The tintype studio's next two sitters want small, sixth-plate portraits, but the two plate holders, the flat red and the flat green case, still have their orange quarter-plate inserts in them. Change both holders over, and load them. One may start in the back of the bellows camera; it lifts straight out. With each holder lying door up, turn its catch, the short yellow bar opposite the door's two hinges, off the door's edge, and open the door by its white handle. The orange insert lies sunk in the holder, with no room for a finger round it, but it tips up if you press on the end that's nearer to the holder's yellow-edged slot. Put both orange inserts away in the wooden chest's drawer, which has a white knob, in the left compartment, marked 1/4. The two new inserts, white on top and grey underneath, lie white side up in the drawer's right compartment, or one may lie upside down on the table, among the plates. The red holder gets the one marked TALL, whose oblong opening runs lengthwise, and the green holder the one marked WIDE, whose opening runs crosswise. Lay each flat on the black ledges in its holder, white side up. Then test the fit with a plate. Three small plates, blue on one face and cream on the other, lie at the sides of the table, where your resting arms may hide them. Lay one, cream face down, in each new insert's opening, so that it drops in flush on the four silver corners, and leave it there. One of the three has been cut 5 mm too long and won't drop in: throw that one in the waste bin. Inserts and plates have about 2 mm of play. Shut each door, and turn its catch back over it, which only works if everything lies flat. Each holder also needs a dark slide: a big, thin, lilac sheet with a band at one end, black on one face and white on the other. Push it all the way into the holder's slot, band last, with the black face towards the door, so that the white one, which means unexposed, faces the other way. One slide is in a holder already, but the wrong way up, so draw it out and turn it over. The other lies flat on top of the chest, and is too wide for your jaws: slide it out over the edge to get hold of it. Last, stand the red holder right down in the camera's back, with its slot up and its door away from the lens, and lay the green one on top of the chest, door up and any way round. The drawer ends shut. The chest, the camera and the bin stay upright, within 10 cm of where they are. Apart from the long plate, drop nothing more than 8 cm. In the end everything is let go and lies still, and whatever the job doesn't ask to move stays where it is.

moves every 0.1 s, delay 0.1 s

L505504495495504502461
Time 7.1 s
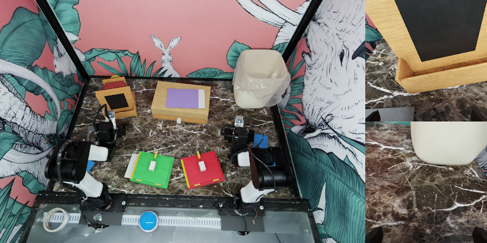C559 R573731379526544586596480481091 L406728386478543588596524513091

L511508490491508504461
L516510485487512506479
L519509483486514507500
L524506479484517509500
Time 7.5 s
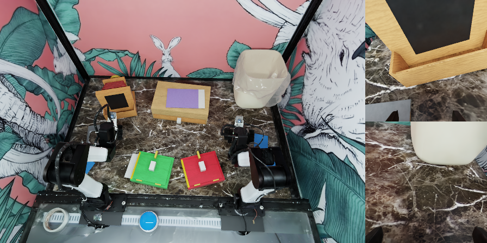C559 R573731379526544586596480481091 L408730383481549585596528505052

L528505475483519510500
L532500473482521510500
L533497472483521510500
L533494473483521510500
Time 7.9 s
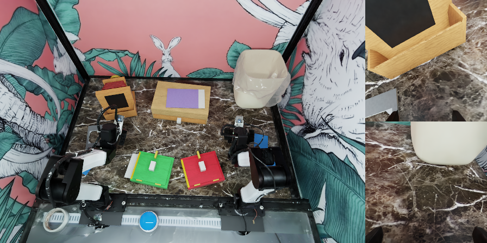C559 R573731379526544586596480481091 L416730376491559580592535484052

L533492473483521511500
L533491473483521511500
L532491472483520511500
L532491471483520511500
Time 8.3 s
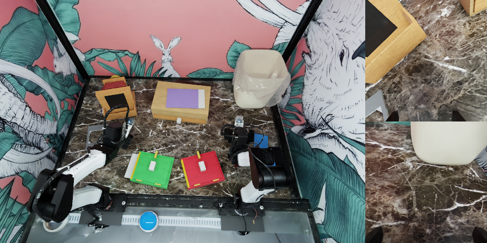C559 R573731379526544586596480482091 L427726369502569572582540460052

L531490471483520511500
L530489471484520511500
L529488471484520510500
L528490471484520510500
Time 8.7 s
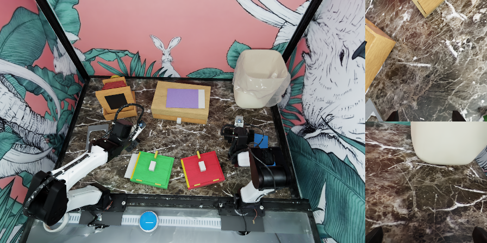C559 R573731379526544586596480482091 L439721362509579561567540438052

L528492471483521511500
L527495471483521512500
L526495471483521512500
L523496472483521511500
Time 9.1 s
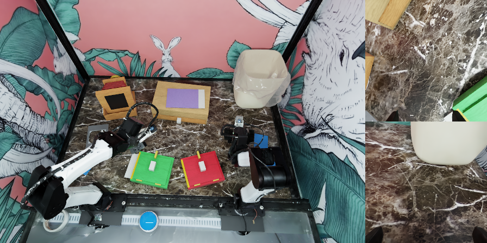C559 R573731379526544586596480482091 L450718356513587548548537420052

L522496473483521511500
L520498474483522511500
L519498475483523511500
L515500476483523511500
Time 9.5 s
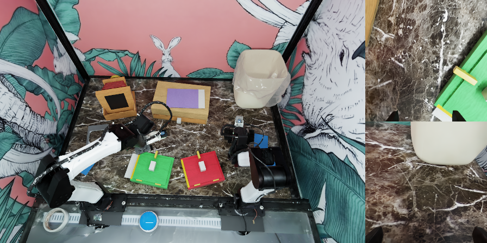C559 R573731379526544586596480482091 L459716350512594532527528408052

L513501477483523511500
L511504479484523511500
L510506480484523511500
L508509484484521510500
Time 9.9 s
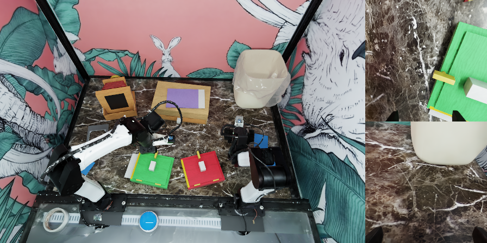C559 R573731379526544586596480482091 L465717347508598518504517402052

L506510488485520510500
L502507489489514507500
L498506489491510505500
L497505489493507504500
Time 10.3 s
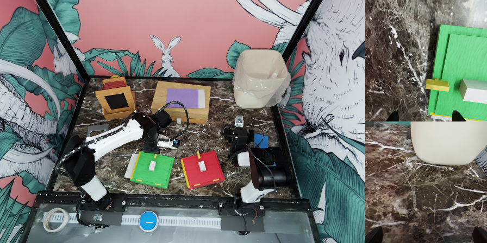C559 R573731379526544586596480482091 L468720346503600507488507401052

L497507491494505503500
L498509492494504503500
L498509492494504503500
L497511491494504503500
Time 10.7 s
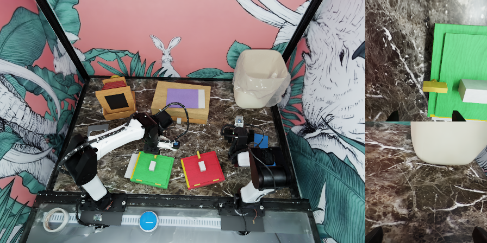C559 R573731379526544586596480482091 L468722345501600505484505401052

L496509491494503503500
L496507491495502503500
L496506491495502503500
L495506491495502503500
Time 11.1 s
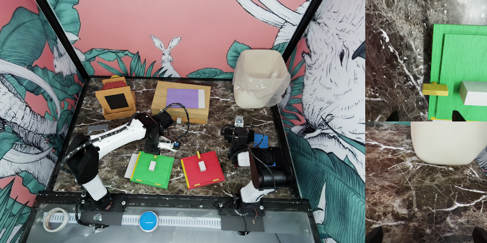C559 R573731379526544586596480482091 L468723346501600504482504402052

L495505490495502503500
L495505490495502503500
L495504491495501502500
L497504492496501502500
L497502494497500501500
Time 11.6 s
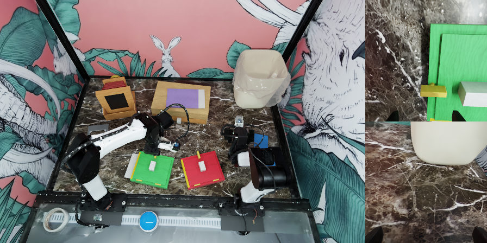C559 R573731379526544586596480482091 L468724345500600502481502402052

L498501497
L499500498
hold
hold
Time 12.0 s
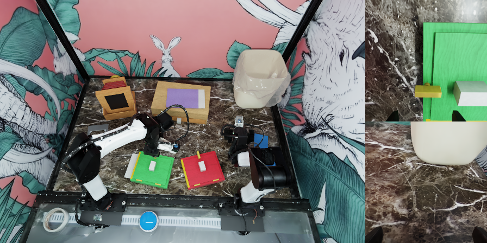C559 R573731379526544586596480482091 L467724343499600500481500402052

hold
R496503494496496498463 L499507500
R491507488492491496463 L498515499500500500500
R488509483488488494480 L499521499
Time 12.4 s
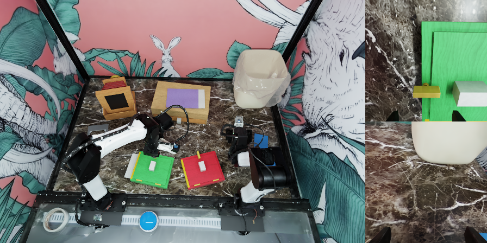C559 R572732378525546585596479483065 L467726343498600499481499402052

R486509480487486493500 L502522503
R482505476486483491500 L505520506503500498500
R478505470484481490500 L506517507503500498500
R475502466483479490500 L506510507503500498500
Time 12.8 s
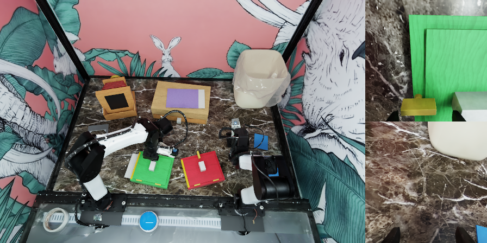C559 R569732374517554583596472499054 L465732341497600498481497402052

R474501463482479490500 L505506506
R475502461481479489500 L504502505502500498480
R474501462481478489500 L503501505502500499480
R475496464483478489500 L502501503502500499489
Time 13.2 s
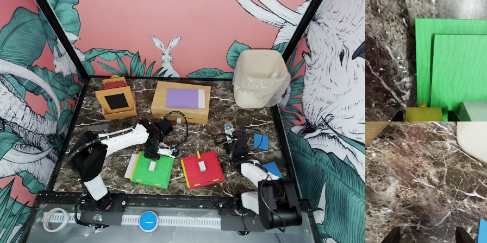C559 R561730364506563577591464522054 L466734342498600499481499402039

R475490467485479490500 L501501502
R475486468486479490500 L501501502501478500500
R475486468485479490500 L501501501500456500500
R476486467485480490500 L500501501500437499506
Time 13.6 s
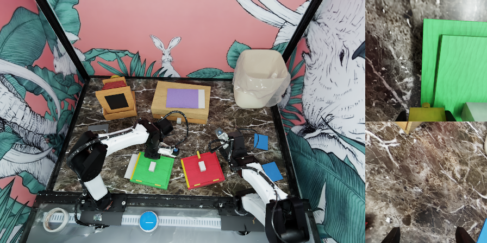C559 R553727356497573568580461546054 L466734342499600499488499401036

R477486466485480490500 L500500501500426499500
R478487466486480490500 L500501501500421500500
R479487466486480489500 L499501501499418500500
R479487467487480489500 L499501501500417500500
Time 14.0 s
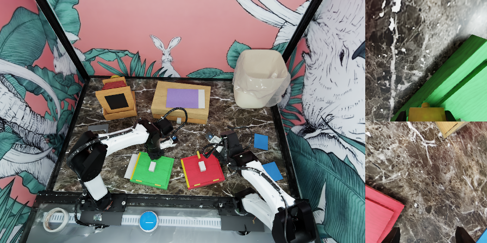C559 R544722348490582557564462566054 L466734342499600498551499414036

R480487468486480489500 L499500502500417500500
R483489469486480489500 L499501502500439500500
R484491469485480489500 L499501501500461501500
R485492470486479489500 L499501501501479501500
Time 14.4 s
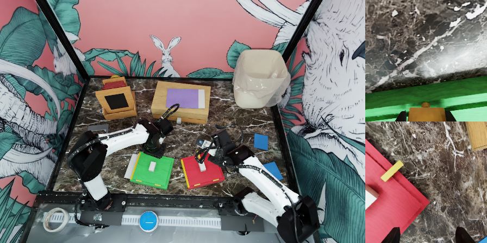C559 R535718341486588545545465582054 L466734342500600498594499465036

R485493471486478489500 L499501501501488501500
R487495472486478490500 L499501501501493501514
R488496473486478489500 L499501501501496501513
R489497475485477489500 L498500494494498502509
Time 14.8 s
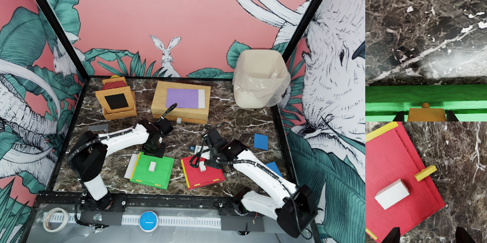C559 R529717335487594531523473594054 L466734342501600498597499478044

R490498476485477489500 L497499487488499503500
R493500479486477490500 L496498480482500504500
R495502480486477490500 L496495476480500503500
R497504484487479490500 L494494473479501504500
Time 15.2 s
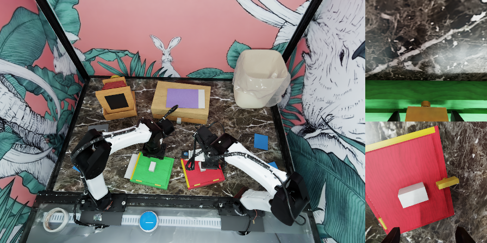C559 R524717331491598516500484599054 L466736339497599489598501479049

R497505487488482491500 L492494472479501504500
R499504489490485493500 L492494476481501503500
R501504490492489495500 L492494479484501503500
R502504490494492496500 L492494483486502502500
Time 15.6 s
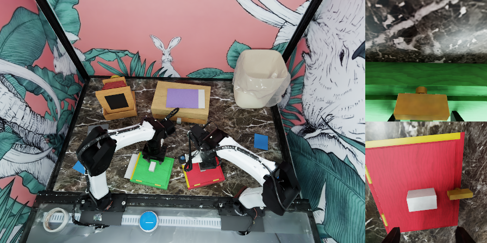C559 R523720330496600506484493598054 L465735333494596473598500480049

R503505491494494496500 L493494485488502502500
R503506491495495496500 L494494487489502502500
R503508491495496496500 L494494488490502502500
R503509491495496497500 L494494489490502502500
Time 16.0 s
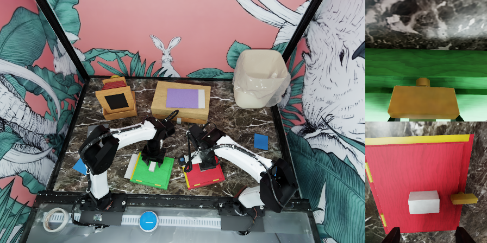C559 R522722329497600504479496598054 L464735329493593465598501480049

R504508491495497497500 L495495491492502501500
R506507490495497497500 L495495493494502501500
R506505489495498496500 L496495495495502501500
R507505489494498496500 L496495496495501501500
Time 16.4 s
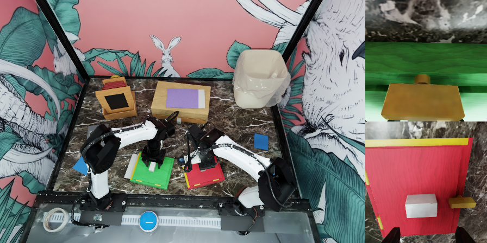C559 R521723330497600504478495597054 L464735328492592462598501480049

R507505489494499496500 L496495496495501500500
R507504489495499496500 L496495496496502500500
R507503489495499497500 L497495497497501500500
R506502491496499497500 L498495499
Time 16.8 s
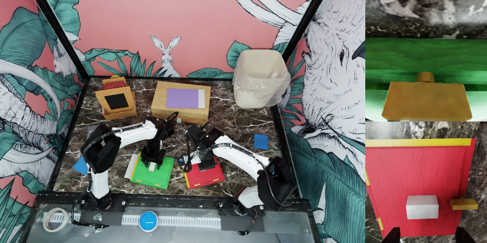C559 R522723330498600503477497597054 L463735327491591459598501479049

R504501493497499498500 L499497500
R502501496
R501500498
hold
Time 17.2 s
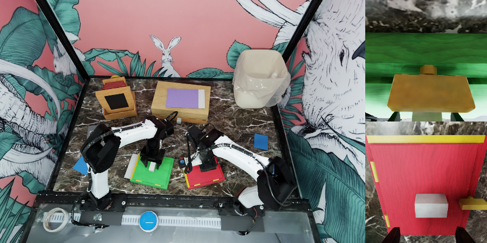C559 R523724327500600500476500597054 L463734327491590458598500479049

hold
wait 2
R499509503
R498516504
R498517504
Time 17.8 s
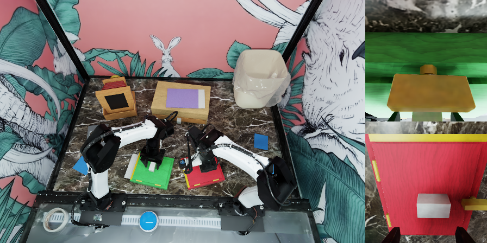C559 R523725327501600498476502597054 L463734327491590458598500479049

R496515506
R495513508503501503500
R495512507503501503500
R496512507503501502500
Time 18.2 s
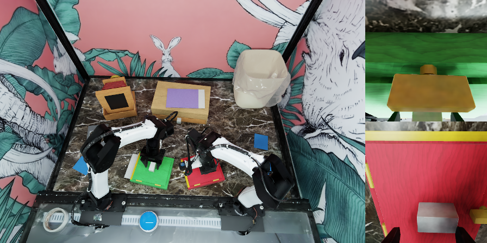C559 R524730327501600498476503597054 L463734327491590458598500479049

R496510506
R496513506
R496516506
R496519506
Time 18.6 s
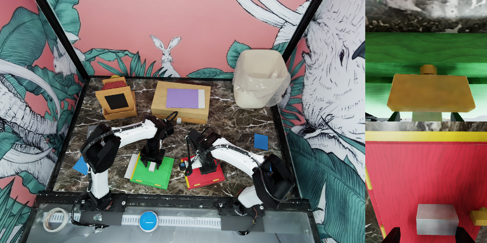C559 R524730327501600498476502597054 L463734327491590458598500479049

R496520506
R496519506
R496519506
R496519506
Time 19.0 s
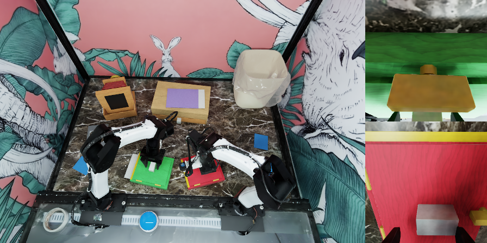C559 R524730327500600499476501597054 L463734327491590458598500479049

R496519506
R496519506501501501471
R496519506501501501471
R498519501498500500485
R498519501
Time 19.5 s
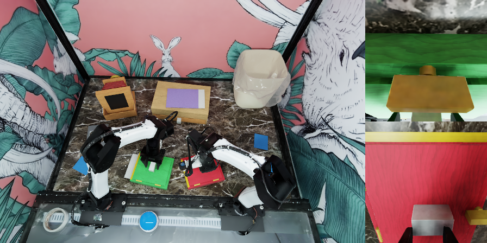C559 R523730328499600501476499597027 L463734327491590458598500479049

R498519502
R498519502
R498519502
R498519502
R498519502
R498519502
R498519502
R498519501
R498519502
R498519502
R498519502499501500521
R498519502499501500521
R497519505500501500513
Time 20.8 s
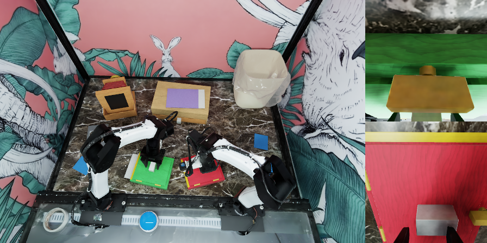C559 R524730326500600499476501597040 L463734327491590458598500479049

R495519510
R495519511
R495518511503501501500
R495518511503501501500
R495518511503501501500
R495519511503501500500
R495519511
R495518511503501501478
R495518511503501501478
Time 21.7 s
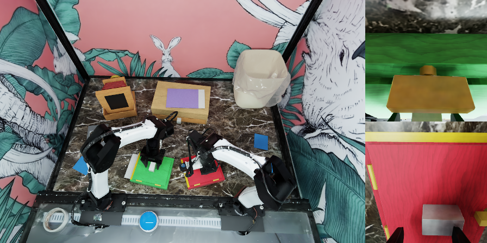C559 R524730326500600499476501597042 L463734327491590458598500479049

R496518507501501500488
R498517501
R498516501
R498516501
R498516501
R498516501
R498516501
R498516501
R498516501
R498516501
R498516501
R498516501
R499510501
R500503500
R500498500
R500493500
R498492502499501500531
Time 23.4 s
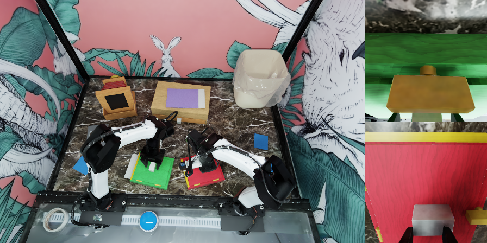C559 R523730328499600501476499597026 L463734327491590458598500479049

R496492504499501500531
R495492507501501501517
R493492508
R494493508502501502500
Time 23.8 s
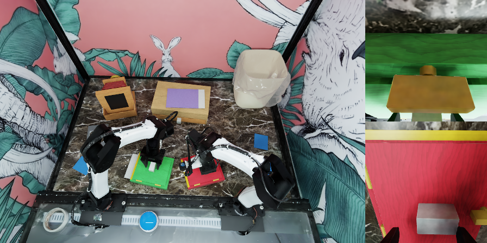C559 R524730327501600498476502597056 L463734327491590458598500479049

R494493508502501502500
R494493508502501502500
R494493507502501503500
R495494506502501502500
R498496504
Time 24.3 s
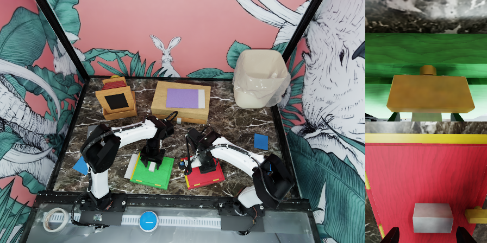C559 R523729328500600499476501597056 L463734327491590458598500479049

R499498503
hold
hold
hold
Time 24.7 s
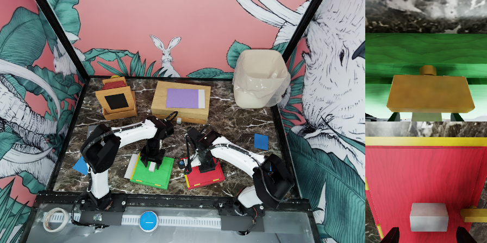C559 R522728328499600500476500597056 L463734327491590458598500479049

L500500500500500500469
L500500500500500500469
L500500500500500500483
L501500500500500500494
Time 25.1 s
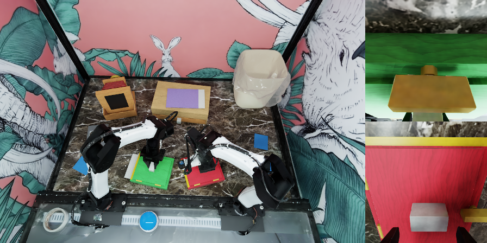C559 R522728328499600500476500597056 L463734327491590458598500479024

L501500500500500500494
L501500500500500500494
L501500500500500500504
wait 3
L501501503501499500500
L502502506503499500500
L502500506508499499500
L503498507512498499500
L503496508517497498500
L505496508518498497500
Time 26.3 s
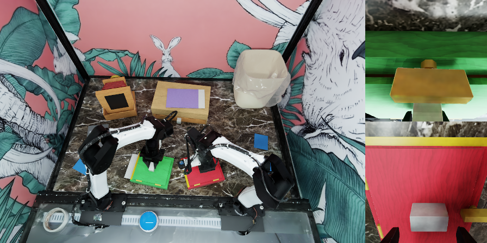C559 R522728328499600500476500597056 L463733327492592462598500480024

L504492507523497497500
L503490506526497496500
L503488505529497496500
L502487505530496495500
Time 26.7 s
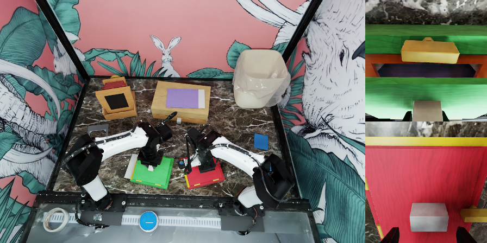C559 R522728328499600500476500597056 L462730326496598482598500480024

L502487504530496495500
L501486504530495495500
L500487503530494495500
L500486503531493495500
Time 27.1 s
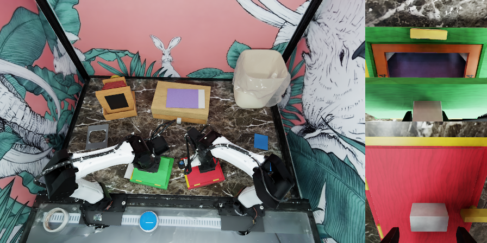C559 R522728328499600500476500597056 L462725323502600509598500479024

R500504500 L499486502531493495500
R501509501 L499486501531492494500
R502513501 L497486501532492494500
R502518500 L496486501532492493500
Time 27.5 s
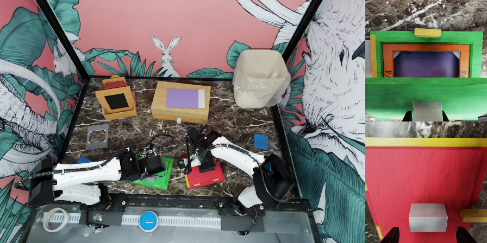C559 R522729329499600501476499597056 L461722319507593535598500480024

R504521498 L496487499531493493500
R504522497 L496488498531493493500
R504516498 L497491497528494493500
R504512498 L498493498525495494500
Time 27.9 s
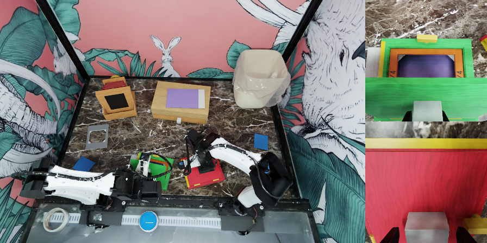C559 R522733329499600501476499597056 L459720314513580558598500479024

R503508498 L499494499521496495500
R504508497 L500495502516496495500
R505508496499500499469 L501496502514497496500
R505508496498500498469 L501497501514498496500
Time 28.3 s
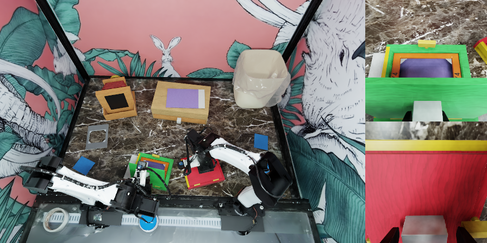C559 R521733329498600501476498597049 L459719311515570570598500479024

R505506497498500498483 L501498499515499497500
R505506497499500499484 L501499498515500497500
R505506497499500499484 L502499498514500498500
R505506497499500499484 L502499500511500498500
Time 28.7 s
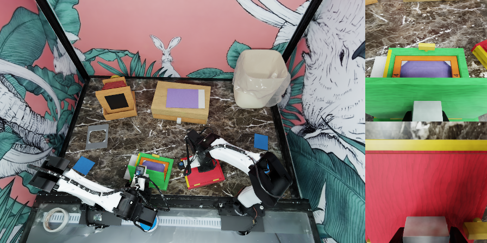C559 R521734329498600501476498597042 L459719310516562577598500479024

R505506497 L502499502508500499500
R505506497 L502499503506500499500
R505506497 L502499504505500499500
R505506497 L502499504505500499500
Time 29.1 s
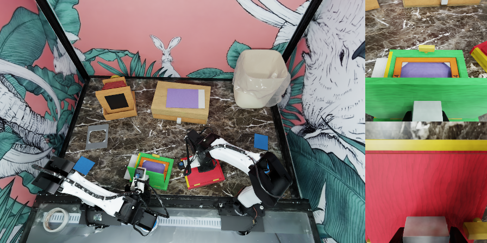C559 R521734329498600501476498597042 L459719309517559579598500479024

R505506497 L502499504505500499500
R505506497 L502499503505500500500
R505506497 L502499503504500500500
R505506497 L501499502
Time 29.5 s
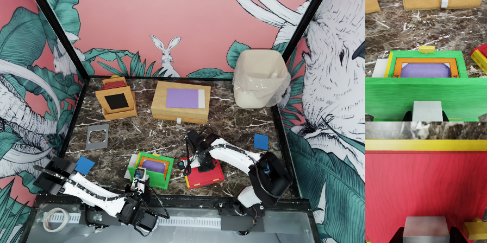C559 R521734329498600501476498597042 L459719310517556581598500479024

R505506497
R505506497
R505506497
R505506497
R510493492496501496490 L499499499500500500518
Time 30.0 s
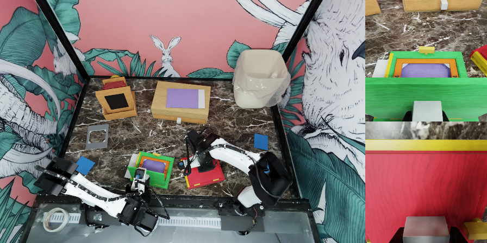C559 R521734329498600501476498597042 L459719310517555582598500479024

R515481487494501494490 L497499497500500500518
R517467492495506495490 L497502495499501502512
R518455497496510496490 L496505492497502506500
R513456503499511499490 L496505493496502507500
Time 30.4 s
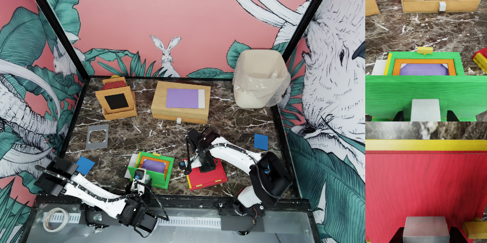C559 R524731328502600497478504598042 L460718309518554582598499479041

R514458513502511501490 L495505493493501507500
R520464519502511501490 L495506493490501507500
R523466523502511501490 L496506492487502508500
R524469527503510502490 L497505491485502507500
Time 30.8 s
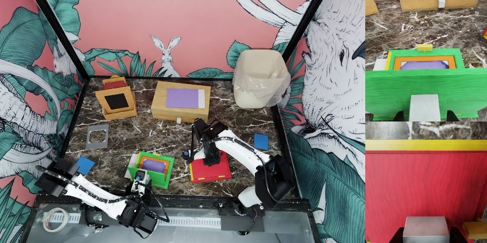C559 R529721333502600497492504600042 L459719308518556581597503477041

R524473528503508502490 L499505490484502507500
R525477529503507502490 L500506489484502506500
R525481530503508501490 L502505488481502505500
R525484532503508501490 L502504488479502504500
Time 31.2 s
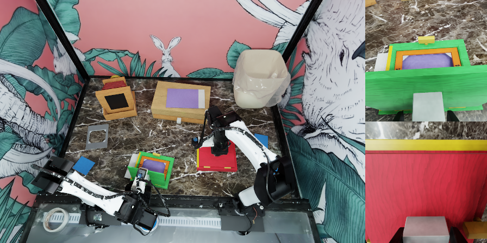C559 R538715342500600499506501600042 L458720308515564575597507475041

R524486533503509501490 L503502488477502503500
R525490535503510501490 L505501487477503503500
R525493535504512501490 L505502486476503503500
R525495536505513502490 L506501485476504502500
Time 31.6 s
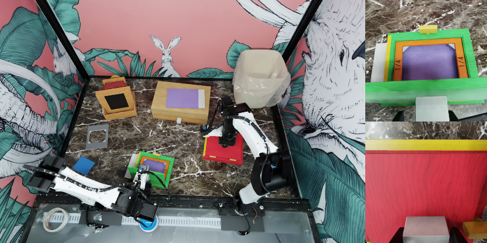C559 R548714352500600500519500598042 L457721308512575565597506476041

R522505534505515502490 L506501485474504502500
R519514532505517502490 L507499484471504501500
R510511524505513502490 L508498484476504500500
R503515514504508501490 L509498484475505500500
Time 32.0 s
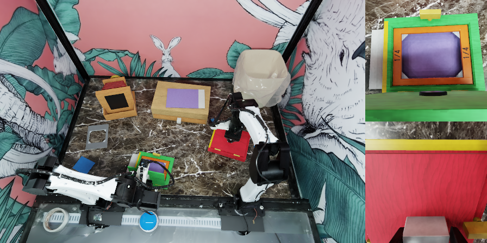C559 R557719360500600500535500594042 L457721308507586550597506477041

R499519505502503501490 L508497484474506500500
R498516500 L508495490473502500500
R498508501 L509493494474501499500
R497499504503501501490 L509494495482500498500
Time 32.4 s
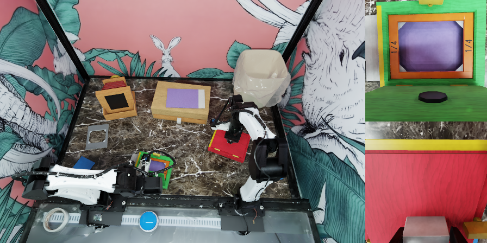C559 R558725361500600499539500592042 L457721308504594534598504478041

R497496504503501501490 L509494495490500497500
R498497502 L508495492494501496477
R498496501 L509494492494502496477
R498496501 L508494492495502496487
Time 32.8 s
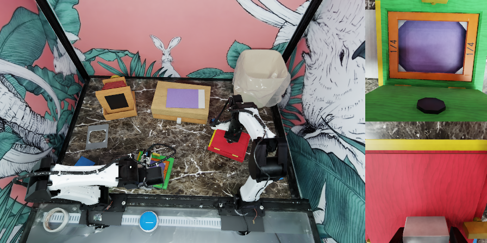C559 R558725362500600501539499592042 L458721310502596528598504481028

R498497500 L508494492495502496494
R499497500 L508494492494502496494
R499497500 L507494492494502496494
R499497500 L507494492495502496504
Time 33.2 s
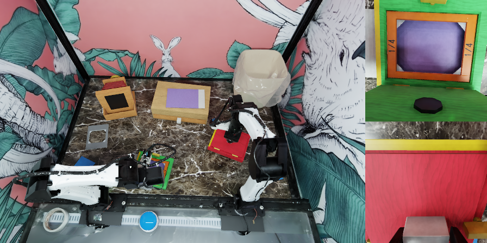C559 R558725362500600501540499592042 L458721309502596527598503481025

R499497500 L508495494496501496490
R499497500 L507495500500498496504
R499497500 L505495504503496496500
R500498500 L504498505510493495500
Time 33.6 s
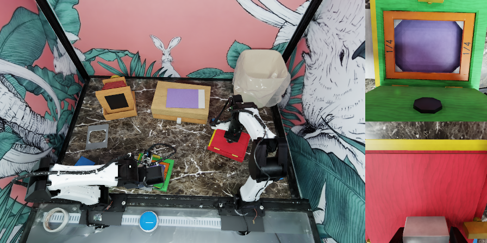C559 R558725362500600501540499592042 L459720308503597523598502480025

L503499505517491493500
L500502501521492493500
L496504500523493493500
L496505500522494494500
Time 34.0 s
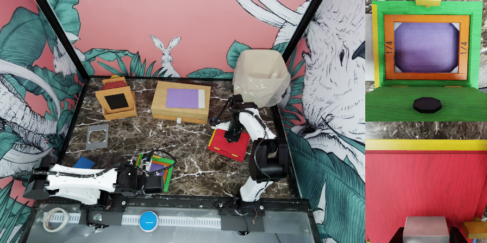C559 R558724362499600502540498592042 L459720305506594533598501480024

L496504501520495495500
L497503503518495495500
L497503505515495496500
L498504505513496497500
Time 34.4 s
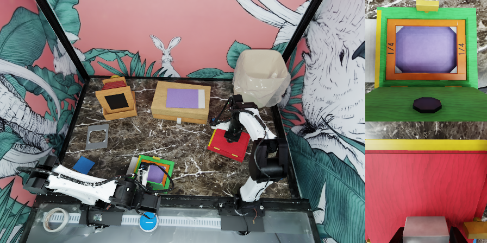C559 R558724362499600502540498592042 L458721302510588546598500479024

L498505504513497497500
L498506503513498497500
L498507502513499498500
L498507502511499498500
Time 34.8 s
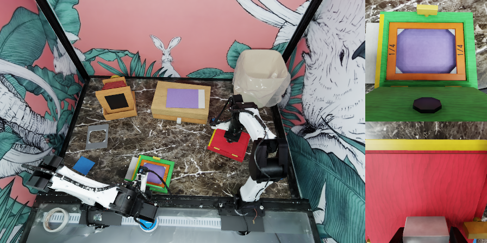C559 R558724362499600502540498592042 L458722300512584553598500478024

L498506504508499499500
L498506505506498499500
L498506506505498499522
L498506506505499500522
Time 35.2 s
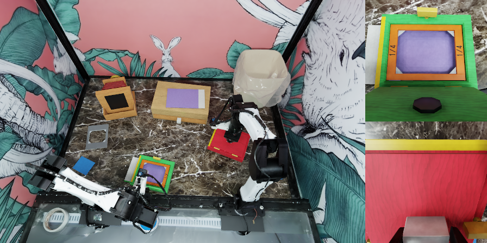C559 R558724362499600502540498592042 L458722300513582556598500478028

L497505506505499500514
L495505507505499501500
L495504506505499501500
L497501505504499501500
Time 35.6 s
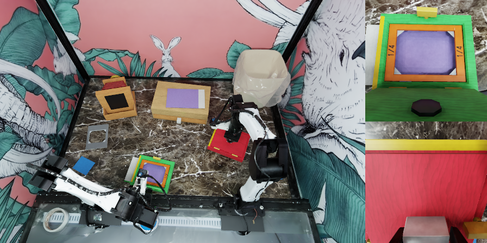C559 R558724362499600502540498592042 L458723300513581558598500479045

L499500503
L499499502
L499499502
L499499501
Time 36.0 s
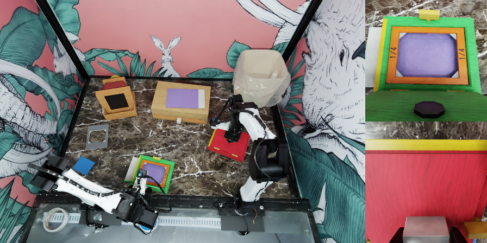C559 R558724362499600502540498592042 L458724301512579559598500480045

hold
hold
hold
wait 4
R499507500
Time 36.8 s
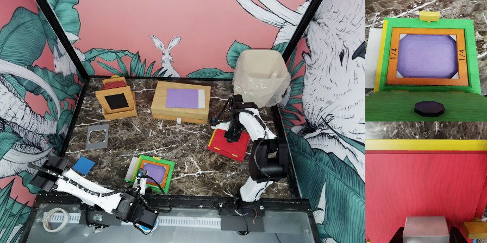C559 R558724362499600502540498592042 L458723301512579560598500480045

R499513500
R500513501
R500513503
R500512506
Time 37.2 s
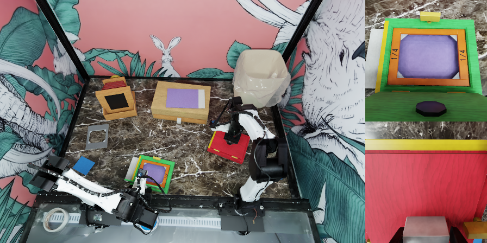C559 R558727360500600501540499592042 L458723301512579560598501480045

R499513505
R499513504
R499514504
R500515504
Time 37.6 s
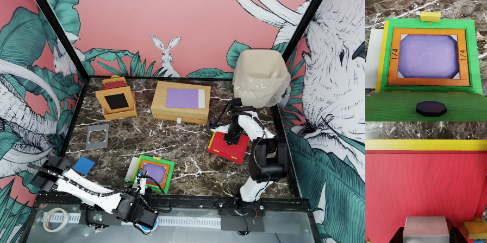C559 R558729361499600502540498592042 L458723301512579560598501480045

R500515504
R500513503
R499511503
R499509503
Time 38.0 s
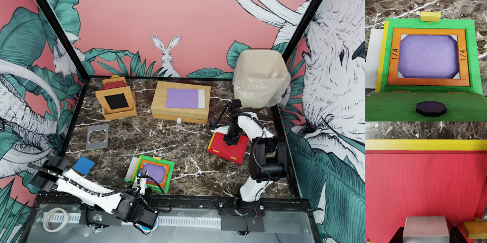C559 R558731361499600503540497592042 L458723301512579560598501480045

R500508503
R500508502
R500508502
R500506501
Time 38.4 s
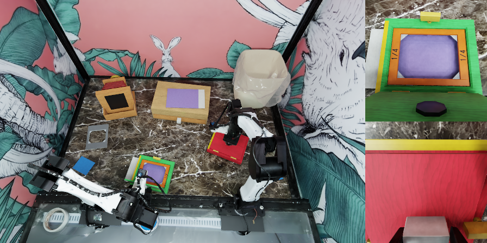C559 R558732361499600503540498592042 L458723301512579560598501480045

R500503501
hold
hold
R500500501501500500520 L491490494501498502500
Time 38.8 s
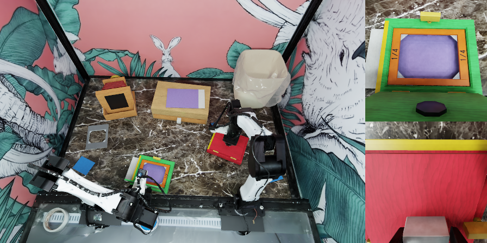C559 R558733361500600502540499592042 L458723301512579560598501480045

R500500501501500500520 L482479489502496504500
R500500500500500500516 L482478489502495504500
R500500497 L486471492503496503505
R501500494498500500500 L489466494503498503505
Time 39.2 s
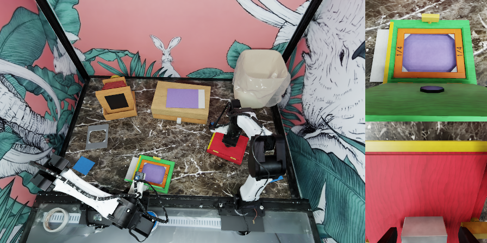C559 R558733362499600503540498592061 L456718298512578562598502480046

R501500493497500500500 L494461492503500502500
R501488489495500500500 L503452502502502495500
R501476485494499500500 L509446513501503489500
R504462498496500500491 L517447532506504494500
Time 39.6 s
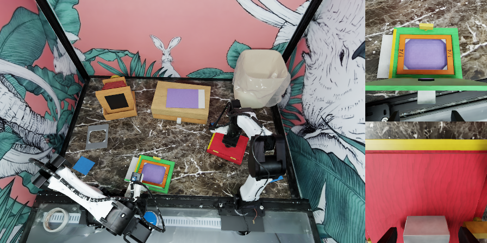C559 R558733361500600500540500592061 L458706294516577562598498478050

R507450513499500500491 L524450547512505502500
R510459525501501500495 L526466551514505508500
R514476528500501500500 L528479546513507508500
R515496525496502500500 L529486541510507505500
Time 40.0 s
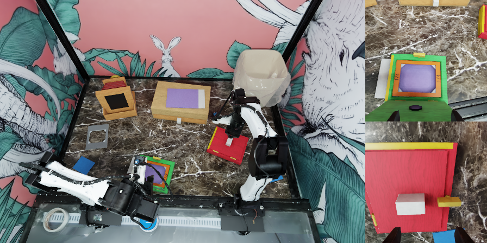C559 R559719368499600505541496591052 L464693307516573566598496480050

R512502518496501500500 L527487530507507501500
R507506511 L528488531507505498500
R503510505 L528490535507504496500
R502516504498499500500 L529490543507502494500
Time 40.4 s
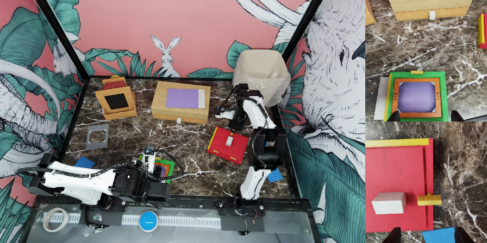C559 R563720374500600502543498590052 L470692317515571569597502477050

R502517503 L525491534506502494500
R502514500 L525495534506503494500
R502509498 L524498537507503495500
R502506498 L525501543507501495500
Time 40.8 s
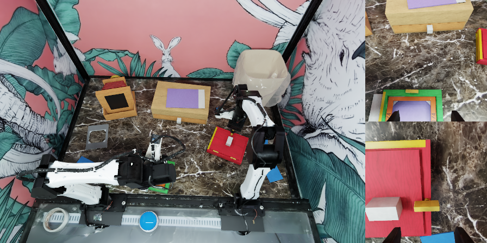C559 R563723375500600502543499590052 L475691328516567572598500478050

R502505497 L522500533505502495500
R502505497 L524502532505502494500
R501505497 L524503534505502494500
R501504497 L524506542505501494500
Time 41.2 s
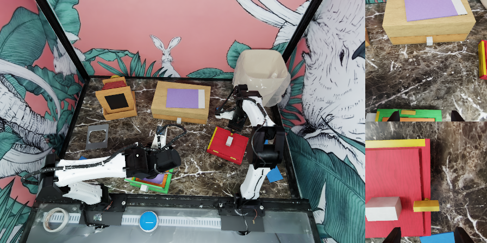C559 R564724375500600501543499590052 L479693339515564575598501480050

R500503498 L521504532504502494500
L522505532505503493500
L523505534506503492500
L524509542507501492500
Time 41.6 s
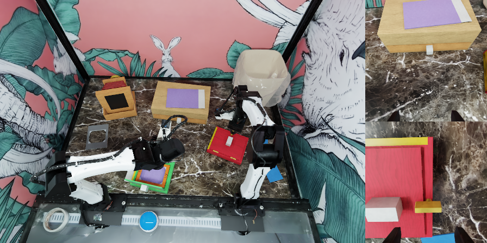C559 R564725374500600500543500590052 L483697349514562577598501482050

L520505533505501493500
L521505532506502492500
L521505533507502491500
L521510540508501491500
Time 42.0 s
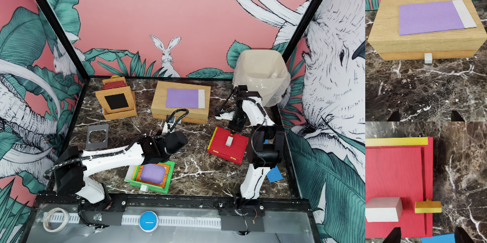C559 R564725374500600500543500590052 L486702358513560579599501483050

L518507531506501493500
L518509530507502493500
L517510530507502492500
L516517536508501492500
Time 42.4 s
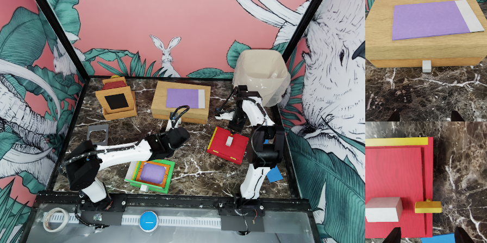C559 R564725374500600500543500590052 L489709366512558580599501484050

L513512528506501493500
L512513524506501494500
L512511521506501493500
L510516521506501494500
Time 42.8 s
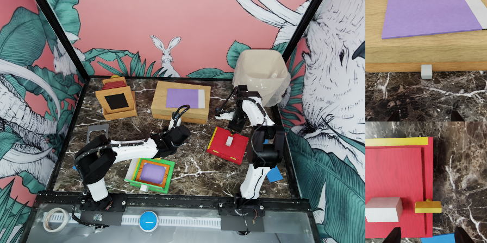C559 R564725374500600500543500590052 L491718373511557581599502485050

L507518520505501495500
L507509516505501495500
L509501516505501494500
L508498516505501493500
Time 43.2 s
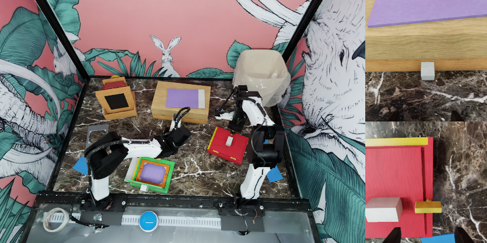C559 R564725374500600500543500590052 L491727376509557582599504486050

L507499516505501494500
L507498516505501494500
L508497515505501494500
L508496514504502494500
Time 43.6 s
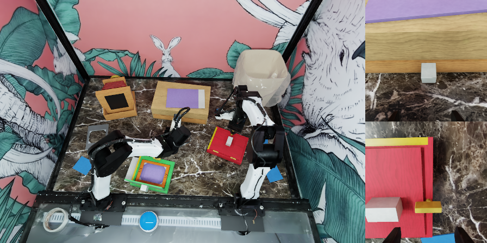C559 R564725374500600500543500590052 L490730378508557582599505487050

L508496514504502494500
L508495514504501494500
L509492513505501494500
L509490512505501494500
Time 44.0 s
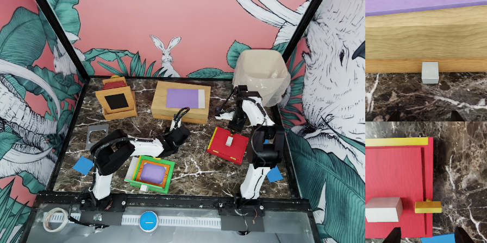C559 R564725374500600500543500590052 L490733379508557582599505487050

L510486512505502493500
L510485512505501493500
L509485511505501493500
L509485511505501493500
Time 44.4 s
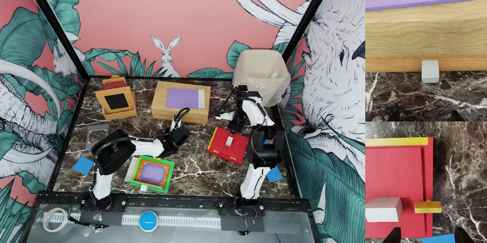C559 R564725374500600500543500590052 L490734380508557581599506487050

L509487510505501493500
L508489508504501494500
L506492505503501496500
L503496502
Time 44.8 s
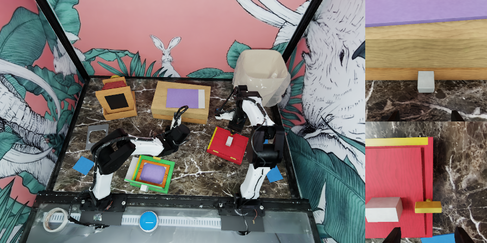C559 R564725374500600500543500590052 L492731382511554583599501486050

hold
hold
hold
L499501499
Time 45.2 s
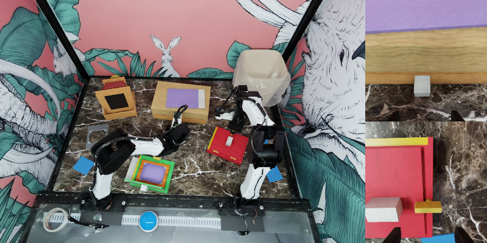C559 R564725374500600500543500590052 L493730382512553584599500486050

L499501499
L499501499
L499501499
L499501499
L499502499
L499501499
L499501499
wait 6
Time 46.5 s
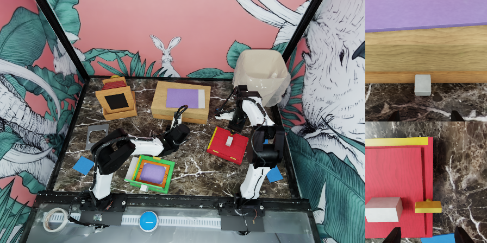C559 R564725375500600500543500590052 L493730382512553584599500486050

R501508500
R502516501
R502523500
R502529497
R501527497
R501523499
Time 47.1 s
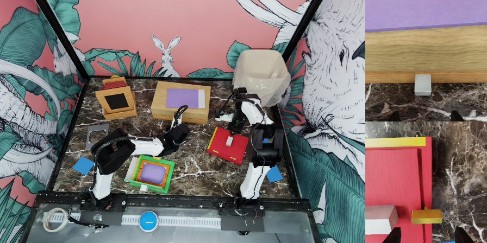C559 R564730375500600500543500590052 L493730382512553584599500486050

R501515500 L501504509
R501510498 L502508518501501500500
R500507497500500500480 L503513526
R500506495499500500480 L504515529
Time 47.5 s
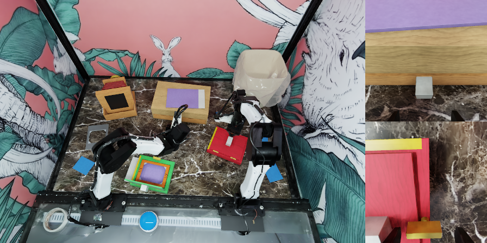C559 R564733376500600501543499590048 L492732385511554584599501486050

R501506494498500500489 L506512525501501499500
R501505496 L508507522
R501505496499522500500 L508502514502502498500
R501505496499545501500 L507499509502502498500
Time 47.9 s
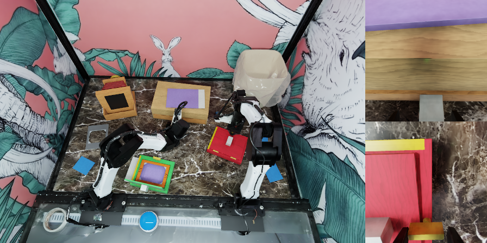C559 R564734376499600501544499590036 L492737391509555583599502488050

R501505496499563502506 L505498505501502498466
R501505496499572502500 L506498504501502498466
R501505495499577502500 L505498504501501498482
R501505495498579502500 L503498505502500499494
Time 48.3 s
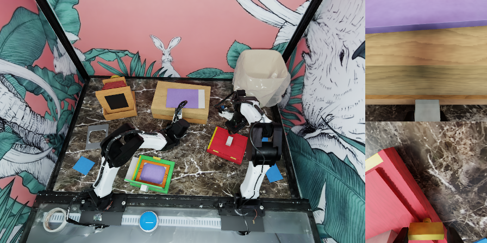C559 R564734375499600502584500554036 L493738392511555583599501486022

R501505495498581502500 L502499504501500499494
R501505495498581502500 L501500503500500499494
R501505494498560502500 L498503492497499500504
R501505494498538501500 L496505481494499500500
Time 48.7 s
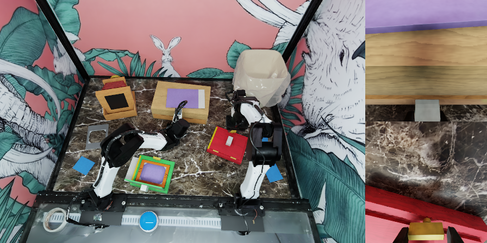C559 R564734375500600502599500484036 L493738392511555583599501486022

R501505494498520501500 L494506466490498501500
R501505494498510500500 L489508453486498502500
R500505494498506500500 L488508452486498503500
R500505494498504500514 L487509447485498503500
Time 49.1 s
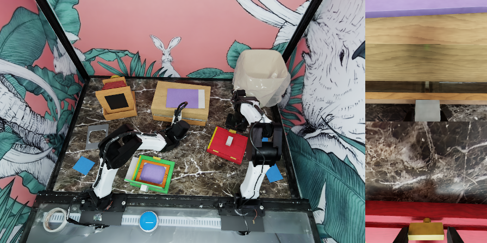C559 R564734374500600502593500462036 L492738387510558581599500487022

R500505494498503500513 L487509445485498503500
R501504495498502500509 L487509449486498503500
R496500491497501501500 L487508446486499503500
R493499485494500502500 L487507446486499503500
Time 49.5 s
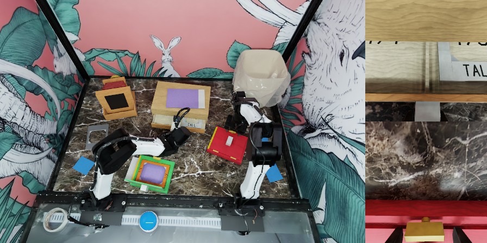C559 R564735373499600500591500460048 L491738376510565575599500487022

R492499483493500502500 L487507450487499503500
R491498480493499503500 L488506453487499503500
R491498479493499503500 L489505458488500503500
R491497479493499503500 L490504459489500502500
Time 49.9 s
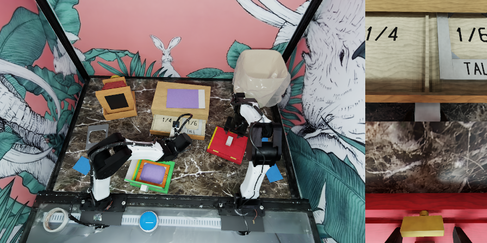C559 R563736369498600495591500458049 L490738366509571570599500488022

R490496479493499502500 L490503462490501502500
R490496478493499503500 L490503468491501502500
R490496477493499503500 L491503471492501502500
R490496477492499503500 L492502473492501502500
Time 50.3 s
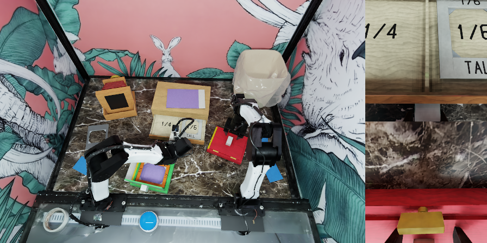C559 R562736368497600494591500458049 L489738360508574567599500488022

R489496476492499503500 L492502472492501502500
R489496476492498503500 L492502472492501502500
R489496476492498503500 L492501472493501502500
R489496476492498503500 L492501473493502501500
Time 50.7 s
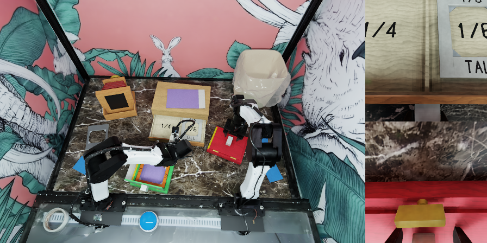C559 R561736366496599491591500458049 L489738357508575565599500488022

R491496479493498502500 L492501477494502501500
R492496481494499502500 L492501480494502501500
R492496483494499502500 L493501483494501501500
R493496483495499502500 L493501483494501501500
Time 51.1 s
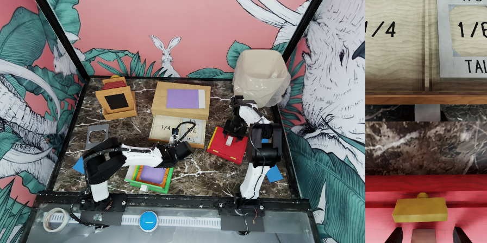C559 R560736364495599489591500458049 L489738355508576565599500488022

R493496484495498502500 L493501483494501501500
R494496487496499501500 L493501483494501501500
R496496491497499501500 L493501485495501501500
R497496495 L494501490496501501500
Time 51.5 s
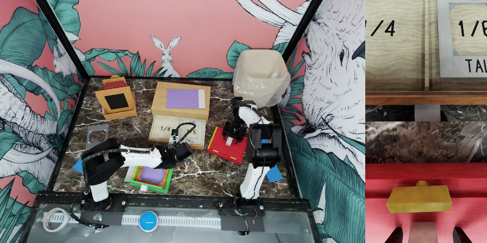C559 R559736361493599485591500458049 L488738353508577563599500487022

R499496499 L496501496
R501496503 L497501499
R501496505503499499500
R501497505503499499500
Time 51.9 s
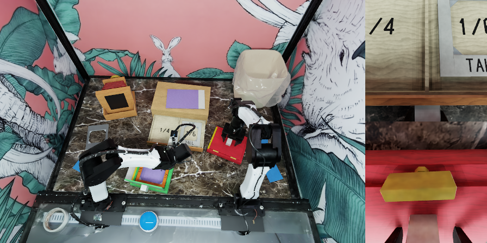C559 R558735359493598482591499459049 L487738351508579560599500486022

R501498505
R501499505
R501500505
R501500504
R501500504
R501500504
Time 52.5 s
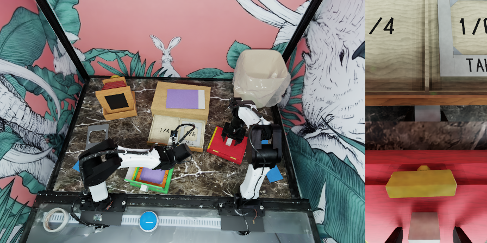C559 R558735359493598483591500459049 L487738350509579560599500486022

R501499503
R501499502
R501499502
R501499502
R501499502
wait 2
L500500500501500501523
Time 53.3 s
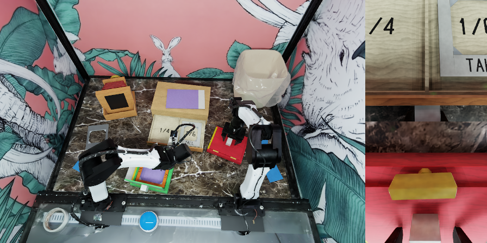C559 R558735360493598484591500459049 L487738350509579560599500486022

L500500500501500501523
L501499502501500500515
L502497504
L502497503
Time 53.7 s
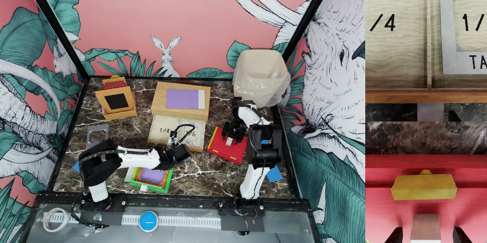C559 R558735360493599485591500459049 L487739350508580559599501486044

L503497503
L500498502501499501500
L497499501
L496488493499500503500
L494477485498502505500
R500501499500501500469 L496476486497505506500
R500501499500501500469 L500478490497508505500
R500501499500500500483 L500488494496510506500
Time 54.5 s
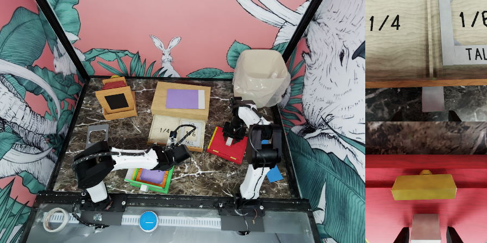C559 R558735360493599485591500459029 L485733347507581558598504483044

R500501499499500500495 L499494493494513507500
R500501499500501500495 L499493493492517508500
R500501499500500500495 L500489494491521509500
R501501503501501499505 L498487496490524509514
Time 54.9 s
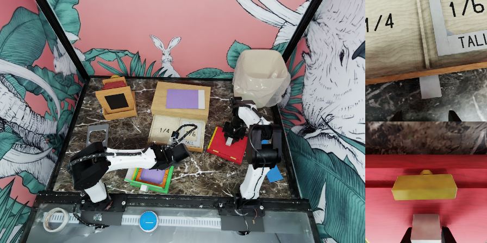C559 R558735360493599485591500459024 L485732344508585552595509470044

R502502506502502499500 L496488494490526509514
R502499507507502497500 L494490491490527508507
R501495508512502495500 L493491488490528508500
R501492509516502493500 L493490487490528506500
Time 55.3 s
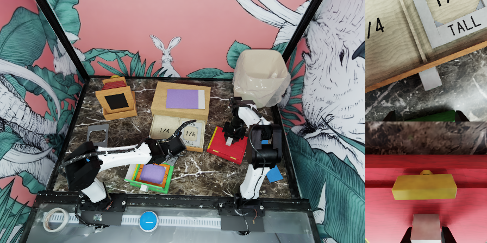C559 R558734360493599486591500459024 L483729344512590542585513449058

R500491511518503492500 L493490487490529505500
R500488509522503490500 L492490486491529504500
R500486505524503489500 L492490485491530503500
R500483503527503488500 L492491483492530502500
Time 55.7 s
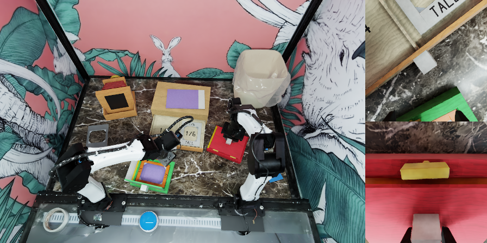C559 R558731360501600502591500459024 L479726341517594530568511428058

R501483502527504488500 L491492482492530501500
R501483500528504489500 L490494481492531499500
R501482500528504489500 L488495480492531499500
R502482499529505488500 L487497478493531498500
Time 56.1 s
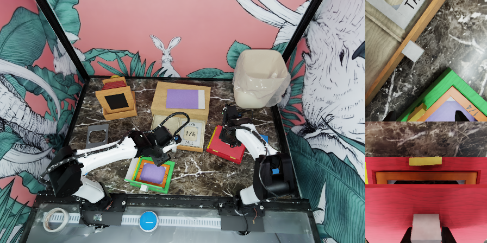C559 R556727357512596526591500459024 L476722338523595520546507412058

R502481500530505488500 L488498477493531497500
R502481500531506488500 L489498477494531495500
R503481500531506488500 L490498478495531494500
R503481499531507488500 L491498477496531492500
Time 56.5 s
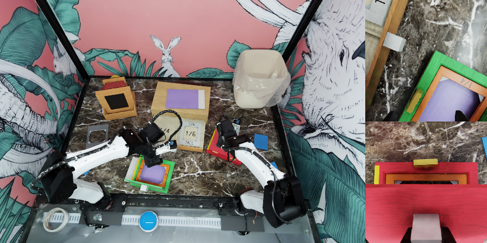C559 R555723353522584549591500459024 L472720334530595509521502402058

R503481498532508489500 L492498477497531491500
R502483496532507489500 L493498478497529490500
R501484494531507490500 L494499480498527489500
R499488492530505491500 L492501478498522490500
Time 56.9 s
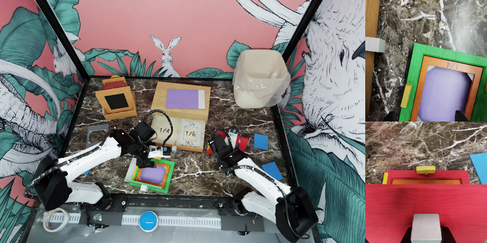C559 R553720349530566569592500460024 L468719330537593499495501400058

R498491491527504492500 L491503476498518491500
R500493495521504494500 L495501479498513493500
R500495497517504496500 L500505484497508495500
R500497498513503497500 L503509488496505496500
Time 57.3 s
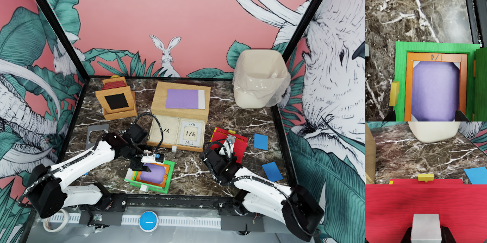C559 R551719346535547581592500461024 L464720325543590494481503402058

R500498498512503497500 L503512489495503497500
R501498498511503497500 L504510491496502497500
R500499498510502497500 L506508493497501497500
R501500497509502497500 L507507494498501497500
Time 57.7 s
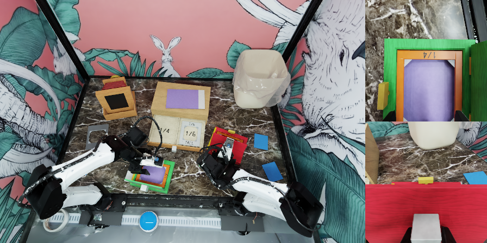C559 R550719345536540584592500460024 L463724323542590492479501402058

R501500497509502497500 L506507494497501497500
R501500497507501497500 L506506494497500497500
R501500498506501497500 L505504495497500497500
R502500499504501498500 L506502495497500497500
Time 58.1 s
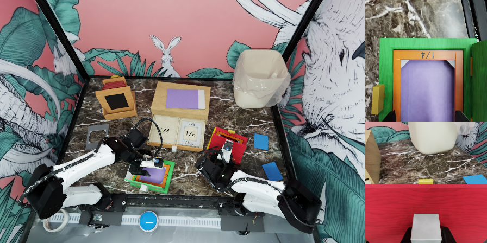C559 R550719344537534586592501461024 L463726322542590492478501402058

R502500500504501498500 L506500496497500497500
R502500500503501498500 L506500496497500497500
R502500500503501498500 L505500495497500497500
R502500500503501498500 L505500495497500498500
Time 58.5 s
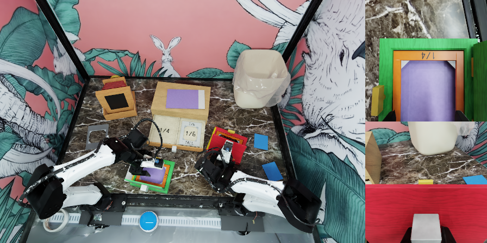C559 R550719344537533587592501461024 L463726322543590492478502402058

R502500500502501498500 L504500495497500498500
R502500500 L503499497497500498500
R502500500 L502500498
R502500500
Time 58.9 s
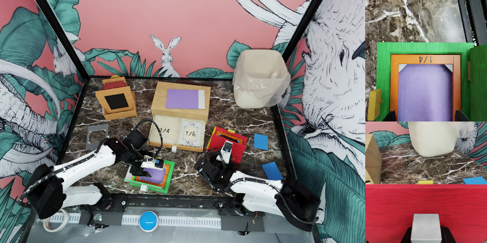C559 R550719344537531587592501460024 L464726321544589490478500402058

R502500499
R502500499
R502500499 L499502501
R502500499
R502500499
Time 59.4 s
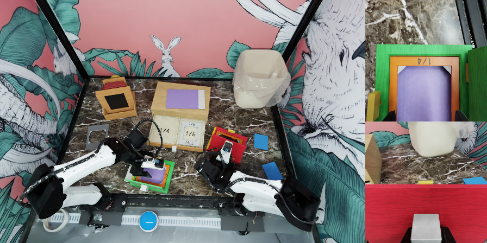C559 R550719344537531587592501460024 L465726321545589490478499402058

R502500499
R502500500
hold
hold
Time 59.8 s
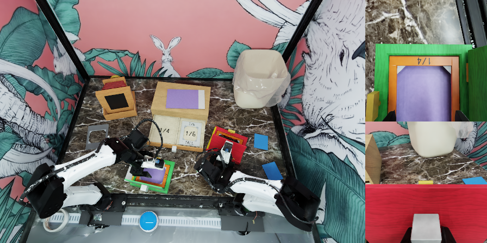C559 R550719344538531587592501460024 L465726321545589489478499402058

L499509501
L499518503
L499517503
L500515504502501500500
L502512506503501498500
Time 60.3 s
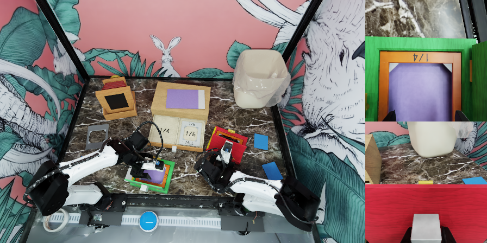C559 R550719344538531587592501460024 L464731320543589488479497402058

L502514505503501499500
L501514504
L502508505503501499500
L502505505503501499500
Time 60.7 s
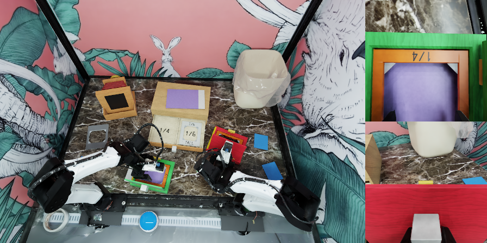C559 R550719344538531587592501460024 L464736320543589488478497402058

L502505505503501499500
L501508503
L500509502
L500509503
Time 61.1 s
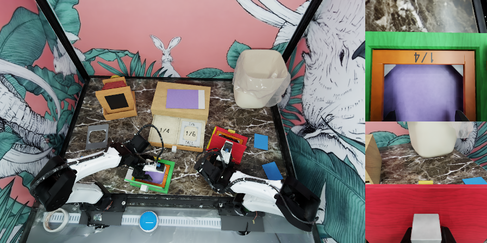C559 R550719344538531587592501460024 L464738321544589489478498402058

L500505503
L500503503
L500500503
L500500503
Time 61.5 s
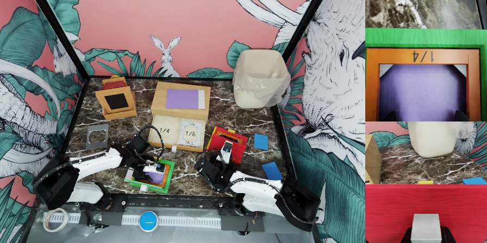C559 R550719344538531587592501460024 L464740321544589489478498402058

L500500502
L499500502
L499500502501501500522
L499500502501501500522
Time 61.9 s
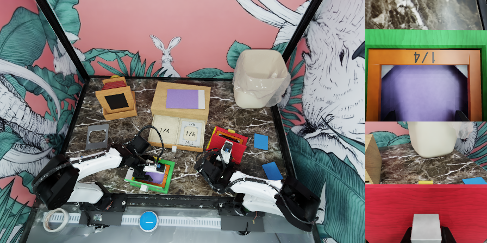C559 R550719344538531587592501460024 L464740321544589489478499403063

L499500501500500500512
L499500500500500501506
L499500500500500501506
L499500500500500501506
L499500500500500501506
L499500500500500501506
L499500500500500501506
L500500500500500501506
R501501497500501500519 L497494497498500502506
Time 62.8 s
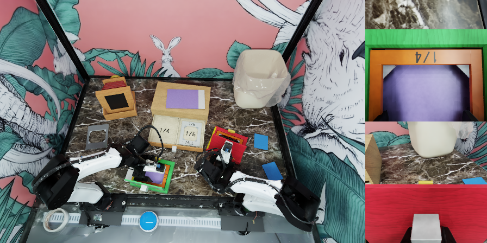C559 R550719344538531587592501460024 L464740321545589490477500403074

R502501494500502500519 L494488494497500503506
R500505493497501501512 L495481496497498503506
R494508493495499504500 L496476499498495503506
R493509495490498506500 L497477502499490503506
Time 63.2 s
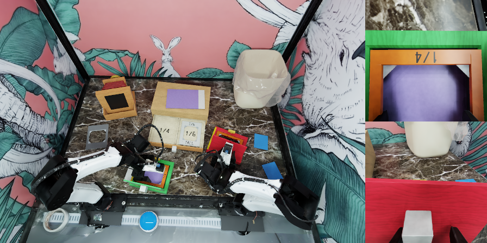C559 R552720342541530586591493460042 L463737321542590487477497403074

R492509495486498509500 L499481504499486503506
R490510495482498511500 L500485505499483504506
R488512494480498513500 L502487506499482504506
R486511495478499516500 L504483511501478504506
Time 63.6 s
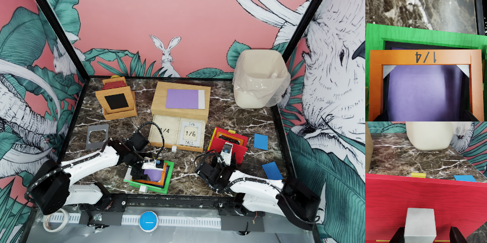C559 R552720340540537584592488462042 L462733321539592491488495401074

R484509496476499518500 L505479515502475503506
R482506496474498520500 L506477520502472503506
R481505496474498521500 L507476523502471503506
R479504496474497521500 L507478527503470502506
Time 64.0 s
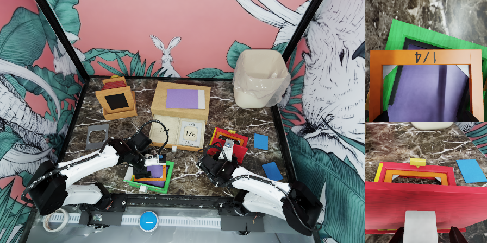C559 R552721339538556574592488462042 L463729325534594498508495400074

R478504496474497521500 L507481527502470502506
R478502496474497521500 L506484529502469502506
R477501496475497521500 L506484531502469502506
R477501497475497521500 L507484534503469501506
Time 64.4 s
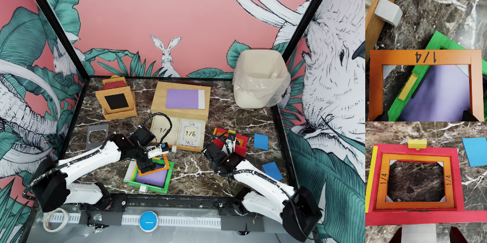C559 R552722339532576557592490463042 L465724332530595509534498406074

R477500497475497521500 L507484535504469500506
R479497502478499521500 L507485537505468499506
R480494506481501520500 L507485538506468498506
R482493509490502516500 L507486539506468497506
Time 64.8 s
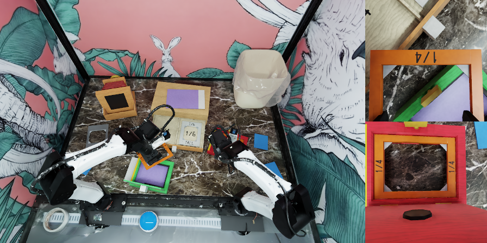C559 R552722338524590537592490463042 L467721341523596518558501419074

R483491512499503513500 L507486541507468496506
R483492511503502511476 L508487542508468495506
R483492511503502511476 L508487544509468495506
R483492510503502511487 L507487544510468494506
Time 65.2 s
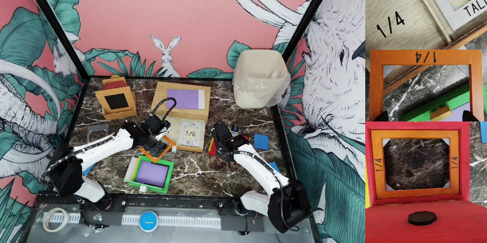C559 R552722339522593531592491462029 L469720350517595526578503437074

R485493510503503510493 L507487545511467493506
R487491512505504509493 L506488544511467492506
R488490516507506509493 L507488544512467491506
R490491515514508506490 L508490541512470491506
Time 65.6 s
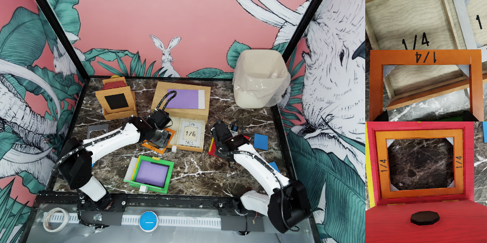C559 R552722339520593531592492462025 L471720360511593534592504460074

R490492514521509503490 L509490540513473491506
R491493510524509501504 L509498543511481493506
R492494507524507500500 L509505546510487494506
R492494507522507501500 L508508546508492495506
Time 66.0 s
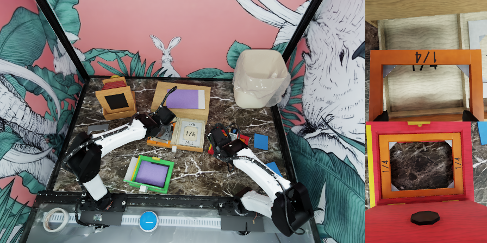C559 R551722339524589540591494459025 L473722369506591541598502480074

R491495506519505502500 L506511534507495496506
R491496505518504502500 L506508523507497497506
R491497505516503503500 L506506514507498497506
R490497504514503504500 L504508510506498498506
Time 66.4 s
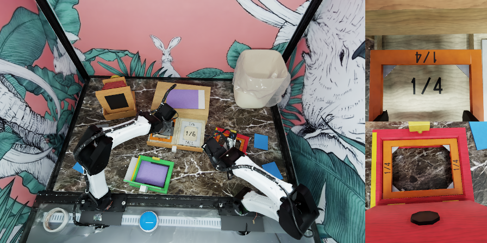C559 R550723337528582551591494458025 L474728376506590542599501485074

R490497505512502504500 L502511507504498499506
R489498504511501504500 L501507507504498499506
R489499503510501504500 L501502507504498499506
R488500501510500504500 L501498507505498499506
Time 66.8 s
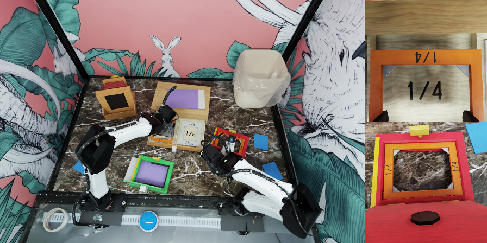C559 R550723336530577557591495459025 L474731376506590543599501485074

R487501500510499504500 L501498507504498499506
R487502499509499504500 L501498507504498499506
R489502500507500505500 L501498506504498499506
R490501502505501506500 L500499505504498499506
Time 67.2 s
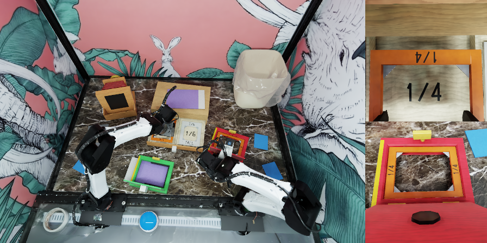C559 R549724335531571562592495460025 L474731377507590544599500485074

R491501503503501506522 L499499504503498500506
R491500503503500506522 L500499502502499500506
R491500503503500505514 L501498502501499499506
R491501502502500505500 L501498501500500499506
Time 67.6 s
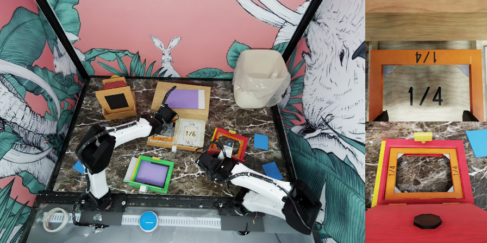C559 R548724335531571564592496460045 L474731378506588546599501486074

R493501502502501504500 L500499500500500499506
R496501501501501503500 L500499500500500500506
R498501500 L500499499500500500506
L500499499499500500506
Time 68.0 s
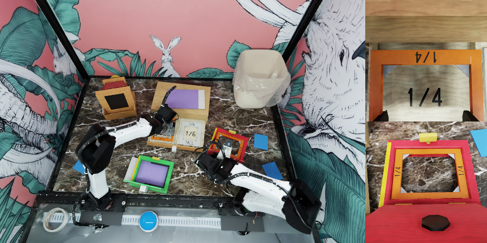C559 R546724336529570565592499460045 L474731378506588547599501486074

L500499499500500500506
L500499499500500500506
L500499499500500500506
L500499500500500500506
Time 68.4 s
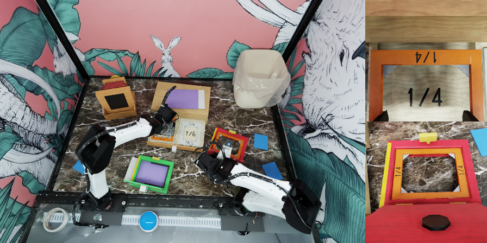C559 R546724336529570565592500460045 L474731378506588547599501486074

L499506500499500500506
L499511501499500500506
L499515501499501500506
L499517501499501500506
L500518501499501500506
L501516502499501500506
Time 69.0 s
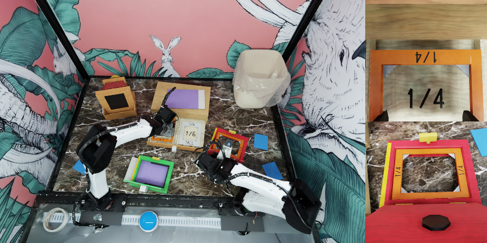C559 R546724336529570565592500460045 L474733378506588546599501486074

L501515502499501499506
L501515502499501499506
L501514501499501499506
L501511501499501500506
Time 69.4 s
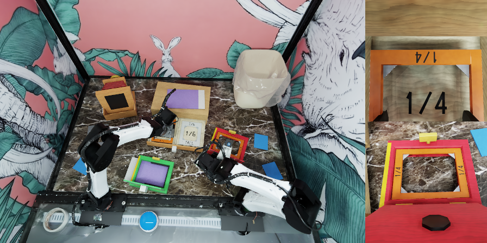C559 R546724336529570565592500460045 L474736378506588546599501486074

L501509500499501500506
L501507500499501500486
L501506500499501500486
L501507500499501500490
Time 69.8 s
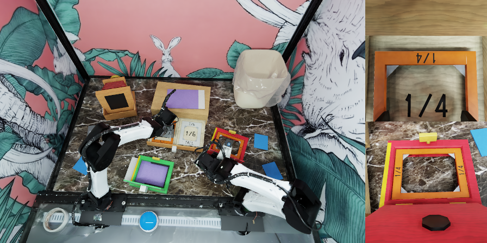C559 R546724336529570565592500460045 L474737379506588546599501487066

L501507500
L500506499
L500500500500500500500
L500500500
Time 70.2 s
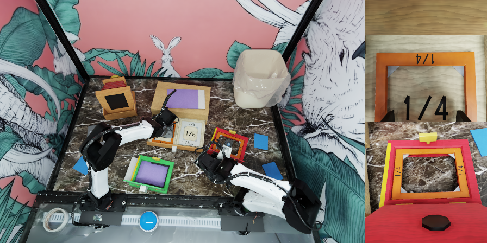C559 R546724336529570565592500460045 L474738379506589546599501487061

hold
hold
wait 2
R504495486499502498500 L496490491497500502500
R507489473497504496500 L492481483494500504500
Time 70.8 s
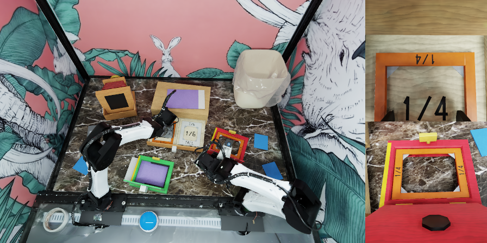C559 R546724335529570565592500460045 L474738379506588546599501486061

R509487473498505495500 L492479482493500504500
R509482482499503496513 L487464485493499501500
R509481489499500495513 L483453487492498498500
R506480493500497496507 L484453487492498497500
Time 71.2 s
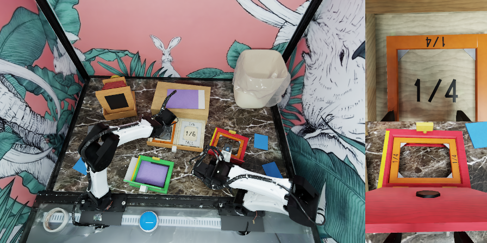C559 R545722328530572562592495461054 L470736374501592539599505486061

R502479494500495497500 L473458491492497497500
R500479494499494497500 L465467491492498498500
R500479494499493496500 L460473491492499498500
R499479496498491497500 L458475491494501499500
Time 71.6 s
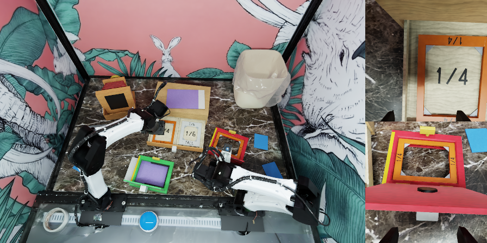C559 R544717326527572563594493467058 L462726374501595533600502491061

R500480498498489497500 L459478490495502498500
R499480499498488497500 L458482488494502499500
R499484499498491497500 L470488488494503500500
R499485500497491497500 L470490488494503500500
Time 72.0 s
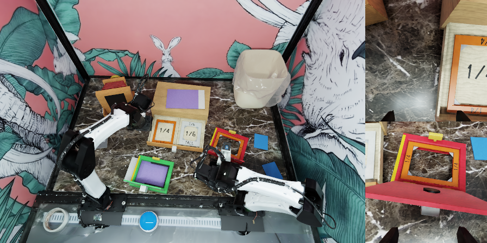C559 R543712325522573565597492476058 L447721375502596529600500495061

R498484500497490498500 L468491487494503499500
R497481500497488499500 L461489487495503499500
R498484500498491499500 L468488489496502499500
R499485501498491499500 L470490489496503499500
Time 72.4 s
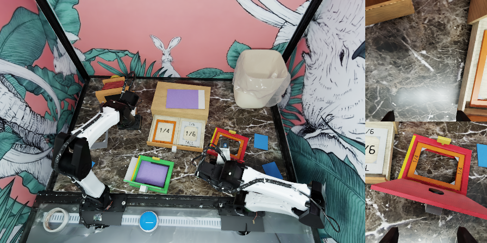C559 R542708325516574565599490487058 L436721374501597524600500497061

R499486502498491499500 L469492489495503499500
R499483503498490500500 L463492488495503499500
R498484503499492501500 L468491489496502500500
R496485503499491501500 L470491489496502500500
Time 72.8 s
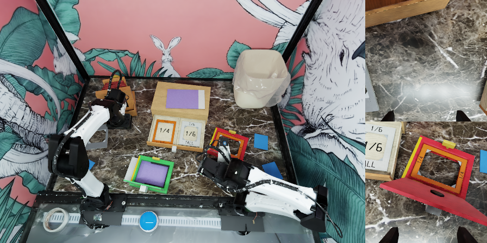C559 R542705326511576564599489496058 L424720374501598519600500499061

R495485503499490501500 L469492489496503499500
R494482504499489502500 L464493490495502499500
R494483504500491504500 L470492493496501499500
R494484505500491504500 L471493494496501499500
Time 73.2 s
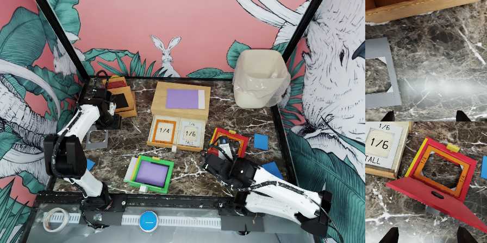C559 R542702326507577563599487505058 L411721372500599515600500501061

R494485506500491504500 L470496497496501499500
R494483508501490504500 L464500496494500499500
R493483507502491504500 L470500496494499499500
R492482507502490505500 L472503497494499499500
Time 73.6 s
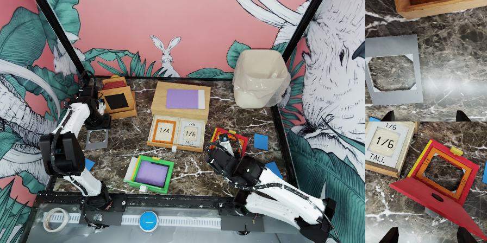C559 R542700327502579562599488512058 L399721372499599511600501505061

R492481507502490505500 L472506498493498499500
R492479509502490505500 L466510499492496499500
R491481507502491505500 L475507498494497499500
R493478512502487506500 L486514497494498499500
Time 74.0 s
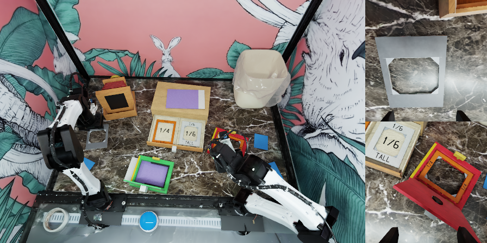C559 R542698328497580560597488520058 L389725372499600505599501511061

R496475516502482506500 L495521497494499499500
R498473522503478506500 L498518498495500499500
R494472523504471505500 L500512497496500499500
R494476526505467503500 L501503496
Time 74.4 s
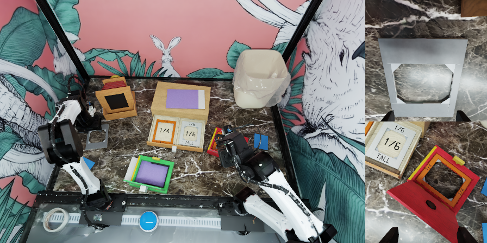C559 R546695333491582557596492527058 L386731372500600500599500512061

R495479530505465502500 L501499496
R497487533505464501500 L502499495
R499491535506464501500 L502499495
R500497534507465500500 L502499495
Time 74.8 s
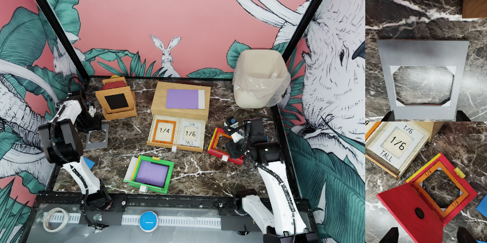C559 R551694341479585548588494548058 L386732373500600501599500512061

R502501534507466500500 L502499496
R503507533508467499500 L501499497
R505513533507468499500 L501499498
R501506524508476500500
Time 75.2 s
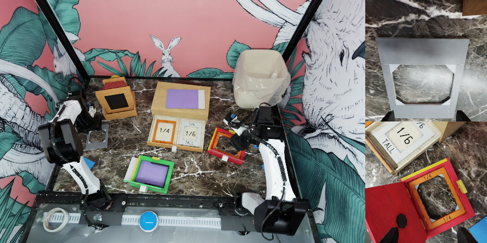C559 R555701350468587536571497570058 L386732372500600500599500512061

R501509521508478501500
R502513520507480501500
R503515519505483501500
R502522516503484501500
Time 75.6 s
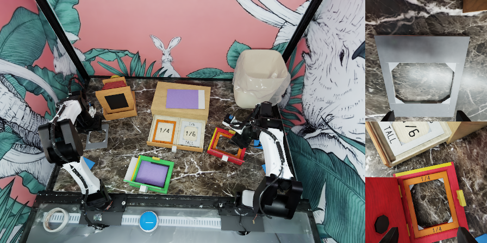C559 R556709355462588529555496583058 L386732372500600499599500512061

R500522512502486502500
R500523509501488503500
R500523506500490503500
R499520502500493503500
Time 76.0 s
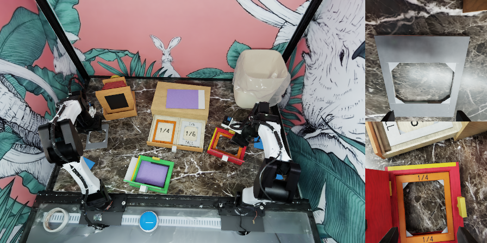C559 R557717359460589522544497590058 L386732372500600499599500512061

R497517499500495504500
R497514498500496504500
R497512498499497504500
R497511498499498505500
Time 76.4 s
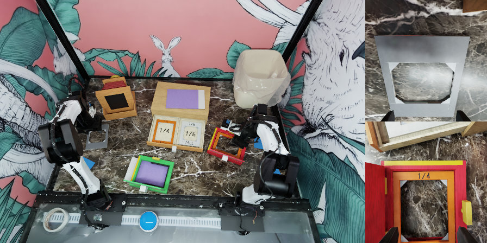C559 R558722359460589520539497592058 L386732372500600499599500512061

R497511497499499505500
R497511496499499505500
R497511497498499505500
R497507497499500505500
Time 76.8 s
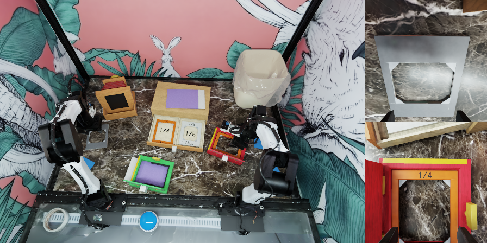C559 R558725359460590519538498593058 L386732372500600499599500512061

R497504497499500504500
R497502497499500504500
R497501497499500504500
R497501497499500504500
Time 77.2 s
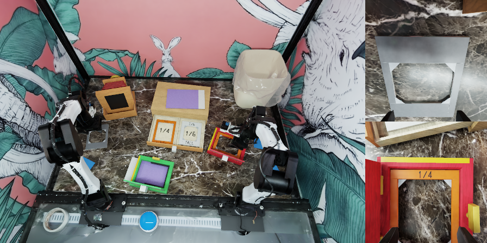C559 R558726359459590518537498593058 L386732372500600499599500512061

R497501497499500505500
R497501497499500504500
R497501497499500503500
R498501497
R499501498
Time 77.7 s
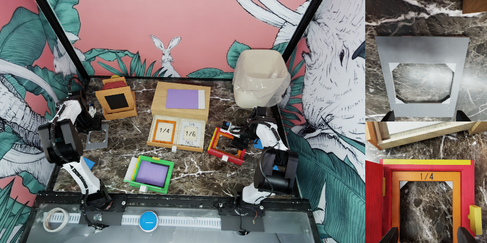C559 R557726359457588518537499593058 L386732372500600499599500512061

hold
hold
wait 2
R500509500
R501519500
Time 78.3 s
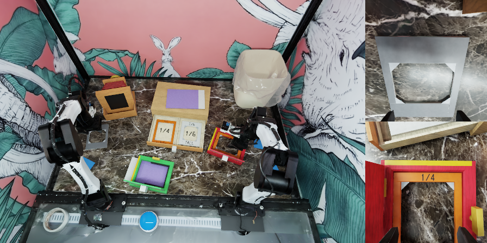C559 R557727358456588518537500593058 L386732372500600499599500512061

R501528501
R501531504
R502527507503501499500
R502523509504501499500
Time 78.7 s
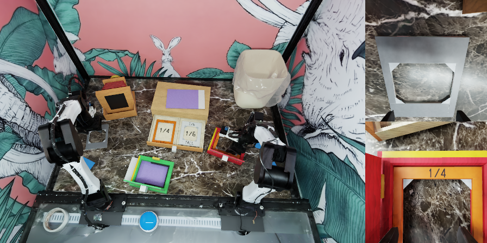C559 R556736356455588514537504593058 L386732372500600499599500512061

R502513510505501499500
R502508510504500498500
R504508509504500497500 L498509500
R505508509503500496500 L497517500
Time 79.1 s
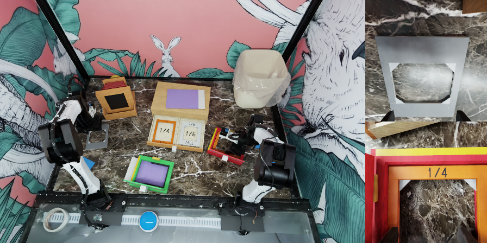C559 R556738356453587516538504592058 L386732372500600499599500512061

R505509508503500495500 L497518498
R505509508503500495500 L498524496499501499500
R505508508503500495500 L499526494
R505508508503500495500 L499526495
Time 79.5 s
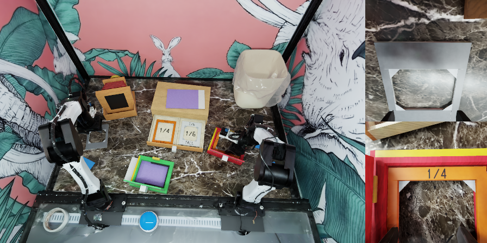C559 R556738356452586516538504592058 L386734373500600501599500511061

R505508508503500495500 L499524495
R505509508503500495500 L499520496
R505509508503500495522 L499518495
R505508508503500495522 L499519494497499499500
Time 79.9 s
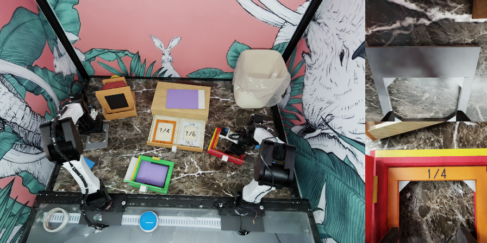C559 R556738357452586517538503592063 L385738373499600502599500511061

R504509504501500495512 L499520493497499499500
R502510498498500496500 L500521492497499499500
R502510498498500496500 L500517492497499499500
R502510498498499496500 L500514492497499499500
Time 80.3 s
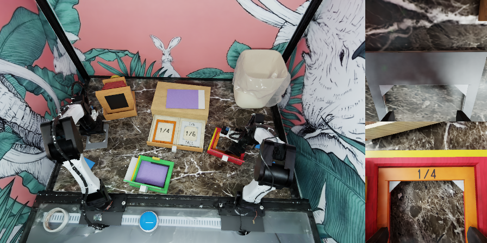C559 R557738359453586520539500592079 L385741373499600502599500511061

R502510498498499496500 L499512493497499499500
R502510498498499496500 L500511492497499499500
R502510498498499496500 L500511491496499499500
R502510498498499496500 L500511491496499499500
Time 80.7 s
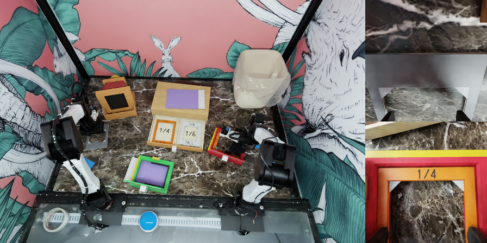C559 R557738359453586520539500592079 L385741373499600502599500511061

R502510498498500496500 L500510492496499499500
R502510498498499496500 L500506495
R502510498498499496500 L500502498
R502510498498500496500
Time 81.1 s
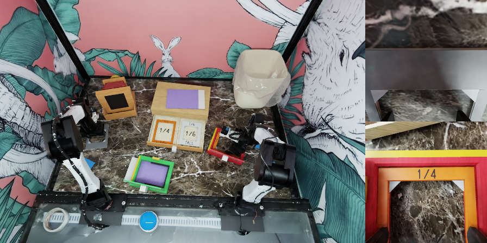C559 R557738359453586520539500592079 L385744372500600499599500511061

R502510498498499496500
R502510498498499496500 L500500499500500500520
R502510498498499496500 L500500499500500500520
R502510498498499496500 L502500500500500500511
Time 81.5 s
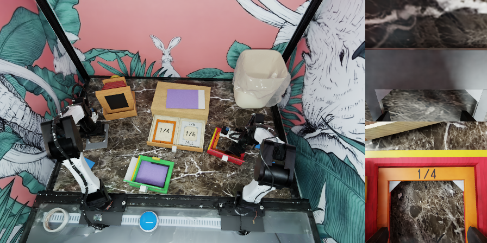C559 R557738359453586520539500592079 L384744371499600499599501512073

R502510498498500496500 L504500500
R502510498498499496500 L503500500
R502510498498499496500 L502500500
R502510498498499496500
R502510498498499496500
R502510498498499496500
R502510498498499496500
R502510498498500496500
R502510498498499496500
R502510498498499496500
R502510498498499496500
R501504498498499495500 L501492499
R500497498498499495500 L501484499
R500498498498499495477 L501479500
R500498499498499495477 L501475501
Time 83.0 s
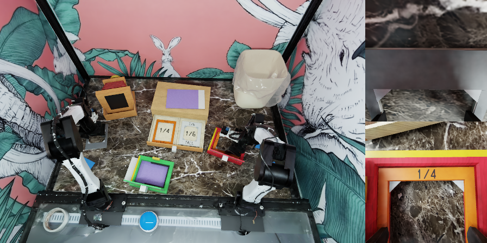C559 R557738358453586519539501592074 L385744371500600498599501512077

R502498502500499495487 L499472503
R503497503501500496500 L497473506504499501500
R503497504501500496500 L496476507505499501500
R503497504501500496500 L496480508505499501500
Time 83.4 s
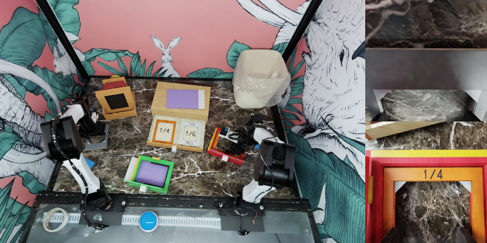C559 R556738357453587517538502592057 L386741369500600495599500511077

R502496504501500497500 L496482508505499501500
R502496504 L495482509505499501500
R502497505 L495482509505499501500
R501500504 L496485508505499501500
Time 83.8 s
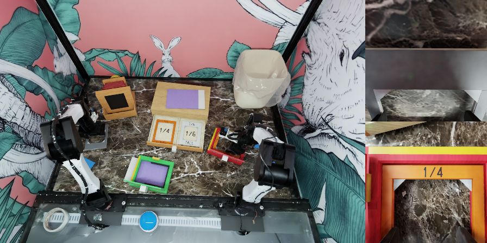C559 R557738357456588517538501593057 L386740370500600496599500511077

R500503503 L498490505503500501500
R500505502 L499497501
R500507502
R500509501
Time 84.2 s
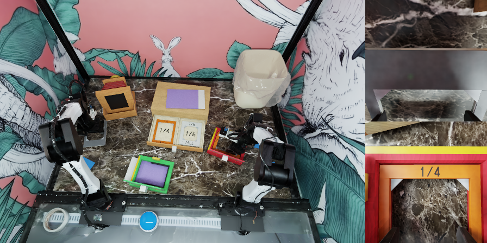C559 R557738358456588517538500593057 L385736372499600500599501511077

R499509500
R499509498
R499509497
R499509496
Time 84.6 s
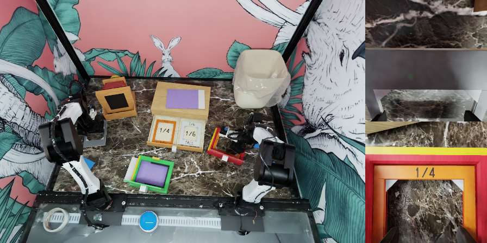C559 R557738359457588519538499593057 L385736372499600500599501511077

R499509496
R499509496
R498508495
R499505496
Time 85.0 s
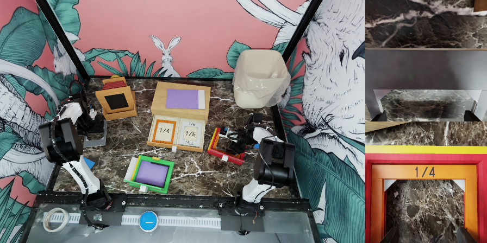C559 R557740359457588518538499593057 L385736372499600500599501511077

R499502498
hold
hold
hold
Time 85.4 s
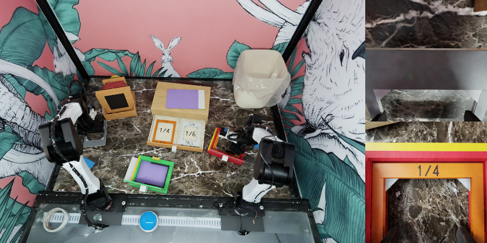C559 R557740358456588518538500593057 L385736372499600500599501511077

hold
R499500500500500500524
R499500499500500500524
R499500499500500500513
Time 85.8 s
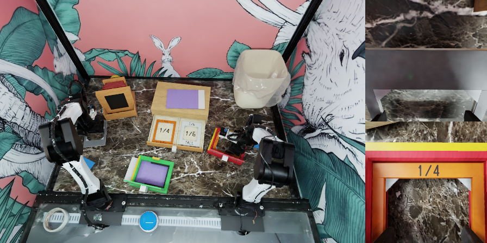C559 R557740359456588518538500593070 L385736372499600500599501511077

R499501498499500500506
R499501498499500500506
R499501498499500500506
R499501498499500500506
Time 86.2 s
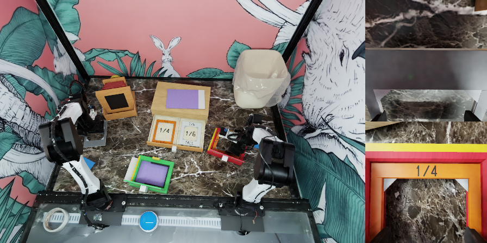C559 R557740359457588519538499592073 L385737371500600499599500511077

R499501498499500500506
R499501498499500500506
R499501498499500500506
R499501498499500500506
R499501498499500500506
R500501498499500500506
R499501498499500500506
R499494495497500501506
R498486491496500501506
R498479492495501501506
R499472492495502501506
R499459495496508501506
R500448499497514500506
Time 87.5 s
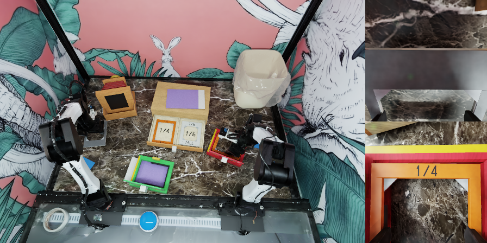C559 R556738356455588514539506592073 L385737371500600499599500511077

R499444504500517499506
R499447506500517498506
R498453505500517498506
R499456505500517498506
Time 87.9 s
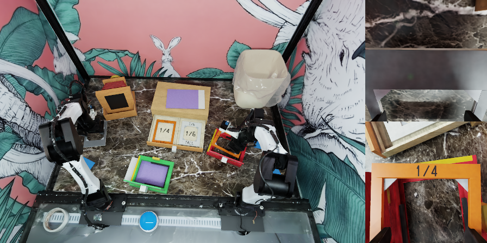C559 R555725355457589517552508585073 L385737371500600499599500511077

R497455508502517498506
R495452511503518498506
R494451513505518497506
R494451513505519497506
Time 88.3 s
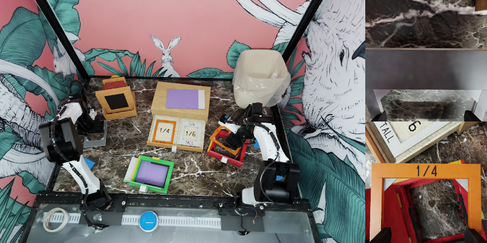C559 R552716356461590520564510576073 L385737371500600499599500511077

R492452512506519497506
R490453513506520498506
R488454514507520498506
R488454515508520498506
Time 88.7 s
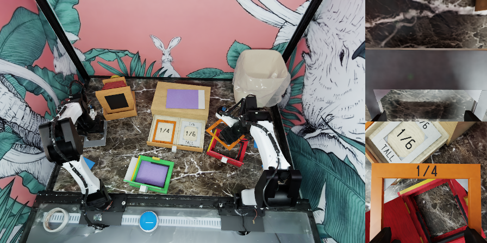C559 R547706358467591525575508566073 L385737371500600499599500511077

R478448518509524498506
R469442520510528498506
R465446521510529499506
R469457522508530500506
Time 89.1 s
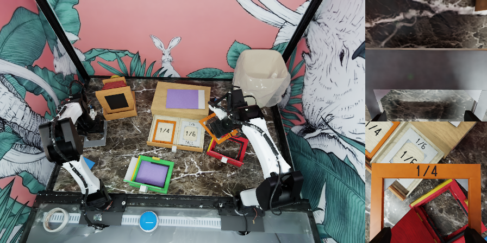C559 R536694361475591533584504553073 L385737371500600499599500511077

R476468521506529500506
R475472520506528500506
R471472520508527501506
R471472519509525501506
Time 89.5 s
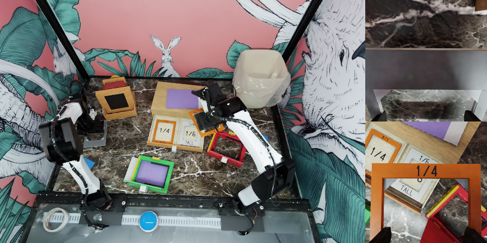C559 R523689364485592537594502534073 L385737371500600499599500511077

R470476520509525502506
R469479520509525502506
R471482519508524502506
R470487519508523502506
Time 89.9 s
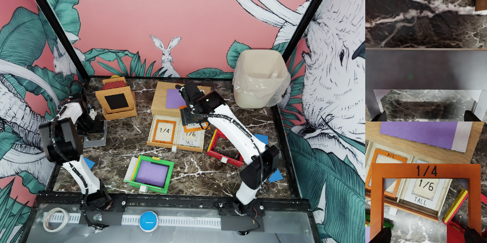C559 R510688367493591540599500516073 L385737371500600499599500511077

R471490519508524502506
R474492518508523502506
R472495518509520502506
R473497519509519503506
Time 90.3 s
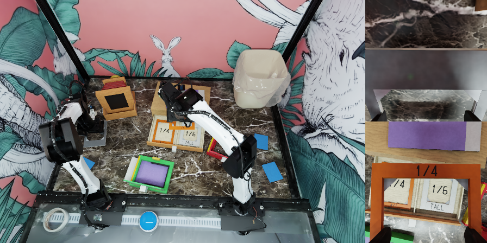C559 R497691370502591541600499498073 L385737371500600499599500511077

R471499520510517504506
R479495519509514503506
R482497518509509503506
R482499519510504504506
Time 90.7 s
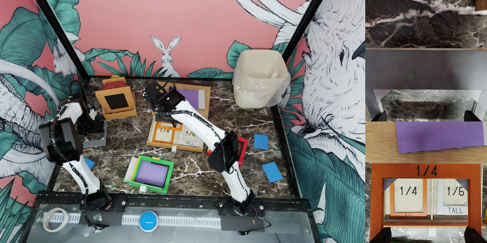C559 R487697372506591542599500486073 L385737371500600499599500511077

R478503520510501504506
R471507523511500505506
R471518522510500504506
R474524521510500504506
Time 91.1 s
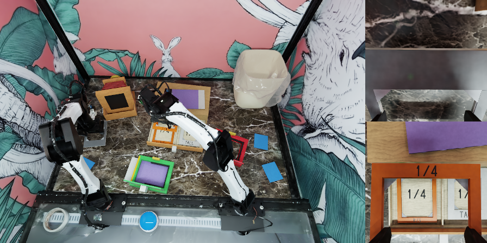C559 R481703374505590543599501485074 L385737371500600499599500511077

R477525520510501504506
R483514520510501504506
R487515519509501503506
R492518517508501502506
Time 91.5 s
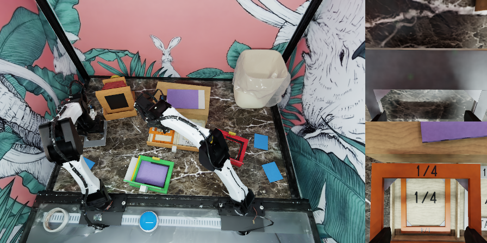C559 R475714375504590543599502487074 L385737371500600499599500511077

R495521515507501501506
R494518514507501501506
R493507515508501502506
R494503515508501502506
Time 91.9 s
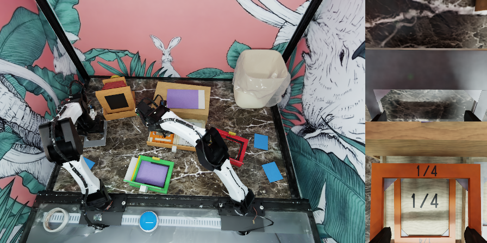C559 R475724375506591542599500487074 L385737371500600499599500511077

R496502514508501502506
R498503513507502501506
R498502513507501501506
R497499514507501501506
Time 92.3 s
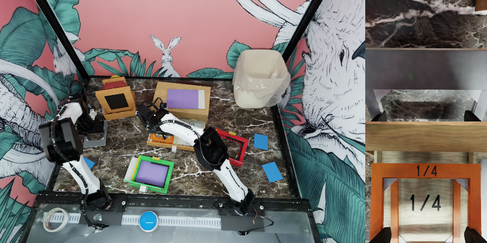C559 R475729375506591542599500487074 L385737371500600499599500511077

R498500513507501501506
R498500513507501501506
R499501512507501500506
R498498513507501500506
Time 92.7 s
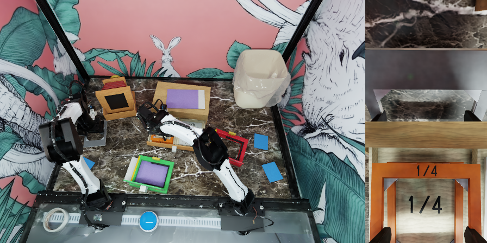C559 R475731375506591542599500487074 L385737371500600499599500511077

R497495513507501501506
R498493514507501501506
R498492513507501501506
R498491513507501501506
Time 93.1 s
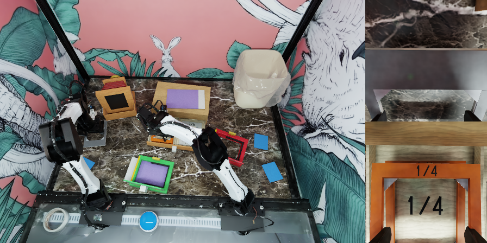C559 R475733375506591542599500487074 L385737371500600499599500511077

R499491513507501500506
R499492511506501500506
R499493509504501500506
R499494507503500501506
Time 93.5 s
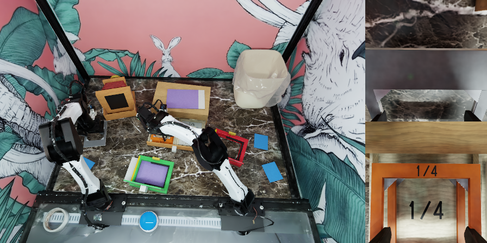C559 R475732376506589545599500486074 L385737371500600499599500511077

R499495505502500501506
R498496504501500501506
R499496503501500501506
R499497502500500501506
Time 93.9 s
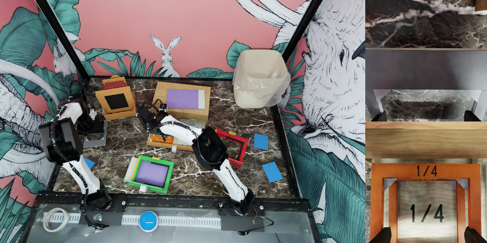C559 R475731377506588547599500486074 L385737371500600499599500511077

R500498501500500500506
R499498501500500500506
R500499500500500500506
R501501499499500500506
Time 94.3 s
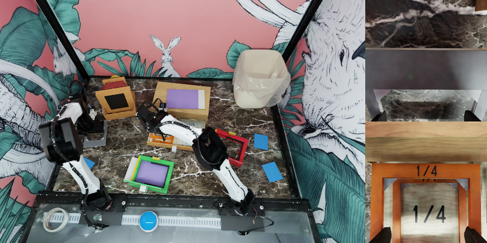C559 R474730378505588548599502486074 L385737371500600499599500511077

R502502498499500499506
R502502498499500499506
R501502498499500499506
R502502498499500499506
R501502498499500499506
R501501499499500500506
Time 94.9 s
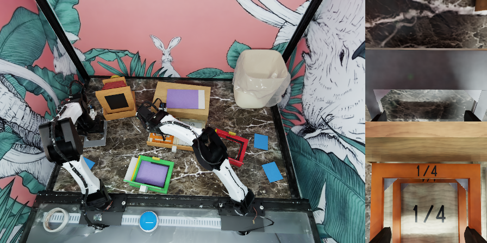C559 R474730378506588547599501486074 L385737371500600499599500511077

R501501499500500500506
R500501500500500500506
R500501499500500500506
R501507499500500500506
R501513499500500500506
R501513499500500500506
R501515499500500500506
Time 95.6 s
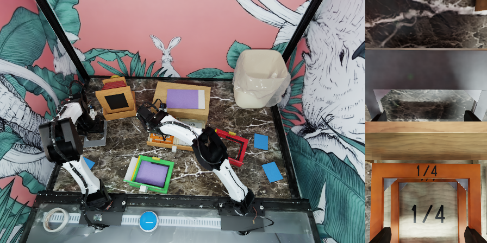C559 R475732377506588547599500486074 L385737371500600499599500511077

R500514500500500500506
R500515500500500500506
R500514500500500500506
R501515500500500500506
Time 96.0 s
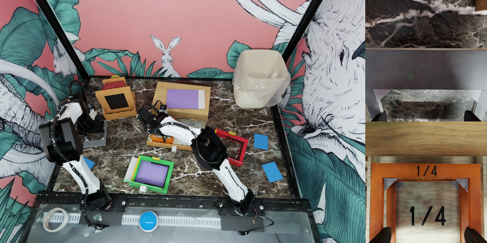C559 R475734377506588547599500486074 L385737371500600499599500511077

R500515500500500500506
R500515500500500500506
R500512500500500500506
R501509499500500500506
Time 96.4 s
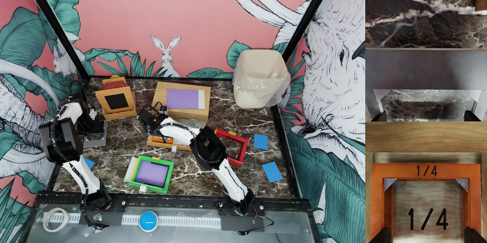C559 R475737378506588547599500486074 L385737371500600499599500511077

R501507499500500500486
R501506499500500500486
R501505499500500500490
R501506499
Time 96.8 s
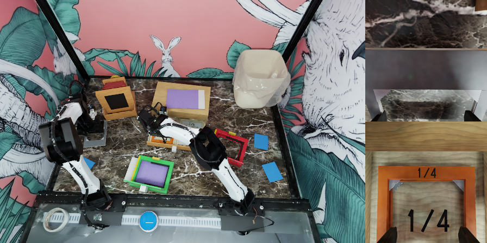C559 R475738378506588547599501486061 L385737371500600499599500511077

R501505499
R500500500
R500500500
hold
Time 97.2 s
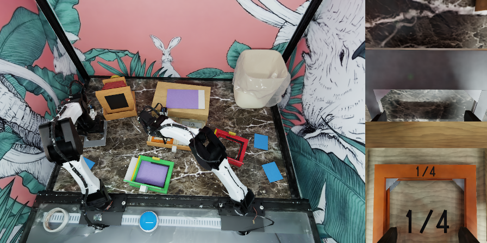C559 R475739377506588547599500486061 L385737371500600499599500511077

hold
R503488495499499498500
R505477490497498496500
R504469489496490496500
R499459491496483497500
R497457493496477498500
R498453494495474500500
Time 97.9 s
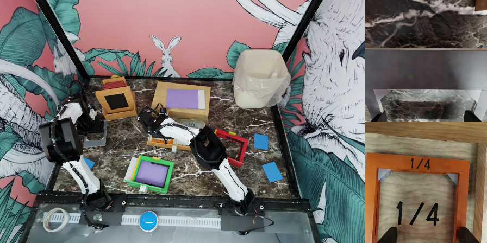C559 R478738375510590543600492494061 L385737371500600499599501511077

R501452496495472501500
R506455496494472500500
R513462496493472499500
R516468493492471498500
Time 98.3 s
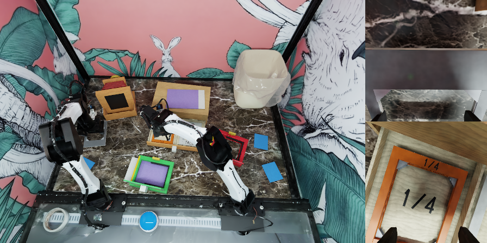C559 R479729375502592539598489519061 L385737371500600499599501511077

R519473491492471497500
R521475489492471497500
R523476489492471497500
R524476490492471497500
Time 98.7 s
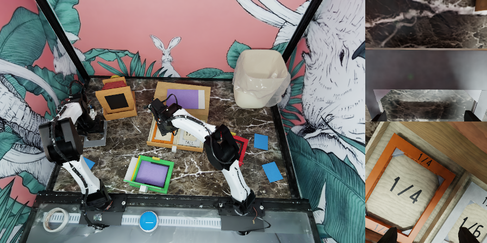C559 R485726375498595532589487544061 L385737371500600499599501511077

R524477490492470497500
R525479490492470497500
R525481489491470498500
R525483488491471498500
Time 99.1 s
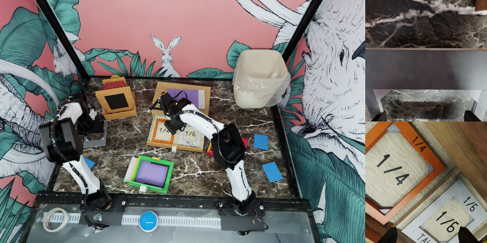C559 R494723376497597524574486565061 L385737371500600499599501511077

R524485488491471498500
R522486488492471498500
R520487488492471498500
R519488488492471498500
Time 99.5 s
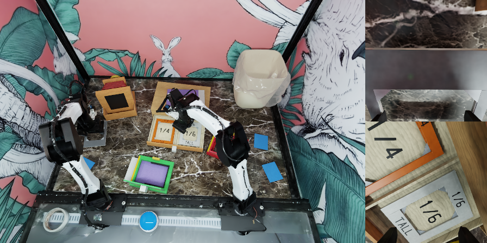C559 R502723376497599516555488583061 L385737371500600499599501511077

R516490489492473498500
R514493491491474498500
R509496493492475499500
R505500496492477499500
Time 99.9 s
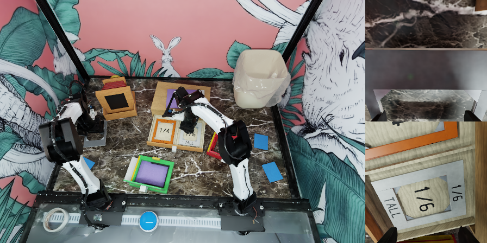C559 R508723376500600509533492594061 L385737371500600499599501511077

R500501496493483500500
R498504494494489501500
R497503493495493502500
R497502493495495502500
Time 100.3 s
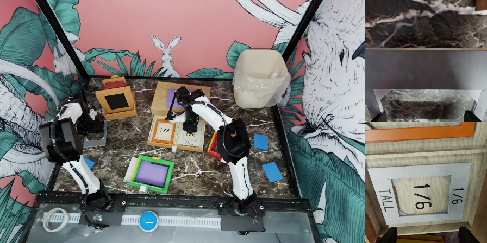C559 R510725377501600505518495598061 L385737371500600499599501511077

R497505493495496502500
R497508493495497502500
R497510493495497502500
R498508492494498502500
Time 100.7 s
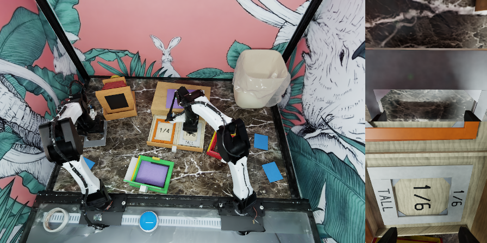C559 R510726377501600505515495599061 L385737371500600499599501511077

R498506492494499502500
R498504492495499502500
R498502492495499502500
R498501492495500502500
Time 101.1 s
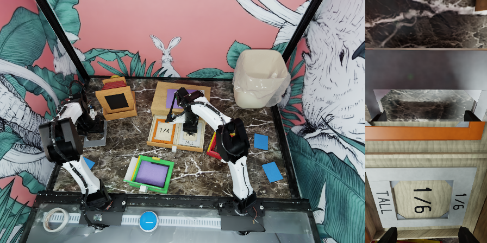C559 R509728377502600504514495599061 L385737371500600499599501511077

R498501492495500502500
R499501492495500502500
R500501494496500501500
R500500496
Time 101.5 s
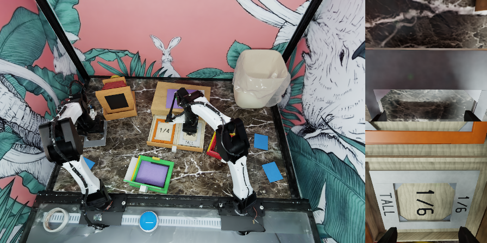C559 R509728376500600502514498599061 L385737371500600499599501511077

R500500498
hold
R499498501
R499498502
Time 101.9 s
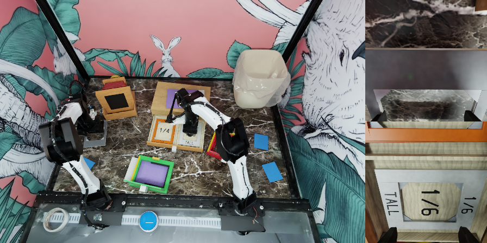C559 R509729375500600499514501599061 L385737371500600499599501511077

R499498502
R499498502
R499498502
R499498502
R499498502
R499498502
R500498502
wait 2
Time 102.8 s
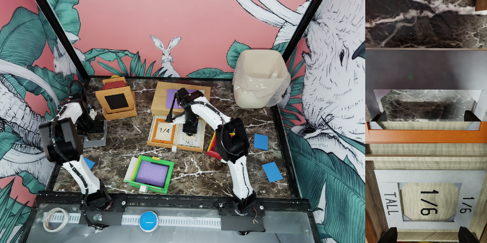C559 R509728375499600500514500599061 L385737371500600499599501511077

hold
R502507500
R503513500
R504520499
R505525498500500499500
R504521498
R503519499
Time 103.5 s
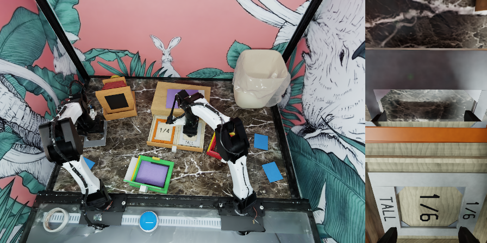C559 R509732375499600500514500599061 L385737371500600499599501511077

R503517500
R504518499
R504518498
R504519497
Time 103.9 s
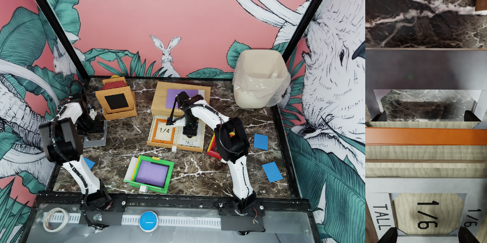C559 R509735376498600502513498599061 L385737371500600499599501511077

R505520497
R505520496
R505517496
R505514496
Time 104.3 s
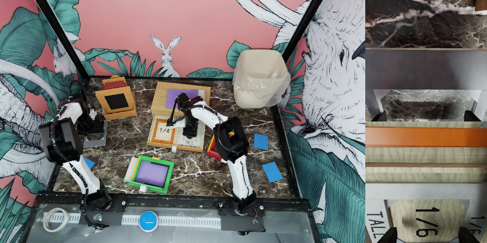C559 R509738376498600502513498599061 L385737371500600499599501511077

R505511496
R505511496
R505509496
R503505498
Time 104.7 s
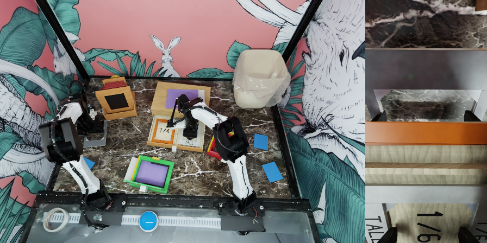C559 R509740375499600501513499599061 L385737371500600499599501511077

R502502499
hold
hold
R501500500500500500520
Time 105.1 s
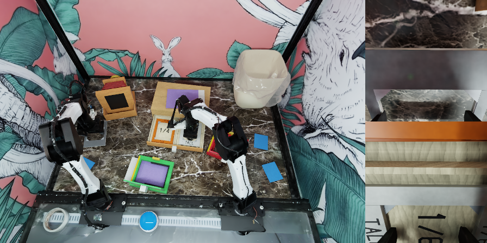C559 R510741375499600500513500599061 L385737371500600499599501511077

R501500500500500500520
R500500498500500500512
R501501497
R501501497
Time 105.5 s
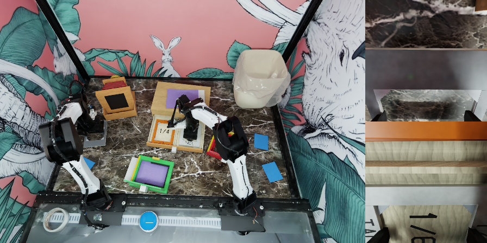C559 R510741376499600502514499599077 L385737371500600499599501511077

R501501497
R500500497
R501500497
R501501497
R501500497
R501501497
R501500497
R501500497
R501501497
R502493494498500499500
R504486491497500498500
R504478492497502498500
R505471491496504498500
R505459486497512499500
R503449486499519501500
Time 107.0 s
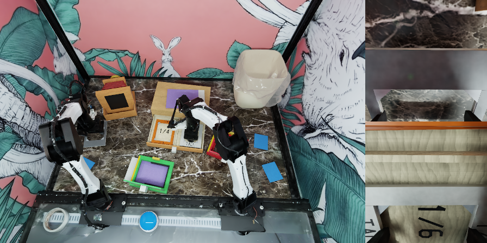C559 R511739373502600497515503599077 L385737371500600499599501511077

R504439483501525502500
R507429481502529502500
R512427476501531501500
R511430477501531502500
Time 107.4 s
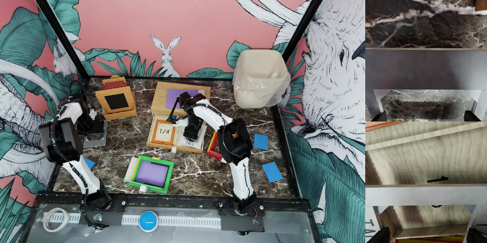C559 R514728368502600495536504593077 L385737371500600499599501511077

R512437479502531503500
R513441479501530503500
R514445482502530504500
R514446485503530506500
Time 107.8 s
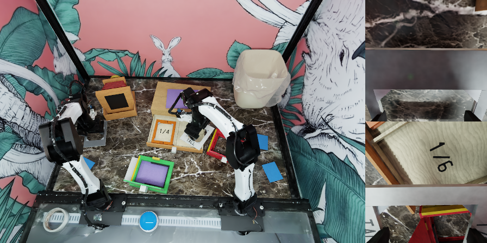C559 R518714362503600494560503580077 L385737371500600499599501511077

R512454489505527507500
R510460491507522508500
R506465492508519508500
R506470492507517508500
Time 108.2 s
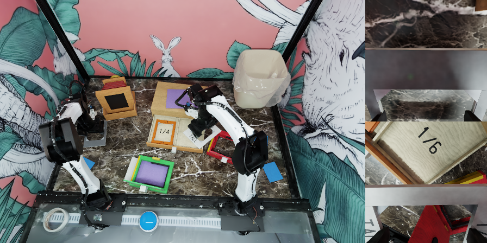C559 R522704359500600497577502564077 L385737371500600499599501511077

R512472489506520508500
R517471487506524509500
R521471486506527509500
R521471487507528509500
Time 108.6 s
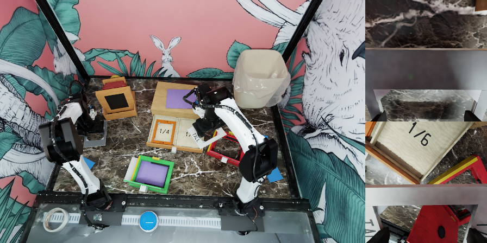C559 R528699355496600501588503548077 L385737371500600499599501511077

R521475488505528509500
R521480489503528508500
R520484491502528508500
R520487491501528507500
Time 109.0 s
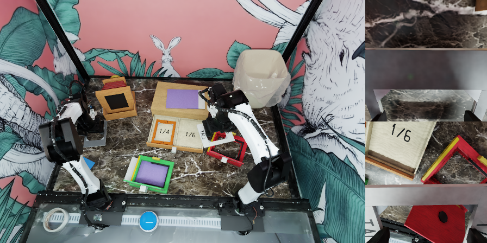C559 R536694351493600506597505523077 L385737371500600499599501511077

R519491492500528506500
R519493494499528506500
R518496496498528505500
R518499497497528505500
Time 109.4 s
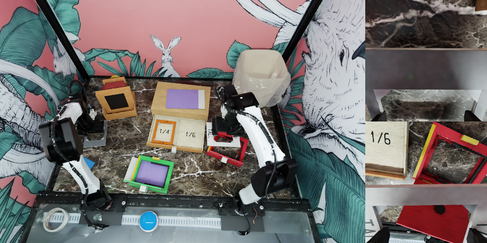C559 R544695349493600504600507495077 L385737371500600499599501511077

R516502502497527504500
R514506506497525504500
R513515513499516503500
R512525518500509503500
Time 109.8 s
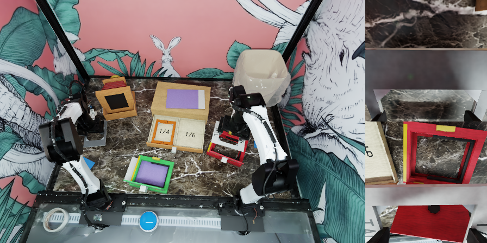C559 R550698349493600501595507469077 L385737371500600499599501511077

R511532524502503502500
R506523523504500502500
R503523525506499502500
R501527525507499502500
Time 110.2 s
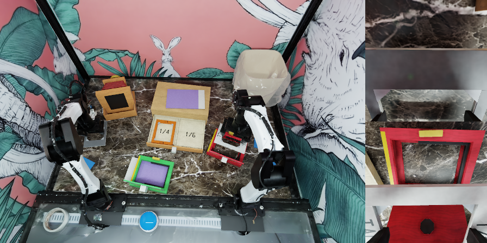C559 R555708352493600496593505463077 L385737371500600499599501511077

R501534525505500502500
R500525522505501502500
R499522520505500502500
R497518516505500502500
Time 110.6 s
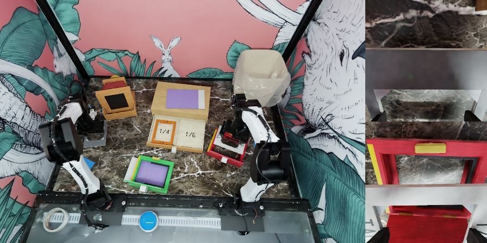C559 R556719355493600495593505463077 L385737371500600499599501511077

R497520512503500502500
R497519510502500502500
R497512510503500502500
R497508509504500502500
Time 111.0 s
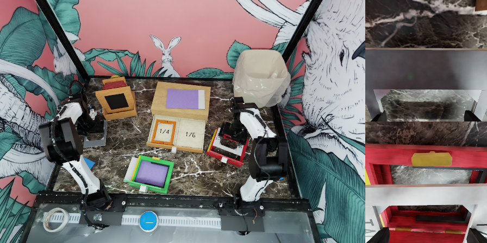C559 R556727356493600494593504463077 L385737371500600499599501511077

R497506508504500502500
R497506506503500502500
R497506506
R497506506502500502500
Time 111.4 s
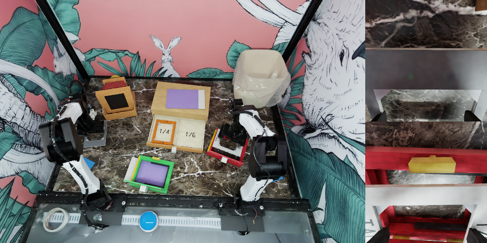C559 R556730356493600495593504463077 L385737371500600499599501511077

R497506505
R497505505
R497502505
R497499507502500502500
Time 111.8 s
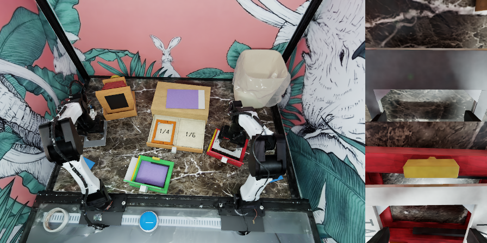C559 R556733356493600494593504463077 L385737371500600499599501511077

R497497507502500502500
R497497506502500502500
R497495507503500502500
R497495507503500502500
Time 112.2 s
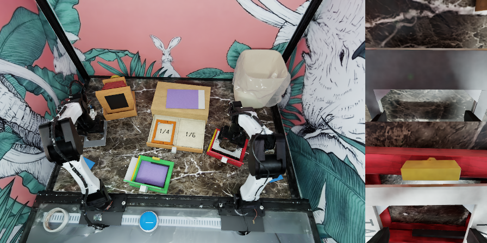C559 R556733355493600493593504463077 L385737371500600499599501511077

R497495507503500502500
R498495506503500502500
R499495506
R499495505
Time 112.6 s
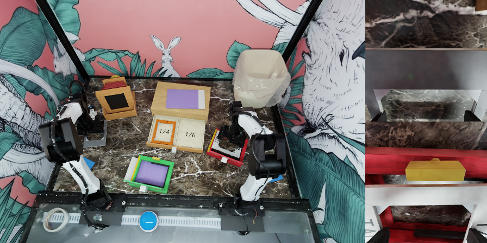C559 R556733356492599494593505463077 L385737371500600499599501511077

R500496505
R500496504
R500497502
hold
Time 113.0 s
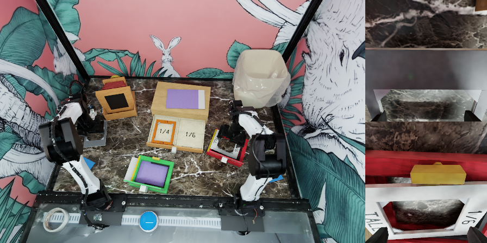C559 R555733357491600495593506463080 L385737371500600499599501511077

hold
hold
hold
hold
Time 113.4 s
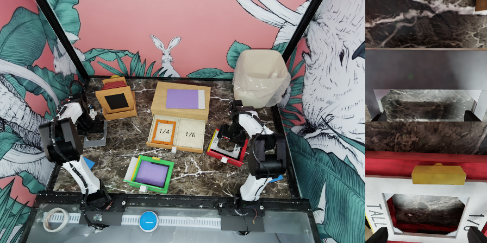C559 R555733357491600496593506463080 L385737371500600499599501511077

hold
hold
hold
hold
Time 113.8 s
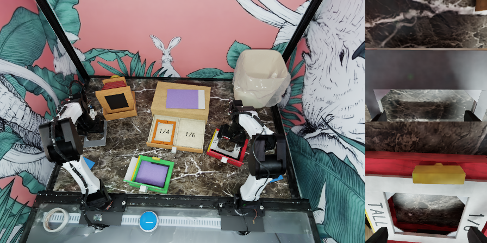C559 R555732357491600496593507463080 L385737371500600499599501511077

hold
hold
R498502500502501494478
R496504501505502489478
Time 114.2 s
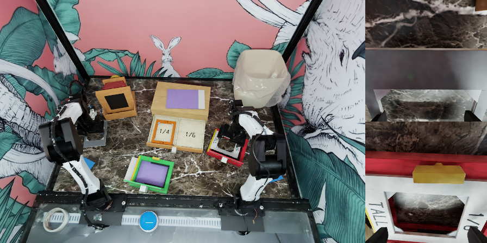C559 R555732357491600496593507463076 L385737371500600499599501511077

R497504500505503490488
R499505497503502493500
R504509497500503495500
R504513497499502496500
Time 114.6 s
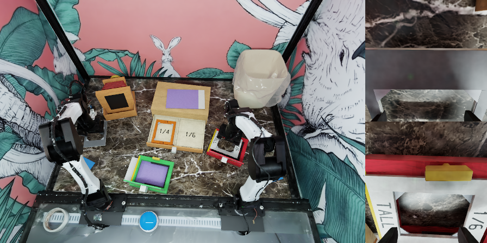C559 R554732358497600502593504463059 L385737371500600499599501511077

R504512496499502497500
R503514495498501497500
R503516495498501497500
R503515496498501497500
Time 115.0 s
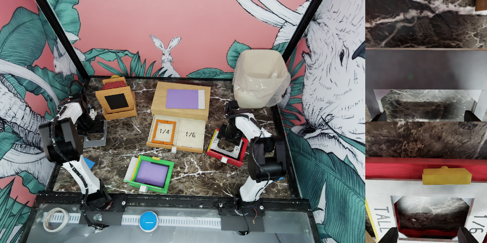C559 R554733359497600503592503462059 L385737371500600499599501511077

R503516496498501497500
R503517496497501497500
R503517495497501497500
R503516494496501497500
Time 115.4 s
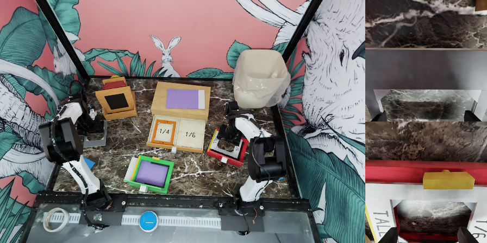C559 R554734359497600504592504462059 L385737371500600499599501511077

R503515493496501497500
R503515493496501497500
R503514493496501497500
R503514493496501497500
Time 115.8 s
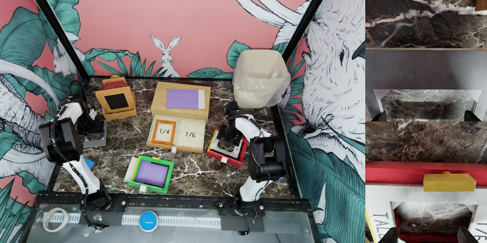C559 R554735359497600504592504462059 L385737371500600499599501511077

R502512494496501497500
R501508496497501498500
R500503499
hold
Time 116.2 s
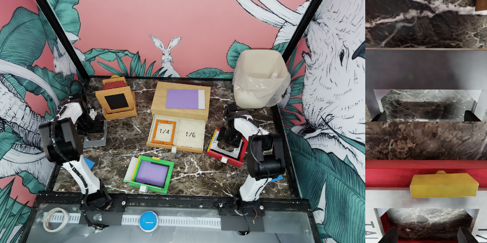C559 R555738358500600501592500461059 L385737371500600499599501511077

hold
hold
R499500500500500500520
R500500500500500500520
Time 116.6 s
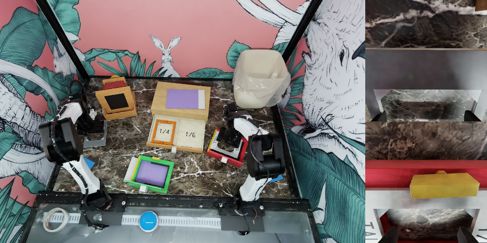C559 R555738358500600501592500461063 L385737371500600499599501511077

R500500500500500500512
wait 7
R500497499499500502500
R500493499498500503500
R501491497497500505500
R500489495496500507500
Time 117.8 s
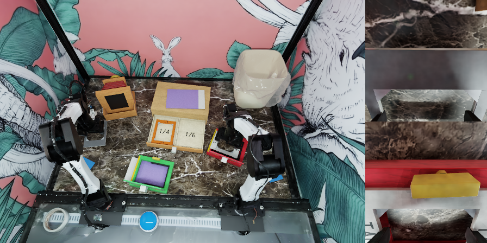C559 R555738357500600500592500461076 L385737371500600499599501511077

R501489495496500508500
R501489495497499508500
R499489498499499507500
R497490500500499505500
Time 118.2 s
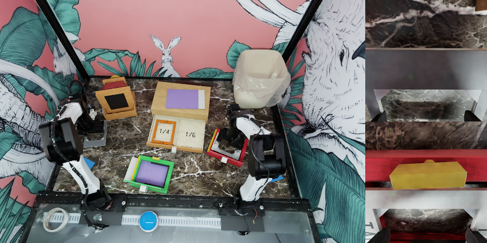C559 R556737355496600495591502460076 L385737371500600499599501511077

R497490502501499504500
R497490503502499504500
R497490504502499503500
R497490504502499503500
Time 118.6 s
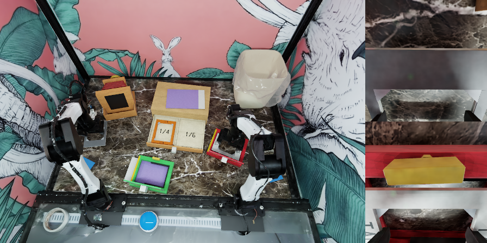C559 R556737354495600494592503460076 L385737371500600499599501511077

R498491504502499503500
R499493504
R500495502
R500496501
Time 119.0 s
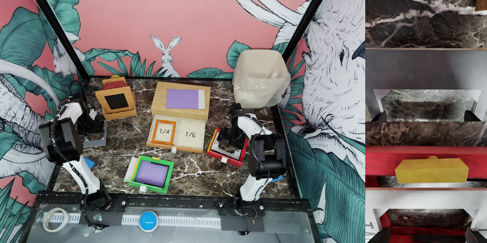C559 R555736355492600494592505461076 L385737371500600499599501511077

R500497501
R500498501
hold
hold
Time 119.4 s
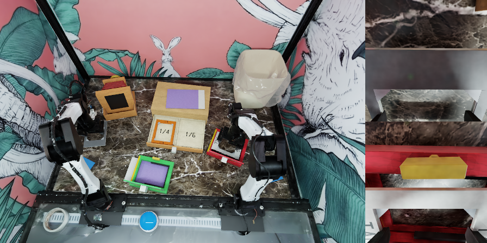C559 R555735355492600495592506461076 L385737371500600499599501511077

hold
R501502500
R502505500
R502507500
R501509499
R500509499
R500508498
R500508497
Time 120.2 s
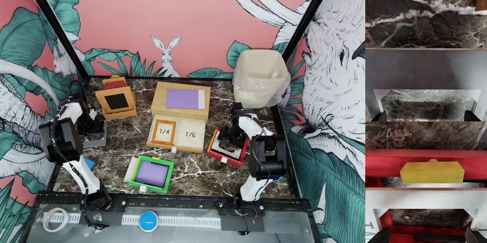C559 R556735356492600496592506461076 L385737371500600499599501511077

R500508496
R502508497
R503508497
R505508497
R506508497
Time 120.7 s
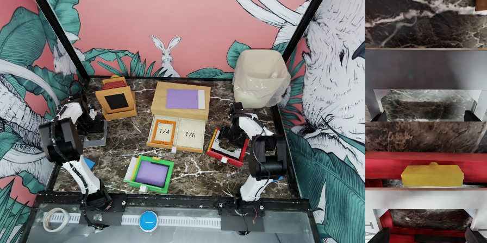C559 R556735356491600497592507461076 L385737371500600499599501511077

R506508498
R505508498
R503508498
R502508497
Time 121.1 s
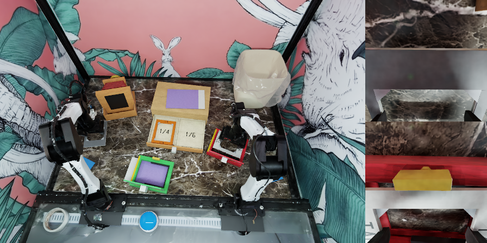C559 R558735356491600498592507461076 L385737371500600499599501511077

R501509497
R501510497
R500510497
R500509497
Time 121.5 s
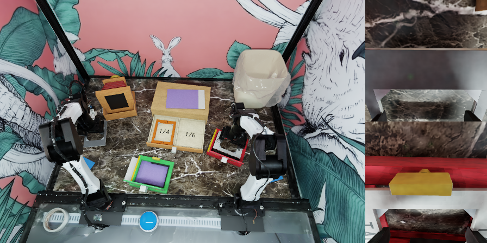C559 R558736356491600497592507461076 L385737371500600499599501511077

R500508497
R500508497
R500508497498501500486
R500508497498501500486
R500507497498501500491
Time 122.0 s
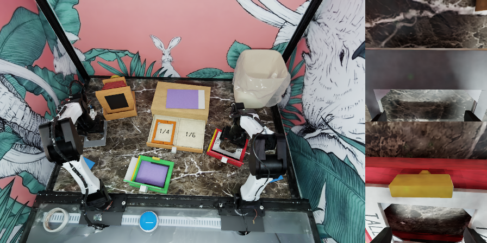C559 R558737357491600497592507461067 L385737371500600499599501511077

R500505496
R500502498
R500500500500500500500
R500500500
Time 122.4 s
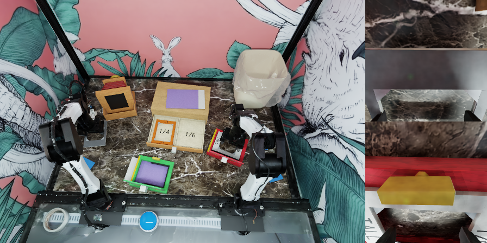C559 R558738356491600495592506461063 L385737371500600499599501511077

hold
hold
hold
hold
R496501493500500500472
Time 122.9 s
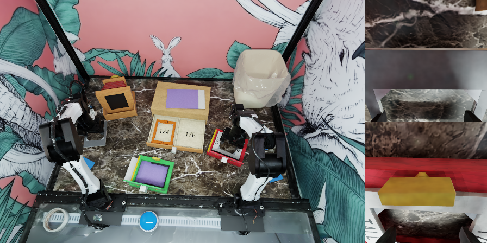C559 R558738356491600496592506461063 L385737371500600499599501511077

R492502486500500500472
R490503484500500500485
R489500489
R491495498504500500500
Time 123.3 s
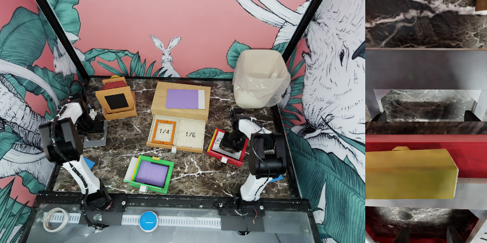C559 R557741351492599491592504460036 L385737371500600499599501511077

R494494503504500500500
R495493501504500500500
R495493498503500500500
R494493495503499500500
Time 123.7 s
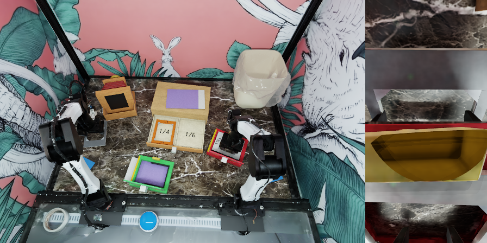C559 R556742350492599493591505460036 L385737371500600499599501511077

R494493494503499500500
R494493494
R494493494
R495494494
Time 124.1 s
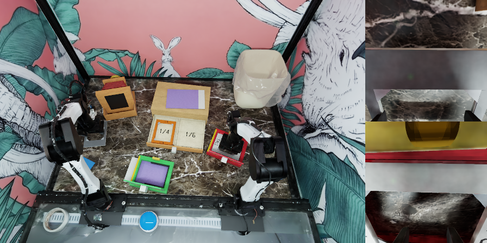C559 R555742349492600495592505460036 L385737371500600499599501511077

R495494494
R498494500
R500493504
R501492508
R503492512
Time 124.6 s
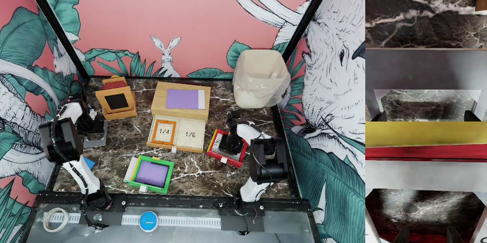C559 R554741349492600496592506460036 L385737371500600499599501511077

R502492514
R502492513
R502492512
R502492512
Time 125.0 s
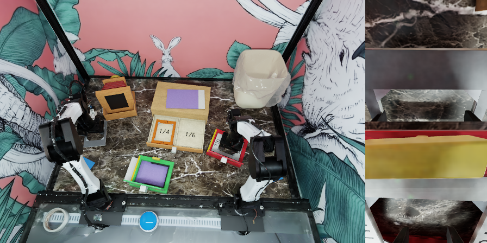C559 R555741351492600495591505460035 L385737371500600499599501511077

R503492514
R503492514
R502493511
R501493508
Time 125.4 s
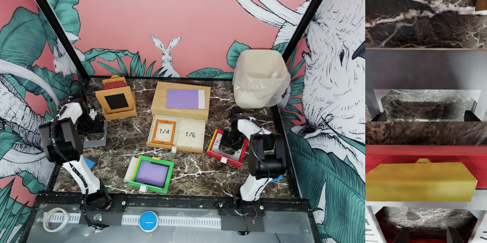C559 R556740353492600495591505460035 L385737371500600499599501511077

R500494506
R500494506
R500494507
R500494507
R500494506
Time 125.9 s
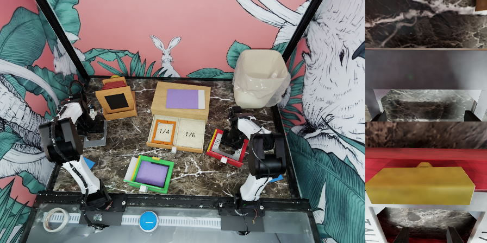C559 R556740354492600495592505460035 L385737371500600499599501511077

R500496503
hold
hold
hold
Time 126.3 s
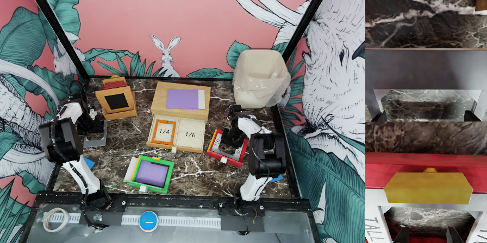C559 R556739355492600495592506461035 L385737371500600499599501511077

hold
hold
R498486496498500502500 L508496500503502497500
R496472490496499503500 L515493501506505494500
R496473491496499503500 L515493500506505494500
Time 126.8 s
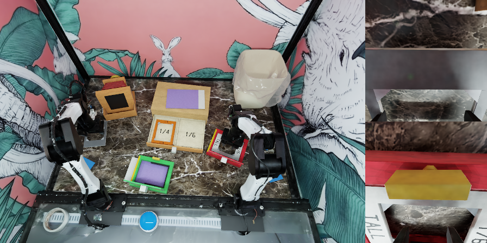C559 R556737355491599494592506461035 L385737371500600499599500511077

R495475491499498506500 L519488501508508493500
R494477492501497510500 L522484504510509492500
R493476495504497513500 L532479501513513490500
R491474499505496514500 L540474498516515487500
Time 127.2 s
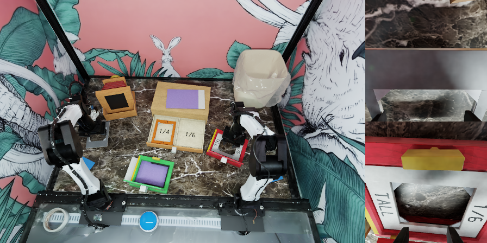C559 R555732353486599491592510462035 L389735370507600504600493506077

R490478500505496511500 L535477498514513489500
R487472498506496516500 L538475499515514488500
R484465495507496521500 L541475499516515487500
R481455493508497526500 L548473496517517485500
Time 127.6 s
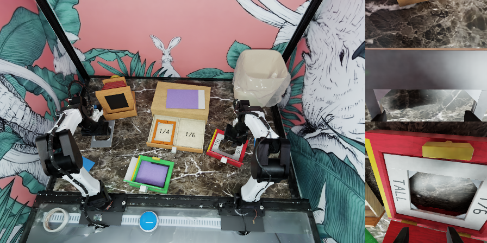C559 R554727354474596494591523464035 L399729368518597514598483494077

R476448493509496528500 L551469496519519484500
R471446490509495529500 L551467497521519484500
R467445488508495530500 L551467497521519483500
R466446487508495530500 L550468497520518483500
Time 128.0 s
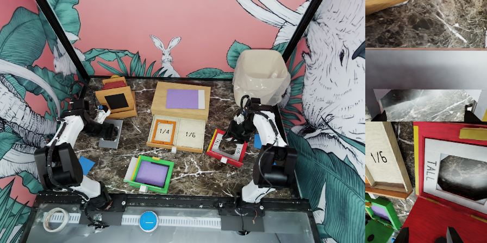C559 R549714353452588501583546468035 L411722365533591524593473476077

R466446488508495529500 L548468498520518483500
R472457490507496524500 L538475500516515486500
R471457490507497523500 L538474499517515486500
R470455490508497524500 L540472499518515486500
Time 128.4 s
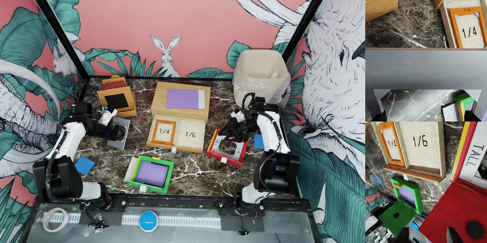C559 R542702351433574504571566474035 L422715363548583530585466460077

R474459492507498521500 L535475498516513488500
R471455492509498523500 L538470499518515487500
R468452492509497526500 L541468498519516485500
R464450492510496529500 L547465496521518483500
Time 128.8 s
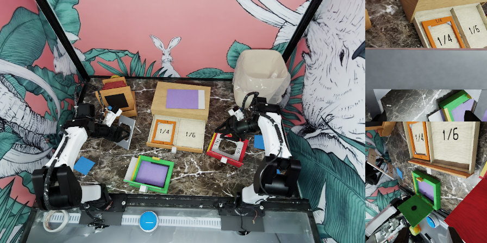C559 R536693350421560507558579478035 L431710361559574533577463447077

R461449492511495531500 L550461495523519482500
R461452492511495531500 L550458496524519482500
R462457491510495531500 L550457496524519481500
R468466491507495527500 L548456495523518481500
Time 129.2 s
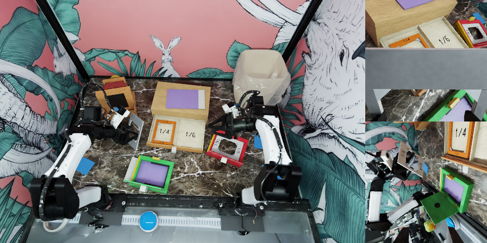C559 R525681349408539509538592488035 L445702358573560533562465430077

R474472493506495523500 L547456494523518481500
R482479496505496517500 L535462496519514484500
R486483496505496514500 L534461495519514484500
R487484495505496512500 L536460494520515484500
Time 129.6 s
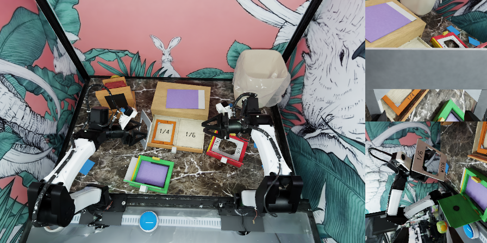C559 R518676348403522509521597492035 L456695357584545530547469417077

R490487494505496510500 L531465493518513486500
R490487492505495509500 L533461491519515486500
R491487492506495509500 L534458490521515485500
R492490491505495508500 L529463490519513486500
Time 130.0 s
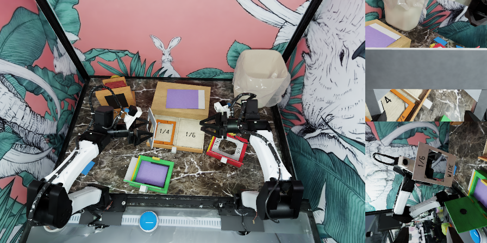C559 R516674349402515509515599494035 L465689355591532526535474410077

R492490490506496508500 L532465487519515486500
R492488491507496508500 L534465487519516485500
R491488490507495508500 L540465485520518485500
R491486490508495507500 L542466483519519484500
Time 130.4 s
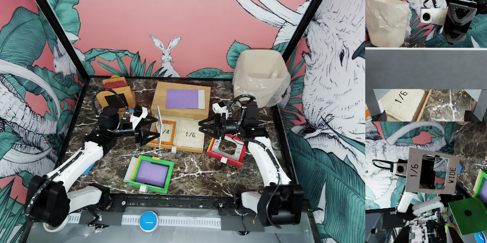C559 R514674348401510509509599494035 L475683352597520517521483404077

R492488490508495507500 L539468484519518485500
R493491489507496506500 L534468486518516486500
R495492489507496505500 L524470488516512488500
R494493490506497505500 L513471492514508490500
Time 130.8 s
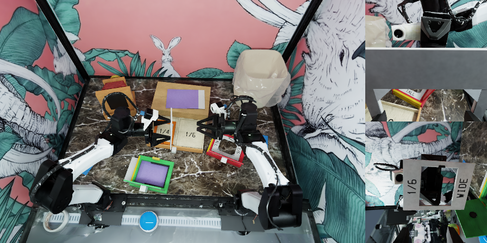C559 R513674348400505507505600495035 L487680348600509503504489401077

R493496491506497504500 L506471494512505491500
R488498490505497503500 L503474495511504493500
R485497492505498502500 L503477495509504494500
R484498494505499502500 L503479495508504495500
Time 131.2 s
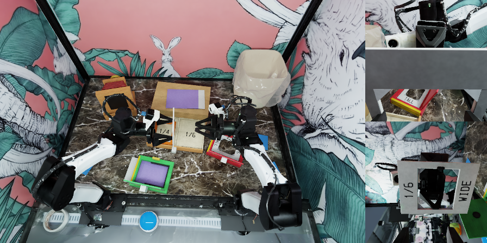C559 R510673346400502505502600496035 L489678348600505501501493400077

R486501496504500501500 L503480496508504495500
R488503498503501501500 L502483496507503495500
R489503499 L502489497505502497500
R489502499503501501500 L501495498503501498500
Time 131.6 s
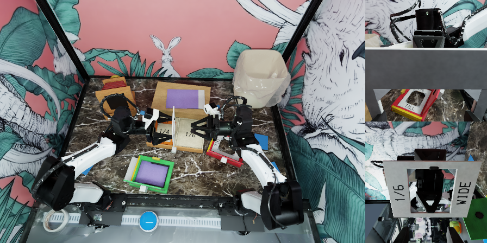C559 R506673345400501502501600497035 L490674347600501498498499400077

R490502499503501501500
R492501499503501501500
R495500499503502501500 L500502501
R497500499504502501500 L500502501
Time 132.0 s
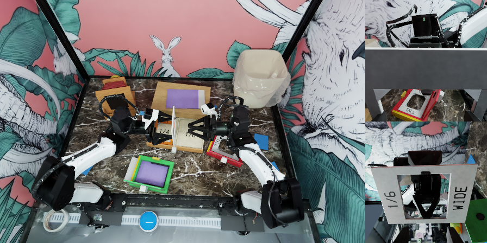C559 R504673345400502502502600496035 L490672346600500497497502400077

R498500498504501501500 L500502501
R498500497504501501500 L500502501
R498499497504501501500 L500502501
R498500497504501501500 L500502501
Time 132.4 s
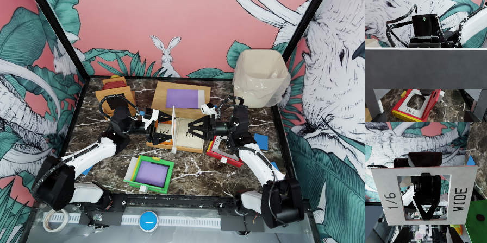C559 R504673345400502503502600496035 L490672347600500497497502400077

R499499498503500501500 L500502501
R500497498
R500496498
R500498498
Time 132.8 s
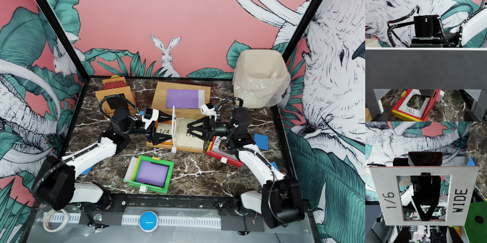C559 R503674345400501503501600499035 L490672347600500497497501400077

hold
hold
hold
hold
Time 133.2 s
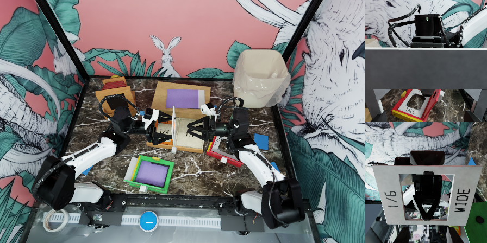C559 R503673345400501503501600500035 L490672347600500497497501400077

R494500500
R487499500
R482499500499501500500
R481499503
R481498507500504499500
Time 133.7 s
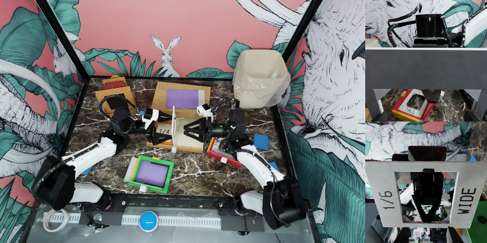C559 R499673343400501501501600499035 L490672347600500497497501400077

R482498509500504499500
R486498511500503500500
R488496512501503500500
R489494511501503500500
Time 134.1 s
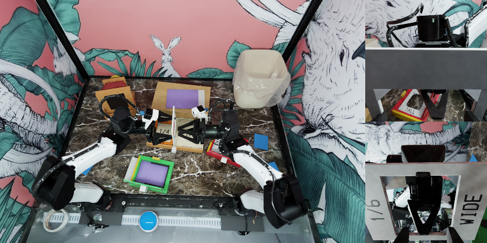C559 R494675342400502502502600497035 L490672347600500497497501400077

R488490509503502501500
R489490508503502501500
R490491509502502501500
R490491509503501501500
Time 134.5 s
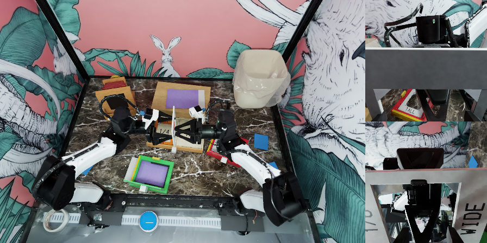C559 R491675343400503503503600497035 L490672347600500497497501400077

R490490509503501501500
R492490509503501502500
R495489508503501502500
R497490508503501502500
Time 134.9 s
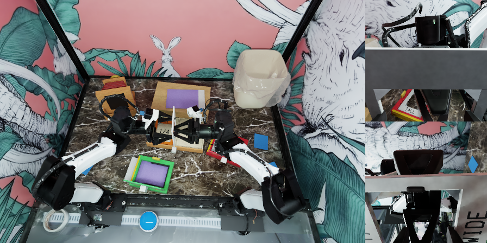C559 R489676343400503503503600496035 L490672347600500497497501400077

R497490507503501501500
R497490507503501501500
R497490507503501501500
R498493505
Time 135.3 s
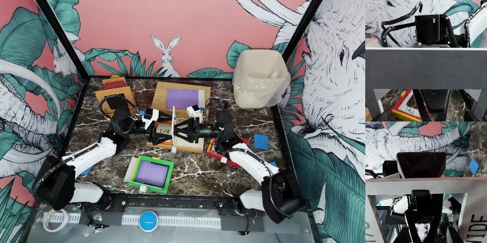C559 R489674344400502504502600497035 L490673347600500497497501400077

R499497503
hold
hold
hold
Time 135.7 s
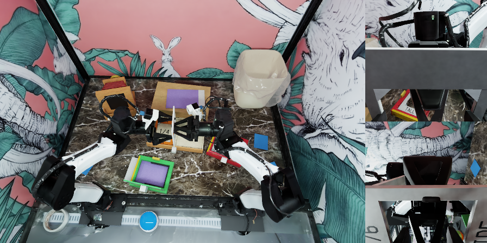C559 R489673345400502505502600498035 L490673347600500497497501400077

hold
hold
hold
R500500500500500500532
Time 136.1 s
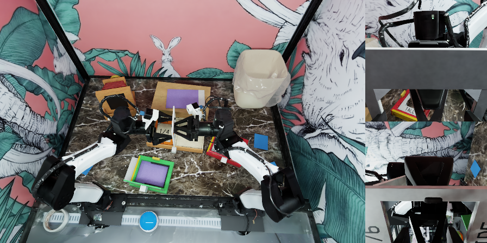C559 R489673345400502505502600499035 L490673347600500497497501400077

R500500500500499500532
R500500500500500500517
R500499500500500500505
hold
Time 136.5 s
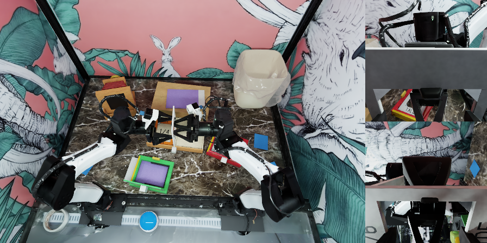C559 R489673345400502505502600499062 L490672347600500497497501400077

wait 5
L500500500499500501488
L500500500499500501488
L500499500500500500492
L500496500
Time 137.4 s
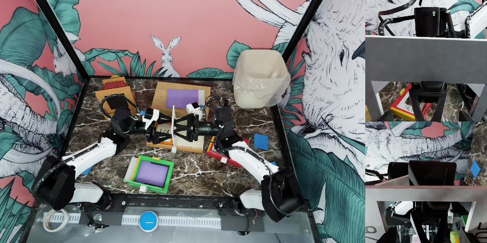C559 R488673345400502505502600499062 L490674347600501497497498400066

R500502499 L500495500
R500502499 L500500500500500500500
hold
R500502499
hold
L486502499498501501500
L473504498497501501500
L471505498494498502500
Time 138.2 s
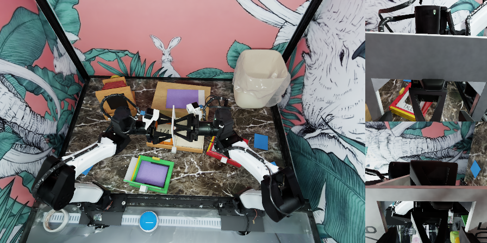C559 R488673345400502505502600499062 L489674347600502498498497400066

L476504497492495502500
L484503496491494502500
L486506499489492502500
R506502498500499500500 L485509502487490503521
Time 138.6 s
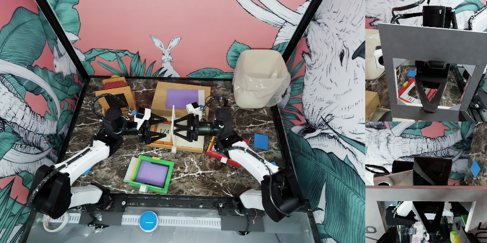C559 R488673345400502505502600499062 L482674347600503503503493400066

R512503496499497500500 L485509503487489503521
R518506497498498499500 L486509502487488503512
R523509497498498498500 L486509502487488503500
R521511495497499494500 L480511500484485503500
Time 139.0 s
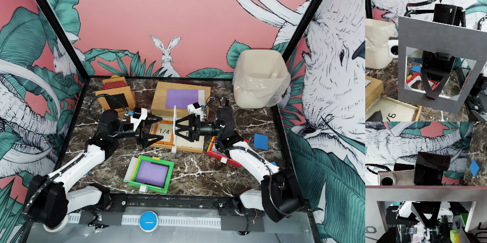C559 R491674346400503505502600498062 L478676348599507513514484402086

R517512493496499490500 L475514500482482504500
R512511491496498488500 L469517497480480504500
R511505493498499488500 L467519497479480504500
R510502494499499488500 L465523496478480505500
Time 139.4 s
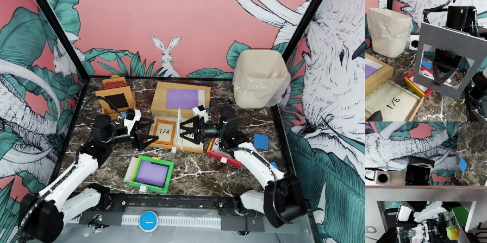C559 R495678344401512505512599493062 L470677347595512528530473408087

R510503494499500487500 L464526496477480505500
R508506494499502483500 L463528493476480505500
R507509493498503480500 L462530492476481504500
R503512491498504477500 L461531490477481504500
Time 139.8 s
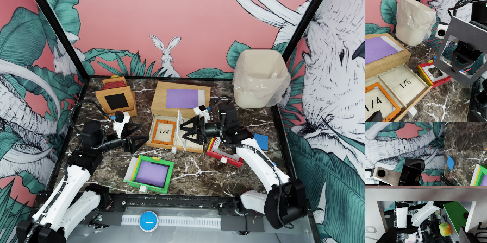C559 R497678344403525506525596491062 L459681346587522544549461422087

R498516488497504475500 L461531489478482504500
R491520486496504474500 L461529487478483504500
R487521488495505473500 L462527486480483504500
R483524488495506473500 L462523486482484504500
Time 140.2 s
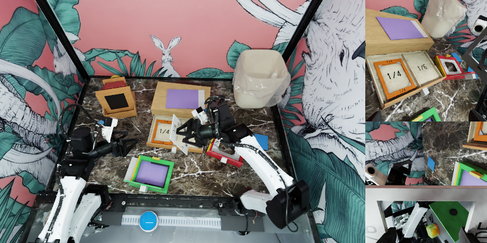C559 R494681339412547507546588490062 L445688344574536557567451444087

R481524488495507473500 L463518485484485504500
R479526487494507474500 L463516486485485504500
R478525487494508474500 L464516485486486504500
R487518494496508481500 L480512487490493502500
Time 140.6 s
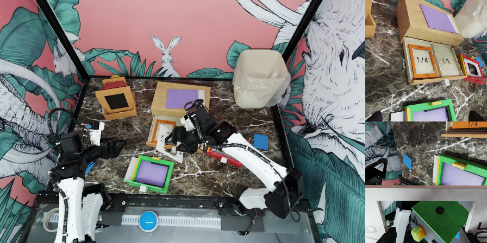C559 R486688332427569504568572487062 L430695342557550565580448470087

R487518493496507481500 L480512488489493501500
R486518490496507481500 L477512490489492502500
R486514492497505484500 L477508493492491502500
R484519487496504482500 L481508494493493502500
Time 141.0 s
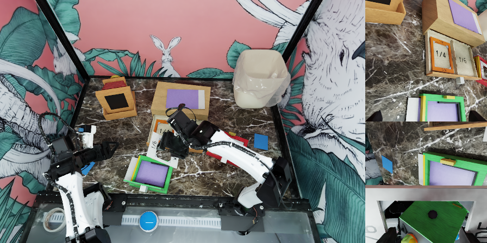C559 R479694328442582503580557483062 L420700340546559566584448488087

R485522487495505479500 L484507494493494502500
R481524486495505475500 L481507495493492502500
R483528483494504473500 L478507496492490502500
R492529486494504471500 L478508495492490503500
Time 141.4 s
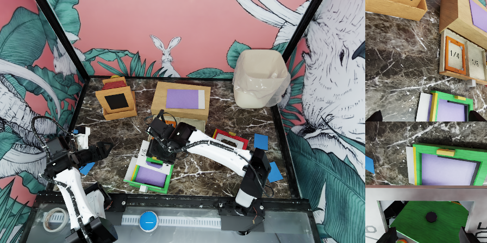C559 R470700323459591500590541482062 L414703339539565565586449500087

R499528488494505470500 L478507495492490503500
R499527492495504472500 L478508495492490503500
R497526495496504475500 L477508496492489502500
R497529499498503484500 L478508496492489502500
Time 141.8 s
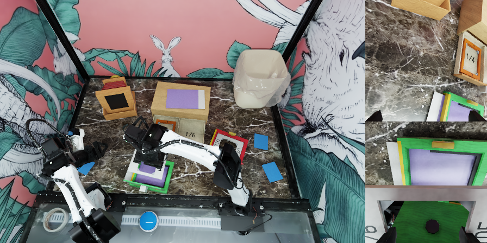C559 R462707320481598496596518480062 L407706338529572563587452514087

R497530501499503493500 L477507496492489502500
R505532501499503495500 L477506496493488502500
R505535501499502496500 L476506497493487502500
R507534500499502496500 L470510496491483503500
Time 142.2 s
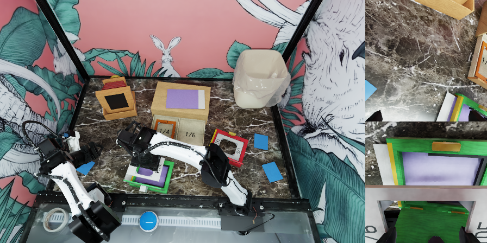C559 R460716320488599495597511480062 L401710336521578559586456526087

R507534500499502496500 L465513495488480503500
R508534499499502496500 L461516494486476504500
R508531500499502496500 L462516493486476504500
R507524500499502497500 L471510495491481504500
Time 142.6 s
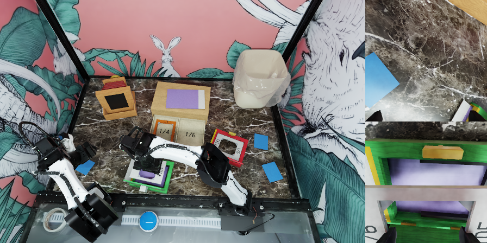C559 R462726319490599494598508480062 L392715335509585551581464546087

R506515500500502497500 L475509495491482503500
R506511500499502497500 L478509495492483503500
R507508500499502496500 L480510495492484502500
R509508499499502495500 L484508496493487502500
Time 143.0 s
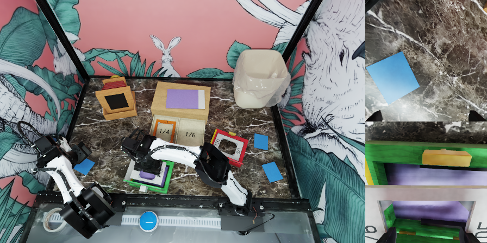C559 R461729320489599495597510480062 L385718333498590543573472562087

R510508498499502495500 L488507497494488502500
R510508498499502495500 L490506497495489501500
R510508498498502495500 L491507497495489501500
R508506499499501496500 L491507496494489501500
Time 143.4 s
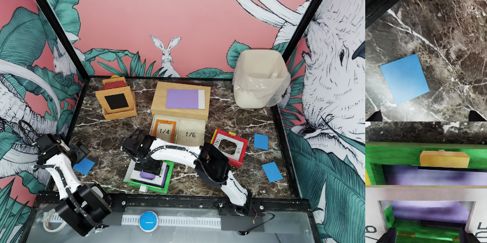C559 R462730320490599495597509479062 L381721333492593537567478570087

R506504499499501497500 L492508496494489501500
R505504499 L493507496495490500500
R503503500 L494505497497492500500
R502502500 L497503498498495500500
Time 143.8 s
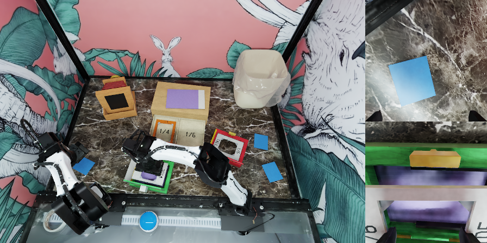C559 R463730319492599494597507478062 L379722332488594531562482576087

L499502498499496500500
L500502499499497499500
L500502498
L501502499
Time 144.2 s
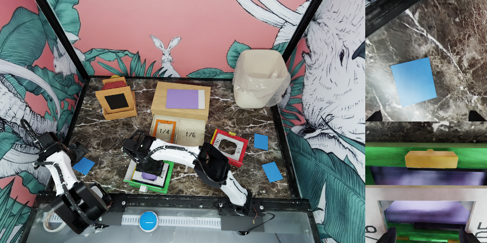C559 R463731319493600494597506478062 L378723332487594530560483578087

L501501499
hold
L497506498495495500500
L494512496490489501500
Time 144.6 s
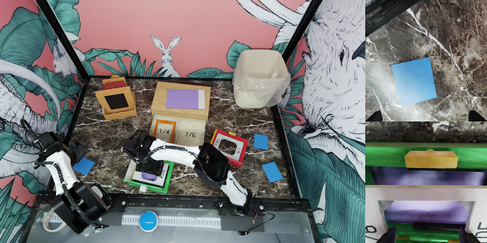C559 R463731319493600494597506478062 L378723332487595530558483579087

L494515498487486501500
L493514499487484503500
L492506500492487504500
L491503500496490504500
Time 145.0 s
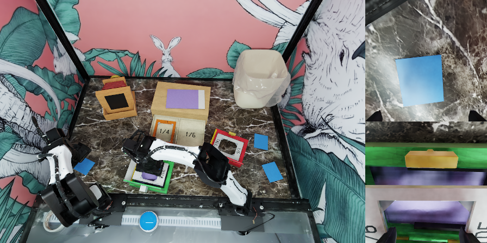C559 R463731319493600494597506478062 L379729331486598514551494586087

L492500501499493504500
L494503501499496503500
L497505501498497501500
L498508499498498501500
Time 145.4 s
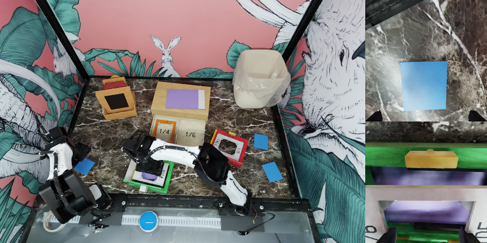C559 R463731319493600494597506478062 L377730332483598512545497589087

L500510498497498500500
L500508497497498500500
L500505497
L500503496
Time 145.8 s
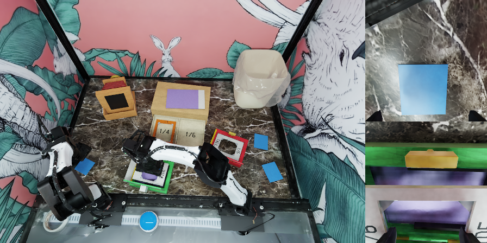C559 R463731319493600494597506478062 L377732332483598510544499590087

L500502496
L500502496
L501502496
L501502496
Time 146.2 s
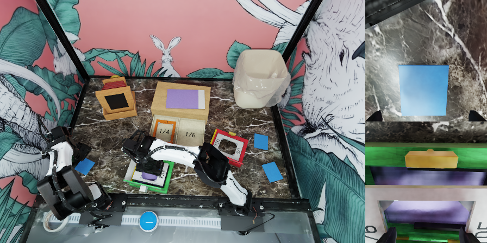C559 R463731319493600494597506478062 L377732332482598510543499590087

L501502497
L501501497
L501501498
L501501498
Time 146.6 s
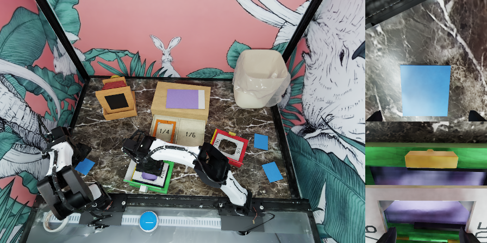C559 R463731319493600494597506478062 L377733332482598509543500590087

L501501498
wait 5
L500509501
L499516501
L499515502
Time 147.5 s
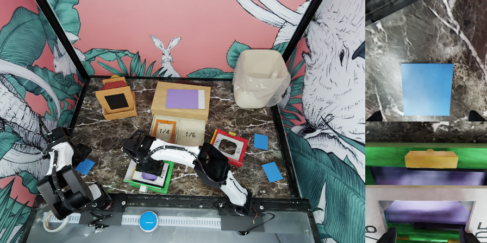C559 R463731319493600494597506478062 L378734331483598507543501590087

L496512505502501502500
L494509509504501503500
L495510508504501503500
L495509507503501502500
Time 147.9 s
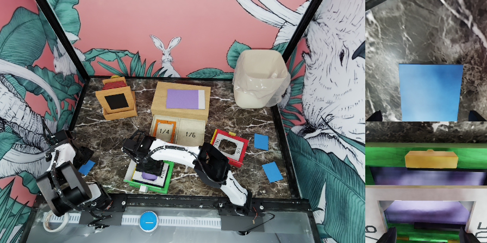C559 R463731319493600494597506478062 L378739330484599506543502590087

L495505507503501502500
L495504507503501502500
L496505507503501502500
L497507506502501502500
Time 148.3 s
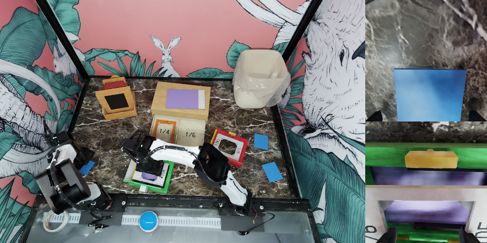C559 R463731319493600494597506478062 L378742330483598507543501590087

L497507505
L496503505502501502500
L496501506503501502500
L496501506503501502500
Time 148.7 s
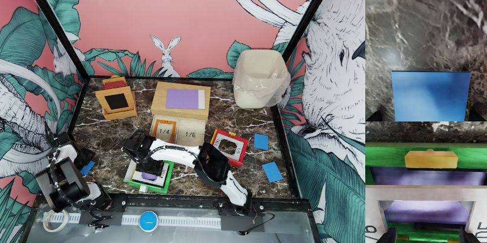C559 R463731319493600494597506478062 L378744330484598506543501590087

L496501506503501502500
L496501506502501502500
L497501505
L498501504
L498501503
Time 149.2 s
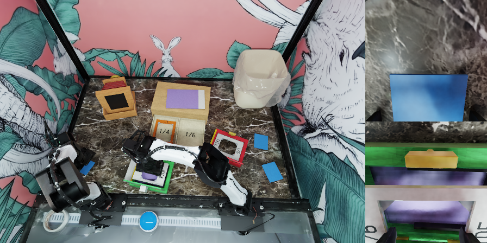C559 R463731319493600494597506478062 L377744331483598508543501590087

L499501502
hold
hold
hold
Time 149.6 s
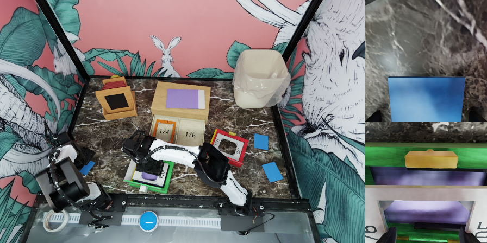C559 R463731319493600494597506478062 L377744331482598509543500590087

hold
L500501500500500500479
L501501500500500500479
L501500498499500499488
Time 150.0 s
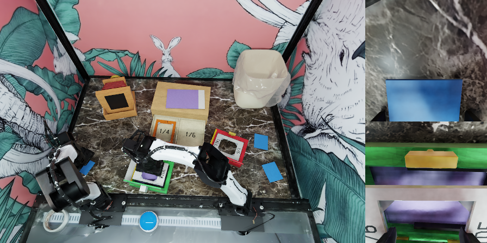C559 R463731319493600494597506478062 L377744332481598510544499590074

L502498497
L502498497
L503498497
L503498497499500499506
L503498497
L502498497
L502498497
L502498497
L503498497
L502498497
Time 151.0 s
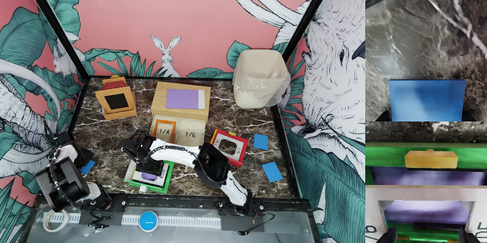C559 R463731319493600494597506478062 L377744332481598509544500590070

L502498498
hold
hold
L499499502
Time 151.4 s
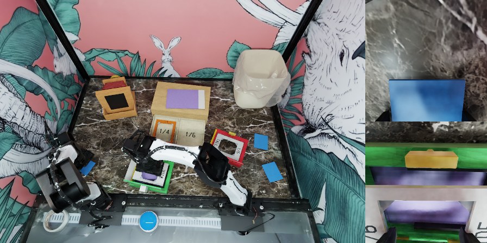C559 R463731319493600494597506478062 L377744331482598508544500590070

L499499502
L499499502
L499499502
L499499502
L499499502
L499499502
L499499502
L499499502
L499499502
L499499502
L499499502
L499499502
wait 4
R498505500
R497509499
R498514499
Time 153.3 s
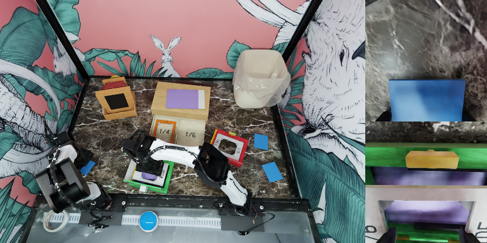C559 R463731319492600494597506478062 L377743331482598508544500590070

R499518499
R499519499
R498518499
R497515499
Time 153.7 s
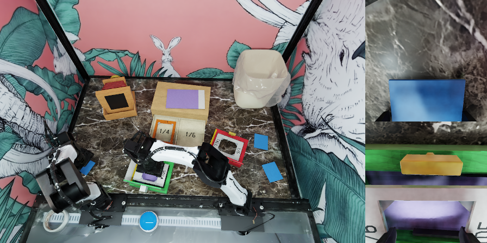C559 R463734319492600494597507478062 L377743331482598508544500590070

R498513499
R499511499
R500510498
R500510498
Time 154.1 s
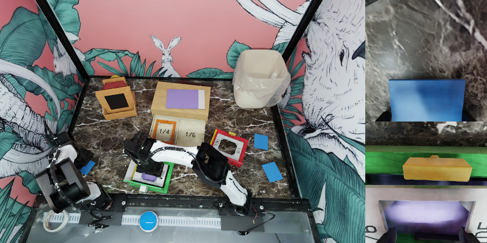C559 R463735319491599494597508478062 L377743331482598508544500590070

R502510499
R503508500
R504505501
R504502502
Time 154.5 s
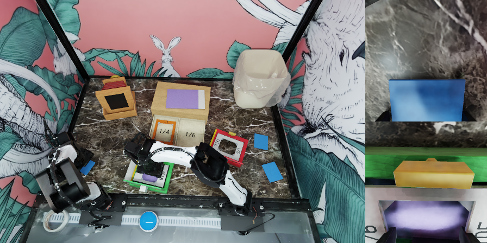C559 R463737319492600494597506478062 L377743331482598509544500590070

R504501503
R504500504
R502498503
R502498503
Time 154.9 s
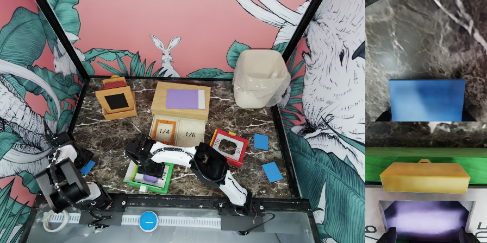C559 R464738319493600494597505478062 L377743331482598509544500590070

R501499502
R501501502
R501501502
R501501502
R501500502501500501487
R501500502501500501487
R501498502501500501491
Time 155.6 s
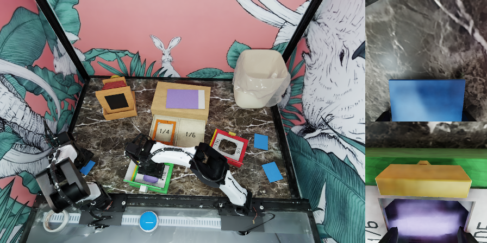C559 R464739319494600493597505478055 L377743331482598509544500590070

R499495503
R499495503
R500500500500500500500
R500500500
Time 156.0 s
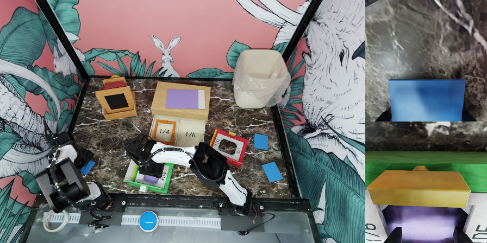C559 R464740319493600494597505478050 L377743331482598509544500590070

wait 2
R506487498499499497500 L500494500
R512473496498499495500 L500488499
R508463507500498496537 L500483499
R500456519502498499537 L501482498
R498460522503498500520 L502484496
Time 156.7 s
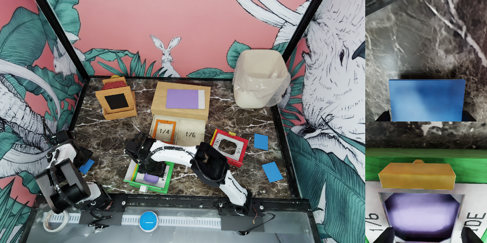C559 R465735320495600493598503479077 L376740332482598509544500590070

R511470526503498500500 L503491495
R523482526503497499500 L503495495
R531486527502497499500 L503498495
R536484527503497500500 L502497496
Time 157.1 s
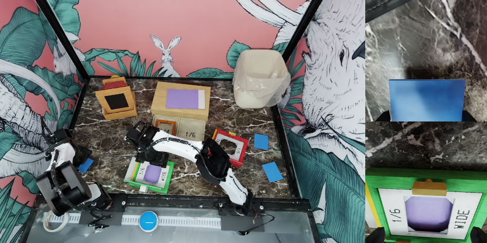C559 R467727329494600496598505479087 L377738332482598509544500590070

R537482524503497501500 L502497497
R538485521503496501500 L501497498
R525489514503496501500 L501497498
R525492513502496500500
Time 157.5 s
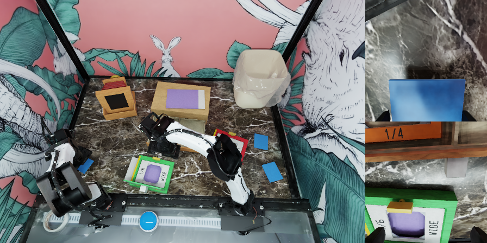C559 R480723338494600497598505479087 L377737332482598509544500590070

R528493514502497500500
R536493516502497500500
R528491513502498501500
R528490515503498501500
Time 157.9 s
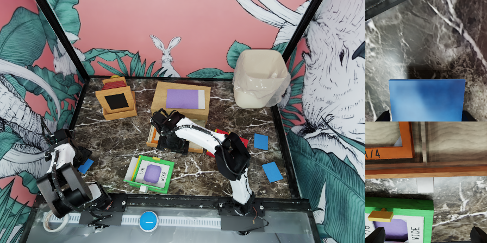C559 R490723342495600497598504480087 L377737331482598508544500590070

R529492514502497501500
R537495513502496500500
R528495511501497500500
R529494511502497500500
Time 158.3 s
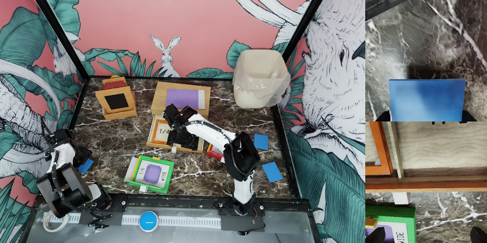C559 R501721347495600498598505480087 L377737331482598508544500590070

R530495512502496500500
R537496512501496499500
R529495510501497500500
R530495510501497500500
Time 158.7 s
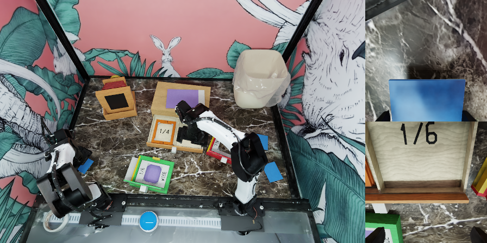C559 R511720351495600499598505481087 L377737331482598508544500590070

R532496508501496499500
R538497510501496499500
R529496508
R530497508501497499500
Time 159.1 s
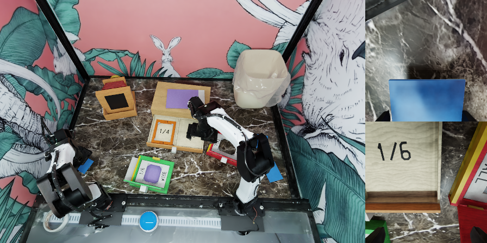C559 R522720355495600500598505481087 L377737331482598508544500590070

R532497507500496499500
R538498508500496499500
R530497506
R530498505500497500500
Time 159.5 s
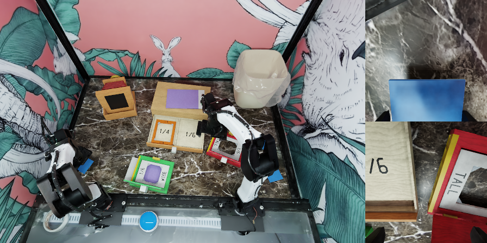C559 R533720359496600501598504481087 L377737331482598508544500590070

R532498505500496500500
R538499506500497500500
R529498505
R527498504500496500500
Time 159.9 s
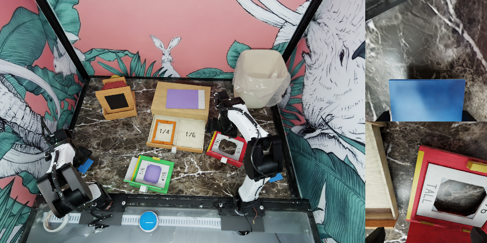C559 R545720362496600501598504481087 L377737331482598508544500590070

R529499505500496500500
R536499507500496500500
R529499506
R528500506500497500500
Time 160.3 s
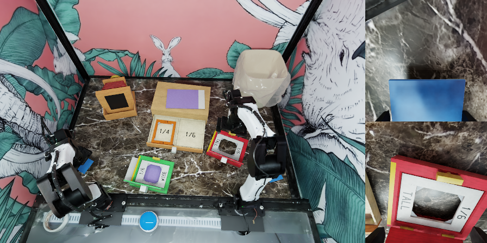C559 R556720363497600502598503481087 L377737331482598508544500590070

R530501508500496499500
R536501511500497499500
R529501510
R529502512
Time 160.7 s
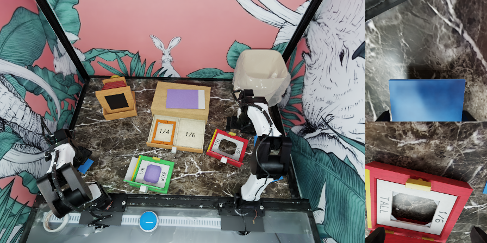C559 R567720364498600502598503481087 L377737331482598508544500590070

R531503512500497500500
R537504514500497500500
R530503512
R529504511
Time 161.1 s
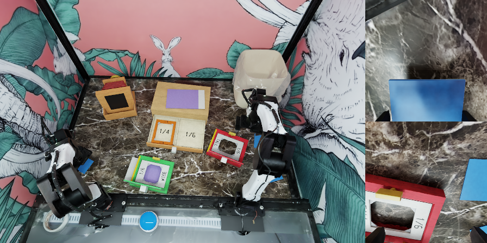C559 R578721366498600502598502480087 L377737331482598508544500590070

R531505511501497499500
R538506513501498499500
R531506511
R530508508501500499500
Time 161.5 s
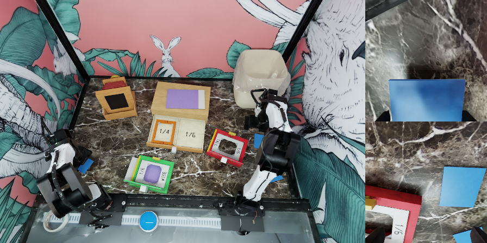C559 R589723367499600501598501480087 L377737331482598509544500590070

R526510505
R526511504500500500500
R525513504
R518510504
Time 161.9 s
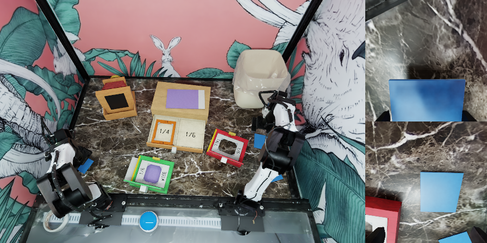C559 R598725366500600502598501479087 L377737331482598509544500590070

R509510505
R504510504501499500500
R502513502
R501516499
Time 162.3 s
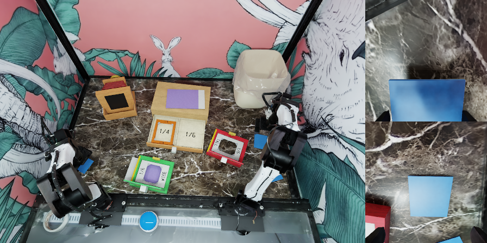C559 R601727367500600503598500479087 L377737331482598509544500590070

R500516496498501501500
R500514497
R500514497
R500512498
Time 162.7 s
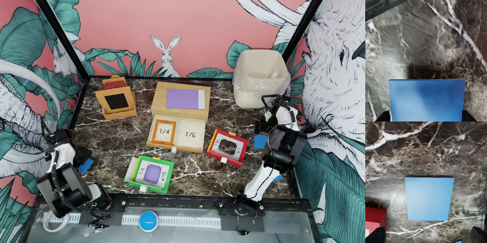C559 R601730365501600502598500479087 L377737331482598509544500590070

R500510499
R500507500
R499507499
R499507498
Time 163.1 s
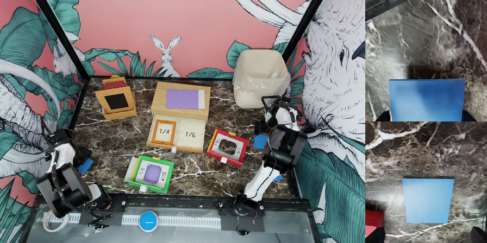C559 R602731365501600503598500479087 L377737331482598509544500590070

R499507498
R499506499
R499505499
R499504499
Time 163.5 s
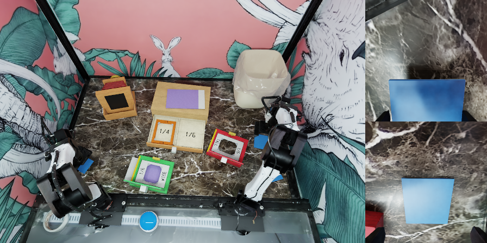C559 R602732365501600502598500478087 L377737331482598509544500590070

R499502500
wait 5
R499508499499501500500
R499516499
R499516499
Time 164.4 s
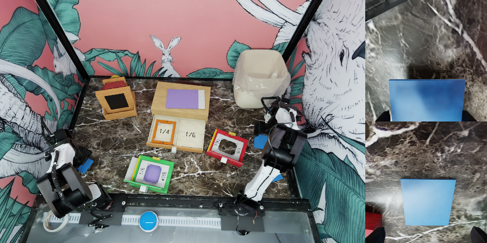C559 R602734365500600501598500478087 L377737331482598509544500590070

R500516500
R501513503
R501512503
R500512503
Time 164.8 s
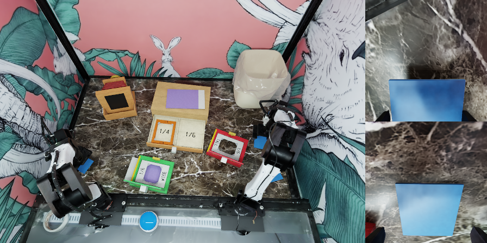C559 R601739364499600499598500478087 L377737331482598509544500590070

R500508502
R500507502
R500507502
R500509502
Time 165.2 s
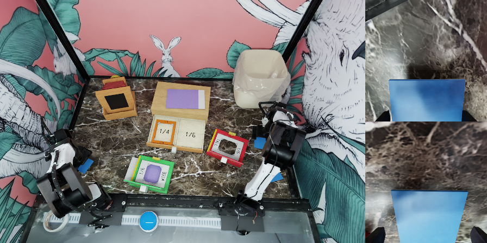C559 R602742364500600500598500478087 L377737331482598509544500590070

R500509501
R499506501
R499503501
hold
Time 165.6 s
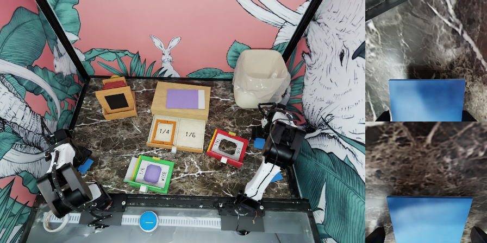C559 R602744364500600500598500478087 L377737331482598509544500590070

hold
hold
hold
R499500500500501501479
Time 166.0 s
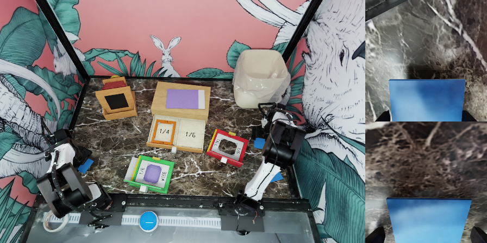C559 R602744364500600500598500478087 L377737331482598509544500590070

R500500499500501501479
R500500499500500501488
hold
hold
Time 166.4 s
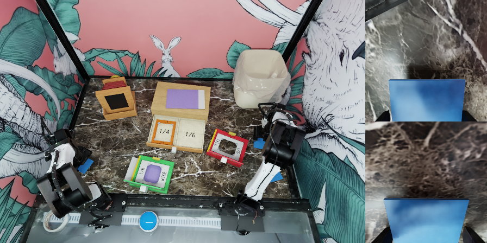C559 R602744364500600500597500478069 L377737331482598509544500590070

hold
R499500500500500501506
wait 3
R497487494497499502500 L502491497498506498500
R495473489495498503500 L505482494496511497500
R495461491496492502500 L509477494496519497500
R497451498500486500500 L512477493497523498500
R495449503504479498500 L521482489496525497500
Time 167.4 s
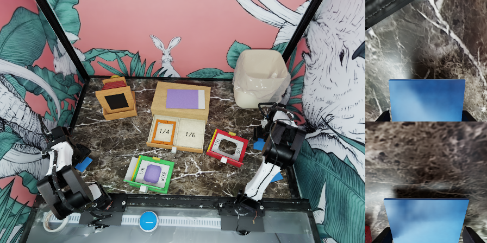C559 R600741361496600494598503480069 L378732332483598510553500585070

R491450504506474497500 L528484488495525497500
R484454502505472498500 L536485489495524497500
R478458501505471498500 L542485489496523497500
R472462500504472498500 L545487489497521498500
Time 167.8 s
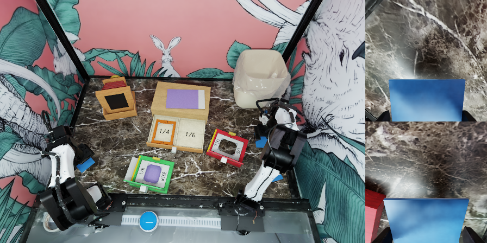C559 R598732361497600495600504501069 L385726331487598513572501570070

R470464499505473498500 L546488489497519498500
R476469499505479498500 L536492489497513498500
R474474496504479498500 L534494490496510499500
R471477493503479498500 L535494491497509500500
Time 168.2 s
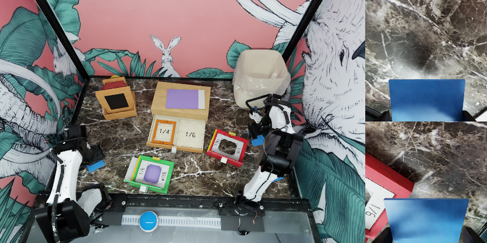C559 R590725362497600497597503524069 L399722329491598516586500551070

R474481493503482498500 L530494493498508500500
R471482492503480498500 L529493494500507501500
R469483492503479498500 L530493494500506501500
R475485493503482498500 L525495495499505501500
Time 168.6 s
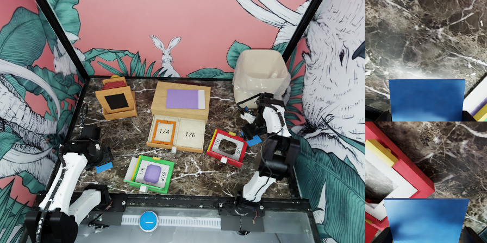C559 R581722361498600498591503542069 L410720328494598517593499537070

R473486493503481498500 L526495496500505501500
R473487493503480498500 L527496496500505502500
R476488493503482498500 L526497496500507502500
R476490494504481498500 L527497497500507501500
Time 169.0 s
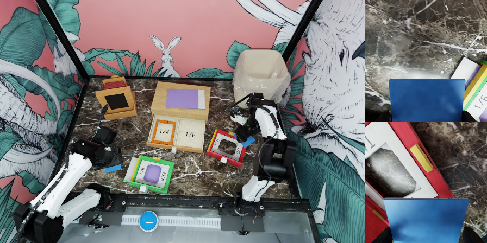C559 R572720359498600498582503558069 L422718327498598519597498523070

R479492494504481498500 L528498498500507502500
R479493495504481498500 L532497498501510502500
R477495498505478499500 L531498499501510501500
R476498499506475499500 L528498501502508501500
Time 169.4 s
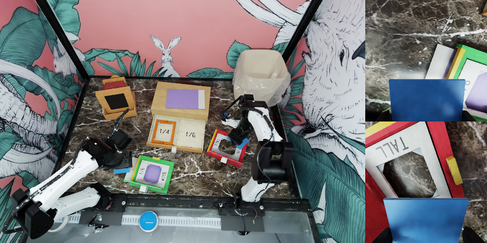C559 R565721357498600497570504571069 L433718325500598518600499508070

R478502500507473499500 L527498501503509501500
R481506502507473499500 L529498501503510501500
R488511503507478499500 L533499501503512500500
R493515504506483499500 L538500501503513500500
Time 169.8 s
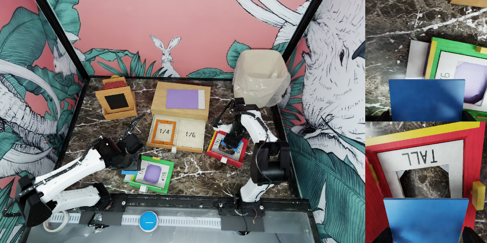C559 R558725355498600496551504586069 L443718324503598518600498494070

R496513505505488499500 L534500501503511500500
R497511506505492499500 L535503501503506500500
R497512505504495499500 L536506501503502499500
R497515503503496499500 L540508500
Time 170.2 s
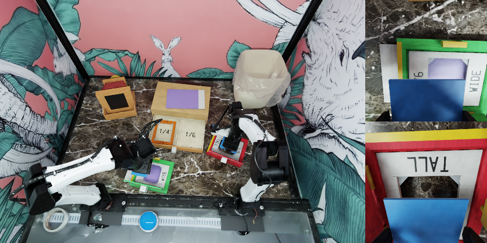C559 R557731355498600498543503590069 L454718323506598518598498480070

R497511503502497499500 L530506502503498499500
R498505504502497499500 L517513503503498499500
R497500505503497499500 L506519503502498500500
R498498504502497499500 L500525501
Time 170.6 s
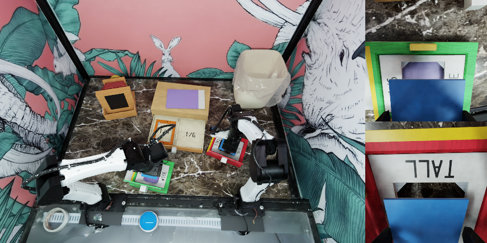C559 R557734355498600498542503591069 L464721322508598519598496478070

R498499502502497499500 L497528499500500504500
R498498502502497499500 L497521499501500504500
R498498502 L497517500501500503500
R499498501 L495516500501499503500
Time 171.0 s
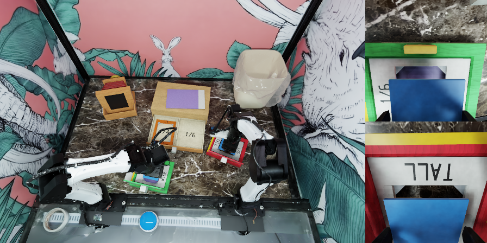C559 R557734355498600499541502591069 L465727322508598518598497478070

R501498501 L493517499500499504500
R502498501 L492517499500499505500
R502498500 L492516499500499505500
R501498500 L491517498500499505500
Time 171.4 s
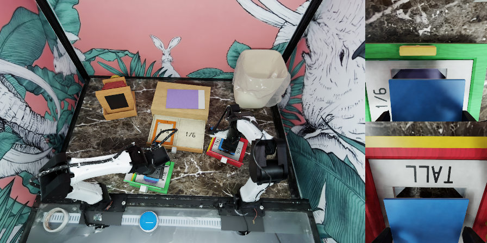C559 R556734356498600499540501592069 L465729321507598518598497478070

L491515498500499505500
R501498501 L491512499500499504500
R500498501 L492509499501499504500
L492508499501499504500
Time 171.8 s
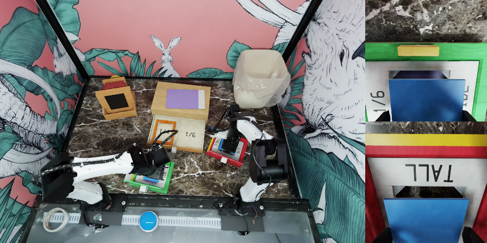C559 R557734355499600499540501592069 L465732321507598518598497478070

L491508499501499504500
L491508499500499504500
L492507499500499504500
L495504499
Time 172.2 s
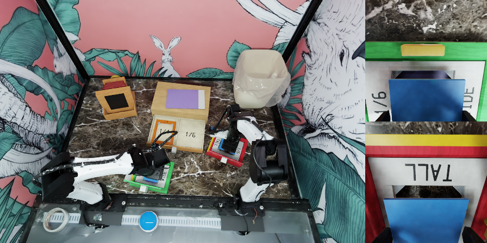C559 R557734356499600500540501592069 L464733321505598518598499478070

L497502500
L498501499
hold
hold
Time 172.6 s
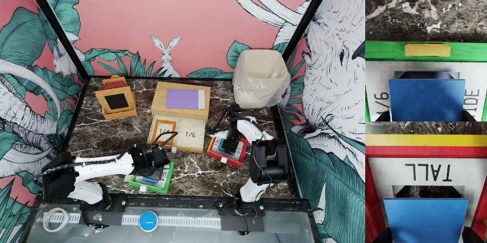C559 R557734356499600500540500592069 L463734321503598519598501479070

R500503501 L499503499
R500506502 L499506499
R500509502 L499509499
R500509501 L501507500
R500511500 L503506501
R500512500 L505506502
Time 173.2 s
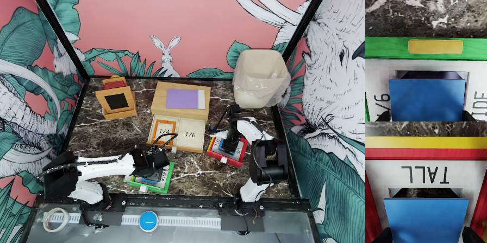C559 R557735356499600502540499592069 L462736321501598518598502479070

R500512499 L504504502
R500510499 L504502501
R500509498 L504500501
R500509498 L503499501
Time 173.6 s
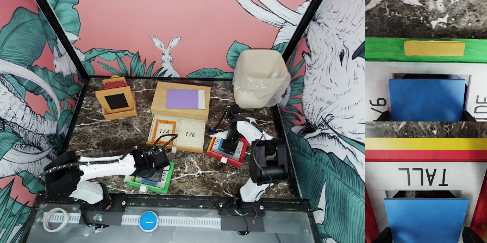C559 R557736357499600503540498592069 L462737321502598518598502479070

R500509498497500499500 L503499501
R500509497497500499500 L502499501
R500507498 L502500501
R500504498
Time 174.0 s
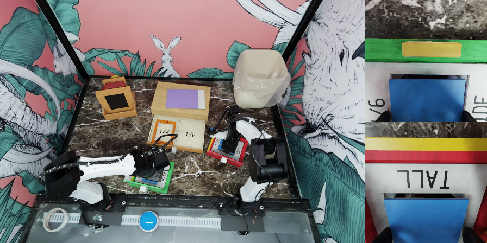C559 R557737357499600501540499592069 L462737321502598518598502479070

hold
hold
hold
hold
R501500500500501500514 L500500500500501499514
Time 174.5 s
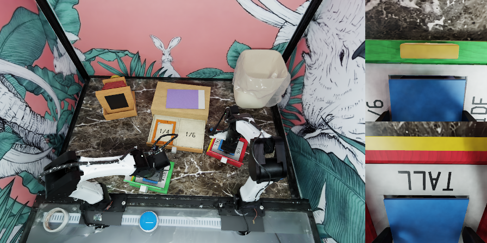C559 R557738356499600500539500592069 L463737321503598519598501479070

R500500500500501500511 L500499500500501499511
R500500500500500500506 L500499500500501500506
hold
hold
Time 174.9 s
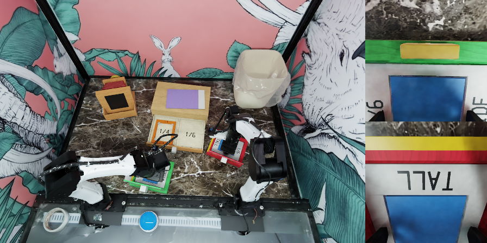C559 R557738356499600500540500592080 L463738321503598519598501479081

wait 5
R501487494497501500500 L492486497499500503500
R502474487494502500500 L484472494498499507500
R505461488496508500507 L484451494501498506465
R507451494499514500507 L486437496506496504465
R515454494502517500500 L486440494509495503482
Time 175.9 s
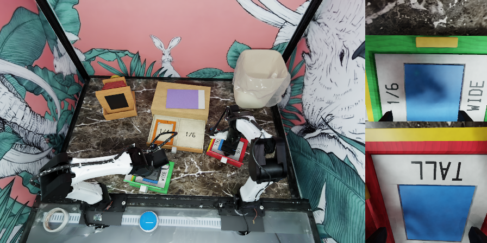C559 R557734354500600495542504591085 L461728320501598519598503478056

R521461491503517500500 L484447491509494504500
R527469487502517500500 L482455490509493505500
R520476491502512500500 L484469494507493505500
R524480490502511500500 L486469491509492502500
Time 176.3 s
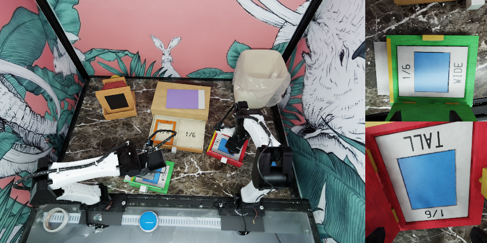C559 R563724351500600497556503583087 L460711317502596527598504479046

R529481488503511500500 L488466488511492500500
R537481485503513500500 L491458483513493497500
R527484487503509500500 L492467491510492497500
R526489484502508500500 L494474490510491495500
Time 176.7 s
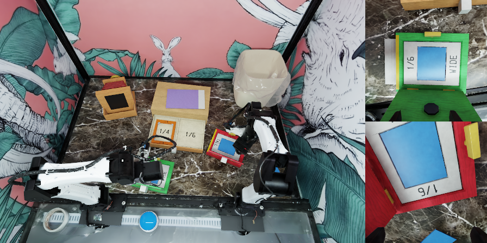C559 R572720348500600499567501574087 L459701311505593535598503480046

R531493481501508500500 L497480485510491492500
R536494479501510500500 L503478478511493489500
R540495479502512500500 L502485476510493486500
R538497480502511499500 L498494478509493485500
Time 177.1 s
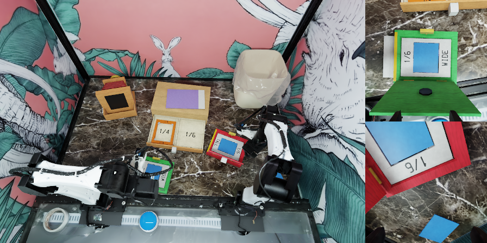C559 R583720343500600499576501566087 L459696303511590542598497480046

R538498480502511499500 L495503478508494486500
R535500484503511499500 L494515485510495494500
R531501486504511499500 L496523492511495501500
R529503488504511498500 L497529496513496506500
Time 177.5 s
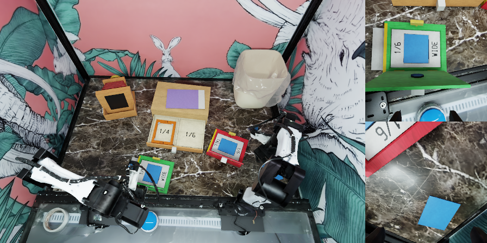C559 R594721336499600499585501553087 L458698294521586547597488478046

R528504489503511498500 L499531495514499508500
R526509490503513499500 L500530497511500505500
R523513491502514499500 L500527501509499502500
R519516492501513500500 L500523504506498500500
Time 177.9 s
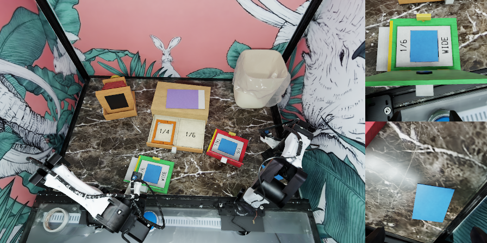C559 R603723331500600500591500541087 L456708292513582555597500476046

R514512495501511500500 L501517503505499499500
R510511498502508499500 L502510502504499499500
R506510499502506500500 L502504503504499499500
R503510499501505500500 L502501503504499499500
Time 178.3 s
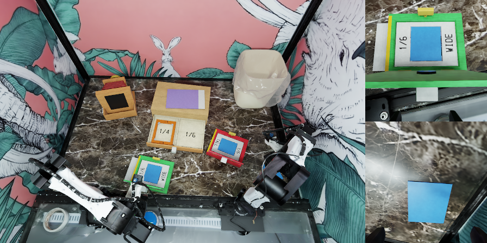C559 R606728329500600500595500532087 L456713292513582556597500477046

R503509499501505500500 L500500504505499500500
R503509499501504500500 L499500504505499501500
R502509499501504500500 L499500505505500501500
R503509499501504500500 L498500504504500501500
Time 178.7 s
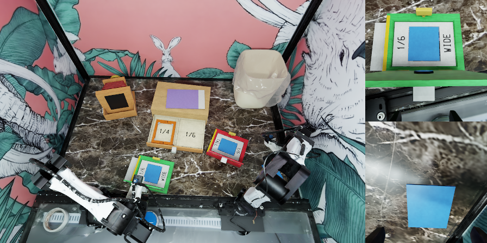C559 R606731329500600499595500530087 L457714292514581557597499477046

R503506499501504500500 L498499504503500501500
R503503500501503500500 L498499503
R503500500501503500500 L498500502
R502500499 L498500501
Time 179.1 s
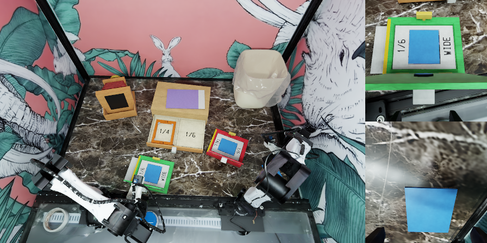C559 R606733329500600499596500529087 L457714292514579559597500477046

R502500499 L498500501
R502500499
hold
hold
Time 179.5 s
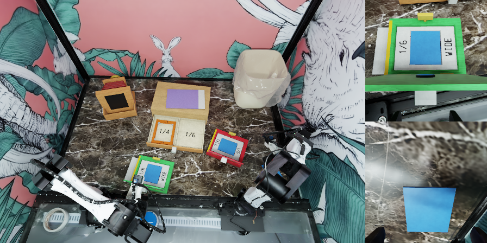C559 R607733328500600500596500527087 L457713293513579560597501477046

hold
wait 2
L501507506
L503515513499499499500
L506521517
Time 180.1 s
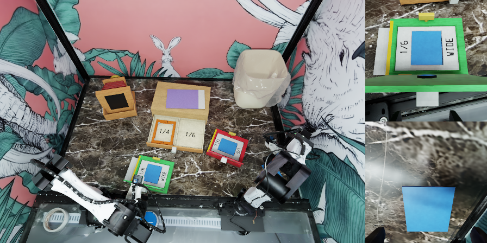C559 R607733328500600500596500527087 L456715294512579560597502478046

L511521516498500496500
R500508500 L515511516504502494500
R501515500 L516501516510503493500
R501516500 L515496512510503494500
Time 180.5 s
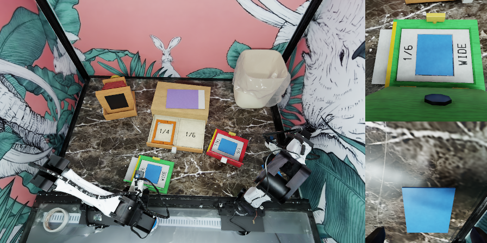C559 R607734328500600500596500526087 L455721300509578562598504480046

R502515501501501500500 L513495511511503494500
R503512503 L511495511511502495500
R503511503 L510495512512501495500
R502511503 L509495510511501495500
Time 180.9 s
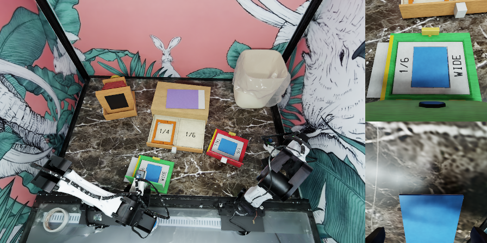C559 R606739328499600499597502526087 L457720303513571569598503478046

R502507503 L508496508508501495500
R502507502 L508496508508500494500
R501507502 L509496508509500494500
R501509502 L509497509510500494500
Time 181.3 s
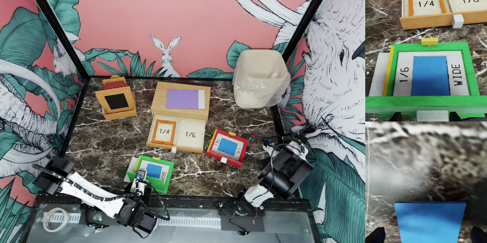C559 R607742328499600500597501525087 L458720306514565575597504477046

R501508501 L508497508509500494500
R501504502 L507497506506500494500
R501501502 L507497503504499494500
L507497502502499495500
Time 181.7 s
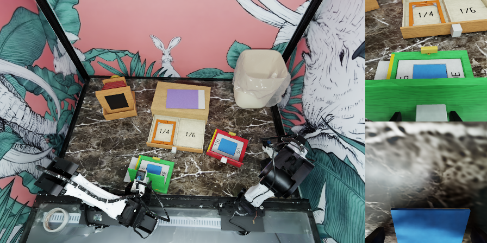C559 R607744328499600500597501525087 L458720308516559579597505477046

L506498501501499495500
L506498501501500495500
L505498501501500496500
L503499500
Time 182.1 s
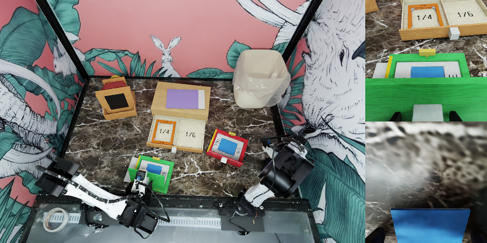C559 R607744328499600500597501525087 L460719308517557580597502477046

hold
hold
hold
hold
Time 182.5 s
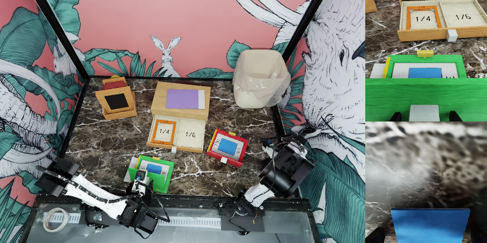C559 R607744328499600500597501525087 L460719308518556581597500478046

R501500501500500499479
R501500501500500499479
R500500501500499500488
hold
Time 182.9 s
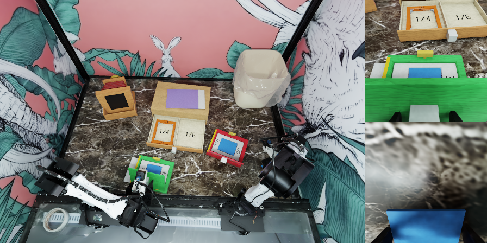C559 R607744328499600500597501525070 L460719308518556581597500478046

hold
hold
R500500500500500500506
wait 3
R493487496499499502500
R485475493498498504500
R486474494498498504500
R488463493506498502500
R490456493513497499500
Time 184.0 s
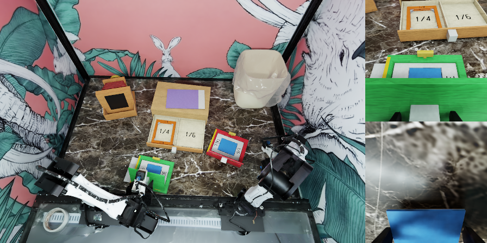C559 R604741326496600498597505525069 L460719308518556581597500478046

R490453491516496498500
R488453489517497499500
R484457489515497501500
R482457490515497501500
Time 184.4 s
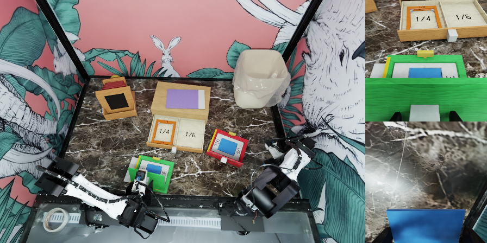C559 R603727324500599514596496526069 L460719308518556581597500478046

R483452496517498499500 L500500500499500500473
R486448501519498498500 L500500500499500500473
R488444505520499497500 L500500500499500500485
R491459505515498498500 L501500500499500500495
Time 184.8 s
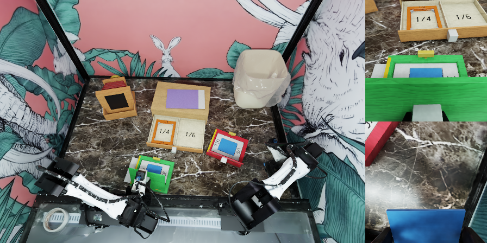C559 R599715321502596529597491524069 L460719308518556581597501478024

R491459508515499497500 L501500500499500500495
R491457510516500497500 L501500500499500500495
R493447512519501495500 L500500500499500500505
R495455510516501495500
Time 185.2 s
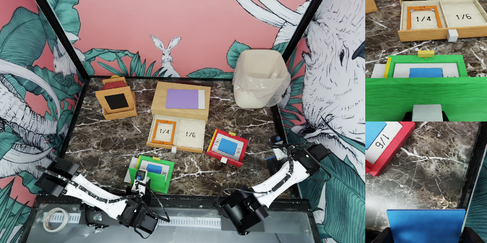C559 R597704323504591541596486523069 L460719308518556581597501478024

R494455512516501495500 L501502498499501501500
R494455515516502496500 L502503497498502502500
R494447518519503494500 L502504496498503504500
R496454515517503494500 L502504496497503504500
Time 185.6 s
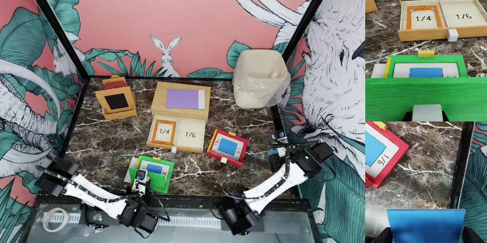C559 R596694325509585552596479518069 L460719308518557580597501478024

R495454517517502494500 L503505496495503504500
R496452521518503494500 L503506497492504505500
R497444525521503492500 L504507497489504505500
R499450522519503492500 L503507496490504505500
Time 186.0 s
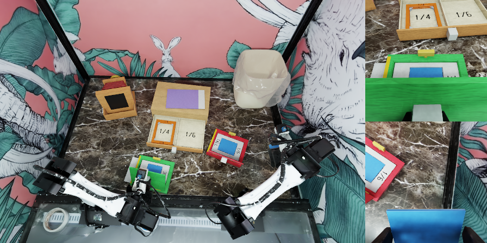C559 R594684329513578561596474513069 L460719309518559578597501477024

R501450521519503492500 L504508496489506506500
R501450523519503492500 L505509496487507507500
R501446525521503491500 L506510498480507507500
R502443526522504489500 L507511500474507507500
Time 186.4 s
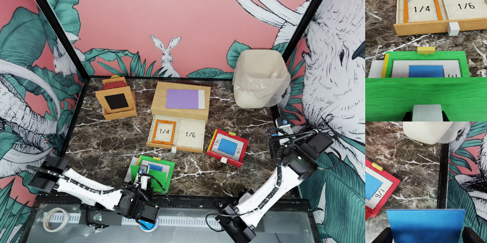C559 R593675335515570570595470509069 L461720310517567572597501477024

R503442525522505489500 L507512501471507507500
R503440525523505488500 L507512501470508507500
R504438526524506488500 L506513500470508507500
R504437526525506488500 L506513499470507506500
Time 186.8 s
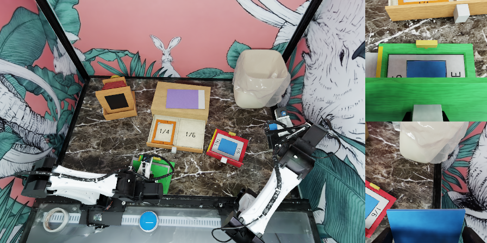C559 R591667343518561577594465506069 L462722315513584553597500477024

R502435529526505489500 L506512498472507505500
R501433532527505490500 L506511496474507504500
R500434533527505491500 L506510495477506504500
R500435535523505492500 L505510494478506503500
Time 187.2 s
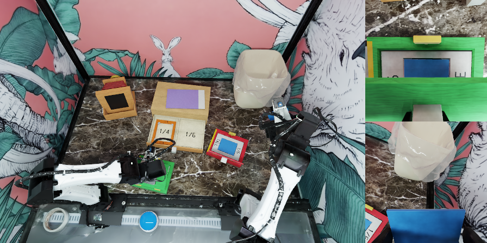C559 R588659352520549585591459502069 L462725318508595531597499477024

R500437538519505493500 L505510494477505503500
R501439535517504494500 L504509494479505503500
R502443535515504496500 L504509494479504503500
R502443534515504496500 L503508494480503503500
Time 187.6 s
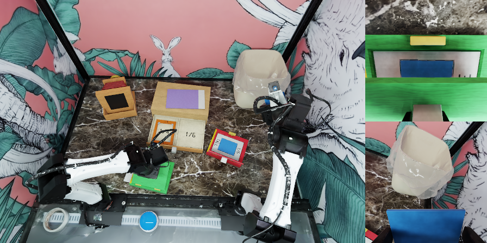C559 R586653365519545587590457503069 L462727320504599514597499477024

R499442537514503497500 L503509495479503503500
R499446539514503497500 L503509496480502503500
R501449540514503498500 L502509496480502503500
R502452539514503498500 L502509497481501503500
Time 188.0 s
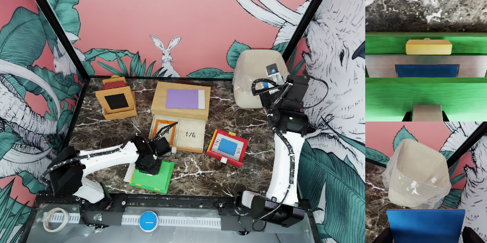C559 R585646378519545588590456503069 L462730321500600497597499477024

R503455527514503498500 L502506496486501502500
R503457528514502498500 L502506497486500503500
R503456531514502498500 L502507498485500503500
R503454540515502498500 L502509500483499504500
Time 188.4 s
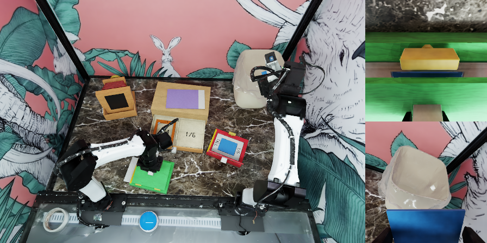C559 R586644389519545587590456503069 L463733322497599483597499477024

R502460529514502498500 L502507499487499503500
R504465529513502498500 L502503498493500501528
R506464531514502498500 L502501498497500501528
R507461540515502498500 L502500498498499500518
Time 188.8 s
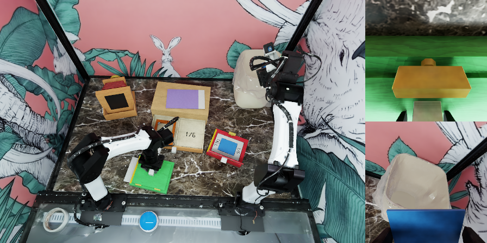C559 R587644400519545587589455504069 L463735322494596472597500477043

R509468544515502498500 L502500498
R510473544514502498500 L502500498
R511474542514501498500 L502500498
R513473540515502498500 L503499504504499500500
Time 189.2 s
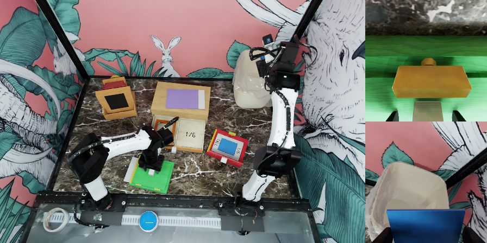C559 R590648414519545587589455504069 L463735322494596472597500477052

R515474538515502498500 L504497509509499498500
R515476536515501498500 L505496513514499497500
R513470525515501498500 L505496513513499496500
R513471521515501498500 L506496517514499496500
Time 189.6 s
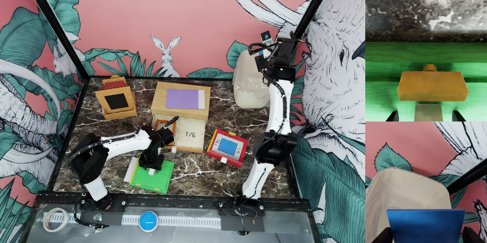C559 R593654426519545587589455504069 L463735324494597477597500477052

R511468518515501498500 L506499521513499497500
R511467519516501497500 L506500523513499497500
R511468518515501497500 L506500522512499496500
R509468514514501498500 L506499518510499496500
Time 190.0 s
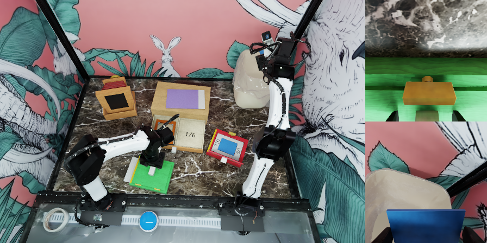C559 R596657431519545587590456503069 L464735328496599486597501477052

R507463509514501497500 L506499517509499497500
R504459505514501497500 L505499516508499497500
R503457503515501497500 L505499517508500497500
R504457503514501497500 L505499517507500497500
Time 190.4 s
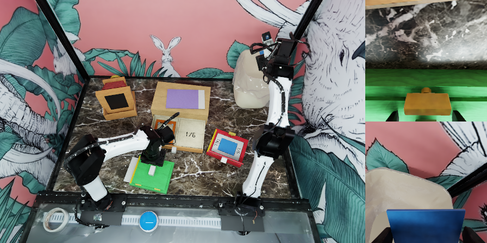C559 R597659433519545587590456503069 L465735332497600491597501477052

R504459503514501497500 L506499517507500497500
R503462502513501498500 L506499517507500497500
R503473502510501498500 L507499516507500497500
R502483500506501499500 L507499514506500497500
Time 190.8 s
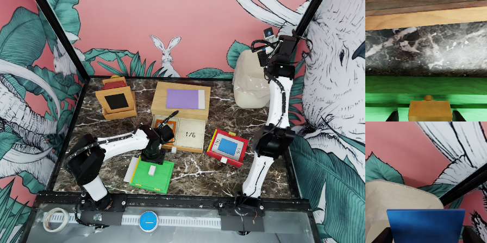C559 R597653435520538590589454499069 L465735334498600495598501478052

R501487499504500499500 L506499511505501498500
R500491498 L506499510504501498500
R500493497 L506499509504501498500
R500495497 L505499509504500498500
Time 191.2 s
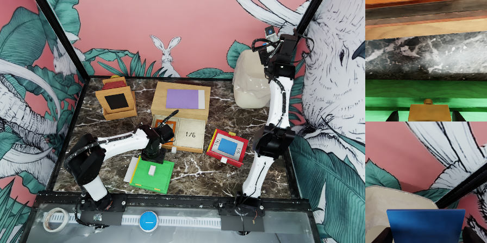C559 R598650435521534592589454497069 L465735335498600496598501478052

R499496497 L504499507504500498500
R499496497 L503499505
R499496497 L502499503
R499496497
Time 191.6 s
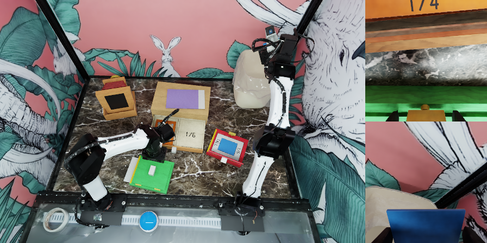C559 R598650435521534592588453497069 L467735337500600499598500478052

R499496497
R499497497
R499498498
hold
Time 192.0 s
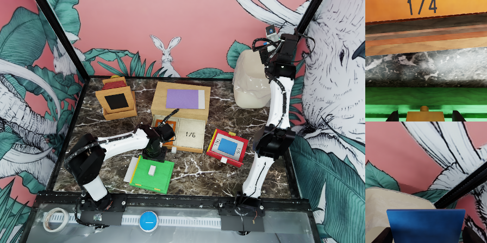C559 R598649435521533592588453497069 L467735337500600500598500478052

R500504501
R500504501
R500504501
R500504501
R500504501
R500504501
R500504501
R500503501
R500503501
R500503501
R500503501
R500503501
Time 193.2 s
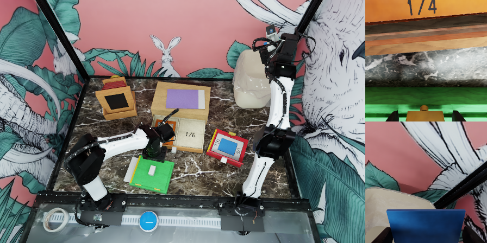C559 R598648434521533592588453497069 L467735337500600500598500478052

R500503501
R500503501
R500503501 L499501499499500500480
R500503501 L500501499499500500480
R500502501 L499501499499500500489
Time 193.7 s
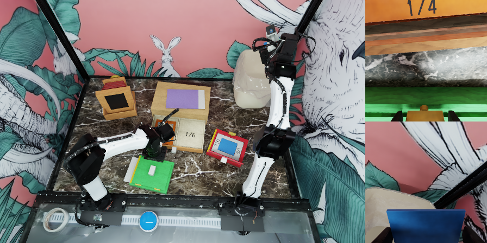C559 R598648434521533592588453497069 L467735338500600500598500478040

R500502501
R500503501
R500502501
R500502501 L500501499499500500506
R500502501
R500502501 L500501499500523500500
R500502501 L500501499500545501500
R500502501 L500501499500563501500
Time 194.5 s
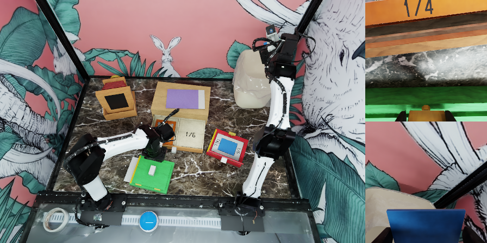C559 R598648434521533592588453497069 L467735338500600500595500469036

R500502501 L500501500501573501500
R500502501 L500501500501578501500
R500502501 L500501500501580501500
R500502501 L500500500501581501500
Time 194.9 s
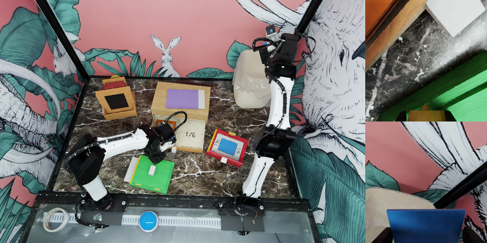C559 R598648434521533592588453497069 L467735338500600500555500417036

L500500500501582501500
R500502501 L500501500501559501500
L501501500501537501500
L501501500500519500500
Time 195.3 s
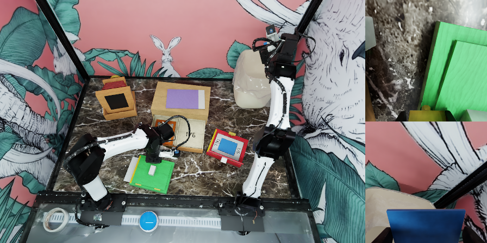C559 R598648434521533592588453497069 L467735338499600500490500400036

L501500500500510500500
L501500499500505500500
hold
hold
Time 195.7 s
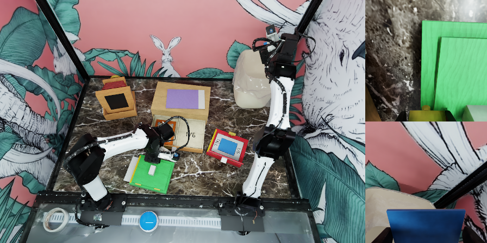C559 R598648434521533592588453497069 L467735338499600500479500402036

hold
hold
hold
hold
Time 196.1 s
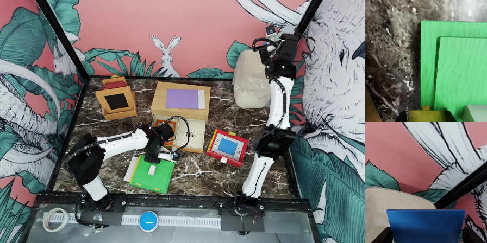C559 R598649434521533592588453497069 L467735338499600500478500403036

hold
R500500500500500500522 L500500500500500500514
R500500500500500500522 L500501500500500500513
R500500500500500500513 L500501500500500500509
hold
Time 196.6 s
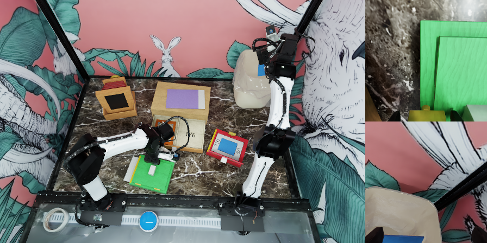C559 R598649434521533592588453497090 L467735338499600500478500403049

hold
hold
R501500499500501501500 L498500499499499501500
R502500499 L496500497498499502500
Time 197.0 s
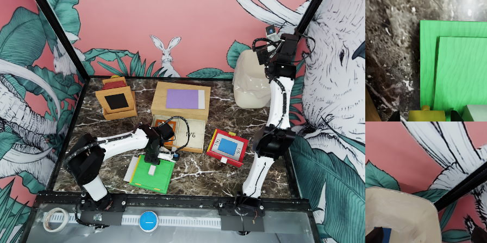C559 R598649434521533592588453497090 L467735338499600500478500403049

R497498486499504504460 L498487498499497501500
R491495473498506506460 L500475500500495499500
R486495460497507508475 L504474503503493497500
R482484449499508507495 L508477506505491494500
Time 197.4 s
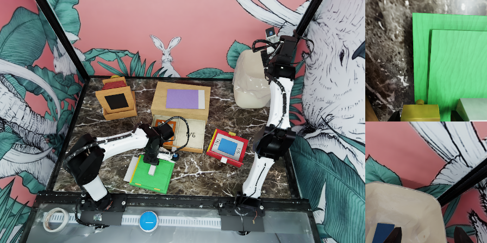C559 R598653432522538590590456497050 L466733337497600499479498402049

R478474444501508506500 L507485505505490494500
R479475444502508506500 L507490506505489494500
R482485446500508506500 L508492507505489493500
R484497448498508507500 L508493507505489493500
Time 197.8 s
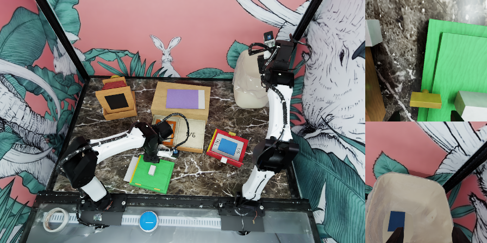C559 R590648418524540589592462492047 L467729338501600502488502401049

R489501461497507505500 L507494506505491494500
R488504461497507505500 L508494506505489493500
R487505458497507505500 L508493505506487492500
R484508451496507505500 L509492505507485490500
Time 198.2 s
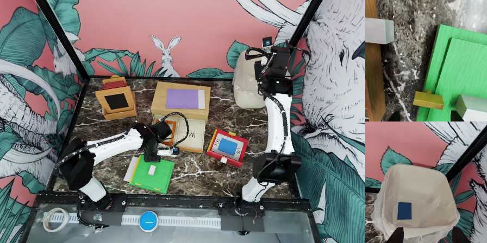C559 R585648407526543586593466489047 L468728338505600505497505400049

R489501458498506504500 L509492505507487492500
R490501458499507504500 L511492506507486491500
R490506456499508504500 L512493508508485491500
R486514452497508505500 L511494508509484491500
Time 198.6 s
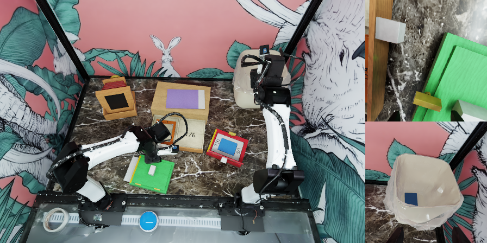C559 R579649396527546585594470486047 L469727338511599510510509401049

R490510460497507504500 L510493509508487492500
R493508460498508504500 L511493510509486492519
R493512458498509504500 L512493511509484491519
R490519452496509505500 L513493509510483490510
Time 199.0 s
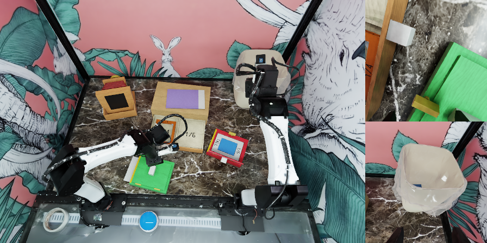C559 R574651386528548583595474483047 L470727338515598515522512403063

R494515460497508504500 L512492510509486491500
R496514460497509504500 L512492511510485491500
R496518459497510503500 L513492512510484491500
R492524454496510504500 L514493511510483490500
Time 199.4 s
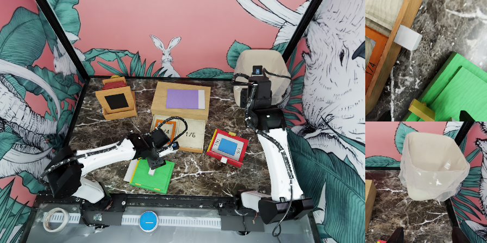C559 R569655375529551581595478480047 L472727337518596521534514407068

R497519461497509503500 L512492511509485491500
R500519461497510503500 L513491512510485490500
R500521460497511503500 L513491512510484489500
R496527456496511503500 L514492511511483489500
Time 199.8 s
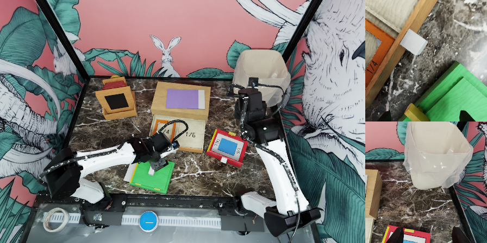C559 R563659365529553579596483476047 L474728337520594527546516413068

R501523463497510502500 L513491511510485490500
R503524463497511502500 L514491512510484489500
R503526462498512503500 L514491513510483489500
R498530458498511503500 L514492512511482488500
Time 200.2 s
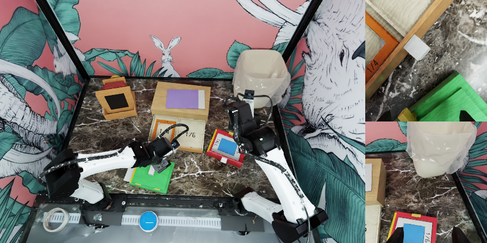C559 R558665355529557577595488473047 L476729337521592534557517420068

R504524466498511501500 L512491512510485490500
R506524468498511501500 L512492512510484490500
R505527467499511502500 L513492513510483489500
R500533463498510503500 L514494511511482488500
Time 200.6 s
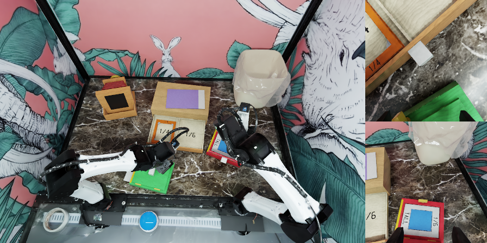C559 R553672346528560575595494469047 L478728337523588541568516428068

R507525471499510501500 L511496511509485491500
R509525475499510501500 L510497511509485491500
R506528476500510501500 L510498512509483491500
R499535473499507501500 L511498511510482490500
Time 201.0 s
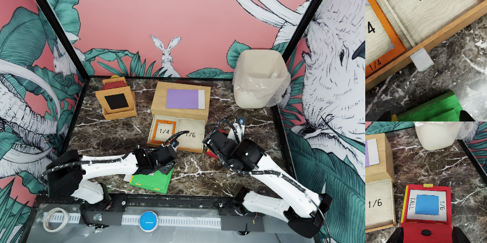C559 R548680338526565572594500465047 L480729337523585548577515437068

R503527479499507499500 L510498511509485491500
R505528483499507498500 L509497512509485491500
R504531484499505498500 L509497512509484491500
R501539481498503498500 L510498511510483490500
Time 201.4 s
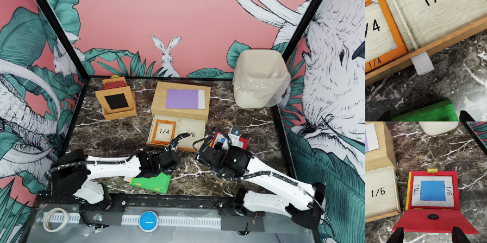C559 R543689331524568569593505463047 L482730337522581554584512447068

R502533484498502497500 L508497510509485491500
R503535487498503498500 L507497511510483491500
R505539489497503498500 L507497511510482490500
R506545489496502496500 L507499511510481490500
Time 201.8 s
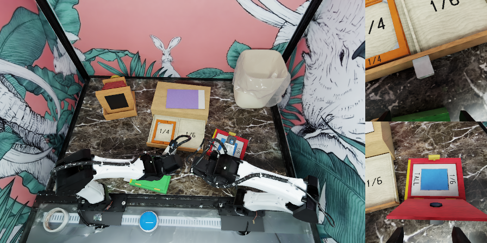C559 R541699327524569568592506462047 L483731337519578559590509458068

R508546491497501495500 L509498511511480489500
R510546494497501495500 L510498513512479488500
R511532496498501495500 L512500516512480488500
R510517497499500496500 L514500520512482488500
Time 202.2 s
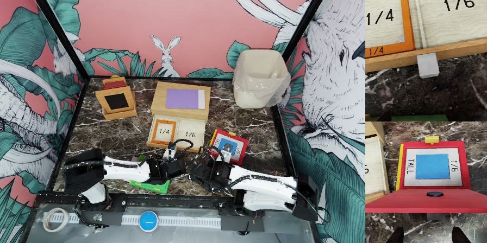C559 R541713325525572565592504461047 L483735337513575565596507473068

R509506498500500496500 L513503526510487491500
R512505497500500494500 L511506530508491493500
R515505497499500493500 L509504532506495495500
R516504497499500492500 L508502534504497497500
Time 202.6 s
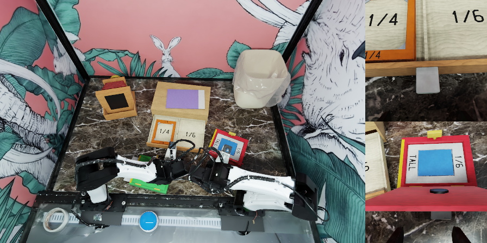C559 R540715325523572565592506460047 L486738343510570571599502484068

R514503497500500493500 L510499537505499498500
R510500498500500495500 L513496541506500498500
R508499499501500496500 L515493546508501497500
R504498500 L516490550509501496500
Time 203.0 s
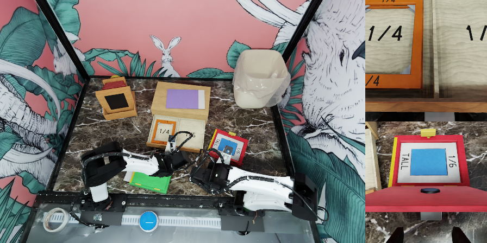C559 R542717324527572564592501460047 L485741352508569572599502487068

R502498501 L517489553510501496500
R500498502 L517487556511501496500
R500498502 L516487542510501496500
R499498502 L515486539510501496500
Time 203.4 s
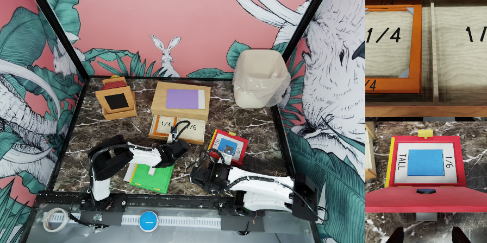C559 R543716324528571564592500460047 L487742365508567574599503486068

L515486537510500496500
L515486540510500495500
L514485533509500495500
L514485529509500495500
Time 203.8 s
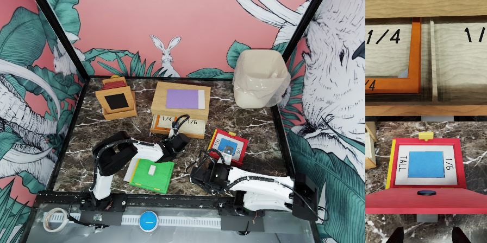C559 R543716324528571565592500460047 L488742373508564576599504486068

L513486527509500495500
L513485528509500495500
L513485527509500494500
L512485525508499495500
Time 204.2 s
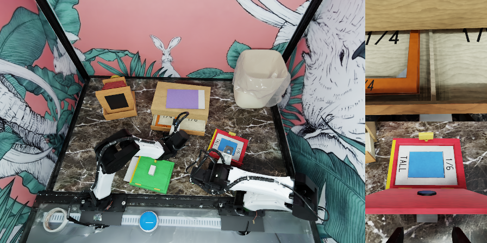C559 R543716324528570565592500460047 L489742377509563577599504485068

L512485525508499495500
L512485525508499495500
L512485524508499495500
L511485521508499494500
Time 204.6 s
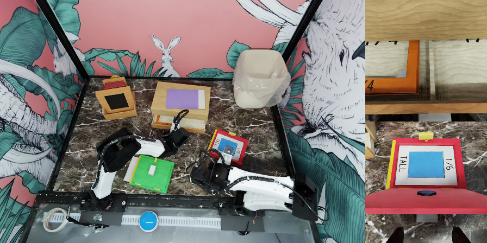C559 R543716324528570565592500460047 L490742380509562578599504485068

L511485518508500494500
L511485516508500494500
L510485516507499495500
L510486515507499495500
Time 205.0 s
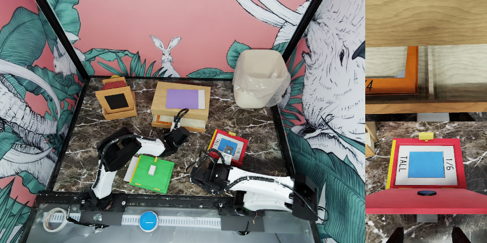C559 R543716324528570565592500460047 L490742381510562578599504485068

L509486515507499495500
L508486513507499495500
L506487511506499496500
L505489508505499497500
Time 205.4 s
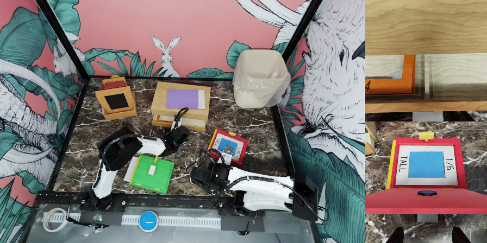C559 R543716324528570565592500460047 L492741383511559580599502485068

L503492506503499498500
L500496503
L498500501
L497501500
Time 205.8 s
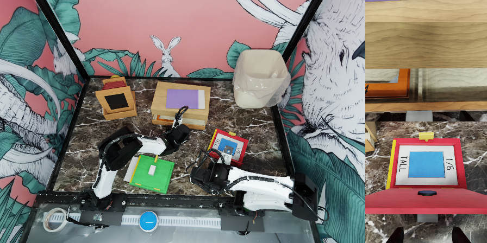C559 R543716324528570565592500460047 L494738385513556582599499485068

L497502499
L497502499
L497502499
L497502499
L498502499
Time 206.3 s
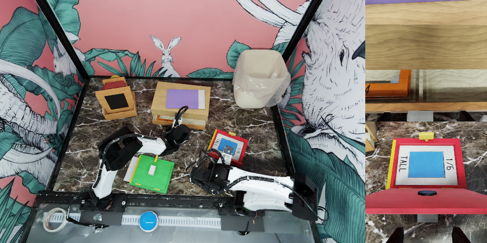C559 R543716324528570565592500460047 L493738385513556582599500485068

L498502499
L498502499
L498502499
L498502499
L498502499
L498502499
L498502499
L499502498
L500502498
L500501498
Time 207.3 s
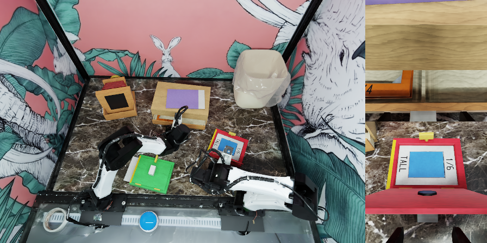C559 R543716324528570565592500460047 L493738385512556582599500486068

L502501505501500500500
L503501511
L503500515
L503500517502501499500
L503500513
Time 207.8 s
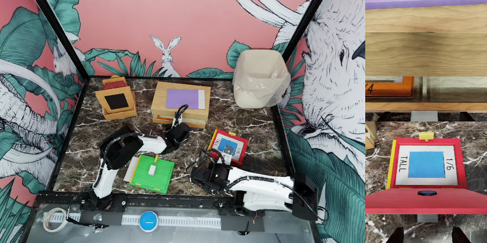C559 R543716324528570565592500460047 L493738387511556582599500487068

L504499511
L506498512503502499500
L507497513503502498500
L507497514503502498500
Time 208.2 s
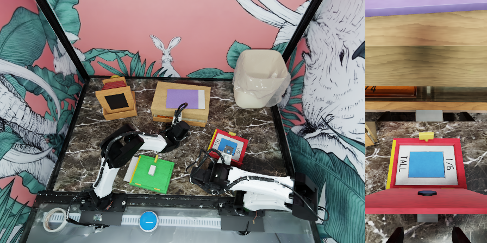C559 R543716324528570565592500460047 L492739390510555583599501487068

L507497512503502498500
L507497509502502498500
L507497506502502498500
L506497505502502498500
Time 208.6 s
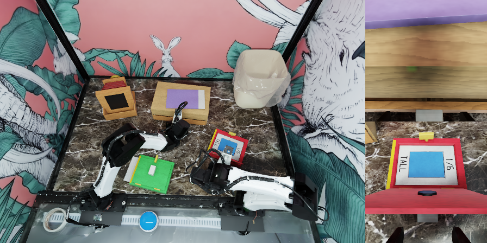C559 R543716324528570565592500460047 L492739392510554583599502487068

L506497505501502498500
L506497505501502498500
L506497504501502498500
L506497502501502498500
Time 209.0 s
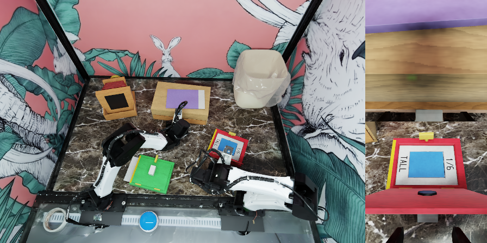C559 R543716324528570565592500460047 L493739393510554583599502487068

L506497501
L505497500
L504498500
L503498500
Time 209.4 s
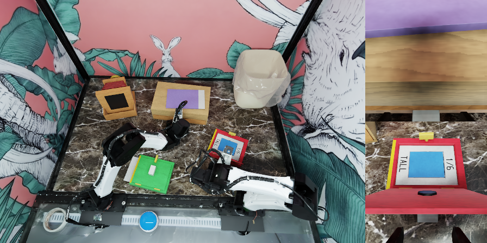C559 R543716324528570565592500460047 L493739393511554583599501486068

L502498500
L503498500
L502498500
L502498500
L502498500
L502498500
L502498500
L501498501
L501498501
L501498500
L502498500
L501498500
L501498501
hold
L497496488499499500500
L493493474497498501500
L489482467494498502482
L483472461491498504482
L480475467490498505490
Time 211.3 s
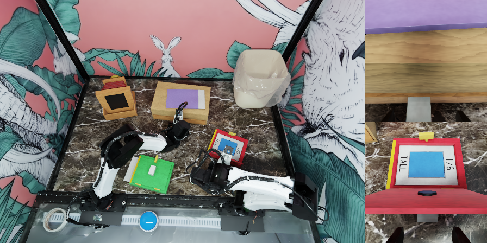C559 R543716324528570565592500460047 L495734389514554583599498485055

R502506505 L475478478489497507500
R503511510 L472485486487498509500
R504515513 L473486491486498509500
R507518513 L473477501487498507500
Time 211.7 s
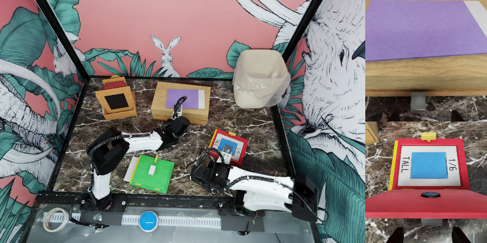C559 R543717326528571565592501460047 L494722386516557581599495484050

R506519514 L472472508489498505500
R506519514 L472472511489498505500
R505512514505498499500 L472478512488498505500
R503504514509498498500 L474481512488499505500
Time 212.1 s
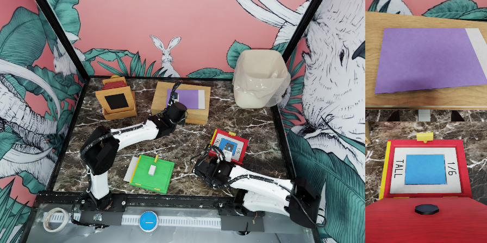C559 R546722330529570565591500459047 L491709393517560579599490487050

R504498514513498496500 L474484514488499506500
R506494515516500495500 L475492517488499506500
R508494514517501494500 L477501520487499506500
R509493514518501493500 L478511522486498506500
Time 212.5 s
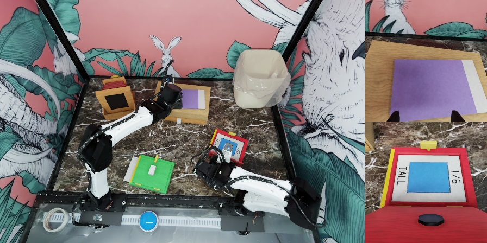C559 R546722333530564571592501461047 L488694404519559579598483489050

R508494512515501494500 L481522511486499507500
R508494512515501493500 L482531510487499507500
R508494512516501493500 L483537509487498506500
R509495512516501493500 L485537512488498505500
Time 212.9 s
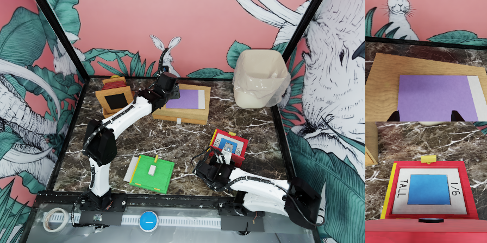C559 R547721336532554578592502461047 L485693413519561577598480491050

R508495510515501494500 L483536511489497505500
R507494509513501494500 L485535502490498505500
R507494508512502495500 L488532495491498505500
R507495507511502496500 L491530492492499505500
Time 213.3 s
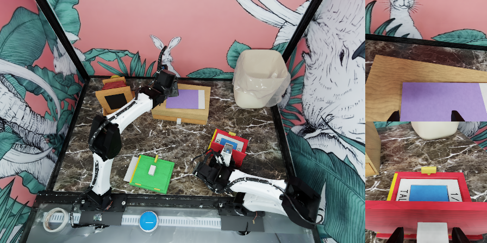C559 R548720339534544583592501462047 L483698419518564575598480494050

R507497506509502496500 L491532491492498506500
R507497505508502496500 L490535491491498506500
R506497505508502496500 L489538491491498506500
R507498505508502496500 L489539491491498506500
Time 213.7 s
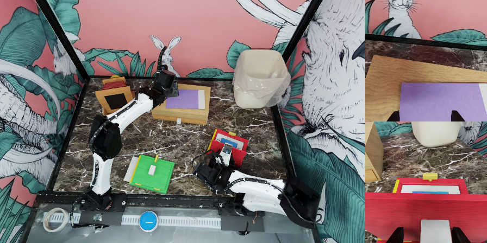C559 R548720340534538586593501463047 L484699419519564575598479493050

R508499504507502497500 L488538490491498506500
R508499503506502498500 L488534491491498506500
R507498502505502498500 L488530491492497506500
R507498501504503499500 L488528491492497506500
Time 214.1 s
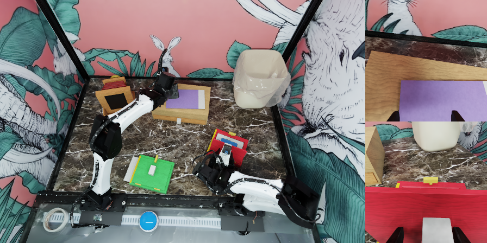C559 R548720341534535587593500463047 L484702419519564574598479493050

R507498501504503499500 L488528491492497506500
R507499500504503499500 L488529491492497507500
R507500500503502499500 L487529491492497507500
R505500500 L488526491492498506500
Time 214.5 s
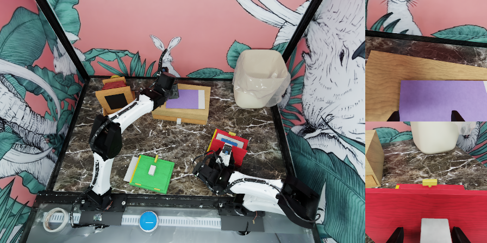C559 R549719341536532588593500462047 L484703419519565574598480493050

R503500500 L489519493494498505500
L492510495496498503500
L495503498
L498500499
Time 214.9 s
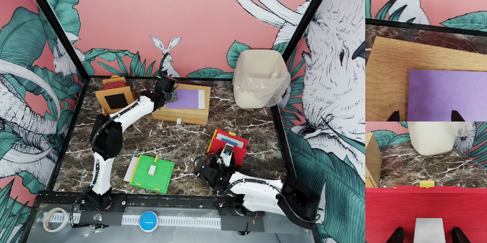C559 R550719341537531588592501461047 L481709417515570570599484496050

hold
hold
L501498501
L501498501
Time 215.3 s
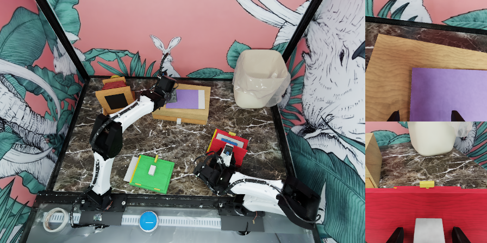C559 R550719341537531588592501461047 L480709417514571569599484497050

L501498501
L501498501
L501498501
L501498501
L501498501
L501498501
L501498501
L501498501
L501498501
L501498501
R499500500500500500472 L500506501
R499500500500500500472 L499515502
R500500500500500500486 L499521502
L499527500
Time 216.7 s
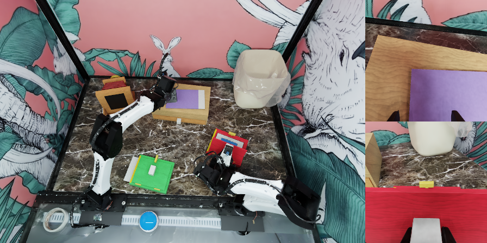C559 R550719341537531588592501461024 L480710417514570570599484497050

R498504499497499499495 L500524500
R497507499494497499495 L501518500
R497509500489496500505 L501513501
R496510502485495502500 L501512500
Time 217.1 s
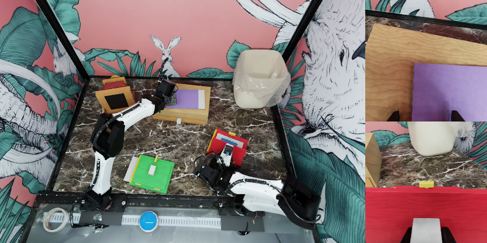C559 R550719341537531588592501461024 L480716417513570570599484497050

R496512502481494503500 L500511499
R494513502478494503500 L500511498
R494514505474493505500 L499511497
R494514507471493508500 L499512497
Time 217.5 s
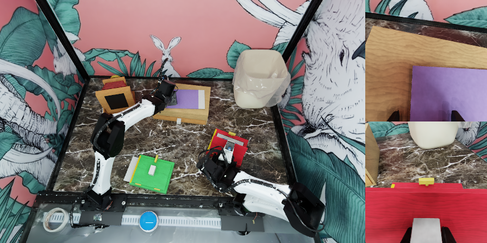C559 R551719343535542584592501461024 L480716418514569571599483497050

R495515507469492510500 L502512497
R494515507469491510500 L506512497
R494515506469492511500 L509511497
R494515505469492511500 L511511496
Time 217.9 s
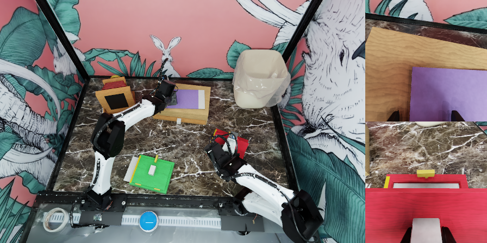C559 R553721347530564571592501460024 L481716418514568572598483497050

R494516504470493512500 L512511497498500502500
R495516503470493512500 L514511495497500502500
R495516501470493512500 L516511494497501502500
R495516500470494512500 L516511493496502501500
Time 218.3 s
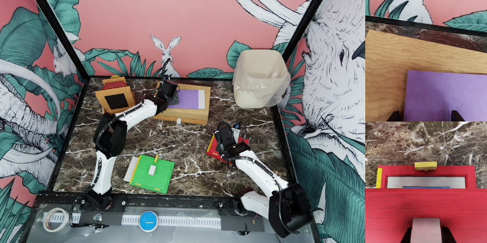C559 R555724351522583551592501460024 L482716419512567573599484498050

R495516498471494512500 L516511492496502501500
R496515497471495512500 L518511491495502501500
R496515497471495512500 L519511491495503501500
R496515497472496512500 L520511490495503501500
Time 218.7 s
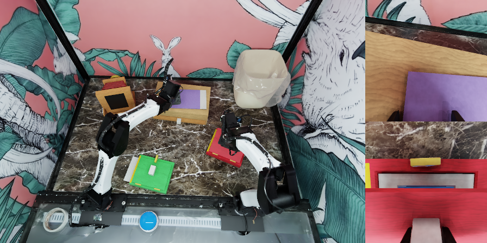C559 R556727354512595528591500459024 L485716420511567574599484499050

R497515498473497512500 L519511490495503500500
R498514500474497511500 L519511490495503500500
R498514501475498511500 L520511490495503500500
R498515502476498510500 L520511490495503500500
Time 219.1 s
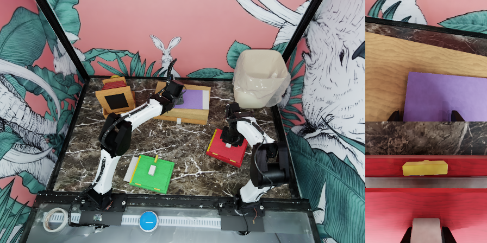C559 R557732356501600502591500459024 L488716420511567574599484499050

R498510500483498508529 L520511490495503501500
R497505499491499505528 L520511489495503501500
R495498498496499504517 L520511489495503501500
R493498499498499504500 L520511489495503501500
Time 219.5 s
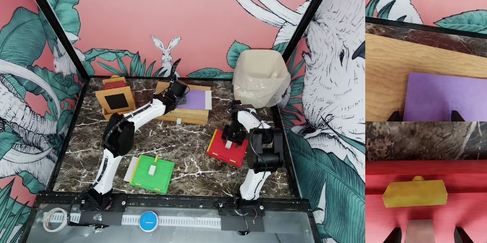C559 R559736357497599487591497459051 L492716420511567573599484499050

R497495508503497503500 L520511489495503501500
R500493518508496501500 L519511490495503501500
R503494526510496500500 L518511489495503501500
R504494530510496500500 L516511490495503500500
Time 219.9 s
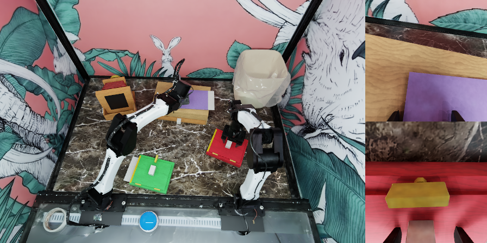C559 R559736358497599489592498461051 L495716420511567573599484499050

R506495530509497499500 L515511489495503500500
R506498525507498499500 L514511489495503501500
R506501520505498499500 L514511490496503501500
R505500517504498499500 L514511490496504501500
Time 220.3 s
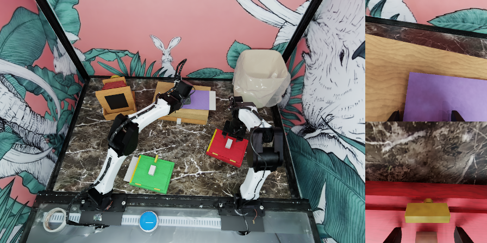C559 R560735364498600496593500463051 L497716420511567573599484500050

R504499517504498499500 L514511489496504501500
R504498518504499500500 L514511490496504500500
R504499517504499500500 L515511490495504500500
R504499516503499500500 L514511490495504500500
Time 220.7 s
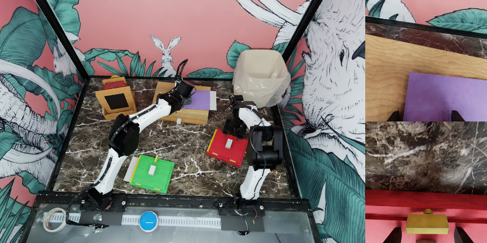C559 R561735367499600497593500464051 L498716420511567574599484500050

R503499513 L513511489495504501500
R501499510 L511511489495504501500
R501498508 L511511489495503501500
R501498507 L511511489495503501500
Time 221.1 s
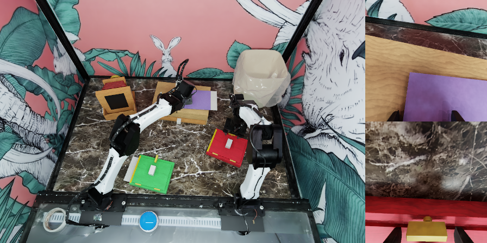C559 R562735369500600498594500465051 L499716420511567573599484500050

R501498507 L511511489496504501500
R501498507 L509511490496503501500
R500499507 L506511492496503501500
R500500505 L503510494496502501500
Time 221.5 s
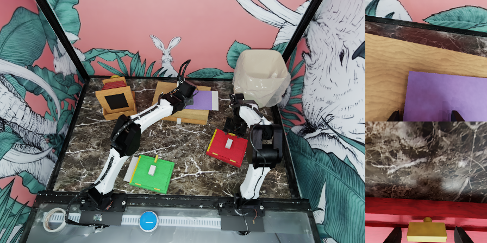C559 R562735369500600499594500465051 L500716419512567573599484499050

R500500502 L502510495497502501500
L502510495497502501500
L502510495497502501500
L502510495497502501500
R499500500500500500481 L500506495497502501500
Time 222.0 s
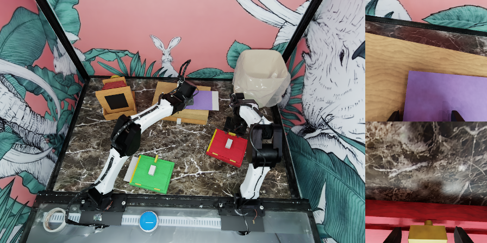C559 R562735370500600500594500465051 L500716419512567573599484499050

R499500500500500500481 L499503495497502501500
R499500500500500500489 L498500495497502501500
L497497495497502501500
L497495495497502501500
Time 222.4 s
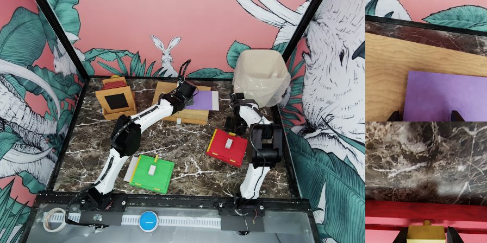C559 R563735370500600500594500465036 L501716419512568573599484499050

L495492495497501501500
R499500500500500500506 L494491496
L494491498
L494491499
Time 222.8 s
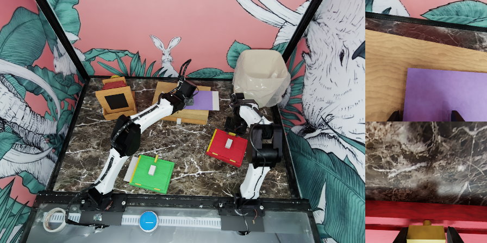C559 R563735370500600500594500465036 L501716417513570570599484497050

R500500500501479500500 L494491500
R500500500501457500500 L494491501
R500500500501439499500 L494490501
R499500500501429499500 L494491501
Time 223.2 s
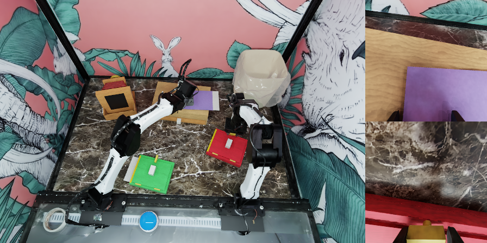C559 R563735370500600500599500486036 L501716417513571570599485497050

R499500501501424499500 L495491501
R499500501501422499500 L495491502
R499500501501421499500 L495491502
R498500501501420499500 L495492502
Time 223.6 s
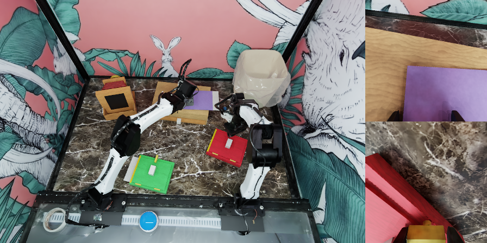C559 R563735371500600499585500553036 L501716417513571569599485497050

R498500501500441500500 L496492502
R498500500500463500500 L497492502
R499500500500481501500 L498492502
R498500500500490501500 L499492502
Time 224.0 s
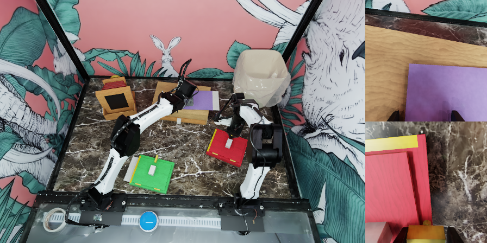C559 R563735372500600500546500589036 L500716416513572568599486497050

R498500500500494501500 L500492503503500498500
R498500500500496501500 L501492503503500498500
L501492503503500498500
L502492504503500498500
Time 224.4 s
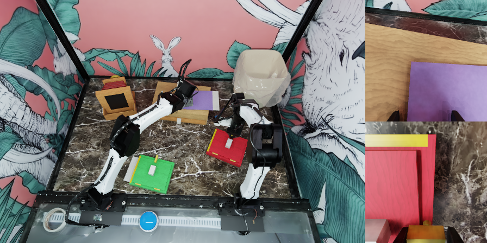C559 R563735372500600500540500592036 L500716415512572568599486497050

L502494504503500498500
R498500499 L502496504
R498500499 L501497503
R498500499 L500498502
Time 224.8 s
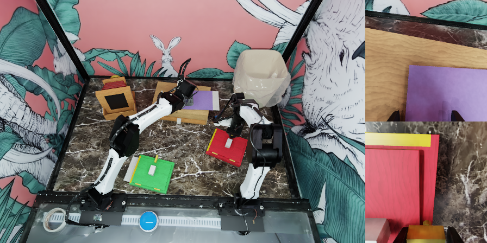C559 R563735372501600500539500592036 L500715416513571569599484497050

hold
hold
hold
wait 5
R499500499500501501514
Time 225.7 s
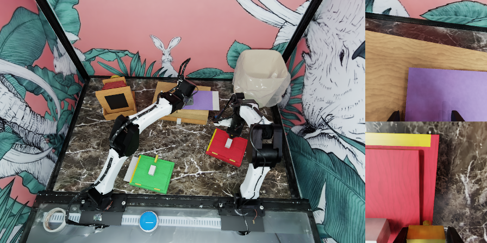C559 R563735372501600500539500592036 L500714417514570570599484497050

R499500499500501501513
R501500499500500500509
R504500499
R505500499500500497500
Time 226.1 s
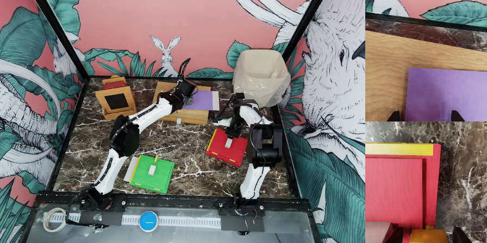C559 R562735372496600500540501592048 L500714417514570570599484497050

R505500499500500496500
R505500497499500497500
R505500494498500497500
R504488492497501498500
R503475490496501498500
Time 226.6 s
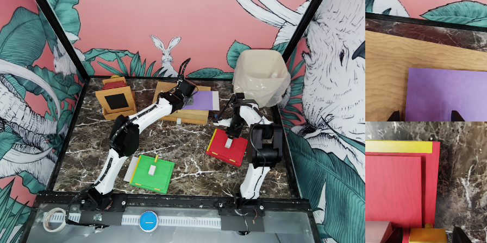C559 R562735372498600500540501592049 L500714417514570570599484497050

R499462484497501498508
R494452479501502499508
R491457470502502499505
R488467469
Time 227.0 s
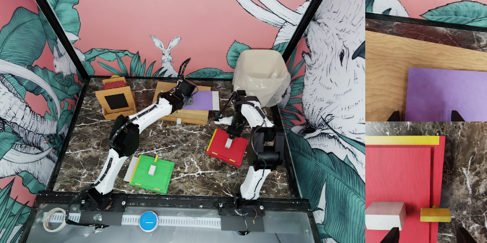C559 R562726369498600499542502591056 L500714417514570570599484497050

R488481470501500499500
R491494471
R495504477497500499500
R498507485
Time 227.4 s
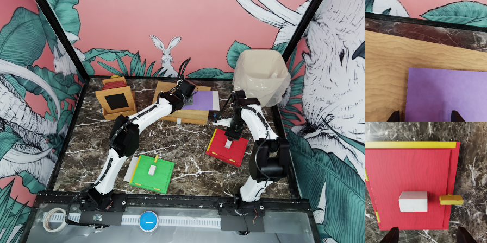C559 R558719363498600502542499591057 L500714417514570570599484497050

R499509489
R499509492
R499508495
R499508496
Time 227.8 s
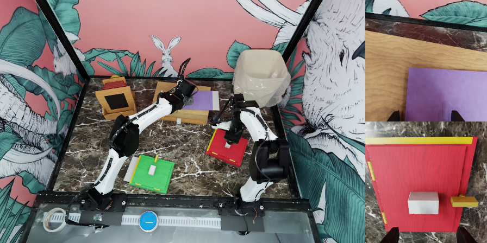C559 R557722359498600499542502591057 L500714417514570570599484497050

R498508496
R498505496
R499502497
R499499497
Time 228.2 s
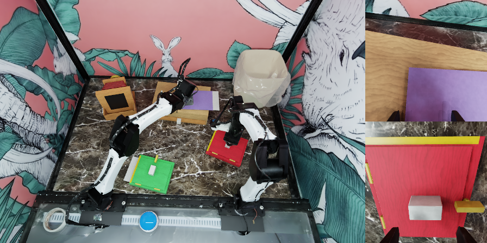C559 R557724359498600499542502591057 L500714417514570570599484497050

R499499497
R500499496
R500499496
R500499496
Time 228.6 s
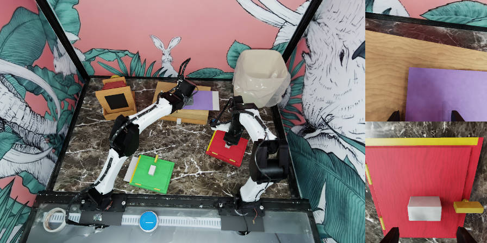C559 R557724359498600499542501591057 L500714417514570570599484497050

R500499498
hold
hold
hold
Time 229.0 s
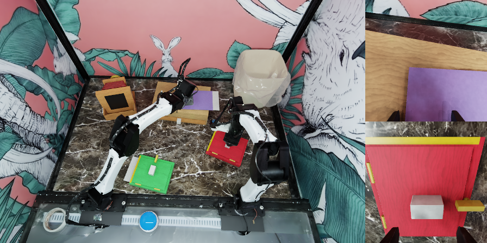C559 R557724358499600500542500591057 L500714417514570570599484497050

R500507500
R500512500
R500517500
R500518502500500499500
R499513503
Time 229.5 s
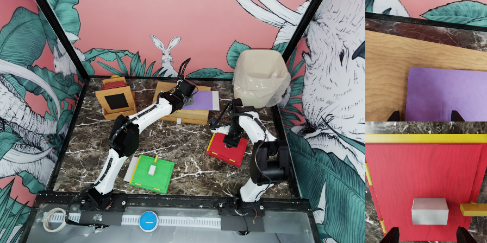C559 R557727357499600500542501591057 L500714417514570570599484497050

R499513504
R499514503
R500516502
R500515501
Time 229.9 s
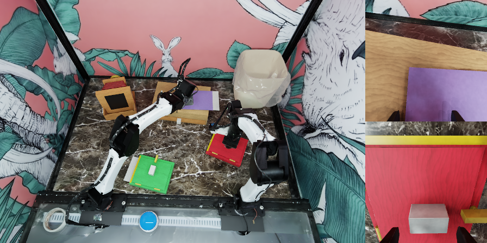C559 R557730358499600502541499591057 L500714417514570570599484497050

R500515502
R500515501
R500516501
R500515500
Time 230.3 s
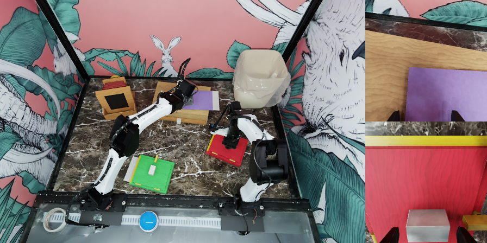C559 R557732358499600502541498591057 L500714417514570570599484497050

R500512500
R500510500
R500508500
R500508500
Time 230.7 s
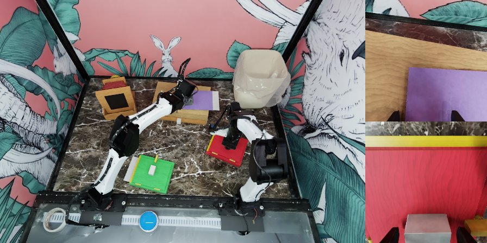C559 R557733358499600502541498591057 L500714417514570570599484497050

R500508499497500500500
R500508499497500500500
R500507499
R500503500
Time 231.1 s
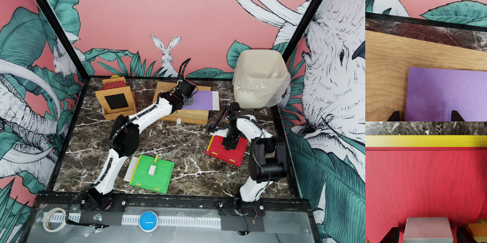C559 R557735358500600501541500591057 L500714417514570570599484497050

hold
hold
hold
R500500500500500500468
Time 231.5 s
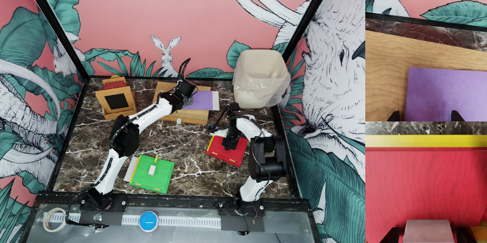C559 R557735358500600500541500591057 L500714417514570570599484497050

R500500500500500500468
R500500500500500500483
R500500500500500500484
R500500499499500500484
R500500499499500500484
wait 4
R500487494497501500490 L493494495501500500500
R501473487495503500490 L485487489502501499500
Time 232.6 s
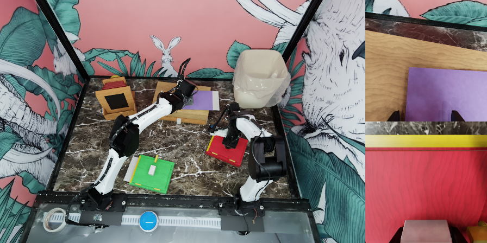C559 R557735358500600500542500591042 L500714416514570570599484497050

R498465476495506500490 L476484483
R494460468497510500490 L472479483503501497500
R491459468501511500490 L475480486504501497500
R481459470503511500490 L475488484503502497500
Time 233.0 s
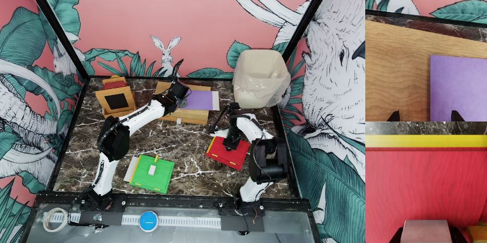C559 R556730352500600494546505588042 L491709410512570570599485497050

R475464471503512500490 L476495482501503498500
R471469472502512500490 L475500480500503498500
R467472479502512500490 L474501481501503498500
R464472487504513501490 L474502480501503498500
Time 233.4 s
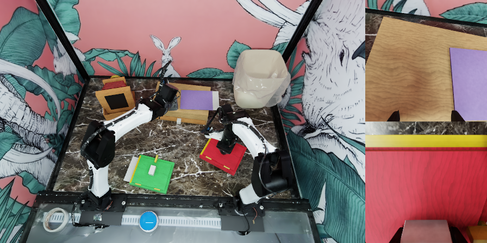C559 R548722344501600494552504585042 L480706403512570571599485497050

R460472494506512502490 L474503479501503498500
R472476499506511502490 L486502488501503498500
R471481504505510503490 L486505489501503498500
R467485506504509502490 L484510487501503498500
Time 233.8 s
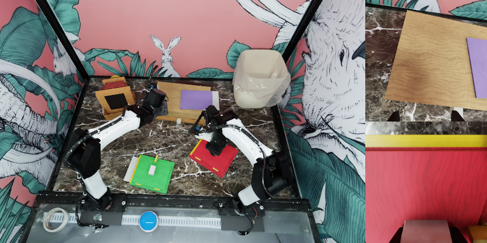C559 R536717341501600496558502581042 L470705396513569571599485497050

R457486509504508503490 L475516481499503499500
R464487508505506503490 L482511487500503499500
R467491514505506504490 L484509489501503498500
R467494520505506504490 L484513487500503498500
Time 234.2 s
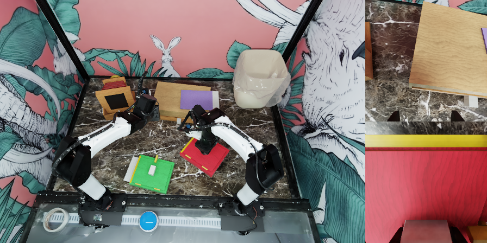C559 R526716342502600496562502579042 L461707390512569571599485497050

R460497526505505504490 L478520482
R467495521505503504490 L485516488
R475497524506503505490 L490514492500502499500
R482498526506504505490 L494512494
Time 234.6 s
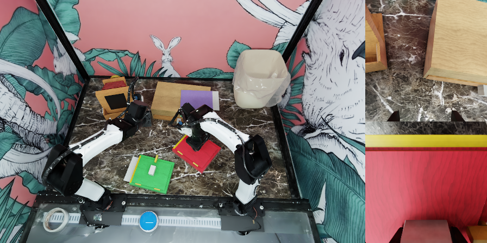C559 R517720348503600496564501577042 L453710384512570570599485498050

R484500528505504504490 L492515493
R485500528505503504490 L492514494499502499500
R488496523506502505490 L497510497
R492495517506502505490 L501508500
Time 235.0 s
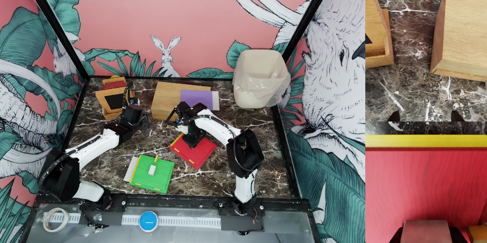C559 R513724353503600495565501576042 L449713381511570570599485499050

R495494513505502504490 L504507501499503499500
R496496511505502504490 L504508502
R497499509504502503490 L505508502
R497501509504501503490 L504508502
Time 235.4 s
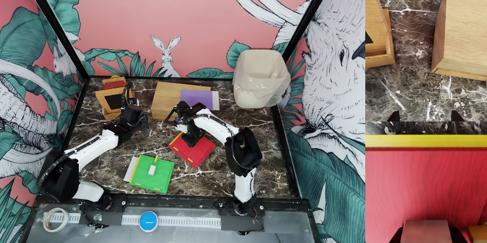C559 R512725354502600497566501575042 L448713381512570571599485498050

R499503507503501503490 L504508502
R500504505502501502490 L504508501
R501501504502501502490 L503508501
R500498505502501502490 L502508500
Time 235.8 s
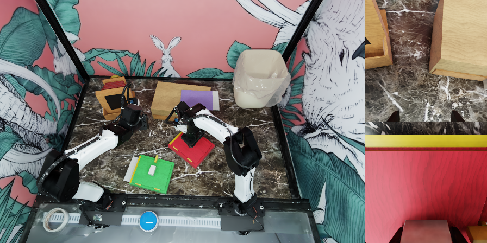C559 R512727355502600497566501575042 L449713381514569571599484496050

R500496505503501502490 L501507500
R500495504503501502490 L500504500
R500495504503501502490
R500495504503501502490
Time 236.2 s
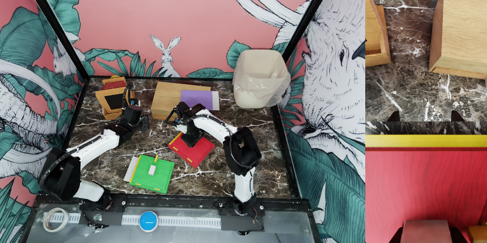C559 R512728355502600497566501575042 L449714381514570570599484496050

R500495504502501502490
R500494503502501502490
R500494502
R499494501
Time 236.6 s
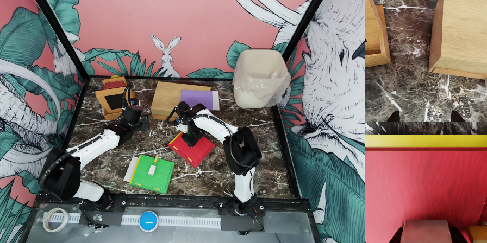C559 R512728356501600498567501575042 L449714381514570570599484496050

R499494500
R499495500
R499495500
R499497500
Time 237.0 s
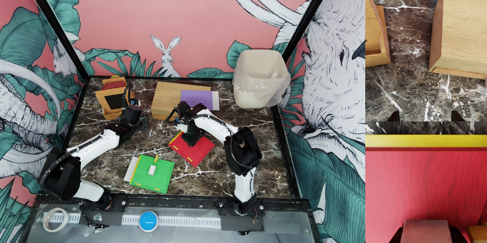C559 R512727356501600499567500574042 L449715381514570570599484496050

hold
hold
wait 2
R500507500
R501513501
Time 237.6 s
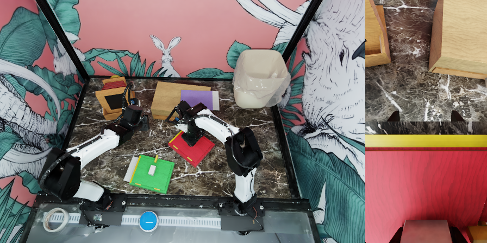C559 R512727356500600499567500574042 L449715381514570570599484496050

R501513501
R500513502501500500490
R499512504
R499513504
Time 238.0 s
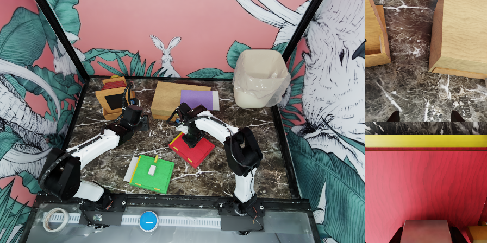C559 R512730356500600499567500574042 L449715381514570570599484496050

R499512504
R499512503
R499514503
R500515502
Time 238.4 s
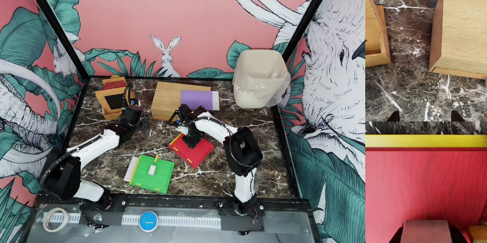C559 R512732356499600501567500574042 L449715381514570570599484496050

R500513502
R500511502
R500509502
R500509501
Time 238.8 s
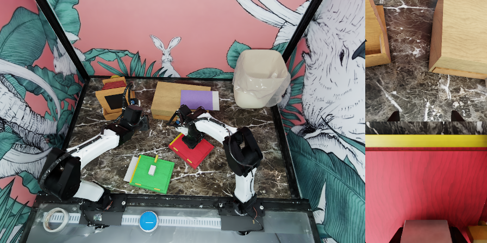C559 R512733356499600501567500574042 L449715381514570570599484496050

R501509501
R501509501
R501508500
R501505500
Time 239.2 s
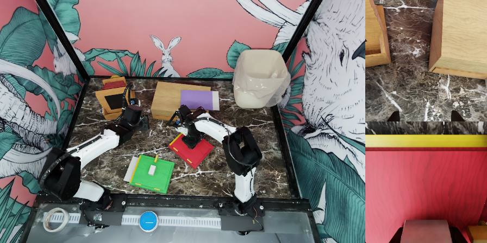C559 R512735357499600501567500574042 L449715381514570570599484496050

hold
hold
hold
R501501500500500500515
R501501500500500500515
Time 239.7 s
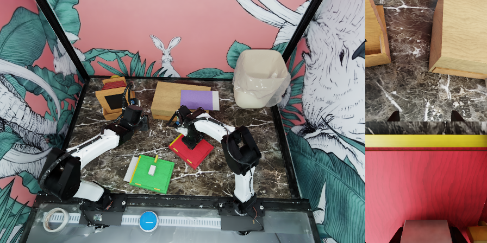C559 R512735357500600500567500574043 L449715381514570570599484496050

R500501500500500500512
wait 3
R502501497499500499500
R504501495498500498500
R505487495498499497500
R506473494498499497500
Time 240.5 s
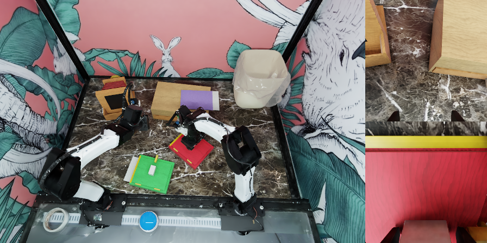C559 R512735357500600500567500574055 L449715381514570570599484496050

R505455490505495499478
R503441487513491501478
R505432480519486502488
R506429473522483503493
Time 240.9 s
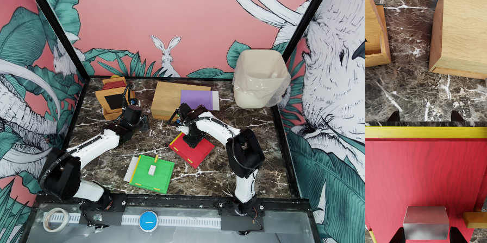C559 R513726355501600504565496576042 L449715381514570570599484496050

R508433471522482503493
R511439475523482502493
R513443482523482502490
R513445486524482502490
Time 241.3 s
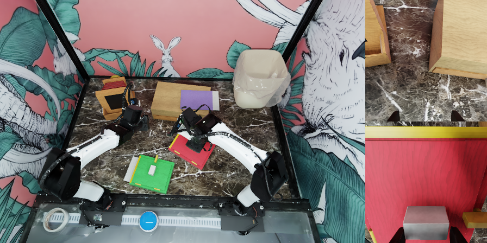C559 R515707345494597523550483585042 L449715381514570570599484496050

R511453493522484502490
R508461498520487503490
R505468501518488503490
R503470502517489503490
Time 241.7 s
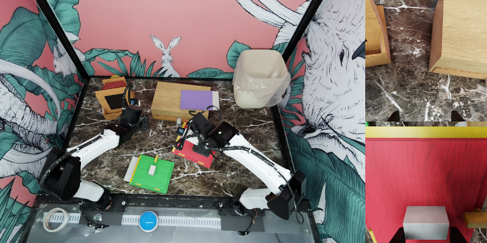C559 R518696341488592537537470588042 L449715381514570570599484496050

R501467504518489504490
R500465506519489506490
R500465507520489507490
R499464508520489508490
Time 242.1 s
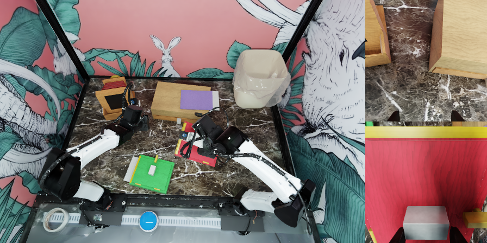C559 R521691339484589543527462588042 L449715381514570570599484496050

R498464511520489509490
R496463513521489509490
R496463514521489510490
R494463513521488511490
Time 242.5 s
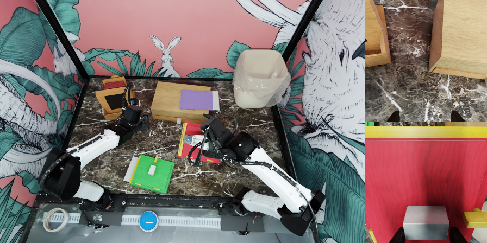C559 R523687339478584550518453587042 L449715381514570570599484496050

R493462514521488512490
R493462515522487513490
R492461516522487513490
R491460517523486513490
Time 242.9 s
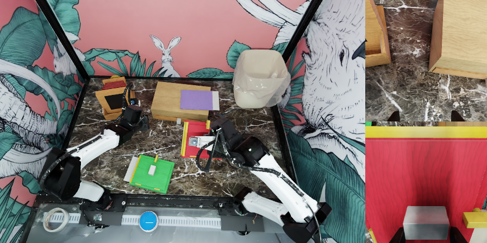C559 R526684340470578555511446584042 L449715381514570570599484496050

R491458518524486513490
R490458519525485513490
R491458519526485513490
R491456519527484513490
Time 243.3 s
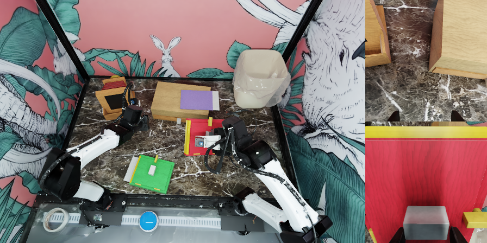C559 R529682343462572558506439579042 L449715381514570570599484496050

R491456520529484512490
R492455521530484512490
R492456521530484511490
R493455522531484511490
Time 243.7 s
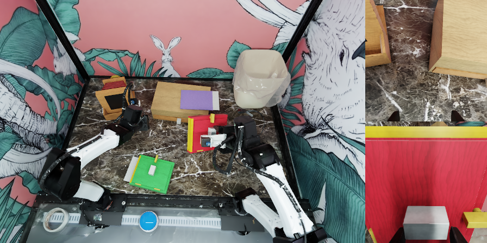C559 R531682347454564562503432573042 L449715381514570570599484496050

R497456529535482510490
R502458535540480510490
R498458529536483508490
R496461530536482506490
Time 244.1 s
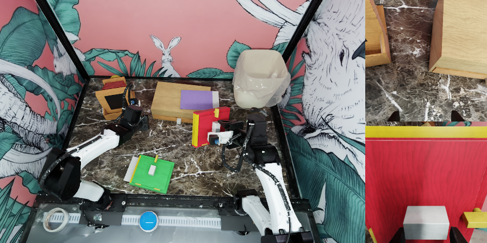C559 R537683355447552567503422563042 L449715381514570570599484496050

R496463531536481504490
R497466528534482504490
R503473531533485503490
R501475531533484502490
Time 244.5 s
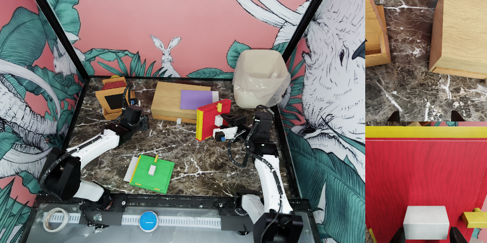C559 R540686364439541568501414552042 L449715381514570570599484496050

R498473526531485502490
R499475526530486501490
R497474522530486501490
R497475521529486501490
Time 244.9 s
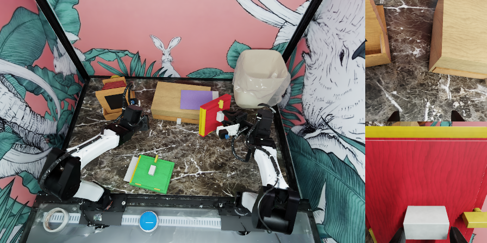C559 R543691373434532568500409542042 L449715381514570570599484496050

R496473514526488501490
R496472510524489500490
R495471508523490500490
R495474508521490500490
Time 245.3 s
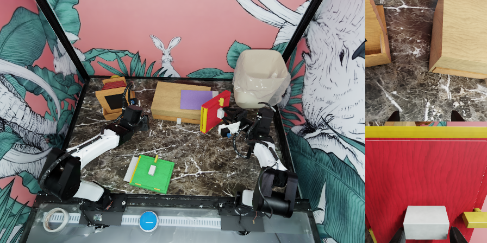C559 R544694379430524567499406534042 L449715381514570570599484496050

R496477508519491500490
R496477506518492499490
R496475505518492499490
R496475505518493499490
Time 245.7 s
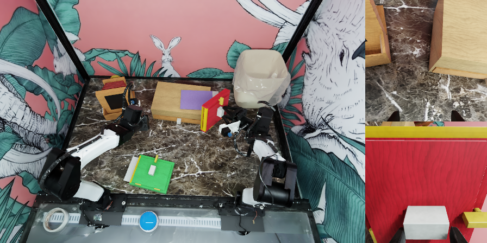C559 R545696381427521565499404530042 L449715381514570570599484496050

R497475506518493499490
R497475505517493499490
R497473502516494499490
R496471501516494499490
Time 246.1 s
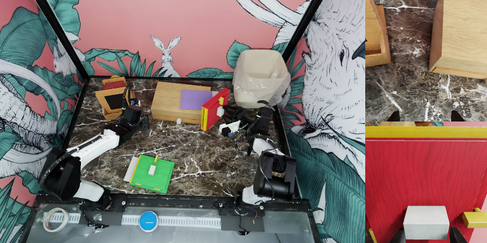C559 R545697383426519565499404527042 L449715381514570570599484496050

R495470500516494499490
R495471500515494499490
R496472499514495499490
R496473499513495499490
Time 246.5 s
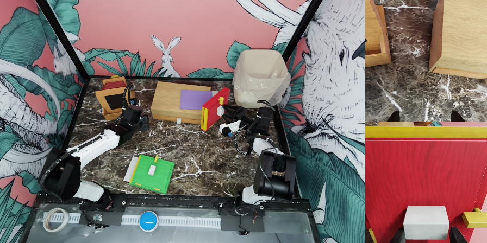C559 R545696383426518564498403524042 L449715381514570570599484496050

R496474500512496499490
R497477501511497499490
R499480502509498499490
R500483502507499499490
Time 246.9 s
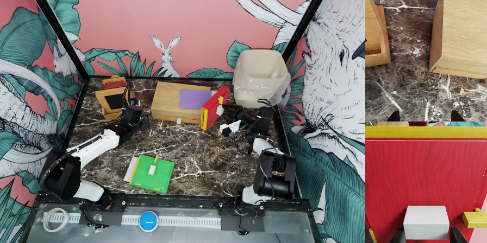C559 R544693383423514562498402518042 L449715381514570570599484496050

R501488502504500500490
R501493501
R501498501
hold
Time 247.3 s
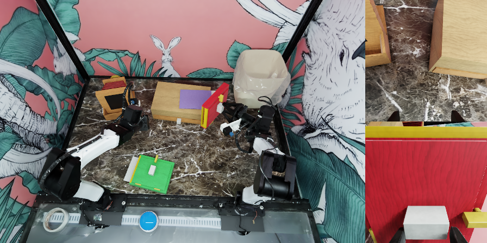C559 R544690383422510562497401513042 L449715381514570570599484496050

R501501501
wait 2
R501501501
R501502501
R501502501
R501502501
R501502501
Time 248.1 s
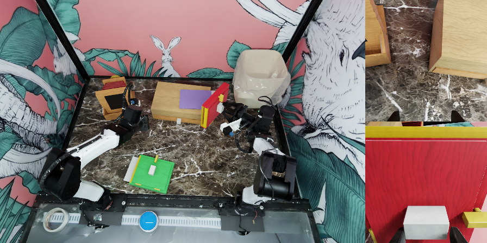C559 R544689383422510562497401513042 L449715381514570570599484496050

hold
hold
hold
hold
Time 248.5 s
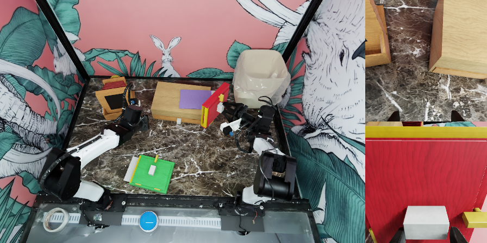C559 R544690383423511563497401513042 L449715381514570570599484496050

hold
R502511510502498500490
R504521521505495500490
R505524523506495500490
R505528525506494501490
R503525523508493501490
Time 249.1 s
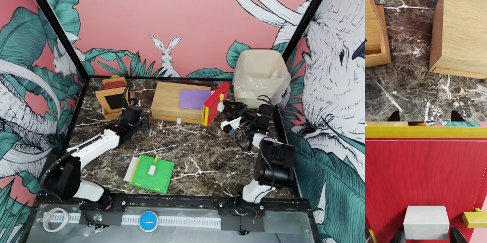C559 R546696389422510562497401512042 L449715381514570570599484496050

R502525525508492501490
R502531526506492501490
R502534525505494501490
R499533523504495501490
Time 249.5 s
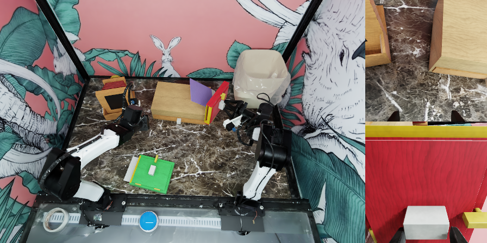C559 R549703397418505556499400507042 L449715381514570570599484496050

R497530519504497501490
R496525516503498500490
R497522516503500500490
R498526518
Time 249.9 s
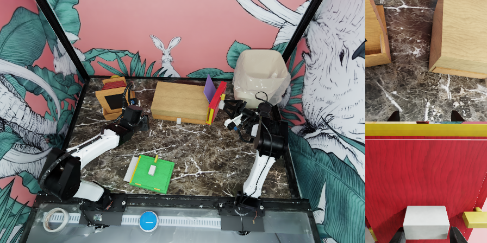C559 R550708401413501550500400501042 L449715381514570570599484496050

R497528516499503501490
R496529513497503501490
R495530512495503501490
R495531511494503502490
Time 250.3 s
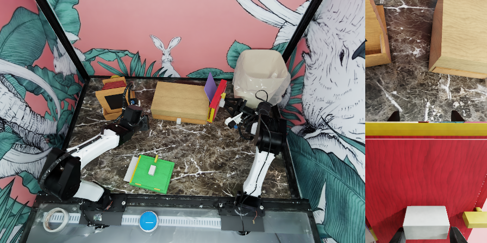C559 R551709405413499549499400495042 L449715381514570570599484496050

R494532511494502502490
R494533510493502502490
R493531507492502502490
R492529504492502502490
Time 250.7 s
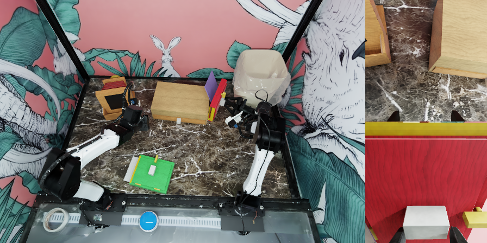C559 R552711408413498549498400493042 L449715381514570570599484496050

R492528503491502502490
R491528502491502502490
R491528502491502502490
R491528502491502502490
R492527502492501502490
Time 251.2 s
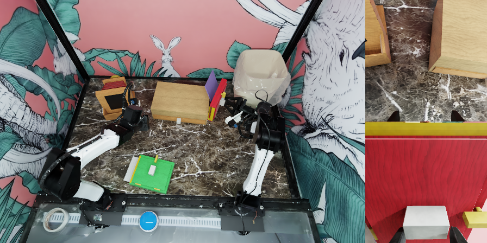C559 R552712408414498551498400493042 L449715381514570570599484496050

R491523500492500502490
R491516498494499501490
R490509497497498501490
R490506496
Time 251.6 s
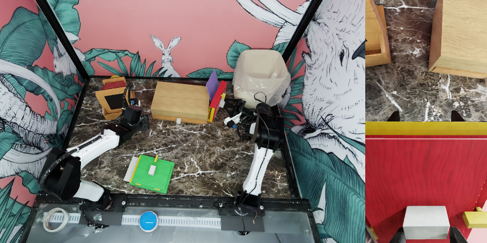C559 R553717409415500553500400499042 L449715381514570570599484496050

R490505496
R490505496
R491505496
R491505496
R491505496
R491505496
R490505496
R490505496 L512494506503500498486
R491505496 L524489513505501496486
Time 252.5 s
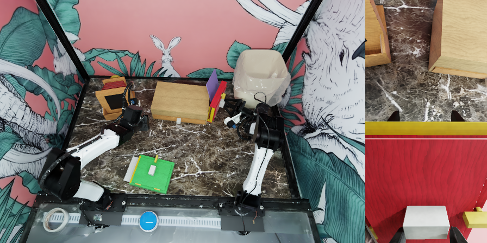C559 R553717409415500553500400499042 L449715381514571570599484496047

R491505496 L536484518507502495492
R491505496 L545478522509503494500
R491505496 L543477521509503494500
R491505496 L542476520509502494500
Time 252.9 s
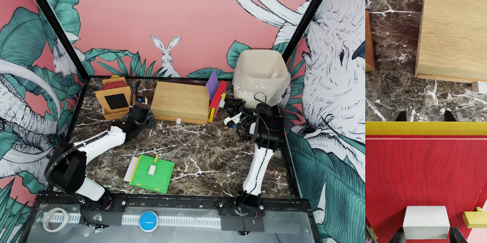C559 R553717409415500553500400499042 L459713385518568571598483492036

R491505496 L541477519509502494500
R491505496 L544477519509503494500
R491505496 L545477519508503493500
R490505496 L545477518508503493500
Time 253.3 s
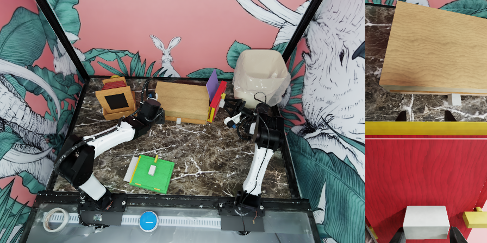C559 R553717409415500553500400499042 L472709390523563574597480487036

R490505496 L545476518508503493500
R491505496 L532481512507502495500
R491505496 L533481513507502495500
R491505496 L535481514507503495500
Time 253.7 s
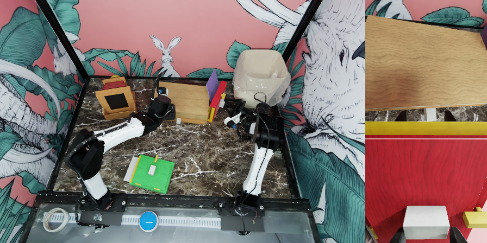C559 R553717409415500553500400499042 L484705394528559576596477482036

R490505496 L544477517508504494500
R490505496 L535481512506503494500
R491505496 L534481511507503494500
R491505496 L536481513507504494500
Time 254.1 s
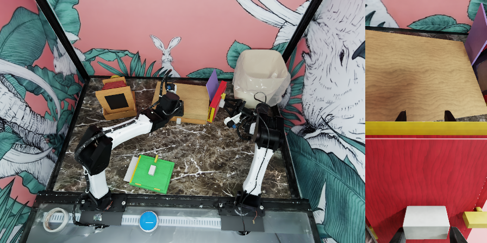C559 R553717409415500553500400499042 L494701398533555577594475478036

R491505496 L544478517508505493500
R491505496 L536482513507504494500
R490505496 L536482513508505494500
R491505496 L538481514509506493500
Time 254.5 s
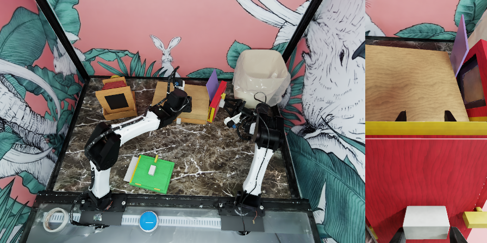C559 R552717409415500553500400499042 L504698402537550578593472474036

R491505496 L545478519510507492500
R491505496 L538482513509507494500
R491505496 L534487513509507494500
R491505496 L530490513508507494500
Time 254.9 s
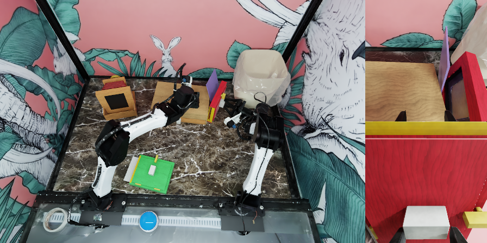C559 R552717409415500553500400499042 L513696408541543580590470470036

R491505496 L530491516509507494500
R491505496 L527492514508507495500
R491505496 L521491510507506495500
R491505496 L517489509506505496500
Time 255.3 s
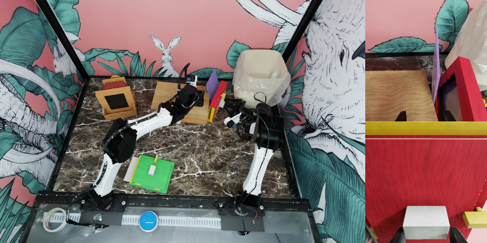C559 R552717409415500553500400499042 L520698412546539580588469465036

R491505496 L515488509505504496500
R491505496 L514488509505504496500
R491505496 L513492508504503497500
R491505496 L511495508503503498500
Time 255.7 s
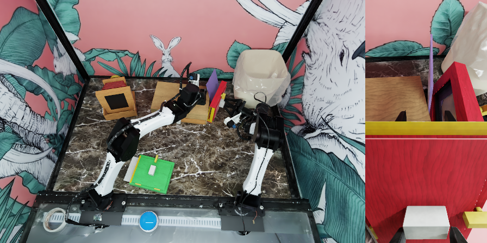C559 R552717409415500553500400499042 L523697414547537580587468463036

R491505496 L511496509503503498500
R491505496 L509497507503502498500
R491505496 L507497505502502499500
R491505496 L505497503502502499500
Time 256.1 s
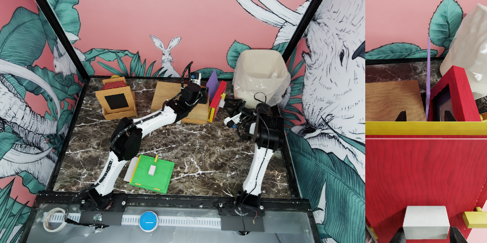C559 R552717409415500553500400499042 L525697416548535580587467463036

R491505496 L505495502502503499500
R491505496 L504495501502503499500
R491505496 L504495502502502499500
R491505496 L504495502
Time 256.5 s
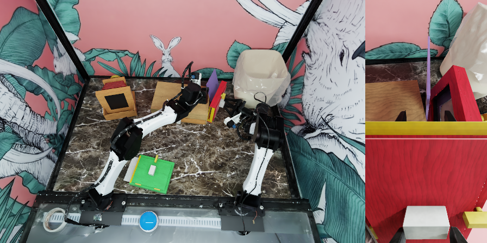C559 R552717409415500553500400499042 L525697416548535580587467462036

R491505496 L504496501
R491505496 L502498500
R491505496 L501499500
R491505496
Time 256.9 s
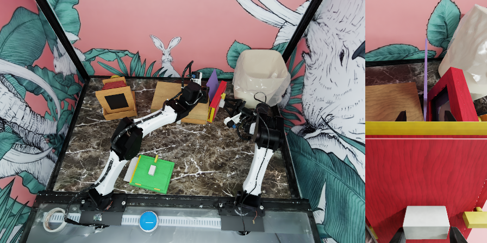C559 R552717409415500553500400499042 L526696417549534580586467461036

R491505496
R491505496
R491505496
R491505496
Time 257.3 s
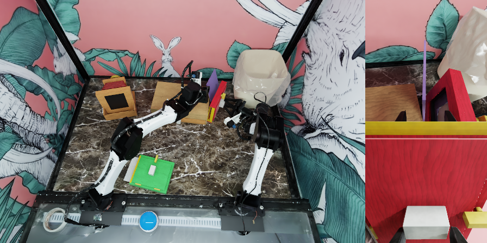C559 R552717409415500553500400499042 L526696417550533580586467461036

R491505496 L500502500
R491505496 L500502500
R491505496 L503505505
R491505496 L506506510500500501500
R491505496 L508506514
R491505496 L507505515501500501500
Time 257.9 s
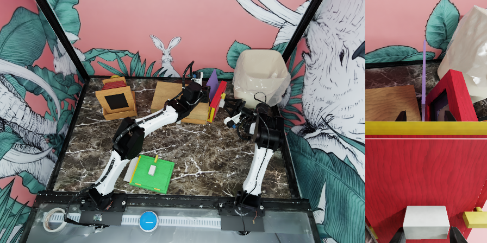C559 R552717409415500553500400499042 L528697419550533580586467460036

R491505496 L503503510
R491505496 L502501508
R491505496 L502501507
R491505496 L504500508
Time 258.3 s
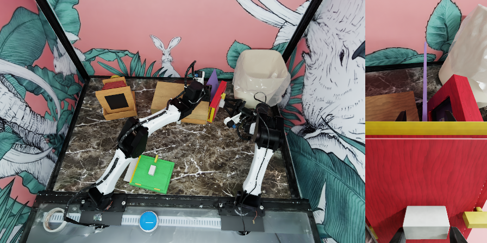C559 R552717409415500553500400499042 L530699422550532581586467460036

R491505496 L502502506
R491505496 L502504506
R491505496 L502505506498501502500
R491505496 L502504507
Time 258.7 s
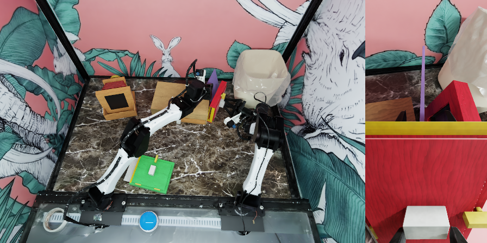C559 R552717409415500553500400499042 L531699425550531581585467460036

R491505496 L500504504
R491505496 L499503501498500502500
R491505496 L499502499
R491505496
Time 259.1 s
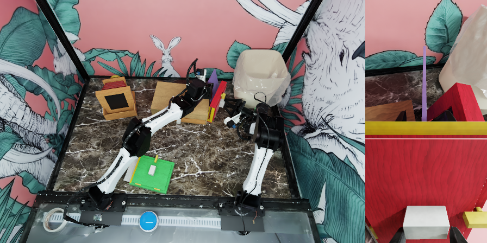C559 R552717409415500553500400499042 L532700426550531581586467460036

R491505496
R491505496
R491505496
R491505496
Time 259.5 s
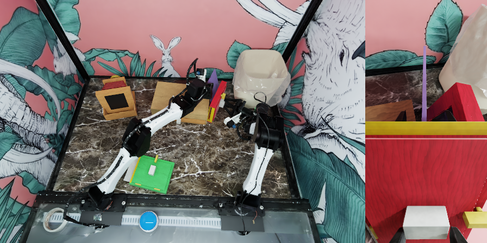C559 R552717409415500553500400499042 L532700426550532581586468460036

R491505496
R491505496
R491505496
R491505496
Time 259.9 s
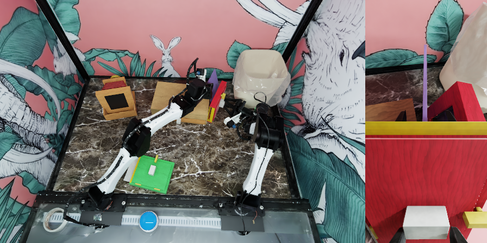C559 R552717409415500553500400499042 L532700426550533580586468460036

R491505496
R491505496 L500499500500500500464
R491505496 L500499500500500500464
R491505496 L500499501500500500486
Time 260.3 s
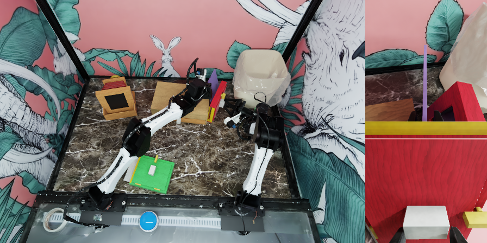C559 R552717409415499553500400499042 L531700426549533580586468460009

R491505496
R491505496
R491505496
R491505496
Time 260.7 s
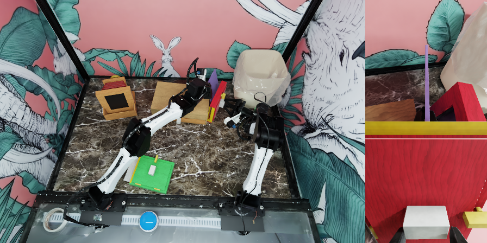C559 R552717409415500553501400500042 L531700426549533580586469460004

R491505496
R491505496
R491505496
R491505496
R491505496
R491505496
R491504496
R501503490499497499490
R512501484499496499490
R521500476499496500490
R531499468498498500490
R525493464494499502490
R516485465493501503490
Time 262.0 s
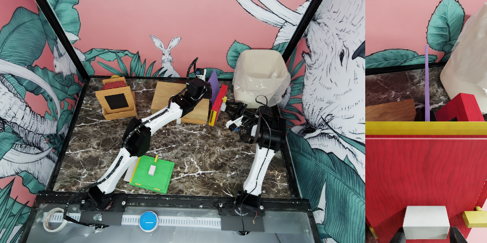C559 R556721405415501552502400505042 L531700426549533580586468460004

R504474467493501504490
R499474467490502505490
R499477468489502506490
R500480469488502506490
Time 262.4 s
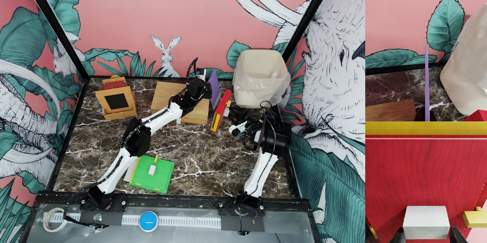C559 R557718395416503554506401514042 L531700426549533580586468460004

R501482470487502506490
R501484469486502506490
R499483463483502506490 L500500500
R498483457480503507490 L499501500
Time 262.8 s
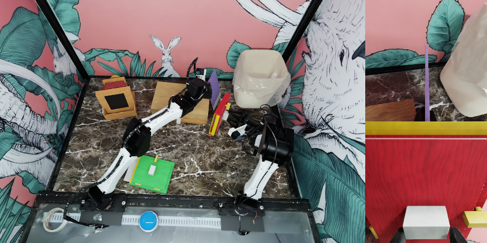C559 R554714387417505555512404527042 L531700426549533580586468460004

R497484454478504507490 L498496498500500501497
R496487454478503508490 L496492497
R496493457477503508490 L494483495499500501497
R496497459476503508490 L492475494
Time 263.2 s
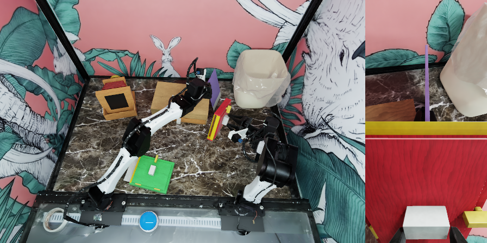C559 R552707376419511558517411542042 L531700426549533580586468460004

R495499459475503508490 L491466484496501499497
R493499458475503508490 L490457475494501497497
R491499457474503508490 L487455472491502494497
R490500456473504509490 L485456475489501491497
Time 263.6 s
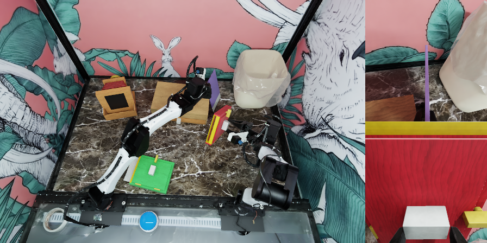C559 R550705368422521559522421558042 L530698424550537578586467461004

R489500455471505509490 L486461478488501489497
R488499454470505509490 L486470480487501489497
R487499456468506508490 L481474480483501488497
R486498459468507508490 L475473482480501486497
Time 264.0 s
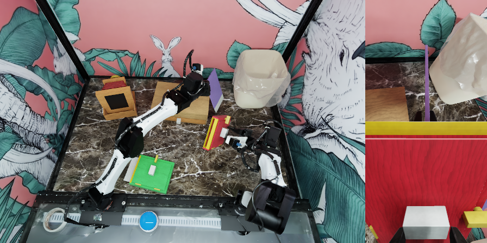C559 R548705357426534558528437573042 L528690419554541573582455464004

R486495464469508506490 L468470483478500484497
R485492467471508505490 L466467483478499483497
R486492471472509504490 L466469481477499483497
R486493474472510503490 L469472480477499483497
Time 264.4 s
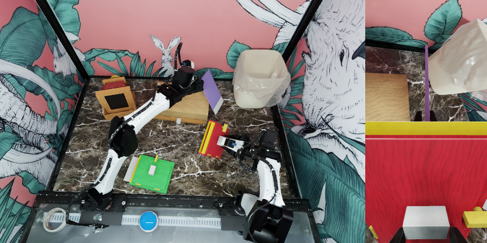C559 R544707347430550551533460585042 L520687418559547565575439477004

R486495478472512502490 L470479479475500484497
R487496481473513500490 L470483479474499485497
R487496485474514498490 L470485479474499485497
R488497488475514497490 L470482479474498485497
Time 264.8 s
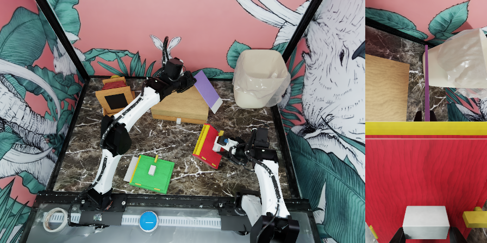C559 R539708341437566541539481590042 L511684417564553556566425495004

R487498492477514495490 L472478479475498484497
R487501495477515494490 L474475478476498484497
R486503499478515492490 L477473478477497484497
R486503502479515490490 L479472477477497484497
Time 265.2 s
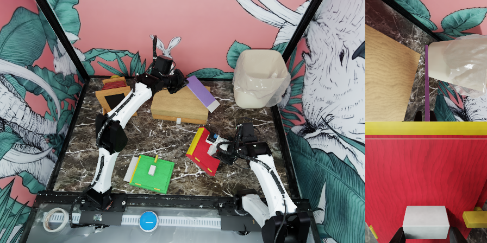C559 R534710337448581528545499589042 L503686416568558545557420518004

R486504506481515489490 L481473476476497485497
R486505508482515487490 L483474476476496485497
R486506511484514485490 L487477476475496485497
R485507513484513484490 L490484475474496486497
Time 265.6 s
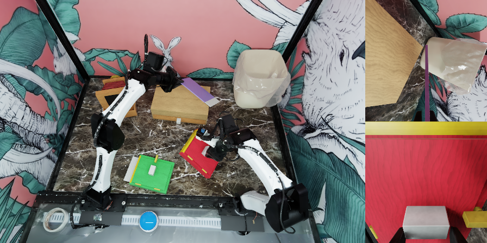C559 R528714339464592514553508584042 L497684414572558537545419538004

R485508516486512482490 L493486475474496486497
R485509518487511481490 L496489476474496487497
R486509518489510481490 L499491477476496488497
R489508516490509483490 L502492478478497490497
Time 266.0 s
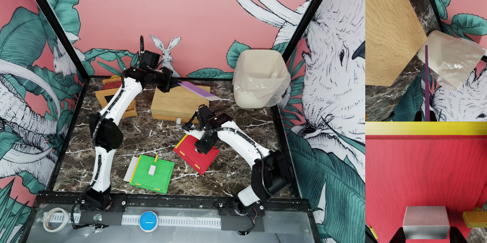C559 R520718346484599503560508579042 L495683411576557529534425557004

R494506512491507485490 L503493479481498491497
R502501504493506489490 L501494481485499494497
R505499501494505491490 L502495482487499495497
R505498499494504492490 L503497482487500495497
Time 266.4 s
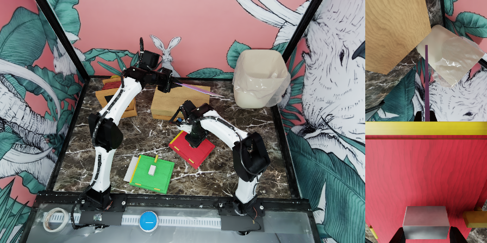C559 R515722353497600499564503577042 L496683409579556525527432568004

R503499501494503492490 L503498481487500496497
R503500501494503493490 L503499481488500496497
R505500499494503494490 L503499482489501497497
R506498497494503494490 L503500482489501497497
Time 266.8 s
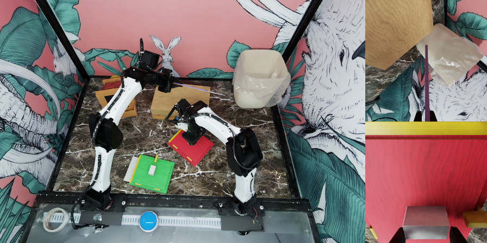C559 R513723356503600498565500576042 L497683408580555523523436573004

R506498497494502494490 L503496482490501496497
R505498497494502493490 L504497481490501496497
R507498495494502494490 L504497482491501497497
R509497493494502496490 L503494483493502498497
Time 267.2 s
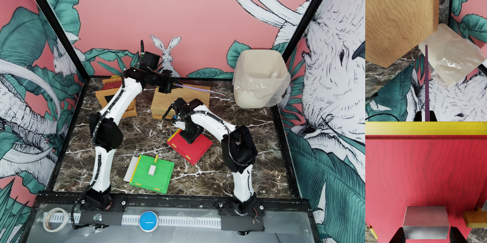C559 R511724358507600497566498575042 L497685408580556522521439577004

R512496491494502497490 L503491484495502497497
R512495491494502497490 L503491484496503498497
R511495491495502497490 L503491484496503498497
R511495491495502497490 L503490484496503498497
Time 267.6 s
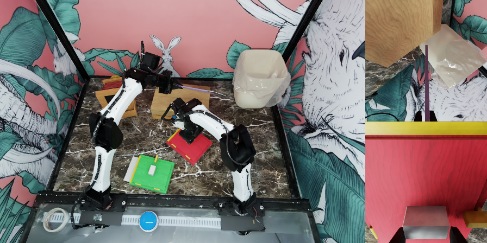C559 R511724358508600496566498576042 L497685407580556521521441578004

R510496493495502498490 L502491485496502498497
R508496494496502498490 L500491488497501499497
R504497496 L499491492
R503499498 L498494495
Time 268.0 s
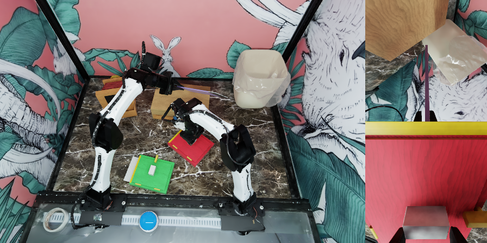C559 R513723356510599493566499575042 L498684404581555518522443579004

L499499498
L499503500
L499504501
L500504501
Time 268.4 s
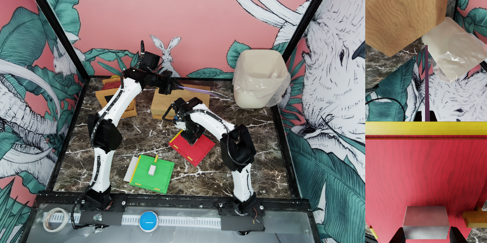C559 R513723356511599492566499575042 L498682403582555517521443579004

L500502502
L500501502
L500501502
L500501502
L500501502
L500501502
L500501502
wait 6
L500502501
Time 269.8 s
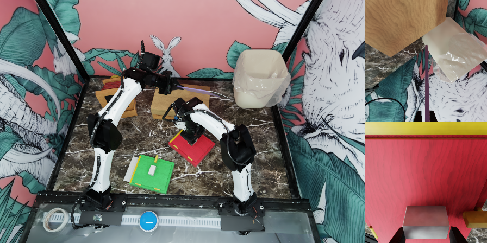C559 R513723356511599492567499575042 L498682403582555517521443579004

L500503501
L500503501
R500507499 L500503501
R500513499 L500503501
R500513499 L500503501
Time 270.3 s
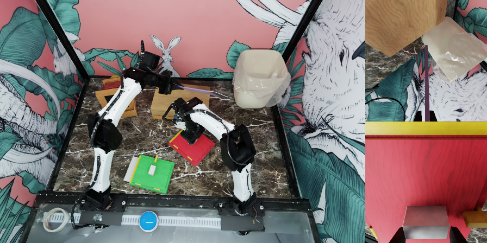C559 R513723356510599492567499575042 L498682403582555518521443579004

R501515498 L500503501
R500514499 L500503501
R501515498 L500503501
R501514498 L500503501
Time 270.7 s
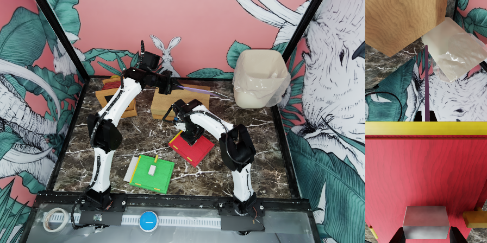C559 R513726357510599493567499575042 L498682403582555518521443579004

R502514498 L500503501
R501513498 L500502500
R501514498 L500502500
R501512497 L500502500
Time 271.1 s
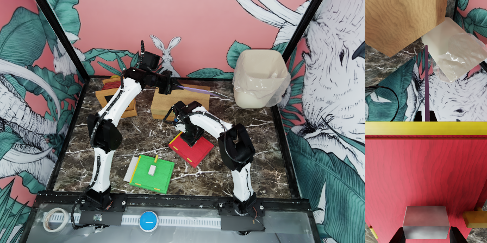C559 R513729357510599493567499575042 L498682403582555518521443579004

R502509497 L500502500
R502506497 L500502500
R502505497 L500502500
R502505497 L500502500
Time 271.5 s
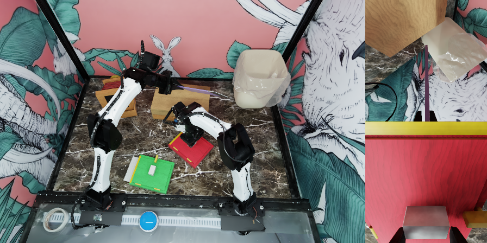C559 R513731357510599493567499575042 L498682403582555518521443579004

R503505497 L500502500
R503504497 L500502500
R502503498 L500502500
R500502499 L500502500
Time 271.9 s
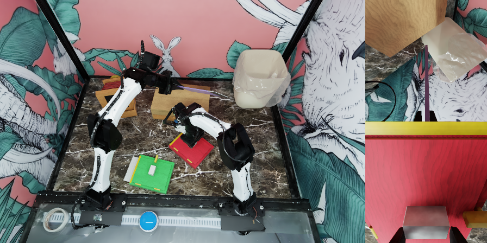C559 R513732356510599492567499575042 L498682403582555518521443579004

R500501499
hold
hold
hold
R501501499500500500517
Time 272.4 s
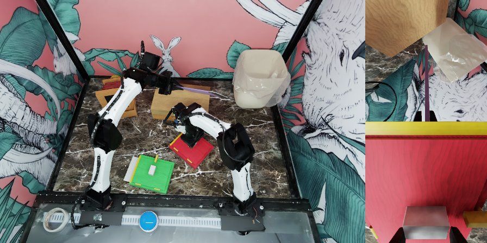C559 R513732356510599492567499575042 L498682403581555517521443580004

R501501499500500500517
R501501499500500500513
hold
hold
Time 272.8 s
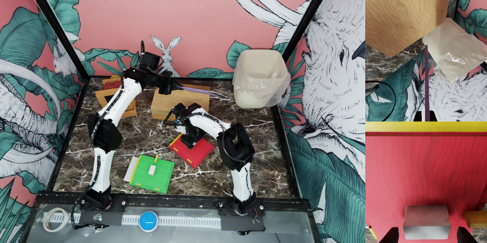C559 R514732356511599492567499575058 L498682403581555518521443579004

hold
R501499499500500500500
R503498497498500499500
R501485498499499500500
R499471501500499500500
R497467499504497504500
R496466498509495507500
R498471492511493509500
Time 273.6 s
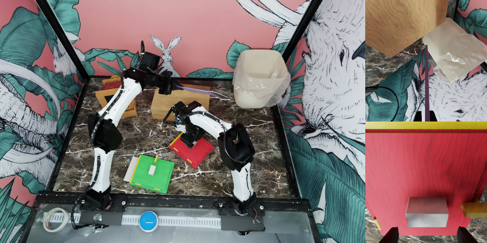C559 R514728355510599492567499575058 L498682403581555518521443579004

R497473490512491510500
R500469486514488512500
R504464482516484513500
R511457482518482515500
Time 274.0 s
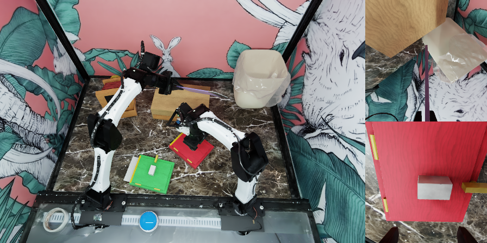C559 R516721350503600501562497579058 L498682403581555518521443579004

R514452486519481516500
R516451492519480517500
R519453496518480516500
R517461502516482514500
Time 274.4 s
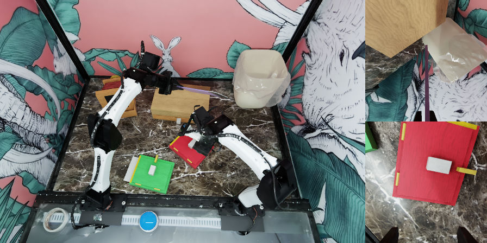C559 R522707343486597518549491587058 L498682403581555518521443579004

R511467504514483512500
R507473504512484510500
R506475504511485509500
R506473506512486510500
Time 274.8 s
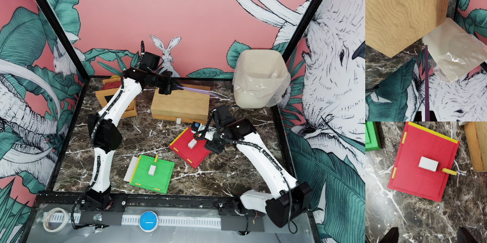C559 R528697344473592527540486590058 L498682403581555518521443579004

R507471507513486510500
R507469508513486511500
R506467508514486511500
R510457514518485513484
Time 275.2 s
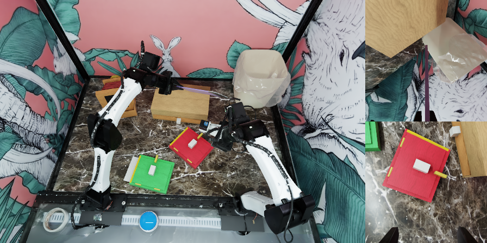C559 R533693346463588531534482592058 L498682403581555518521443579004

R514447520522484516484
R517441528526483518491
R515442531527481518500
R509451533525481516500
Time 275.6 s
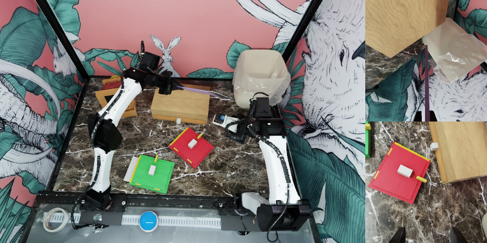C559 R542681353450576542532472590043 L498682403581555518521443579004

R505457535524482515500
R500463527521484512500
R500464532522486511500
R501465536523487511500
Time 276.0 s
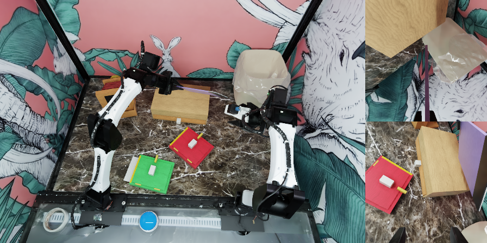C559 R547674362436562545526462589043 L498682403581555518521443579004

R501469534520490510500
R498476533518491509500
R495479530517492508500
R495480529516492508500
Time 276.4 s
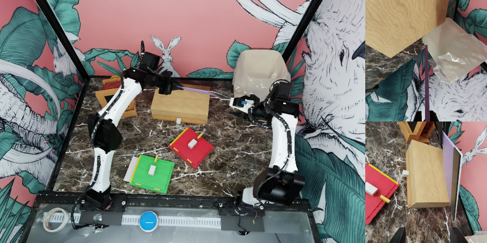C559 R548672372428551547524455586043 L498682403581555518521443579004

R496481527515493507500
R496481519513495505500
R494482514511496503500
R492483511510496503500
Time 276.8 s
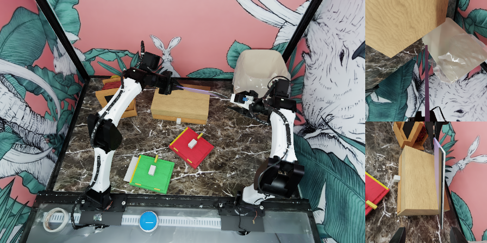C559 R548672378423544547523450584043 L498682403581555518521443579004

R491486511508497503500
R490489510506497503500
R488492510505497503500
R489496509503497503500
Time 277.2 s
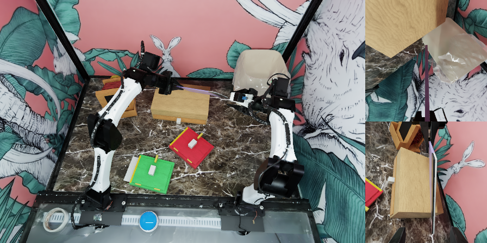C559 R547670381423541549523446581043 L498682403581555518521443579004

R490497508503497503500
R493498506502498503500
R495497505502498503500
R495496504502498502500
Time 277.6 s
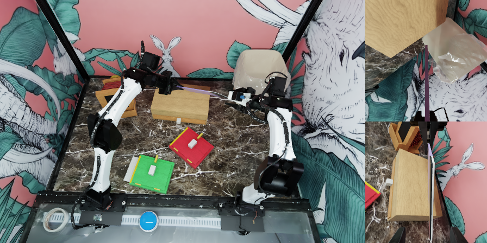C559 R545670382422540548522446581043 L498682403581555518521443579004

R495495503502498502500
R495495503502498502500
R495495503502498502500
R496495502502498502500
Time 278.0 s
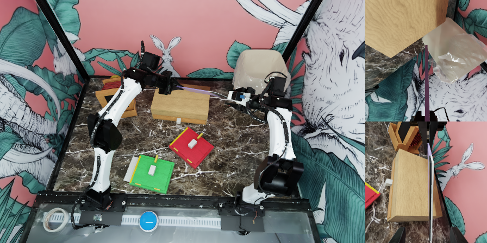C559 R545670382422540548522446581043 L498682403581555518521443579004

R497496502502498502500
R499496501
R499497500
R500497500
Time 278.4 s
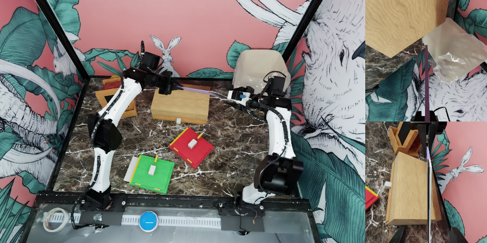C559 R544670383421538547522445581043 L498682403581555518521443579004

R500498500
hold
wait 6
R495501503
R490502507
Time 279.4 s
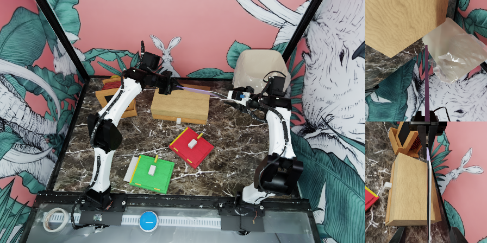C559 R544670383420537547522445581043 L498682403581555518521443579004

R486505509
R487508511
R494511510499503498500
R497515510498504498500
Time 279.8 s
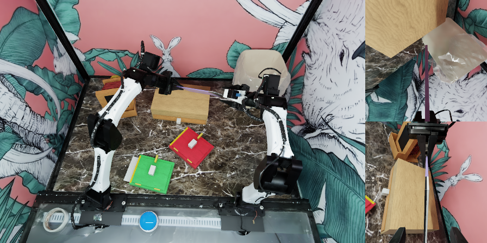C559 R539668385418535546520443580043 L498682403581555518521443579004

R498518509497504498500
R496519509497504498500
R497518508497504498500
R497518508497504498500
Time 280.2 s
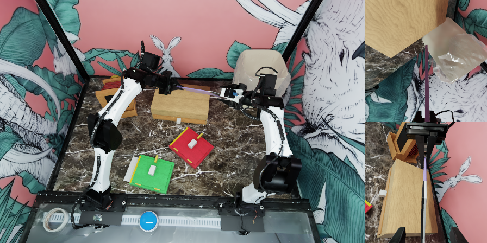C559 R536669386418535546520442579043 L498682403581555518521443579004

R498517509497504498500
R498517508497504498500
R500517507496504498500
R502516505496504498500
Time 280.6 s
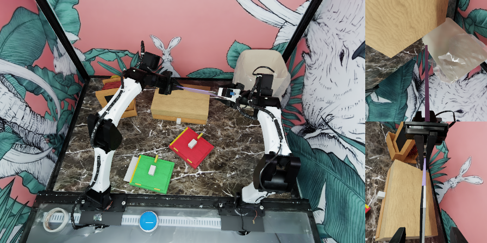C559 R534669388418535546520442579043 L498682403581555518521443579004

R503515504497504498500
R504515504497503498500
R504515503497503498500
R503511503497503498500
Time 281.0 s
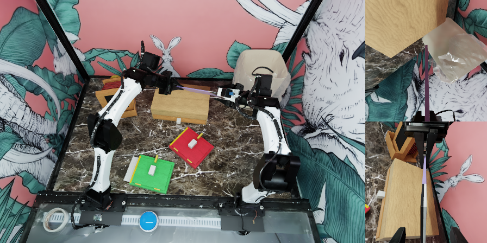C559 R534671388419535547521443579043 L498682403581555518521443579004

R502507502498502498500
R501504501
hold
hold
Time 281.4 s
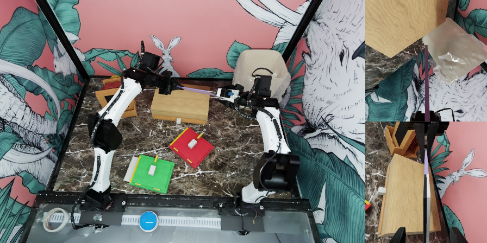C559 R535673389421538548522444580043 L498682403581555518521443579004

hold
hold
R500500499500499500460
R500500499500500500460
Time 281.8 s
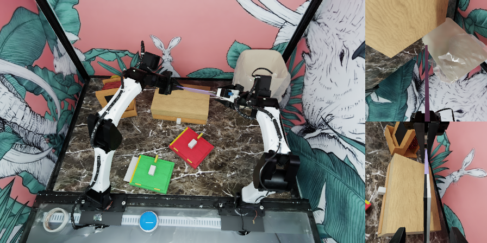C559 R535673389421538548522444580032 L498682403581555518521443579004

R500500499500500500480
hold
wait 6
L500500501500500499540
L500500500500500499540
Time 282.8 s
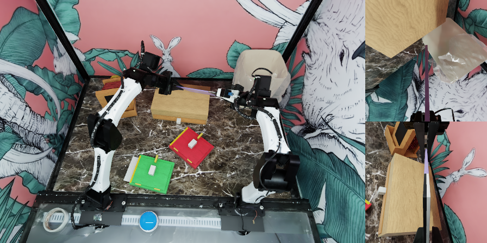C559 R535674389421538548522444580004 L498682403581555518521443579010

L500500500500500500540
R500495501 L499500499500501500515
R500495501 L499498499500501500508
R500495501 L499498499
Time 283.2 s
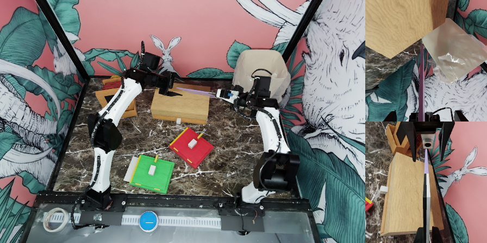C559 R535675388421539547522445581004 L498683404582555518521443579056

R500495501 L500498499
R499495501 L500498499
R499495501 L500499498
R500495501 L500503497499501500500
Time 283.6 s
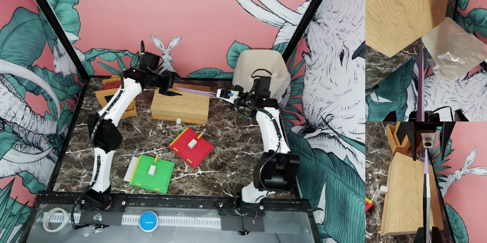C559 R535675388421539547522445581004 L498682403582555518521443579057

R500495501 L487500491497502502500
R500495501 L475496487496502503500
R500495501 L467492477496502507500
R500495501 L461484471498501511500
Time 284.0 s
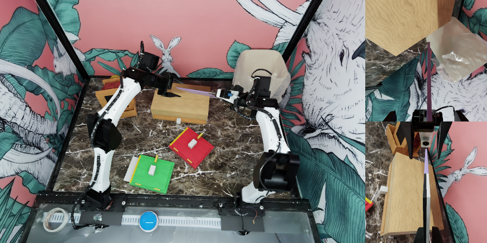C559 R535675388421539547522445581004 L495684402581557514524447581057

R500495501 L467478468500501510500
R500496500 L476478459502502514500
R500497500 L483484453502502517500
L486493455501501518500
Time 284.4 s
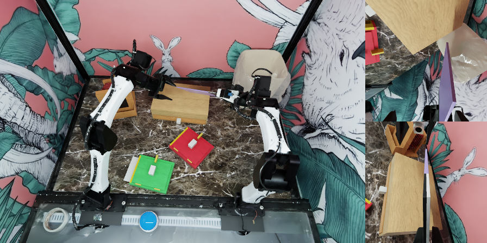C559 R535674389421538548522445580004 L487680394576565511530451582057

L494504453499502519500
L498513454498502519500
L499517458498501518500
L502519460499501518500
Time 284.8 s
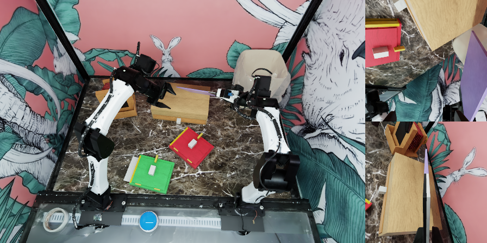C559 R535674389421538548522445580004 L487680380565575507540457581057

L503519463499500518500
L505519464499499517500
L506523465498499518500
L505526466498499518500
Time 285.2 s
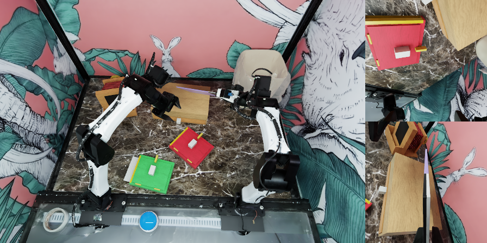C559 R535674389421538548522445580004 L492686368554584502551466579057

L505526468498499518500
L499520478498498515500
L501522482498498515500
L505530484497499517500
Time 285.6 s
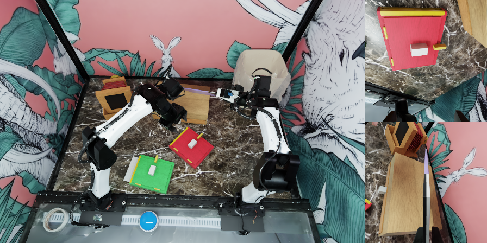C559 R535674389421538548522445580004 L497692358543590499558473577057

L510538483496500519500
L517543485497502517500
L517543490498502515500
L516540496499501512500
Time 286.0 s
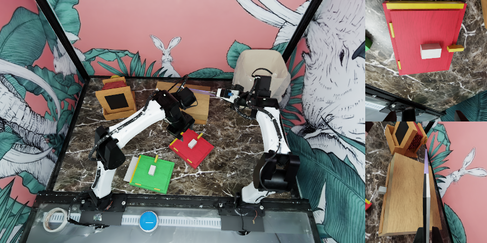C559 R535674389421538548522444580004 L503702352531595494564484575057

L513536507500499509500
L509534513501498506500
L506529516501498505500
L504524516502498504500
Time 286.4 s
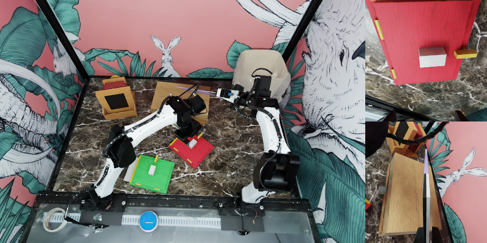C559 R535674389421538548522444580004 L509713352526596491567489574057

L502519513502499504500
L497517510502499504500
L495516509501498504500
L493516508501498504500
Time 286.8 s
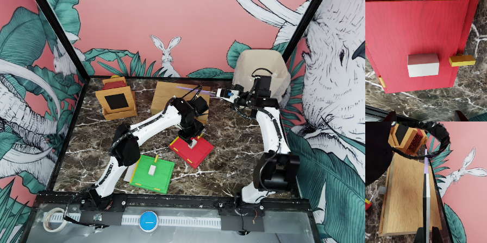C559 R535674389421538548522444580004 L512717354526596491567488574057

L491519507500498505500
L490522506500499506500
L489524505499499507500
L489524505499499507500
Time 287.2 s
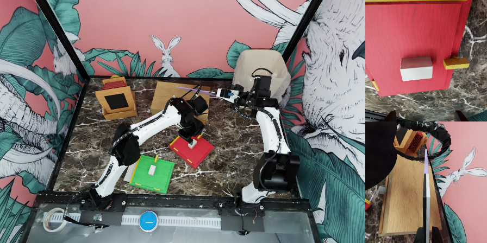C559 R535674389421538548522444580004 L513718356528596493566486574057

L489521504499499507500
L489517502500499507500
L489515501500499507500
L489514501500500507500
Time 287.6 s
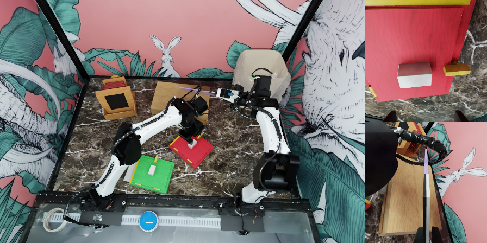C559 R535674389421538548522444580004 L513721357527596492566487574057

L488514500500500507500
L489514500500500507500
L490512499499499506500
L492508500499499504500
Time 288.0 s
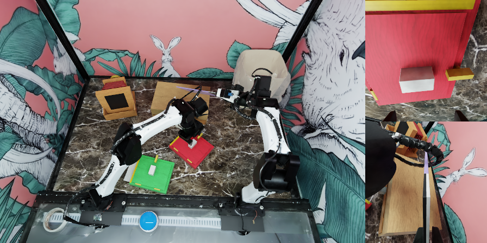C559 R535674389421538548522444580004 L512722357525597493566489574057

L495504500
L497501500
hold
hold
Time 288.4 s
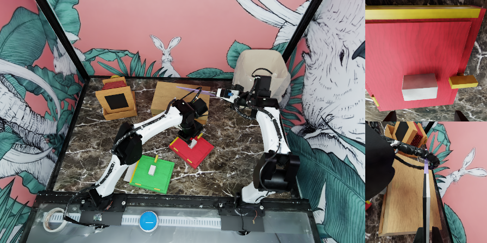C559 R535674389421538548522444580004 L511724358523597493566490574057

hold
L498505499498500502500
L498512498496500505500
L498517498495500506500
L500517499495500506500
L500509499497500504500
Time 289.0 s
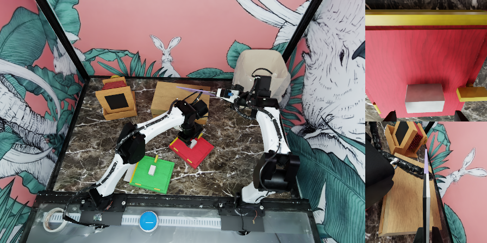C559 R535674389421538548522444580004 L510729357517598489566497575057

L502503500
L502501500
L503503500
L503504500
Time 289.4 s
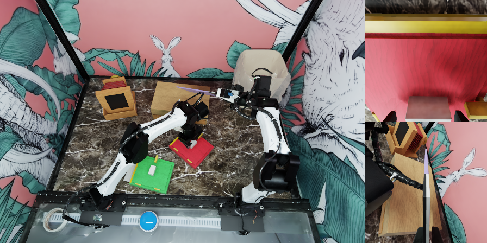C559 R535674389421538548522444580004 L510732357514598487566501575057

L503507500
L504507500
L505507500
L505504500
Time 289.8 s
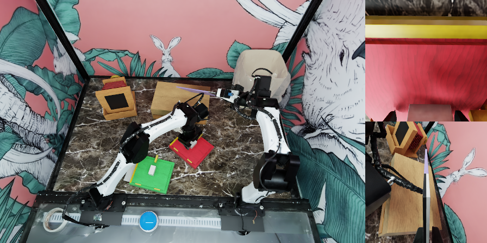C559 R535674389421538548522444580004 L509734356514598486566501575057

L505501501
L505500501
L504499500
L504499500
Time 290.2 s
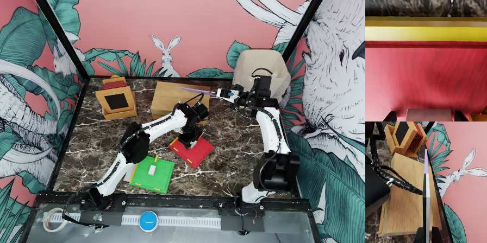C559 R535674389421538548522444580004 L510735357514598487566501575057

L503499500
L503499500
L502499500
hold
hold
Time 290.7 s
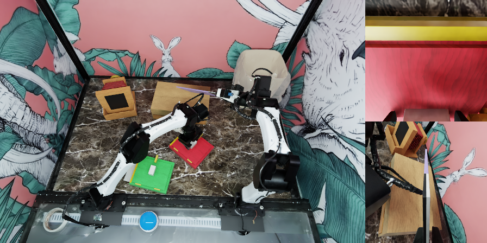C559 R535674389421538548522444580004 L510735357515598487566500575057

L501499500500500500468
L500499500500500500468
L500499500500500500483
L501499500500500500484
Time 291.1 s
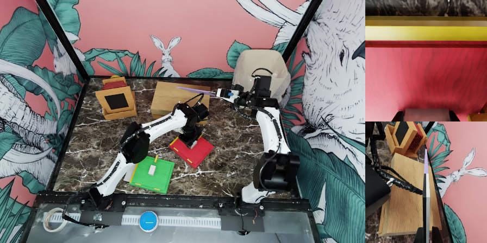C559 R535674389421538548522444580004 L510735357515598487566500575042

L501500500500500500484
L501499500500500500484
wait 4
L499487500501501500490
L498474499501503500490
L501471500505506499490
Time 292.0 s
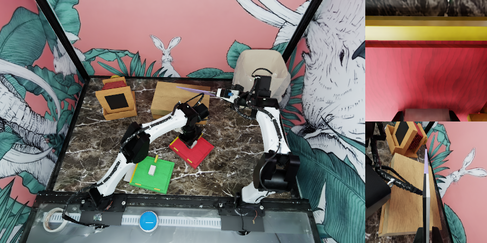C559 R535674389421538548522444580004 L510735357514598487566500575042

L504471500508510497490
L507475498510513495490
L509472499511515493490
L510465499514518491490
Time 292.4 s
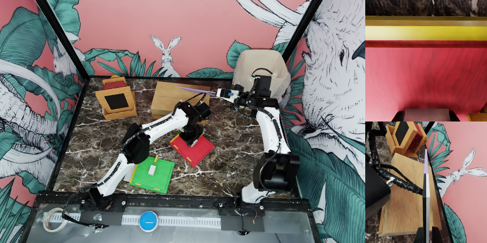C559 R535674389421538548522444580004 L510733358512599491571498570042

L510454501518521490490
L508447501521523489490
L508445502523524489490
L505447504524524490490
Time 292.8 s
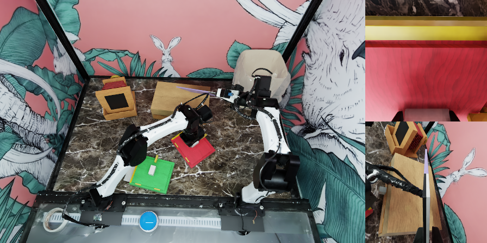C559 R535674389421538548522444580004 L511729356514599498583490555042

L503450506524524492490
L501452509525524493490
L499452510526524493490
L496452511527524494490
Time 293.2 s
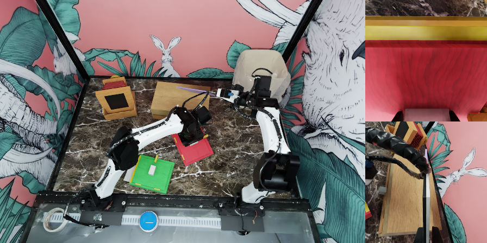C559 R535674389421538548522444580004 L510723355516598510592481534042

L495451512527524495490
L494450515528523495490
L493451516529523496490
L490453516529523497490
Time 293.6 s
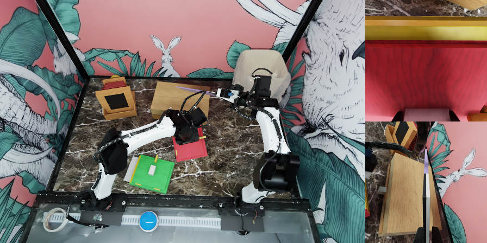C559 R535674389421538548522444580004 L505717355518596521597479509042

L489453518530522498490
L488453519531521499490
L486453522531520500490
L484454523532520501490
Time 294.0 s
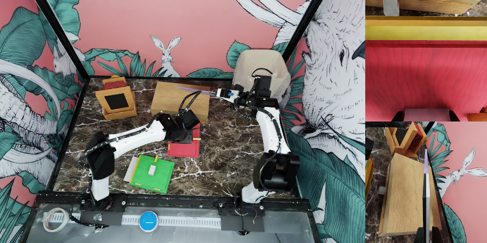C559 R535674389421538548522444580004 L499713356519593533598485485042

L482454525532519501490
L480454526532518502490
L477454528533517503490
L476454530534516504490
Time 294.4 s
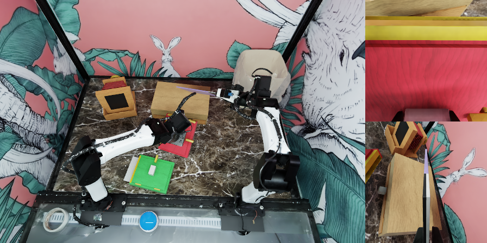C559 R535674389421538548522444580004 L491711357520588544593497463042

L476454529534515505490
L475454530534514506490
L475454531534513506490
R497501497494500502497 L473454531534513507490
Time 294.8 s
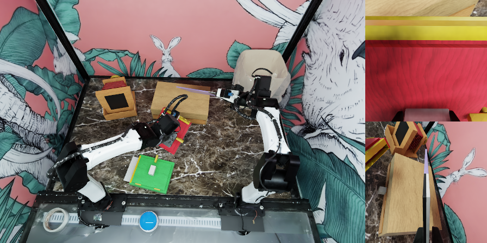C559 R535674389421538548522444580004 L481709361519581555584515448042

R494502494488500503497 L472454531535512508490
R491503491483500504497 L472454531535511509490
R489507488479500505497 L471454530535510510490
R485510487474500505497 L471453531535509510490
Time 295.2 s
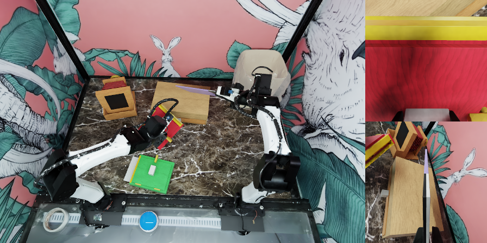C559 R534671387420539546523449583004 L470708365517574565571537440042

R483511487470500506497 L470453531536508511490
R481508488469500506497 L470453531535506511490
R481508486467500506497 L470454530535505511490
R482508486467500506497 L469456529534504511490
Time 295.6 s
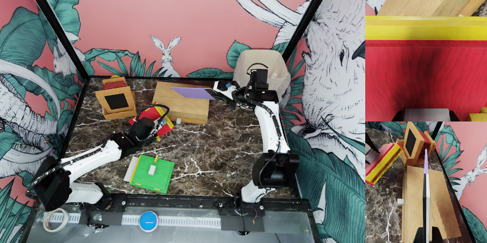C559 R529668385418543538525467591004 L459709369512565575556558440042

R481508485466500507497 L468457528533502511490
R481510486466500507497 L469459527532501512490
R481510486466499507497 L470459527531501512490
R486511489473499505497 L481454523529500506490
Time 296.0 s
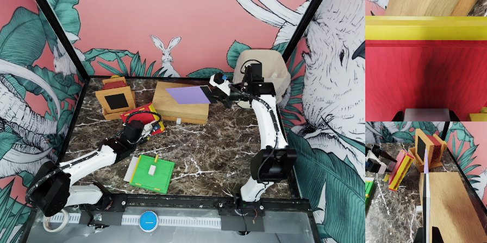C559 R524666382415545528527491596004 L448713372506558581539574445042

R486511491474499505497 L491449520526499500490
R485511492474499505497 L500445518525499495490
R481511497474499505497 L502446517523499492490
R480514500474498506497 L501449515522498492490
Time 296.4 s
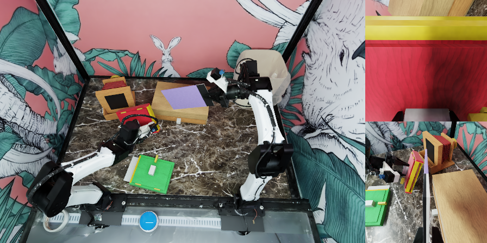C559 R519666381413545519526510596004 L444714374502554584530580448042

R481517499479499504497 L501451514521498492490
R484518498484499503497 L502454513519498491490
R486516497489499502497 L502463512516498492490
R488517498492499501497 L503473510512499493490
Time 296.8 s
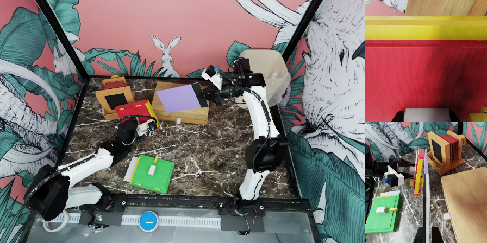C559 R514667381411544513525523594004 L444707376503546589532584455042

R489519499492499501497 L503480509510499494490
R489519498493499500497 L503484507508500495490
R489517498494499500497 L503488505506500496490
R492517498495499500497 L502492504504500497490
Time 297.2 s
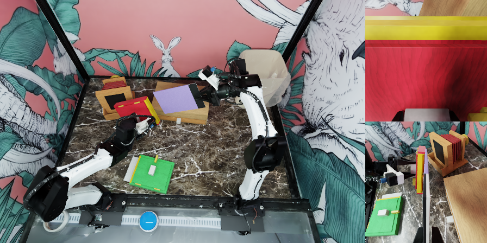C559 R511669381411544511524526593004 L444703377504540592536585462042

R495515498495499500497 L502495502
R498513498495500499497 L502498501
R498512498496500499497
R498512497496500499497
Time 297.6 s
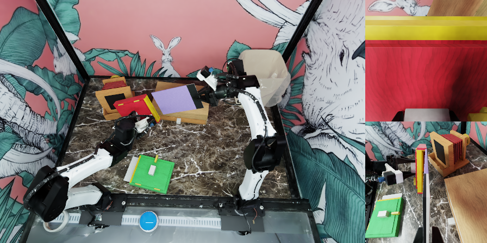C559 R510670381410543511524527593004 L444701378505537593537586464042

R498513497496499499497
R499510497496499499497
R499506498
R500505498
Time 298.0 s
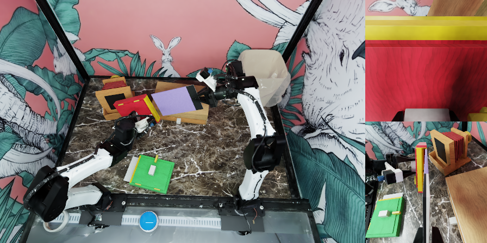C559 R510671381410543510524528593004 L444701378505537593538586464042

R500505499
R500505499
R500504500
R500504500
R500504501
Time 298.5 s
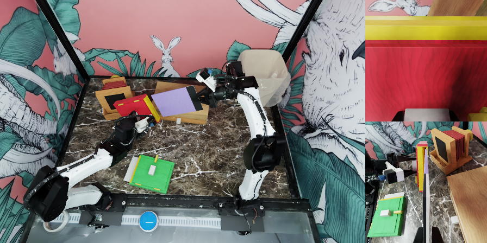C559 R510672380411544509524530592004 L444701378505537593538586464042

R500503501
R500503501
R500502502
R500502502
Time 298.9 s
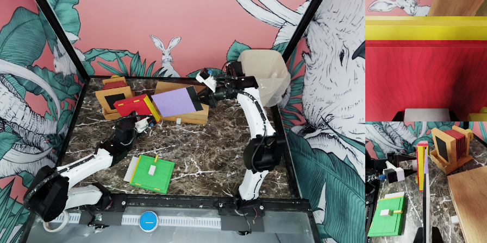C559 R510672380411544509524530593004 L444701378505537593538585464042

hold
hold
R500498500
R500498500
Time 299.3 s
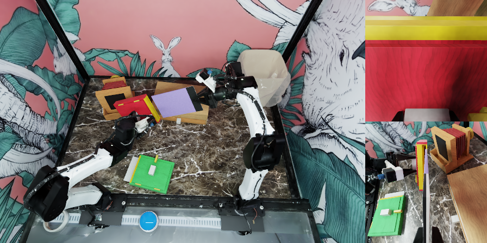C559 R510673381411544508524531592004 L444701378505537593538585464042

R500498500
R500498500
R500498500
R500498500
hold
R500498500 L503499501
R500498500 L506498501
L506498501
L508495501
L509491502
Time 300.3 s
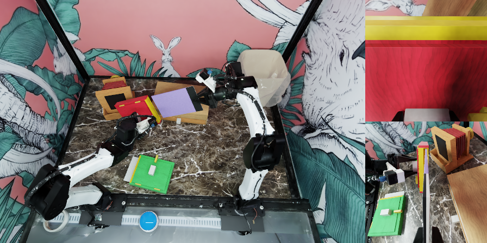C559 R510673381411544508524531592004 L445703378505539592537585462042

L508490503
L505491503
L501493502
L500494502
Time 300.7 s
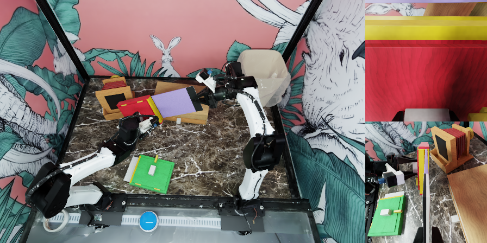C559 R510673381411544508524531592004 L448703378505538592537585462042

L500493502
L501493502
L501494502
L501496501
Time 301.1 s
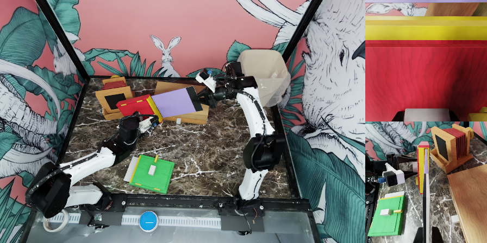C559 R510673381411544508524531592004 L447702378504538593537585464042

hold
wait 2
L502499500
L503499500
L504499500500500499490
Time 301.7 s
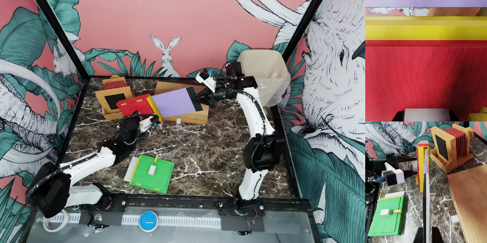C559 R510673381411544508524531592004 L448701378504537593538585464042

L504499500
L504499500
L503499500
L502499499
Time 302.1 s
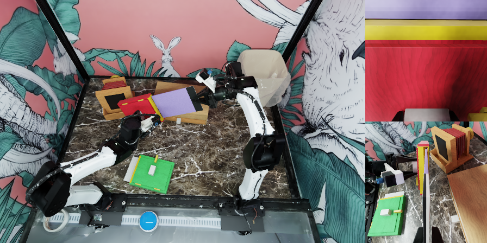C559 R509673381411544508524531592004 L450700378505537593538585464042

L502499498
L501499498
L502499498
L502498498
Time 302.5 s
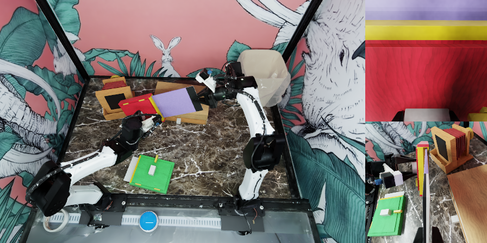C559 R509673381411544508524531592004 L451700378505537593538585464042

L504497497
L505496496
L507495496
L510494496
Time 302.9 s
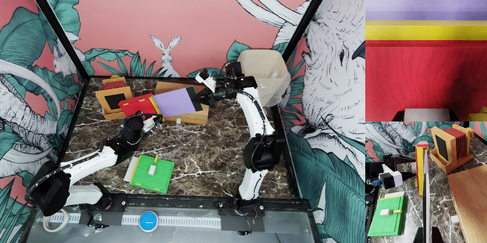C559 R509673381411544508523530592004 L451699377503537593538585465042

L512493497
L512494498500503498490
L515494498500504498490
L517493498500505498490
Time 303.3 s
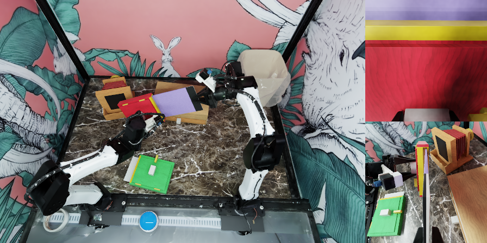C559 R509672381411544508523530593004 L451698377499538593538586466042

L518493499500506498490
L516493499501506497490
L516494499501507497490
L515494499501507497490
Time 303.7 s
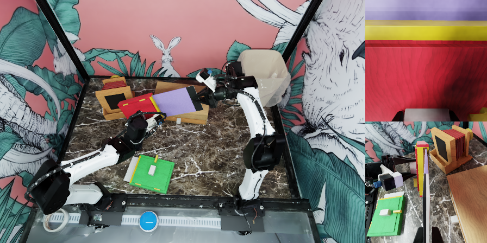C559 R510672381411544509524530593004 L451698377497538592538586466042

L515494499501507497490
L515494499501507497490
L515494499501506497490
L515494499501506497490
L514494499501506497490
L508497500501504498490
R500502501
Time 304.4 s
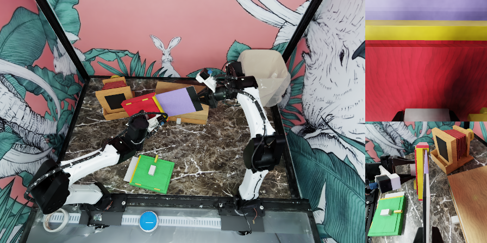C559 R510672380410544508523530593004 L456696376504538593539585464042

R500501502 L495502500
R500501502 L495502500
R500502502 L495502500
R500501502 L500500500
R500501502 L504498500
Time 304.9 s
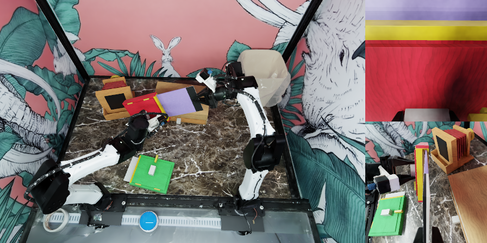C559 R510672380410544508523530592004 L456696376505538593539584464042

R500501502 L515492499
R500501502 L525487498
L534481497
L535481496
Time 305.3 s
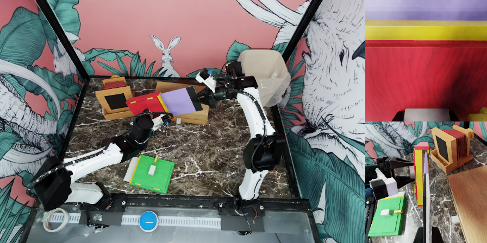C559 R509672380410544508523530593004 L462693376506536593538585465042

R501502501 L528485496498497501490
R501502500 L525487495498496501490
R501502500 L521489495498496501490
R501502500 L519490495498496501490
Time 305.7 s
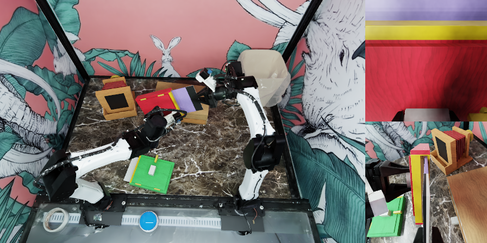C559 R509672381410544509523529593004 L474687376507536593538585464042

R501502500 L513493496498496501490
R501502499 L509495496498496501490
R500502500 L506495496498496502490
R500502500 L505496497498496502490
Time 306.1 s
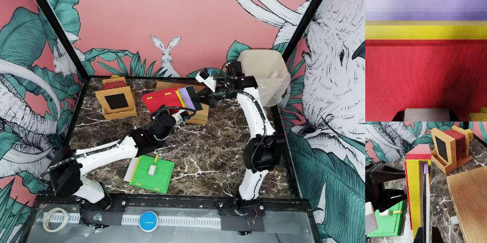C559 R509672381411544509524530593004 L481684375508536593538585463042

R500501500 L504496497499496502490
L503497497499495502490
L500498498499495501490
L500497498499495501490
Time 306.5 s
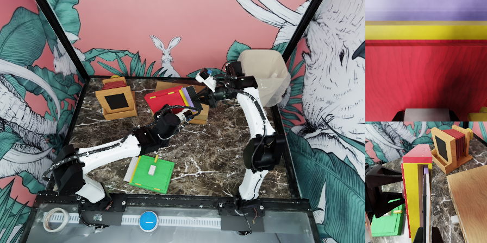C559 R509672381411544509524530592004 L484683374508537593538585463042

L499497498499495502490
L499497498499495502490
L497499498499495502490
L494500498500495502490
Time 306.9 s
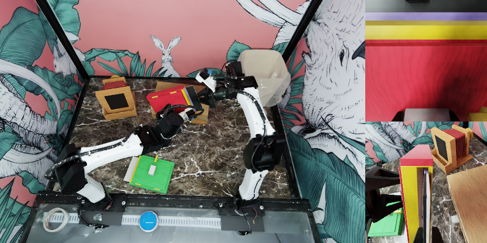C559 R510672381411544509524530592004 L486682374508537592538584462042

L494500498500495502490
L494500499500496502490
L494500499500496502490
L494500499500496502490
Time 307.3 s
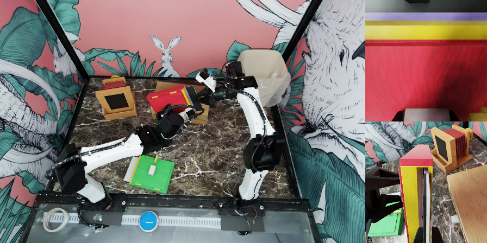C559 R510672381411544509524530592004 L486682374508537592538584463042

L495500499500496501490
L495501500500497501490
L495501501500497501490
R501501502 L495502501
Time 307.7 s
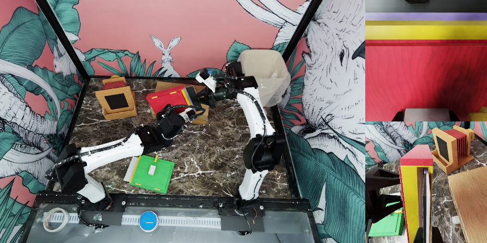C559 R509672380410544508523530592004 L486681374507538592538585463042

R501501502 L496501501
L496501501
L496500501
L496500501
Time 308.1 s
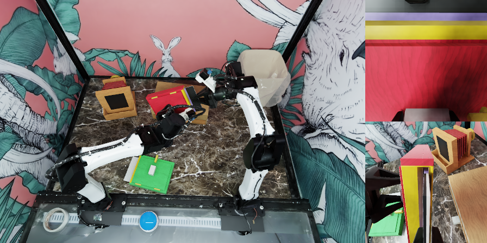C559 R509672380410544508523531592004 L486681374506538592538585463042

L496500501
R501500501501501500525 L497500501
R501500501501501500525 L497500501
R501500499500501500518 L497501501
R501501496 L498501502
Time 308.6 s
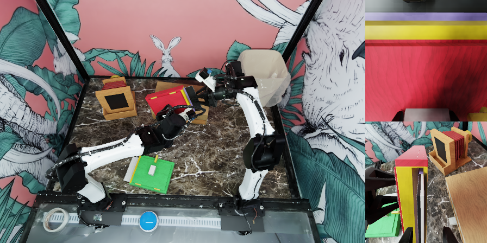C559 R509672382411544510524528593027 L485681373504537593539585464042

R500501495
R500501494
R501502491497499500500 L502500501500501500490
R501503488496498500500 L504499501500502499490
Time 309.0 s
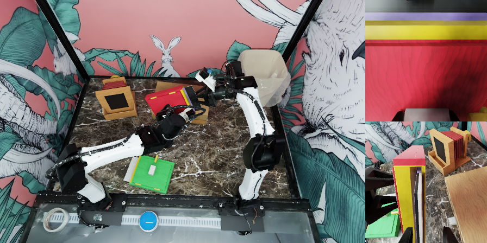C559 R509673382411544510524529593027 L485681373504537593539585464042

R514495490496499499500 L494502502502501495490
R526488493496501499500 L484504504503500492490
R526480498497506498523 L479506504504499488490
R520479503498511498523 L477502502504498486490
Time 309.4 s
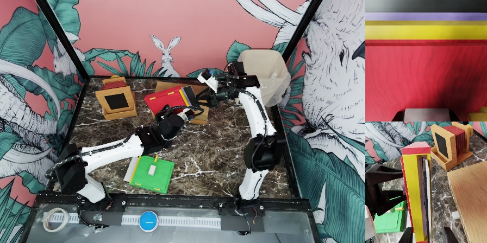C559 R513671380411546510526531591032 L483684374503537593541584465042

R510482502497514498512 L482493501506498482490
R507478502499516497500 L486490500507498480490
R504475497501517497500 L477491501507497477490
R501478495502517497500 L467495503507495475490
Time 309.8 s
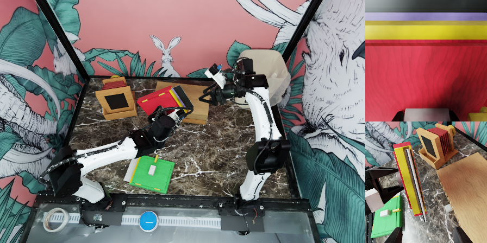C559 R519667382415548520539533586050 L476686375501534594551581470042

R498484493501517497500 L458495504507495473490
R497487495501516498500 L458493505508495473490
R498489499501513498500 L472491503507498477490
R497491497502513499500 L475489504508499477490
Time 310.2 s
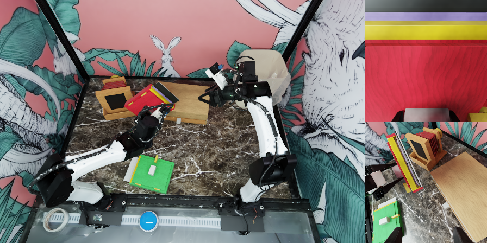C559 R518663378421552532553532578050 L460687377496530595568571480042

R494494494502513498500 L474491505508500477490
R493495492502511499500 L476493504507501480490
R492490492504512499500 L471492505508500479490
R494490493504513499500 L472490506509500478490
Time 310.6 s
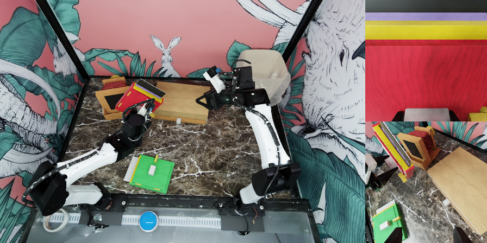C559 R516663375426555539562533572050 L449686380493527596580559489042

R494492494504512499500 L477491505509502480490
R489495487503515499500 L476490507510501479490
R484498481503518499500 L477489508511501478490
R484499480503517499500 L481489507511501480490
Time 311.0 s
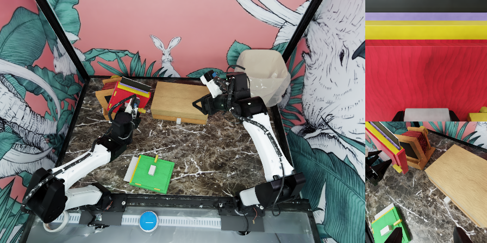C559 R513665369432557546570532564050 L437687383489525596589546498042

R485497482504519499500 L479488508512500479490
R485499486505521500500 L480487510513500478490
R486501489504519500500 L483486509513501480490
R486503488504520501500 L484489510513500480490
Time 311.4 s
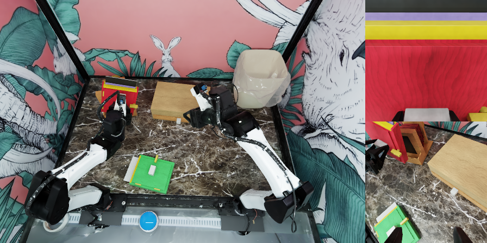C559 R505668358440561552578529556050 L426687386484523596595531508042

R486502490504522501500 L487494512513500481490
R486501490505519502500 L490497511511500483490
R486502489504519503500 L494502512510500485490
R486504489504521503500 L497503512509501485490
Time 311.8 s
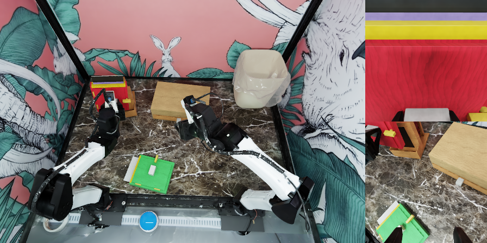C559 R498673350449564557585526546050 L418687389478520596597515519042

R483506486504520503500 L499504513510501486490
R482509487503519503500 L499510517508502490490
R484515491502519502500 L500513520507503494490
R484517491502519501500 L503507515507505496490
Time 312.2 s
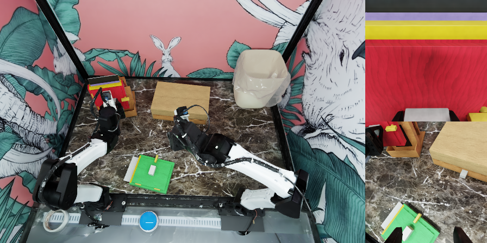C559 R491677342456564563590526535050 L415693393475522594597505524042

R484517489502518500500 L506497509507506497490
R485518487502517499500 L508485504510507497490
R486517487501516499500 L508481503510506497490
R486514487502516500500 L508483502509506498490
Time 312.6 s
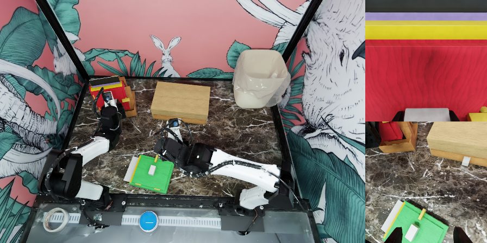C559 R484686335466567566594524524050 L414698396475523594597505525042

R484510487502516501500 L507486502508506498490
R482512486503516501500 L506487501507506498490
R482516485502517499500 L505489500506504499490
R483520485502517498500 L503491500504503499490
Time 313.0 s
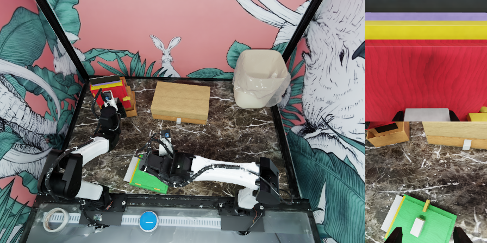C559 R477694328476570567597521513050 L416696397478520596598502522042

R489513490503515499500 L502492499503501500490
R490515491503515498500 L501493499
R489517492504515497500 L500496499
R484522489504515496500
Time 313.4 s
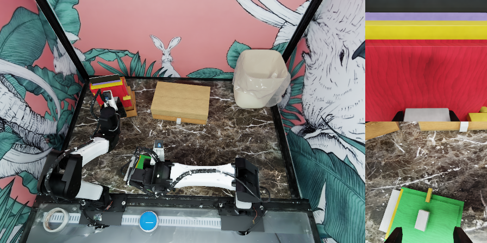C559 R471703323487573567598518500050 L416694397480517597598500520042

R490519491504512496500
R492520495504512495500 L500503499
R493518499504511496500 L500502500
R491518501504510496500
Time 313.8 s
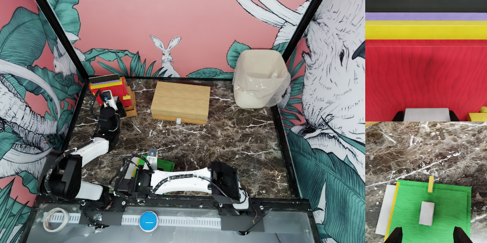C559 R466712319497574567598515487050 L416694397480517597598500520042

R494520500504508494500 L499501500
R498511500504506495500
R500508501504504496500
R502506503504502496500
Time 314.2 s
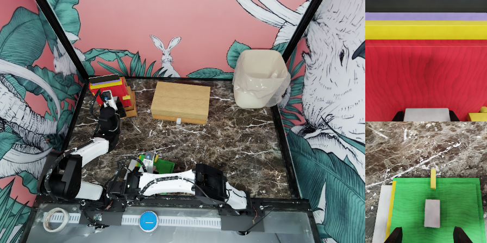C559 R463719318505575567597513479050 L416694397480517596598500521042

R502507504504501496500
R501509504504501495500
R501509505504501496500
R501509506504501496500
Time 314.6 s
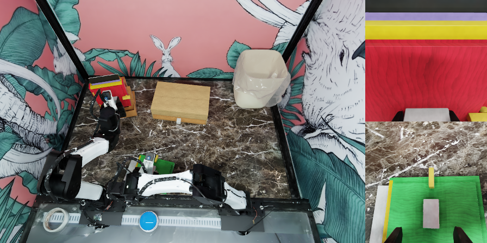C559 R463721318507574566597512477050 L416694397479517596598500521042

R501508506504501496500
R501509507504501496500
R501507506504501496500
R501504505504500497500
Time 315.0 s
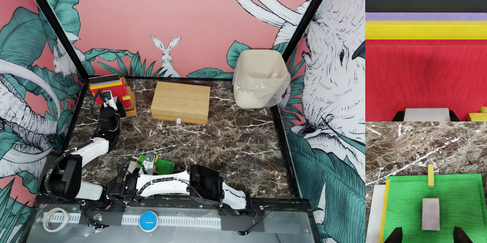C559 R463724318508574566596511476050 L416694396479517596598501521042

R501501504504500497500
R502500505504500497500
R503500505504500496500
R502500505504500496500
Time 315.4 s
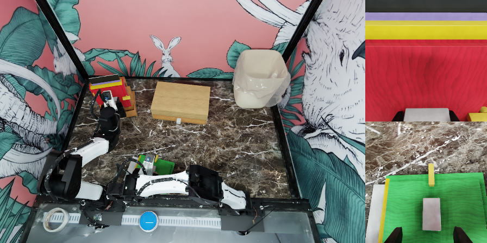C559 R462724318508574566596511476050 L416694396479518596598501521042

R502500505504500496500
R502498504503500497500
R502496503
R501496502
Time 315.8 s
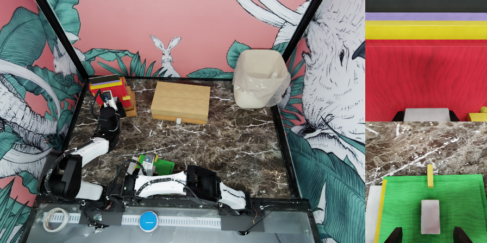C559 R463725319510573568597509476050 L416694396479518596598501521042

R500497501
hold
hold
hold
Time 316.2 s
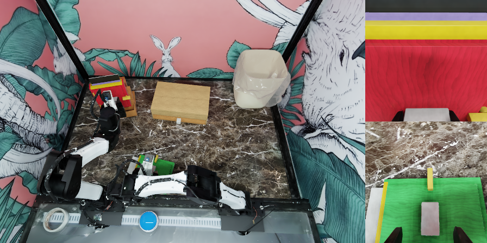C559 R463724319511572569597509476050 L416694396479518596598501521042

hold
R501506502499500498500 L500499504504501499490
R501511505498500496500 L500499507506501498490
R502516507498500494500 L500506509506501499490
R503520508497500492500 L500515510504501499490
R503519507497500494500 L498520508501501500490
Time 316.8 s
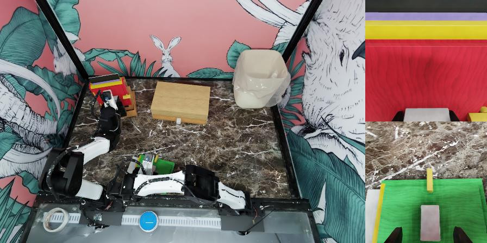C559 R463727321513572568597506475050 L416695398479515597598499521042

R502516504498499496500 L498520506
R501513503498499498500 L498517503
R500512501 L498515502500501500490
R502514502 L499515500
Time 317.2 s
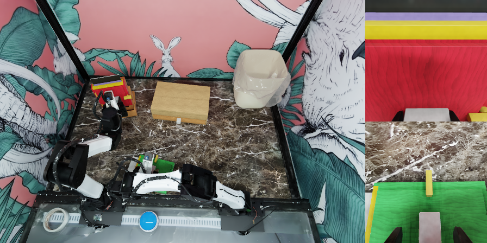C559 R463730323515572568597503475050 L416699401479515597598500521042

R503516502498499498500 L498516500
R504517502498499497500 L498518500498501500490
R505518502498499497500 L498520500
R505517501498499497500 L498519499
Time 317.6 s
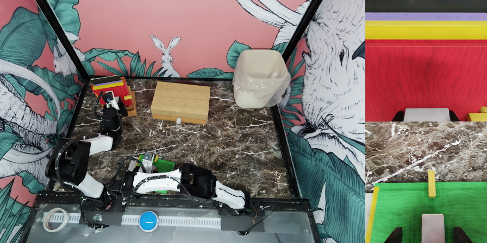C559 R463731324515572568597504475050 L415701401479515597598499521042

R505515501498499497500 L499516498
R504513500498500497500 L499513497
R505512499498500497500 L499511497
R505511499498500497500 L499512497
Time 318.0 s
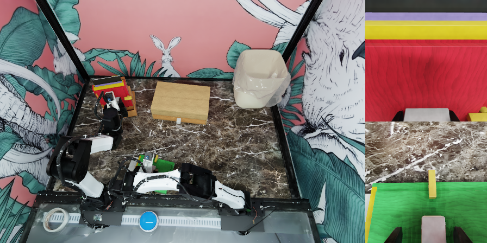C559 R463732324515572568597503475050 L415702402479516597598500521042

R504509499498500498500 L499512497
R504508499 L499511497
R503507499 L500508498
R502505499 L500502499
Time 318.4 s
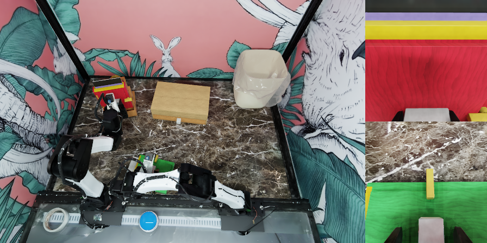C559 R464734324516572568597502475050 L415705401480517596598500521042

R501504498
R500502498
R500501498
hold
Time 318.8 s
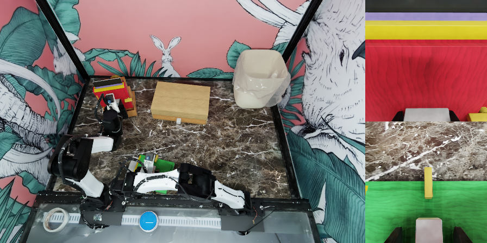C559 R464735324516572567597501475050 L415705401480516597598500520042

hold
hold
hold
R500500500500499500460
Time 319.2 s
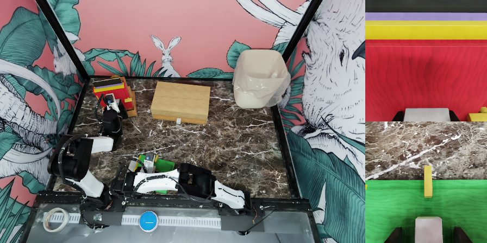C559 R464735324516573567597501475050 L415705401480516597598500520042

R500499500500499500460
R500499500500500500478
R499499500500500501487
R499499500500500501487
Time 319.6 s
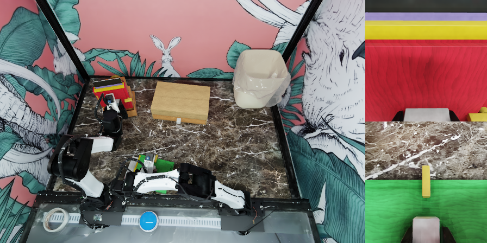C559 R465735324517573567597500475024 L415705401480516597598500520042

R499499500500500501487
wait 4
R500487500 L500502501
R500475500 L500503503501500500490
R500475500 L500506503
R500476500 L500508503
R500476501 L500509503
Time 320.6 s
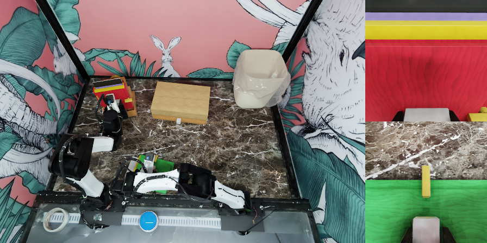C559 R465735324517573566597500475024 L415706401480517597598500520042

R500477501 L500507502
R499476501 L500505502
R499478501 L500505502503500500490
R499480503503500502490 L500506502504500499490
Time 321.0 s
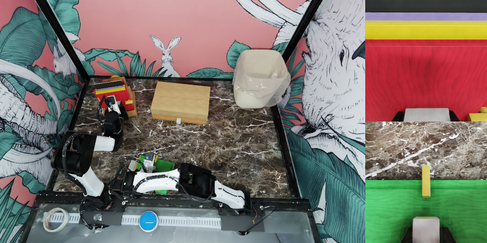C559 R465734323518574565597498475024 L415710402480518596598500520042

R499484503503500502490 L500508502504500499490
R499488503503500502490 L500511501503500499490
R498493503503500502490 L501511502
R498497503503500501490 L501511501
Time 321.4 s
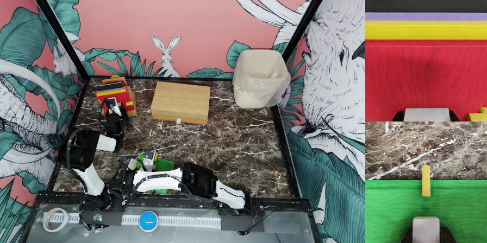C559 R465730323517574565597499475024 L415714402480517596598500521042

R498499503 L500512501501501500490
R498499503 L501509501
R498499503 L501505501
R499500502 L502505501
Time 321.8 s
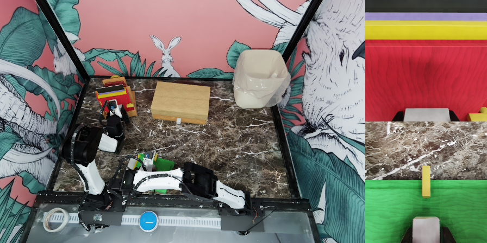C559 R465729323517574566597500475024 L414718402480517596598500521042

L501506500
R499502501 L501507500501500500490
R500502501 L501508500
R500502500 L501507500
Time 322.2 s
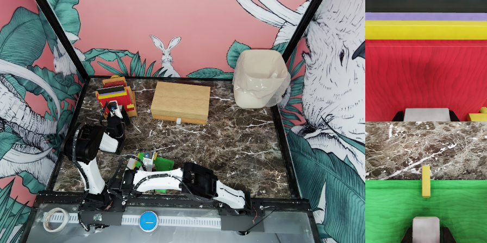C559 R465729324517573567597500475024 L415719402480516597598500520042

R500503500 L501506500
R499503500 L501506501
R500503500 L502506501
R499502500 L502506501
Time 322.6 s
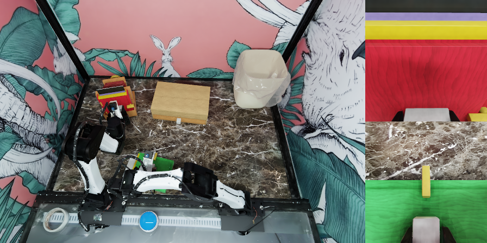C559 R465729324517573567597501475024 L415719402480515597598500520042

R500502500 L501506501
R500502500 L501506501
R500502500 L501506501
R500502499 L501506501
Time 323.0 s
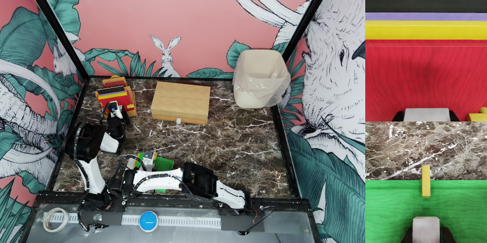C559 R464729324517573567597501475024 L415719402479515597598500521042

R500502499 L501506501
R500502500 L501506501
R501502500 L501506501
R500502500 L501506501
R500502499 L501506501
L501506501
L501506501
L501506501
L501506501
L501506501
L501506501
L501506501
L501506501
L501506501
L501506501
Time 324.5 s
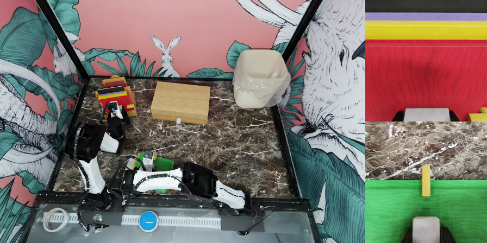C559 R464729324517573567597501475024 L415719402479515597598500521042

L501506501
L501506501
L501506501
L501506501
L501506501
R501493509501492503490 L501506501498501499516
R501486518501485507490 L501506501498501499516
R511477524502480508490 L500507500498500499513
R514461529502479511490 L499515499494500500500
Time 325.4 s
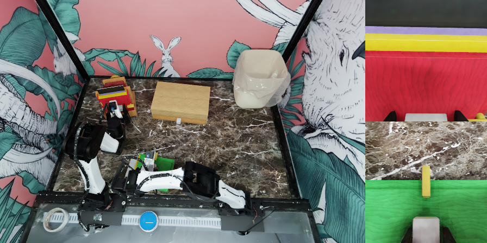C559 R467731326513573567598499482024 L415716402480510597598499521057

R506457525503481513490 L499518498492500500500
R505460522503481513490 L501518489491500500500
R507467520502480511490 L504519480490500499500
R514472519501478509490 L507520472489500499500
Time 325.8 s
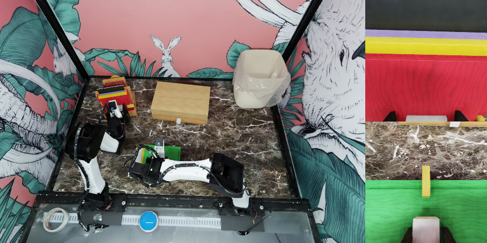C559 R476721335499572570600504496024 L414717402480510597598498521057

R505476513499482509490 L505516475490500499500
R503473514500481512490 L508513475489501496500
R502472513500479514490 L508516473487502493500
R509472514499477514490 L510520467483503490500
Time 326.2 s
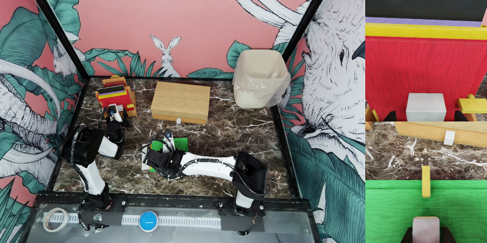C559 R485716341491572569599504509024 L416717396482514597598496519057

R502473511500481514490 L509523474484503493500
R498469513501480516490 L510524475483503492500
R498469512502478517490 L513525474482504491500
R503468513501475517490 L516523469481505490500
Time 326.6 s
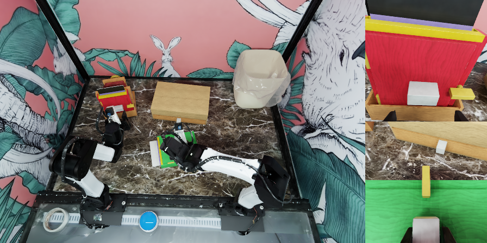C559 R495711346481574565598507520024 L418715390485521597598488518057

R497469510503479517490 L513521474484504493500
R494465511504478518490 L514522473483503493500
R493464511505476519490 L515523470482503493500
R495463512505475520490 L517519468483503492500
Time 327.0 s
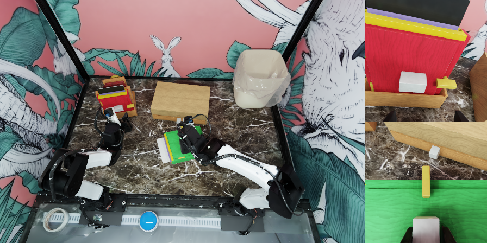C559 R504708351472575560595512530024 L422713385491527596597479515057

R501458516506476520490 L519512466484503491500
R500455515507474520490 L521514465482502490500
R494457510508474519490 L519516468482502492500
R493451512510474520490 L519509470483501492500
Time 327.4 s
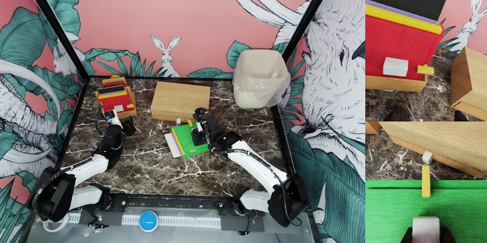C559 R515705358463576553591520536024 L430708378501532595594468510057

R493443515512474521490 L520504470485500492500
R493438519514475522490 L522501469486500492500
R497439523515477520490 L522498470487500492500
R497446523514477518490 L520498472487499492500
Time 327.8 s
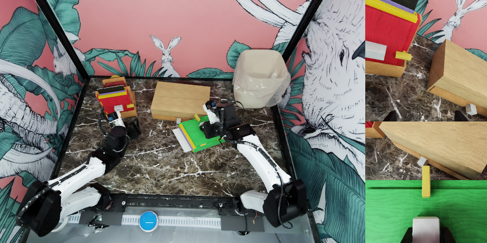C559 R523699364453573550586527543024 L440703371511536593590456507057

R499450523513478517490 L520497473487499493500
R494454517513479516490 L513501477489498496500
R492454515513480516490 L513500477489498496481
R491454514513480516490 L515499477490499496481
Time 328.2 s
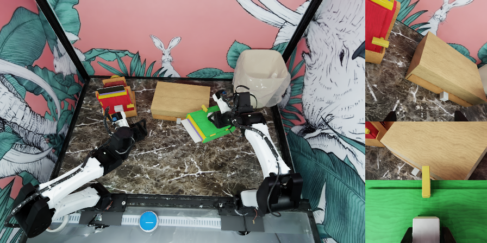C559 R532693372447570548583530547024 L450696365519539590584445506053

R493453516513481516490 L521493475490501494489
R491457513514482516490 L514496480492500496500
R486462507514484515490 L512498481491499497500
R479466500513484514490 L513501482491499498500
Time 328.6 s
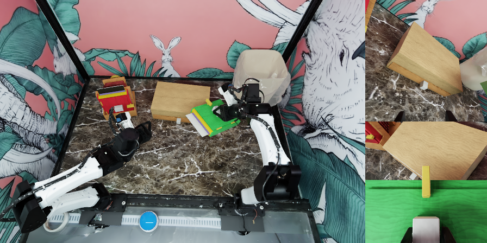C559 R537689377443568546580532551024 L459690360528539588577436504038

R477467499512486514490 L519498481491501497500
R477467500512487514490 L520497481491501496500
R477467502513487514490 L519497482491501496500
R477466503513487514490 L520497482491502496500
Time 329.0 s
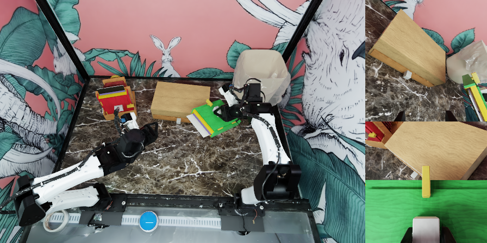C559 R537689376442568544578533553024 L469684355537539584570428503038

R479467503512488513490 L520497483492502496500
R481471503511490512490 L521497483492503496500
R483477502509491511490 L522498483492503496500
R486484499506493509490 L523497484492504495500
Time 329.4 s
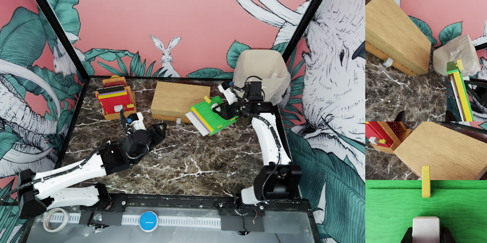C559 R534684377437563546574532559024 L479679351545538581561421503038

R489488498504494508490 L524497485492505495500
R492492496502496506490 L524497485492506494500
R494495496500497504490 L530494486491508491500
R497498496499498503490 L532493486491509489500
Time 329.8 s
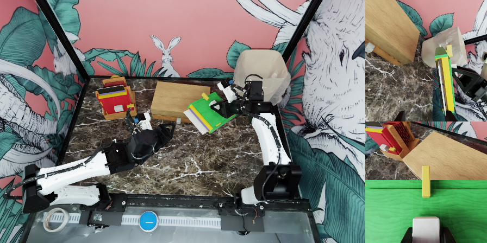C559 R532681378431556546570533564024 L488674347554536576552415504038

R499500496 L529494488492509489500
R500501497 L526500493492509489500
R500502498 L522504498492509489500
R501503498 L516505499494507492500
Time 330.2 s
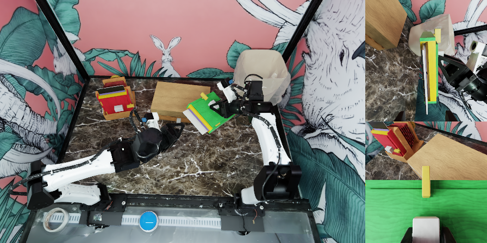C559 R531680378429555545568535565024 L498671345565533569540408506038

R501503498 L511509503495504496500
R501503498 L508512503496502500500
R501503498 L506517505496501503500
R501503498 L505517505497501505500
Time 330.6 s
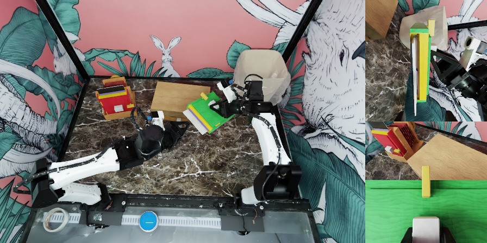C559 R531680378429555545568535565024 L502671347570529565532406507038

R500503498 L503514504498500504500
R500502498 L503511504498500504500
R500502499 L503510504498500504500
L502510504498500504500
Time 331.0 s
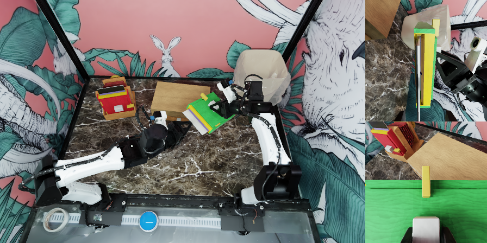C559 R531681378429555544568535565024 L504674349570530565533406508038

L500508502498500504500
L498506500499500504500
L498505499499500504500
L497506499499500504500
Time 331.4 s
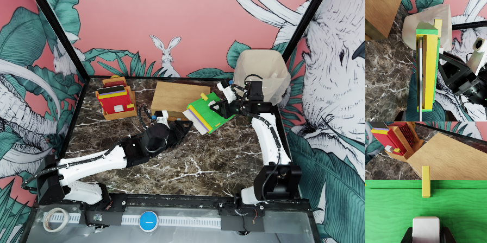C559 R531681378429555544568535565024 L505675350570530565533406509038

L497506499498500504500
L497507499498500504500
L497507499498500504500
L498507499499500504500
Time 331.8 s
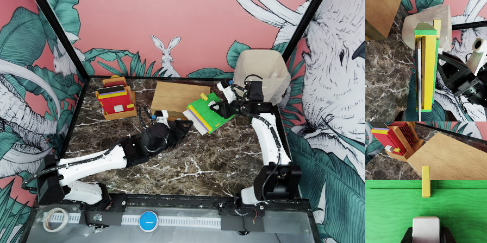C559 R531681377429555544568535565024 L505674350570531565534406509038

L498505499
L499503499
hold
hold
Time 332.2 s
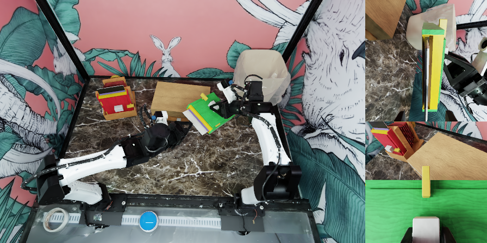C559 R531681377429555544568535565024 L505676349569534564536407510038

hold
hold
L505501507
L509503513
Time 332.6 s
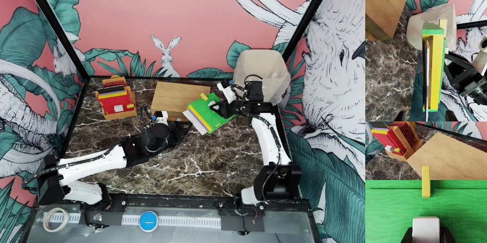C559 R531681377429555544568535564024 L505676349569534564537408510038

L510503513
L511502512
L511499510
L511495510502501497500
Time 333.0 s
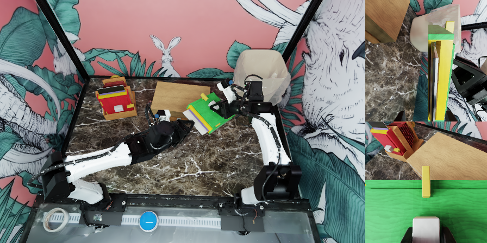C559 R531681378429555544568535564024 L507679353567537565539409511038

L510496510502501497500
L508496506501501497500
L508496506501501497500
L508496506501501497500
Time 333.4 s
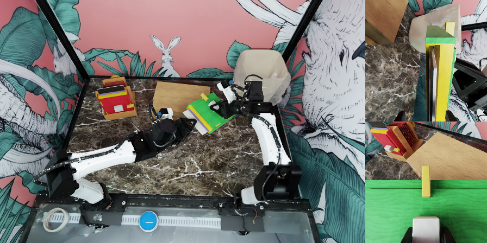C559 R531681378429555544568535564024 L509680355567536565539409511038

L509497508501500497500
L509498508501500497500
L507497505501500497500
L504495504501501497500
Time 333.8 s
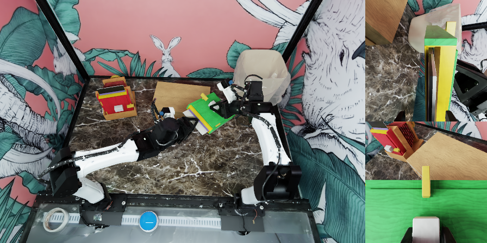C559 R531681378429555544568535564024 L511681357567537565539409511038

L503494503501501497500
L503493502501501497500
L503493502501500497500
L503494501501500497500
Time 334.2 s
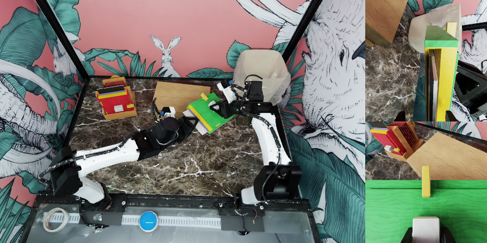C559 R531681378429555544568535564024 L511681357567536565539409511038

L503495501
L502498501
hold
hold
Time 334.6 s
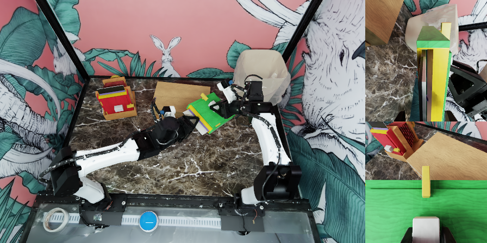C559 R531681378429555544568535564024 L512679357568534565537408510038

hold
hold
L500501500500500500462
L500501500500500500462
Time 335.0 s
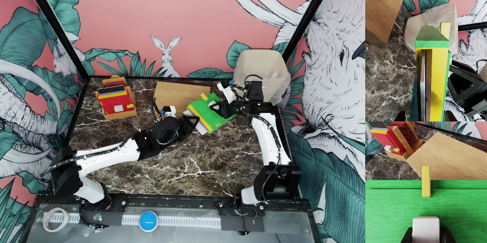C559 R531681378429555544568535564024 L512679358568534565537408510027

L500501500500500500484
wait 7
L497498496
L494496493
L487493486
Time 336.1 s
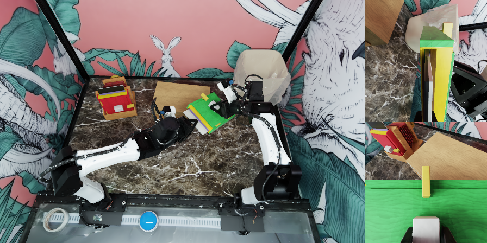C559 R531681378430555545568536564024 L512680358568535565537408510004

L479489481
L470484472
R502500501 L466482467
R502500501 L472485473
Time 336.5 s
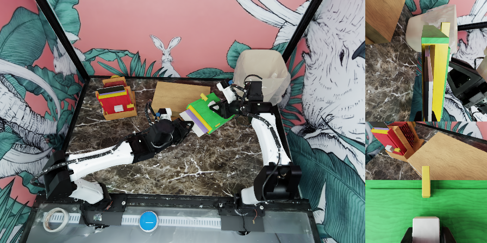C559 R531681377429555544568535565024 L507678353568534565537407510004

R502500501 L472485473
L471485472
L472486473
L469485471
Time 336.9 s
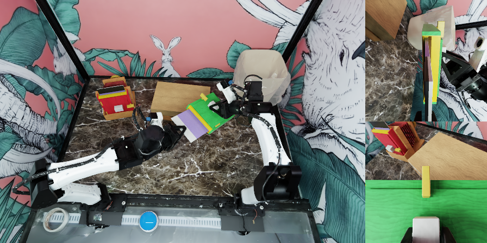C559 R531681377429555544567535565024 L499673345568534565537408509004

L470485471
L472486474
L474487476499499500497
L477489479
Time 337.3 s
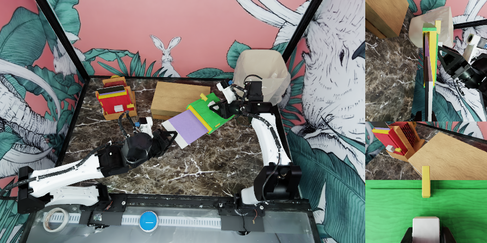C559 R530681377429555544567536565024 L491669337568534565538408509004

L479490481
L481491484
L485493488
L487493490
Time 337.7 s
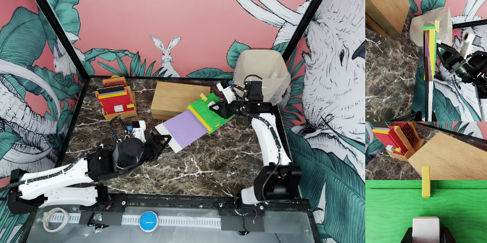C559 R531681377429555544567536565024 L486667332568534565537408510004

L488494491
L487493491
L487493491
L486495492
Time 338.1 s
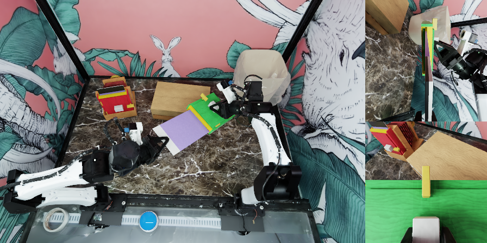C559 R531681377430556544568535564024 L484665330569533564536407509004

L486496493
L487497496499497502497
L489498499499497502497
L490499500499497502497
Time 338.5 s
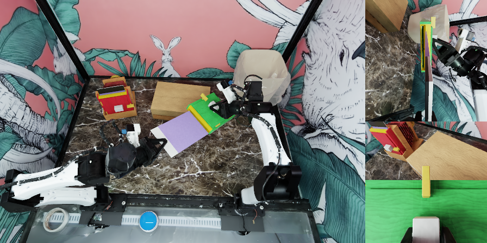C559 R531681377430556544568535564024 L483664328570533563535407509004

L491500500500498502497
L491500500500498502497
L491500500515505517497
L493500501530512532497
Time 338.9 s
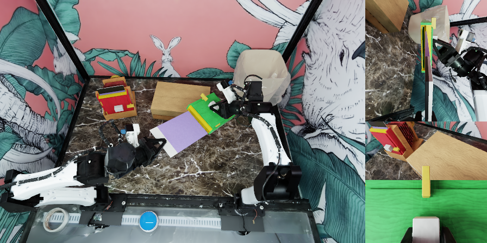C559 R531681377430556544568535564024 L482664328570533564537407508004

L496500500543519545497
L497500500550523551497
L498500500553524555497
L498501500555525556497
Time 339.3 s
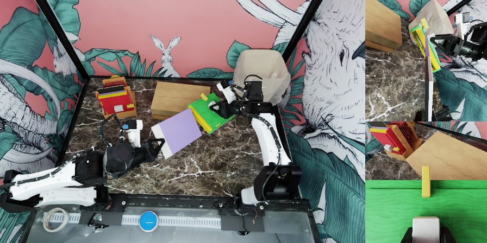C559 R531681377430556544568535564024 L481663328569534564564430468004

L498500500556526557497
L499501500556526557497
L499500500556526557497
L499500500556526557497
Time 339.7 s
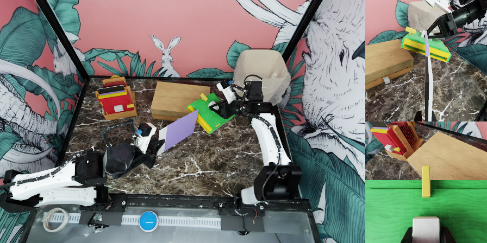C559 R531681377429555544568535564024 L481663328568535565570494429004

L499501500556526557497
L499501500556526557497
L499501500556527557497
L499501500556527557497
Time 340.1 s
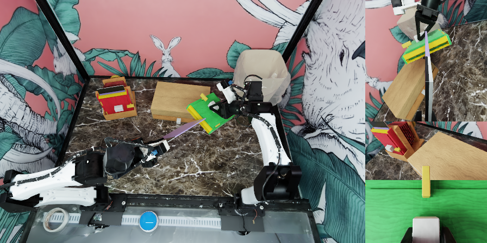C559 R531681377429555544568535565024 L481663328567535565535563431004

L499500500555526557497
L500500499555527557497
L500500499540519541497
L500499500525512525497
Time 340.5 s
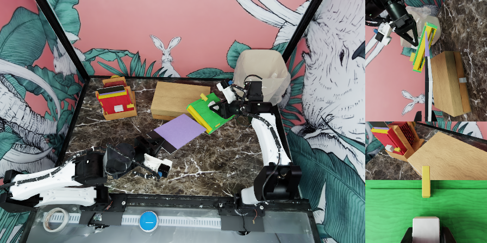C559 R531681377429555544568535565024 L481663328567535566479594472004

L500499500513506513497
L500499500506503506497
L500499500503502503497
hold
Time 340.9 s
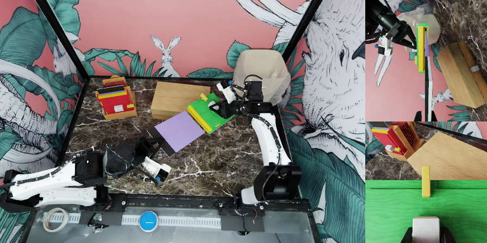C559 R531681377429555544568535565024 L481663328567535566463592489004

hold
hold
hold
R497500499
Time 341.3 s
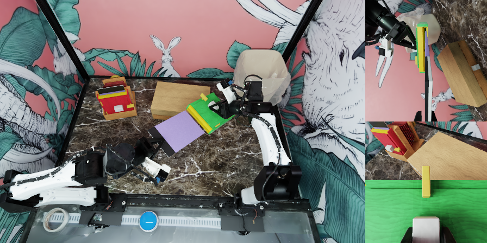C559 R531681377429555544568535565024 L481663328567535566462592490004

R495499497501500501490
R495499497
R494499496
R492500493500500502490
R492501492
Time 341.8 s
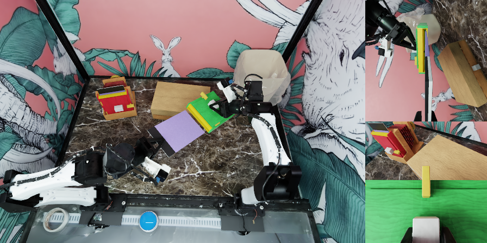C559 R530680378429554545568535565024 L481663328567535566462592491004

R494501491
R496499491
R496498492
R496499491
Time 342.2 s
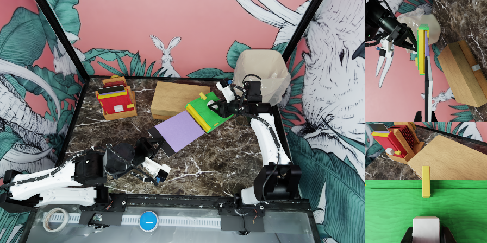C559 R530681378429554545568536564024 L481663328567535566462592490004

R496499491
R497498492
R499498496
hold
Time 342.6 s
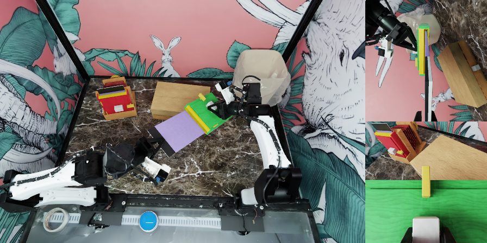C559 R529680376428553545567536565024 L481663328567535566462592490004

R500503500
R500503500
R500502501
hold
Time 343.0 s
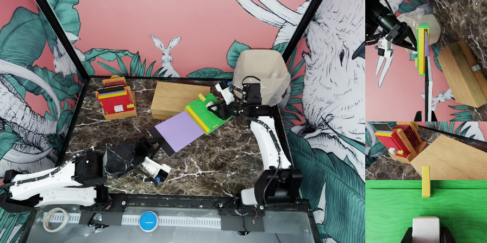C559 R528680376428553545567536565024 L481663328567535566462592490004

hold
R500499500
R499498499
R499498498501501499490
R499497497
R499496496
R500496497502502499490
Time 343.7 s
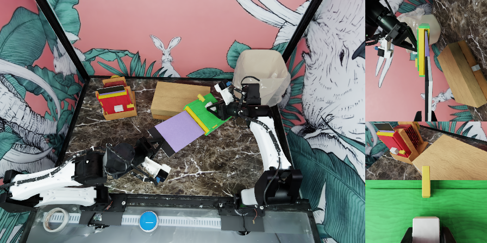C559 R527680375428553545566536565024 L481663328567535566462592490004

R501497498501503499490
R501498499501503498490
R501498500
R501497500
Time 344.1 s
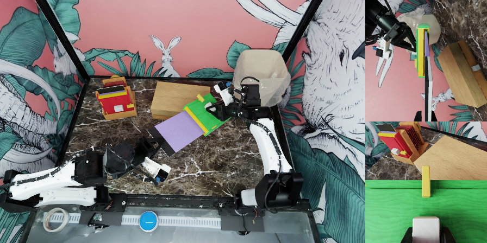C559 R527679374428552545567536565024 L481663328567535566462592490004

R501496499
R500494498
R499493496
R498492495
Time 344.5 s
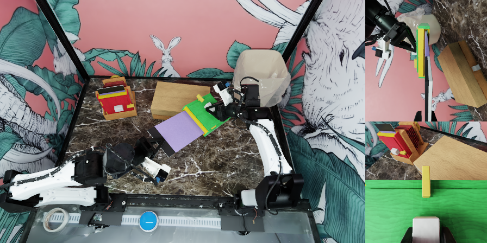C559 R526678373429553546568535565024 L481663328567535566462592490004

R496491493
R494491492
R494492492
R492491490
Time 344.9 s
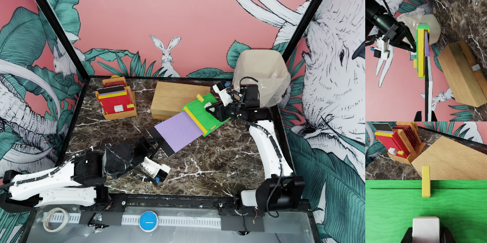C559 R526677373431554548570532564024 L481663327567535566462592490004

R490491488499499503490
R490491488498498503490
R490491489498497504490
R490492490499496504490
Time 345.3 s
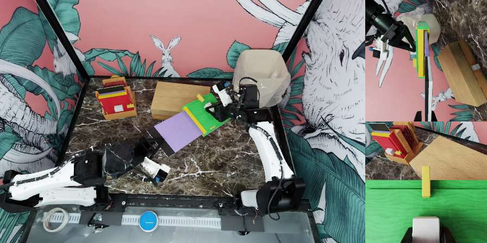C559 R526677373433555550572531562024 L481663328567535566462592490004

R491492490499496504490
R491492490499496504490
R490492490499496504490
R491492490499496504490
R491492490500496503490
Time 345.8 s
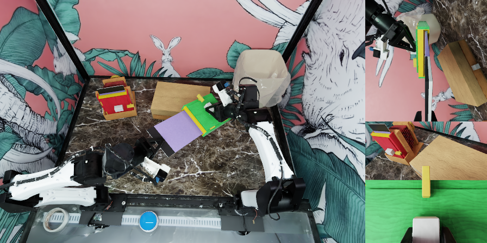C559 R525677372433555549572533562024 L481663328567535566462592490004

R495493493500497503490
R501496500
R503499504 L498501500
R503499505 L498501500
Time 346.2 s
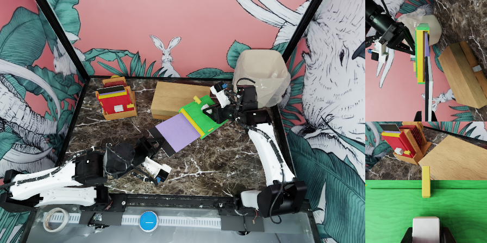C559 R523675369429554546568535564024 L482662328567534565462592490004

R503499504 L498501500
R502499504 L498501500
R502499504 L498501500
R501499504 L498501500
R500499503 L498501500
R500499503 L499501499
R500499503 L499501499
R500499503 L499502500
R500499503 L498501500
R500499503 L498501500
R501499503
R501499503
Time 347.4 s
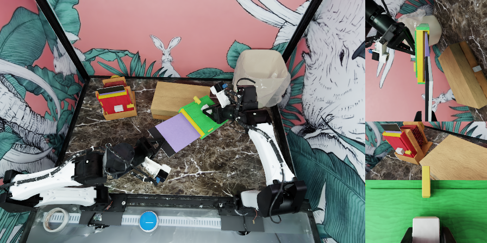C559 R523675369429553545568536564024 L482662327568534565462592491004

R501499503
R501499503
R498496500
R494495496 L500502500
R487490488
R481486481
R474481472 L501502501
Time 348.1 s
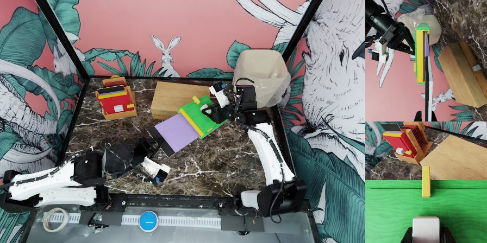C559 R521675369429554545568536564024 L481662327567535566462592490004

R471477465 L503501500
R477478467 L504500500
R480480470501504501490 L504500500
R484482475501505500490 L503500500
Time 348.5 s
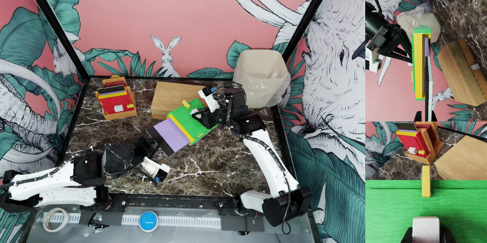C559 R510671360427553543566535567024 L481662328566535566462592489004

R485483477500505500490 L502499499
R490485483501505500490 L502499499
R494485486502505500490 L502498499
R497486489502506499490 L502498499
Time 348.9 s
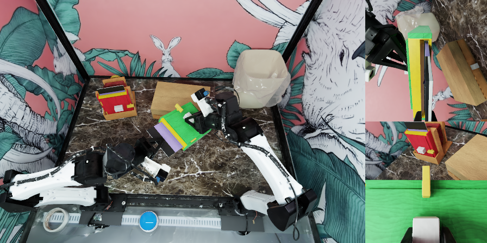C559 R504668354427553542565537567024 L481663328566535566462592489004

R497487490502505499490 L502498499
R498487491502505499490 L502498499
R499488492502505499490 L502499499
R500489493502505499490 L502499499
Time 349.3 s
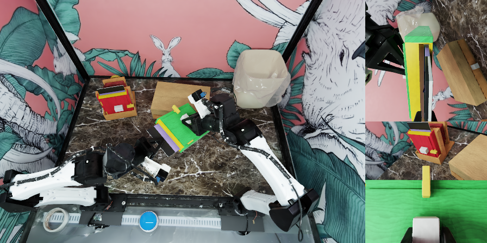C559 R501666351427553543565536566024 L481663328566535566462592489004

R500490493503505500490 L502499499
R500490492503504500490 L502500499
R500490493503504500490
R501491495503504500490
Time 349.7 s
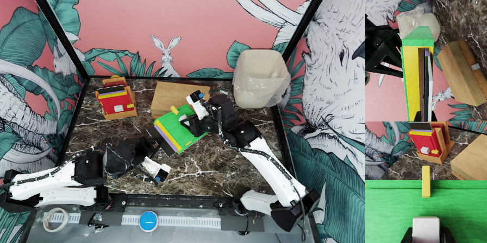C559 R500665349427554543566536566024 L481663328566535566462592490004

R502492497503504500490
R503492498503504500490
R503492499503504500490
R503492499503504500490
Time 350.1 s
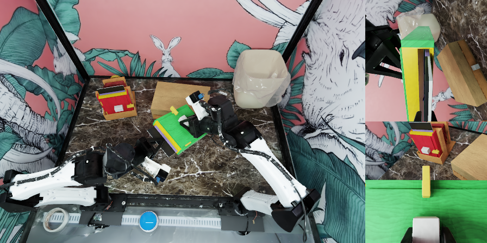C559 R499665349428554544566536565024 L481663328567535566462592490004

R503493500503503499490
R503494500502502500490
R501495501
R500496502 L498502501
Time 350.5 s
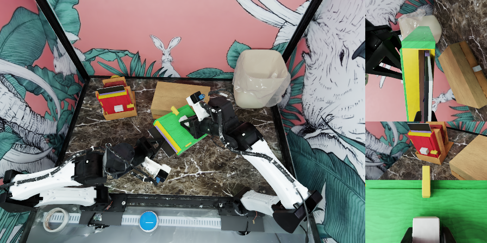C559 R500664348429554545568535565024 L482662327568534565462592491004

R500497502 L498502501
R500497502 L498502501
R500497502 L498502501
R500497502 L498502501
R500497502 L498502501
R500497502 L498502501
R500497502 L498502501
R500497502 L498502501
R500497502 L498502501
R500498502 L499502500
R500498502 L499502500
R500498501 L498502500
R500498501 L498502501
R500498501 L499502500
R500498501 L499502500
R499498501 L499502500
R499498501 L499502500500499501540
R499498501 L499502500500499501540
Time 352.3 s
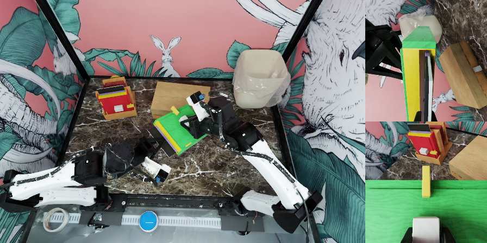C559 R500663348429553546568535565024 L482662327568534565463592490010

L499501500500500501528
R502511498498500496490 L499498501
R503516497496500495490
R504516497496501495490 L500498500
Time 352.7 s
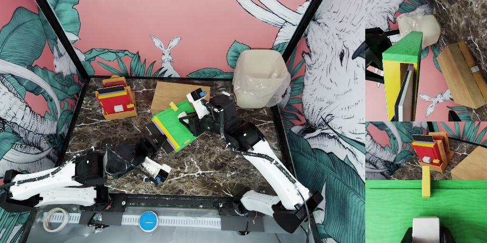C559 R499659349427548548566535566024 L482663327567535565463592489044

R504515498496501495490 L500498499
R504515498496501495490 L500498500
R503514497497500496490 L500497500
R501511498498499497490 L500496500
R509513510500501496490 L495494495
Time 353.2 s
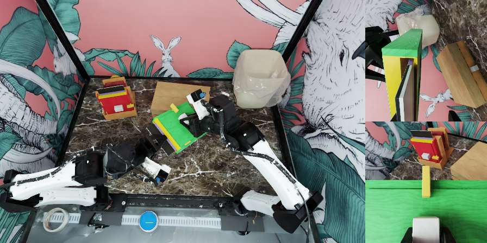C559 R500661348428551547567535565024 L481663327567536565462592489044

R518518521501503495490 L490492490
R517518519500503495490 L490491490
R513520527499506493490 L489489491
R506519532499507492490 L488489494500497498500
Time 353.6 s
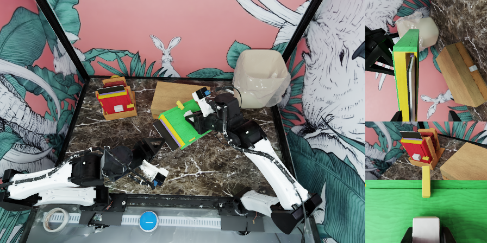C559 R505663353432552551571532562024 L480663325568536564460591491044

R506521541498511491490 L488490494500497498500
R506514537500510493490 L489491496499497497500
R505504540503510494490 L491493499499496497500
R501498542504509496490 L494494501499496497500
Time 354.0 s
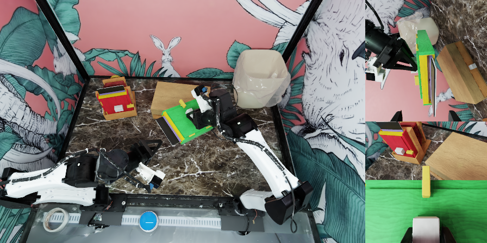C559 R507671362441561553579529555024 L477662323568536564460591492044

R498497549505510496490 L497494501499497497500
R499499540504508496490 L497494501499497497500
R499502541503509496490 L498494501499498497500
R497501543503509496490 L498495501499498497500
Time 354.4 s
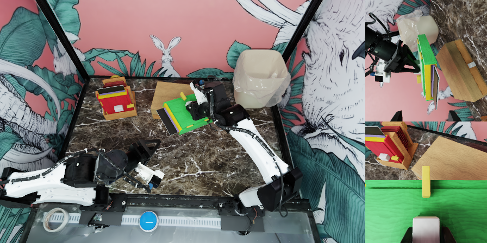C559 R506674372448564557584525549024 L477661323567536565460591491044

R496502550503510496490 L499497501
R498502539503508497490
R499505539503509496490
R498504540502510496490
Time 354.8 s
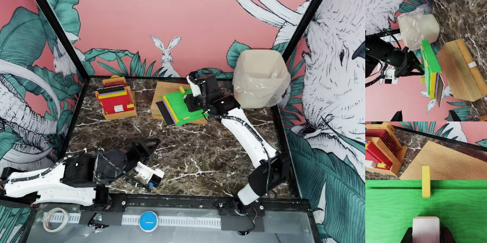C559 R505677384455567559588521544024 L476660323567535566462592489044

R496504548503511495490
R498504537502509496490
R500510535500510495490
R500511537500510494490
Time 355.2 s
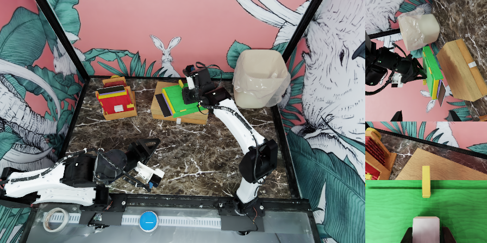C559 R503680395462568562591517538024 L476660323567535566462592489044

R497511544500512493490
R500511532500510494490
R502517529499511493490
R503519530498512492490
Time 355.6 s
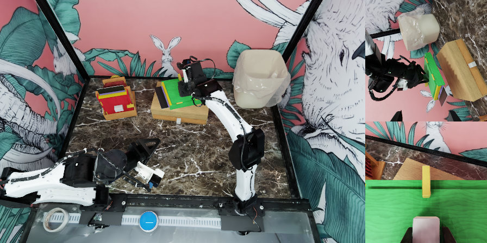C559 R500683406469569565594512531024 L476660323567535566462592489044

R500517537500513492490
R497521535501513492490
R498525526500512492490
R497524519499511492490
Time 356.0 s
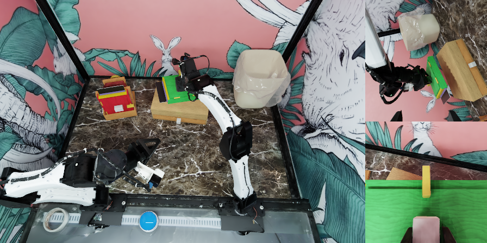C559 R499689418479570568597508522024 L476660323567535566462592489044

R497518515500510493490
R500510509501508495490
R504509503501507495490
R506510501500505496490
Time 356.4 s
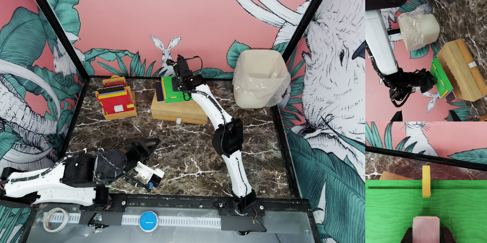C559 R496695422485571568598504517024 L476660323567535566462592489044

R505512501500505496490
R504515500500504496490
R504518500500504496490
R503517500500503496490
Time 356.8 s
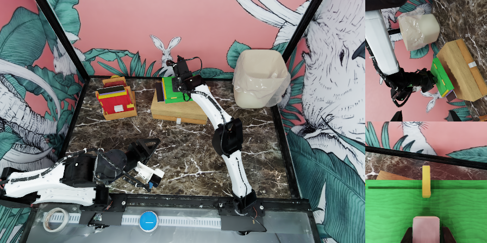C559 R497697422487572568599504515024 L476660323567535566462592489044

R503511500501503497490
R502504502503503498490
R502502502503503498490
R503499501503503498490
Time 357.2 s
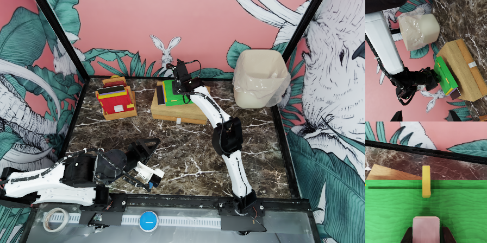C559 R497702422488573567599503515024 L476660323567535566462592489044

R503497500503503498490
R503497500502503497490
R504497499502503497490
R504497499502503498490
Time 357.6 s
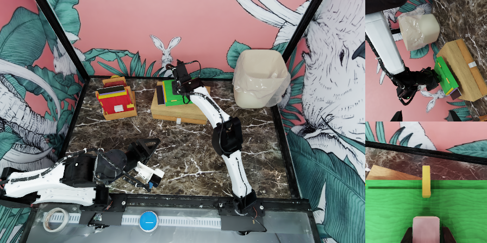C559 R497702422488573568599502515024 L476660323567535566462592489044

R504497499501502498490
R503497499
R503494500
R502494499
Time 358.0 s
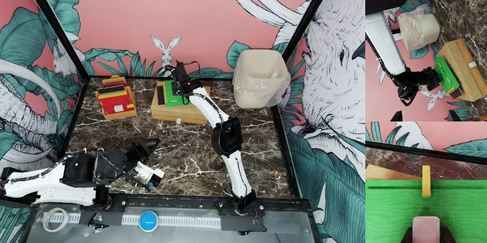C559 R497703422491573568599500513024 L476660323567535566462592489044

R501494499
R500495499
R500495499
R500495499
R500495499
R500495499
R500495499
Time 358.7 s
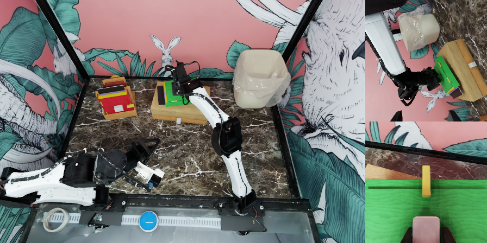C559 R498703422492573568599499513024 L476660323567535566462592490044

R500494500
R500494500
R499494500
R499495501
R499497501
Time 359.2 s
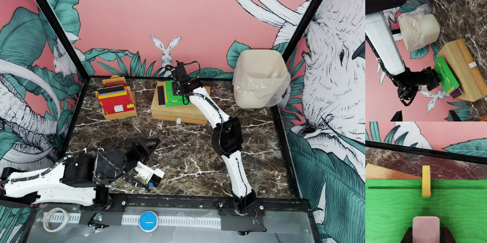C559 R498702422492573568599499513024 L476660323567535566462592490044

hold
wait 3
R499508500
R499514500
R499515500
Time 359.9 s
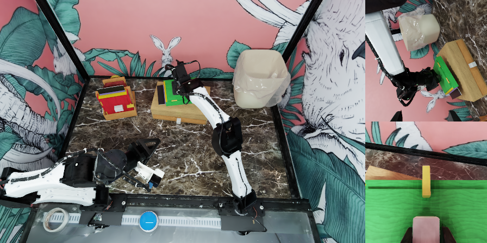C559 R498701422491572569599500513024 L476660323567535566462592490044

R499519500
R499520501
R498520501
R498518501
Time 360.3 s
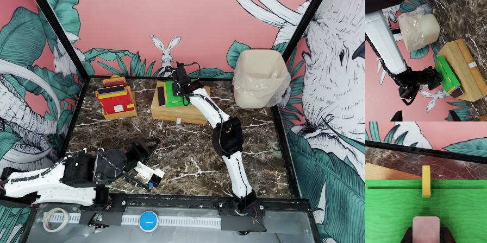C559 R498704422492572568599500513024 L476660323567535566462592490044

R498517501
R498517501
R499517500
R499514500
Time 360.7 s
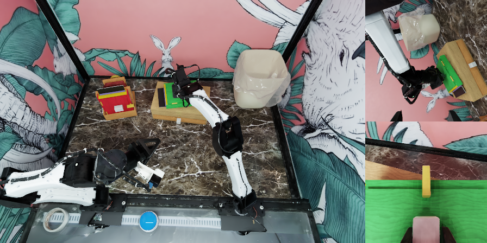C559 R498707422492572568599500513024 L476660323567535566462592490044

R499511500
R499508500
R499508500
R499509499
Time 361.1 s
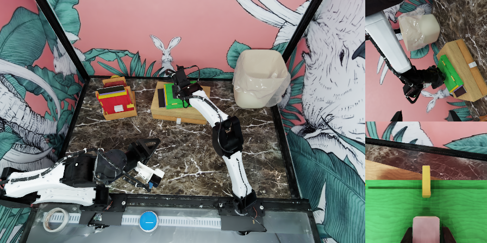C559 R498708422491572569599500513024 L476660323567535566462592490044

R499508499
R499506499
R499504499
R500504499
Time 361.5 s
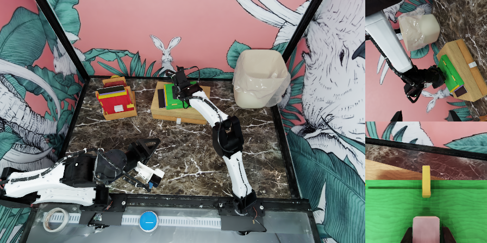C559 R498709422491572569599500513024 L476660323567535566462592490044

R500504499
R500504499
R500504499
R500504499
R500504499
R500504499
R500504499
R500504499
R500504499
R500504499
R500504499
R500504499
R500504499
R500503499
R500503499
R500503500
R500503500499500500529
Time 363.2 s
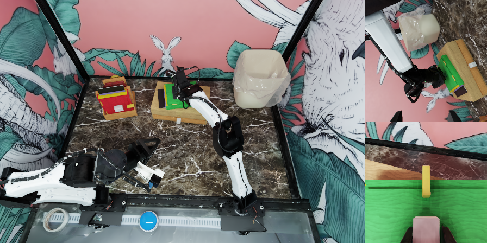C559 R498709422491571569599500513024 L476660323567535566462592490044

R500503500499500500529
R500503499499500500520
R502505498
R503506498
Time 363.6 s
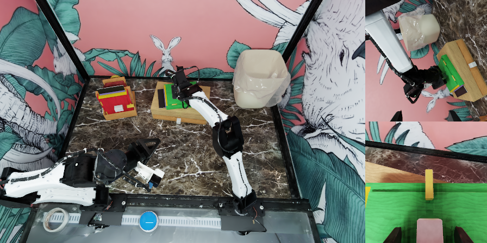C559 R497708423490570570599501513051 L476660323567535566462592490044

R503506498
R503506498
R503506498
R505496493
R506487489
R511476480
R515466473
R519464466
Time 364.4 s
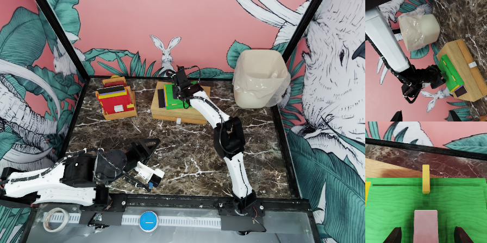C559 R499705419491572569599500513051 L476660323567535566462592490044

R520467464
R516480470
R511492479
R506502487498500498500
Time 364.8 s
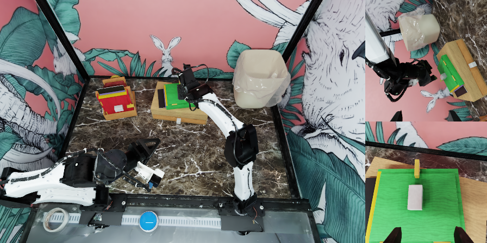C559 R504693409490570571599502513051 L476660323567535566462592490044

R504507490497500498500
R504506490497500498500
R504500490
R504496490
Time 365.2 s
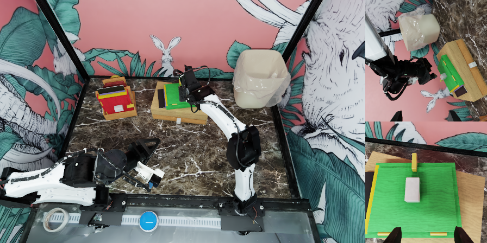C559 R506693407490571569599501512051 L476660323567535566462592490044

R503497492
R502500494
R501504496
R500505497
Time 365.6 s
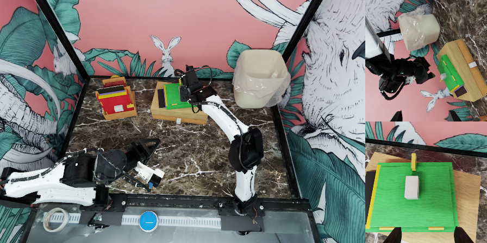C559 R507691405490571570599502512051 L476660323567535566462592490044

R500505497
R500504497
R500504498
R500502498
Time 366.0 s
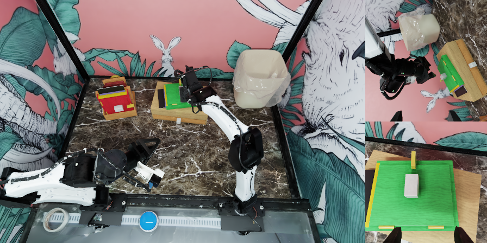C559 R507692405490572569599501513051 L476660323567535566462592490044

hold
hold
hold
hold
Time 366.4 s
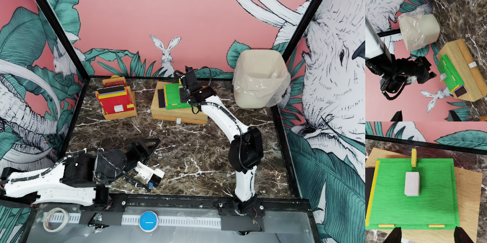C559 R507692404490572569599501513051 L476660323567535566462592490044

hold
hold
hold
hold
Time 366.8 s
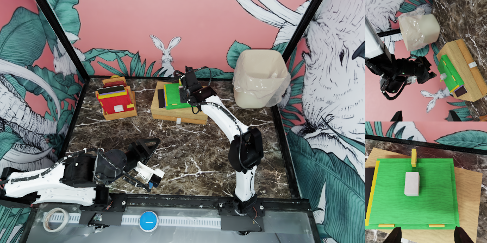C559 R507692404490572569599501513051 L476660323567535566462592490044

hold
hold
hold
hold
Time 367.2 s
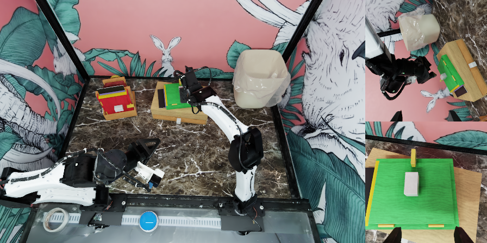C559 R507692404491572569599501513051 L476660323567535566462592490044

done
